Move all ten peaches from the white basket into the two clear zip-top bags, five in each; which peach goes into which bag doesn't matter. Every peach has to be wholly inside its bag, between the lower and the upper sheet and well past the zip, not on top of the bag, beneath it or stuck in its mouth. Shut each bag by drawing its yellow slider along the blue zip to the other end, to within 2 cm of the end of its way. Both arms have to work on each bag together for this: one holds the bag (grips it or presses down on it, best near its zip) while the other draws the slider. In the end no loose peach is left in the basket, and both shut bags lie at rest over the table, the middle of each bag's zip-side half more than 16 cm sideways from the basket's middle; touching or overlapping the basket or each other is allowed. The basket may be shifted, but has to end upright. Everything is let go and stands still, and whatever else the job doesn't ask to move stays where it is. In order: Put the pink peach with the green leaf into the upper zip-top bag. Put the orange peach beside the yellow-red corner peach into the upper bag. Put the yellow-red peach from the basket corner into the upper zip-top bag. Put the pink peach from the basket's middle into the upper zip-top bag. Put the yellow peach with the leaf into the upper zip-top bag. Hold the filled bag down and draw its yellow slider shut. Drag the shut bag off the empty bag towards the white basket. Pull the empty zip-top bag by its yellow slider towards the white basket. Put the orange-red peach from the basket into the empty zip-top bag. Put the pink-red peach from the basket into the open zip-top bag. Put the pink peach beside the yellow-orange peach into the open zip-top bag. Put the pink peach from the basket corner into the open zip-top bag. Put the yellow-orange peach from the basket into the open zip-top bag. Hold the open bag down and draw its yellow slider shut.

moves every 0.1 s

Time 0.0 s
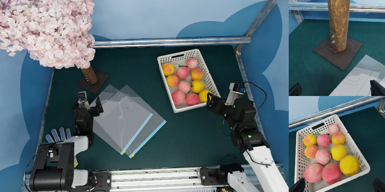C567 R582683329494552585596526490091 L430713337484538591599501517092

R496504511498496498490 L509501488496504501460
R491508522496491497490 L518501476492508503460
R489507528496489496495 L522501470491510504460
R487498533499485495500 L526500467489513504475
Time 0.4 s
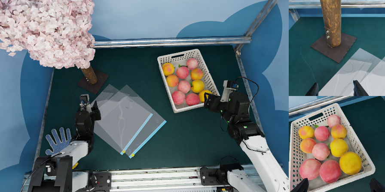C567 R580690333491561579597523493082 L435712331489542590599503511038

R487491534501483495500 L527507464486514505484
R487489533502483495500 L525512463485513505500
R486493533501482495500 L526515460483513505500
R485497532499481494500 L526517458482513506500
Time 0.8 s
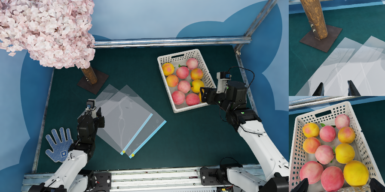C567 R577691342482564575598519507082 L444711322499550586600507497028

R487497530499482494500 L523516460483513506500
R487500529498482494500 L522515459483513506500
R487503527496481494500 L522514458482512506500
R487505525496482494500 L522511461484512506500
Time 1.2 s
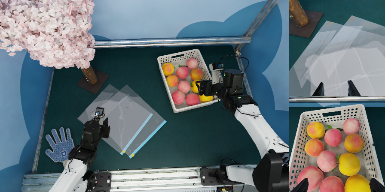C567 R573692352474568569596515522082 L453715310510563577598509480028

R487507525495482494500 L522506463485511506500
R487508524494481494500 L520501465486510506500
R488507523494482495500 L518499467488508505500
R487509523494482495500 L517498467488508505500
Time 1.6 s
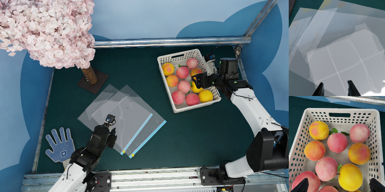C567 R569695362467572561592511537082 L462716299518574565592510463028

R487512521492481494500 L517499465488507505500
R488511520492482495500 L516498468489507505500
R487513520492481495500 L517497467489507505500
R486514518491481495500 L517497467488506505500
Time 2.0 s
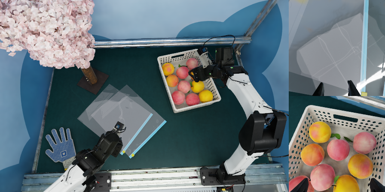C567 R566697371463577552586508550082 L471717288523582553586508450028

R486514516491482495500 L516497469489506505500
R486516515490481495500 L517497469489506505500
R486518512489481495500 L517498468489506505500
R486516507490483496500 L514497473491505504500
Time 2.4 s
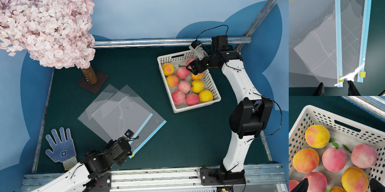C567 R564699381461582543579505562082 L478718277524589539578506438028

R486520502489483496500 L515495475491504503500
R486521498488484496500 L514496477491504503500
R488518497490486497500 L512496481492503502500
R490521492491490499500 L511498483493503502500
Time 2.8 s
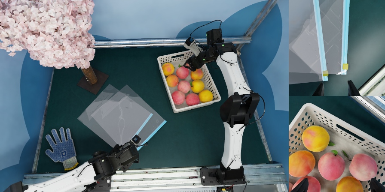C567 R562702386461585535571504570082 L483719271523592530574503433028

R491521488491493500500 L510500486494503501500
R492517491494495501500 L510500487494503501500
R491516495496496501500 L509502492496501500500
R491515496496496501500 L509501497
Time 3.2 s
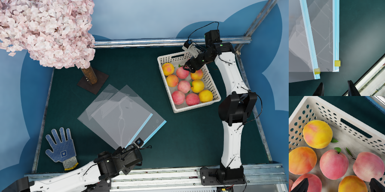C567 R561705385461587531569506572082 L485721267521595524571502430028

R491517496496497502500 L509502499
R492517497496497502500 L508501501
R493514497497497502500 L507503501
R494512496497497502500 L505505501
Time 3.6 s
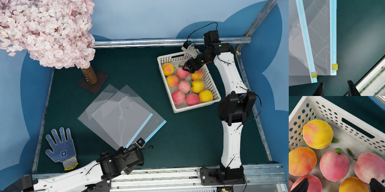C567 R561706385461587530569506572082 L487722268523594525572501430028

R494512496497497502500 L503507501
R493512495497497502500 L501506500
R493512496497497502500 L501503500
R494510496497498501500
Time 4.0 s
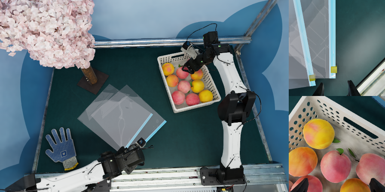C567 R560708384460587529568507573082 L487723268523594525572500430028

R496507497
R498503498
hold
hold
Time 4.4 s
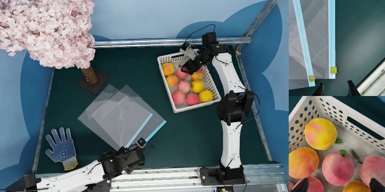C567 R559709384459587527567508574082 L488723268524594525572500430028

hold
hold
hold
hold
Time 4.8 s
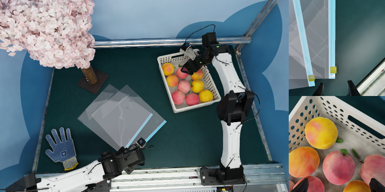C567 R559709384459587527567509574082 L487723268523594524572500431028

hold
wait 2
L499501501506500494500
L499500502511500489500
L499498503516500484500
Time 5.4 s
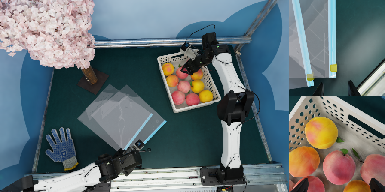C567 R559710384459587526567509574082 L485726266527592527571500430028

L505492508520499480500
L508490512522498478500
L507490513522497478500
L507488513516497483500
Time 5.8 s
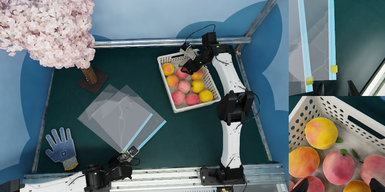C567 R559709384459587527567509574082 L485727266544580542569500428028

L508486512511496489500
L509485511507496493500
L506489509505497496500
L505490507504498496500
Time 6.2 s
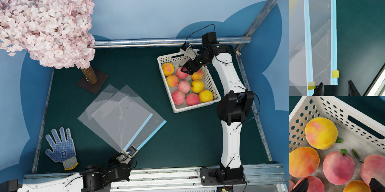C567 R559709384459587527567509574082 L486725268547575547571500429028

L505490506504498496500
L505492505503499497500
L503494503502499498500
L503495502
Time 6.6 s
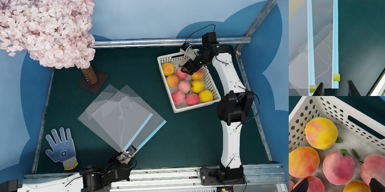C567 R559709384459587527567509574082 L486724269548573549572500430028

L503496501
L502497500
L502497500
L502497500
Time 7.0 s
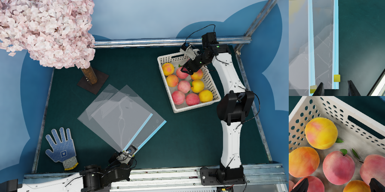C567 R559709384459587527567509574082 L487724269548572550572500431028

L501498500
hold
hold
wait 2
R498514500 L502508502
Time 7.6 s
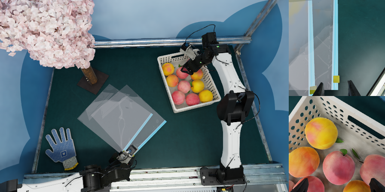C567 R559709384459587527567509574082 L487723269548572550572500431028

R496526500 L503515504
R497526500 L504514503
R496521501 L501520501
R494514506504500501500 L500520499
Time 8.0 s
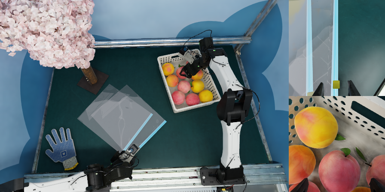C567 R559719383459588525567510574082 L488726271548572551572501431028

R495513503 L499518499
R495512502 L499516500
R495510503 L499515499
R496510502 L498516499
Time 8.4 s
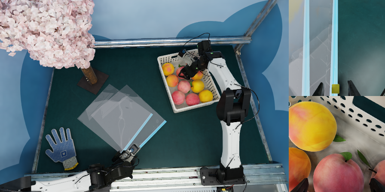C567 R558723384459587526567509574082 L489729271548571551572501431028

R496511500 L497515498
R496511499 L497514498
R496512499 L496513498
R498509499 L496512498
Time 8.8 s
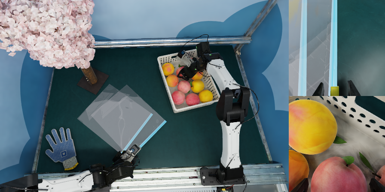C567 R557725384459587527567509574082 L490731271548571551572501431028

R498511498 L495511498
R498513497 L494510498
R498514497 L493510497
R498511497 L492511497
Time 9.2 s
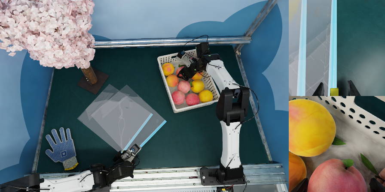C567 R557726385459586528567508574082 L490731271549571551572500431028

R499511495 L492511497498501502500
R499510495 L493510497
R499510494 L496506498
R499510494497500500500 L497505498
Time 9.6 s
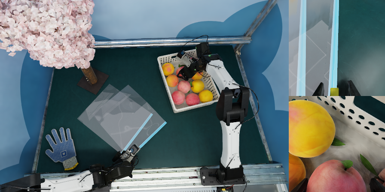C567 R557726385458586529567507574082 L489732271549571550572499430028

R499510494497500500500 L497504498
R499510494497501500500 L496504498
R500509493496501500500 L496504498
R500508492496501499500 L496504498
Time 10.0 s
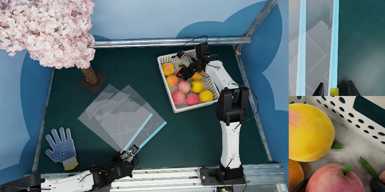C567 R556727386458585531566506575082 L489732271550571550572499430028

R502507491495501499500 L496504499
R502507492495501499500 L496504499
R502506492495501500500 L496504499
R502506492495501500500 L496504499
R502506492495501500500 L496504499
R501506492496501500500 L496504499
R501506492496501500500 L496503499
R501506493496501500500 L496503499
R501506493496501500500 L497503499
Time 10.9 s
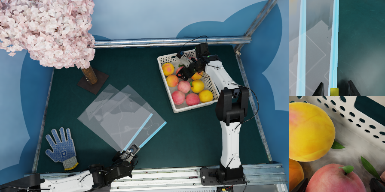C567 R556727386458586531566506575082 L489732271550571550572499430028

R501505493496501500500 L497504499
R501505493496501500500 L497503499
R501505493496501500500 L498502499
R501506493496500500500 L498501499
R501506493496500500500 L498502499
R501505493496500500500 L499502499
R501505493496500500500 L498502499
R501505493496500500500
R500506493496500500500 L498502499
R500507493496500500500 L496504498
R500507493496500500495 L497503499500500501495
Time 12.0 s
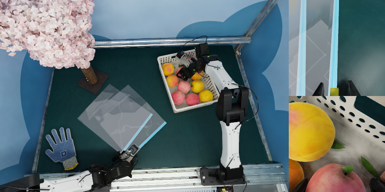C567 R556727386458586531567506574081 L489732271550571551572499430027

R500507493496500500495 L497503499500500501495
R501507493496500500490 L498503499500500501490
R500507492496500500490 L499503498499500501490
R500507492496500500490 L499503498499500501490
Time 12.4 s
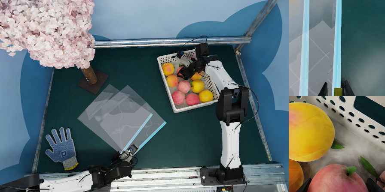C567 R556727386459586531567505574071 L488733272549570552573500431016

R500507492496500500490 L500502497499501500492
R501507493496500500490 L499502498499500500493
R501507493496500500490 L499503498499500501494
R501507492496500500495 L499503499499500501495
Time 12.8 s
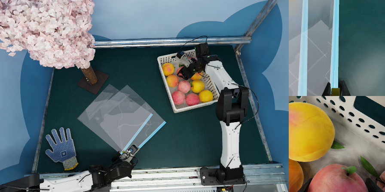C567 R556727386459586531567505574069 L489733271549570551572500431009

R501507492496500500495 L499502499499500501495
R501507492496500500495 L499502499499500501495
R500507493496500500505 L499502499499500501505
R500507492496500500500 L499502499
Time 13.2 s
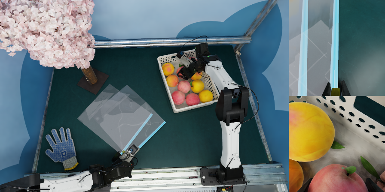C567 R556727386459586531567505574069 L489733271549570552572500431009

R500507492496500500500 L499502499
R501507493496500500500 L499502499
R501507493496500500500 L499502499
R501507493496500500500 L499502499
R501507493496500500500 L499502499
R500507492496500500500 L499502499
R500507492496500500500 L499502499
R500507492496500500500 L499502499
R501507493496500500500 L499502499
R501507493496500500500 L499502499
R501507493496500500500 L499502499
R502494492496500500500 L502496498499499500500
R504482492496500500500 L506490498499497499500
R505468491496500501500 L514485497499494498500
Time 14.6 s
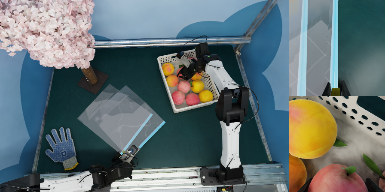C567 R556726384459587527567508574069 L489733270548571551573500432009

R506455495499499501500 L521479498499491496500
R507446502504498502500 L526476501500490494500
R505435506510495505500 L531471503501487491500
R502428510516492509500 L535467504502485488500
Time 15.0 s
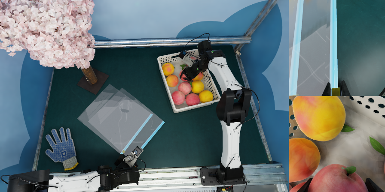C567 R559721378460590517568517572069 L492732268540576551577502436009

R499420509520490511500 L540463505503484486500
R496422514522490510500 L535466508503486485500
R494427518524492508500 L529468510504489485500
R492437520523493506500 L525470510505492484500
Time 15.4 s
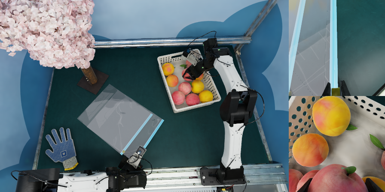C567 R560714376454587516565521574069 L494730267535577553583502444009

R490442507524491507500 L532465508506491484500
R488443493525490509500 L542458507506488482500
R486438483527488511500 L549453506507485480500
R488436498528490510500 L544456507506487480500
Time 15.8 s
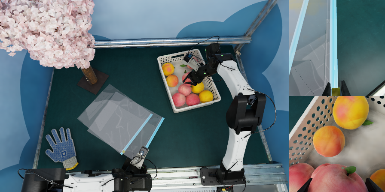C567 R559711365448584515560523576069 L499727266533576557586500450009

R487443499529489510500 L538458508507486481500
R486452496529489511500 L535458508507485482500
R486456485529488512500 L539456506507484481500
R488451497529490511500 L537458506507486481500
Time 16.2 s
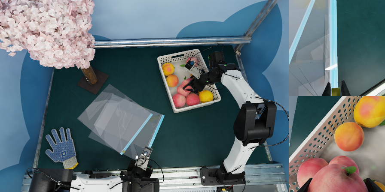C567 R557709354441579517554524581069 L504723266529573562591498459009

R487452496529489511500 L533458506507485481500
R486452496531489511500 L530459506507485482500
R485453486531488512500 L533456505507484482500
R486450496530490511500 L531459505507487482500
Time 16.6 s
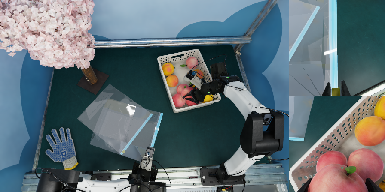C567 R555708342434574517548524584069 L508718266525571566595494470009

R486449497531489511500 L527460505508486482500
R485452494531489512500 L524461505508486483500
R484455483530488513500 L526459504508485483500
R486455492529489511500 L525461504508487483500
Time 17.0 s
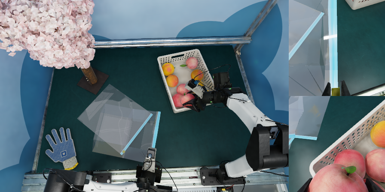C567 R553706332428566519542521588069 L511713265520568571598491482009

R485455492530489511500 L522466505507491485500
R484460485528488512500 L517472506507495487500
R484462477528488513500 L518475506506497487500
R486463484525489511500 L520475505506498487500
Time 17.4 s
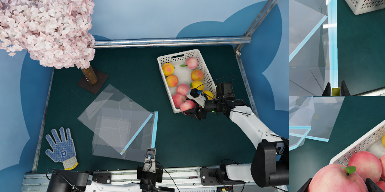C567 R551705322421558520536517592069 L511711266517567573599490486009

R485465484526489511500 L521476504506498487500
R484464484528488512500 L521476504506499487500
R482466476529487513500 L520478504505499488500
R485463486529489511500 L515483503504500491500
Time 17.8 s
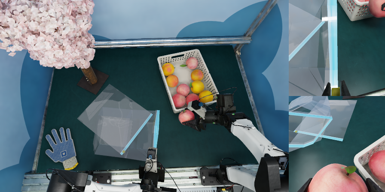C567 R549706310416552517530517594069 L514708267520562576598485487009

R485464487530489512500 L510488501502500493500
R485465484530489512500 L506493500501500496500
R484468478529488512500 L503496500
R483467477529488513500 L501497499
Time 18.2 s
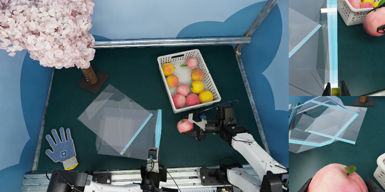C567 R546706299412544516523511597069 L516706267522560577597481487009

R483466481528489514500
R486467489526490512500
R485467494525491511500
R484467499524493510500
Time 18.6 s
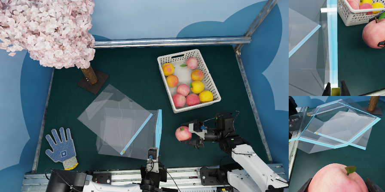C567 R544707291408536513517506598069 L516705267523560577597480487009

R484469498523493509500
R483468505522495508500
R484468511522496507500
R485469514521498506500
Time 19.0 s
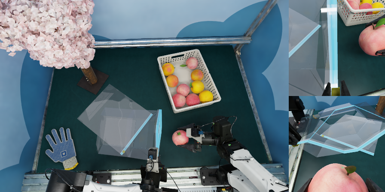C567 R540707287406533510512505599069 L516705267523560577597480487009

R487471516520499505500
R488472517520500505500
R487472518520500505500
R487472518520500505500
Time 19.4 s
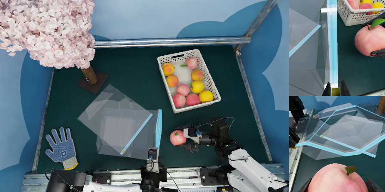C567 R537707287406533510512505599069 L516705267523560577597480487009

R490470517520500505500
R492469517520500506500
R494469516520499506500
R494470514520499506500
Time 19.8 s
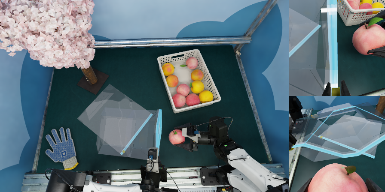C567 R536708288406534511513504599069 L516705267523560577597480487009

R494470513519498506500
R494470513519498506500
R495471512518498505500
R495474511516498505500
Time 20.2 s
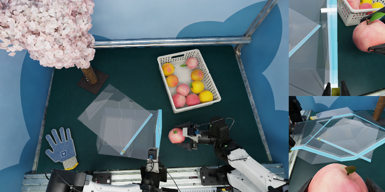C567 R536705289406531513513498599069 L516705267523560577597480487009

R496478509513499504500
R497486506509499503500
R498492503505499501500
R499496501
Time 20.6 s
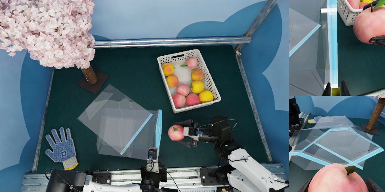C567 R535700292405526515512488599069 L516705267523560577597480487009

hold
R500501498
R500502498
R500502498
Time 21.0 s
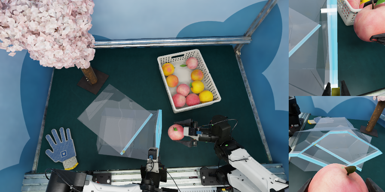C567 R535699292405526515512487598069 L516705267523560577597480487009

R500503498
R501503499
R501502499
hold
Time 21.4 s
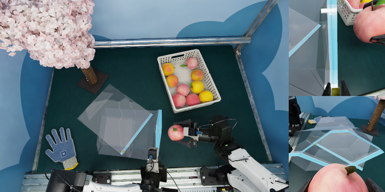C567 R535700291405527514511488599069 L516705267523560577597480487009

hold
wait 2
R496494503503499500500
R492488506506498499500
R487488508506499499500
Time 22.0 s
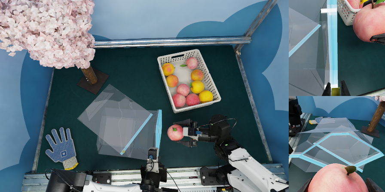C567 R533698292404526513509486599069 L516705267523560577597480487009

R484492509505500499500
R482501509502502499500
R481504511501503499500
R478502514502504500500
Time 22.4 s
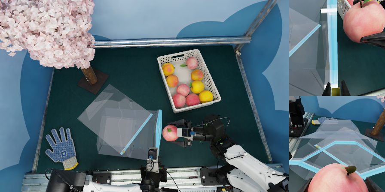C567 R527699291404528509505485599069 L516705267523560577597480487009

R476500516503505501500
R473499517504505501500
R472498518504506502500
R472498519504506502500
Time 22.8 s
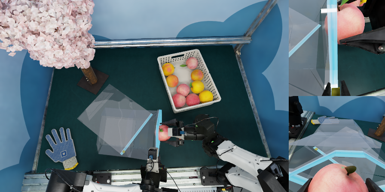C567 R519702292405529508504485599069 L516705267523560577597480487009

R474500519503506502500
R478500518503506502500
R482500516503506502500
R489498513503506502500
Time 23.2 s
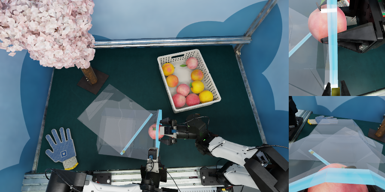C567 R512704294405529509505484599069 L516705267523560577597480487009

R494496511503505502500
R497495510503505502514
R497496509502504502512
R497497507501503502508
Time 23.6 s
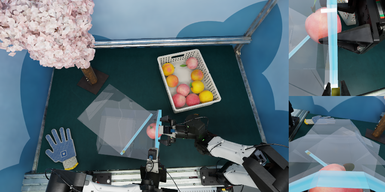C567 R512704295405529512507483598080 L515705267522560577597481487009

R497497505501502502500
R498496505501502502500
R498496504
R504495502
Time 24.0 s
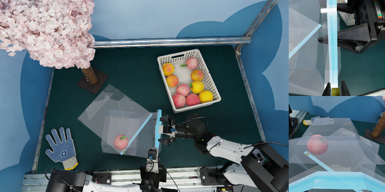C567 R512704296405528513509483598080 L515705267522560577597481487009

R509495501
R524492498
R537490494
R532494491 L501502500
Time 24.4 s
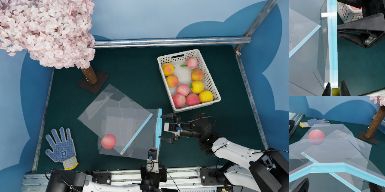C567 R518698298405524518513481597080 L516705267523560577597480487009

R533504486498497496500
R536513484494497493500 L500502500
R539517484492498492500
R534521496490498490500
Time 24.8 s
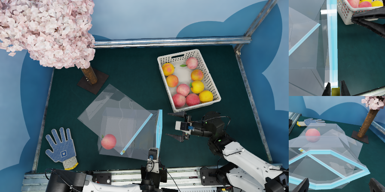C567 R528695300405525521516477596080 L516705266523561576597480486009

R527527507486498487500
R525527519485499485500
R522521524486500486500
R520520522486500486500
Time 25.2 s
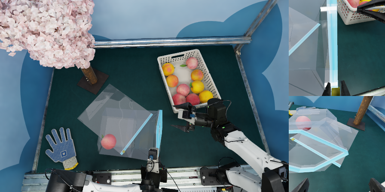C567 R534698311410538523518482597080 L516705266523561576597480486009

R519522521485500486500
R518521523485501486500
R518520525485502486500
R518520526485503486500
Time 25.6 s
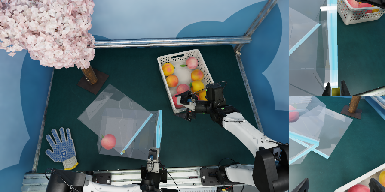C567 R538699325416550523519487597080 L516705266523561576597480486009

R516519526485503486500
R516518526484504485500
R515517526484504485500
R515517526484505485500
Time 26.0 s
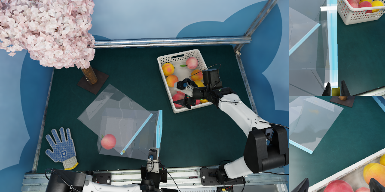C567 R539700340424561524522490597080 L516705266523561576597480486009

R515517525483505485500
R514518524482505485500
R514517524482505485500
R513517522482505485500
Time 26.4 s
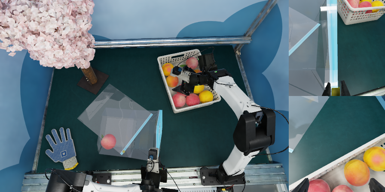C567 R540700356434571524527493596080 L516705266523561576597480486009

R512517511482504488500
R512519507482504488500
R512520503481504488500
R511518499483504490500
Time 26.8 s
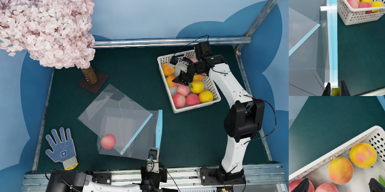C567 R541700367443579524531494595080 L516705267523560576597480486009

R509520495483504491500
R508521491483503491500
R506520493484503492500
R506522490485502494500
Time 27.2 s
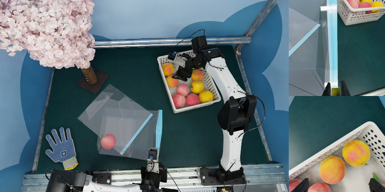C567 R542702372449583522534496594080 L516705267523560576597480486009

R506523486486501496500
R505522485487500497500
R504519486489500498500
R504519487490500498500
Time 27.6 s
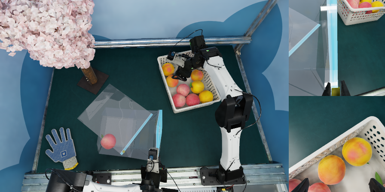C567 R542704373451585520535498594080 L516705267523560576597480486009

R503520486490500499500
R503521487490499499500
R503520487490499499500
R502517486491499499500
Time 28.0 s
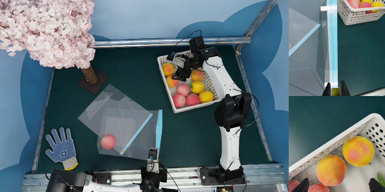C567 R542707373452585519535499594080 L516705267523560576597480486009

R503513486492499499500
R503511486492499499500
R503511486492499499500
R503511486492499499500
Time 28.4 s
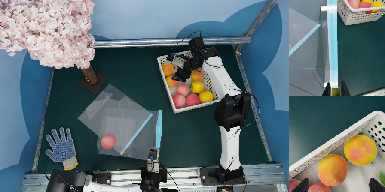C567 R542708372452586517535501594080 L516705267523560576597480486009

R502509488493499500500
R501507492495499500500
R500504495
R499501498
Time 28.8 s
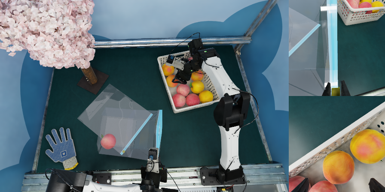C567 R543710370453588512535506593080 L516705267523560576597480486009

hold
R499498501
R498498501
R499498501
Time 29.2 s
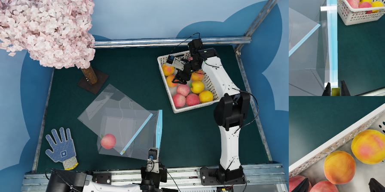C567 R543710369453587512534506594080 L516705267523560576597480486009

R499498501
R500499501
hold
R500499501
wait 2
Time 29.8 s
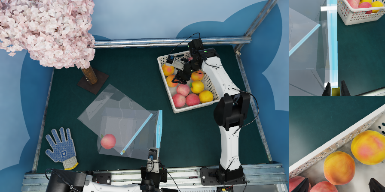C567 R543710369452587512534506594080 L516705267523560576597480486009

hold
hold
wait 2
R498514499
R497529500
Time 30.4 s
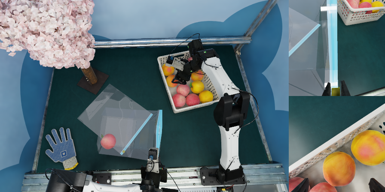C567 R543713369452587511534507594080 L516705267523560576597480486009

R497532501
R495530505
R493531508504501501500
R493530507503501500500
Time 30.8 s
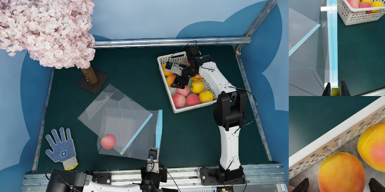C567 R542723368452587511534507594080 L516705267523560576597480486009

R494528505
R495519506
R497514505
R499511503
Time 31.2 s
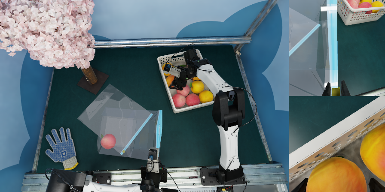C567 R541727369452587513533505594080 L516705267523560576597480486009

R500511501
R500512500498502499495
R500512499498502499495
R500511500498502499490
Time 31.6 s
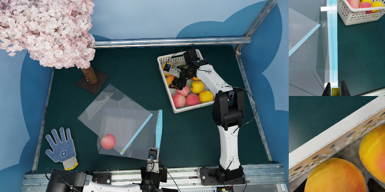C567 R541727370451586514534504594075 L516705267523560576597480486009

R500511499498501499490
R501511499498501499490
R502511499498502498490
R504499499498502498490
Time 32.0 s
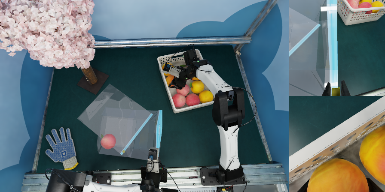C567 R540727370451586514534504594068 L516705267523560576597480486009

R506487499498501498490
R508472499499501499495
R508457500500500500495
R508452501501500501495
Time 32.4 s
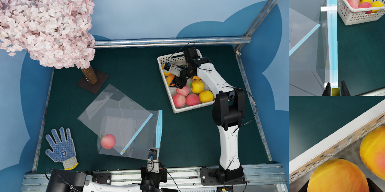C567 R541723369452587511534507594067 L516705267523560576597480486009

R508444500504499505505
R508439497505497508500
R506432495507496511500
R502436498508496510500
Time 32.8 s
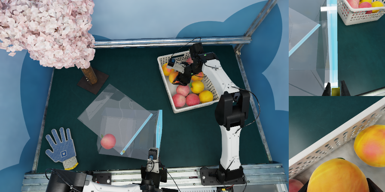C567 R544715369448584511533509594067 L516705267523560576597480486009

R499440485510495511500 L499500499498501500500
R497447471511495512500 L499501498495501501500
R497452459511494513500 L499501497493502501500
R497456475512496511500 L500500496494502501500
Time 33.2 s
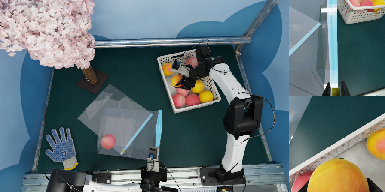C567 R544707358440579510530510595067 L516706267522562575597481487009

R496461481514496512500 L501499496495502500500
R495469477514496512500 L501497496496502499500
R495475464512495513500 L501496497497501499500
R495471475512496511500 L501496497497501498500
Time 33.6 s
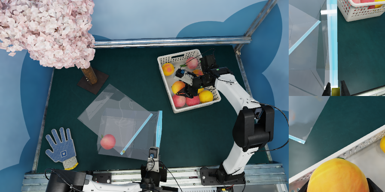C567 R544705347433574511526509596067 L516707266523564574597481486009

R494466478514496512500 L501495498498501498500
R494468476515496513500 L501496498
R495472464513495514500 L501498499
R495473474512496512500
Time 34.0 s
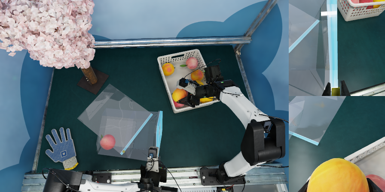C567 R544703336426566513523507597067 L516706266524565572597480486009

R494472476513496512500
R494474473514496512500
R495477463513496513500
R495476473511496512500
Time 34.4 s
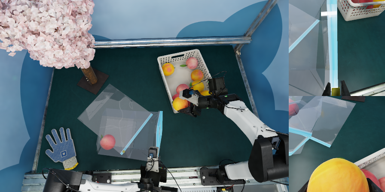C567 R543702324420558514519502598067 L516706266524565572597480486009

R494477475512496512500
R493480473511496513500
R494485462510496514500
R494482473509497512500
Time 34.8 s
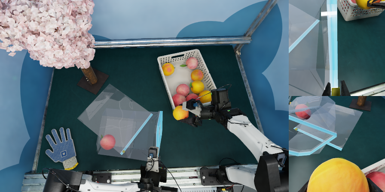C567 R543702313414550515517500599067 L516706266524565572597480486009

R493481474511497512500
R492483471511496513500
R493486467510496512500
R491485466510495513500
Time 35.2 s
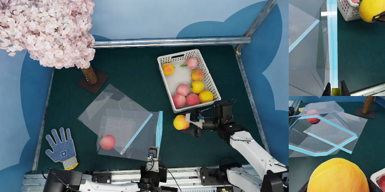C567 R542702302410541516515496599067 L516706266524565572597480486009

R491484471510495513500
R492485478509496511500
R490486483508497509500
R488486487508497508500
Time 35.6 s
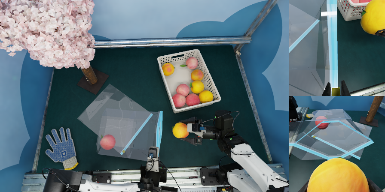C567 R540703293406532514512493599067 L516706266524565572597480486009

R488487489507498507500
R488487496506499506500
R489487503506500504500
R489488506506502503500
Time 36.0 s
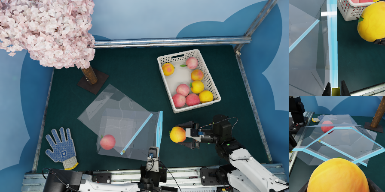C567 R537702290405528511509492599067 L516706266524565572597480486009

R492491507505503502500
R492493508504503501500
R492493509504503501500
R492493509504503501500
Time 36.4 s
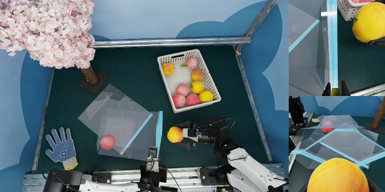C567 R534703289405528511509492599067 L516706266524565572597480486009

R494491509505503501500
R497491509505503501500
R499491508505503501500
R499491507505502501500
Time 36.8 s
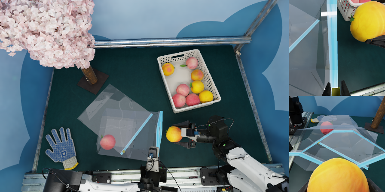C567 R533703290405528511510492599067 L516706266524565572597480486009

R499491506505502501500
R499491506504502501500
R499492505504502501500
R499492504503501501500
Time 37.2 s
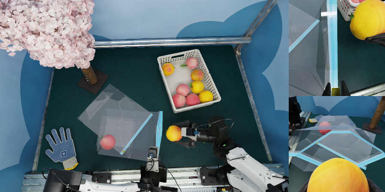C567 R533702291405528513511490599067 L516706266524565572597480486009

R499493503503501501500
R499495502
R499496502
R500498501
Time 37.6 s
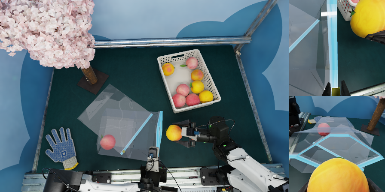C567 R533701291405527515512488599067 L516706266524565572597480486009

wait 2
R493500502
R485502503
R478505505
R476506508501502500500
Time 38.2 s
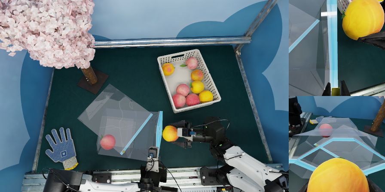C567 R528702291405527512509489599067 L516706266524565572597480486009

R474505511502503501500
R472503513503504501500
R472503514503504501500
R472502514503504502500
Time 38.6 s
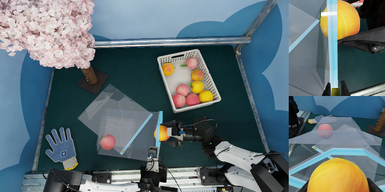C567 R519705292405528512509489599067 L516706266524565572597480486009

R477502513503504502500
R482503511502504502500
R490501508502503501500
R495500506501503501500
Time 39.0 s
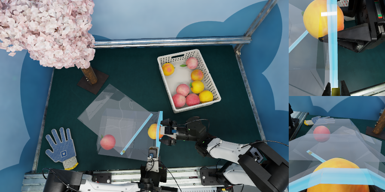C567 R513706294405527514511488599067 L516706266524565572597480486009

R499500504501502501514
R500502502500501500512
R500504501500501500508
R500504499
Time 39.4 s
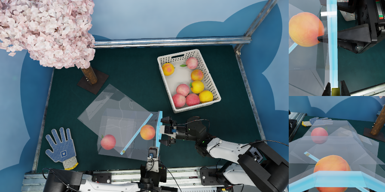C567 R513705295405526515512487598079 L516706266524565572597480486009

R500504499
R501504499
R508502498
R515501496
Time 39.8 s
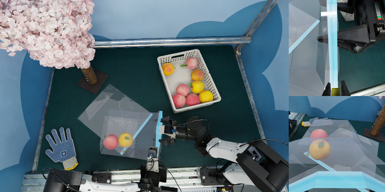C567 R513705295405526516513487598079 L516706266524565573597480486009

R529498493
R539494490
R537494487
R536500493498496496506
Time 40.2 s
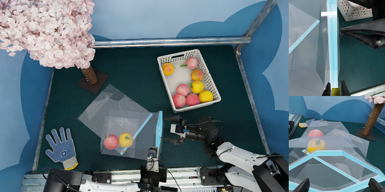C567 R523700296405523520517484597080 L516706266524565573597480486009

R537507500496496493506
R537510505495497491500
R528507512496496492500
R520506518497495492500
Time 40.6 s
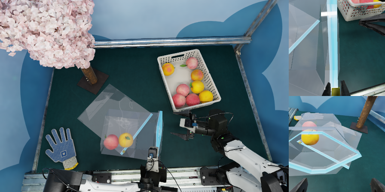C567 R534701304407529523519483597084 L516706266524565573597480486009

R517508525497496492500
R512509516497497493500
R511508517497497494500
R511507521497498494500
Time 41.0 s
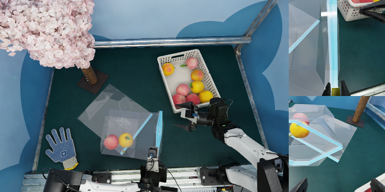C567 R538702314410536524518482597084 L516706266524564573597480486009

R513506532497499493500
R510504523498499495500
R508505522498499494500
R507506525497500494500
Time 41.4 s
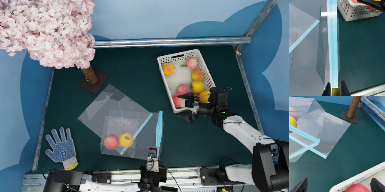C567 R540702325412540525518480596084 L516706266524564573597480486009

R508506536497501492500
R509505527497502494500
R507505526497502493500
R506506527496502493500
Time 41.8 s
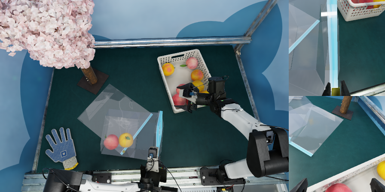C567 R540701337415545527519478596084 L516706266524564573597480486009

R504506537497502492500
R504506527497502493500
R504507525496502493500
R503507527495502492500
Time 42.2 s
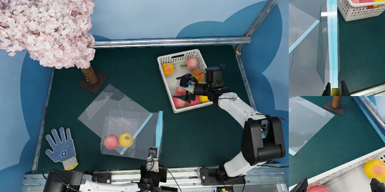C567 R540701349419550530520475595084 L516706266524564573597480486009

R502506536496503492500
R503507526496502493500
R502508523495502493500
R501508526495502492500
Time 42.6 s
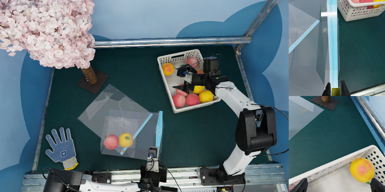C567 R540700361423554534522473594084 L516706266524564573597480486009

R500507531495502492500
R500509532495502491500
R501511527494502492500
R502513517494501493500
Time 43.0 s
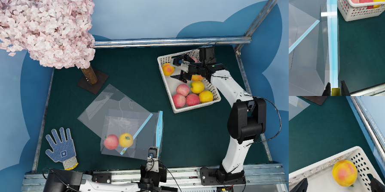C567 R539699375428558537523470592084 L516706266524564573597480486009

R502515512494501493500
R501516509494501493500
R500514509495500494500
R500516506495500496500
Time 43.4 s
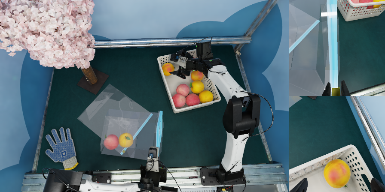C567 R538701381431562539524469592084 L516706266524564573597480486009

R501517502494499497500
R502516501494499498500
R501514501495499498500
R501514499496499498500
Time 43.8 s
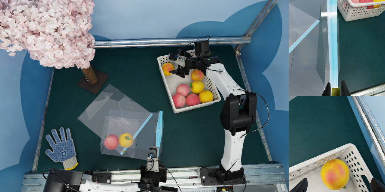C567 R538703383432563538524470592084 L516706266524564573597480486009

R501514499496499499500
R500515499496499499500
R500513499497498499500
R500510498497498499500
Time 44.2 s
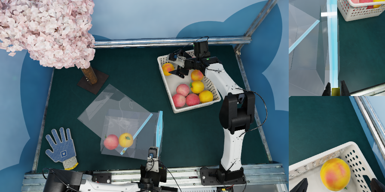C567 R538706384433564537524471593084 L516706266524564573597480486009

R500506497497498499500
R500505497
R501506495497499499500
R501509494496499499500
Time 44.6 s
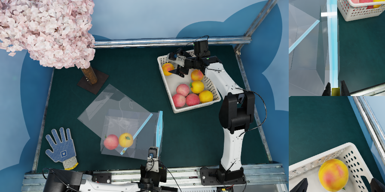C567 R538705385433564538524470592084 L516706266524564573597480486009

R501509494496499499500
R501508495497499499500
R500505497
hold
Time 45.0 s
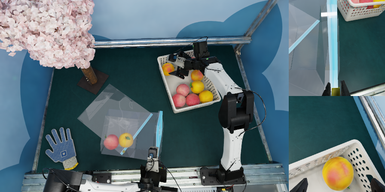C567 R538707383433566535522473594084 L516706266524564573597480486009

hold
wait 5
R498513505
R496527510
R496527509
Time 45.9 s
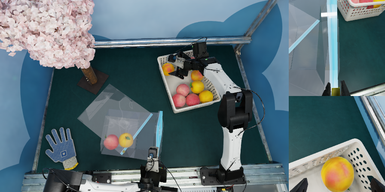C567 R538709384433565535522472593084 L516706266524565573597480486009

R494534511
R494532513
R495522513
R495521513
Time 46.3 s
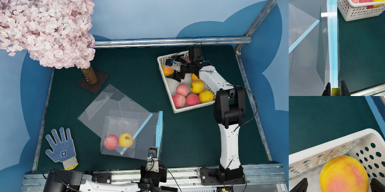C567 R536722387433566534521474594084 L516706266524565572597480486009

R496519513
R496521511
R496522508
R497518503
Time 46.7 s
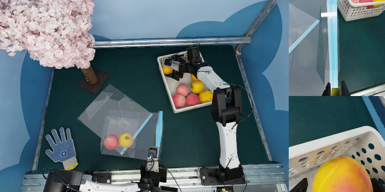C567 R535725391432564537522470593084 L516706266524565572597480486009

R498516499497501500500
R498514497496501500500
R498515497496501500500
R498515497495501500495
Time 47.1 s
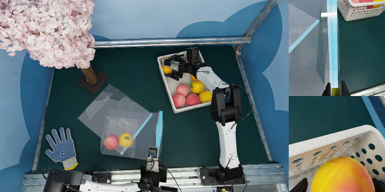C567 R535726392432563537522468592084 L516706266524565572597480486009

R499515496495501500495
R499514495495501500490
R499515494494501500490
R499515493494501500490
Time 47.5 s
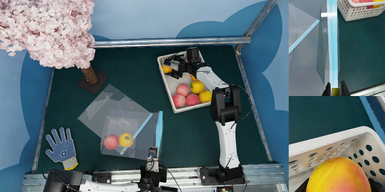C567 R535726393432562538522467592073 L516706266524565572597480486009

R499516492493501499490
R502505488493501499490 L499496501496501501500
R504494485494501499490 L498492501492501502500
R508479483494501500505 L498489501489502502500
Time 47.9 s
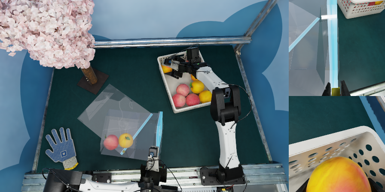C567 R535726392432563538522468592071 L516706266523568570597481486009

R512466479494500500500 L498484502488502501500
R514458480495500500500 L498485500490502500500
R511445486498499503500 L497487500490502501500
R510431494501499506500 L497488499491503502500
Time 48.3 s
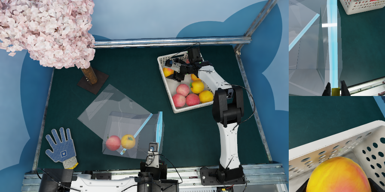C567 R537725385433569529522481596071 L515703267523575562597481487009

R508418500504499509500 L497487500490503501500
R505423505507499508500 L498488499493502500500
R505426492508499509500 L497488499492502500500
R506432478506498510500 L497488499491502501500
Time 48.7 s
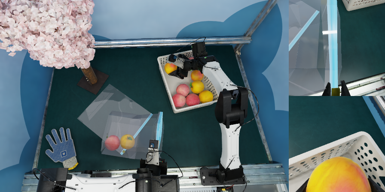C567 R538714383430566527523485596071 L515701267523579557597481487009

R508436470505498510500 L497487500490502501500
R507441467506498511500 L497488499493502500500
R505449464507498511500 L497491498495502500500
R502456461507498512500 L497494497497501499500
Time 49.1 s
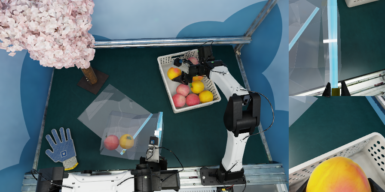C567 R541708369426563522523493597071 L515700267522583552597482487009

R500458463508498512500 L498494499
R500458465509499512500 L499493500
R500457466509499512500 L499493500
R500459480511499510500 L499494500
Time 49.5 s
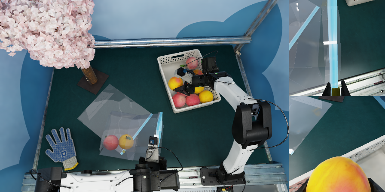C567 R541706354421559519523500597071 L514699267523583551597481487009

R500460480511499510500 L500495500
R501464476510499510500 L501497500
R502467464508499511500
R501465477509499509500
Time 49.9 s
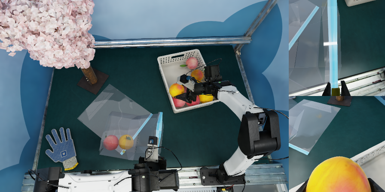C567 R541705343418555517523503597071 L514698267524583550597480487009

R500464478510499510500
R500466475509499510500
R500471462507499511500
R500470475508499509500
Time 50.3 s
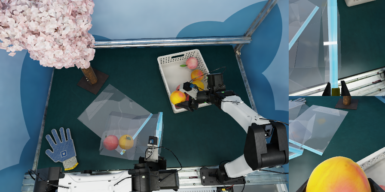C567 R542703332415550516523507597071 L514698267524583550597480487009

R499469476509498510500
R498471474509498510500
R498476462507498511500
R497477459507498511500
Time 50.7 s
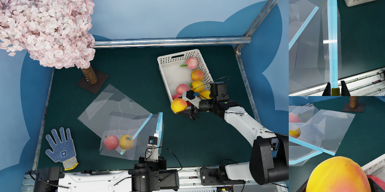C567 R542702321412545515522511597071 L514698267524583550597480487009

R496477460507498512500
R496480461507498512500
R494482460506498512500
R493483460507498511500
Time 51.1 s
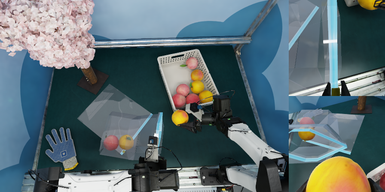C567 R542702307409539514522517596071 L514698267524583550597480487009

R493482469507498510500
R493482472507498510500
R493484476507498510500
R494485480507498509500
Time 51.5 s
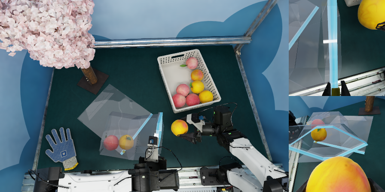C567 R541703296407534512520521596071 L514698267524583550597480487009

R492485485508498508500
R490484490509499507500
R490486491509499506500
R490486498510500505500
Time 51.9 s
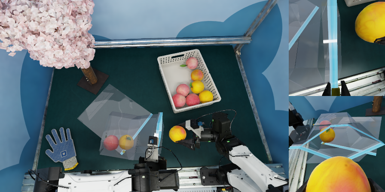C567 R538703290405530509517524596071 L514698267524583550597480487009

R491486506511502504500
R491486509511502503500
R493488509510502502500
R493488509510503502500
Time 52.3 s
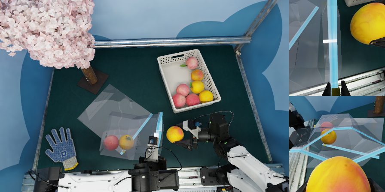C567 R535703289405530508516524596071 L514698267524583550597480487009

R493488509510503502500
R493488509510502503500
R496489509510502503500
R498488508510502503500
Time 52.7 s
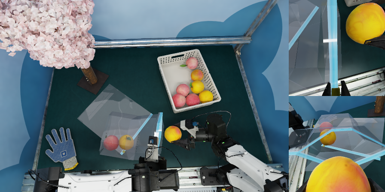C567 R533704290405530509516524596071 L514698267524583550597480487009

R499486507511502503500
R500486506511502503500
R500487506510502503500
R500487505510502502500
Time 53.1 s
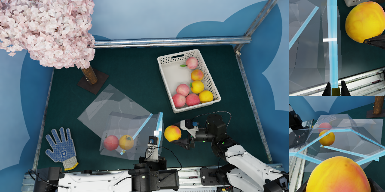C567 R533704291405529510517522596071 L514698267524583550597480487009

R500487505509501502500
R500489504507501502500
R500495503504500501500
R500498502
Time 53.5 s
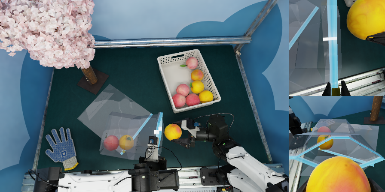C567 R533700292404526513517516597071 L514698267524583550597480487009

hold
hold
hold
R493502502
R486504504
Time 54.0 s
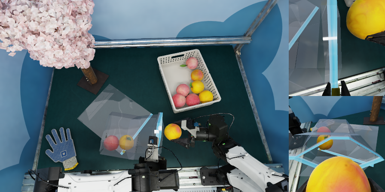C567 R532701292404527512517515597071 L514698267524583550597480487009

R479505506
R476503509
R472499512502502501500
R469496514504503502500
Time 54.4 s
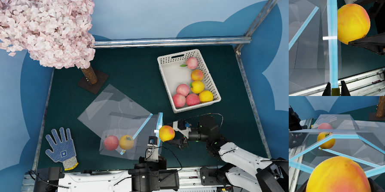C567 R524706291405530509515517597071 L514698267524583550597480487009

R468496515504503503500
R469497515503504503500
R474497515503504503500
R477496513503504503500
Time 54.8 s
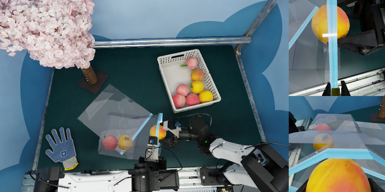C567 R516708293405530510515516598071 L514698267524583550597480487009

R486494511503503503500
R491493509502503503500
R495492507501502503514
R496494506501501502512
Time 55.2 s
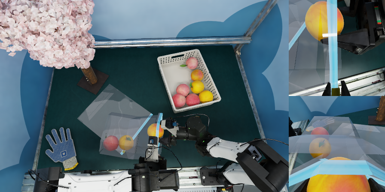C567 R514707294405528512517514598079 L514698267524583550597480487009

R496495504500501502508
R496497503
R497498502
R498499501
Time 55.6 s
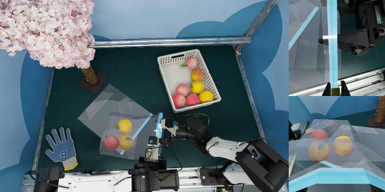C567 R513706295405527513517514597083 L514698267524583550597480487009

R505498500
R512497498
R526495495
R539493490
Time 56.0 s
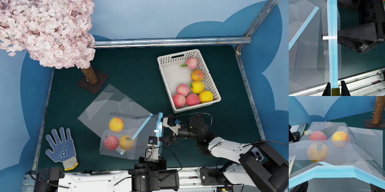C567 R517704297405525516520514597083 L514698267524583550597480487009

R537497486499497499500
R536501485495499495500
R536507485489503491500
R535510496485508487500
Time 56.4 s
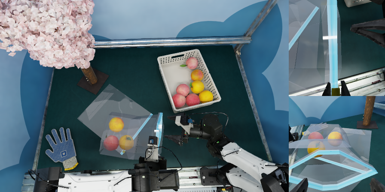C567 R528698297406526522526513596083 L514698267524583550597480487009

R530514506482511485500
R523519516478513483500
R522519521478516483500
R522518523479517483500
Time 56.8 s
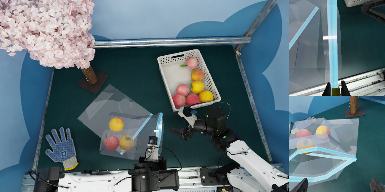C567 R533698305414541529541521589083 L514698267524583550597480487009

R523518525479518483500
R523516526480519483500
R522514526480520483500
R523514525480520483500
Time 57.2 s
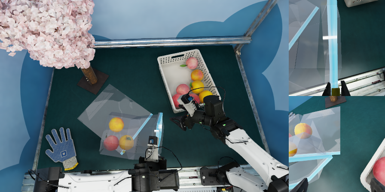C567 R537699315427558536559526576083 L514698267524583550597480487009

R523515526480520483500
R524516525480520483500
R525516524480521483500
R526515523480521483500
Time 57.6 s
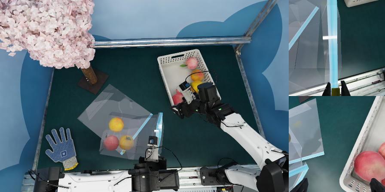C567 R541700327445574539576526560083 L514698267524583550597480487009

R526513522481521484500
R527513522481521484500
R528513520480521484500
R528513520480521483500
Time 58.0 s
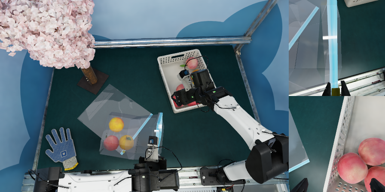C567 R544701339463585537589521540083 L514698267524583550597480487009

R528513518480521483500
R528513516479521483500
R528513513480520483500
R525512503483515487500
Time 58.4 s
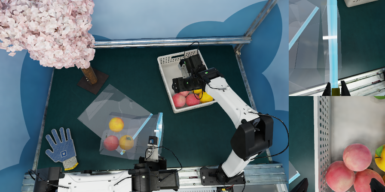C567 R547702350481593532597512521083 L514698267524583550597480487009

R525513497483514487500
R523513495483514488500
R520511499485513488500
R519515495487510491500
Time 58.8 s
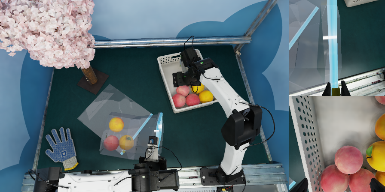C567 R549703355493597525599505509083 L514698267524583550597480487009

R518516489488506492500
R517515488490504494500
R514512492492503495500
R512512493494502496500
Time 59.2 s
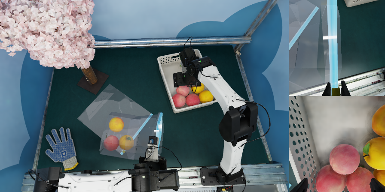C567 R551706355497598520600502505083 L514698267524583550597480487009

R511513493494502497500
R510513493495501497500
R510513492495501497500
R510513491494501497500
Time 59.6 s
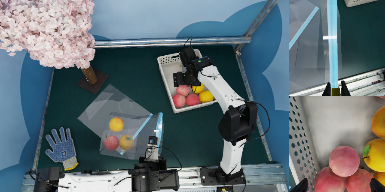C567 R552707356497598521600502505083 L514698267524583550597480487009

R510513490494501497500
R510512490494501497500
R510512490494501497500
R510512489493501497500
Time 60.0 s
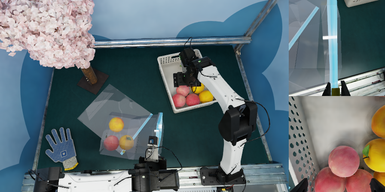C567 R552708355497598520600502504083 L514698267524583550597480487009

R509510490494501497500
R507507492495500497500
R504504494497500498500
R501501497
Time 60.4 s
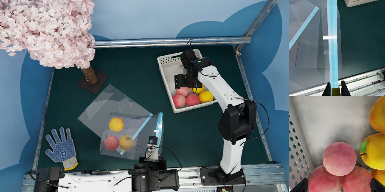C567 R554710353500599516600499503083 L514698267524583550597480487009

hold
hold
hold
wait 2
R500502502500507502500
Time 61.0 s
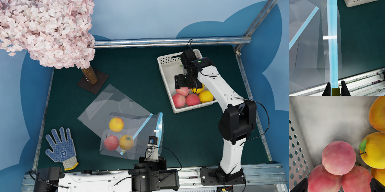C567 R554710353500599516600499503083 L514698267524583550597480487009

R500505503500514503500
R501508504500520504500
R501510505501523505500
R501521505501519504500
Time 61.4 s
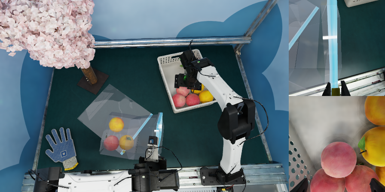C567 R554712353501599515599501489083 L514698267524583550597480487009

R500532506501513503500
R498537507502508502500
R497536509503505502500
R497526510504503502500
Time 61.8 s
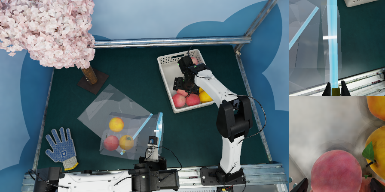C567 R555723354502599515598501479083 L514698267524583550597480487009

R496520508503502502500
R496516504
R497513501
R497513498
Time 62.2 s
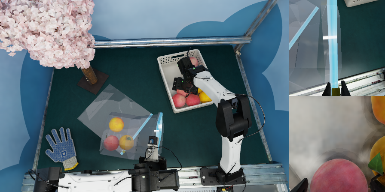C567 R555726356502598518598502479083 L514698267524583550597480487009

R497512497
R498512496497501502495
R498512496497501502495
R498511495497501502490
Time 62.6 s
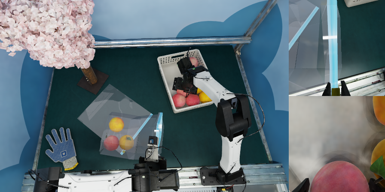C567 R555727356502598519598503478078 L514698267524583550597480487009

R498511495497501502490
R497510495497501502490
R496510494497500502490
R496497494497500502490
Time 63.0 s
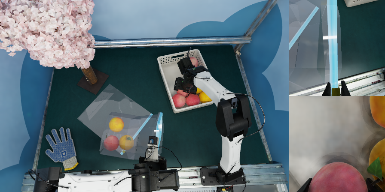C567 R555727357502598519598502478069 L514698267524583550597480487009

R497485493497500502490
R498467493498499503490
R498449494500498503495
R497439497506491506495
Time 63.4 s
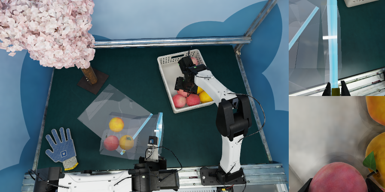C567 R556724355501599515597502478068 L514698267524583550597480487009

R497433499512485509495
R496429498517480512505
R497428498521478513500
R494436493523477512500
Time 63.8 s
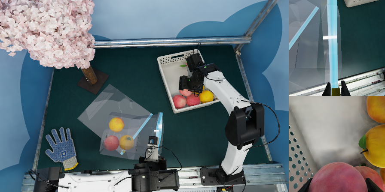C567 R556711351488597521599514492068 L514698267524583550597480487009

R490444488524476513500
R486454482525476513500
R484458481526476513500
R484460481528476514500
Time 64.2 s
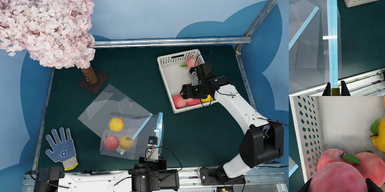C567 R554707339472592527596526514068 L514698267524583550597480487009

R483460483529476514500
R482460483530476515500
R482460483530476515500
R481461482530476515500
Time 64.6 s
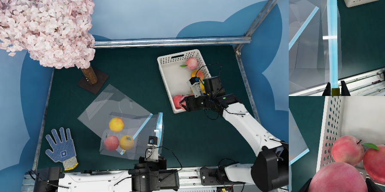C567 R552705328454582533587535536068 L514698267524583550597480487009

R481461481530476515500
R481465478530476515500
R482467477530476515500
R482468477530476515500
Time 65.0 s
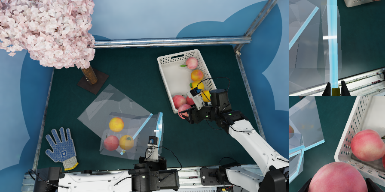C567 R550704318438571533575539554068 L514698267524583550597480487009

R482469476531475515500
R482470475531475515500
R482471473531475516500
R482470473531476516500
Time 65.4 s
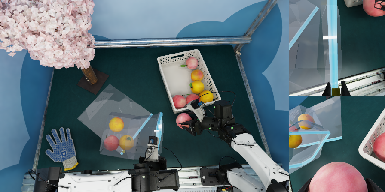C567 R546705306421555528554539575068 L514698267524583550597480487009

R483471472531476516500
R483471471531476516500
R485472473530477515500
R488473481527482512500
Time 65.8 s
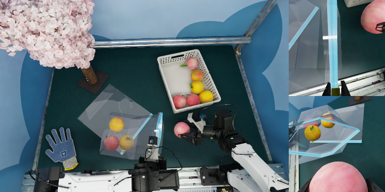C567 R543705295410540519533533588068 L514698267524583550597480487009

R486474487525485511500
R484476490523487509500
R485478492520489508500
R485478497518492507500
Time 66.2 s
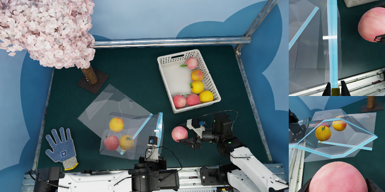C567 R540704291406532513522525594068 L514698267524583550597480487009

R486479503515495506500
R486481505513496504500
R489482506511498504500
R490483508511500503500
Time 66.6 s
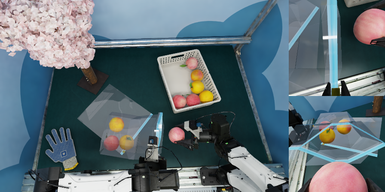C567 R536704290405530510517523596068 L514698267524583550597480487009

R490484509510501503500
R490485509510501502500
R493485509510501502500
R495484509510501502500
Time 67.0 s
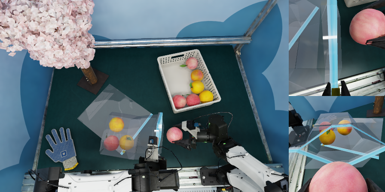C567 R534704290405530510517522596068 L514698267524583550597480487009

R497484509510501502500
R497484508510501502500
R497483507510501503500
R497483507510501503500
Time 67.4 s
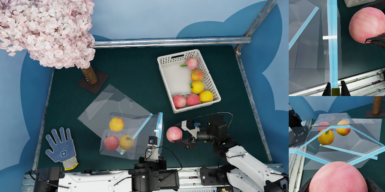C567 R534704291405529511518521596068 L514698267524583550597480487009

R498484506508500502500
R499488504506500502500
R499492503504500501500
R499494503
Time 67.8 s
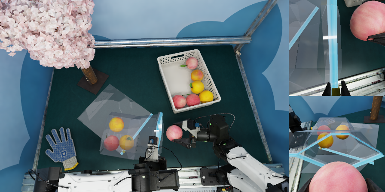C567 R534701291405527513517516597068 L514698267524583550597480487009

R499496503
R499497502
R500498501
hold
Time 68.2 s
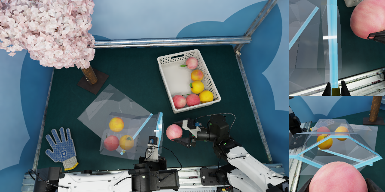C567 R533700292404526513517515597068 L514698267524583550597480487009

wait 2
R492502501
R485503503
R478504505
R476504509
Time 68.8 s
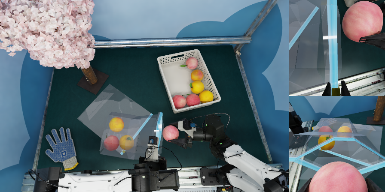C567 R528702291404527510515515598068 L514698267524583550597480487009

R473503512
R471503513501503501500
R470504513501504502500
R471505513501504502500
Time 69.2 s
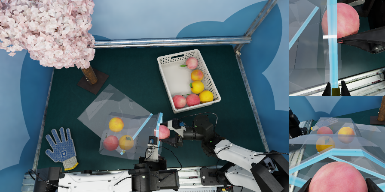C567 R519705292405528509513516598068 L514698267524583550597480487009

R476505512501504502500
R481504511502504502500
R489500509502504502500
R495499506501503502500
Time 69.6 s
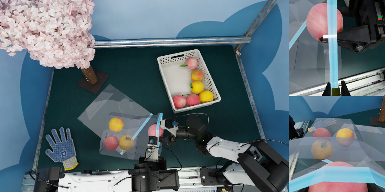C567 R513706294405528510515514598068 L514698267524583550597480487009

R498499505500503501514
R499500503500502501512
R500502502499502501508
R500503501
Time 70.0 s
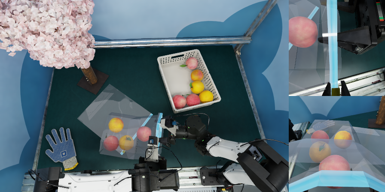C567 R512705295404526512516513598080 L514698267524583550597480487009

R500503501
R501503500
R507501498
R513500497
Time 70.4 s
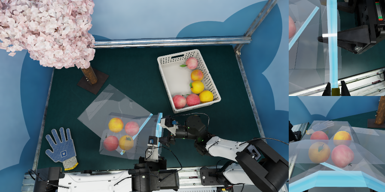C567 R513706295404526513517514597080 L514698267524583550597480487009

R527497494
R538493491
R535494489499497499500
R535499488496499495500
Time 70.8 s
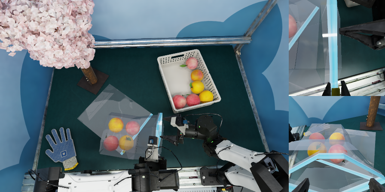C567 R523701297404523518521512597080 L514698267524583550597480487009

R538506488492501490500
R531509488492501490500
R528513497489504487500
R525517507486507485500
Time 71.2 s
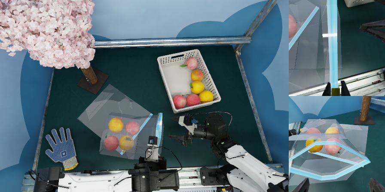C567 R532700298408532523528513595080 L514698267524583550597480487009

R528513520486512483500
R529509526487514482500
R529510527487515481500
R529513527486516480500
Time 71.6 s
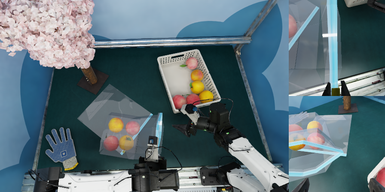C567 R539699309418547534545516588080 L514698267524583550597480487009

R530515527485517480500
R531514527485517480500
R532512528486517480500
R533511528487517480500
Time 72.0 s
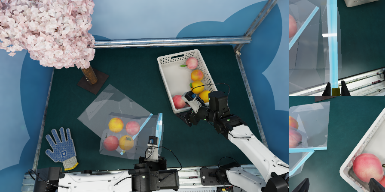C567 R545700321435564541562514577080 L514698267524583550597480487009

R533511527486518480500
R533510527486518480500
R533509527486519480500
R534509526486520481500
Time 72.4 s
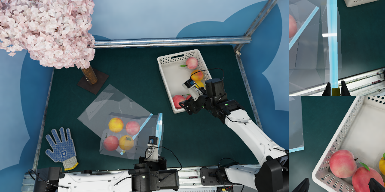C567 R552700333455577545576507564080 L514698267524583550597480487009

R535509525486520481500
R536508524485520481500
R536507524485520481500
R537507523485520481500
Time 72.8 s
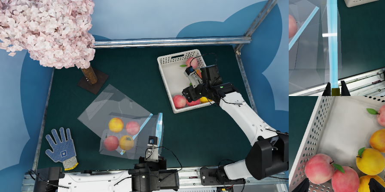C567 R558700346478587545587497549080 L514698267524583550597480487009

R536507519485520481500
R534508514485519482500
R529508504487514486500
R526509499487513487500
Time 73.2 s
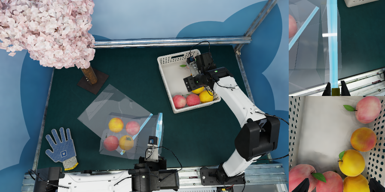C567 R563701356496591541593488536080 L514698267524583550597480487009

R524510497488512488500
R522509499489511489500
R519512496491508491500
R517512493492505494500
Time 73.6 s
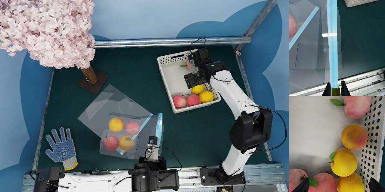C567 R567703359508593536594481528080 L514698267524583550597480487009

R515511493493503496500
R513509494494502497500
R512510495494502497500
R511511495495501498500
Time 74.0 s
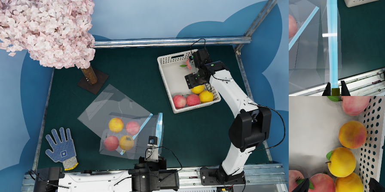C567 R569705359510593535594480526080 L514698267524583550597480487009

R510511496495501498500
R510509495496501498500
R509509494495501498500
R508508493495500498500
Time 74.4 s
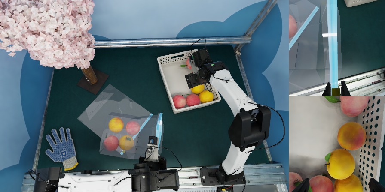C567 R569705360510593535595480526080 L514698267524583550597480487009

R508509492494500498500
R508508492494500498500
R508508492494500498500
R507507492495500498500
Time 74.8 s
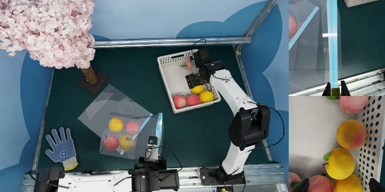C567 R571707359511594533595480525080 L514698267524583550597480487009

R504504493496500498500
R502501495
R501501497
hold
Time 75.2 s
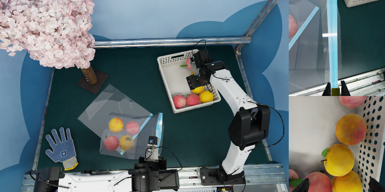C567 R572707358512594530594479526080 L514698267524583550597480487009

hold
hold
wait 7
R502513502
R505527504
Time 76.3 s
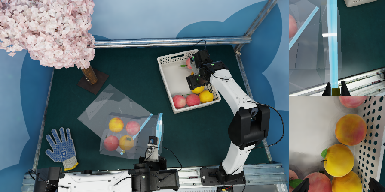C567 R572708358512594531594479526080 L514698267524583550597480487009

R507541504
R510550503
R509544505
R507534507
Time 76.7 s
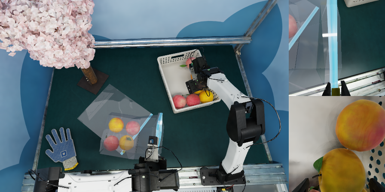C567 R574722358514595528594479526080 L514698267524583550597480487009

R504523507503500502500
R503517505503500502500
R502514502
R502512500
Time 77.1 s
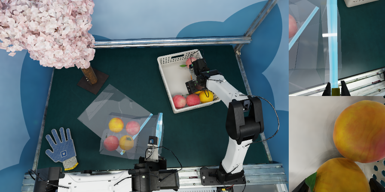C567 R575726361513594531594478525080 L514698267524583550597480487009

R501510499
R502510497
R501510496499500501495
R501510495498499501495
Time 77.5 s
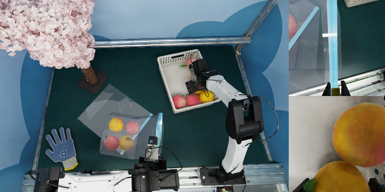C567 R575727362513594532594478525077 L514698267524583550597480487009

R501509495498500501490
R501509495498500501490
R501509494498500501490
R501509494498500501490
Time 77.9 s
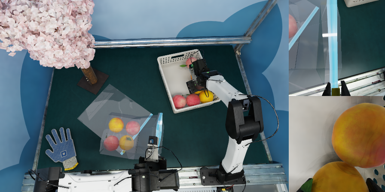C567 R575727362513594533594478525070 L514698267524583550597480487009

R498497493498500501490
R496486492498500501495
R494471490498499502495 L500502500502500500500
R492457490499498503495 L500504500504500500500
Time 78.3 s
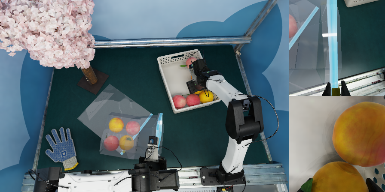C567 R575726361513594531594479526069 L515698267524583550597479487009

R492451491501498503505 L501505500505499500500
R492441492505493507500 L500508501507499500500
R492436494508488511500 L500509500509498500500
R493446497508488510500 L499508501508498500500
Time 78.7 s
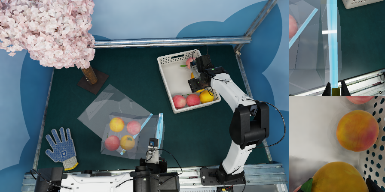C567 R574715359506594533593483531069 L515700266525581554597480486009

R490448493509486512500 L499507502508498499500
R485451486510483514500 L498507503509497499500
R478457473510480516500 L498506503507498500500
R474460466512479517500 L498504502506498500500
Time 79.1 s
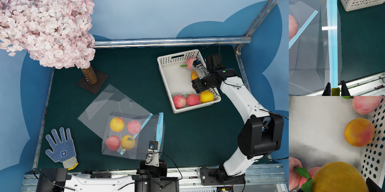C567 R572705353490592537590492543069 L516701266525578558597479486009

R478468477511484514500 L498503503504499500500
R476473477513484515500 L497502503504499501500
R476477475514483516500 L497503502503499501500
R480481478511486513500 L497502502503499501500
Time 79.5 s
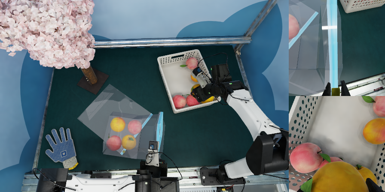C567 R567703342473588539583501555069 L516701266525576560597479487009

R478475478513485514500 L497502501
R475473478516483516500 L497502501
R479478478513486514500 L498501501
R477476475514484515500 L498501501
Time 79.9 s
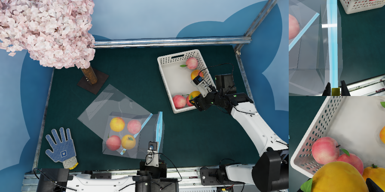C567 R563701334459582540576506565069 L515702267524576561597479487009

R474474475515482516500
R479479478513485514500
R477480474513484515500
R475481472515483516500
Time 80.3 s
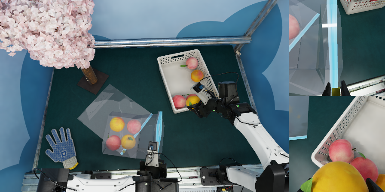C567 R559700327446574540567509574069 L515702267524575561597480487009

R479483475512485514500
R477482473513484515500
R476481472515482517500
R480485474513485514500
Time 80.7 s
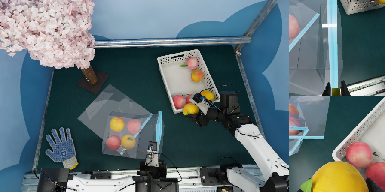C567 R554701316431563536554512583069 L515702267524575561597480487009

R478484471513484515500
R476482470515482517500
R480484474513484514500
R478484470513483515500
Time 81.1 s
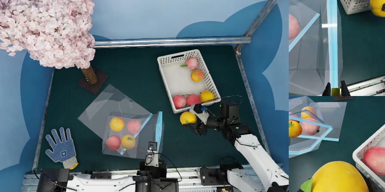C567 R550702308421553531543512590069 L515702267524575561597480487009

R476483467515481517500
R479485470513484514500
R479485469513483515500
R479483473513483515500
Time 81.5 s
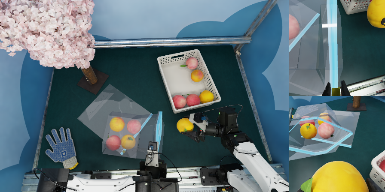C567 R545702299412541524530509595069 L515702267524575561597480487009

R482485475511485514500
R481485479510487512500
R481484484509490511500
R481485486508491509500
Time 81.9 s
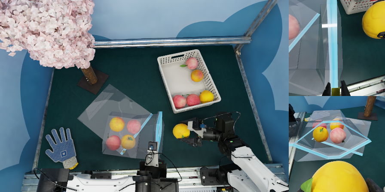C567 R541703293407533516519506598069 L515702267524575561597480487009

R483486491506494507500
R486486496506496506500
R487489499504498505500
R490493501503499503500
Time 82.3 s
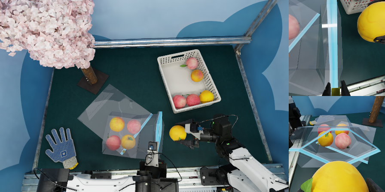C567 R537702291405529513515503599069 L515702267524575561597480487009

R491494502502500503500
R491493502503500502500
R491494502502500502500
R493493501502500502500
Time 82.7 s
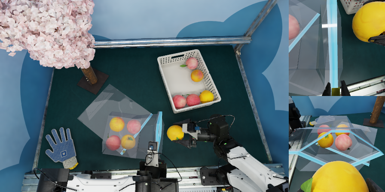C567 R534702292405529513514504599069 L515702267524575561597480487009

R496493501502501502500
R497492500503500502500
R498493499503500502500
R498493499502500502500
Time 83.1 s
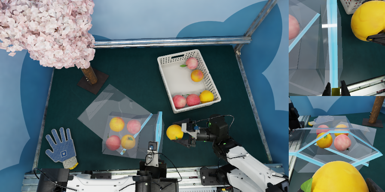C567 R534702292405529514515503599069 L515702267524575561597480487009

R498493498502499502500
R498493499502499502500
R499494499
R499496499
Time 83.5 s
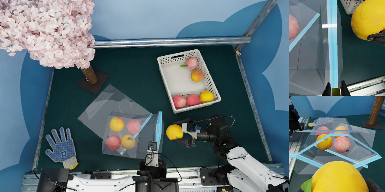C567 R533701292405527514515502599069 L515702267524575561597480487009

R500498499
hold
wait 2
R492501501
R485502503
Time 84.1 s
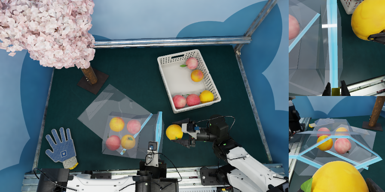C567 R532700291404527512513502599069 L515702267524575561597480487009

R478504506
R476503511
R473501516502505501500
R470498519504505501500
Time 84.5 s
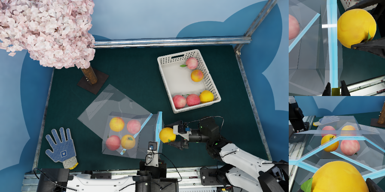C567 R524705289405529507510506599069 L515702267523576561597480487009

R468497522505506502500
R468497523505506502500
R473499521505506502500 L502499501
R478499519505506502500 L503498501
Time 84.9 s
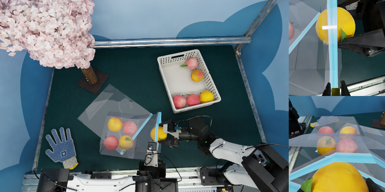C567 R515707292405529508510505599069 L514702267522576561597481487009

R487497516504506502500 L504498501
R493495514504505502500 L503498501
R496494512503504501514 L503498501
R497495511503504501512 L502498501
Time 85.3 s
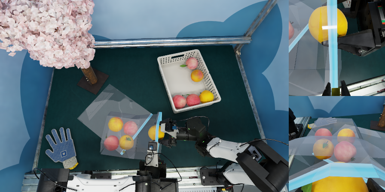C567 R513707293404528510512504599077 L515702266523576561597480487009

R497496510502503501508 L501498501
R497497509502503500500
R498498507
R499499505
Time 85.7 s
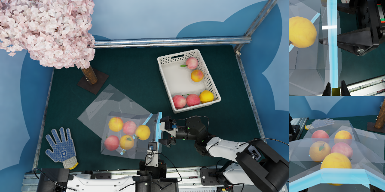C567 R513706295405527513514502599081 L515702267523576561597480487009

R505499501
R511498498
R525495495
R538493491
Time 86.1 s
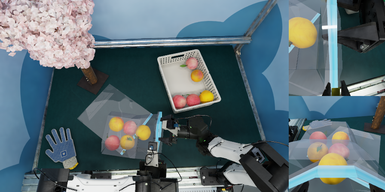C567 R516704297405526516517501599081 L515702267523575561597480487009

R535496487
R533501482498495496495
R532505479496492493495
R525506480495489487490 L501511499500500504500
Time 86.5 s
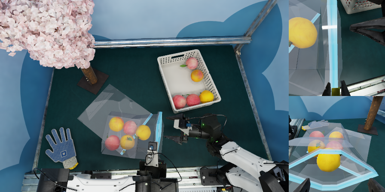C567 R527699297405526518518497598075 L515702267523575561597480487009

R514505481495486481490 L502524499501500509500
R503505483494484477490 L502535499502500513500
R502509482494484475490 L501542500503500515500
R492517486493485474490 L498542499502500515500
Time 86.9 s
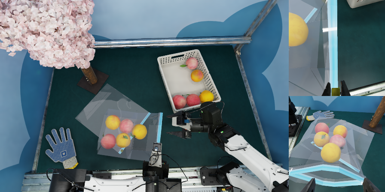C567 R526694298410542509505492599061 L516711267515576563599491486009

R482522493492486473494 L497538498502500514500
R484522496493490478500 L497528499501500511500
R483518501495492479500 L497522499501499508500
R481515504497492479500 L498517499501499506500
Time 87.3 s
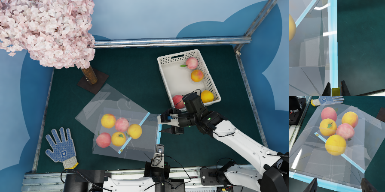C567 R517697300420560498493495600057 L517719267509577563599501486009

R479511505497492481500 L497516499501499506500
R478513507498493483500 L496514499501499505500
R480516506497494483500 L495510499501499504500
R480516506497494484500 L495508499501499504500
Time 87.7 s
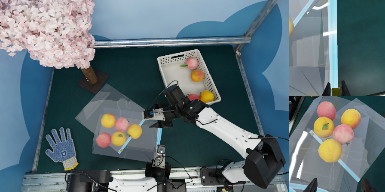C567 R506698305430571494485494599057 L517720267507577564599503486009

R477517506497494485500 L495507499501499504500
R476517506497494485500 L495507499501499503500
R477517505496494486500 L494507499500499503500
R476518506496494486500 L494507500500499503500
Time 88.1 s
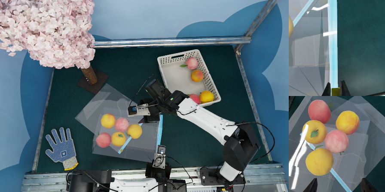C567 R494700311438578491479494598057 L517721267507576564599503486009

R477519505496494485500 L494506500500499503500
R485517501496495487500 L494504500
R489519498495495487500 L495503500
R494521496495495486500 L496502499
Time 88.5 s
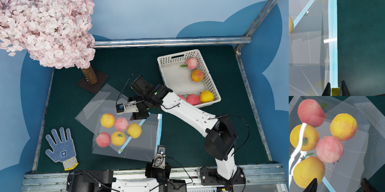C567 R484703315445583490475495597057 L517722267505576565599504486009

R497518497495496489500 L496502499
R501522493495497491500 L497502499
R505524490494497492500 L498502499
R504520492495498494500 L498502499
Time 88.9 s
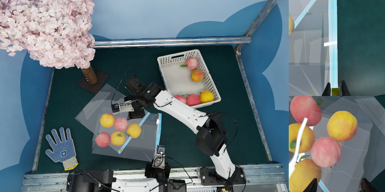C567 R481707316449586489474497596057 L516722267505576565599505487009

R503520492496498495500 L499502499
R504518492496498496500 L499502499
R503517492496498497500 L499502499
R503518492496498496500 L499502499
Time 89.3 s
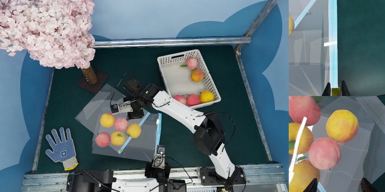C567 R480709316450586489473497596057 L516722267505576565599505487009

R504521492496498496500
R504522491495498496500
R504521492495498496500
R506519491495498496500
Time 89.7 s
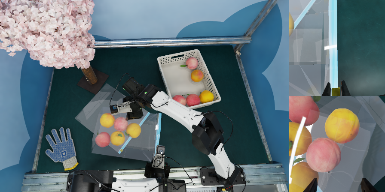C567 R479711316450586489473497596057 L516722267504576564599506487009

R506517490495498496500
R507515490495498496500
R507514490495498496500
R507514490495498496500
R507514490495498496500
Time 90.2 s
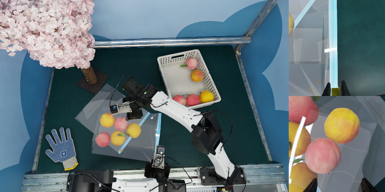C567 R479712316450586489473497596057 L516722266504577564599506487009

R507514490495498496500
R507512491496499497500
R505509492496499497500
R505508493497499497500
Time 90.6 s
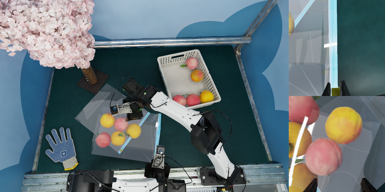C567 R479713316450586487472498596057 L516722266504577564599506487009

R506507495498500497500
R505506495498500497500
R505506496498500497500
R505506498499500497500
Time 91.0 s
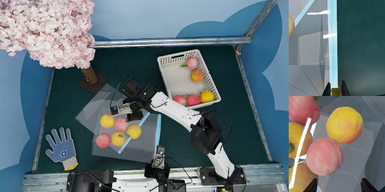C567 R479713315450585486472500596057 L516722266504577564599506487009

R505505498500500497500
R505505498500500497500
R505505498500500497500
R505505499500500497500
R505505499500500497500
R505505499500500497500
R505505499500500497500
R505505499500500497500
R505505499500500497500
R505505499500500497500
R505505499500500497500 L500499509
R505505499500500497500 L499499517
R505505499500500497500 L499499523
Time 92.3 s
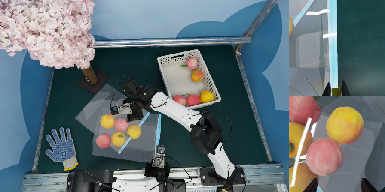C567 R479714315450585485471500596057 L516723268505577564599505487009

R504505499500500497500 L497498527
R505505499500501497500 L497498536
R505505498499501497500 L497498543501502502500
R506506497499501496500 L498498551502502503500
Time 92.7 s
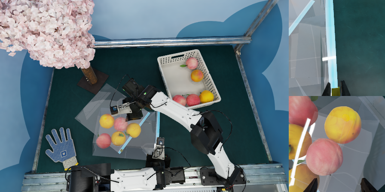C567 R478713316449585487471497596057 L518724276507578562599501488009

R507506495498500496500 L499497554503502504500
R509507493497500495500 L498497547503503505500
R509507494497500495500 L500498546503503506500
R510507492496500494500 L501499549504503506500
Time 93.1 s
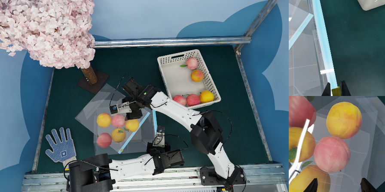C567 R478713317448584488472496596056 L519723288508579561599499488010

R510507491496500494500 L500499549505502507500
R510508490496500494500 L500500552504502507500
R510508491496500494500 L503501550503503505500
R509508492496500494500 L506501541503503503500
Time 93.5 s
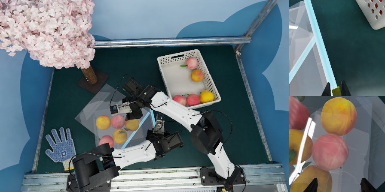C567 R478713316448585488472496596056 L517724303503578562599505489010

R509508492496500495500 L509501539502503501500
R508508492496500495500 L513501537502503500500
R508508492496500495500 L514501530501503499500
R506507492497500496500 L515502528501503497500
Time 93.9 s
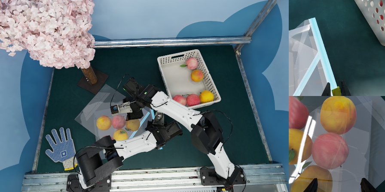C567 R479713316449585488472497596056 L516724312499577563599510489010

R505507492497500496500 L516502524501503496500
R505507492497500496500 L517502522500503495500
R505507492497500496500 L519502520500503494500
R504507493497500497500 L519502517500503493500
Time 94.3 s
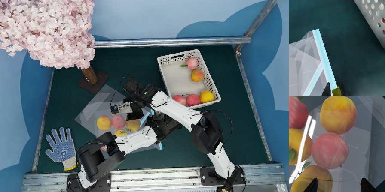C567 R479713316450586488472498596056 L516723318497577564598513488010

R504506493497500497500 L520502515500503493500
R503506493497500497500 L521503513500503492500
R503506493497500497500 L521503513500502492500
R502506493498500497500 L521503514499502492500
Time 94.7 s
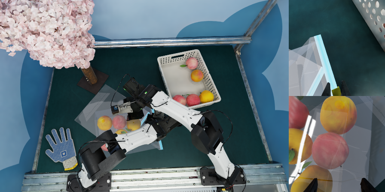C567 R480713316450586487472498596056 L516723320497577564598514488010

R502506493498499498500 L521503515499502492500
R501505493498499498500 L521503512499502491500
R500505493 L521503508499503491500
R500505493 L521503506499503491500
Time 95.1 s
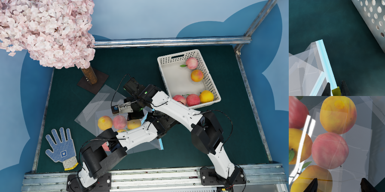C567 R480713316451586487472498596056 L516723322496577564598515488010

R500505493 L521503505499503491500
R500505493 L521503505499502491500
R500505493 L521503505499502491500
R499505493 L520503504499502491500
R498504494 L519504503499502491500
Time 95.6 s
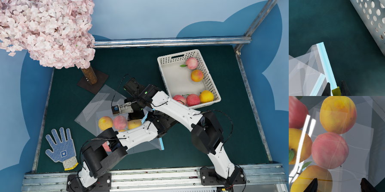C567 R481714316452587487472499596056 L516723323496576564598514488010

R498504494 L518504502499502491500
R497504494 L518504502499502491500
R497504495 L517504502499502492500
R497504495 L517504502499502492500
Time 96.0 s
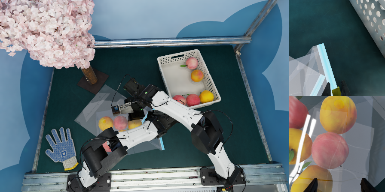C567 R481714316452587486472500596056 L516723324497576565598514489010

R497504495 L516504502499502492500
R497504495 L516504501498502492500
R496504495 L516504501498502492500
R496504496 L516504501498502492500
R496504496 L516504501498502492500
R496504496 L516504500498503493500
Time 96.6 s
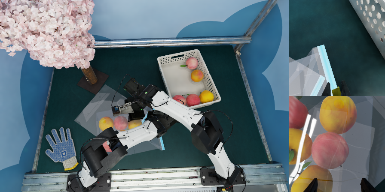C567 R481714316453587486472500596056 L517723324497576565599513489010

R496504496 L516504500498503493500
R496504496 L516504499498503493500
R495504496 L516504499498503493500
R495504496 L516504499498503493500
R495499496 L515504499498503493500
R495493496 L515504499498503493500
R495491497 L513503489498503493500
R494488498 L510503479498502494500
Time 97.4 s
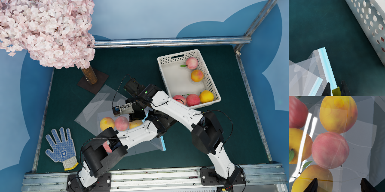C567 R483714315455588485472502596056 L518723324500575566599510489010

R491488499500499503500 L506504478498502496500
R488488500501499505500 L502503473497502497500
R483488504503499507500 L496502472496501498500
R481488506504499508500 L491502473496500499500
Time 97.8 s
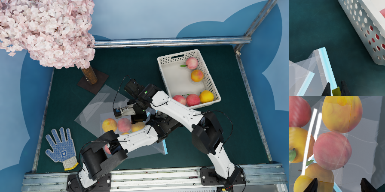C567 R486714312460590481472508596056 L521723320505574567599506486010

R481487509505500509500 L489502474496499501500
R481487512505500509500 L487502476496499502500
R481487513505501509500 L486502477496498503500
R483488513505501509500 L486499481497498503505
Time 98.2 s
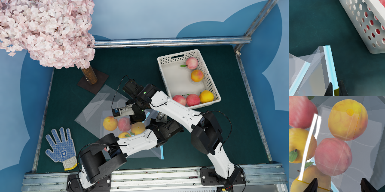C567 R483713312458589482471506596056 L522725315507576565599503485003

R488491510504501507500 L484497484498498504500
R492492507503501505500 L482495485499498504505
R496494505502501502500 L481494485500498505505
R499495503 L481492489501498505500
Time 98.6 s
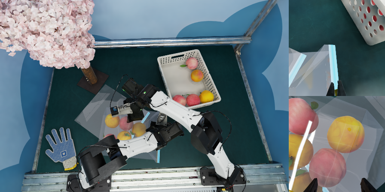C567 R480712314453587484471502596056 L523726311509578562599502484000

R501496501 L481491494501497505500
R502498501 L482488498502497505500
R502498500 L482487500503496505500
R502498500 L482486501503496505500
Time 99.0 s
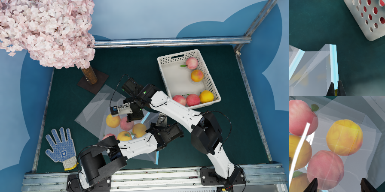C567 R480711314453587484471502596056 L522727309509579561599502483000

R502498500 L482486501503496505500
R502499500 L484487501504497505500
R502499500 L487490502504497504500
R501499499 L491495503503498503500
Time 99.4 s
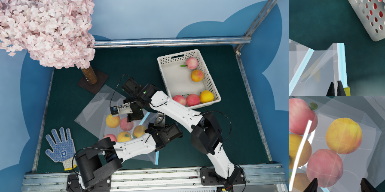C567 R481711314454587485472502596056 L519724309505578562599505486000

R501498500 L496498502
L498499501
hold
hold
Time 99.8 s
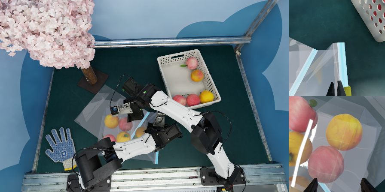C567 R481711314454587485472502596056 L518724309503577563599507487000

hold
hold
L504495499503499505519
L506490498505498511519
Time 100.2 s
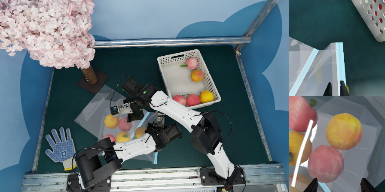C567 R481711314454587485472502596056 L518723309502577564599509487012

L510490497507497517513
L512497497508496520500
L504509497507496520500
L496514496505496519500
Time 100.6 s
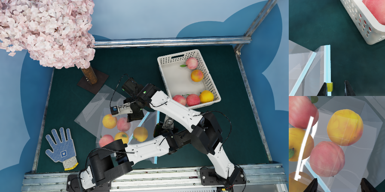C567 R481711314454587485472502596056 L523720308490571569596524489019

L491514499503497514500
L494512502502497508500
L497511502502498504500
L499513502501499503500
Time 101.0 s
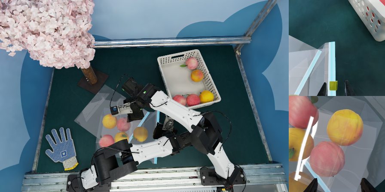C567 R481711314454587485472502596056 L521721307484569571595531492019

L498516502501499503500
L498518501500499503500
L498517501500500503500
L499516501
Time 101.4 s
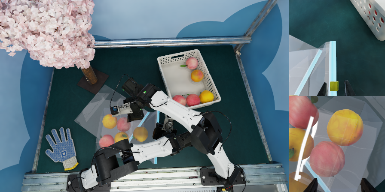C567 R481711314454587485472502596056 L521722307483568571595532492019

L500514501
L500512501
L500512501
L500512501
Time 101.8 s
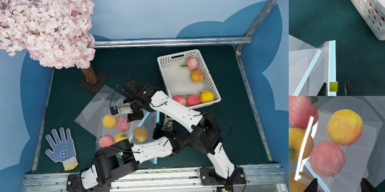C567 R481711314454587485472502596056 L521723307483568571595532492019

L500511501
L500507501
L500503501
hold
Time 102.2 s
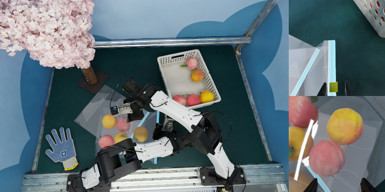C567 R481711314454587485472502596056 L521725308482568571594533492019

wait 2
L498502500
L496505500
L496505500
L496504499499500500495
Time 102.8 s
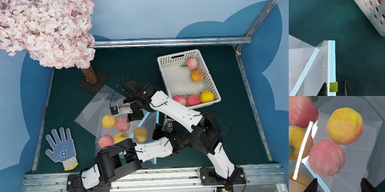C567 R481711314454587485472502596056 L521726307482568571594533492018

L496502500499500500495
L496502499
L497502499
L497501499499499500495
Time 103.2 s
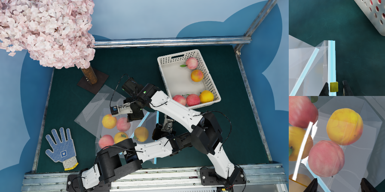C567 R481711314454587485472502596056 L520727308482568572594533492013

L496501499499499501495
L497501499
L497501499
L497501500
L498501499
L498501499
L498501500
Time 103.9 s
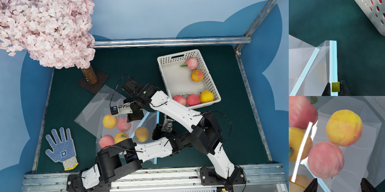C567 R481711314454587485472502596056 L520727308482568572594533492009

L498501500499500500495
L499501500499500500495
hold
hold
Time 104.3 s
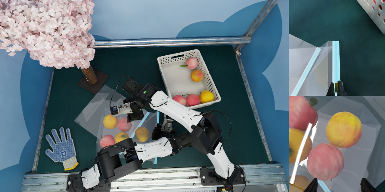C567 R481711314453587484471502596056 L520727308481568571594534492000

hold
hold
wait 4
L501496500500500500519
L502492499500500500519
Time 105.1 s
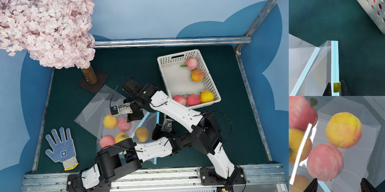C567 R481711314453587484471502596056 L520727307482568571594533492013

L504486500500500500512
L504480499
L504480500
R501505499 L505478500
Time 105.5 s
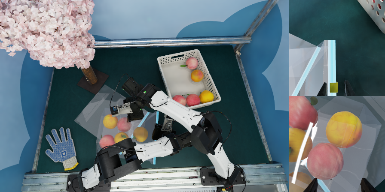C567 R481711314453587485472502596056 L520726307481569570593535491019

R501508499 L507477501
R502511499 L508475501503500497500
R502509499 L509475501503500496500
R502509499 L508478501503500496500
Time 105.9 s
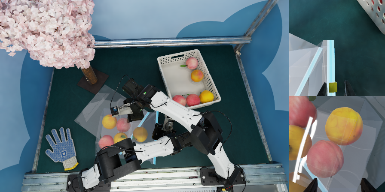C567 R481713314453587485472501596056 L520724307480569569593536491019

R503511498 L507479501503500496500
R504513497 L508479501503500496500
R504513497 L508480501503500496500
R505513497 L508480501503500496500
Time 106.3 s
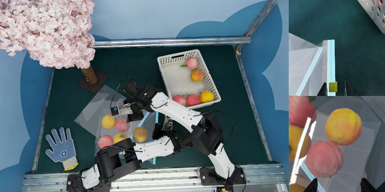C567 R480713314451586486471499596056 L520724307479569569593537491019

R505513496498500497500 L508480501503500496500
R505513496498500497500 L507482502503500496500
R506513496498500497500 L506486502503500496500
R506512496498500497500 L504492501502500498500
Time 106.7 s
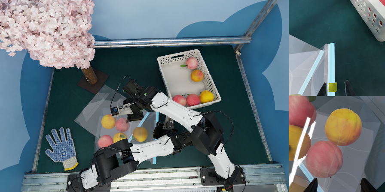C567 R480713314450586487471498596056 L521720308482569570594533492019

R506512496497500496500 L501498501
R505511497498500496500 L501500500
R506511497498500496500
R506511497498500496500
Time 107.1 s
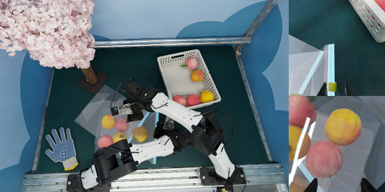C567 R480713314450585487471498596056 L521719307482569570594533492019

R506510497498500496500
R505510497498500496500
R505509497498500497500
R504509498498500497500
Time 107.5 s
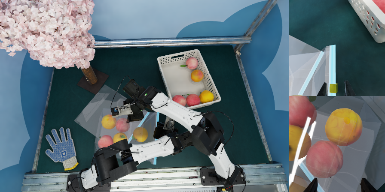C567 R480713314450586486471499596056 L521719308482568571594533492019

R503508498498500498500
R503508498
R502508498
R502508498
R502507499
R502507499
R502507499
R502507499
R502507499
R502507499
R502507499
R502507499
R502507500
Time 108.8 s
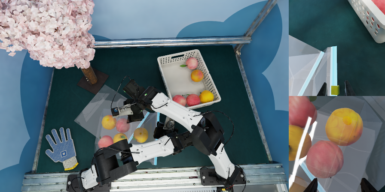C567 R480714313450586485471500596056 L522719308482568571594533492019

R502507500 L497504500
R502507500 L495506499500499500500
R502507500 L493508498
R502507500 L493508498
R502507500 L491510498
R502507500 L491510498500498501500
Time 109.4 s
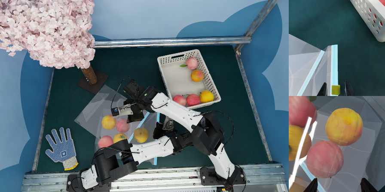C567 R480714313450586485471500596056 L521720307481568571594533493019

R502507500 L491510497
R502507500 L492507498
R502507500 L493507498
R502507500 L493507498
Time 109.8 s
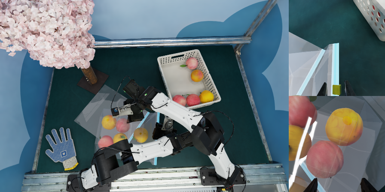C567 R480714313450586485471500596056 L520721307481568570594532494019

R502507500 L494506499
R502507500 L494506498
R502507500 L495505499
R502507500 L497503500
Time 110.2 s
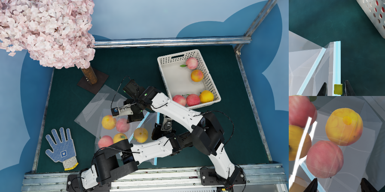C567 R480714313450586485471500596056 L519722307480568570594533494019

R502507500 L498501500
R502507500
R502507500
R502507500
R502507500
R502507500
R502507500 L500501500
R502507500 L501502500
R502507500 L501503500500500500495
R502507500 L501503500500500500495
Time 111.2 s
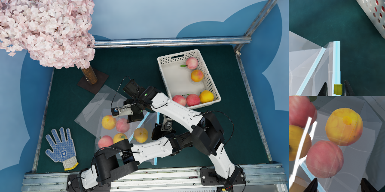C567 R480714313450586485471500596056 L519722307481568571594533494016

R502507500 L501503500
R502507500 L500503500
R502507500 L500503500500500501495
R502507500 L500502500500500501495
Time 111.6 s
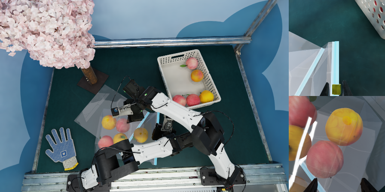C567 R480714313450586485471500596056 L520722307481568571594532494012

R502507500 L499502500499500501495
R502507500 L499502499
R502507500 L499502499
R502507500 L499502499
R502507500
R502507500
R502507500 L499501499499500500495
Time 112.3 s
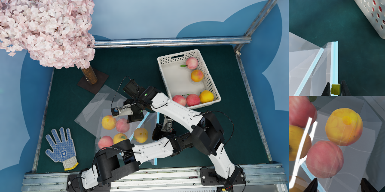C567 R480714313450585485471500596056 L520723307481567571594533494010

R502507500 L499501499499500500495
R502507500 L499501499499500500495
R502507500 L499501499499500500505
R502507500
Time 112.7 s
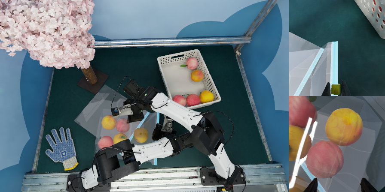C567 R480714313450585485471500596056 L520723307481567571594533494010

R502507501
R502507501
R502507501
R502507501
R502507501
R502507501
R502507501
R502507501
R502507501
R502507501
R502507501
R502507501
R502507501
R502509501
R502511501
R502511501 L500500506499500495500
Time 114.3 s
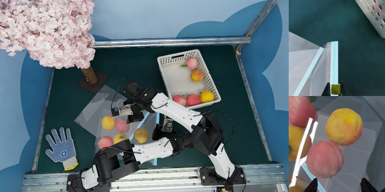C567 R480714313450585484471501596056 L520723306481568571594532494010

R503511501 L500500513499500490500
R504510502501500497500 L502499521499500486500
R504510502501501496500 L503500529499500484500
R505511502501501496500 L505500524500501488500
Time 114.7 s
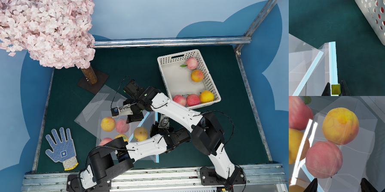C567 R479714313449584484471500596056 L518723311488571570598521496010

R505511501500501496500 L508501523500502492500
R506511501500501496500 L509501522500503496500
R506511500500501495500 L508502521500503497500
R505511498499500495500 L509502521501503498500
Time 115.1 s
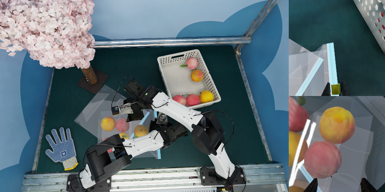C567 R480713315448584486472499596056 L518723315490572569598517496010

R505511496499500495500 L510502520501503499500
R505512495498500495500 L510502520501503499500
R505511495498500495500 L510502519501503500500
R505512494498499495500 L510503519502503500500
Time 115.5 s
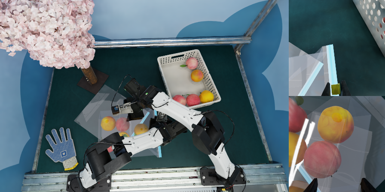C567 R480713316448585487472498596056 L518723317490572568599517497010

R505512493497499495500 L510503519502504500500
R505512492497499495500 L510503519502504500500
R505512492497499495500 L510503517502504499500
R505512492497499495500 L510503516502503499500
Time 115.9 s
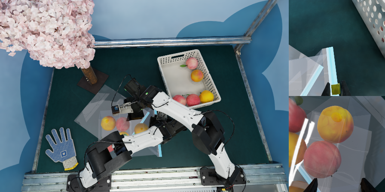C567 R480713316448585488472497596056 L518723319490572568598517496010

R505512491497499495500 L510503514502503499500
R505512491497499495500 L510503513502503499500
R504512491497499495500 L510503512502503499500
R505512491497499495500 L510503512502503499500
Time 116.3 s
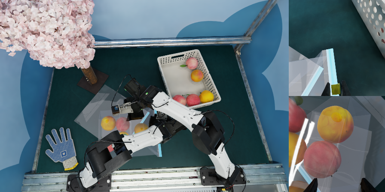C567 R480713316448585488472497596056 L518723320490572568598517496010

R505512491497499496500 L510503511502503499500
R505512491497499495500 L510502510502503499500
R505512491497499495500 L510502509502503499500
R505512491497499495500 L510502508502502498500
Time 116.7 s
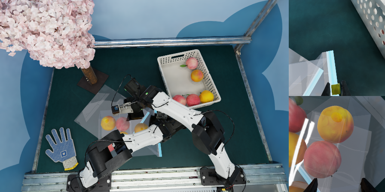C567 R480713316448585488472497596056 L518723321490572569598518496010

R505512491497499495500 L510502507502502498500
R505512491497499495500 L510502507502502498500
R505512491497499495500 L509502506502502498500
R505512491497499495500 L510502506502502498500
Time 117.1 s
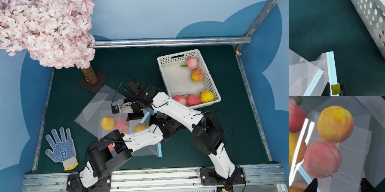C567 R480713316448585488472497596056 L518723321490572569598518495010

R505512491497499495500 L509502506502502498500
R505512491497499495500 L509502505501502498500
R505512491497499495500 L509502505501502498500
R505512491497499495500 L509502504501502497500
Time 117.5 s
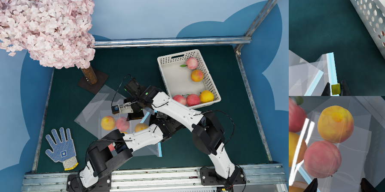C567 R480713316448585488472497596056 L518723321490572569598519495010

R505511491497499495500 L509502504501502497500
R505512491497499495500 L509502504501501497500
R505512491497499495500 L509502504501501497500
R505512491497499495500 L509502503501501497500
R505512491497499495500 L509501503501501497500
R505512491497499495500 L509502503501501497500
R505511491497499495500 L509502503501501497500
R505512491497499495500 L509501503501501497500
R505512491497499495500 L509502503501501497500
R505512491497499495500 L509501503501501497500
R502513492497499495500 L508501513507499495500
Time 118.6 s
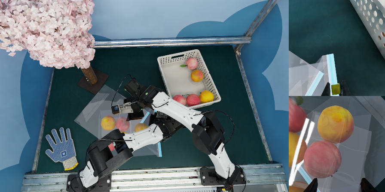C567 R480713316448585488472497596056 L518723322490571569598519495010

R500514493497499495500 L508501522511498493500
R499514493497499495500 L508502523511498492500
R501514492496499495500 L506502525510498493500
R502514490496499495500 L505503524508499495500
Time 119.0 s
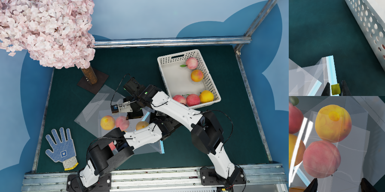C567 R479713318449585490473496596056 L518723327491566574599515498011

R502515489496499495500 L506503522506500496500
R501515487495498496500 L506503520505500496500
R501515485495498496500 L506503518504501497500
R501515484494498496500 L506503518504501497500
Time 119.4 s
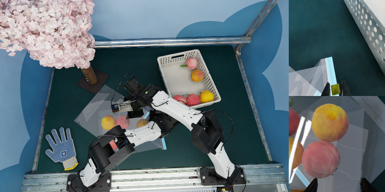C567 R480713319449585491474495596056 L518723331490563577599515500011

R500515484494498496500 L506503516503501497500
R500515483494497496500 L507502516503501497500
R500515482494497496500 L507503516502501496500
R500515482494497496500 L507503516502501496500
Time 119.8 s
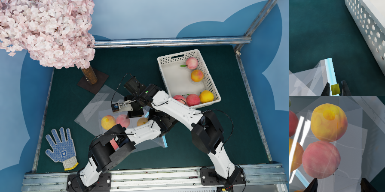C567 R480713320449586492474494596056 L517723333490562578599515501011

R500515481493497496500 L508502513502502496500
R500515480493497496500 L508503510501502497500
R500515480493497496500 L509503508501502497505
R500515480493497496500 L509503508501502497500
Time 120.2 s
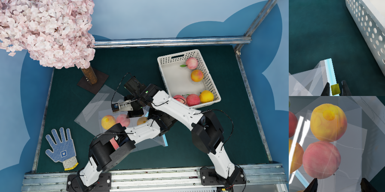C567 R480713320449586492475494597056 L517723334489562578599515502011

R500515480493497496500 L509503507501502497500
R500515480493497496500 L509502507501502496500
R500515480493497496500 L509502507501502496500
R499515480493497496500 L509502507501502496500
R500515480493497496500 L509503507501502496500
R500515480493497496500 L509503507500502496500
R500515480493497496500 L509502506500502496500
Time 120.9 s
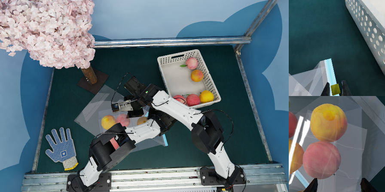C567 R480713320449586492475494597056 L517723334489561578599516501011

R500515480493497496500 L509502506500502496500
R500515480493497496500 L509502506500501496500
R500500500500500500500 L500500500500500500500
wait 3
R499488498499502501500
R499476498498504502500
R499461498497507504500
R498447499497509507500
R494447501499507509500
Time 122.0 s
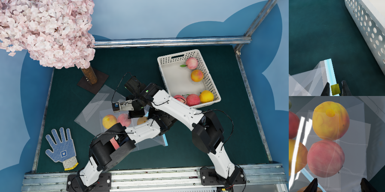C567 R482713319453588491480500598056 L517723334490562578599516501011

R490433503501508512500 L502495495498498497500
R488419503502509515500 L503489491497496495500
R486422502503508516500 L503488492498496496500
R485428503505505517500 L505485495500496495500
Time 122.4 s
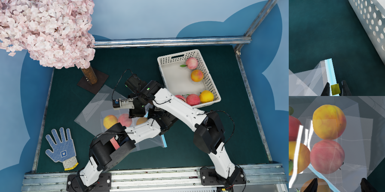C567 R484708318455589490488505599056 L516725333488566575599516501011

R483431505507503517500 L507483496501497494500
R481421507507505519500 L510477492500495492500
R480423508507505519500 L511476493501496492500
R480427508508504519500 L511476496503496492500
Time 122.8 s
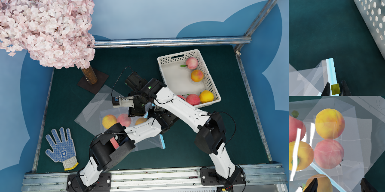C567 R484703318454588491493507600056 L516725331487568572599515504011

R482421506507505520500 L511473493502495491500
R483425505508504520500 L512472494503496492500
R482426506509503520500 L512472495503497492500
R482431506509501519500 L512473497504498493500
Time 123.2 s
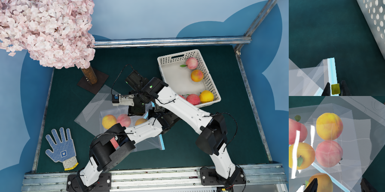C567 R484700318452588492497507600056 L516725330486570570599514506010

R482432506509501519500 L512473497504498492500
R482419506508504521500 L513465492504500489500
R482422506508504520500 L513465492504500489500
R483426505508503520500 L512465493505500490500
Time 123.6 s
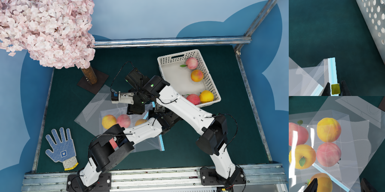C567 R483695319450587494500507600056 L517723329488572569599511505010

R484419504508505521500 L511462489504502489500
R485424503507504520500 L509467490504501490500
R485425504508503520500 L509469492504501491500
R485430504509501519500 L510470497505500492505
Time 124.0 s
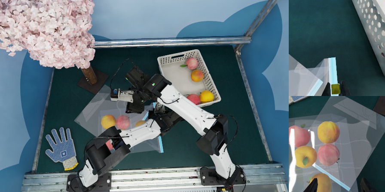C567 R483691319449586495504508600056 L517721327492573568600508503010

R486431502509501519500 L509470496505500492500
R485433502509500519500 L510462489504503488500
R485434503509500519500 L510453481503506484500
R485434503510500519500 L511454484504505485500
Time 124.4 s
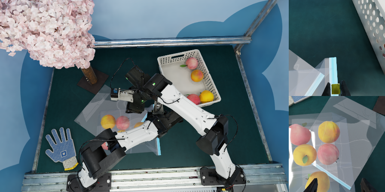C567 R483691319449586495505509599056 L516719323497575566600504500009

R485435503510500519500 L515451485505506484500
R485436503510499519500 L516456487505506484500
R485437503510499519500 L514460485504507485500
R486440503510499518500 L513463489505505487500
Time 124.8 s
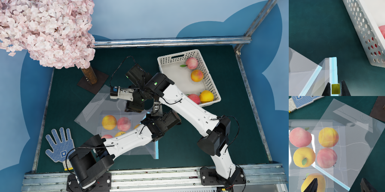C567 R482684319444583497505507600056 L517714319507576565600495495009

R488451503508499515500 L514462492505504487500
R492471503505499509500 L514463492505504487500
R494492503502499504500 L513464492505504488500
R498507502 L512463492506503488500
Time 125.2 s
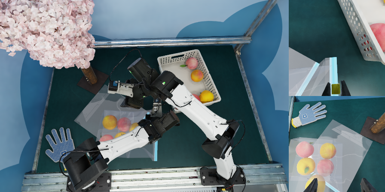C567 R479672319434575502503501600056 L518711317513577563599491491009

R500512501 L513463493506503488500
R501512501498501497500 L512464493506503488500
R501511501498501497500 L512464493506503488500
R501510501 L511465495506502488500
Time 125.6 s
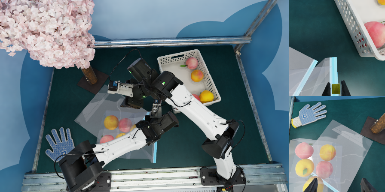C567 R479672319434575502504501600056 L518709314517577562599488488009

R501509501 L512467497506501489500
R501509501 L512469499507500490500
R501508501 L511470500507500491500
R501508501 L511470500507500491500
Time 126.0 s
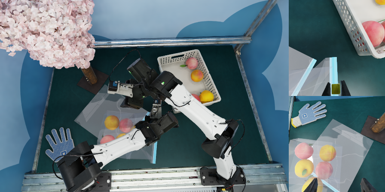C567 R479673320434575501504502600056 L519708314518577562598486487009

R501506501 L511470501507499491500
R501503500 L509472502507499491500
L506479503505498493500
L502488504504498496500
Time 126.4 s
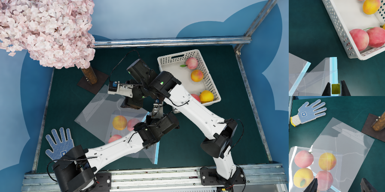C567 R479675320435576501504502600056 L522702313525572565597480486009

L499496504
L498500502
L498501501
hold
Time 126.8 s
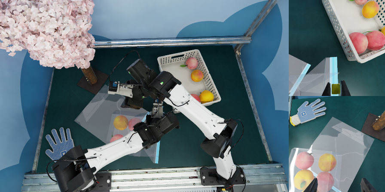C567 R479675320436577501504502600056 L522701314524571567597479487009

hold
hold
L499502500
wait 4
L499512499500500506500
L499523499501500510500
R500513495501495498500 L499530499501500514500
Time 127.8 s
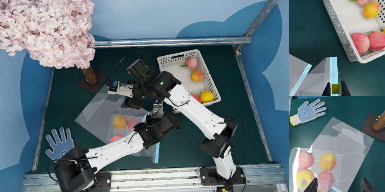C567 R479675320436577501504502600056 L521702314522571567598482487009

R501528491501490495500 L499535499501501516500
R501535488502487494500 L499531500501500514500
R499534488504485495500 L499528501501500513500
R498536488505484496500 L497529502502500514500
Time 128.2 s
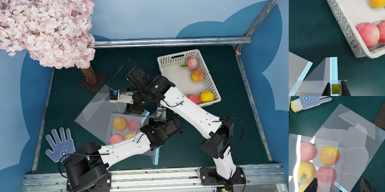C567 R481687316443582494495504600056 L523710313516571568599492486009

R498535490505484496500 L496530502501500515500
R498536490505483496500 L492533503501499517500
R497537492505483496500 L488537503501499520500
R497533494504486496500 L484536503500498519500
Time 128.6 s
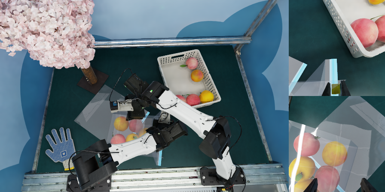C567 R482698312449585488481503598056 L527713313514570570599497484009

R498533495503488496500 L481536502499498520500
R499530497503491497500 L477537502498498520500
R499522499502493499500 L475534502498498520500
R499521501502495500500 L473532501497498519500
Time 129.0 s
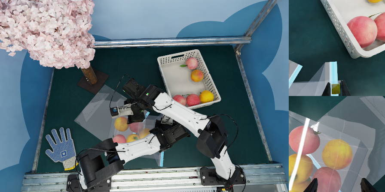C567 R482705310452587486474502596056 L529716313513568572599499484009

R498522501501497500500 L471530501497498519500
R499523500 L470529501497498519500
R501522501 L469529501496497519500
R502521502 L468530500496497520500
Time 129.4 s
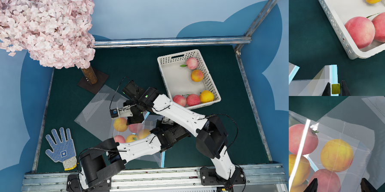C567 R480708309451586485472501596056 L530716314513568572599498484009

R503521502 L467528500496497520500
R504520503501499497500 L465526499496497520500
R504522503501499497500 L465525499496497520500
R505522504501499497500 L464525499496497520500
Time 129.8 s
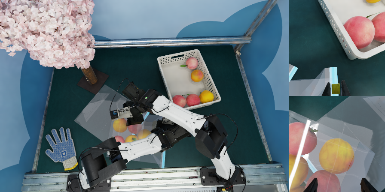C567 R480711309450585485472500596056 L531717314513568572599498484009

R506522504500499496500 L464526498496497520500
R506520503500499496500 L464526498496497520500
R506518503500499496500 L464526498496497520500
R507518503500499496500 L466524498496498519500
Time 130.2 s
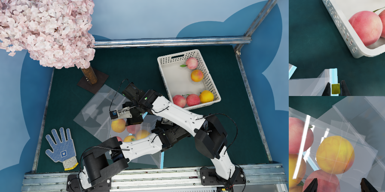C567 R478711309448584485471499596056 L528720314508569572599504485009

R509519502500499495500 L471517498496498515500
R511520501499499493500 L478511497497499511500
R512520500499500493500 L488505497498500506500
R510517501499500494500 L500500497
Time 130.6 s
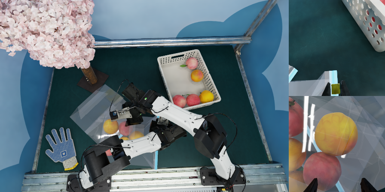C567 R478712309448584484470499595056 L521724314498571570598516487009

R508514502499501495500 L505498497
R508514502499501495500 L505498497
R508513502499501495500 L504498498
R508513502499501495500 L504498498
R508513502499501495500 L504498498
R508513502499501495500 L504498498
R508513502499501495500 L504498498
R508513502499501495500 L504498498
R508513502499501495500 L504498498
R508512502500501495500 L504499498
R508512502500501495500 L504498498
R508512502500501495500 L504498498
R508513502499501495500 L503498499
R508512502499501495500 L503498499
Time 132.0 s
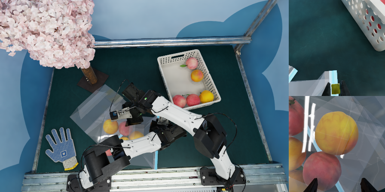C567 R478712309448584484469499595056 L521724314498572570598516486009

R508512502499501495500 L502499499
R508512502499501495500 L502498499
R508512502500501495500 L502498500
R508512502500501495500 L501499501
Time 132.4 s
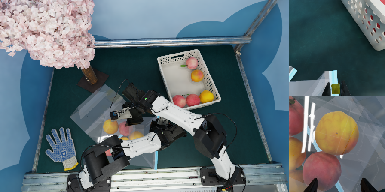C567 R478712309448584484469499595056 L521724314499572569598515486009

R508512502500502495500 L501498501
R508512502500502495500 L501499501
R508512502500502495500 L501499501
R508512502500502495500
R508512502500502495500 L501499504
R508512502500502495500 L502499507
R508512502500502495500 L503499510
R508512502500502495500 L503499510
R508512502500502495500 L504500513
R508512502500502495500 L504500515
R508512502500502495500 L504500516
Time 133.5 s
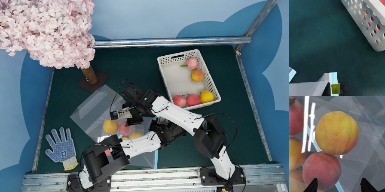C567 R478712309448584484469499595056 L521724314499573569598515485009

R508512502500502495500 L504500515
R508512502500502495500 L504500513
R508512502500502495500 L504500512
R508512502500502495500 L504500512
R508512502500502495500 L504500512
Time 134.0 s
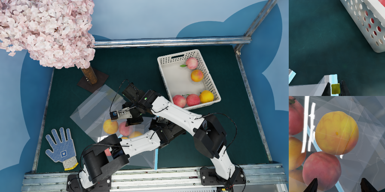C567 R478712309448584484469499595056 L521724315500573568598514485009

R508512502500502495500 L504500511
R508512502500502495500 L503500510
R508512502500502495500 L503500506
R508512502500502495500 L502500503
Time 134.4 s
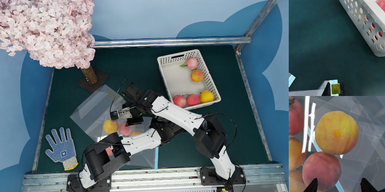C567 R479712309448584484469499595056 L521724317499573568598515485009

R507512502500502495500 L502500503
R507511502500501495500 L501499503
R507511502500501495500 L501499502
R507511502500501495500
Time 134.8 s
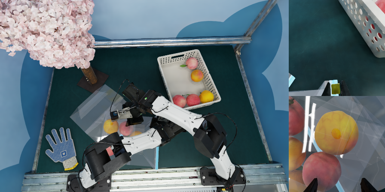C567 R479712309448584484469499595056 L522724318499573569598515485009

R507511502500502495500
R507511502500502495500
R506511502500502495500
R506511502500502495500
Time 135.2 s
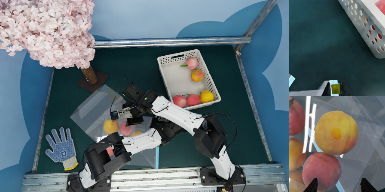C567 R479713309448584484469499595056 L522724318499572569598515485009

R506511502500502495500
R506511502500502495500
R506511502500502495500
R503496502500508497500
R501481503500515499500
R500476503500517500500
R499467508502521503500
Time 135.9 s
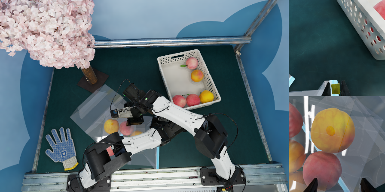C567 R480713310450586487479503598056 L522723318500571570598515486009

R497457513503525507500
R495450518504528511500 L498502498
R490441522505529515500 L498502498
R486433526506529519500 L498502498
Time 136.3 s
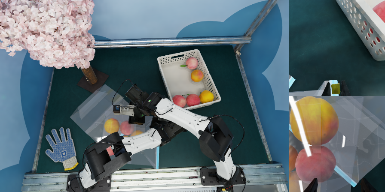C567 R485713313454589500504502600056 L522723319499571570598515486009

R482434521507521520500 L498502498
R482429521507521522500 L499502498
R487427525507523522500 L499502498
R488432521507518521500 L499502498
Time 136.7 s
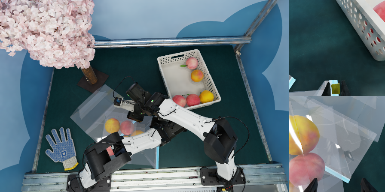C567 R485708319452587513525500597056 L522723319499571570598515486009

R492430525508520522500 L499502498
R498430528508517521500 L499502498
R505428534507515520500 L499502498
R500431527507510519500 L500502498
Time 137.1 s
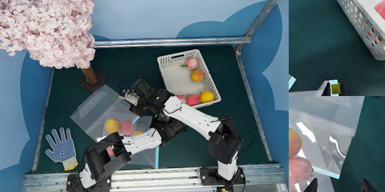C567 R490705327453585522541499591056 L522723318499571570598515486009

R493434518508506518500 L500502498
R495432517508503518500 L500502498
R500429522509502518500 L500501499
R498429519509501518500
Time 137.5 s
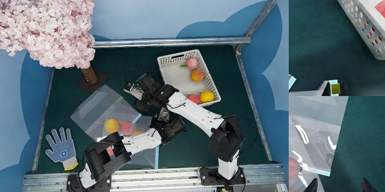C567 R495704333454585526548499588056 L522723318499572570598516486009

R500429521509501518500
R501430520509500517500
R505429523509500517500
R509430527509500517500
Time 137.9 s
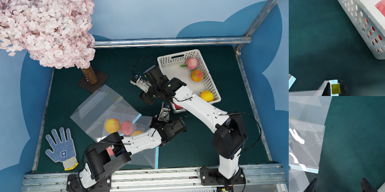C567 R502701341455585528553500585056 L522724318499572570598515486009

R514432530510500516500
R514434530510500515500
R512437527509499515500
R513441526509499514500
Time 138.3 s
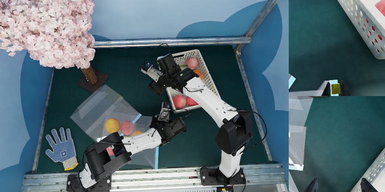C567 R513695351455583533558499581056 L522724318499572569598515485009

R515448525508499514500
R513455522508498512500
R515461519507496507523 L501496499499500495500
R517464517507493503523 L501492498498501490500
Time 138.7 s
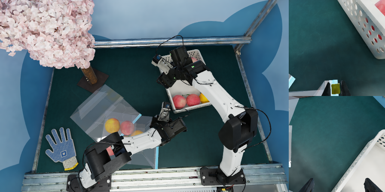C567 R523693358456583535561499579066 L522724318499572569598515485009

R515466514507491501513 L501489497498501487500
R519471510507490497500 L508481491499506487500
R522475507506489494500 L519473485500511486500
R520476505507490493500 L524472483501513488500
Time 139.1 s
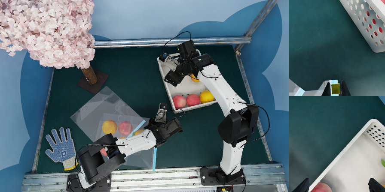C567 R535695362465588531556493583079 L521723315508575565598506481009

R524479506507490491500 L525473482501517489500
R527480507507490490500 L527475480501519490500
R524479509508491491500 L525477483501519491500
R526480511508491490500 L525477486502519492500
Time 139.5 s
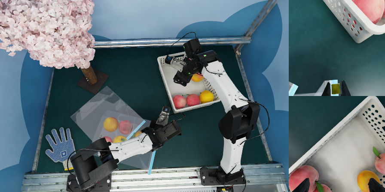C567 R547698363478594527547487587079 L524721310520577561594501467009

R528482511508491489500 L525477487502521492500
R524480512508492491500 L523479488503520492500
R527482513508492490500 L521479491503520492500
R529482514508491489500 L520479494503521492500
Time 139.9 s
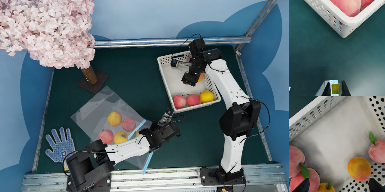C567 R559702364492597524538481590079 L528721306531578555587499451009

R525481514509492490500 L520479496504520492500
R526483515509492489500 L517479501504522492500
R526484516509492488500 L514479505504524492500
R524489516508492488500 L511479511504526492500
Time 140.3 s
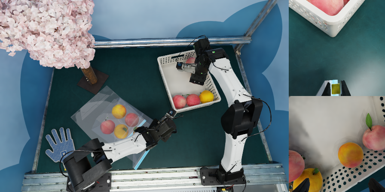C567 R569703366504597524529475592079 L529721306540578547578497438009

R521493516507493489500 L510478514504528492500
R514495516508494494500 L507478518504530492500
R507494518509496499500 L505479520504531493500
R501492519510498503500 L503479526505532492500
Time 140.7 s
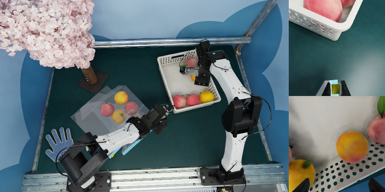C567 R578709367516596522520475595079 L525720313553578534561494421009

R496489521511499505500 L503479530505532493500
R492486519511499506500 L499486532504532494500
R490483517510499506500 L495492531503531496500
R489480516510499506500 L497494521503527496500
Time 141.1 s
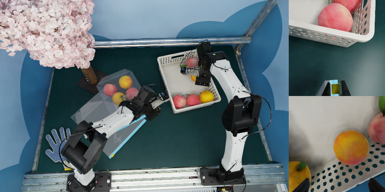C567 R579711368516596523519474595079 L521718327561576522541493409009

R489478515510499506500 L496495520503525496500
R489478515510500506500 L494496521504525496500
R489477515510500506500 L495496521504522496500
R490478513510500506500 L492498524504520497500
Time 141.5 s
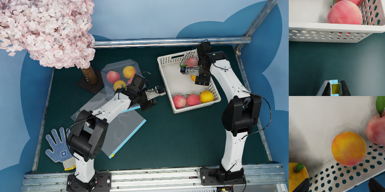C567 R579711369516596525519472594079 L516719336565575512524494403009

R491479511508500505500 L492499520504519497500
R492480508507500504500 L496498515503516497500
R494482504505500503500 L497499512503514497500
R496486501504500502500 L498500509503512497500
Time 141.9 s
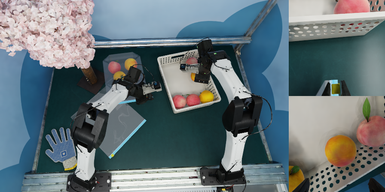C567 R577707372512595530519468593079 L512720342566575505513496401009

R498491500 L499500509503511497500
R499497499 L500503506504509497500
R500503499 L502504504504507497500
R501505498 L504504503505505497500
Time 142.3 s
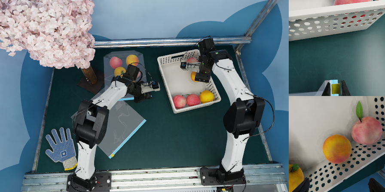C567 R577705372511594532520466592079 L510722344566575503507498400009

R501505498 L505503503504504497500
R501504498 L505504503504503496500
R501504498 L505507502505503497500
R501505498 L505510501505503497500
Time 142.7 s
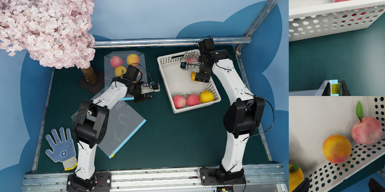C567 R577705372511594532520466592079 L510723344566575504506500400009

R501504498 L505507502504503497519
R500504499 L505504502504502497519
R500502500 L505502502503502497512
R500502500 L504502501502502498500
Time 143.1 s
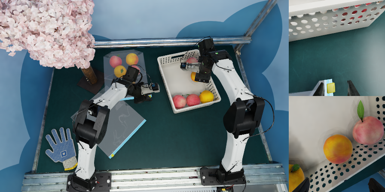C567 R577705372511594532520466592079 L511725344567574505505502400027

R501502500 L504501501502502498500
R501502500 L504501501502502498500
R501502500 L504501501502502498500
R500502500 L503502500
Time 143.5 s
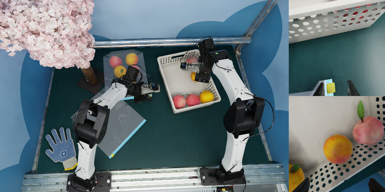C567 R577705372511594532520466592079 L511724345567574506504504400027

R500502500 L503502498
L502502498
L501501498
L501501498
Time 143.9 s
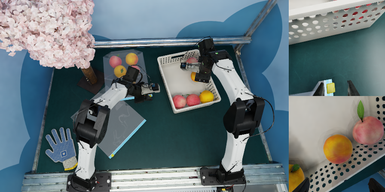C567 R577705372511594532520466592079 L511725345568573505503504400027

hold
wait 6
L497486500
L495472500
L492461497
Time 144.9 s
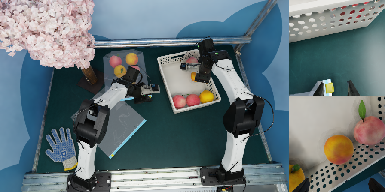C567 R577706372511594531520467592079 L511725344567574503503501400027

L491449498
L484448488502495500500
L478450480502491502500
L481460481502491502500
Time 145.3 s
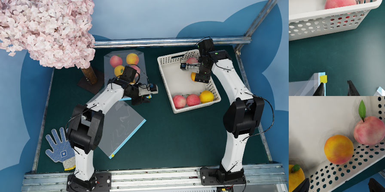C567 R577706372511594531520467592079 L507716338566575503505499400027

L479473480502489504500
L477485478501487505500
L474491474500486506500
L475486476503485505500
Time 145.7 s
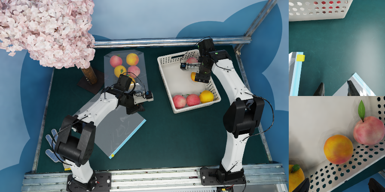C567 R577706372511594531520467592079 L500717326561579504515493401027

L477481480505485505500
L477482480506486504500
L477484480505485505500
L477487478505485505500
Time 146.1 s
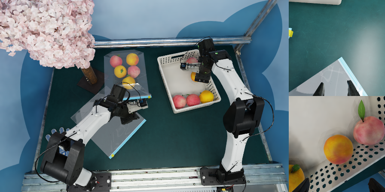C567 R577706372511594531520467592079 L492716315556582510528493404027

L478488478504485505500
L477488477504485505500
L476489477504485506500
L476491476503485506500
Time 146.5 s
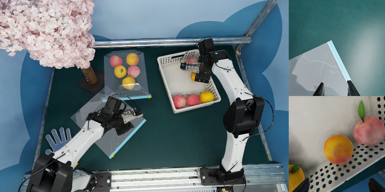C567 R577706372511594531520467592079 L486716304550585515539494408027

L475492474502485506500
L473494471501485507500
L473495471500485507500
L472496470500485507500
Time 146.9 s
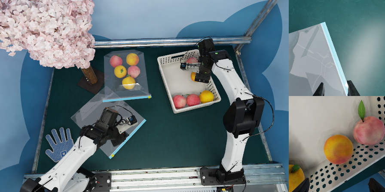C567 R577706372511594531520467592079 L479715293543588520549495413027

L471498469499484508500
L471499469499484508500
L470499467498484508500
L468500467498483508500
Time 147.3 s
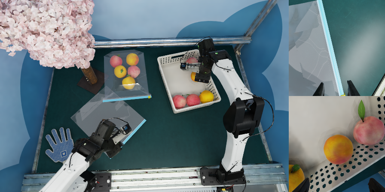C567 R577706372511594531520467592079 L473716282536591522559496419027

L471500471499485507500
L471501472499485508500
L473502475498486508500
L477501481499487507500
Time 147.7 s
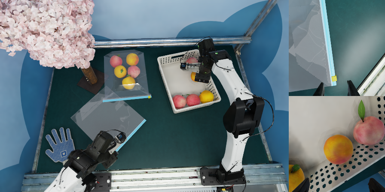C567 R577706372511594531520467592079 L467716272530593523567497425027

L479504484499487506500
L481505487500488505500
L483505490501489505500
L487505496502491504500
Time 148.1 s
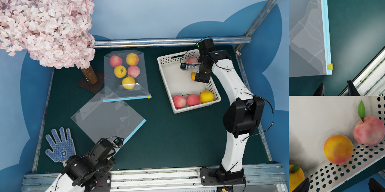C567 R577706372511594531520467592079 L464718266525594521571496430027

L491505501503493503500
L493506504504495502500
L495503506505496501500
L498502509506497500500
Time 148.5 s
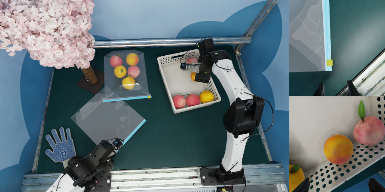C567 R577706372511594531520467592079 L462722264522596519573497432027

L501501511507497499500
L502501512507497498500
L501499511507497498500
L501496511506497499500
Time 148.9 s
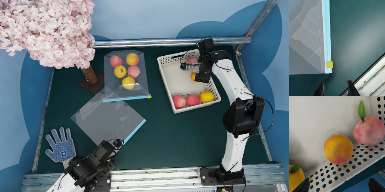C567 R577706372511594531520467592079 L462724265522596520574497432027

L501494510506498499500
L501494510506498499500
L501494510506498499500
L501494510506498499500
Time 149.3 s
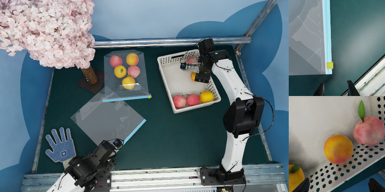C567 R577706372511594531520467592079 L462724265522595520574497432027

L501494509506498499500
L501495507505498499500
L501496505503499499500
L500497502
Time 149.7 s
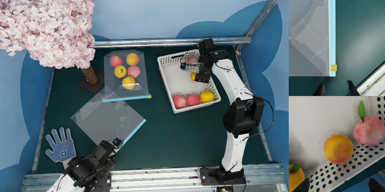C567 R577706372511594531520467592079 L462723267522594525575500434027

L501498501
L501498500
L501498500
hold
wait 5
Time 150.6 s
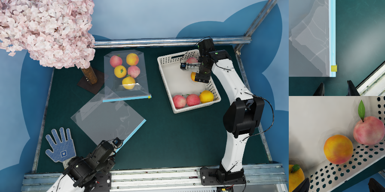C567 R577706372511594531520467592079 L462723267522594525575500434027

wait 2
L498508502
L497516504
L498523504
L499528501
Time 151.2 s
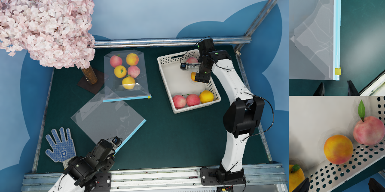C567 R577706372511594531520467592079 L461725269522594527576501435027

L501526499
L502522501
L502519501
L501519500
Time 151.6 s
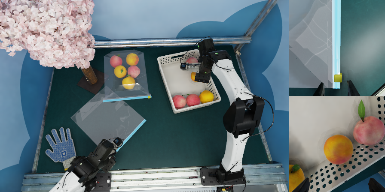C567 R577706372511594531520467592079 L462730270521594526575501434027

L501515499499501499495
L500512498499500500495
L500509498499500500490
L499509497498500500490
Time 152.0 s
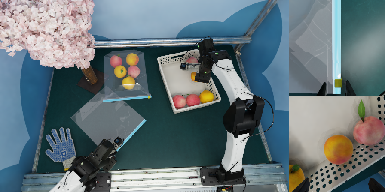C567 R577706372511594531520467592079 L462731270523593528575502434017

L497509496498500501490
L497509495497501501493
L497508495497500501494
L499505497498500500495
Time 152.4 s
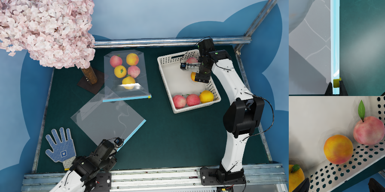C567 R577706372511594531520467592079 L463733270523594526575500434002

L498504498
L497504496
L497504496
L497503496
L503498494499497502500
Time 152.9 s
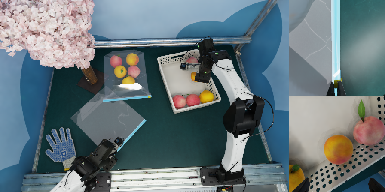C567 R577706372511594531520467592079 L463733270523593527575500434000

L509493493499494502500
L522493492499487502500
L532493493498480501500
L527493499499480499500
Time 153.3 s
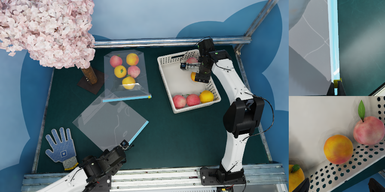C567 R577706372511594531520467592079 L469733266517595525576503436000

L532493506501476496500
L537494509502474495500
L535493507503481495500
L542493509503482494500
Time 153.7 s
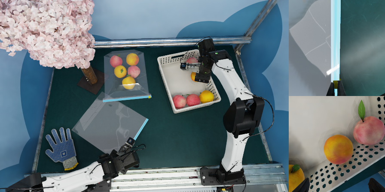C567 R577706372511594531520467592079 L477733268510595529587506451000

L544494509502481493500
L538494507501485493500
L544493510502486492500
L546495509501486492500
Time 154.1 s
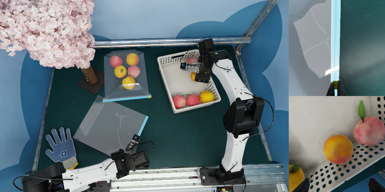C567 R577706372511594531520467592079 L484733270507595531592506462000

L540495507500489494500
L545493509501488494500
L544491509501488494500
L538491507501490495500
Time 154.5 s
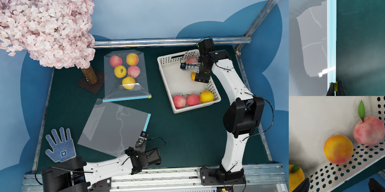C567 R577706372511594531520467592079 L497733274505595532596504473000

L539487509503490495500
L538483511505489496500
L533483511505491497500
L528488511506492497500
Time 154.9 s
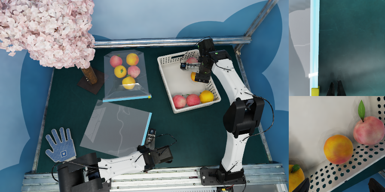C567 R577706372511594531520467592079 L508731276506594533598500481000

L520495511507493499500
L514502509506495500500
L512504507505497499500
L510499506505498498500
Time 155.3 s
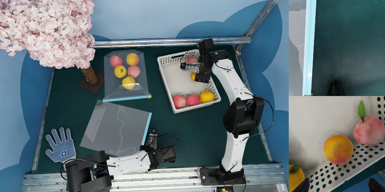C567 R577706372511594531520467592079 L509733277503594534599503485000

L510496506505498497500
L508495505505498498527
L507494505505499498527
L506494505505499499518
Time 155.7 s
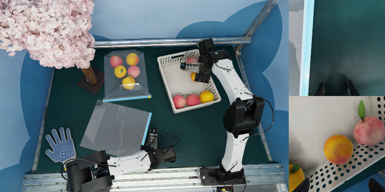C567 R577706372511594531520467592079 L510734278504594534599502485027

L506495505505499499500
L506495504504499499500
L506495503
L506485502507499498500
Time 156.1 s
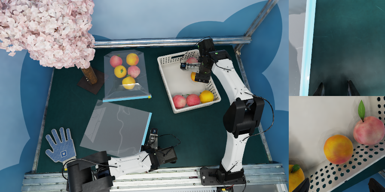C567 R577706372511594531520467592079 L511733278503592538599502486028

L505476501512500497500
L502476499518500496500
L499476499522500495500
L495480500524499494500
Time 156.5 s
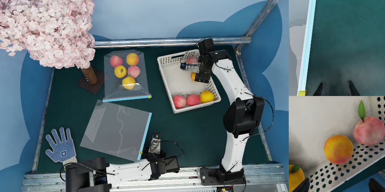C567 R577706372511594531520467592079 L513728277507585553599502484028

L493484501525498495500
L494487504519497495500
L497488507512497495500
L496492508507497497500
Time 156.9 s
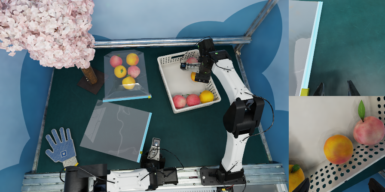C567 R577706372511594531520467592079 L513725276509574566599502484028

L495494506504498498500
L494496504
L494498502
L495497502
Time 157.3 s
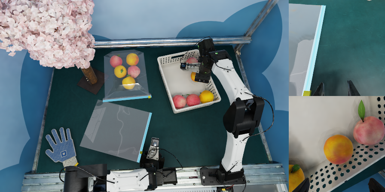C567 R577706372511594531520467592079 L512725277508573568599503485028

L498496501
L500497501
hold
hold
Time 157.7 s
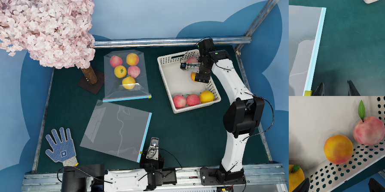C567 R577706372511594531520467592079 L512724277509572569599501485028

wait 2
L489501498499502501500
L480501495499504501500
L480500495499504500500
L485498494499505500500
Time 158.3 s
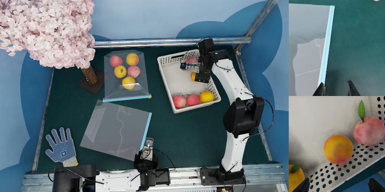C567 R577706372511594531520467592079 L505724276509572569599502485028

L491499493499506499500
L491501493499506500500
L492501493499506500500
L495500493499505500500
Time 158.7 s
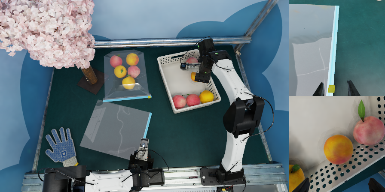C567 R577706372511594531520467592079 L500724276511572569598501482028

L497500492499505500500
L498501492498505500500
L497502493498505501500
L496502493498505501500
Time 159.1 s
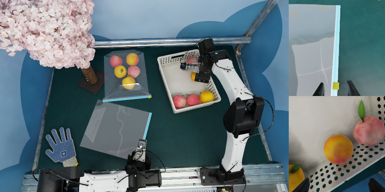C567 R577706372511594531520467592079 L498723275513571569598501480028

L497502493498505501500
L500502493498504501500
L502502493498504500500
L503503493498504501500
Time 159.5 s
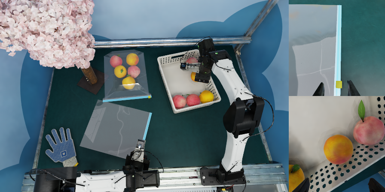C567 R577706372511594531520467592079 L497723275514571569598501479028

L503503494498503501500
L504502494498503501500
L504502494498503500500
L503502495498503500500
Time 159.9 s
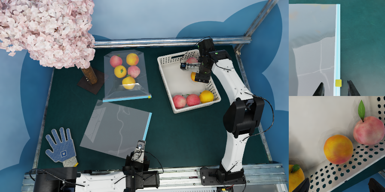C567 R577706372511594531520467592079 L497723274514572568598501478028

L502502496
L502501498
hold
hold
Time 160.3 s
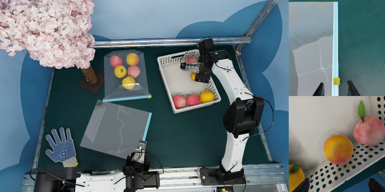C567 R577706372511594531520467592079 L498724273515573567597501476028

hold
hold
R501514505 L499507500
R502528510 L498515499
R502530510 L497515499
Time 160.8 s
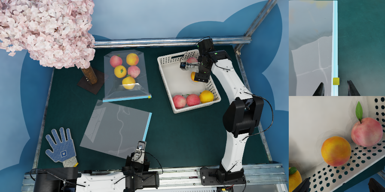C567 R576708373511594533520466592079 L498725273516573567597500476028

R502539510 L498517499
R504538509 L501516500
R504530508 L501514501
R505527507 L501514501
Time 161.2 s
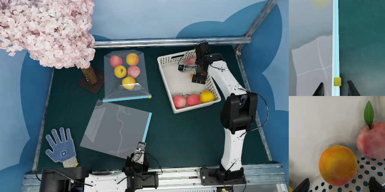C567 R576717376511594532520467592079 L497730273516573567597501476028

R505524507 L501512501
R504523506 L500511502
R504523504 L499511502
R504521502 L499510502
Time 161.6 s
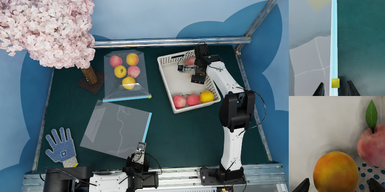C567 R577721378511594533520466592079 L498732273517572567597500476028

R504519502 L499510501
R504518501 L498509501
R504519500 L497508501
R504518500 L496508501
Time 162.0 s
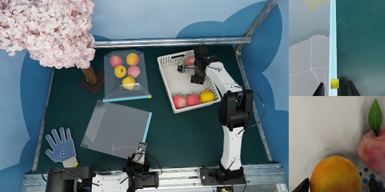C567 R577724379511594533520465592079 L499732273518572567597499475028

R504517500 L495508501500500503500
R504516499 L495508500500500503500
R504514498 L495508500499500503500
R503512498 L494507500499500503500
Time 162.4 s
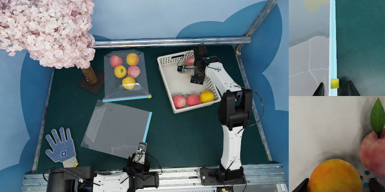C567 R577725380511594533520465592079 L499732274518571568597499475028

R503511497 L494507499498500504500
R503511497 L494507498498500504500
R503511497 L494507498498500503500
R503510497 L494506498498500503500
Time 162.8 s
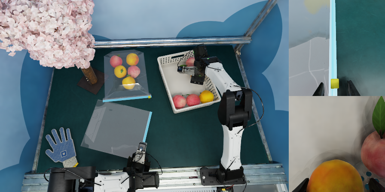C567 R578727380512594533520466592079 L499732274518570569597499475028

R502508497 L494506498497500503500
R500503498 L494506498497500504500
L494506498497500503500
R498498500 L495506498497500503500
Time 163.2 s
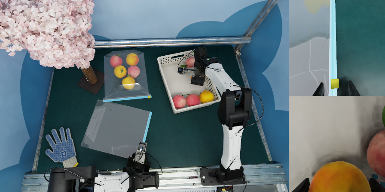C567 R578728379512594531520467592079 L499732274518570569597499475028

R498499500 L495506498497500503500
R499498500 L495506498497500503500
L495506498497500503500
L495506498497500503500
L495505498497500503500
L495505498497500503500
R499499500 L497504500497500503500
R500500501 L498503502497500503500
L499503502497500503500
R500500501500500500495 L499503501497500502495
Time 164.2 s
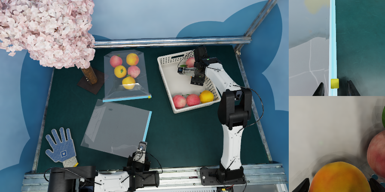C567 R578728379511594531520467592078 L499732275517570569597500476027

R500500501500500500495 L499503499497500502495
R500500501500500500490 L499503499497500502490
R500500500500500500490 L500503498497500501490
R500501499499500500490 L502503498497500500490
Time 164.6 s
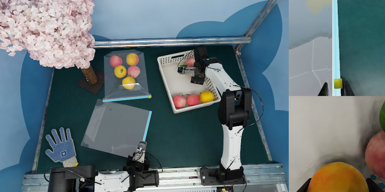C567 R578728380511594532520466592069 L498733275516570570597502476016

R500501499499500500490 L502503497497500500492
R500501499499500500490 L502503497497500500493
R500500499499500500495 L501503497497500500494
R500500499499500500495 L500503497497500501495
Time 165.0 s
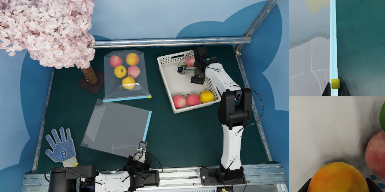C567 R578728380511594532520467592068 L499733275517570570597501476009

R500500500500500500495 L499503497497500501495
R500500501500500500505 L499503497497500501495
L500503497497500501505
L499503497497500501500
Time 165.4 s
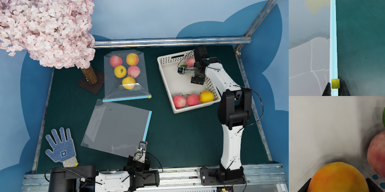C567 R578728379511595531520468593068 L499733275517570570597501476009

L499503497497500501500
L500503497497500501500
L499503497497500501500
L500503497497500501500
L499503497497500501500
L500503497497500501500
L500503497497500501500
L499503497497501501500
L500502497497501501500
L500502497497501501500
L499502497497500501500
R498488497 L499502498497500501514
R496477493 L499501499497500501509
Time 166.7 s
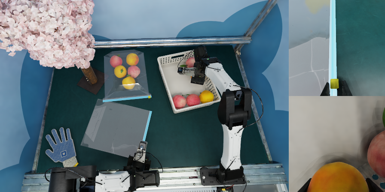C567 R578728379511595531520468593068 L500732275517570569597500476016

R493463489 L498501499497501501505
R492449485500500502500 L496501499
R491439485 L496501499
R489429487503499506500 L496498499
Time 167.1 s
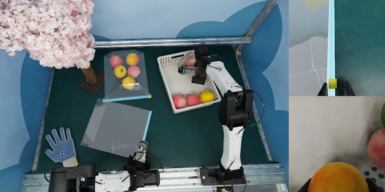C567 R577722377511596528519471594068 L500733275517571569597500476018

R489426486503498509500 L496494499
R489428483501497511500 L496491499
R491446483499498508500 L497492500
R484458476498498509500 L499492503
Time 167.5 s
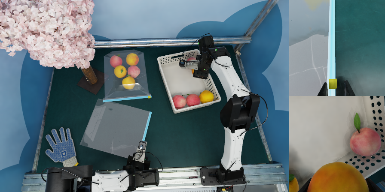C567 R573707376502595530519471594068 L499732274517573566597500475018

R476466468497497509500 L501492505
R467466462497497511500 L502492507
R472467468499498509500 L502492507
R466471469500498510500 L502492506
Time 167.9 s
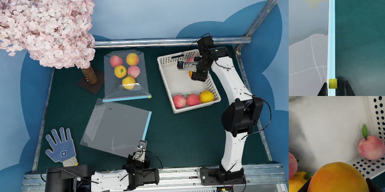C567 R567702369494596526518475595068 L499733275516574565597501475018

R465477468499498511500 L502492505
R461481465498498512500 L502492505
R468481473500499510500 L502492505503499499500
R466479475501499511500 L502494505503499499500
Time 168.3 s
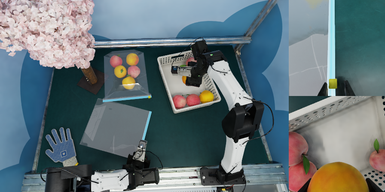C567 R557702360486597521516481597068 L498733275516574565597501474018

R465479474502499511500 L503496504503499499500
R461479470501499512500 L503497504502499499500
R467479474502499511500 L503498504502499499500
R466479475502499512500 L503499504503499499500
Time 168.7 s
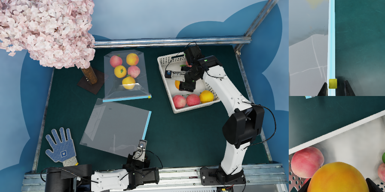C567 R547701353478596519515484598068 L498733275516574565597501475018

R465480474501500512500 L503501503
R461481471500499513500 L503503503
R467480475501499511500 L502503503
R466480474501499512500 L502503501
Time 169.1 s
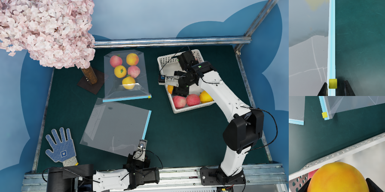C567 R537701346470594516513487598068 L498733276516573567597502475018

R466480474501500513500 L501503500
R462480470500499514500 L501503500
R468480475500499512500 L501503500
R466481475500499512500 L501503500
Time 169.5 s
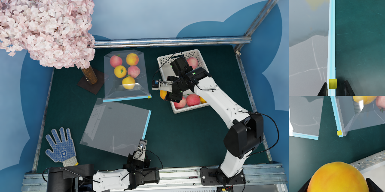C567 R527700339462591513512491599068 L499733276516572567597502476018

R466483474500499513500 L501503500
R462485470500499514500 L501503499
R468483474500499512500 L501503499
R467484476501499513500 L501503499500500499495
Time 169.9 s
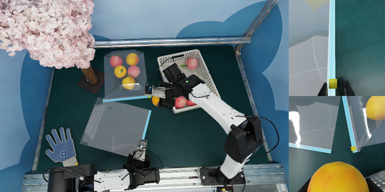C567 R518702331455589510509494599068 L499733276515572568597502476017

R467488477501499514500 L501503499499500499495
R464493473500499515500 L501503499499500499492
R469490478500499513500 L501503498499501499493
R469492481501499514500 L502503498499501499495
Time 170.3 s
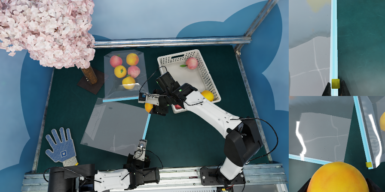C567 R509706324448585506507497600068 L498733277515571568597502476009

R469496482501499515500 L501503498499501499495
R467504478500499516500 L501502498499501499495
R471498481501498514500 L501502498498501499495
R470499485501498515500 L501502498498501499505
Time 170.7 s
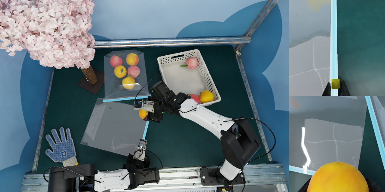C567 R502712318441580503506500600068 L498733277515571569597502476009

R470503488501498516500 L501502497
R473509486500498514500 L501502497
R478518487499498511500 L501502498
R483521491500499508500 L501502498
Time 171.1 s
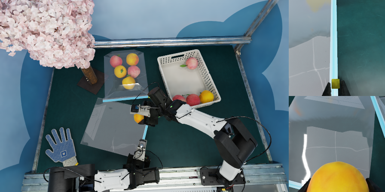C567 R496718314434575502504501600068 L498733277515571569597502476009

R489513495500500506500 L501502498
R492511497501500505500 L501502497
R493508498501500505500 L501502497
R495510497501500504500 L501502497
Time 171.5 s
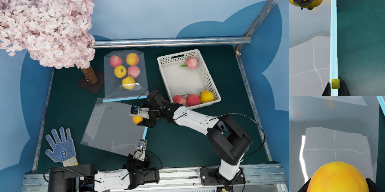C567 R494723315432573503504500600068 L498733277515571569597502476009

R496511495499500503500 L501502498
R497509494499500503500 L501502498
R496506495500500503500 L501502498
R497504494500500503500 L501502497
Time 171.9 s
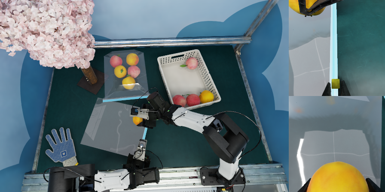C567 R494727315431573503504500600068 L498733277515571569597502476009

R497506494 L501502497
R497509494 L501502497
R498511494 L501503497
R499510494 L501503497
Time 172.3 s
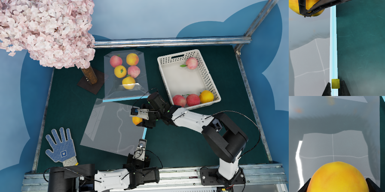C567 R493727315430571503504499600068 L498733277515571569597501477009

R500510493 L501503497
R501510493 L501503496
R501510493 L501503496
R501510493 L501503496
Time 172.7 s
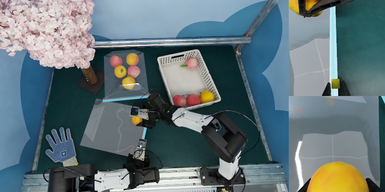C567 R493727315429570503504499600068 L498733277515571569597501477009

R501510493 L501503496
R501510493 L501503496
R502510493 L501503496
R502509493498500498500 L502503496
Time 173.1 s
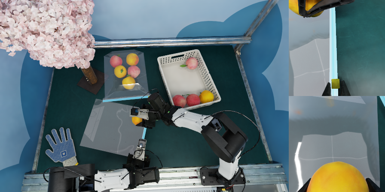C567 R493727315428570504504499600068 L498733277515571569597501477009

R502509493497500498500 L502503496
R502510493497500497500 L502503496
R503510493497500497500 L501503496
R503509493497500497500 L502503496
R503509493497500497500 L502503496498502501515
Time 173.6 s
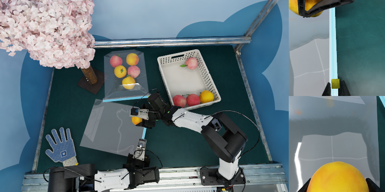C567 R492727315428569504504498600068 L498733277515571569597501477011

R503510493497500497500 L502503496498502501515
R503510493497500497500 L501503496498502501510
R505509493497500497500 L497503497499501503500
R506509493497500496500 L497503497
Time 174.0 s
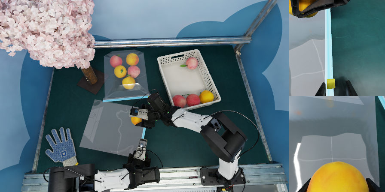C567 R492727315427569504504498600068 L500732277517571568597499477023

R506509493497500496500 L497503498
R505508494497500497500 L496500501
R505508494497500497500 L495498504
R505508494497500497500 L496498505
R505508494497500497500 L496498506
R505507494497500497500 L497500505
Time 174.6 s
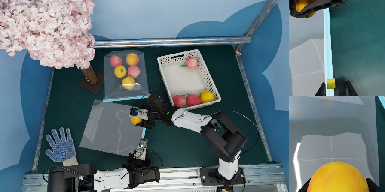C567 R492727315428569505504498600068 L500733277517572567597500475023

R505507494497500497500 L498503504
R505507494497500497500 L498502504
R505507494497500497500 L498502504
R505507495497500497500 L497502504500498500495
R505508494497500497500 L497502504500498500495
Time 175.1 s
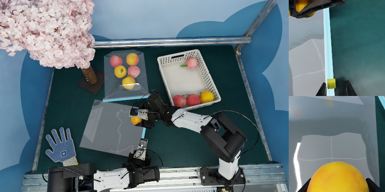C567 R492727315428569505504498600068 L499733277517572567597501474020

R505507494497500497500 L497502504500498500490
R505507494497500497500 L499502503500499500491
R505508494497500497500 L499502503500499499492
R505508494497500497500 L501503502499499499495
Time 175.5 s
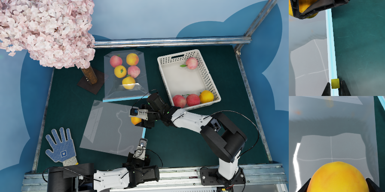C567 R492727315428569505504497600068 L499733278516572568597503475009

R505508494497500497500 L501502502499499498495
R505508494497500497500 L501502502499499498495
R505507494497500497500 L501502502499499498495
R505507495497500497500 L500497498499499498505
R505507495497500498500 L499491495
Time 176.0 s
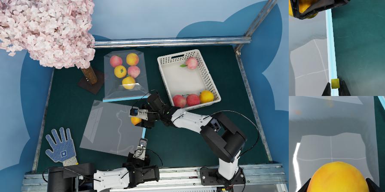C567 R492727315428569505504497600068 L499733278516572568597503475009

R505507495497500498500 L498490489
R505507495497500497500 L497489486
R506507497497501497500 L498490486
R508507500498501497500 L499490487500498497500
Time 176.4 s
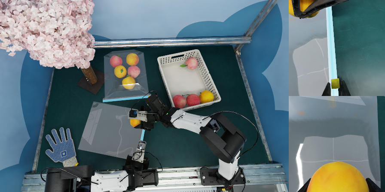C567 R490727312427568500501501600068 L497732274514573567597505474009

R510507504499502496500 L502489489501498496500
R510507507501503496500 L502489489501498496500
R510507509502504496500 L503488492501498495500
R511507511502504496500 L504488492501498495500
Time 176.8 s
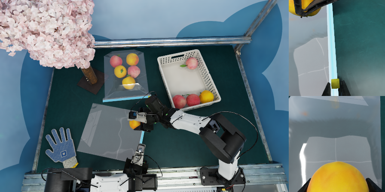C567 R490727309426567497499503600068 L496732271514573567597505475009

R512507513503505496500 L504488491501499495500
R512507514503505495500 L504488491501499495500
R512507515504505495500 L506488494501499495500
R512507516504506495500 L507488497501499495500
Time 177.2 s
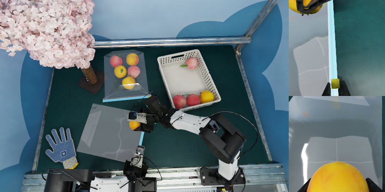C567 R489727308426567496498505600068 L495732269513573567597505475009

R512507517504506495500 L508487498501499495500
R512507517504506495500 L508487499501499495500
R512507517504506495500 L508487499501499495500
R512507517504506495500 L508489499501500495500
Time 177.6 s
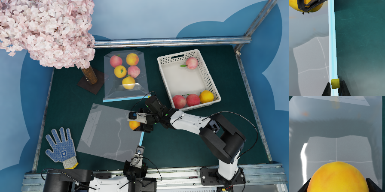C567 R489727308426567495498505600068 L494732268513574566597505476009

R512507517504505495500 L509490500502500495500
R512507517505505495500 L509491501502500495500
R512507517505505495500 L509491502503500495500
R512507517505506495500 L509492503503500495500
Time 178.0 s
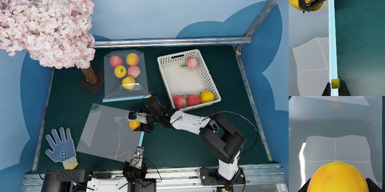C567 R489727308426567495498505600068 L494732268513575565597504476009

R513507517505506495500 L508493503503500496500
R513507517505506495500 L508493504503500496500
R512507517505506495500 L508493504503500496500
R513507517505505495500 L508494503503500497500
R512507517505505495500 L508494503503500497500
R512507517505505495500 L507494503503500497500
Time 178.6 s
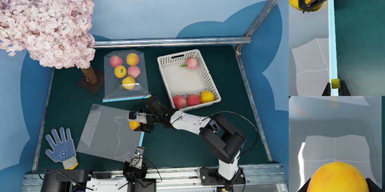C567 R489727308426567495498505600068 L495731268514575565597503476009

R512507517505506495500 L506495503503500497500
R512507517505506495500 L506495503503500497500
R512507517505505495500 L505496503503500497500
R512507517505505495500 L505496503502500498500
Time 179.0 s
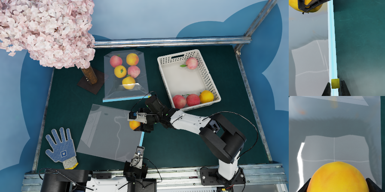C567 R490727308426567495498505600068 L495731268514574565597502476009

R512508517505505495500 L504497503
R512508516505505495500 L503497502
R512508516505505495500 L502498502
R511508516505505495500 L501499502
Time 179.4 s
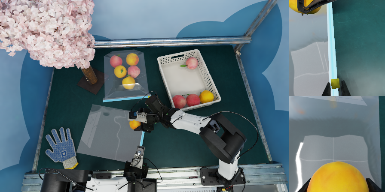C567 R490727309426567495499505600068 L496730268515574566597502476009

R511508516505505495500
R511508515505505494500
R511508515505505494500
R511508515505505494500
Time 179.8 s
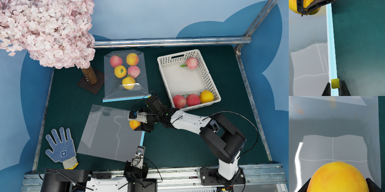C567 R490727309426567496499505600068 L496730268516573566597502476009

R512508516505505494500
R510509511505505495500 L499499500499498504500
R508510506505505494500 L499499499497497507500
R506512502505506494500 L499499498496495511500
R504515497504505494500 L495504497495494514500
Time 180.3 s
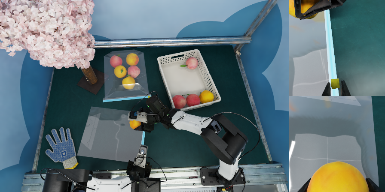C567 R490726309425566498500503600068 L499727269512573567597504478009

R504516498503505494500 L490507495494494516500
R505517498501504494500 L486508493493494516500
R506518498500503494500 L483509486493496513500
R508518498499503493500 L481510481493497511500
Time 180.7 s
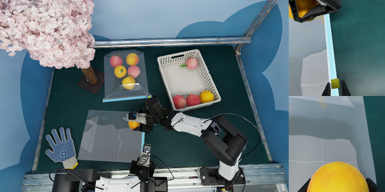C567 R488725308424565501501500600068 L500726269504575566598510482009

R509519499499503493500 L480511480494498509500
R510519500499503493500 L480511479494498509500
R512519502500504492500 L481512480494499509500
R513519504500504492500 L481512480494499510500
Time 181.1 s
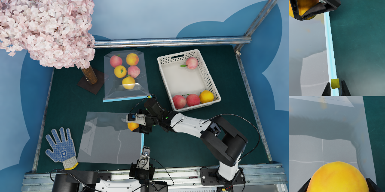C567 R488725307424565499500501600068 L500725266504575566598510483009

R513519505500504492500 L481512482494499510500
R513519506501504492500 L481512482494499510500
R513519506501504492500 L480512481494499510500
R514519506501504492500 L480512482494499510500
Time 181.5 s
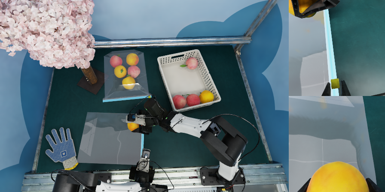C567 R487725306424565499499501600068 L500725264504575566598509483009

R514519507501505492500 L480513485494499510500
R514519507501505492500 L480513487494499511500
R514519507501505492500 L481513489494499511500
R514519507501505492500 L480513489494499511500
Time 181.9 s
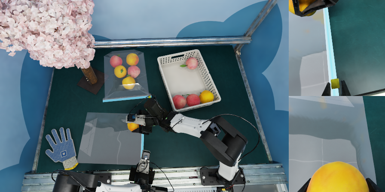C567 R487725306424565499499501600068 L500725263504575566598509483009

R514519507501505492500 L480514490494499511500
R514519507501505492500 L481513491494499510500
R514518508501505492500 L482512491494499509500
R514518508501505492500 L483511492493498508500
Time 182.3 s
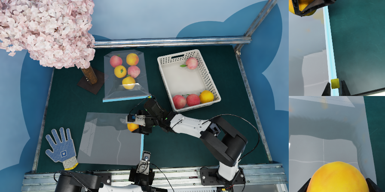C567 R487726306424565498499501600068 L499726262503574567598512482009

R514518508501505492500 L484510493493498507500
R515518509501505492500 L486509494494498506500
R516518510501505492500 L488508496495499505500
R516518511501506492500 L491506497497499504500
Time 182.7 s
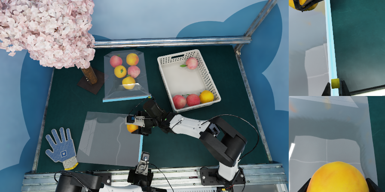C567 R487726305424565497498502600068 L497727260499577563597515483009

R516517511501506492500 L494504499498499503500
R516517512501506492500 L495503500
R517517512501506492500 L496502501
R517516513501506492500 L497501502
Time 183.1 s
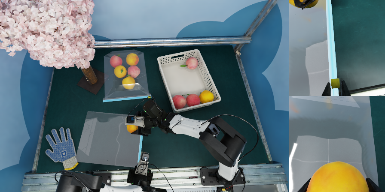C567 R486726304424565497498502600068 L496728260498579562597516483009

R517516513501506492500 L498500502
R517516513502506492500 L498500502
R517516513502506492500 L498500502
R517516513502506492500 L498500502
R517516514501506492500 L499499502
R517516514501506492500 L500499502
R517516513501506492500
R500500500500500500500 L500500500500500500500
hold
R501500502
R502501504
R504486504
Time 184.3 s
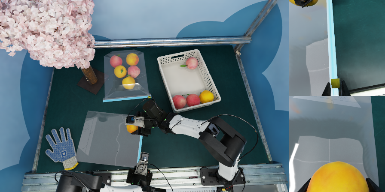C567 R486726304424565497498502600068 L496728259497579561597517483009

R506471503
R507470503
R509458503
R508444506504501503500 L501499502
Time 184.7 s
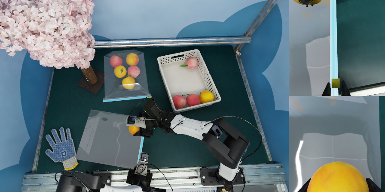C567 R490726301429571493498508600068 L495729259497580560597517483009

R516437506507502509500 L501498502
R522432508511502516500 L501498503
R517434512514502519500 L502498502
R516437515516502523500 L502499502
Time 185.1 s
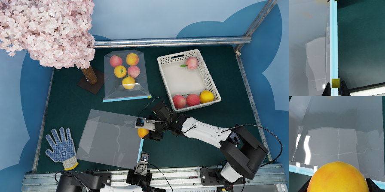C567 R502721297431572494503511599068 L495729259497580560597517483009

R515438514518501526500 L502499502
R520439512519501527500 L502499501
R520435514521500529500
R518432515524500531500
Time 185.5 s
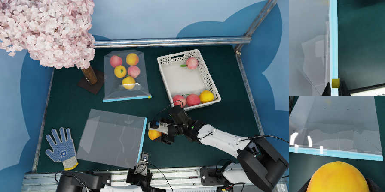C567 R515719294425566499508511599068 L495728259497579561597517483009

R518433514524499530500
R520435512525499529500 L502495501
R522435512526498529500 L503490502
R519438511526498526500 L503487502
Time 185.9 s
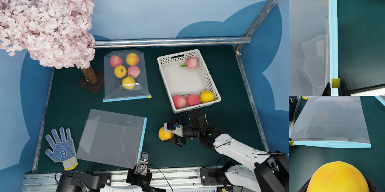C567 R527715293416554506513508599068 L495728259496579561597518483009

R520440509526497525500 L509481504502499494500
R521441507526496524500 L515476506504499490500
R520445507525497522500 L520473507505499487500
R516447506525496519500 L522471508506499485500
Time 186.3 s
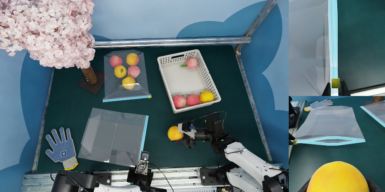C567 R536710292410541513517506598068 L498723261501577564598512483009

R506451507524494515500 L523471508506498484500
R500455509523494512500 L524471509506498483500
R497460509522495509500 L526471509506498482500
R497462511521496508500 L527470509506498481500
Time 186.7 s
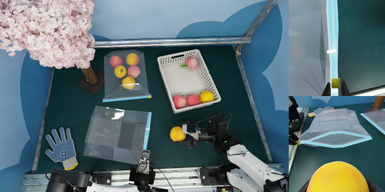C567 R538708291407536512514505599068 L502717263509572569599503484009

R496463512521497507500 L528469509506498481500
R496463513521497507500 L527470508506498481500
R496466513520498507500 L523475506504498484500
R493470513518498506500 L521477505504498486500
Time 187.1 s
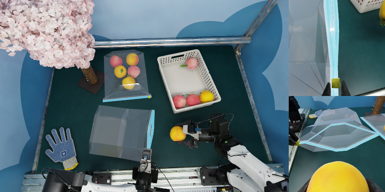C567 R537706291407533512513501599068 L506712265516566573599493485009

R490472513517499506500 L520478505503499487500
R489474513516499505500 L520478505503499487500
R489476513514500505500 L518479505502499487500
R492477515514501504500 L517480503502499489500
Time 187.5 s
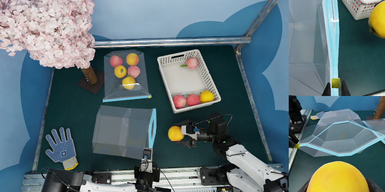C567 R535705291406532510510499599068 L509710267519563576598487486009

R492477516513502504500 L515482502501500490500
R491478516513502504500 L513485501501500492500
R490477516514502504500 L511487501500500493500
R492476517514503505500 L510487501500500494500
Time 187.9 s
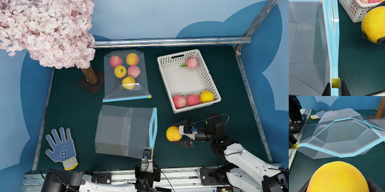C567 R533706291406533510510499600068 L509709267520562576598485486009

R495475517514503505500 L510488501500500494500
R496475516514503505500 L510488501500500494500
R497475514513502505500 L509489501500500494500
R497476513513502505500 L506492500500500496500
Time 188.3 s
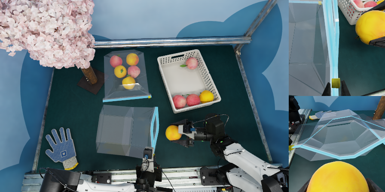C567 R532706292406532511511498599068 L511706267523560576597481486009

R497476513513502505500 L503496500
R497478512512501504500
R498481509510501503500
R498485507508500503500
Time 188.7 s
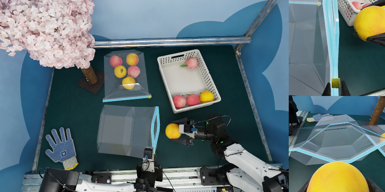C567 R532703294405529514512491599068 L512705267524560576597480486009

R499488506506500502500
R499493505503500501500
R499497502
hold
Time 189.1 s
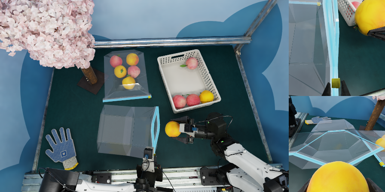C567 R531700295405526515512487598068 L512705267524560576597480486009

hold
hold
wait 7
L499511505498500505500
L499522510496501509500
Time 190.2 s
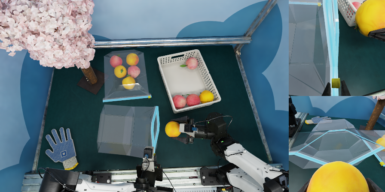C567 R531700295405527515512488598068 L512706269522560577597481487009

L499532512494501513500
L499540510492503515500
L499543505490504515500
L499542502490504515500
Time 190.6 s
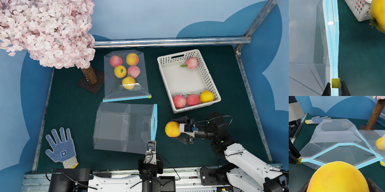C567 R531700295405527515512488599068 L511714274513566574599492489009

L498541497491504513500
L498539493492503511500
L499536489492503508500
L499535488493502507500
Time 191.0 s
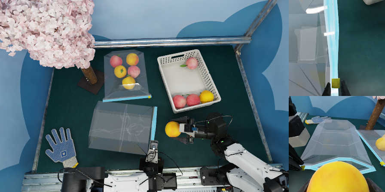C567 R531700295405527515512488599068 L511724274507571570599502487009

L498532488493502506500
L498529488494501506500
L498521490495501504500
L498515491495501502500
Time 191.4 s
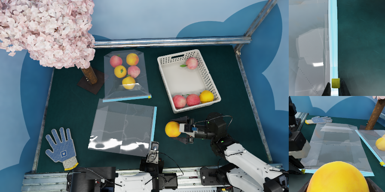C567 R531700295405527515512488599068 L511729273504573568599506487009

L500510492496501500519
L499509492496501501519
L498509492496501501513
L498509492496501501500
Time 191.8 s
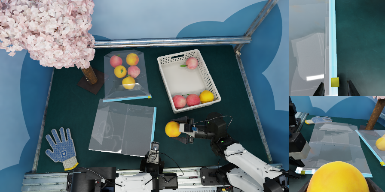C567 R531700295405527515512488599068 L511730272505574567599505487027

L498508493497500501500
L497507496
L496496498500500500500
L497485499502500498500
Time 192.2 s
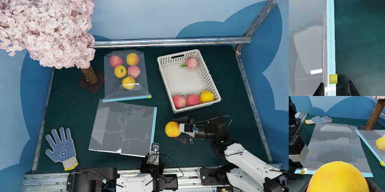C567 R531700295405527515512488599068 L511731271505575566599505486027

L497474499503500496500
L497464499505500495500
L497469501505499496500
L496478503505499498500
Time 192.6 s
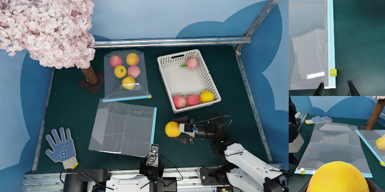C567 R531700295405527515512488599068 L511725269509574566599501485027

L497486505504499499500
L499487506504499499500
L500487505504499498500
L500487506504499498500
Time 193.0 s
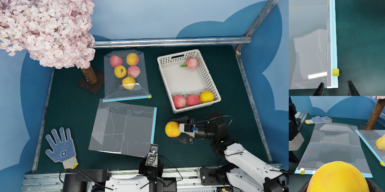C567 R531700295405527515512488599068 L510725269508574567599502486027

L501488505503499498500
L502491503
L502495502
hold
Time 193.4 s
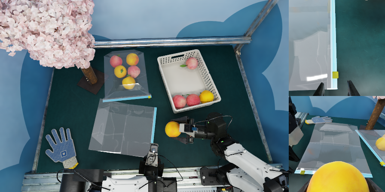C567 R531700295405527515512488599068 L511722270509572569599501486027

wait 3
L500506507500499500500
L499510514500497500500
L500511514
L499517511
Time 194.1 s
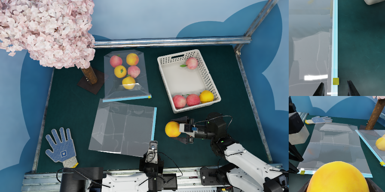C567 R531700295405527515512488599068 L511722273508572569599499490027

L498522506
L496524504500501503500
L494524504500500504500
L496521503500500503500
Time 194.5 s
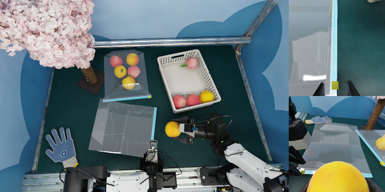C567 R531700295405527515512488599068 L511725274508572569599499490027

L496521502500501503500
L495519502500501503500
L494519502500501504500
L494519502500500504500
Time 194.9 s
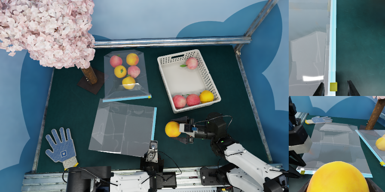C567 R531700295405527515512488599068 L512727274509571569599498490027

L493519502500500504500
L493517502500500504500
L493514502500500503500
L493512502500500503500
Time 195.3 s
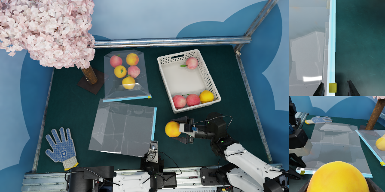C567 R531700295405527515512488599068 L512729274509571569599498490027

L492512502500500503500
L492512502500500504500
L493511501499500504500
L497506501
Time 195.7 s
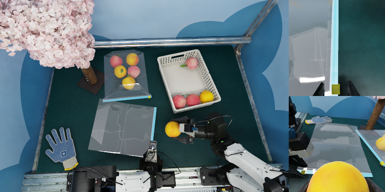C567 R531700295405527515512488599068 L510731275506572569599501490027

L499503500
hold
hold
hold
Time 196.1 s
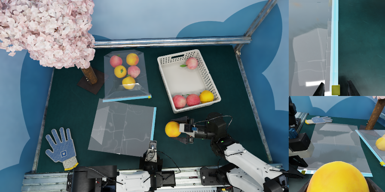C567 R531700295405527515512488599068 L510732275506572569599501490027

hold
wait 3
L500502498
L500504498
L500504498500500500495
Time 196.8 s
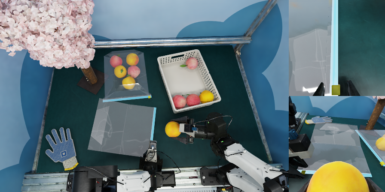C567 R531700295405527515512488599068 L510732275506572569599502490027

L501502499500500499495
L501501499500500499490
L501501498500500499490
L501501498500500499490
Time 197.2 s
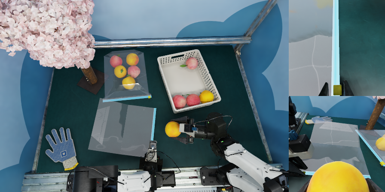C567 R531700295405527515512488599068 L510732275506572569599501490014

L501501498500500499492
L499501499500500500494
L499501499500500500495
L498501500500500500495
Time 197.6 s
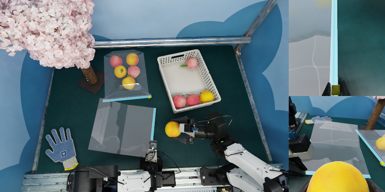C567 R531700295405527515512488599068 L511732275507572569599501490009

L498501500500500500495
L498501500500500501505
hold
L499501499
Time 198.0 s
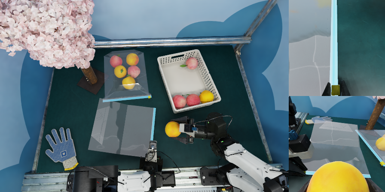C567 R531700295405527515512488599068 L511732275507571570599500490009

hold
hold
hold
hold
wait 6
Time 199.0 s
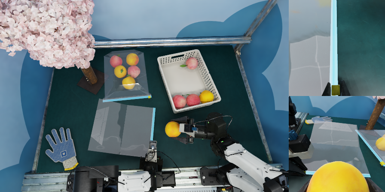C567 R531700295405527515512488599068 L511732275506571570599501490009

hold
hold
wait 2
L500493499499500499500
L500484498500500498500
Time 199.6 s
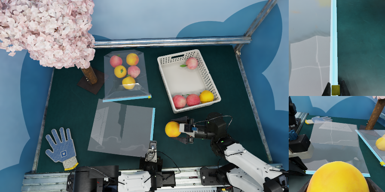C567 R531700295405527515512488599068 L510732275506571570599502490009

L501470495502501494500
L504455492504501489500
L508442492506501483500
L509437494508500480500
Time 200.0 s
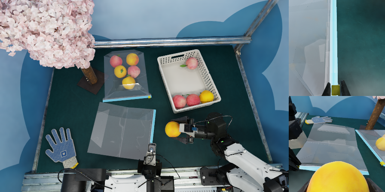C567 R531700295405527515512488599068 L510724270511572569599497487009

L508435497510499480500
L508434499512498480500
L509447503511498483500
L509460506509497486500
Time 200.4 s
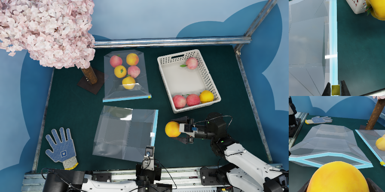C567 R531700295405527515512488599068 L510712267519567571598488485009

L507471509508497489500
L508475508507497490500
L509475508507498490500
L510476507507498490500
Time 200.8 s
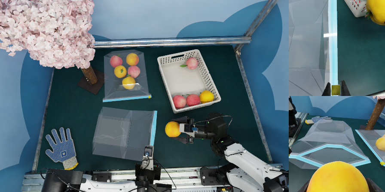C567 R531700295405527515512488599068 L509711268519565573598487486009

L510478506506498490500
L508483504504498492500
L505490503503499495500
L503496501
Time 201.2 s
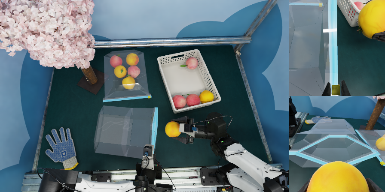C567 R531700295405527515512488599068 L511706270522561576597482487009

L502499500
hold
hold
hold
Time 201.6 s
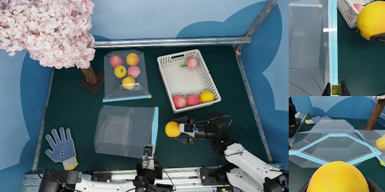C567 R531700295405527515512488599068 L512705270522560577597480487009

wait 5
R493501501
R486503502501500500500
R480504504502501500500
R478502507503503500500
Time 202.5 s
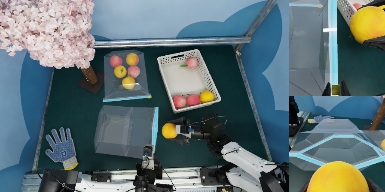C567 R527703294405528512509488599068 L512705270522560577597480487009

R477499511504504501500
R476498513504505501500
R473497516503505502500
R469494518504505503500
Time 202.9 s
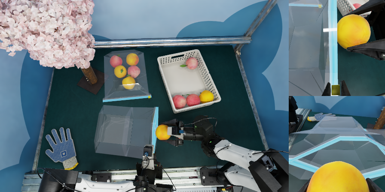C567 R520707293405530511508488599068 L512705270522560577597480487009

R468492521505505503500
R468493520505505503500
R472492520505506504500 L503500499
R475491519505505504500 L508499498499501496500
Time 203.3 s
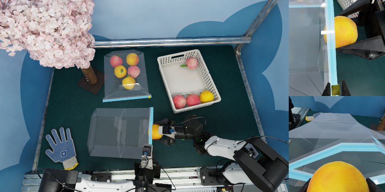C567 R512710294405531510507489599068 L509706270519561577598486487009

R482487518505505504500 L510498498499501494500
R488485517505506504500 L511498498499501494500
R492485514504505504514 L506499499499500497505
R495490510503504503512 L496502501500500503505
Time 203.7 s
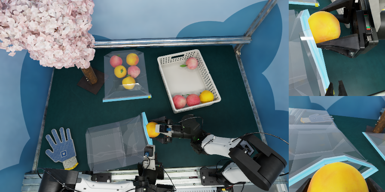C567 R509708297405529514510486598076 L514705269525559576596476486002

R495491508502503502508 L492503502500500505500
R496493507501502502500 L491503502500500505505
R497494506 L491503502500499505500
R498497504 L492503501500500504500
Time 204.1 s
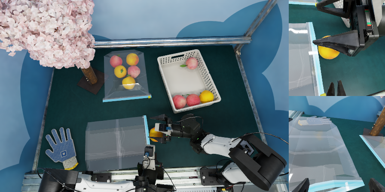C567 R508706298405527516512484598080 L513705269525560576597478486000

R504499501 L494502501500500503500
R510499499 L497501501
R524496495 L498500500
R537493491
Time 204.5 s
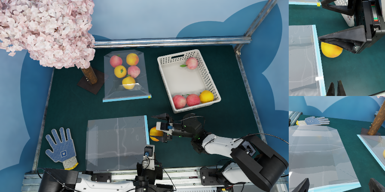C567 R511705300405526518515485598080 L512706269523561576597480486000

R546492487498499498500
R546495484495497495500
R534502482494496494500
R530512492487496489500
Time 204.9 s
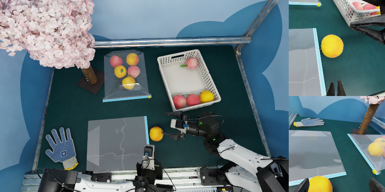C567 R524698301406526523519483597080 L512705269523561576597480486000

R529519504481496485500
R523517506483497487500
R520513510483497487500
R519519508479496485500
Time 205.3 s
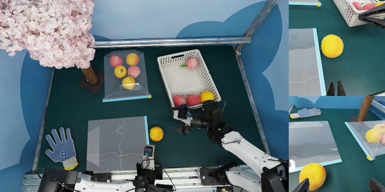C567 R530700309411540521519492598080 L512705269523561576597480486000

R516517506481496488500
R518513510482497488500
R519513509480497487500
R516511506483498489500
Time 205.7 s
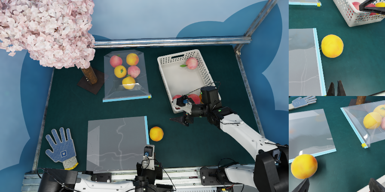C567 R534701317416553516520502598080 L512705269523561576597480486000

R519509510482499488500
R521511510480500486500
R518510509483500488500
R521509511482500487500
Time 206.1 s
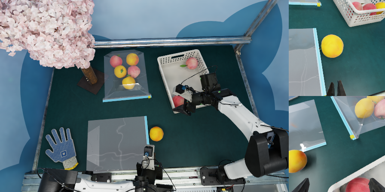C567 R538702328425565511523511597080 L512705269523561576597480486000

R523509508479500486500
R519506507482500489500
R522505508480501488500
R523504506478501486500
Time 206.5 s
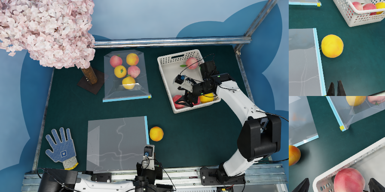C567 R543702338433574504527519594080 L512705269523561576597480486000

R519503503480501489500
R520504502480501489500
R520504494478501489500
R516502495481500491500
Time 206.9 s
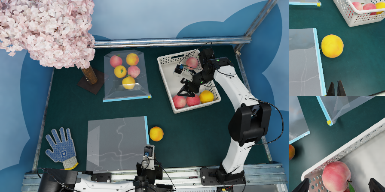C567 R546701346441581499532525591080 L512706269523561576597480486000

R516504493482500491500
R516504489481500491500
R514503491482501492500
R513507489483501493500
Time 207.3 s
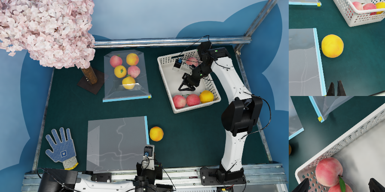C567 R548701352449586494536528589080 L512706269523561576597480486000

R512509484484501495500
R510510484485501496500
R508508484487501497500
R506508484489501499500
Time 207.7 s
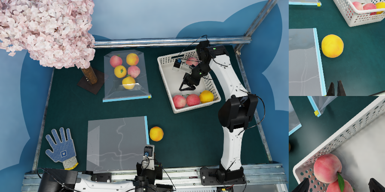C567 R550703353453588489538531587080 L512706269523561576597480486000

R505509483490500500500
R504509483490500500500
R503508484491500500500
R503507485491500500500
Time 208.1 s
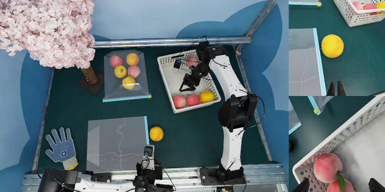C567 R550704352454588488538532587080 L512706269523561576597480486000

R503506485491500501500
R503506485491500501500
R503506485491500501500
R503506485491500501500
R503505486492500501500
R502504489493500501500
R500501493496500501500
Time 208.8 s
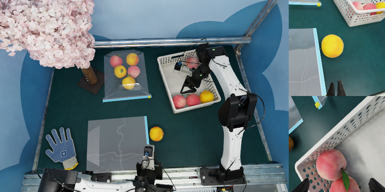C567 R552706349455587483539537584080 L512706269523561576597480486000

R498499496
R497497499
R498497500
R498497500
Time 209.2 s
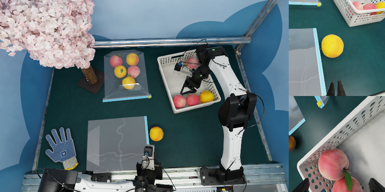C567 R552706348454587481539539584080 L512706269523561576597480486000

R499497501
R499498501
R499498501
R499498501
R500498501
R500498501
R500498501
R499498501
R500498501
R500498501
R500498501 L489508507494497503540
R500498500 L477516514488494507540
R500498500 L477517514488495507530
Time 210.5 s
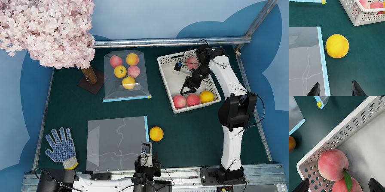C567 R551707348454587481539539584080 L508708272519565574598481492041

L474520513485495509507
R500498500 L473523511482496510500
R501498500 L477520509484497508500
R501498500 L474522510483497509500
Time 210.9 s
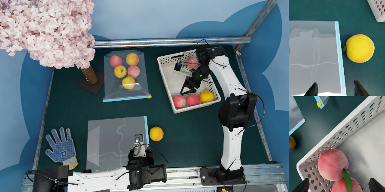C567 R551707348454587481539539584080 L500713277508576565599488502046

R500498500 L473524509481497510500
R500497500 L478520508483498508500
R500497500 L479523507483498508500
L480528505482499508500
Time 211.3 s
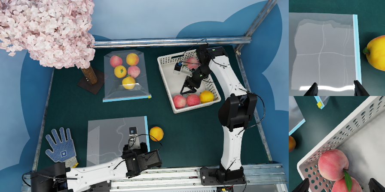C567 R551706348454587482539538584080 L492718282499585553599495510046

L485536503486500506500
L490543500490501505500
L500540496494504502500
L508532498497503499500
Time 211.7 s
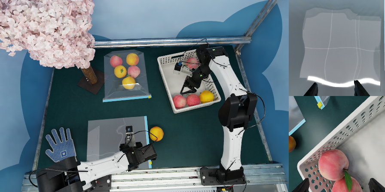C567 R551706348454587482539538584080 L485730282491589544599504511046

L512519501499502496500
L511513501499502496500
L509508500499502497500
L506508499
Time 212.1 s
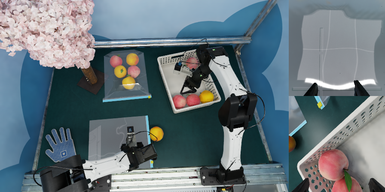C567 R551706348454587482539538584080 L487732282494589545599501511046

L502507504498503500500
L498507509498504500500
L494507516498505501500
L492507520497507501500
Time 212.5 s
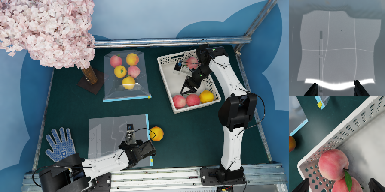C567 R551706348454587482539538584080 L486733286496589546600500509046

L491506521497509501500
L491506520497511501500
L492507519497512501500
L493507520497512501500
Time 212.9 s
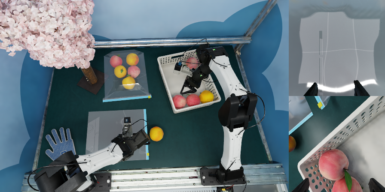C567 R551706348454587482539538584080 L482733294498589546600500504046

L494507516497511501500
L496507511497510501500
R499489491502499502511 L499507504497508501500
R498477482503499503511 L500507499497506501500
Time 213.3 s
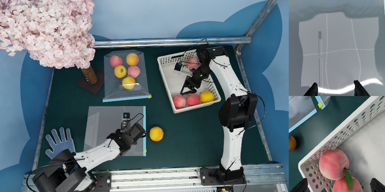C567 R552705347454587482539538584087 L481733299501589546600501498046

R497467474505498504506 L501507497497504501500
R490472469509496508500 L501503497497503500500
R484485465511495511500 L500500497496503500500
R479498462511494512500 L500496497497502500500
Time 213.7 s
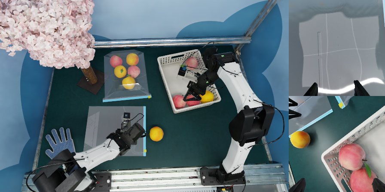C567 R551695334450585486535535587090 L480732299501589546600501496046

R474507468513493514500 L501489497497502500500
R473510473515493514500 L502482499
R472512475516493515500 L505476501
R478508488514495512500 L507480502
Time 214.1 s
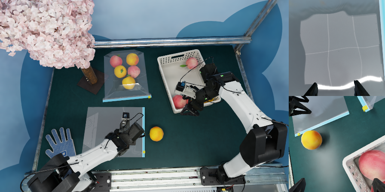C567 R546698320442581490525530592090 L479728297500590544600502496046

R478507488514496512500 L513483493502501498495
R477508485514496513500 L517487483505501498495
R475512473514495514500 L522486476509501498490
R479507482510496512500 L516488485508498497490
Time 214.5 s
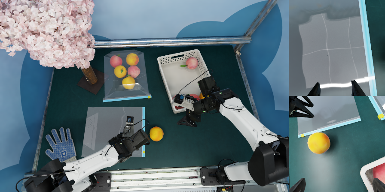C567 R541702310435576495518522596090 L485725291503588548599502490036

R478505485511497513500 L512490485510496498490
R476507484512497513500 L511491482511494499494
R477511474511496513500 L514490477512496499500
R475509474512495514500 L515489476512495498500
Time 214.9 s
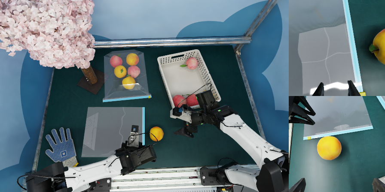C567 R536705301428570499511514598090 L490722283505583555599502489028

R476506482513496515500 L513489481513493498500
R479505489511497512500 L511490488511493498500
R480505494509499510500 L512490490510494498500
R482504497507500509500 L511489492509494497500
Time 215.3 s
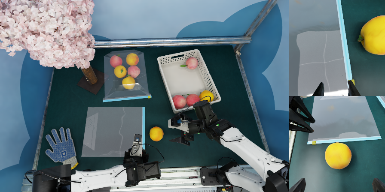C567 R532707294422563501506506600090 L494721277504578562600501491028

R484507497506500508500 L510490493509495498500
R487508499504501505500 L509494494508496499500
R488507502504501504500 L507497496507496499500
R490507504503501503500 L506499497506497499500
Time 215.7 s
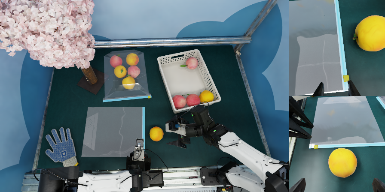C567 R528709292419559502504503600090 L496720274504574567600501493028

R492509504502502502500 L506499498505498499500
R494512504 L506500500504498499500
R494515503 L505503502503498500500
R494516503 L505505502
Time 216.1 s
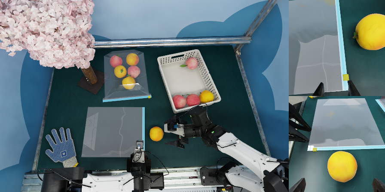C567 R526710292418558502504502600090 L496721273503573568600501495028

R495513503 L506503502
R497511504 L506501502
R499509504 L506500502
R499509503 L505500502
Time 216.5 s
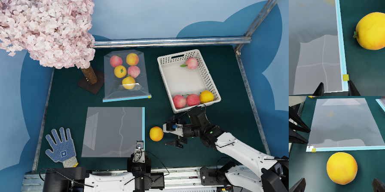C567 R525711293418558503505502600090 L497722273503573568600501495028

R500509502 L505499502
R500510502 L505500502
R500508501 L505499501
R499504502 L505498500
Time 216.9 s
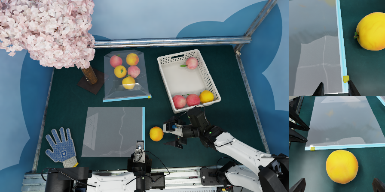C567 R525713293419558503506503600090 L497722273502572569600502495028

L505497500
L503498500
hold
hold
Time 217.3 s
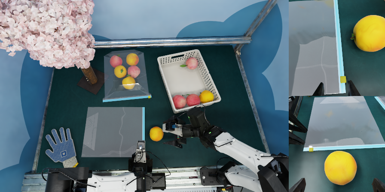C567 R525713293418558504506502600090 L498722274503572570600501495028

hold
R495509500 L504506504500498500500
R490517502 L509511508500495500500
R486523503 L510517509500494500500
R485522505 L508517508500494499500
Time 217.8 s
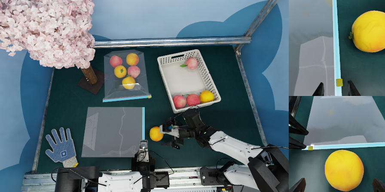C567 R523719292420559502505504600090 L500725274500572570600503497028

R488511507503501502500 L504512506500496498500
R489506508504501502500 L502510504500498498500
R490504508503501502500 L501509503
R490506505502501502500 L498510503
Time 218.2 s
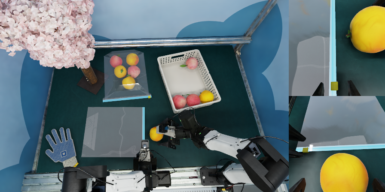C567 R519724293420559502505503600090 L502728275500572570600500499028

R492507504 L496511503
R492504505502501502500 L494512503
R494504504 L492512503
R495503503 L490510503
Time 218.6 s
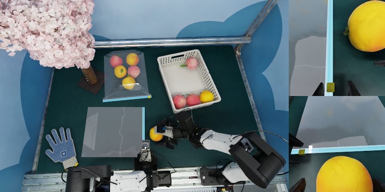C567 R517726293419559503506503600090 L503731275501572570600499500028

R495504503 L490508503
R495505503 L491506503
R496505502 L490505503
R497502502 L490505503500498503500
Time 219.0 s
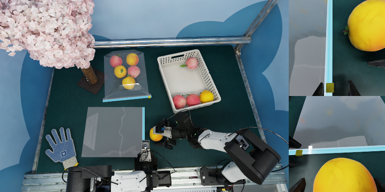C567 R516728294419559503506503600090 L504731275501572570600499500028

R498499502 L490505503500498503500
R499499502 L491504503
L493503501
L496501500
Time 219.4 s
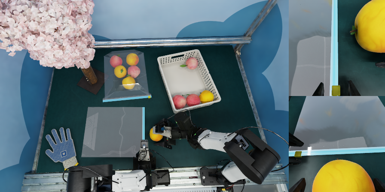C567 R515728294419558503506502600090 L501732276499572570600500501028

hold
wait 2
R501500503 L499501500
R501500505 L500502500
R501500505500500500495 L500502500500501500495
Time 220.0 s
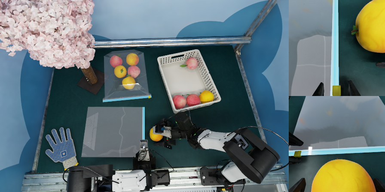C567 R516728294419558503506503600089 L501732276498571570600501501027

R500499504500500500495 L500501500499501500495
R499497504501500500490 L501501499499501500490
R499497504501500500490 L502501499499501499490
R499497504501500500490 L502501499499500499490
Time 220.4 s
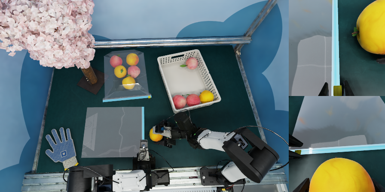C567 R516729294419559503506503600077 L501732276498571570600501501015

R499497503501500500490 L502501499498500499492
R499497503501500500490 L501501499498500500494
R500498502500500500490 L501501499498501500495
R500498502500500500490 L501501498499501500495
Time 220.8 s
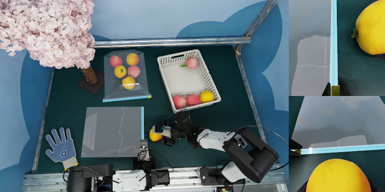C567 R515728294419559503506503600069 L501732276498571570600501501009

R500498502501500500495 L501501498499500500495
R500498501501500501495 L501501498499500499505
R500498501501500501495 L501501498
R500498501501500501505 L501501498
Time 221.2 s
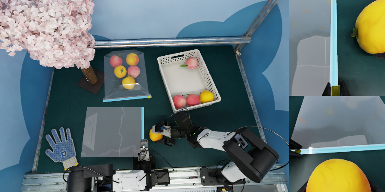C567 R515728295419559503506503600069 L501732276498571570600501501009

L501501498
R499498500 L501501499
hold
R499498499
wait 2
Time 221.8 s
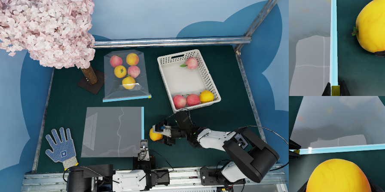C567 R515728295419559504507502600069 L501732276498571570600501501009

hold
R499490505
R498481511
R487479518
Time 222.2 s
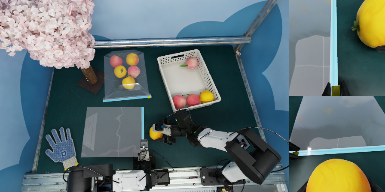C567 R515725298419558505507501600069 L501732276498571570600501501009

R476481521499499499500
R468493518497499497500
R465506515495499494500
R474515509493500493500
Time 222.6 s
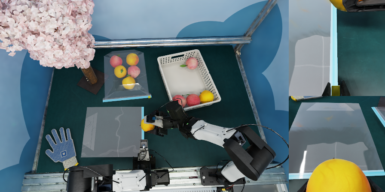C567 R503718305417556505504497600069 L501732276499571570600501501009

R474516511493502493500
R472513515494503493500
R475511513495503494500
R476513512496503494500
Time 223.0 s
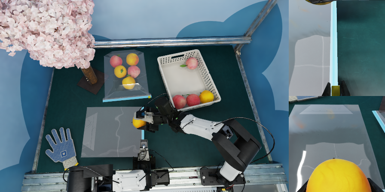C567 R494719309419558504504498600069 L501732276499571570600501501009

R481517509495503494500
R485519508495503494500
R490522505495502495500
R495523502496502496500
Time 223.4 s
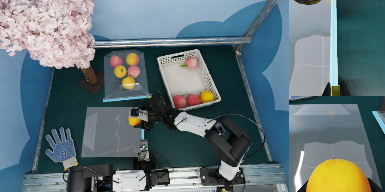C567 R489722312420560504504499600069 L501732276499571570600501501009

R496521501496502496500
R497520501497502497500
R496517501498502498500
R496516502
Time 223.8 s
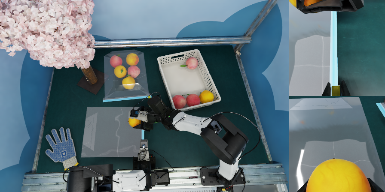C567 R489725312421562503505500600069 L501732276499571570600501501009

R497516501
R498517500
R498518500
R499519499498501498500
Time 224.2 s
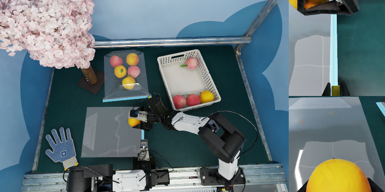C567 R488727312421561504505500600069 L501732276499571570600501501009

R500518498497501498500
R500516498497501498500
R500516497497501498500
R501516497497501497500
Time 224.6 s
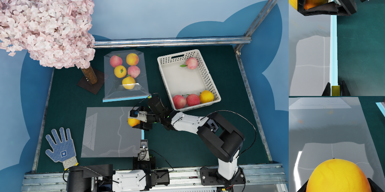C567 R488727313421561504505499600069 L501732276499571570600501501009

R501516497497501497500
R501516497496501497500
R502515497497501497500
R502515497497501497500
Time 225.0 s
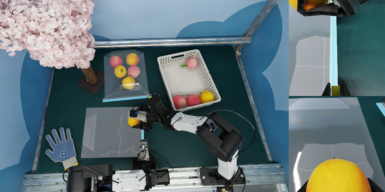C567 R487728313420560504505500600069 L501732276499571570600500502009

R503514497497501496500
R503514497497501496500
R504513497497501496500
R504513496497501496500
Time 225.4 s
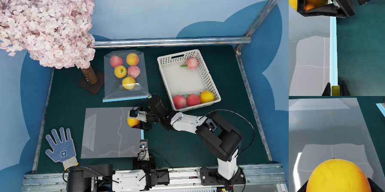C567 R487728313419559504505500600069 L501732276498571570600500502009

R504513496497501495500
R504513497497501495500
R504513496498501495500
R504513496497501495500
R504513496497501496500
R504513496497501496500 L500497498500500506500
R504513496497501496500 L499495496500500511500
R505513496498501495500 L500495493500500510500
R505514496497501495500 L501495491500500506500
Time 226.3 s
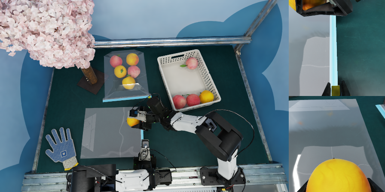C567 R487727313419558504505500600069 L500732276493572569600508502009

R506514496497501495500 L501496492
R506514496497501494500 L502496491
R507514496497501494500 L503496491
R508514497497501494500 L504495491
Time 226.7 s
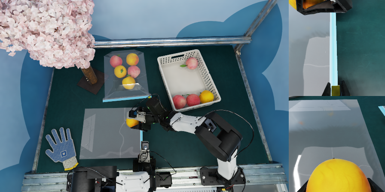C567 R486727312419558503504500600069 L499732274492572569600510501009

R509514499497502495500 L505496493
R510514501498503494500 L506496495
R510514502498503494500 L506496496
R510514502498503494500 L506495496
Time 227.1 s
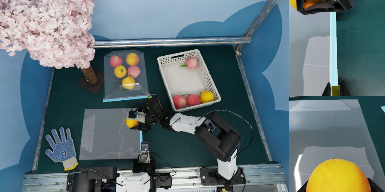C567 R485727311419558502503501600069 L499732273491572569599510502009

R510514502498503494500 L506495496
R510513503498503494500 L506496497
R511514504499504494500 L506496498
R511514504499504494500 L506496500
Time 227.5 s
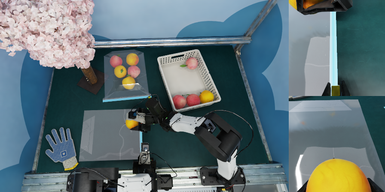C567 R485727310418558500502502600069 L499732272490572568599511502009

R510514505499504494500 L506496501
R511514505500504494500 L506497501
R511514505500504494500 L506497501
R511514506500504494500 L506497501
R511514506500504494500 L505497501
R511513506500504494500 L505497501
R511513506500504494500 L505497501
R511514506500504494500 L504497502
R511514506500504494500 L504497502
R511514506500504494500 L504497502
R511514506500504494500 L504498502
R511514506500504494500 L503498502
R511514506500504494500 L503498502
R511514506500504494500 L502498501
R511514506500504494500 L502498501
R511514506500504494500 L502498501
R511513506500504494500 L502498501
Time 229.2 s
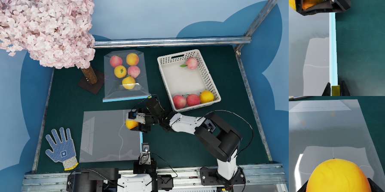C567 R485727309418558499501503600069 L500732272491572568599511502009

R511514506500504494500 L502499501
R511514506500504494500 L502499501
R511513506500504494500 L502499501
R511513507500504494500 L501499501
R511514506500504494500 L501499501
R510513507500504494500 L501499501
R510513507500504494500
R510513506500504494500
R510513506500504494500
R511504506500504487500
R511495505499504479500
R514491506499504472500
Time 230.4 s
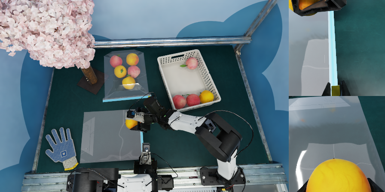C567 R485727310424565498502506600069 L501731272492572569600509502009

R516488506501504469500 L498500500
R518489505502503469500 L496500500
R519490504502501470500 L492502501499498503500
R518494501500500471500 L484506501498497505500
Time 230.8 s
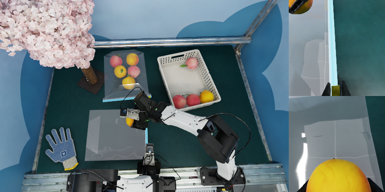C567 R487725312444583502507502600069 L506729272499570572600504498009

R518497498498499471500 L479509501497496507500
R518498497497499472500 L480509500496496506500
R519498496497499472500 L481508500497497506500
R520502495497499480500 L484507499497497505500
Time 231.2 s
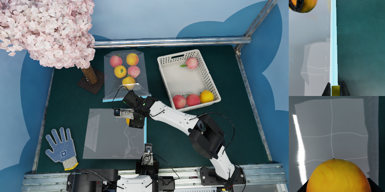C567 R488726313470595502507500600069 L503730272495570571600508499009

R519505494498499487500 L490505499497497503500
R517507495498499493500 L495503499498498502500
R516512494498499494500 L495503499
R516516495498499494500 L495502499
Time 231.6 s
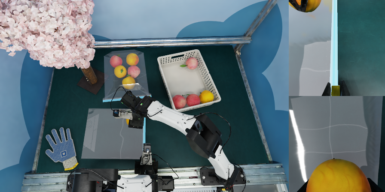C567 R488727313473596502507500600069 L502731272494571570600508500009

R516519495497499494500 L496502499
R516518495497499494500 L496501500
R516517494497499494500 L497501500
R517517494497499494500 L498501500
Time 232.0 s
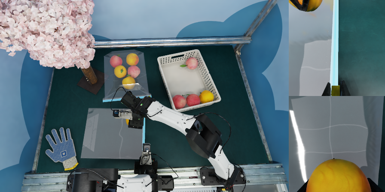C567 R487728313472596503507499600069 L501731272493572569600509501009

R517517494497499493500
R517517494497499493500 L499500496
R518517494497499493500 L500499493
R518517494497499493500 L500499493
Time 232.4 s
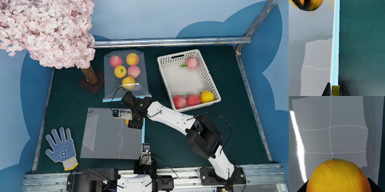C567 R487727313471596503506499600069 L501731271492572569599510502009

R519517494497499492500 L501499492
R519517494497499492500 L502498489
R520517494497500492500 L503498489
R521517496497500492500 L505498488
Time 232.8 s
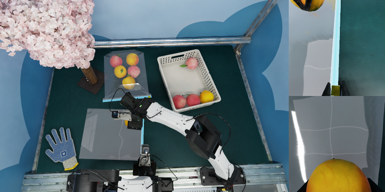C567 R486727312470596502505500600069 L499731270490571569599511503009

R522517497497500492500 L506498487
R522517499497501492500 L507498487
R523517500498501491500 L508498489500502497500
R524517502499501491500 L509498491500502497500
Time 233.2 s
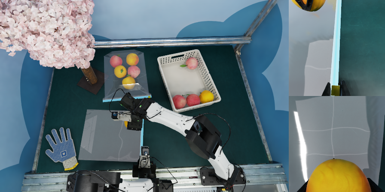C567 R485727310470595500504502600069 L499731268489571570599512503009

R524517503499501491500 L509498492500502497500
R524517503500501491500 L509498493500502497500
R524517504500501491500 L509498493500502497500
R524517504500502491500 L509498494500502497500
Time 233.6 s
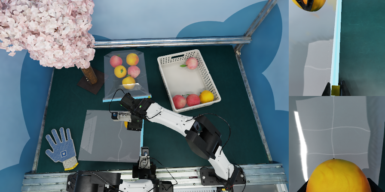C567 R485727310470595499504502600069 L499731268489571570599512503009

R524517505500502491500 L509499495500502497500
R524517506501502491500 L509499497499502497500
R524517507501502491500 L508500498499502497500
R524518508501502491500 L508500498499502497500
R524518508501502491500 L508500498499501497500
R523517508501502491500 L508500498499501497500
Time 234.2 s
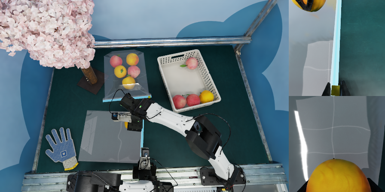C567 R486727309470595498503503600069 L499730267490571570599512503009

R523517508501502491500 L507500499
R523517508501502491500 L506500499
R523517509501502491500 L505500499
R522517509502502492500 L504500500
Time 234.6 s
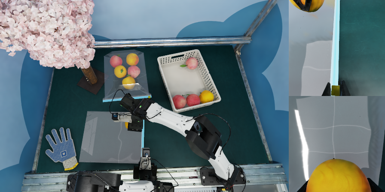C567 R486727309471596497503504600069 L500730267491571570599511502009

R522517509502503492500 L502500500
R521517509502503492500
R522517509502503492500
R521517509502503492500
R521517510502503492500
R521517510502503492500
R521517509502503492500
R521516510502503492500
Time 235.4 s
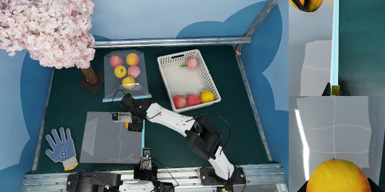C567 R487728308472596497503504600069 L501731267492572569599510502009

R521517510502503492500
R500500500500500500500 L500500500
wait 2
R502501503
R502501503
R505487502502501507500
R508472502504501513500
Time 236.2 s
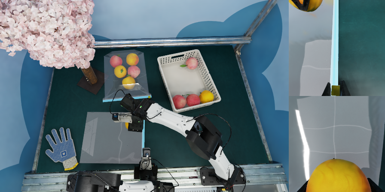C567 R487727308470595498503503600069 L501731266492572569600509501009

R512460500505501520500
R513449501506501524500 L497500501
R517443500507500528500 L492501504502500504500
R517439499510499533500 L491502505502499504500
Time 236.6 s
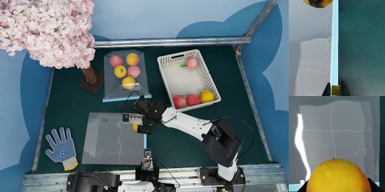C567 R498724305460592500506503600069 L504730265495573568600506501009

R505443502510498530500 L491501505502500504500
R506447501511497530500 L491501504502500504500
R508451500511497531500 L492501504502500504500
R513458496510496528500 L493501503502500503500
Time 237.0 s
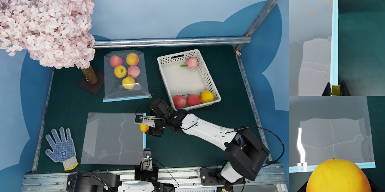C567 R507719303444583504509501600069 L502730265494573568600508501009

R517454497511497529500 L496501503
R515450498513496531500 L497501503
R514453496513495529500 L499500502
R516452495513495529500
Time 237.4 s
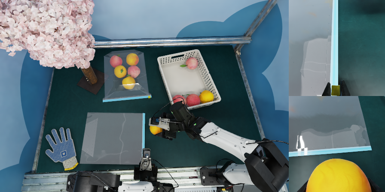C567 R517715300430571508511499599069 L501731266493572569600509501009

R517452493514494530500
R517456493513495528500
R519455491514494528500 L501493501
R521454490516494529500 L502487501
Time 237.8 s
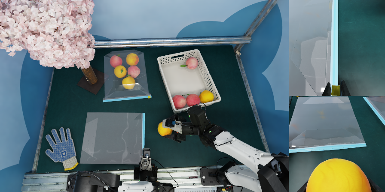C567 R527711298418556513514498599069 L501730266492572569599510501009

R517458491515494525500 L503486501500500499500
R516458490515493524500 L511476501502502493500
R515459490515492523500 L518467502503505487500
R514463490514493520500 L523460503504506484500
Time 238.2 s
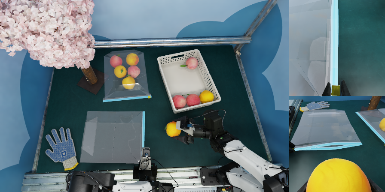C567 R535707297410540517517497598069 L502725267496571571600507500009

R508467490514493516500 L524458503505507483500
R500469492513492512500 L524461503505508483500
R498473494511493509500 L524462503505508483500
R498476497510494507500 L520472501504506486500
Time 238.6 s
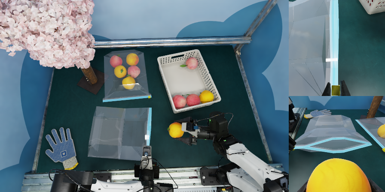C567 R536705295407533515515496599069 L506714269510567574600493494009

R495478498510495506500 L518474501504506488500
R493480499510496506500 L517477501504506489500
R492480500510496506500 L517476500504506488500
R493482500509497505500 L516477500503505488500
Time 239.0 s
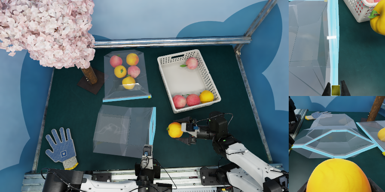C567 R535704295406531515513494599069 L509709270517563576599487489009

R492484501508498505500 L514483499502503491500
R491485501507498504500 L511489498501502493500
R490487502507499504500 L510492498500502494500
R491486503507499504500 L510492498500502494500
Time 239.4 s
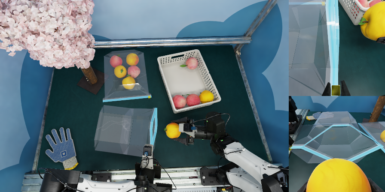C567 R532705295406531513512494599069 L510707270519562576598486487009

R491484504508500505500 L510492498500501494500
R491484504508500505500 L509492498500501494500
R492483504508499505500 L508493498500501494500
R494483504508499504500 L506493498500501495500
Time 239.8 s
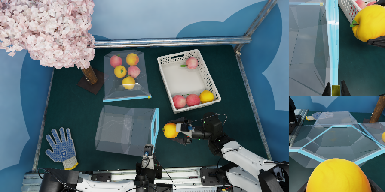C567 R530706295406531513512494599069 L511706270521561576598482487009

R497482503508499504500 L504495499500500497500
R497480503508499505500 L502498500
R498480503508499505500
R498480502508499505500
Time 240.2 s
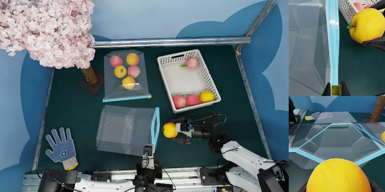C567 R530705295406531514512493599069 L511706270523560576597480487009

R498482502507499504500
R498486501506499503500
R499492500503499502500
R499496499
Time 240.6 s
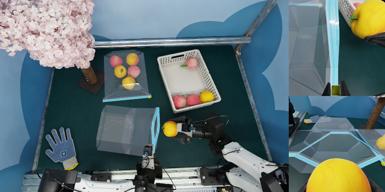C567 R529702296405527516513488598069 L512705270523560576597480487009

R499498499
R500498499
L499502500
L499502500
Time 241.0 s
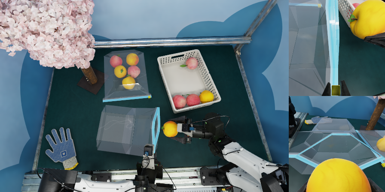C567 R529701296405526515512488599069 L512705270523560576597480487009

hold
hold
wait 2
R493502503
R486504505499501500500
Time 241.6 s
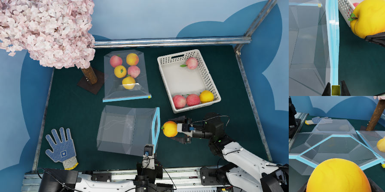C567 R528701295404526514511488599069 L512705270523560576597480487009

R479507508
R477508511500503500500
R474506514502505501500
R471503516503505501500
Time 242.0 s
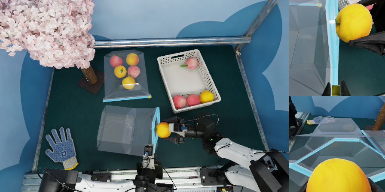C567 R520704295405528511508491599069 L512705270523560576597480487009

R470502516503505501500
R471502517503506501500
R476503515503506501500
R481504513502506501500
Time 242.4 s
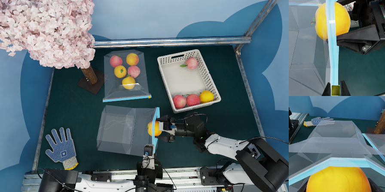C567 R511706297405527511509490599069 L512705270523560576597480487009

R490503511502505501500
R495501509502505501500
R499501507502504501514
R499502506501503500513
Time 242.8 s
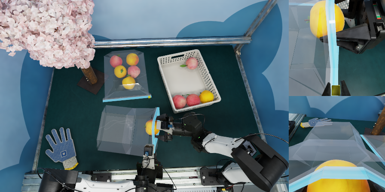C567 R509705299404526514511489599077 L512705270522560576597480487009

R499503505501503500508
R499504504
R500504503
R500503501
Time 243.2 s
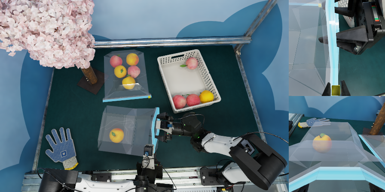C567 R509706300405526515513488598081 L512705270522561576597480487009

R506500499
R512499497
R526497494
R539494490
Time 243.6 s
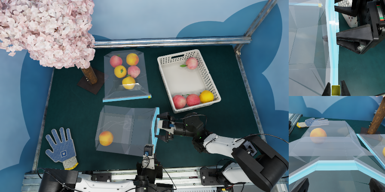C567 R513705300405525518516488598081 L512705270522561576597480487009

R535494489
R535497488496496496500
R537502487492496492500
R534505487490496491500
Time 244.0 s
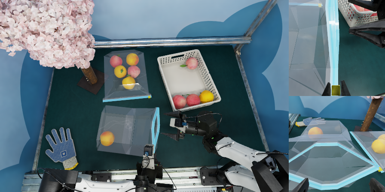C567 R525700302406527522519488597081 L512705270522561576597480487009

R529508498486496488500
R525512510482496485500
R520513511483497487500
R521516511481497486500
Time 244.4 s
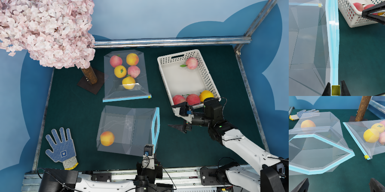C567 R531699310410539521520494598081 L512705270522561576597480487009

R520520509478497485500
R517515508480497487500
R519511512481498487500
R520512513479499485500
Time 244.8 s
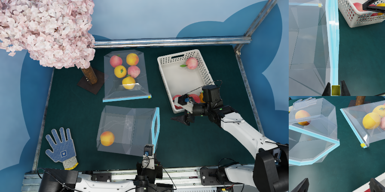C567 R535701319417553514520505598081 L512705270522561576597480487009

R518512511482499487500
R521511512481500486500
R523511511479500484500
R520508510481500486500
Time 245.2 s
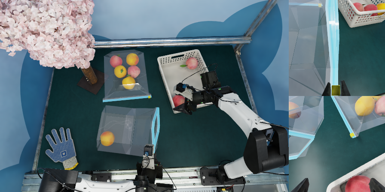C567 R539702331425566509524514596081 L512705270522561576597480487009

R522506511480501486500
R524506508477501485500
R521505506480501487500
R522504507479501486500
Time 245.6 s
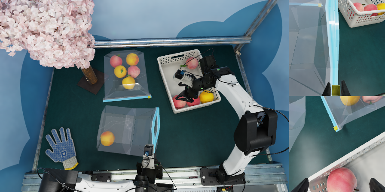C567 R544702342435576503529520594081 L512705270522561576597480487009

R522503501478501487500
R518501499480501489500
R519504495480501489500
R518504489479501490500
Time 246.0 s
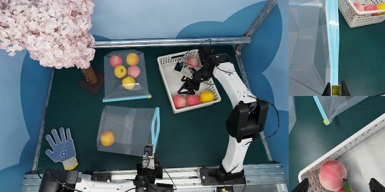C567 R547701349444583497533526591081 L512705270522561576597480487009

R515503492481501491500
R514507489482501492500
R513508485483501493500
R511509485484501495500
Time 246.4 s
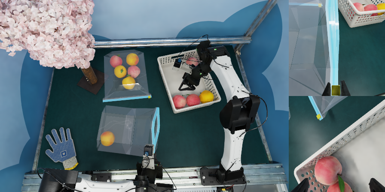C567 R549702353451587491536529589081 L512705270522561576597480487009

R509507485486501496500
R507508484488501498500
R506509482489501499500
R504509482490501499500
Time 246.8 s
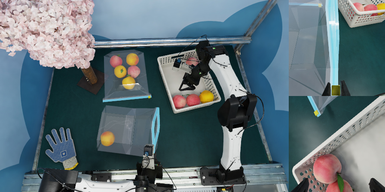C567 R550704353453588489537531587081 L512705270522561576597480487009

R504509483490501500500
R504505485492501500500
R503502486492500500500
R503502486492500500500
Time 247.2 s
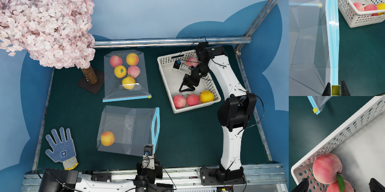C567 R550706352454588488538532587081 L512705270522561576597480487009

R503501486492500501500
R503501486492500501500
R503501487493501501500
R502501490494501501500
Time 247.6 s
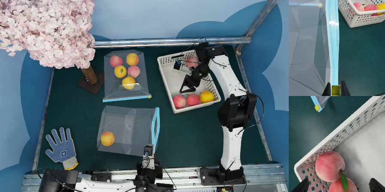C567 R551705350454588485538535585081 L512705270522561576597480487009

R501501492496500501500
R499500495497500501500
R498501497
R498501499
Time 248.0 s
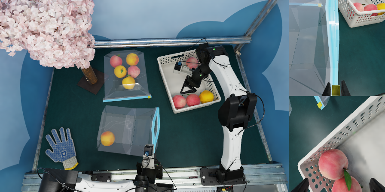C567 R551705349454587482539538584081 L512705270522561576597480487009

hold
hold
hold
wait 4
R502509490501500500506
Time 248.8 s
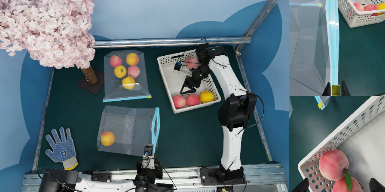C567 R551707348454587481539539584082 L512705270522561576597480487009

R504518479501500500506
R500525478
R494518492510499501500
R491507507514500502500
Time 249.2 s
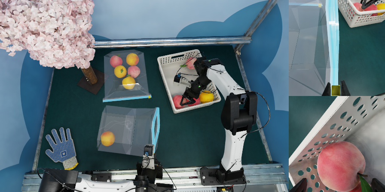C567 R553719338454585475539545581086 L512705270522561576597480487009

R489510507512500501500
R488519501508500500500
R489518498506501500500
R492514495503501499500
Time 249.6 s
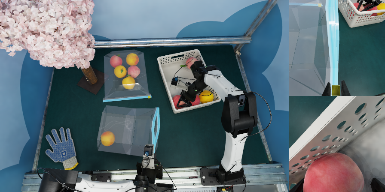C567 R549725339452586482536538585086 L512705270522561576597480487009

R496509494
R499507494498502497500
R501506494498502497500
R501506493498502497500
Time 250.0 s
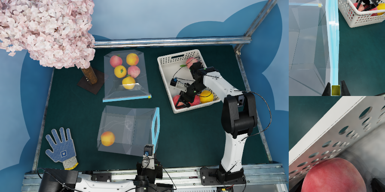C567 R548726339451585483536537585086 L512705270522561576597480487009

R501507493498502497495
R501507492498501496495
R502507492497501496490
R503507492497501495490
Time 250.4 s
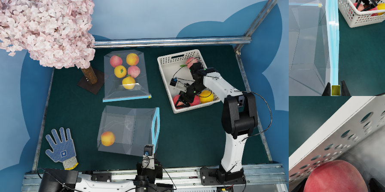C567 R547726339449584484535538586079 L512705270522561576597480487009

R504508492497501495490
R506508494497502494490
R509497497497502494490
R512485501497502494490
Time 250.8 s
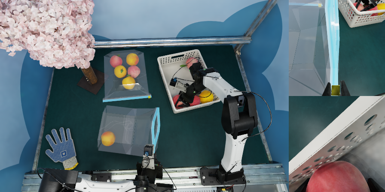C567 R547726339449584483535538585074 L512705270522561576597480487008

R516467506499501495490
R517451509501501497495
R516442510508500504495
R514438505512498509495
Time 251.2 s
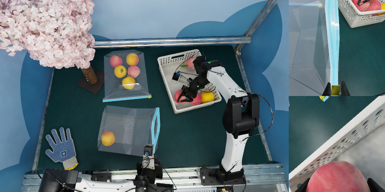C567 R549716342447584484535538585073 L512705270522561576597480487008

R510437495517497514505
R506433491522496516500
R497445478523496518500
R487458471523495519500
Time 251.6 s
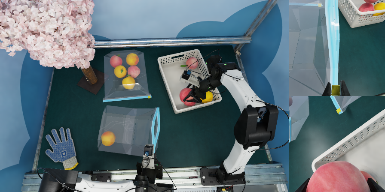C567 R552702336436576493529532590073 L512705270522561576597480487007

R484472474520496516500
R483476477521496516500 L500500500500500500505
R482475478524497517500 L500500500500500500505
R484476480522497515500
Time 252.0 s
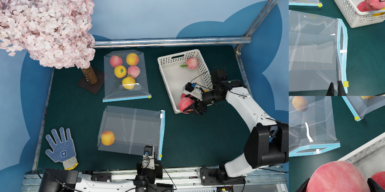C567 R549701323426567499523526594073 L512705270522561576597480487000

R482476479524497516500 L500500500500500500505
R480478479524497517500
R483483479521498516500
R482482479522498516500
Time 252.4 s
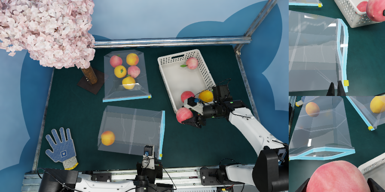C567 R546701311417556506518516597073 L512705270522561576597480487000

R482482479524498518500
R483482481521498516500
R483481481522498517500
R483479486522498516500
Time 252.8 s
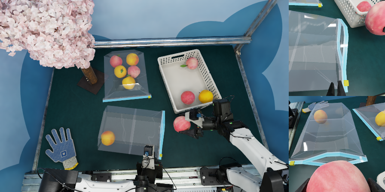C567 R542703300410543511515505599073 L512705270522561576597480487000

R486480488519498514500
R484478493518498513500
R483478498517499512500
R484481497515499510500
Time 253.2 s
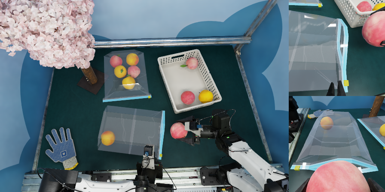C567 R538704294406533512512499599073 L512705270522561576597480487000

R485480503513501508500
R486478510512502506500
R487480513511503504500
R490484513509504503500
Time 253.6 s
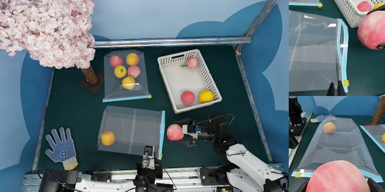C567 R534703292405528510509495599073 L512705270522561576597480487000

R491488513508504502500
R491489512507504502500
R491489512507504502500
R494488512507504502500
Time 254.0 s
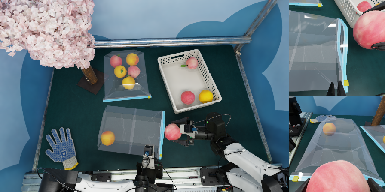C567 R532703293405528510509495599073 L512705270522561576597480487000

R496487511507505502500
R498487511507504502500
R498487510507504502500
R499487509507504502500
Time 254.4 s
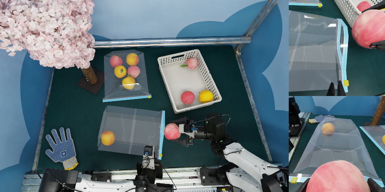C567 R531703294405528512510494599073 L512705270522561576597480487000

R499487509507504502500
R499488507506503502500
R499491505505502501500
R499494503503501501500
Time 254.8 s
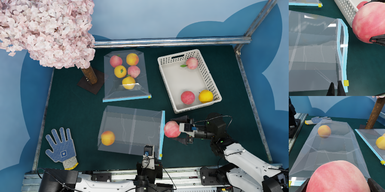C567 R531701296405526516513489599073 L512705270522561576597480487000

R499497501
hold
hold
hold
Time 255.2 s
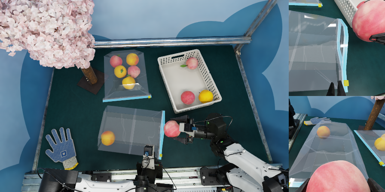C567 R531700296405526516514488598073 L512705270522561576597480487000

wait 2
R502499506 L506503500499500508519
R505498513 L512507500498499516519
R506497517 L518509500497499522513
R505496518 L517512500496498526500
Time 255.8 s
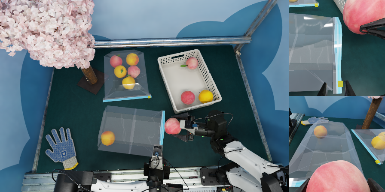C567 R532700299405526518516489598073 L517706270516562577599490487019

R504497514 L511513501495498528500
R503498510500496500500 L507514500495498530500
R502499506499497500500 L502515500495498530500
R501499502499497500500 L498515500495498529500
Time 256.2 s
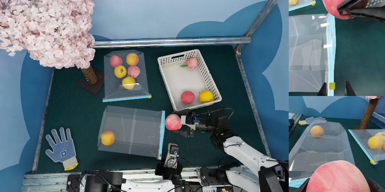C567 R533699303405526518515488598073 L526710270497566575598516489019

R500500500499497500500 L492512500495498523500
L488512500496498517500
L485511500496498511500
L488512500497498507500
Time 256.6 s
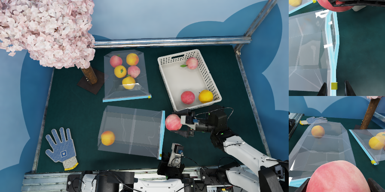C567 R533699303405526517514489598073 L526712270488567574595528489019

L491512500497498506500
L490514500497498505500
L489517500497498505500
L489517500497498505500
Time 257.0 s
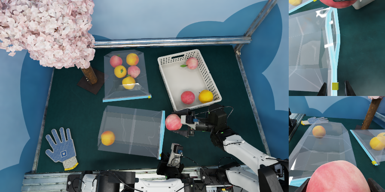C567 R533699303405526515513489599073 L525714270487567573595530489019

L491515500497499504500
L493513500497499503500
L493511500497498503500
L493510500498498503500
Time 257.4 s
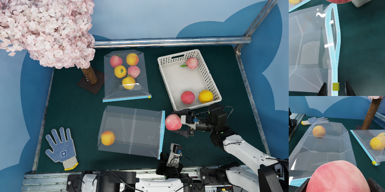C567 R533699303405526515513489599073 L524715271487567573595531489019

L493509500498498503500
L493509500497498503500
L494508500498498503500
L495506500
L497504499
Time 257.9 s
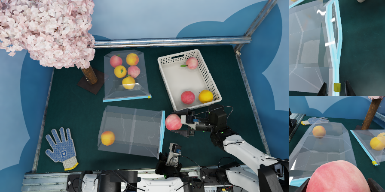C567 R533699303405526515513489599073 L523717271484568572594533490019

L498501499
hold
hold
hold
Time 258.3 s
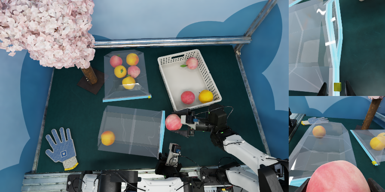C567 R533699303405526515513489599073 L523718271484568572594532490019

L499502502
L498504504
L498504504
L499506504
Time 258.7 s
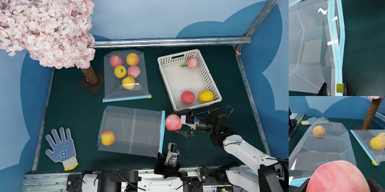C567 R533699303405526515513489599073 L521718271483568571594534491019

L501507503
L501508503
L501509502
L503506502
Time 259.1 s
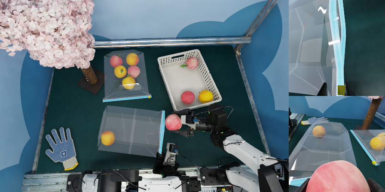C567 R533699303405526515513489599073 L520721271482568571594534491019

L504504502
L505502502
L504501502
L503501502
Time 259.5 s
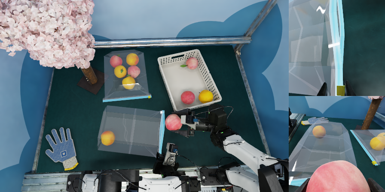C567 R533699303405526515513489599073 L520721271483568571594533491019

L503501502
L503500502
L502500501
hold
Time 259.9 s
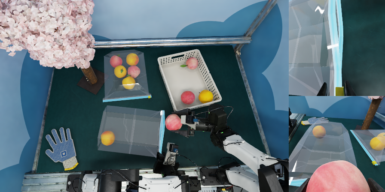C567 R533699303405526515513489599073 L521722272484568571594533490019

hold
hold
hold
L501500500500501500495
L502500500500501500495
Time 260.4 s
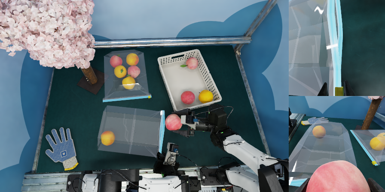C567 R533699303405526515513489599073 L521722272484568571594533490016

L502500500
L502500500
L502501500
L501502501
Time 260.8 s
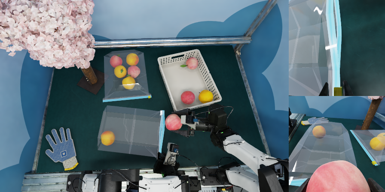C567 R533699303405526515513489599073 L521722272484568571594533489015

L501503501
L500504501
L499503501
L499502501
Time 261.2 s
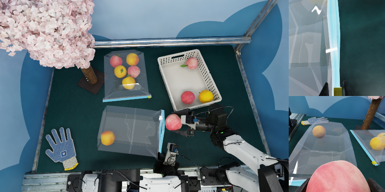C567 R533699303405526515513489599073 L521723272484568571594533489015

hold
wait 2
L500501501
L500502501
L500501501501499500495
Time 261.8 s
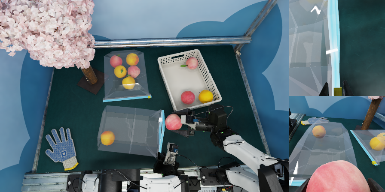C567 R533699303405526515513489599074 L521723272484568571594532489015

L500501500501500500495
hold
hold
hold
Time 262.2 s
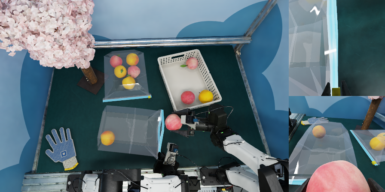C567 R533699303405526515513489599074 L521724272484568572594533489010

hold
hold
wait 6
L500499500499499500495
L500499500499499500495
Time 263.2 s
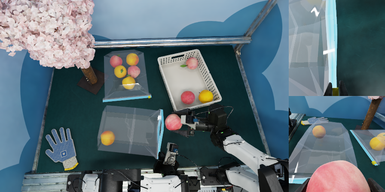C567 R533699303405526515513489599074 L521724272484568572594533490003

hold
hold
hold
hold
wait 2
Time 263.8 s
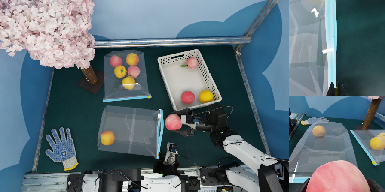C567 R533699303405526515513489599074 L521723272484568572594533490000

hold
hold
hold
hold
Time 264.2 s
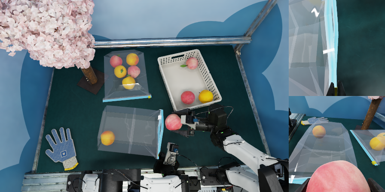C567 R533699303405526515513489599074 L521723272484568572594533490000

hold
hold
hold
hold
L500500500500500500511
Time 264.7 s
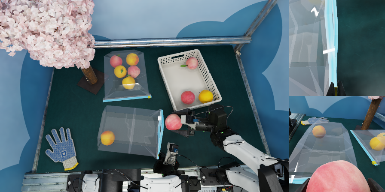C567 R533699303405526515513489599074 L521723272484568571594533490002

L499499500500500500511
L498499500501500500513
L498498500501500500507
L498498500
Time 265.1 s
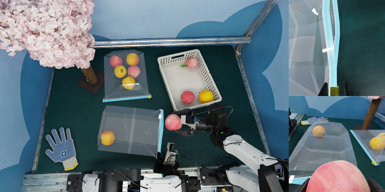C567 R533699303405526515513489599074 L521723272484568571594533490017

L498498500
L498498500
L498498500
L498498500
L498498500
L498498501
L498498501
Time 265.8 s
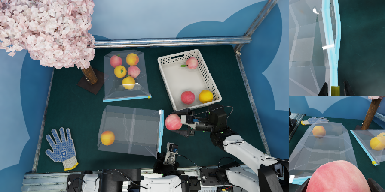C567 R533699303405526515513489599074 L521723272483568571594533491017

L499498501
L500498501
L500498501
L500498501
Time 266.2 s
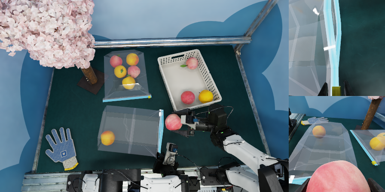C567 R533699303405526515513489599074 L520724272483568571594534491017

L501498500
L501497500
L501497501
L501498501
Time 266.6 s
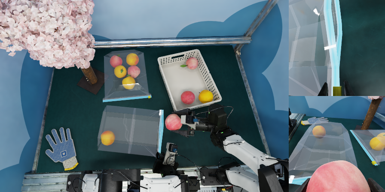C567 R533699303405526515513489599074 L520723272483568571594533491017

hold
hold
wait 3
L500502500
L499504499
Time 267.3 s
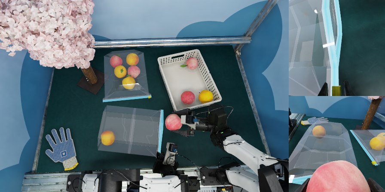C567 R533699303405526515513489599073 L520723272483568572594533491017

L499505499
L499506499
L501505499
L502504499
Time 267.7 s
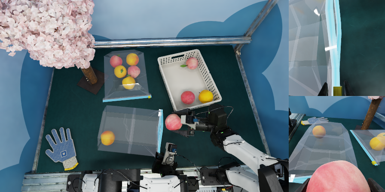C567 R533699303405526515513489599073 L519724272483568572594534491017

L502503499
L502503500
L502503499
L502503499
L502503499
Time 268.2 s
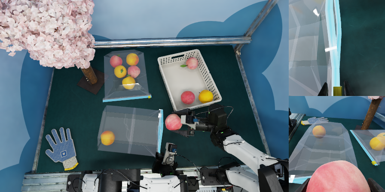C567 R533699303405526515513489599073 L520724272483568572594533491017

L501502500
L501502500
L500502500
hold
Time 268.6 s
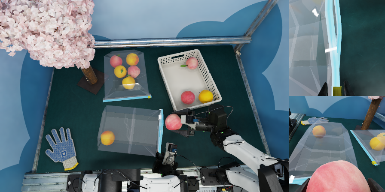C567 R533699303405526515513489599073 L520724272484568572594532491017

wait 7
L500503500
L500505499
L500505499
L500505500
L500503500
L500503500
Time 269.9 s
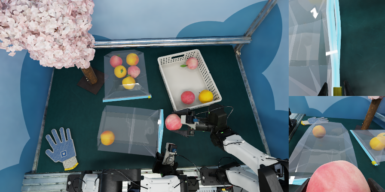C567 R533699303405526515513489599073 L520724272484568572594532491017

L500502499
L500503500499501500495
L500503500499501500495
L500502500499500500494
hold
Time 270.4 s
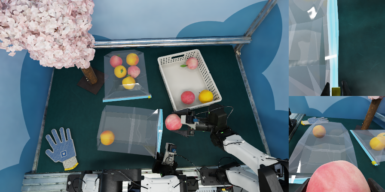C567 R533699303405526515513489599073 L520725272484568572594532491011

hold
hold
hold
hold
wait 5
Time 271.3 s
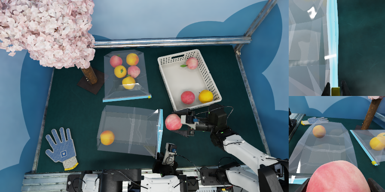C567 R533699303405526515513489599073 L520725272484568571594532490010

hold
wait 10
L499496500501501496500
L499493500501501492500
L498489500502501488500
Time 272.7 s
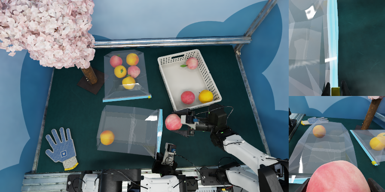C567 R533699303405526515513489599073 L519726272485569571594531490010

L500483501502501483500
L502477501503502480500
L503475500503502479500
R502500492 L501474500504502479500
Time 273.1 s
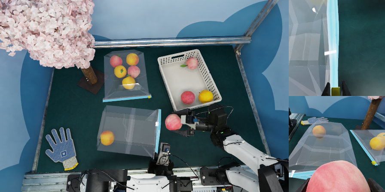C567 R533699303405526515513489599073 L517721271495570571598518490010

R504501484 L500473500505502479500
R506502477500499500500 L497472500505501479500
R506504473 L497471501505501479500
R501506478498498499500 L497471501505501478500
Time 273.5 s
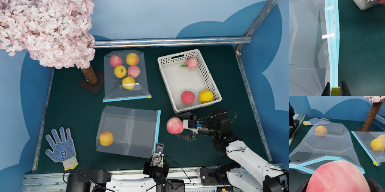C567 R534698298404525516513487598073 L514715270507569572599503488010

R496508483497498499500 L497473501505500479500
R495509489497499499500 L499478501505500483500
R494509493497500499500 L500480502505499484500
R495507497 L500482502504499486500
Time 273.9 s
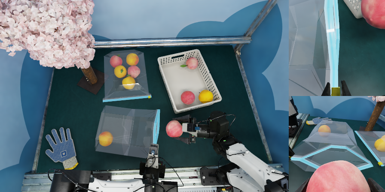C567 R533699296404526514511487599073 L512710270515566574599492487010

R494505498 L498483502504499486500
R494506499 L499482502504499486500
R495505498 L500485502504499488500
R494506499 L501488503504499490500
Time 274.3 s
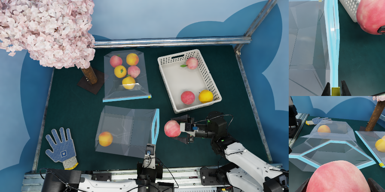C567 R531699296404526514511487599073 L511708269520564574598486486010

R493505499 L502490503504499492500
R494506498 L502491503503499492500
R497504498 L502491503503499493500
R499503498 L502491503503499493500
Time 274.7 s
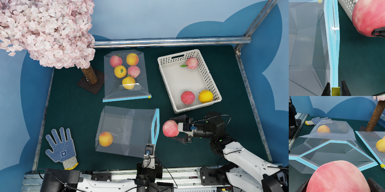C567 R530700296405526514511488599073 L511707270521563575598484486010

R500504498 L502492502503499494500
R499504497 L502495501502499496500
R499504497 L501497501
R500504497
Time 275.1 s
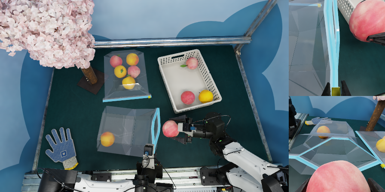C567 R529700296405526515512488599073 L512705270523560576597480486010

R500503498
hold
hold
hold
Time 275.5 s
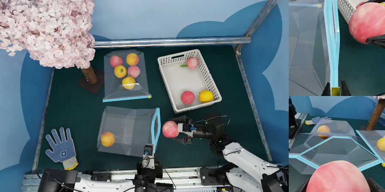C567 R530701295405526515512489599073 L512705270523560576597480487010

hold
R493501502499501500500
R486503504498502500500
R480504506497503500500
R477502511499504501500
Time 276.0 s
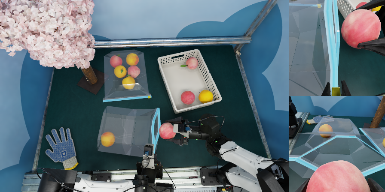C567 R525704294405529513511493599073 L512705270523560576597480487010

R474498514501504502500
R471495517503504503500
R470492519505504503500
R470492519506504504500
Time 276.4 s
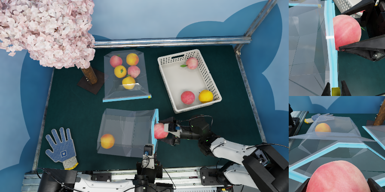C567 R517708295406530513512495599073 L512705270523560577597480487010

R475493517505503504500
R479495516505503503500
R487492513504503503500
R492490511504502503500
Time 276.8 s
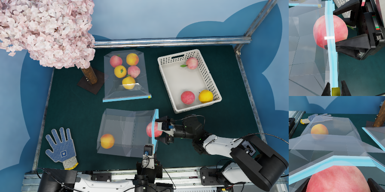C567 R511709297406530514513494599073 L512705270523560577597480487010

R496489509504502503514
R496490508504501503513
R496491507503501502508
R497492506502501502500
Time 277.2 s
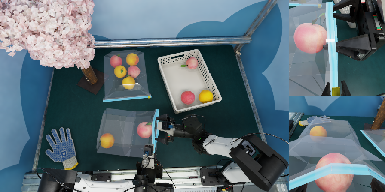C567 R511708298405528516514493599086 L512705270523560576597480487010

R498494505
R499497503
R505497501
R512496499
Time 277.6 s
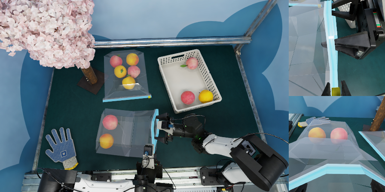C567 R510707299405527517515492599086 L512705270523560576597480487010

R525493495
R537491489
R534494486
R535500486500495494495
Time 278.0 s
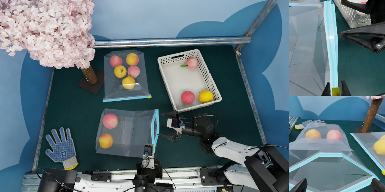C567 R520701301405524521519489598085 L512705270523560576597480487010

R538506489499494488495
R534509490499495487500
R528509499500494483500
R524512508499493479500
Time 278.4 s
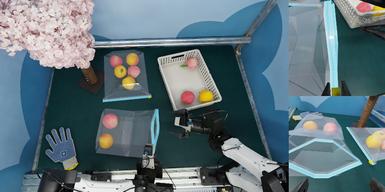C567 R530699305409533523518482597081 L512705270523560576597480487010

R519513506498494482500
R520515509498495480500
R522520509497495478500
R518517508497496481500
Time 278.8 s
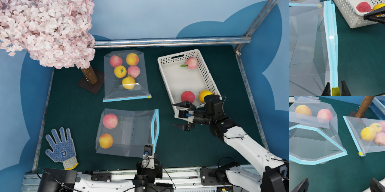C567 R535699313415547524513475596081 L512705270523560576597480487010

R521513514500497480500
R522514515500497478500
R519513511499497481500
R522511515500498480500
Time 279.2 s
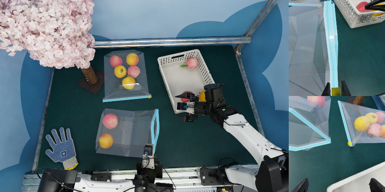C567 R539699322424560526507468595081 L512705270523560576597480487010

R524512516500498477500
R520511512499498482500
R522510516500498480500
R525512516499498478500
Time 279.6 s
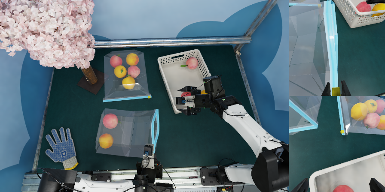C567 R543699331436571529501462593081 L512705270523560576597480487010

R521510513499499482500
R524510516500499480500
R526511516499499478500
R522509513498499481500
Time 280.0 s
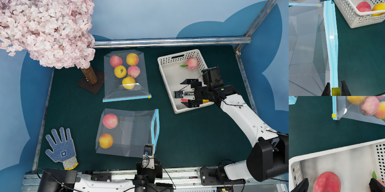C567 R548699341449579534494457590081 L512705270523560576597480487010

R524510516499499480500
R527511517499499477500
R523510513499499481500
R525510516499499480500
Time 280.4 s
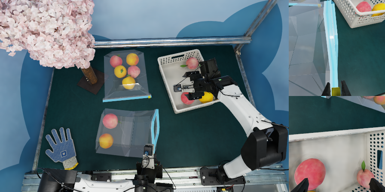C567 R553699350464585539487454588081 L512705270523560576597480487010

R527510518499499478500
R523508514499498482500
R525509517499499480500
R528510518499499477500
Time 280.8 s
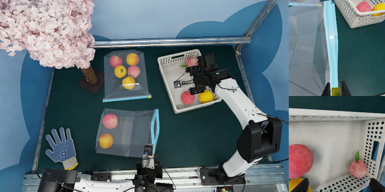C567 R558699358479587544479452586081 L512705270523560576597480487010

R523508515499499481500
R525509517499499479500
R527509518499499477500
R522507515498499481500
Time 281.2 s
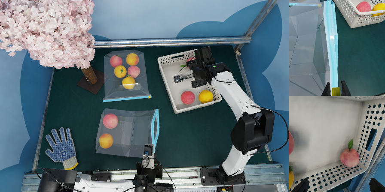C567 R563699368495587549472452583081 L512705270523560576597480487010

R524508517499499479500
R526508519499499477500
R521507514498498481500
R522508516498498480500
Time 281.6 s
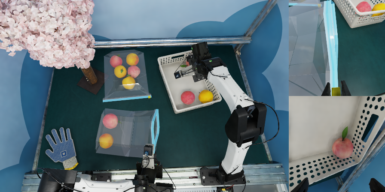C567 R567699377509584553464453580081 L512705270523560576597480487010

R522508514498499480500
R519507512498499482500
R518510510498499483500
R516511509498499483500
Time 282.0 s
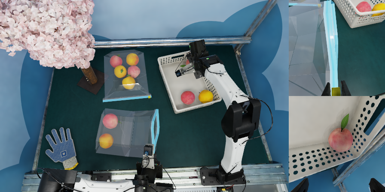C567 R571700383521580556457456579081 L512705270523560576597480487010

R514509510498499485500
R511510508498499489500
R509511505497499492500
R508511503497499494500
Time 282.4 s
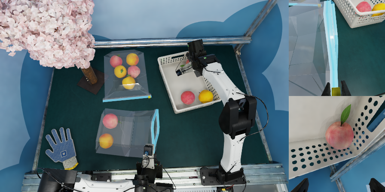C567 R573701386527577557454458578081 L512705270523560576597480487010

R506511502496499495500
R505512501496499496500
R505513501496499497500
R505514500496499497500
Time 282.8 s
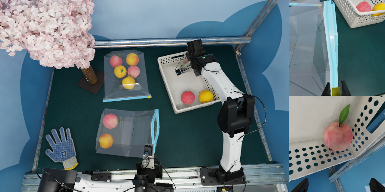C567 R573703388528577558454458578081 L512705270523560576597480487010

R505513499495499497500
R505510498495499497500
R505508497496499497500
R506508495495499497500
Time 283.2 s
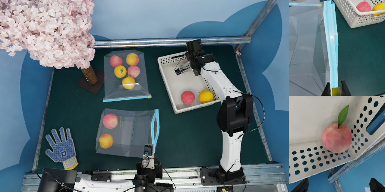C567 R573704389527577558453458578081 L512705270523560576597480487010

R506508494495499497500
R506509494495499497500
R506509494495499497500
R505508494496500498500
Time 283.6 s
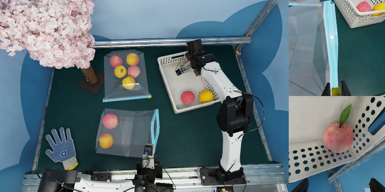C567 R574704389528577557452460578081 L512705270523560576597480487010

R503507495496500498500
R502506496
R501504498
hold
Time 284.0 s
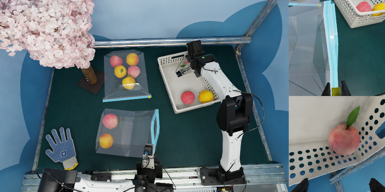C567 R574706388529579555451463579081 L512705270523560576597480487010

hold
R499498501
R499498501
R499498501
R499498501
R499498501
R499498501
R499498501
R499498501
R497498491501506503504
R495498480500513506500
R494497472499519508500
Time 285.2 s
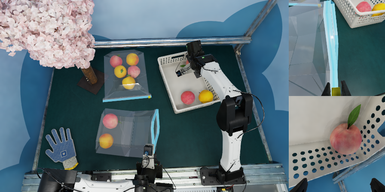C567 R575707386531579553457462582084 L512705270523560576597480487010

R492496466498523510500
R491493465498525510500
R493488466499526511500
R495485468501527511500
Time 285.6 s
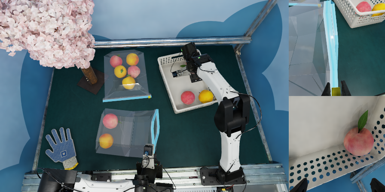C567 R572707378535584542480463591084 L512705270523560576597480487010

R496488466500527511500
R495489465499527511500
R493486465500527511500
R491486466500527512500
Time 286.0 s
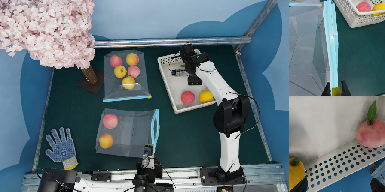C567 R571707370538587532506463593084 L512705270523560576597480487010

R491488464499527513500
R490487464499527513500
R490486464499527513500
R489485464500527513500
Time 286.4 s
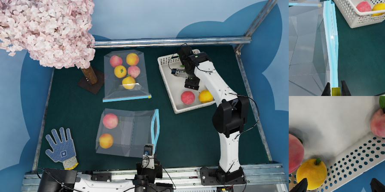C567 R570707361536591521532467589084 L512705270523560576597480487010

R488484464500527514500
R488482463500527514500
R488483462499527514500
R489486460498527513500
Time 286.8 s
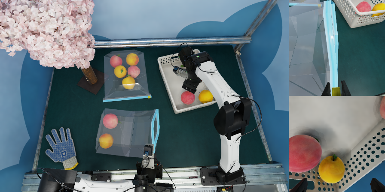C567 R568705354531594513556471577084 L512705270523560576597480487010

R488489459497527513500
R490491467497520510500
R491491470498520510500
R491492473498519510500
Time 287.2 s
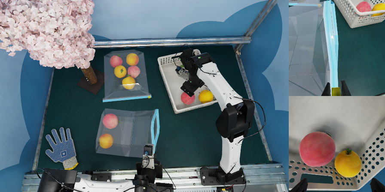C567 R566705347525597505573478565084 L512705270523560576597480487010

R492493474498517509500
R494494479499513508500
R496497482499510506500
R496498485500507505500
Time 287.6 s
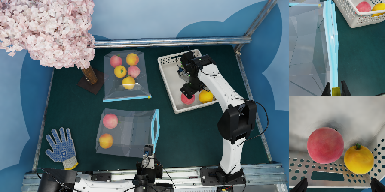C567 R565707342522598500581482556084 L512705270523560576597480487010

R496497488501505504500
R497497491502504504500
R497496493502503504500
R497496494502502504500
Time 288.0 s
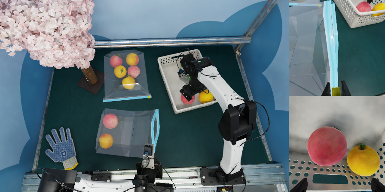C567 R565709341521598499582483554084 L512705270523560576597480487010

R497494494502501504500
R497493493501501503500
R497491493501501503500
R498490493501501503500
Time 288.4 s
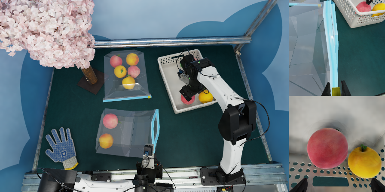C567 R565710341521598499582483554084 L512705270523560576597480487010

R498490493501501503500
R497490493501501503500
R498491494501501503500
R498494496
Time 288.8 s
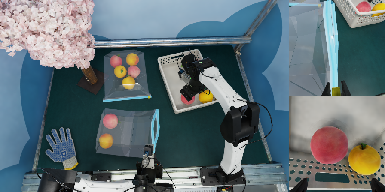C567 R565707340518598501583484554084 L512705270523560576597480487010

R499499496
R500502497
R501502498
hold
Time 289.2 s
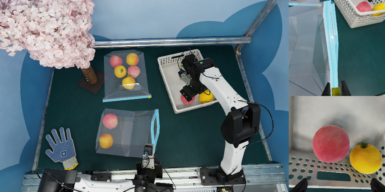C567 R565707340517598500583485553084 L512705270523560576597480487010

hold
R495509505499495506500
R490516510499491512500
R487528513499488515500
R487537514500488515500
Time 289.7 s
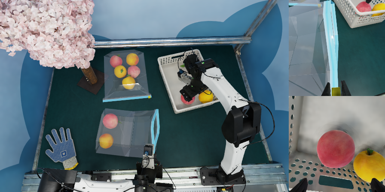C567 R563711341508600500581494558084 L512705270523560576597480487010

R489545512500490510500
R491549510500493507500
R494544510501495504500
R496538509501497502500
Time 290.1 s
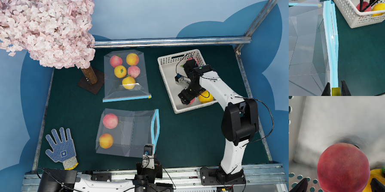C567 R561721341502600499579499562084 L512705270523560576597480487010

R497527510501497502500
R497520509
R498518506
R499517503
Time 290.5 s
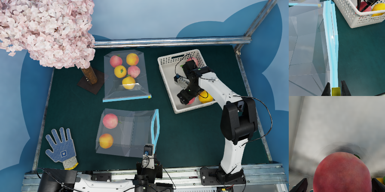C567 R560724343501600501578499562085 L512705270523560576597480487010

R500517502498498500495
R501517501498498500495
R501516501498498500490
R501516501498498500490
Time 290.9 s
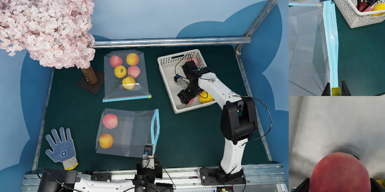C567 R560725343501600502578499562075 L512705270523560576597480487010

R500515500498498500490
R500515500498499500490
R501502500498499500490
R501490499497499500490
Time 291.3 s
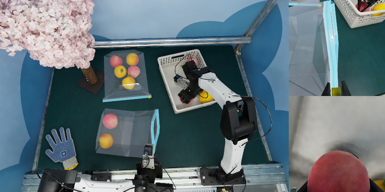C567 R560725343500600501578499563069 L512705270523560576597480487010

R500475499498499501490
R500460500500498502495
R500456500502498502495
R500451500506495508495 L500501499503499499500
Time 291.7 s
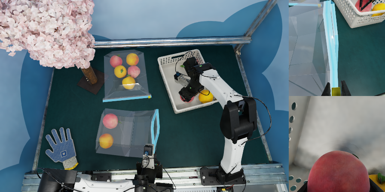C567 R560720344499600499577501564069 L512705270523560576597480487010

R499446499510491513505 L499501499505498499500
R497438498515488518500 L499502500507496498500
R495436497518487520500 L498503501509495499500
R487445488518485521500 L498502502508496500500
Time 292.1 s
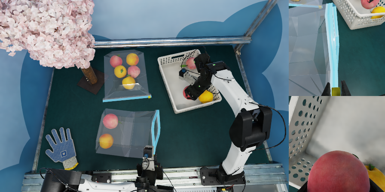C567 R562707342484598507570506571069 L512706269522557579597478488010

R481455482518484522500 L498500502506497500500
R476466475518484523500 L498498503505498500500
R474470473520484523500 L498498503504499501500
R473471475521485524500 L498499502504499501500
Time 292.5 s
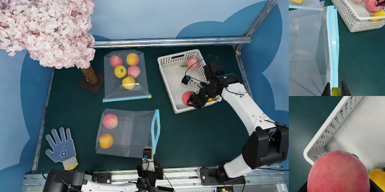C567 R558703330464592512558513580069 L512706270522554581597477489010

R472471477523485524500 L498500501503500501500
R471472479524485525500
R471473477523485525500
R472475477523485525500
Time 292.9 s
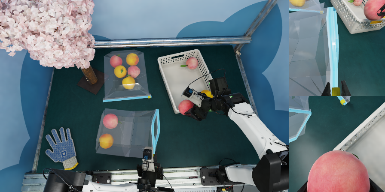C567 R553702319443580518545513588069 L512705270521553582597478489010

R472476477524485525500
R472478476524485525500 L499501500
R473478476524485526500 L499502500
R472477476524485526500
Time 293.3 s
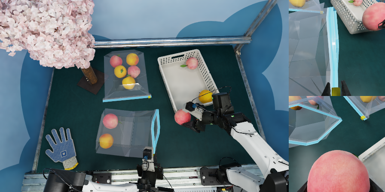C567 R547704308425564519532509594069 L512705270521552582597478489010

R472476475525484526500
R472476475525484526500
R473474476524485525500
R478473485520488520500
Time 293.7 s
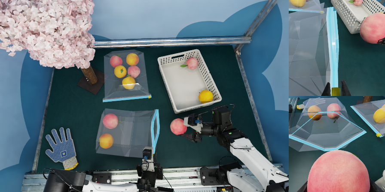C567 R542706298412544517520501598069 L512706270521552582597478489010

R478472491518490517500
R478473495516492515500
R480477494513493513500
R482480498510495510500
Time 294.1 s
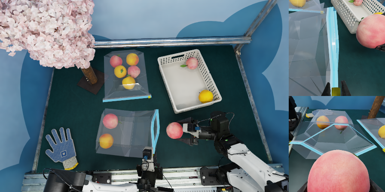C567 R537704294407533514513494599069 L512706270521552582597478489010

R484481503509497507500
R485482504507498506500
R488485504506500504500
R489487506505501503500
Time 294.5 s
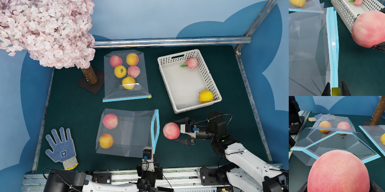C567 R533703294405529512510492599069 L512706270521552582597478489010

R490489506505502503500
R490490507504502503500
R492489507505502503500
R495488506505502503500
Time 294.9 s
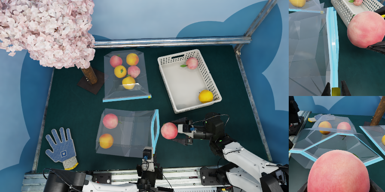C567 R531704294405529512510492599069 L512706270521552582597479489010

R496487506505502502500
R497488505505501502500
R497488504504501502500
R497487504504501502500
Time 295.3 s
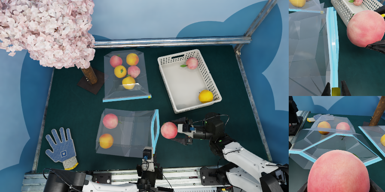C567 R531703294405529513511492599069 L512706270521552582597479489010

R497488504504501502500
R498489504504500502500
R498491503503500502500
R499493503
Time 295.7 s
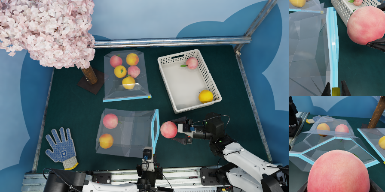C567 R530702295405527514511490599069 L512706270521552582597479489010

R499495502
R499496501
R500499500
hold
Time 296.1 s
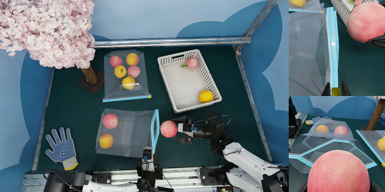C567 R530700295405526514512489599069 L512706270521552582597479489010

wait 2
R500508502496501501500
R500516503492502501500
R495521504490502501500
R491521502491501501500
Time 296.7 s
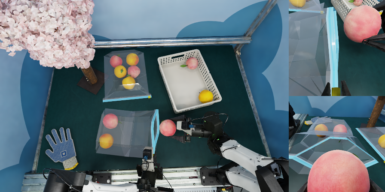C567 R529704297405527514513495599069 L512706270521552582597479489010

R485516501494501501500
R480512502497501501500
R476509504
R473507508500503500500
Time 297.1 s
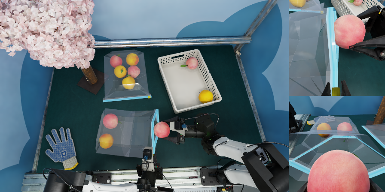C567 R522708296404527510510500599069 L512706270521552582597479489010

R472504511501504500500
R473503513502504500500
R478504511501504500500
R483505510500504500500
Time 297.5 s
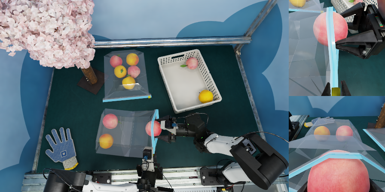C567 R513709298404527511510498599069 L512706270521553582597479489010

R491505507500504500500
R496504506500504500500
R499503504501503500514
R500502504501502500513
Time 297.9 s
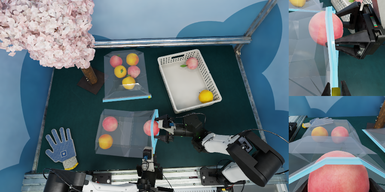C567 R511709298404526512512498599077 L512706270521553582597479489010

R500503503500502500508
R500505502
R501506501
R501505500
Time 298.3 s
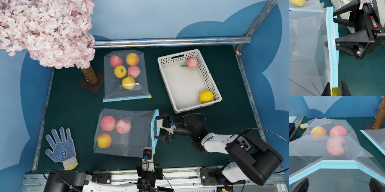C567 R511709299404526514514498599081 L512706270521553582597479489010

R507502498
R514500496
R528497493
R539493489
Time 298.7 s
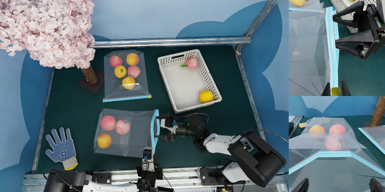C567 R515708300405526516516499599081 L512706270521553582597479489010

R539491486
R536494491497503500500
R535500497493509500500
R532504509489515501500
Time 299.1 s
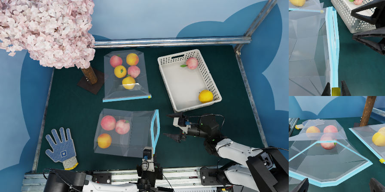C567 R527704301406524524525498597081 L512706270521553582597479489010

R529503519488519503500
R525502527487522504500
R525500531488524504500
R524498534489525504500
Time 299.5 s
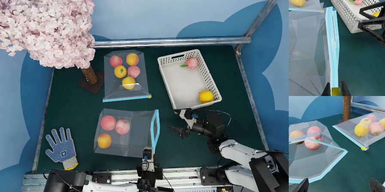C567 R533704308411525539542509590081 L512706270521553582597479489010

R524496537490526504500
R523493540491527505500
R524493542491527505500
R525495542490528505500
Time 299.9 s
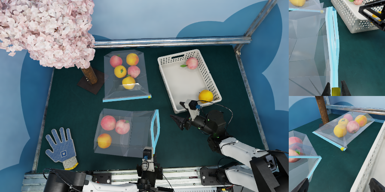C567 R539702321424526559564519574081 L512706270521553582597479489010

R527498542489528504500
R527499541489528504500
R528501540488528504500
R529502539488529504500
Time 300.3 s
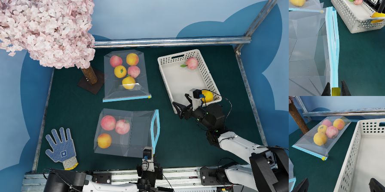C567 R544700333440529574580528554081 L512706270521553582597479489010

R530503539488529503500
R531504538488529503500
R531505537488529503500
R531507536488529504500
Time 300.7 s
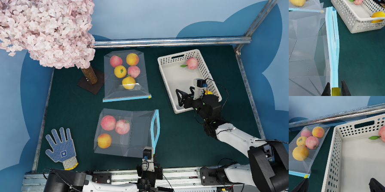C567 R550699346460535585589535528081 L512706270521553582597479489010

R532508535488529504500
R532508535488529503500
R533507534488529503500
R534507533488529503500
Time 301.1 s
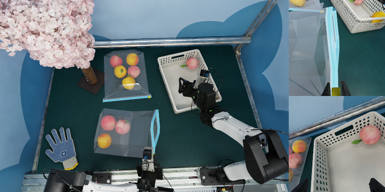C567 R555699359481541589592540501081 L512706270521553582597479489010

R535508532487529503500
R535510530487529503500
R535511529486529503500
R535512527486529502500
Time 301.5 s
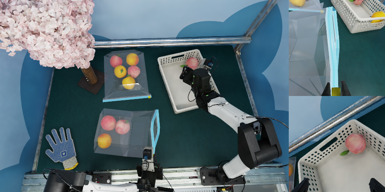C567 R561698372502549587586544474081 L512706270521553582597479489010

R535512526486529502500
R535513523486529502500
R534514519486527502500
R529514509487521500500
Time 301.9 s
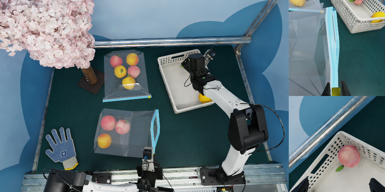C567 R567698384520556580575544450081 L512706270521553582597479489010

R526516504487520500500
R523517502488518499500
R521515504489517499500
R520517500491513498500
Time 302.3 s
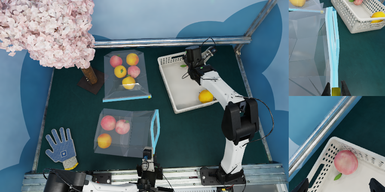C567 R569700389529562573565542437081 L512706270521553582597479489010

R519517497492509497500
R517516497493506497500
R514512499495505497500
R512510500496504497500
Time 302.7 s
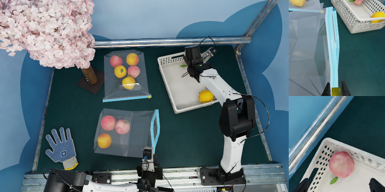C567 R571703390533565569562540433081 L512706270521553582597479489010

R511510500497503497500
R511511500497503497500
R511509500497503497500
R510506500498503497500
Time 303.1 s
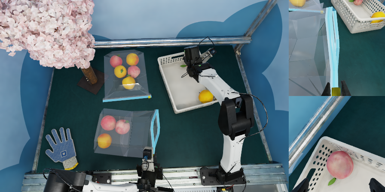C567 R571706390533566568562539432081 L512706270521553582597479489010

R510503500498502497500
R510501499498502497500
R510501499498502497500
R510501499498503497500
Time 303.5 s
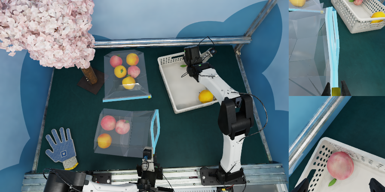C567 R571706391533565568562539432081 L512706270521553582597479489010

R509503498498502497500
R507504497498501498500
R503504497
R501504497
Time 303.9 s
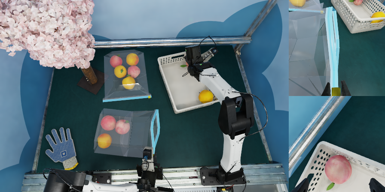C567 R574705391536565567561538431081 L512706270521553582597479489010

R500504497
R500503498
R500503498
R500503498
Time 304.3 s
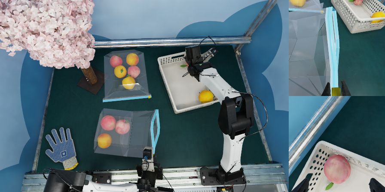C567 R574706390536565567561537430081 L512706270521553582597479489010

R500502498
hold
R499498501
R499497501
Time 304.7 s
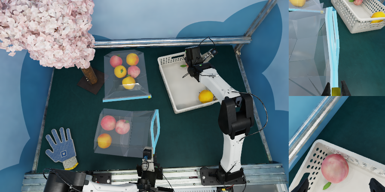C567 R574707390536566566562536430081 L512706270521553582597479489010

R499497501
R499497501
R499497501
R498508511
R497519521
R496531527
R496540527
R497532519
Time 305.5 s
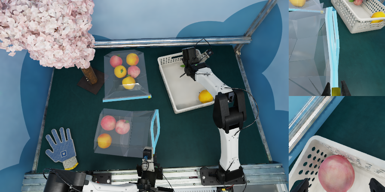C567 R573718395537567565562534429081 L512706270521553582597479489010

R497527519
R496522522504500501500
R496518522504500501500
R497518518503500501500
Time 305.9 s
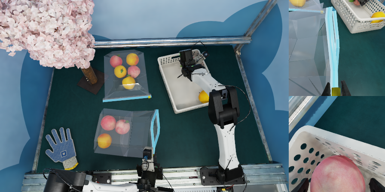C567 R572727400537567565562535430081 L512706270521553582597479489010

R498512512
R499505510
R499500509503500501500
R499499508
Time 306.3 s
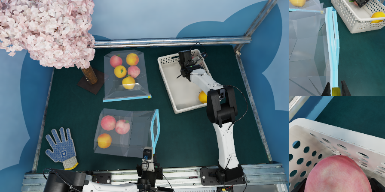C567 R571729401536566565562535430081 L512706270521553582597479489010

R499501507502500501495
R499503507502500501495
R499503506501500501490
R500503506501500501490
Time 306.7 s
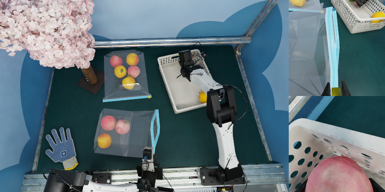C567 R571729402536566566562536430072 L512706270521553582597479489010

R500502505501500501490
R500502505501500501490
R499490499501500501490
R498479493501500501490
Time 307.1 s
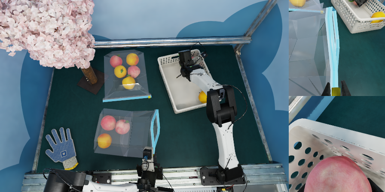C567 R571729402536566566562536430068 L512706270521553582597479489010

R495462486502498500495
R493446479502497500495
R492431485506489499495
R491422495510482499505
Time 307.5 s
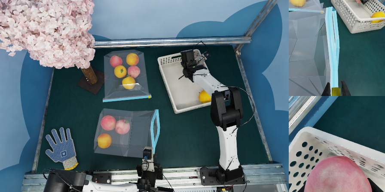C567 R572720396535566566565534432068 L512706270521553582597479489010

R488427495512476498500
R485435493513473498500
R484449482513472498500
R480457475514471498500
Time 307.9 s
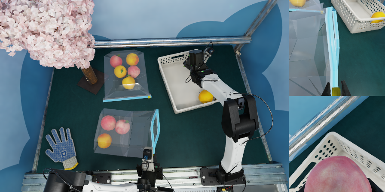C567 R570708389520562576580535451068 L512706270521553582597479489010

R481464483513478499500
R477464483515477500500
R476464480516476500500
R480469480513480501500
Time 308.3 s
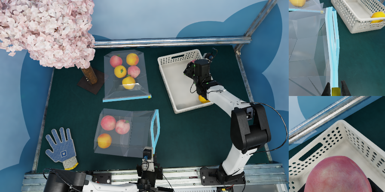C567 R567707379504558581589535470068 L512706270521553582597479489010

R479466479515479501500
R477464478517477501500
R481470479514481501500
R479469477515479500500
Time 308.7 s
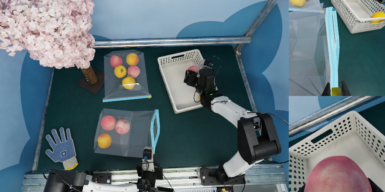C567 R564705371490553584593536488068 L512706270521553582597479489010

R477467475516477500500
R481471478514480501500
R480471475514479501500
R477470472516476501500
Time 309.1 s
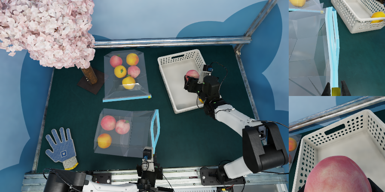C567 R561703362476547585593535507068 L512706270521553582597479489010

R480474475514480501500
R478473472514478500500
R477472470515476500500
R481475473513480500500
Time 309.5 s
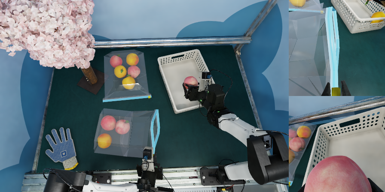C567 R557702352461543582591533526068 L512706270521553582597479489010

R479475469514478500500
R477476466515476500500
R481479470513479500500
R479479468513477500500
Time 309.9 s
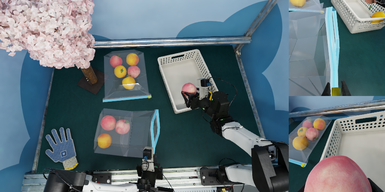C567 R554701343448538576585530543068 L512706270521553582597479489010

R478478464514475500500
R481481468512479500500
R479482464512477500500
R478483461513475500500
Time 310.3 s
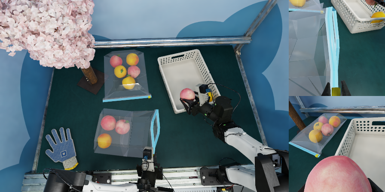C567 R550699334435533568576525560068 L512706270521553582597479489010

R482486466511479500500
R481488463511478500500
R479489459512475499500
R483492464510479500500
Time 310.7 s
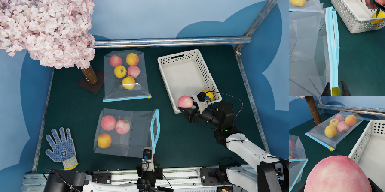C567 R547698325424530558564519574068 L512706270521553582597479489010

R482495461510477499500
R481499457509475499500
R484499462508479499500
R483501458508477499500
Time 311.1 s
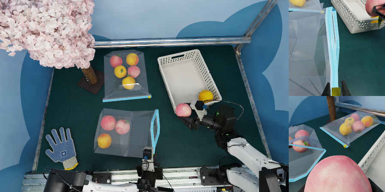C567 R544699316416528546551512585068 L512706270521553582597479489010

R482502454509475499500
R484502460507478500500
R482503458507477500500
R483502459507477500500
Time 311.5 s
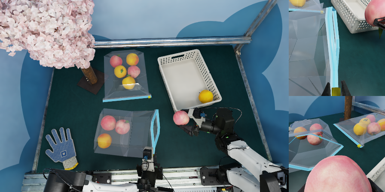C567 R541701307410528533535505593068 L512706270521553582597479489010

R485502462506479500500
R484502466505481500500
R483502470504484501500
R484502473503486501500
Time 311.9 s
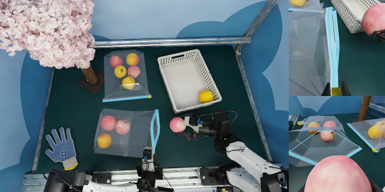C567 R537703300406528521522499598068 L512706270521553582597479489010

R485502480501490502500
R486500486501492502500
R487500490500494502500
R490498493500497502500
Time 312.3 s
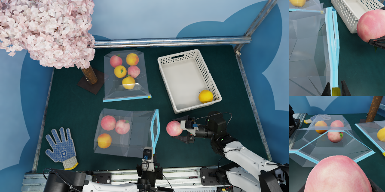C567 R533704297405529515515498599068 L512706270521553582597479489010

R490497496500498503500
R490498496500498503500
R490499496499498502500
R493498496
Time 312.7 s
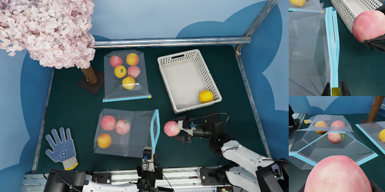C567 R531705297405528515515498599068 L512706270521553582597479489010

R495496496
R497496496
R497496495500498503500
R497496495499498503500
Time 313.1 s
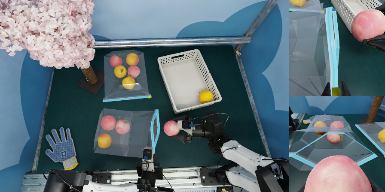C567 R530705297405528516516497599068 L512706270521553582597479489010

R497496494499498502500
R497497494499498502500
R498498495
R499498496
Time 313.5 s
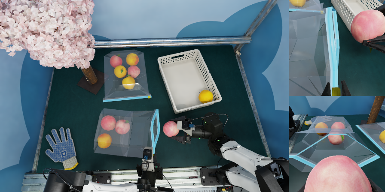C567 R530704296405527515515499599068 L512706270521553582597479489010

R500497498
R500497498
R500498498
hold
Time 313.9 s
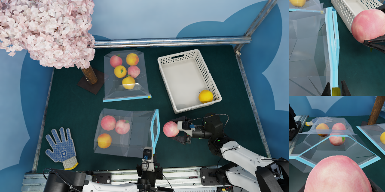C567 R530704296405526514514499599068 L512706270521553582597479489010

hold
hold
hold
R493503502
R486505503499499500500
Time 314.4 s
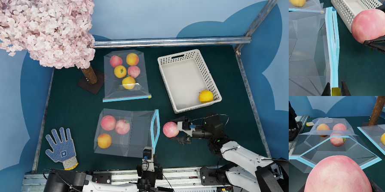C567 R529704295404526512512499599068 L512706270521553582597479489010

R478508504
R476508508
R472503513501503500500
R469499517503505501500
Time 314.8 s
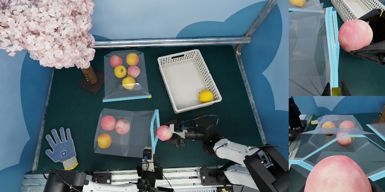C567 R521708292404528507508503600068 L512706270521553582597479489010

R468499517503505501500
R468501516503506501500
R474501515503506501500
R478500515503506501500
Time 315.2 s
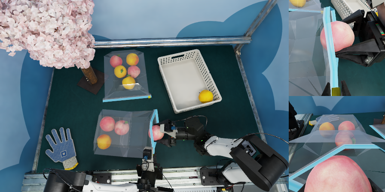C567 R513711293405529508509503600068 L511706270521553582597479489010

R485496513504505502500
R490495512504504502500
R493495510503504502514
R494495510503503501512
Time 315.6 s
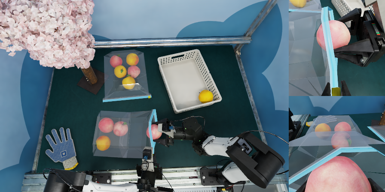C567 R511710294404528510511501599076 L511706270521553582597480489010

R494496509502502501508
R496499508
R497501506
R498500504
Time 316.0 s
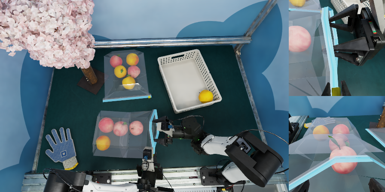C567 R509710296404527511512500599080 L512706270521553582597478489010

R505499501
R512498499
R526495496
R539492492
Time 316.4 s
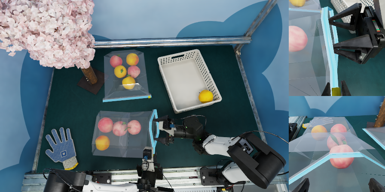C567 R513708297405526514515500599080 L512706270521553582597478489010

R538493489
R536497490496502497500
R535503492491506493500
R535507498486512490500
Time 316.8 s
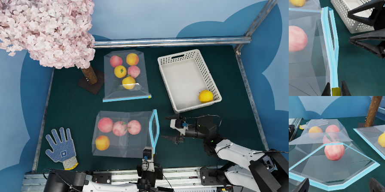C567 R524702298406526521522499598080 L512706270521553582597478489010

R533510504484516489500
R530516509481519487500
R529516514479521486500
R529512518480523487500
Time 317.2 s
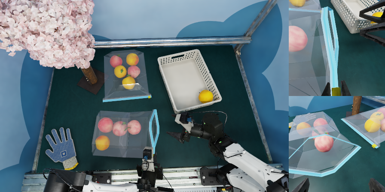C567 R531702302414538533539507592080 L512706270521553582597478489010

R529510519480524487500
R530511518480524487500
R531510518481525488500
R532509518482525488500
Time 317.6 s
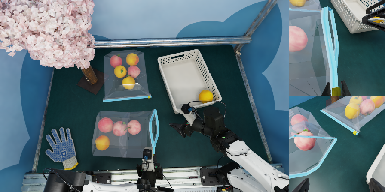C567 R538702310428553545559515579080 L512706270521553582597478489010

R532508517482525488500
R532507517482525488500
R532509517482525488500
R532510516482525488500
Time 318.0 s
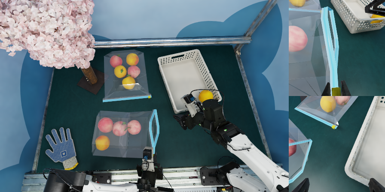C567 R544701317445566552577517561080 L512706270521553582597478489010

R533510515482526488500
R533509515482526488500
R534507515482526488500
R534507514482525488500
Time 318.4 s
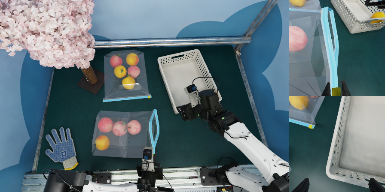C567 R550701325464578552591515539080 L512706270521553582597478489010

R535507513482525488500
R534507511483525487500
R534507510482525487500
R534506509482525487500
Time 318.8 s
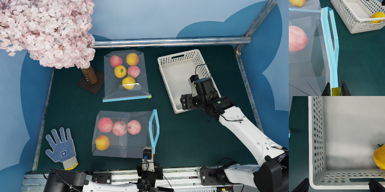C567 R556701333484587547598509516080 L512706270521553582597478489010

R536506509482526487500
R536506507482526487500
R536505505482526487500
R536504504481525487500
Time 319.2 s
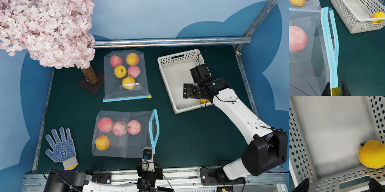C567 R562700342503593537600500492080 L512706270521553582597478489010

R536504503481525487500
R537503501480525486500
R536504499480525486500
R530504491483519488500
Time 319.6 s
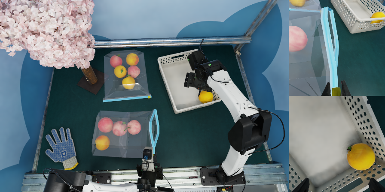C567 R567700351519595524595489470080 L512706270521553582597478489010

R529504487483518489500
R528503486483517489500
R526502489484516490500
R525507487485513491500
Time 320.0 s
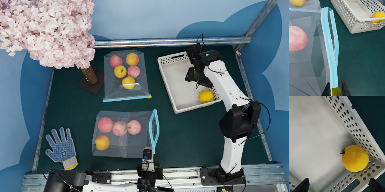C567 R571701354527595514588481457080 L512706270521553582597478489010

R524509481486509492500
R522509481488506493500
R519506484490505494500
R517507486491504494500
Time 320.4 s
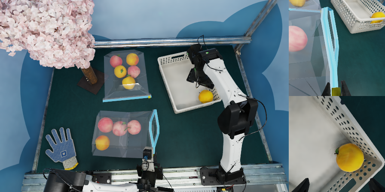C567 R574703353530595507585477453080 L512706270521553582597478489010

R516509486492503495500
R515510486492502495500
R515509486493501495500
R514506487493501496500
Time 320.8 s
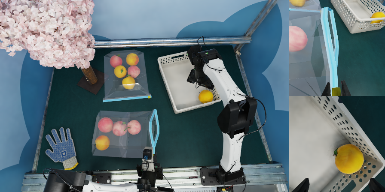C567 R575705353531595506584475453080 L512706270521553582597478489010

R513504487494501496500
R512502488494501496500
R512502487494501496500
R512502487493501496500
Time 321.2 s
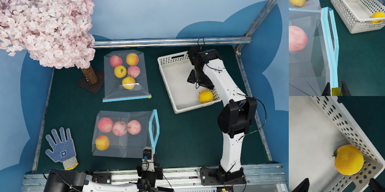C567 R576705352532595505584474452080 L512706270521553582597478489010

R511501487494501497500
R507500490495500497500
R504500493496500498500
R501499496
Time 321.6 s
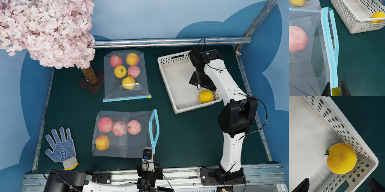C567 R578706350535594500583469453080 L512706270521553582597478489010

hold
hold
R498500502
R498500503
R498500503
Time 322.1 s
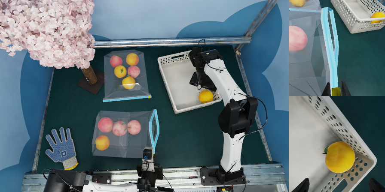C567 R579705349535594499583469453080 L512706270521553582597478489010

R498500502
R499501501
hold
hold
hold
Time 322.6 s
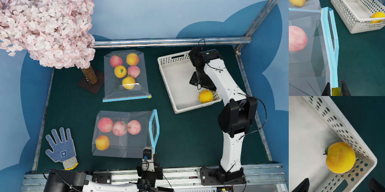C567 R578706350535594499583469453080 L512706270521553582597478489010

hold
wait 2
R500508496498493501505
R500516491496486501505
R505530490496487501500
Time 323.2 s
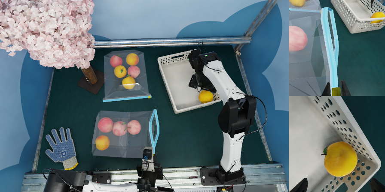C567 R579711347536593496585465460084 L512706270521553582597478489010

R508530494500491501500
R506516503506495502500
R508514507508497503500
R510515507509498502500
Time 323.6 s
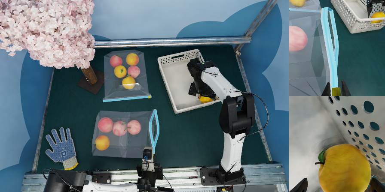C567 R582722344537593494587463467084 L512706270521553582597478489010

R509514506508499502500 L495488501501498497500
R504516508507499503500 L491476501502496493500
R499511510507499504500 L488465501502494488500
R496508507506499505500 L488457502504493485500
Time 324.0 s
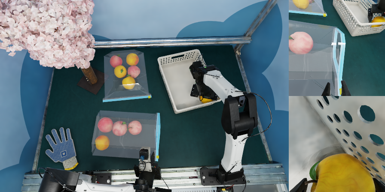C567 R585726345538592498586463466084 L509701270521551583596474491010

R496505505504499505500 L490459503504493485500
R497503502503500504500 L490465503504494488500
R498501500502500503495 L493477502504496492500
R498502500502500503495 L496485502503497495500
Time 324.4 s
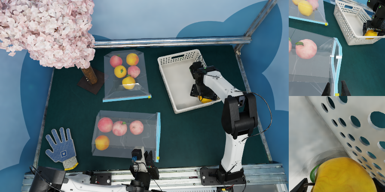C567 R585728345538593499587464466082 L506693270522547585593465495010

R498502500502500504490 L499490501502498496500
R496501501502500504490 L501491501502499497500
R495501501502500504490 L503493500501499497500
R494501501502500505490 L504495500
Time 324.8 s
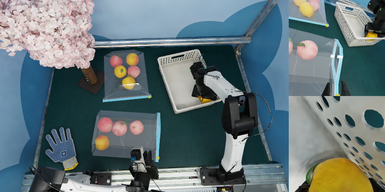C567 R586728345539592498586463466073 L506692270522546586593464496010

R490489503503500505490 L507506500500500502500
R487477504502500504490 L510517499499501506500
R484463506503498504495 L512523499498501508500
R483451508504497504495 L514524498497502508500
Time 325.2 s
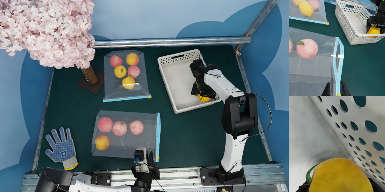C567 R583724347535594500588467466072 L507696270519547586595470495010

R487454503503497503495 L512519498496501505500
R492455497505492505505 L511517498496501504500
R497455494507486507500 L511518498496501504500
R498454495510481509500 L511518499496501505500
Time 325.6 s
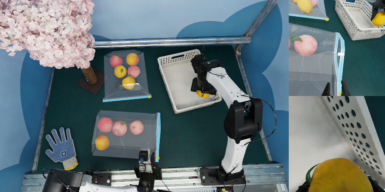C567 R580713347529596508593475472072 L509701270517549585597476494010

R497455500512478511500 L510518499496500505500
R492461503513477511500 L508513499496500503500
R486467502513476512500 L506509499496500501500
R479474495513476512500 L504506499497500500500
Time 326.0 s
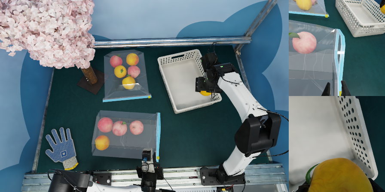C567 R578703346514597522599488490072 L511704270516551585598479494010

R476477489514475512500 L504505500
R475480485516476513500 L504505500
R474481485517476513500 L504505500
R472482487518476514500 L503504500
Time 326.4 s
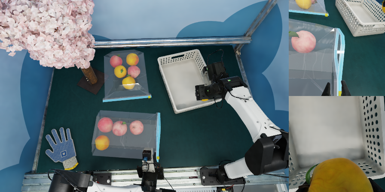C567 R573700338496595532599500511072 L511704270516552584597478495010

R471482489518475514500 L502503499
R471482488518475514500 L502501499
R471481487519475514500
R471482486519475515500
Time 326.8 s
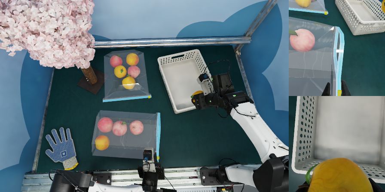C567 R566699330476588540593510534072 L512705269516553583597478495010

R471483485519475515500
R471485485519475515500
R470486484519475515500
R471487484519475515500
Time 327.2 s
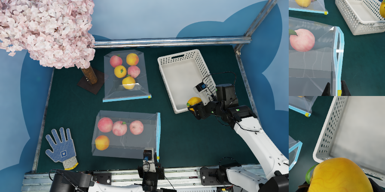C567 R560699322455579542582517555072 L512705269516553583597478495010

R471486484519475515500
R471487483519475516500
R471488482519475516500
R471488481520474516500
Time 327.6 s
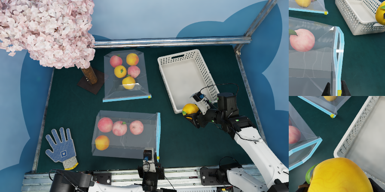C567 R553701315436567538565520573072 L512705269516553583597478495010

R471487480520474516500
R471487480521474517500
R472487479521474517500
R472487477521474517500
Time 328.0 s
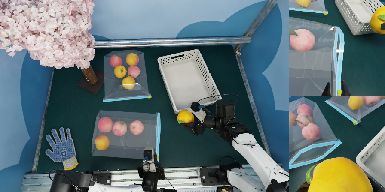C567 R547703308421553530545518588072 L512705269516553583597478495010

R472486477521474517500
R472486476520474517500
R472488475519474517500
R479488482515480513500
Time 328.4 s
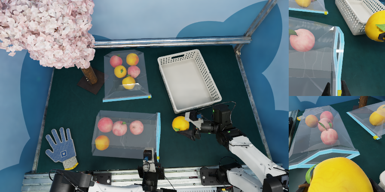C567 R540704301409538517523511597072 L512705269516553583597478495010

R480489485514483511500
R480489489513486510500
R481493489510488509500
R484494493507492507500
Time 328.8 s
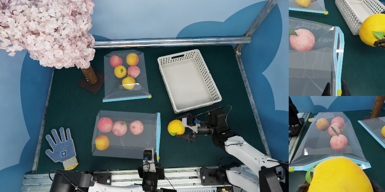C567 R535704297405531509510503599072 L512705269516553583597478495010

R486492497505495505500
R486491499504497504500
R489494499502498503500
R490497501
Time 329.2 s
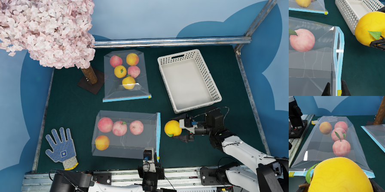C567 R531703296404528506506500600072 L512705269516553583597478495010

R491499502
R490499502
R493499502
R496498502
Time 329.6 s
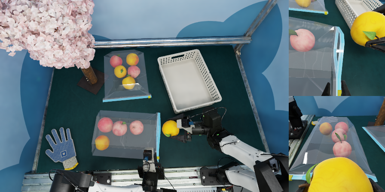C567 R529703296404527505506500600072 L512705269516553583598478495010

R499498502
R499498501
R499498500
hold
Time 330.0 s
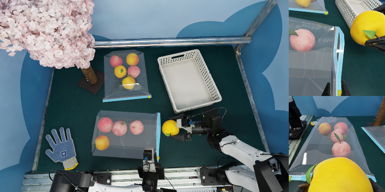C567 R529703297404527506506500600072 L512705269516553583598478495010

hold
hold
hold
hold
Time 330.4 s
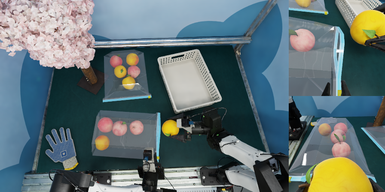C567 R529703297404527506507500600072 L512705269516553583598478495010

hold
hold
L504504499497500508508
L508508497495500515508
L511512495492500521505
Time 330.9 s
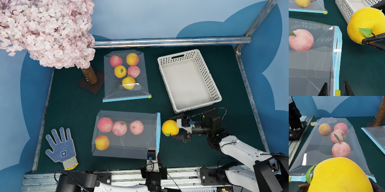C567 R529703297404527506507500600072 L514705269513554583598482496017

L508516494491500525500
L503517494490501528500
L501518494490501529500
L498517494489501530500
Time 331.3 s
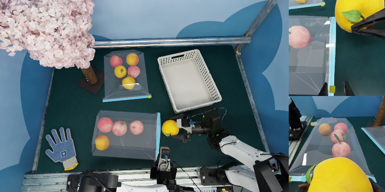C567 R529703297404527506506500600072 L521709268499562578600506497017

L498517493489500530500
L494517494490500526500
L490517495492500522500
L486512496494500516500
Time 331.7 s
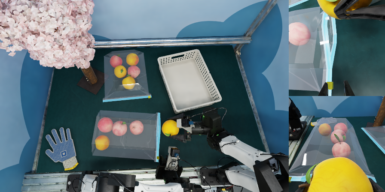C567 R529703297404527506507500600072 L523714267486567573597526495017

L486511497496500510500
L488510498496500506500
L489512498497500505500
L489512498497500505500
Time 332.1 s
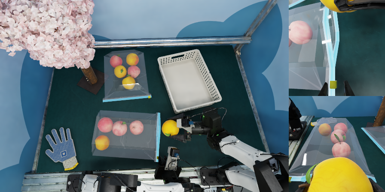C567 R529703297404527506507500600072 L521715267483567572595530495017

L490513498497500504500
L491515499498500503500
L491516499498500503500
L492513499498499503500
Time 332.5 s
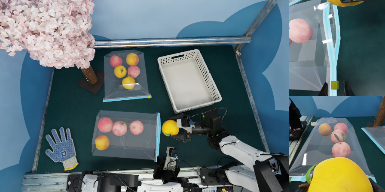C567 R529703297404527506507500600072 L520717267483567572595531494017

L494510498498499502500
L494509498498500503500
L494509498498500502500
L494508498498500503500
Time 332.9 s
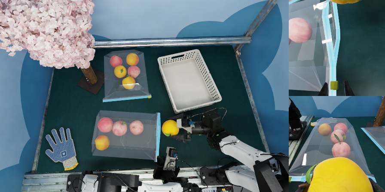C567 R529703297404526506507500600072 L520718267482567572595531494017

L494507499498499502500
L496505499
L497503500
hold
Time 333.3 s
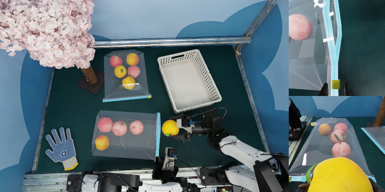C567 R529703297404526506507500600072 L519720266481568571595532494017

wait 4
L499503500
L498505501
L498508501
L498509501
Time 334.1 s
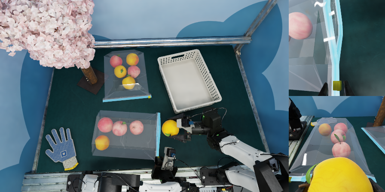C567 R529703297404527506507500600072 L518721267481568571594533495017

L499509501
L499507501
L501504501
L501502500
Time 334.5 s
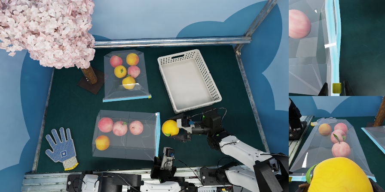C567 R529703297404527506507500600072 L517723267481568571594533495017

hold
hold
hold
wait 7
L501501500
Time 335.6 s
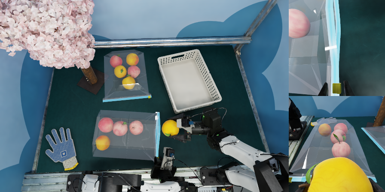C567 R529703297404527506507500600072 L517724267481568571595532495017

L501502500
L502502500
L502502500
L502501500500501500496
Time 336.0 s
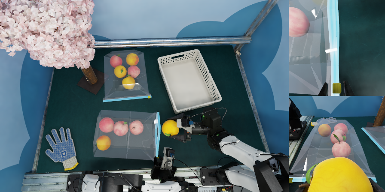C567 R529703297404527506507500600072 L518725267481568571594533495016

L502500500
L502500500500500500495
hold
hold
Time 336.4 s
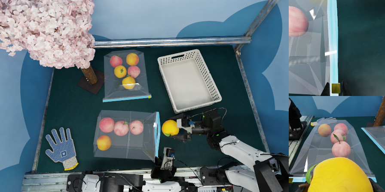C567 R529703297404527506507500600072 L518725267480568571594533494012

L501498500
L502497500
L502498500
L502498500
L501498500
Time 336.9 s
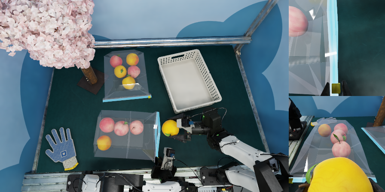C567 R529703297404527506507500600072 L518725267481568571594533494012

L501498500
hold
hold
hold
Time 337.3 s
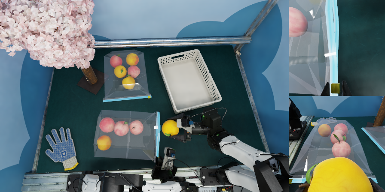C567 R529703297404527506507500600072 L518725267481568571594532494012

hold
hold
hold
hold
L500500500500500500495
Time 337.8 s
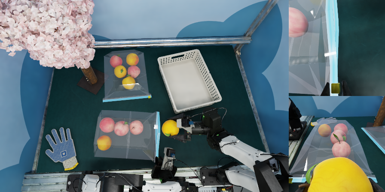C567 R529703297404527506507500600072 L518725267481568571594533494011

L500500500500500500495
hold
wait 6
R506496500503499500500 L499495501501501495500
R512492499506499500500 L497491501501501491500
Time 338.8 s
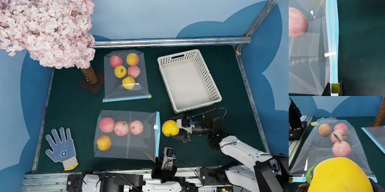C567 R529703297404527507507499600072 L518725267481568571594533494009

R516488498509498500500 L496486502502501486500
R518487497510496500500 L499480502503501482500
R513491495507495499500 L503477502503501480500
R507494496504495500500 L504477503504500479500
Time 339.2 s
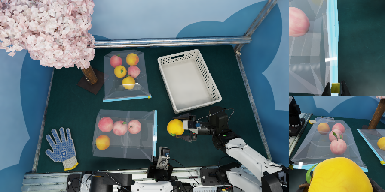C567 R535700297404527509507490599072 L515721267488569571597522495009

R502496496502496500500 L504477503505500479500
R501496498501497501500 L503476503506500478500
R500495500 L503475503506500478500
R500494501501498502500 L502473503506501478500
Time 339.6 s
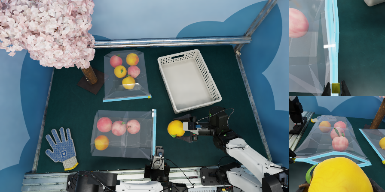C567 R535700296404528508505490599072 L513717268498569573600508495009

R500493501501498502500 L502472504506500478500
R500494501 L502471504506500478500
R499496501 L502471504506500478500
L501473503506500479500
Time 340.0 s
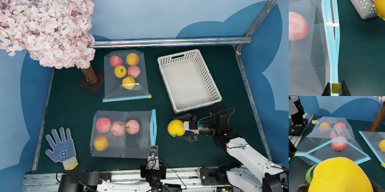C567 R535699296404526506504489599072 L512711268509566575600492495009

L502478503505500482500
R495501501 L504483502505500487500
R492502502 L506487502504500490500
R490503503 L505489502504500492500
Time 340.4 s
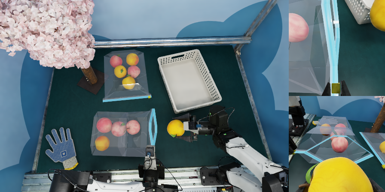C567 R534698296403525505502489599072 L512708269513564576599485495009

R491503503 L505490502504500493500
R492504505 L504490502504500493500
R492505505500503499500 L503491502504500494500
R492506505499503499500 L502493501503500496500
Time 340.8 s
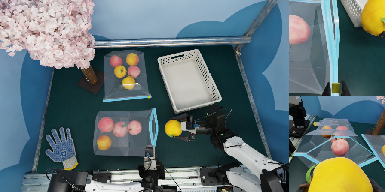C567 R531698296403525504501488599072 L512706269516561577598481495009

R495506504499504498500 L501496501
R498505504499504498500
R499505504499504498500
R499505503500503499500
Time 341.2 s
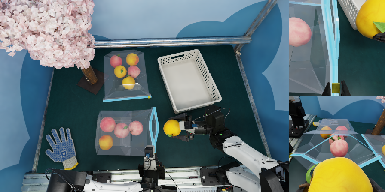C567 R530699296403525504501488599072 L513705269517560578598479495009

R499505503500503499500
R500505502499503499500
R500506501498503498500
R501506500
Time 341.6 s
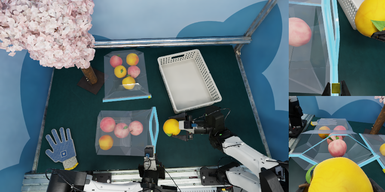C567 R530699297404526507503488599072 L513705269517560578598479495009

R501504499
R501503499
R500502499
hold
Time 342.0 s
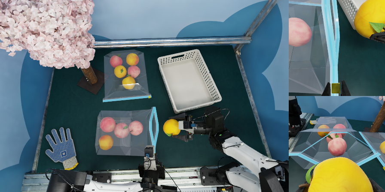C567 R530700297404527507504489599072 L513705269517560578598479495009

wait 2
R493501501
R486502502
R481502505
R479499509
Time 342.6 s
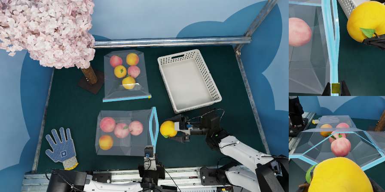C567 R526702295404528504502492600072 L513705269517560578598479495009

R477497511504502502500
R474495512505502502500
R471493513506502503500
R469492514506503503500
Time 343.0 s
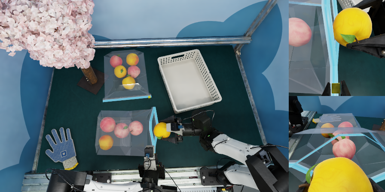C567 R518706295405530503501493600072 L513705269517560578598479495009

R470493513506503503500
R471494511505503503500
R476495509505503503500
R479496507504503503500 L502499500
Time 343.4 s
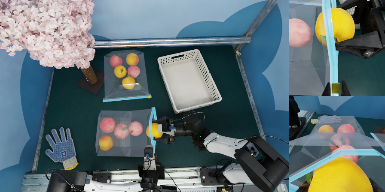C567 R510707294405530503501491600072 L512706269517560578598480495009

R487494508504503503500 L502499500
R491492509504503503500 L502499500
R495492509503502503514 L502498500
R496492508503501503513 L502498500
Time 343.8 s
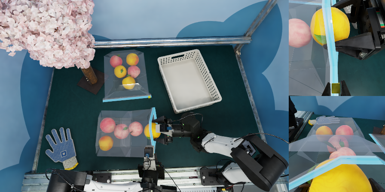C567 R509707295404529506503490599080 L512706269516560578598481494009

R496492507503501502508 L501498500
R496494504 L502498501
R496494504 L502498501
R497494503 L502498501
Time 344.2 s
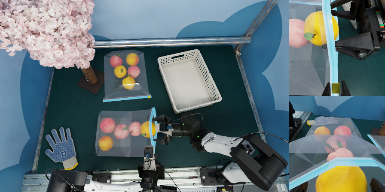C567 R508707296404528507504490599084 L512706269516560578598481494009

R503493502 L501499500
R508493500 L502499500
R520491500
R528490498
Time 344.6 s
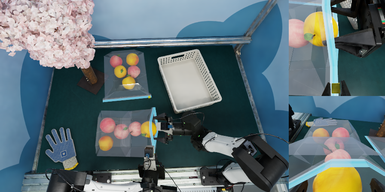C567 R510704298404526508505488599084 L513706269517560578598479494009

R527494494
R524502489498497499500
R522507487497496498500
R522508488497497497500
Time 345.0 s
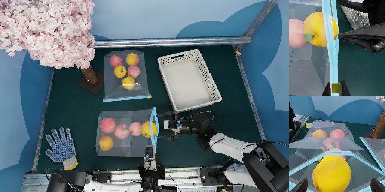C567 R516701299403525509506487599084 L513705269517560578598479494009

R520506490498498498500
R517505489498497498500
R516507489497497498500
R514508489497497498500
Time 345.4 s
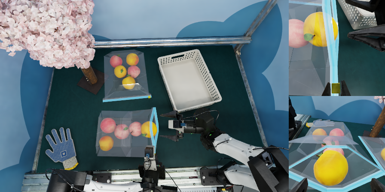C567 R520700299403525509505486599084 L513705269517560578598479494009

R513507489497498498500
R513507489497498498500
R514507489497498498500
R511507490497498498500
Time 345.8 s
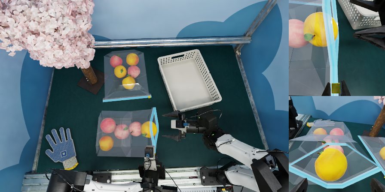C567 R522700299403525509505486599084 L513705269517560578598479494009

R508509489497498498500
R506509489497498498500
R506508490497498499500
R506508490497499499500
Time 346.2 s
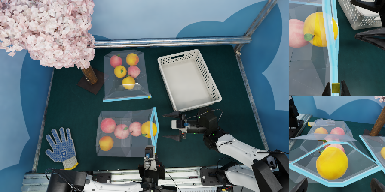C567 R523700298404525508504487599084 L513705269517560578598479494009

R506507491
R504506493
R502503496
R501502498
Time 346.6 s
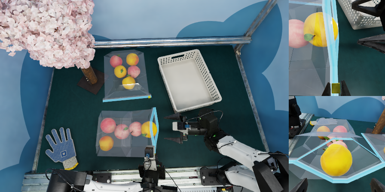C567 R524702296404526507504489599084 L513705269517560578598479494009

hold
hold
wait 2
L495491500496502498500
L491481501492503496500
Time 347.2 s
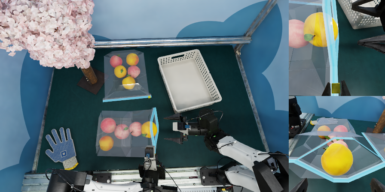C567 R525702296404526506504489599084 L513705269518561577598479494009

L488472500488504493500
L485468502487504492500
L484471501486505493500
L485474499486506495500
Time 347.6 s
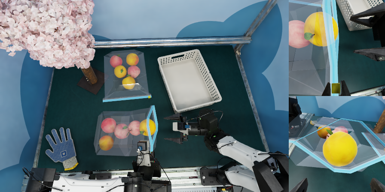C567 R525702296404526506504489599084 L508694270526567570595469494009

L486474498485506494500
L488472496484506493500
L489470496484506492500
L490470495484507492500
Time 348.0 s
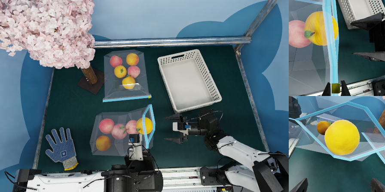C567 R525702296404526506504489599084 L504687271531572562593464495009

L494480494488506494500
L498490492491506496500
L502498491494505497500
L503499494495503497500
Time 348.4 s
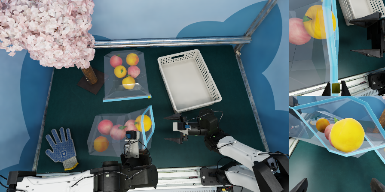C567 R525702296404526506504489599084 L502682270535576554592462494009

L503497496497502496500
L504496497497501495500
L503496497498501495500
L503496499498500496500
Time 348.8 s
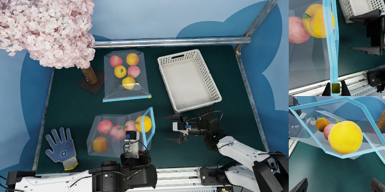C567 R525702296404526506504489599084 L502682269537577552592460494009

L503497500499500497500
L504499500
L503499500
L503499500
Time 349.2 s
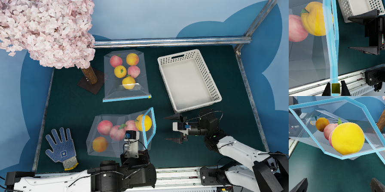C567 R525702296404526506504489599084 L502682269538577551591459494009

hold
hold
hold
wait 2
L502505500506497499500
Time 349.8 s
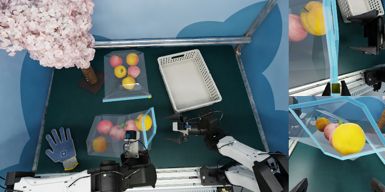C567 R525702296404526506504489599084 L503681269539576552591458494009

L504510500512494499500
L505516501516492499500
L503520505519489500500
L502517508520487498500
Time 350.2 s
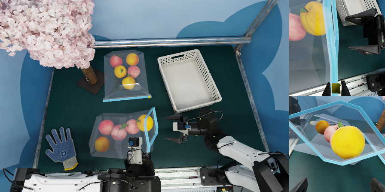C567 R525702296404526506504489599084 L506686267537570562591459492009

L501513509521487497500
L499507509517489497500
L497505510516490497500
L496504509515491498500
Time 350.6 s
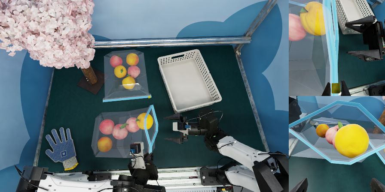C567 R525702296404526506504489599084 L508690268533560573590457494009

L495507508515492500500
L494506507513494501500
L493505507513494501500
L493505507513494501500
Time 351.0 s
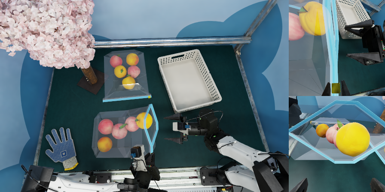C567 R525702296404526506504489599084 L509691268531553579589455495009

L493506506513494502500
L491505506511495503500
L489502507509497504500
L489500506507498504500
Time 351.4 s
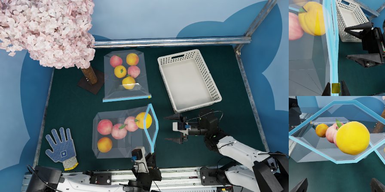C567 R525702296404526506504489599084 L510693268529549582589454496009

L489501506507498504500
L489501506507498505500
L490501505506499505500
L493500503504500504500
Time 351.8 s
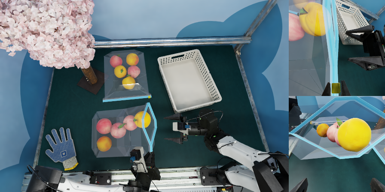C567 R525702296404526506504489599084 L508693269527546584589455496009

L495501502503500504500
L497500501501500503500
hold
hold
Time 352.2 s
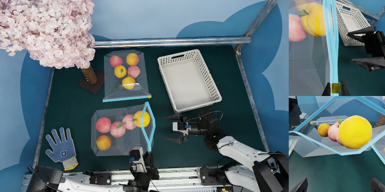C567 R525702296404526506504489599084 L507693270526545585590458495009

hold
hold
hold
R498494505501499497495
R495488509501498494495
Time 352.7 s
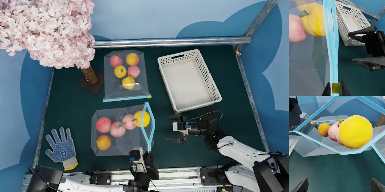C567 R524701297404527506503489599081 L507693270526545585591458495009

R493482513501497491490
R492481514500496489490
R494488510498496487490
R494493507496496486490
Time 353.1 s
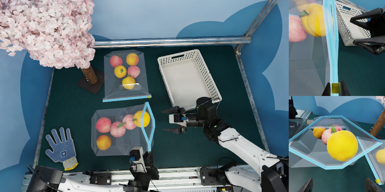C567 R521692303406533506500483599067 L507693270526545585591458495009

R495496505495496486490
R495498506494496485490
R495498507494496485490
R495496507495496485490
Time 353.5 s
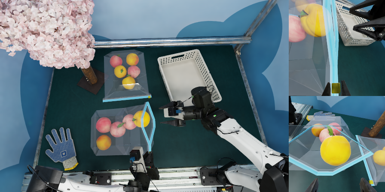C567 R519686307410543503495483598052 L507692270526545585591458495009

R494497505495496486490
R494498504495496486490
R492504502495497488490
R491508501495498490490
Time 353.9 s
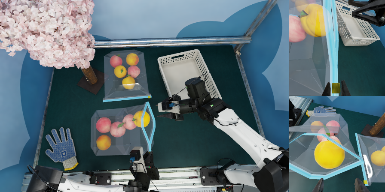C567 R516683310415552500490484598038 L507692270526545585591458495009

R488514499496498493490
R486515501496499495490
R483514503497499497490
R481511505499500498490
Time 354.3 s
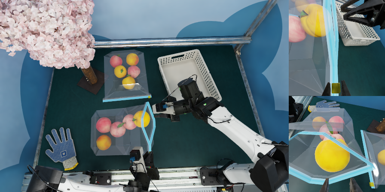C567 R512688309418557497487487598023 L507692270526545585591458495009

R480508506500500500490
R480507505500501500490
R484506501499501500491
R488506497499501500493
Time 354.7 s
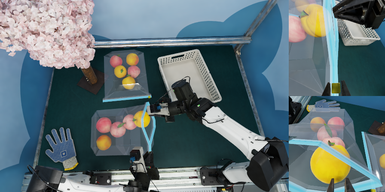C567 R507689309418557497487486598009 L507692270526546585591458495009

R492507492498501500494
R495510488498501500495
R497509484
R498503483
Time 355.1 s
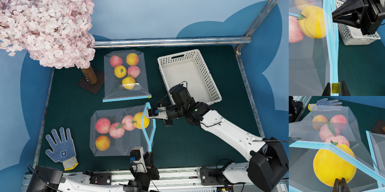C567 R506693306418557496487487598000 L507693269526546585591458495009

R498499483
R498498484
R498498489
R498499490
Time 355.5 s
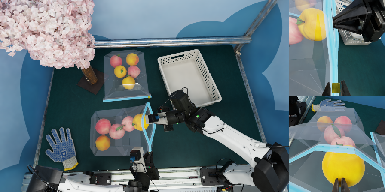C567 R506693301418557497487487598000 L507693269526546585591458495009

R499500490
R499501489
R499499491
R499498492
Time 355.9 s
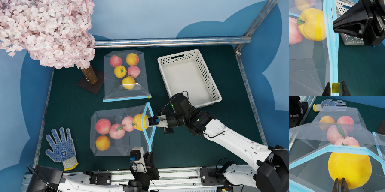C567 R506694298418557497487487598000 L507693269526546585591458495009

R499499492
R499500490
R499500491
R499499494
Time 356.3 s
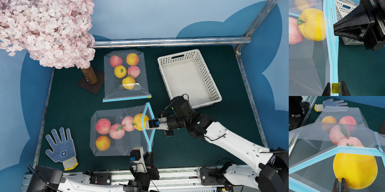C567 R507694296418557497487487598000 L507693269526546585591458495009

R499498497
R498498499
R498498498
R498498498
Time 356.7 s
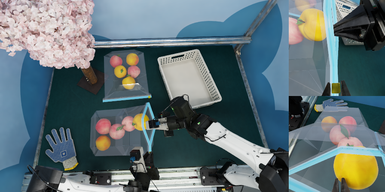C567 R507694296418557497488487598000 L507693269526546585591458495009

R499498498
hold
hold
hold
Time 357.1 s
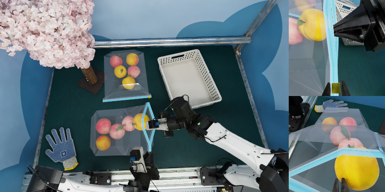C567 R506694295418557497488487598000 L507693269526546585591458495009

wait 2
R502498507501504497500
R504495514503507495500
R504493519505511495500
R502489523506513495500
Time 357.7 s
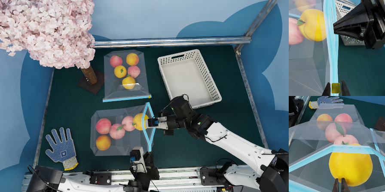C567 R507694298420560504494485599000 L507693270526546585591458495009

R500490525507516496500
R498490527508518497500
R496492527508519497500
R494491529509519499500
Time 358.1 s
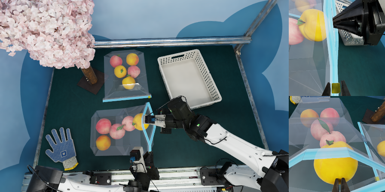C567 R507693303425563519507479597000 L507693270526546585591458495009

R491493529509517500500
R488495529508515502500
R485500526507513502500
R484504524506512502500
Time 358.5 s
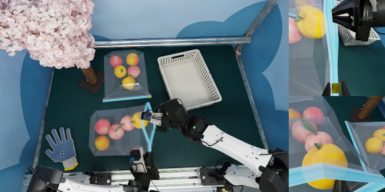C567 R504693308428561532519473594000 L507693270526546585591458495009

R485505516503506501500
R486505509500500501500
R488506502498495500500
R488507496496491499500
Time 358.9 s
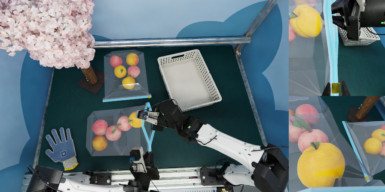C567 R501695310428561535521472594000 L507692270526546585590458495009

R490506495496491499500
R492507492496491499500
R494508491496491499500
R494508491496491498500
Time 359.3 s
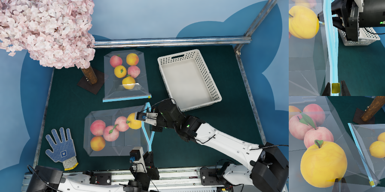C567 R500696308426561529516474595000 L507692270526546585590458495009

R495508493497492498500
R495509493497492498500
R495508492497492498500
R495509491496492498500
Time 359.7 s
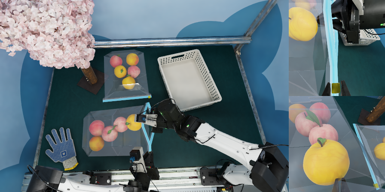C567 R499696306426562524511476596000 L507692270526546585590458495009

R495508493496493498500
R496508494497494498500
R496508496497496498500
R497507497498496498500
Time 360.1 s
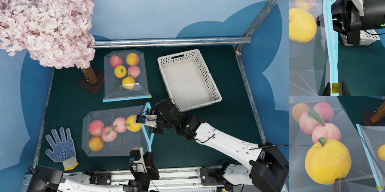C567 R499697305425563522509477597000 L507692270526546585590458495009

R497507498498497498500
R497507498498497498500
R497507498498497498500
R499506498
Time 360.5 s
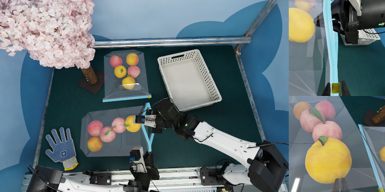C567 R498698304425564519506478597000 L507693269526546585590458495009

R500504499
R501502499
hold
hold
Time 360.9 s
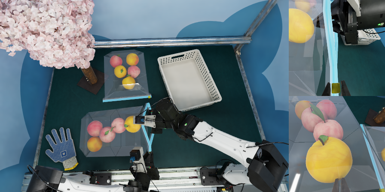C567 R498698304426564518505479598000 L507693269526546585591458495009

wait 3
R506497500
R511493499
R516490498
R520485496
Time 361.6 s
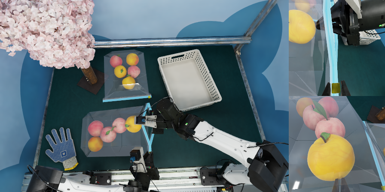C567 R500699303427566516504480598000 L507693269526546585591458495009

R524477496
R528472494502500503500
R532471493502500502500 L502509500502500502500
R534471491 L504519501504499506500
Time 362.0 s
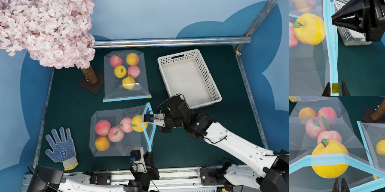C567 R508691303426565518505479598000 L508693270525545585591460494009

R534474490 L505527502505499509500
R532475490 L504531502506499510500
R526478491 L503529503506499509500
R520479493 L502529503506499510500
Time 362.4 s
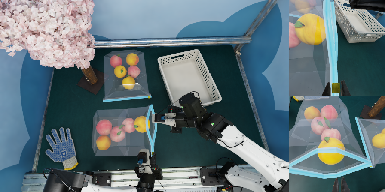C567 R517686302427566517506481598000 L511702270520543588595470493009

R511482495502498502500 L501530504506499510500
R506485497502499503500 L502530503506499510500
R502487498503499503500 L500520503505500507500
R502487500503500503500 L500517503504499506500
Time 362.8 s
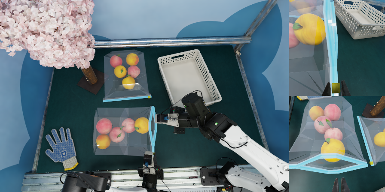C567 R519685300428567515504482598000 L512710270516540590598480491009

R501486501504500503500 L501516502503499505500
R501486501504500504500 L500517502503499506500
R501486502504500504500 L500517502502499505500
R500490502503500503500 L500514502501499503500
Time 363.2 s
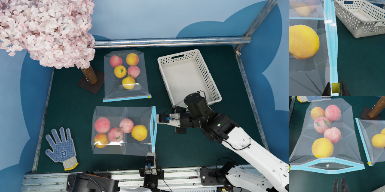C567 R520682300426565517505480598000 L513714271514537592599487491009

R499495502 L501513502500499503500
R498498502 L500511502500498503500
R498499502 L500512502500498503500
L499512502500498504500
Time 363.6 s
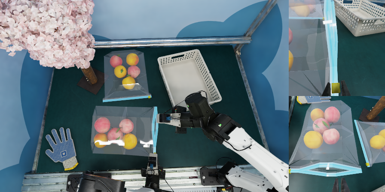C567 R520681301425564517505479598000 L514716271513536592599489490009

L497512503500498504500
L496510503500498503500
L495507503
L495506502
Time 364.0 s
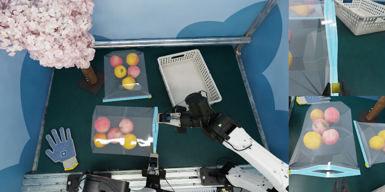C567 R520681301425564518505479598000 L514718271512535593599492490009

R500502500 L495505502
R500502500 L495505502
R500502500 L495506502
R500502500 L495505502
L495504502
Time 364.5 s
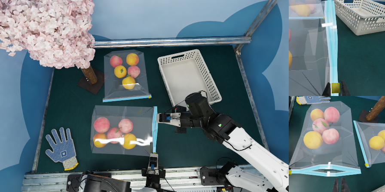C567 R519681301425564518505479598000 L514718271511535593599492491009

L496503501
L497503500
L498503499
L498503499
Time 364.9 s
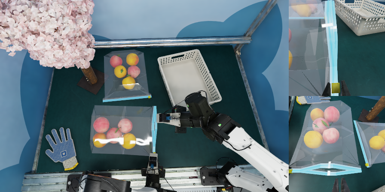C567 R519681301425564517505479598000 L514718271511535593599492492009

L498503499
L499503499
L499503499
L499502499
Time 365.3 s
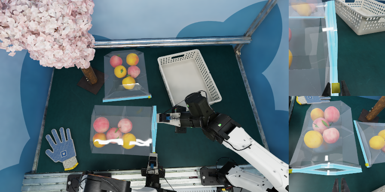C567 R519681301425564517505479598000 L513719271510535593599492492009

hold
hold
hold
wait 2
R487507504498497497540 L500501500497500502500
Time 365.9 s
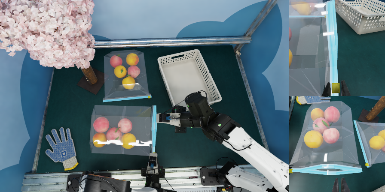C567 R519682301425564517505479598007 L513719271510536593599492492009

R475513508497494494540 L500502500494500504500
R469515511496493493540 L500502499493499505500
R467516510496492492518 L502501500492499506500
R468515509496492491510 L504498499491499506500
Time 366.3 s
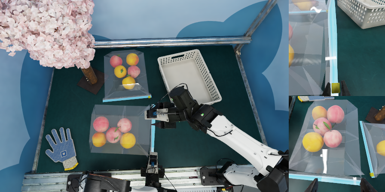C567 R508686305429569509496484599055 L512721271507542590600498493009

R471514508497492491500 L505497499491499505500
R471518508496492490500 L505497499491499505500
R472521507495492488500 L505497498490499505500
R473520507495492489500 L505496498491499505500
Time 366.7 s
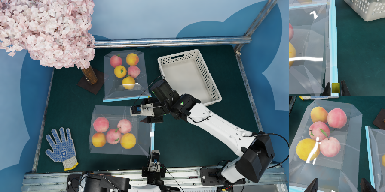C567 R496691309433574500486488598055 L512722271502550586600504495009

R473522505494492488500 L506496498490499505500
R475524504494491487500 L505497498490500505500
R477522503494491488500 L505497499491500505500
R478527501494492487500 L505497498490500506500
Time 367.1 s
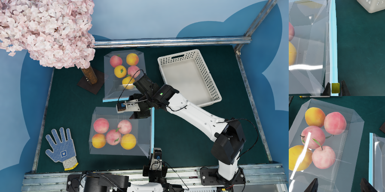C567 R484696314439579492477492597055 L512723271498558581599510496009

R480530498493492487500 L506496498489499506500
R487525495494494489500 L506497498491499504500
R491527492495495490500 L504498498494500503500
R496527491495497491500 L502499498496501502500
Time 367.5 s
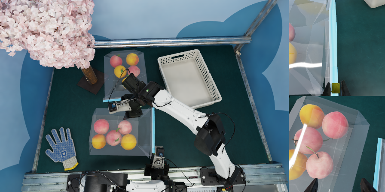C567 R477702314445582485471497596055 L513722271494563578599514496009

R496521494497497493500 L502500498496501501500
R496522494497498493500 L503500498496500500500
R498522494498498494500 L503500498496500500500
R499520495498499494500 L504499498497500499500
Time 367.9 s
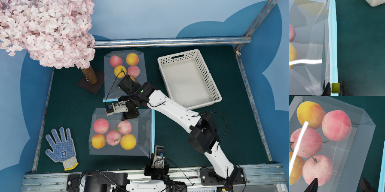C567 R474707314447583483469500595055 L513722271494563577599515496009

R500519495498499495500 L503500498497500499500
R500518497499499496500 L503500498
R501517497499500496500 L502500498
R501515497500500497500 L502499498
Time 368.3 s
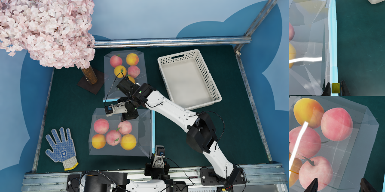C567 R473709314448584483469500595055 L513723271493565576599516495009

R502517496499500496500 L502498499
R503520495499500496500 L502498499
R503520495498500495500 L502498500
R504519494498500495500 L502498500
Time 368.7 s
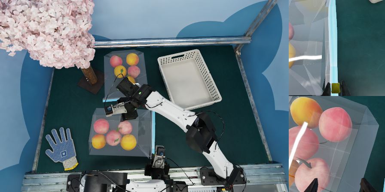C567 R472711314448584483468499595055 L513723270493565575599515495009

R504516495498500495500 L502498500
R504514495498500496500 L502498500
R505514495498500495500 L502498500
R505514495498500495500 L501498500
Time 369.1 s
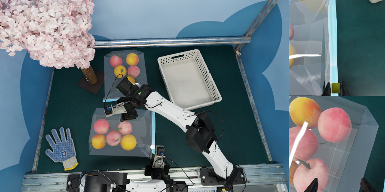C567 R472711314447583483468499595055 L514723270494565575599515495009

R505514494498500495500 L501498500
R505513494498500495500
R505510495498500496500
R504507497498500497500
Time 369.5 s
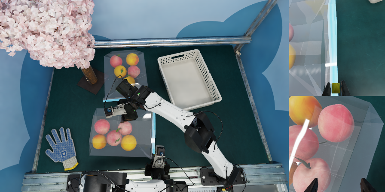C567 R472714313449585483468500595055 L514722270494566575599515495009

R504505498
R503505498
R503504499
R502503499
R502503499
R501503500
R501502500
R501502500
R501502500
hold
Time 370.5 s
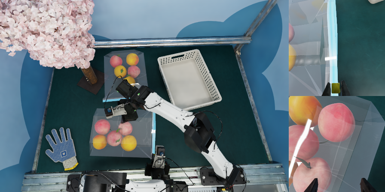C567 R473714313450585482468501595055 L514722270494566575599514495009

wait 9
R500500498
R500500495
R500502494
R501504493
R502503493
R502503493
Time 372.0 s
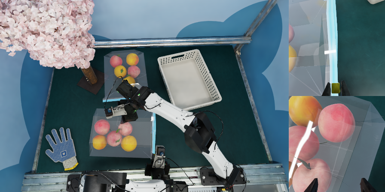C567 R472714313449584482468501595055 L514722270494565575599514495009

R502503493 L499500508
R502503493 L498500515
R502503493 L497500520
R502503493 L495501524
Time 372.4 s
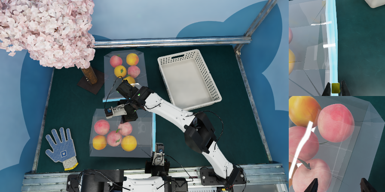C567 R472714313448584482468501595055 L514722274495566575599511497009

R503503493 L495502525501501503500
R503503492 L495503526501502504500
R505504491499500497500 L494503520501502505500
R506505489498500496500 L494502519501503506500
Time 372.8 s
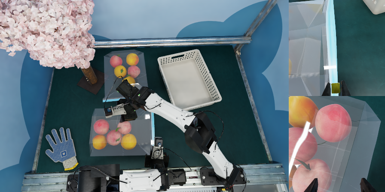C567 R471714314447583485469498595055 L514722279496566575600508498009

R506504489497499496500 L494502518501503506500
R506504489497499496500 L495501518501503506500
R506504488497499496500 L497501516501502505500
R506504488497499496500 L496501513501503506500
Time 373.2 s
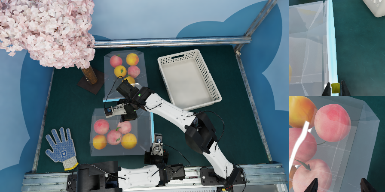C567 R472714314447584486470497595055 L514722282496566575600509498009

R506505488497499496500 L496501514502503506500
R506505487496499496500 L495501515502503506500
R506505486496498496500 L495501516502502506500
R506505486495498496500 L495500515502502506500
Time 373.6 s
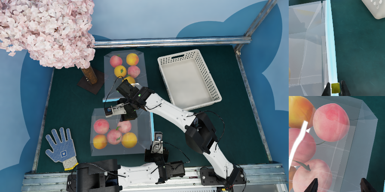C567 R471714315447584487470495595055 L514722285497567574600508497009

R506505485495498496500 L494500512502502507500
R506505484494498496500 L494500510502503507500
R507505484494498496500 L494500509502503507500
R506505483494498496500 L494500509502503507500
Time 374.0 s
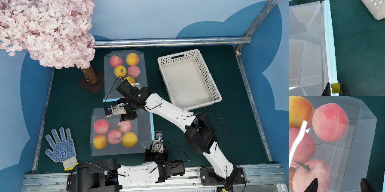C567 R471714316447584488470495595055 L514722285497567574600508497010

R506505483494498496500 L493500509502502507500
R507505483494498496500 L494500508502502506500
R507505483494498496500 L495500506502502505500
R507505483494498496500 L499500501502501502500
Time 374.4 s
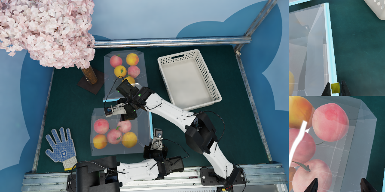C567 R471714316447584488470495595055 L513722288494567574599513496010

R507505483494498496500
R506505483494498496500
R506505484494498496500
R506505484494498496500
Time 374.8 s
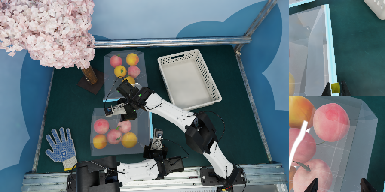C567 R472714315447584487470496595055 L512722288494566575599515495010

R506505485495498496500
R506505486495498496500
R505505487496498496500
R505505487496498497500
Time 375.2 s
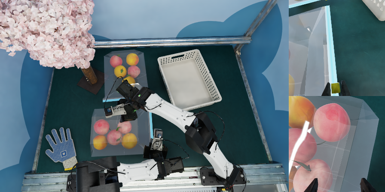C567 R472714314447584486470497595055 L512722288494565576599514496010

R505504488496498497500
R506505489496498497500
R505504490497499497500
R505504490497499497500
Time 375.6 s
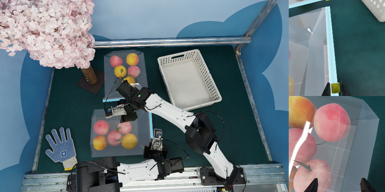C567 R472714314447584485470498595055 L512722288494565576599513496010

R505504491497499496500
R505504491497499497500
R505504492498499497500
R505504492498499497500
R505504492498499497500
R505504492498499497500
R504504493498499497500
R504504493498499497500
R504504493498499497500
R504504493498499497500
R504504493498499497500
R504504493498499497500
R504504493498499497500
R504504493498499497500
R504504493498499497500
R504505493498499497500
R504507493498499497500
R504507493498499497500 L499500507499499500500
R504507493498499497500 L499500515499497500500
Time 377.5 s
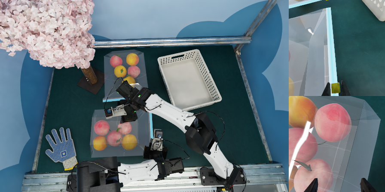C567 R472714313448584485469498595055 L512722288494565576599514496009

R504507494498499497500 L498500522499496500500
R504507494498499497500 L498500528499495500500
R505507493498499497500 L497501530499496500500
R505507493498499497500 L497501530499497501500
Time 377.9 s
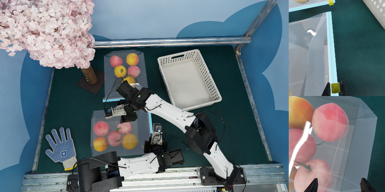C567 R471714313447583485469498595055 L512722295491565575599512501009

R506507493497499496500 L497502532
R507507492497499496500 L497502531
R507507492497499496500 L498501526
R507507492497499496500 L498501523
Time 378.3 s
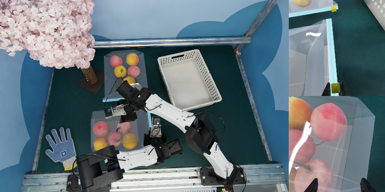C567 R471714313447583485469497595055 L511722302490565575599511503009

R507508492497499496500 L499501521500501503500
R507508492497499496500 L499501519
R507508492497499495500 L499501518
R507508492497499495500 L499501515
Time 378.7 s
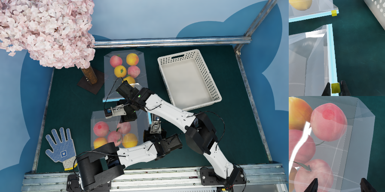C567 R471714313447583485469497595055 L511722306489565575599513503009

R507507492497499496500 L499500515
R507507492497499496500 L500500515
R507507493497499496500 L500501514
R508507493497499495500 L501501512
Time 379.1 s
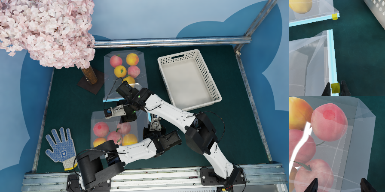C567 R471714313447583485469497595055 L510722309488565575599514503009

R508507493497499495500 L501500509
R508507494497499496500 L501500507
R508507494498499496500 L501500506
R507507495498499496500 L501500505
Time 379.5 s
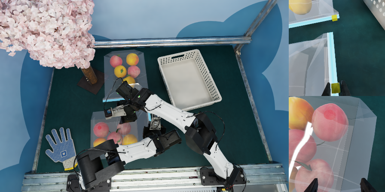C567 R471714312447583484469499595055 L510722310488565575599515502009

R507507496498500496500 L501500505
R507507496498500496500 L501501505
R507507496498500496500 L501501505
R506506496499500496500 L501501503
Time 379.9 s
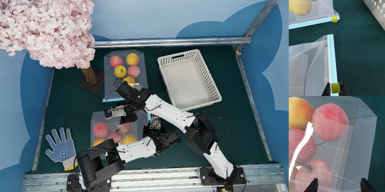C567 R471714312447583483469499595055 L510722311488565575599515503009

R506506496499500496500
R506506497499500496500
R506506497499500496500
R506506497499500496500
R506506497499500496500
R506506497499500497500
R506506497499500497500
R506506497499500497500 L499500508499499500500
R506506498499500497500 L499500516499497500500
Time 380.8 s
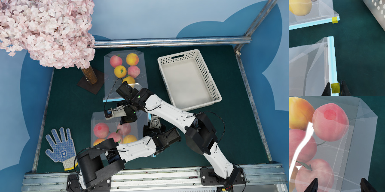C567 R471714311447583483468500595055 L510722312488565575599515503009

R506506498499500497500 L498500524499496499500
R506506498499500497500 L498500527500496500500
R506506498499500497500 L498500527
R505506499499500497500 L499501526
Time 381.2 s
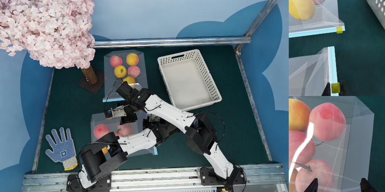C567 R472714311447583483468500595055 L509722320484565574599514509009

R505506499499500497500 L500501521
R505506499499500497500 L501501518
R505506499499500497500 L502500516
R505506499499500497500 L502501514
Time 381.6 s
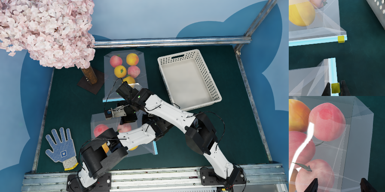C567 R472714311447583482468500595055 L508723326483565574598515509009

R505506499500500497500 L503501512
R505506499500500497500 L503500509
R505506499499500497500 L503500508
R505506499499500497500 L503501508
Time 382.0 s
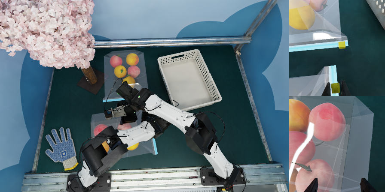C567 R472714311447583482468500595055 L507723329483565574598515509009

R505506499500500497500 L504501509
R505506499500500497500 L504501507
R505506499499500497500 L504501504
R505506499499500497500 L504501501
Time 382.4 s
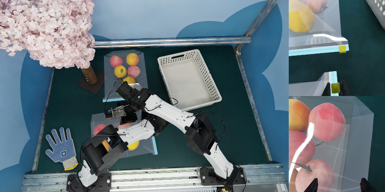C567 R472714311447583482468500595055 L507723331483565574598516509009

R505506499500500497500 L505501500
R505506499500500497500 L505501500
R505506499500500497500 L504501500
R505506499500500497500 L504501500
R505506499500500497500 L504500500
R505506499500500497500 L503500500
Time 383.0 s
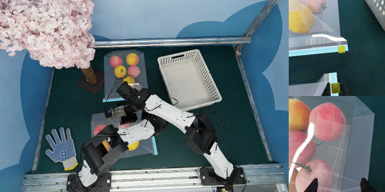C567 R472714311447583482468500595055 L507723331483565574598516508009

R505506499500500497500 L503500500
R505506500500500497500 L503500500
R505506500500500497500 L503500500
R505506500500500497500 L502500500
R504506500 L502500500
R504506500
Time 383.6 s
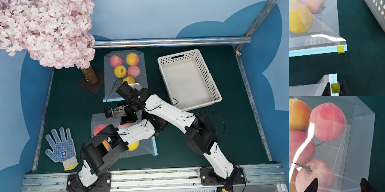C567 R472714311448583482468501595055 L508723331484565574598516508009

R504506500
R504505500
R504506500
R504506500 L501499502502500499500
R504505500 L500499505504500500500
R504506500 L499499507505500500500
R503506501 L498499508505500500500
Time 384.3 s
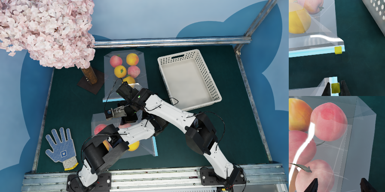C567 R472714311448584482468501595055 L508723332485565575599515506009

R503506501 L497498507505499500500
R503505501 L496498505504499501500
R503506501 L496498504504499501500
R502505501 L496498504504499501500
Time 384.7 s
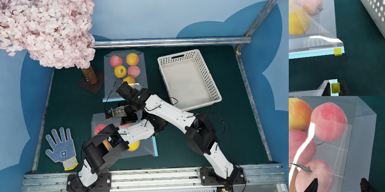C567 R472714311448584482468501595055 L509723332486564575599514506009

R502505501 L497498504504499501500
R502505501 L497498504503499501500
R502505501 L497498503503499501500
R502505501 L497498503
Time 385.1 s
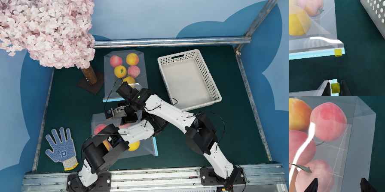C567 R472714311448584482468501595055 L508723332486563577599514507009

R502505501 L497498503
R502505501 L498498502
R502505501 L498498502
R502505501 L498498502
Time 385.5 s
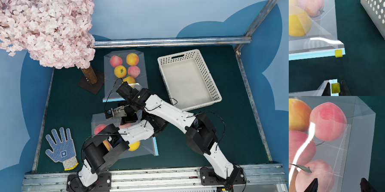C567 R472714311448584482468501595055 L508723333486562577599514507009

R503505501 L498498501
R503506501 L498498501
R502505501 L498498501
R502505501 L498499501
R502506501 L499499501
R502505501
R502506501
R501490502500502500500 L499499501500499500519
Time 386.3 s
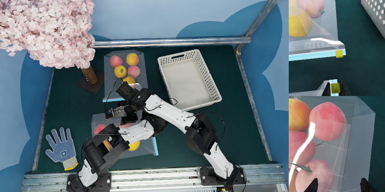C567 R473714311449584482468502595055 L508723333485561578599515507012

R499476504500504501500 L499499500500499500519
R497468505501505502500 L501501499499500499513
R493455515502510508500 L503502495
R488441524504514515500 L503502495
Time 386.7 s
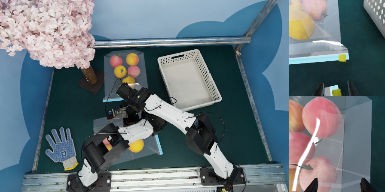C567 R477714308456587479473509596055 L507722334484560578598515509027

R484439528506514518500 L503502495
R483422534508516522500 L506491487
R482423532509513522500 L505491487
R481428530511509522500 L504491490
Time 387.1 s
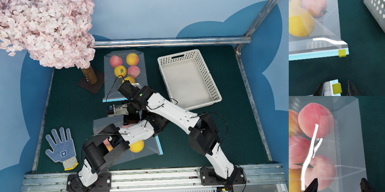C567 R478710310454587481484513598055 L507723332483561577598517508027

R479436526511506521500 L504488495
R479424531512509523500 L505477490
R479425531512509523500 L505477490
R479426530512507523500 L505478491
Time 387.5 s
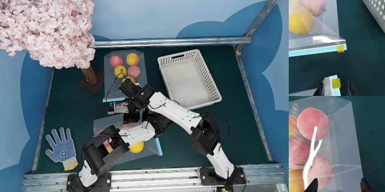C567 R478709311452586483489514598055 L508723330483562576598518507027

R479428528513505523500 L504480496501499497500
R478432526514503522500 L502482500502499497500
R479434524513502521500 L503482501502499496500
R479435524513502521500 L503483500502499496500
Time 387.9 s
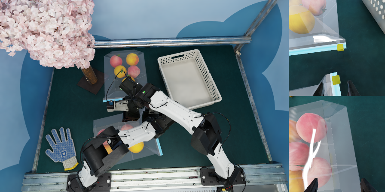C567 R477705313449585486492512599055 L508721329483563576598518507027

R480425528513506523500 L507477488502499496500
R484425528510510522500 L511473476502499497500
R487439524507511518500 L511477471
R488463517504507513500 L508481468
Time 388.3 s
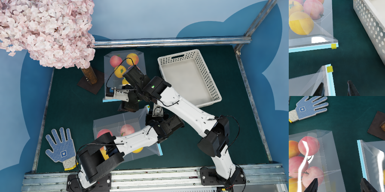C567 R474687320436576497499503600055 L513714324486562578599513507027

R489484510502504508500 L501486470
R490493507502501506500 L497491477500498503500
R490494506503500505500 L497491480500498502500
R490494506503499505500 L498491483
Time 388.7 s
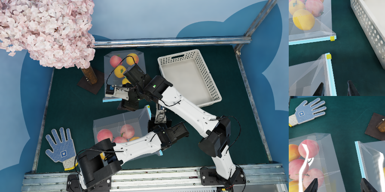C567 R474684321434575499503504600055 L515710315486562577599514507027

R490494506503499505500 L499491485
R490494506503499505500 L500491487
R492496505503500504500 L498492489
R495500504 L497493491
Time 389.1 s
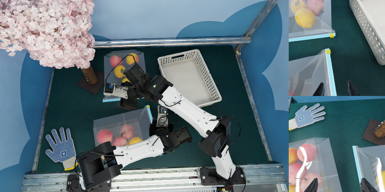C567 R472682322430572501502501600055 L516708311486562577599514507027

R497503502 L497494493
R499505500 L498494493
R500506499 L499494493
R501506499 L500494492
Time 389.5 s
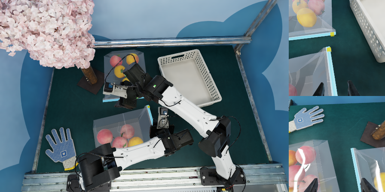C567 R471681323429571502502500600055 L517706308485562577599513508027

R502507499 L499496494
R502506499 L498497497
R501506499 L496499499
R501503500 L497499500
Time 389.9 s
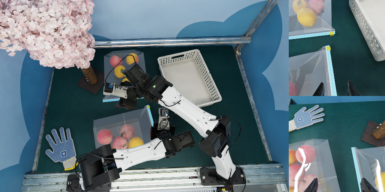C567 R472682322430571501502501600055 L517706307486562577599513508027

R501503500 L497499500
R501503500 L497499500
R501503500 L498499500
R501502500
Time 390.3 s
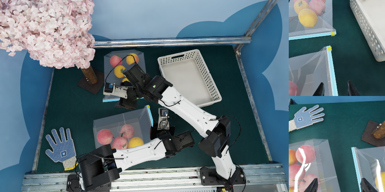C567 R472682322430571501502501600055 L517705307485562577599514508027

R501502500
R500502499
R501502500
R501502500
R501502500
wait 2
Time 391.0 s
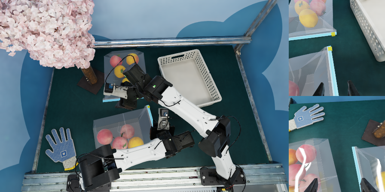C567 R472682322430572501502501600055 L517705307484561577599514508027

hold
hold
hold
hold
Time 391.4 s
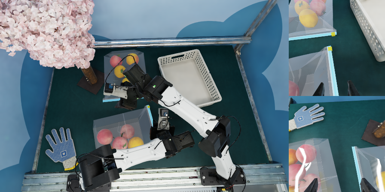C567 R472682322430572501502501600055 L517705307484561577599514508027

hold
hold
hold
hold
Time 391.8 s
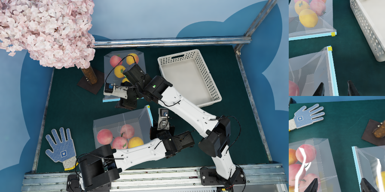C567 R472683322430572501503501600055 L517705307484561577599514508027

hold
hold
hold
hold
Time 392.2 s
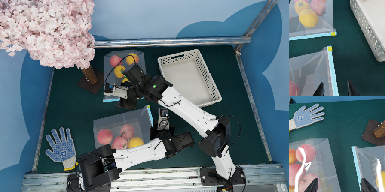C567 R472683322430572501503501600055 L517705307484561577599514508027

done
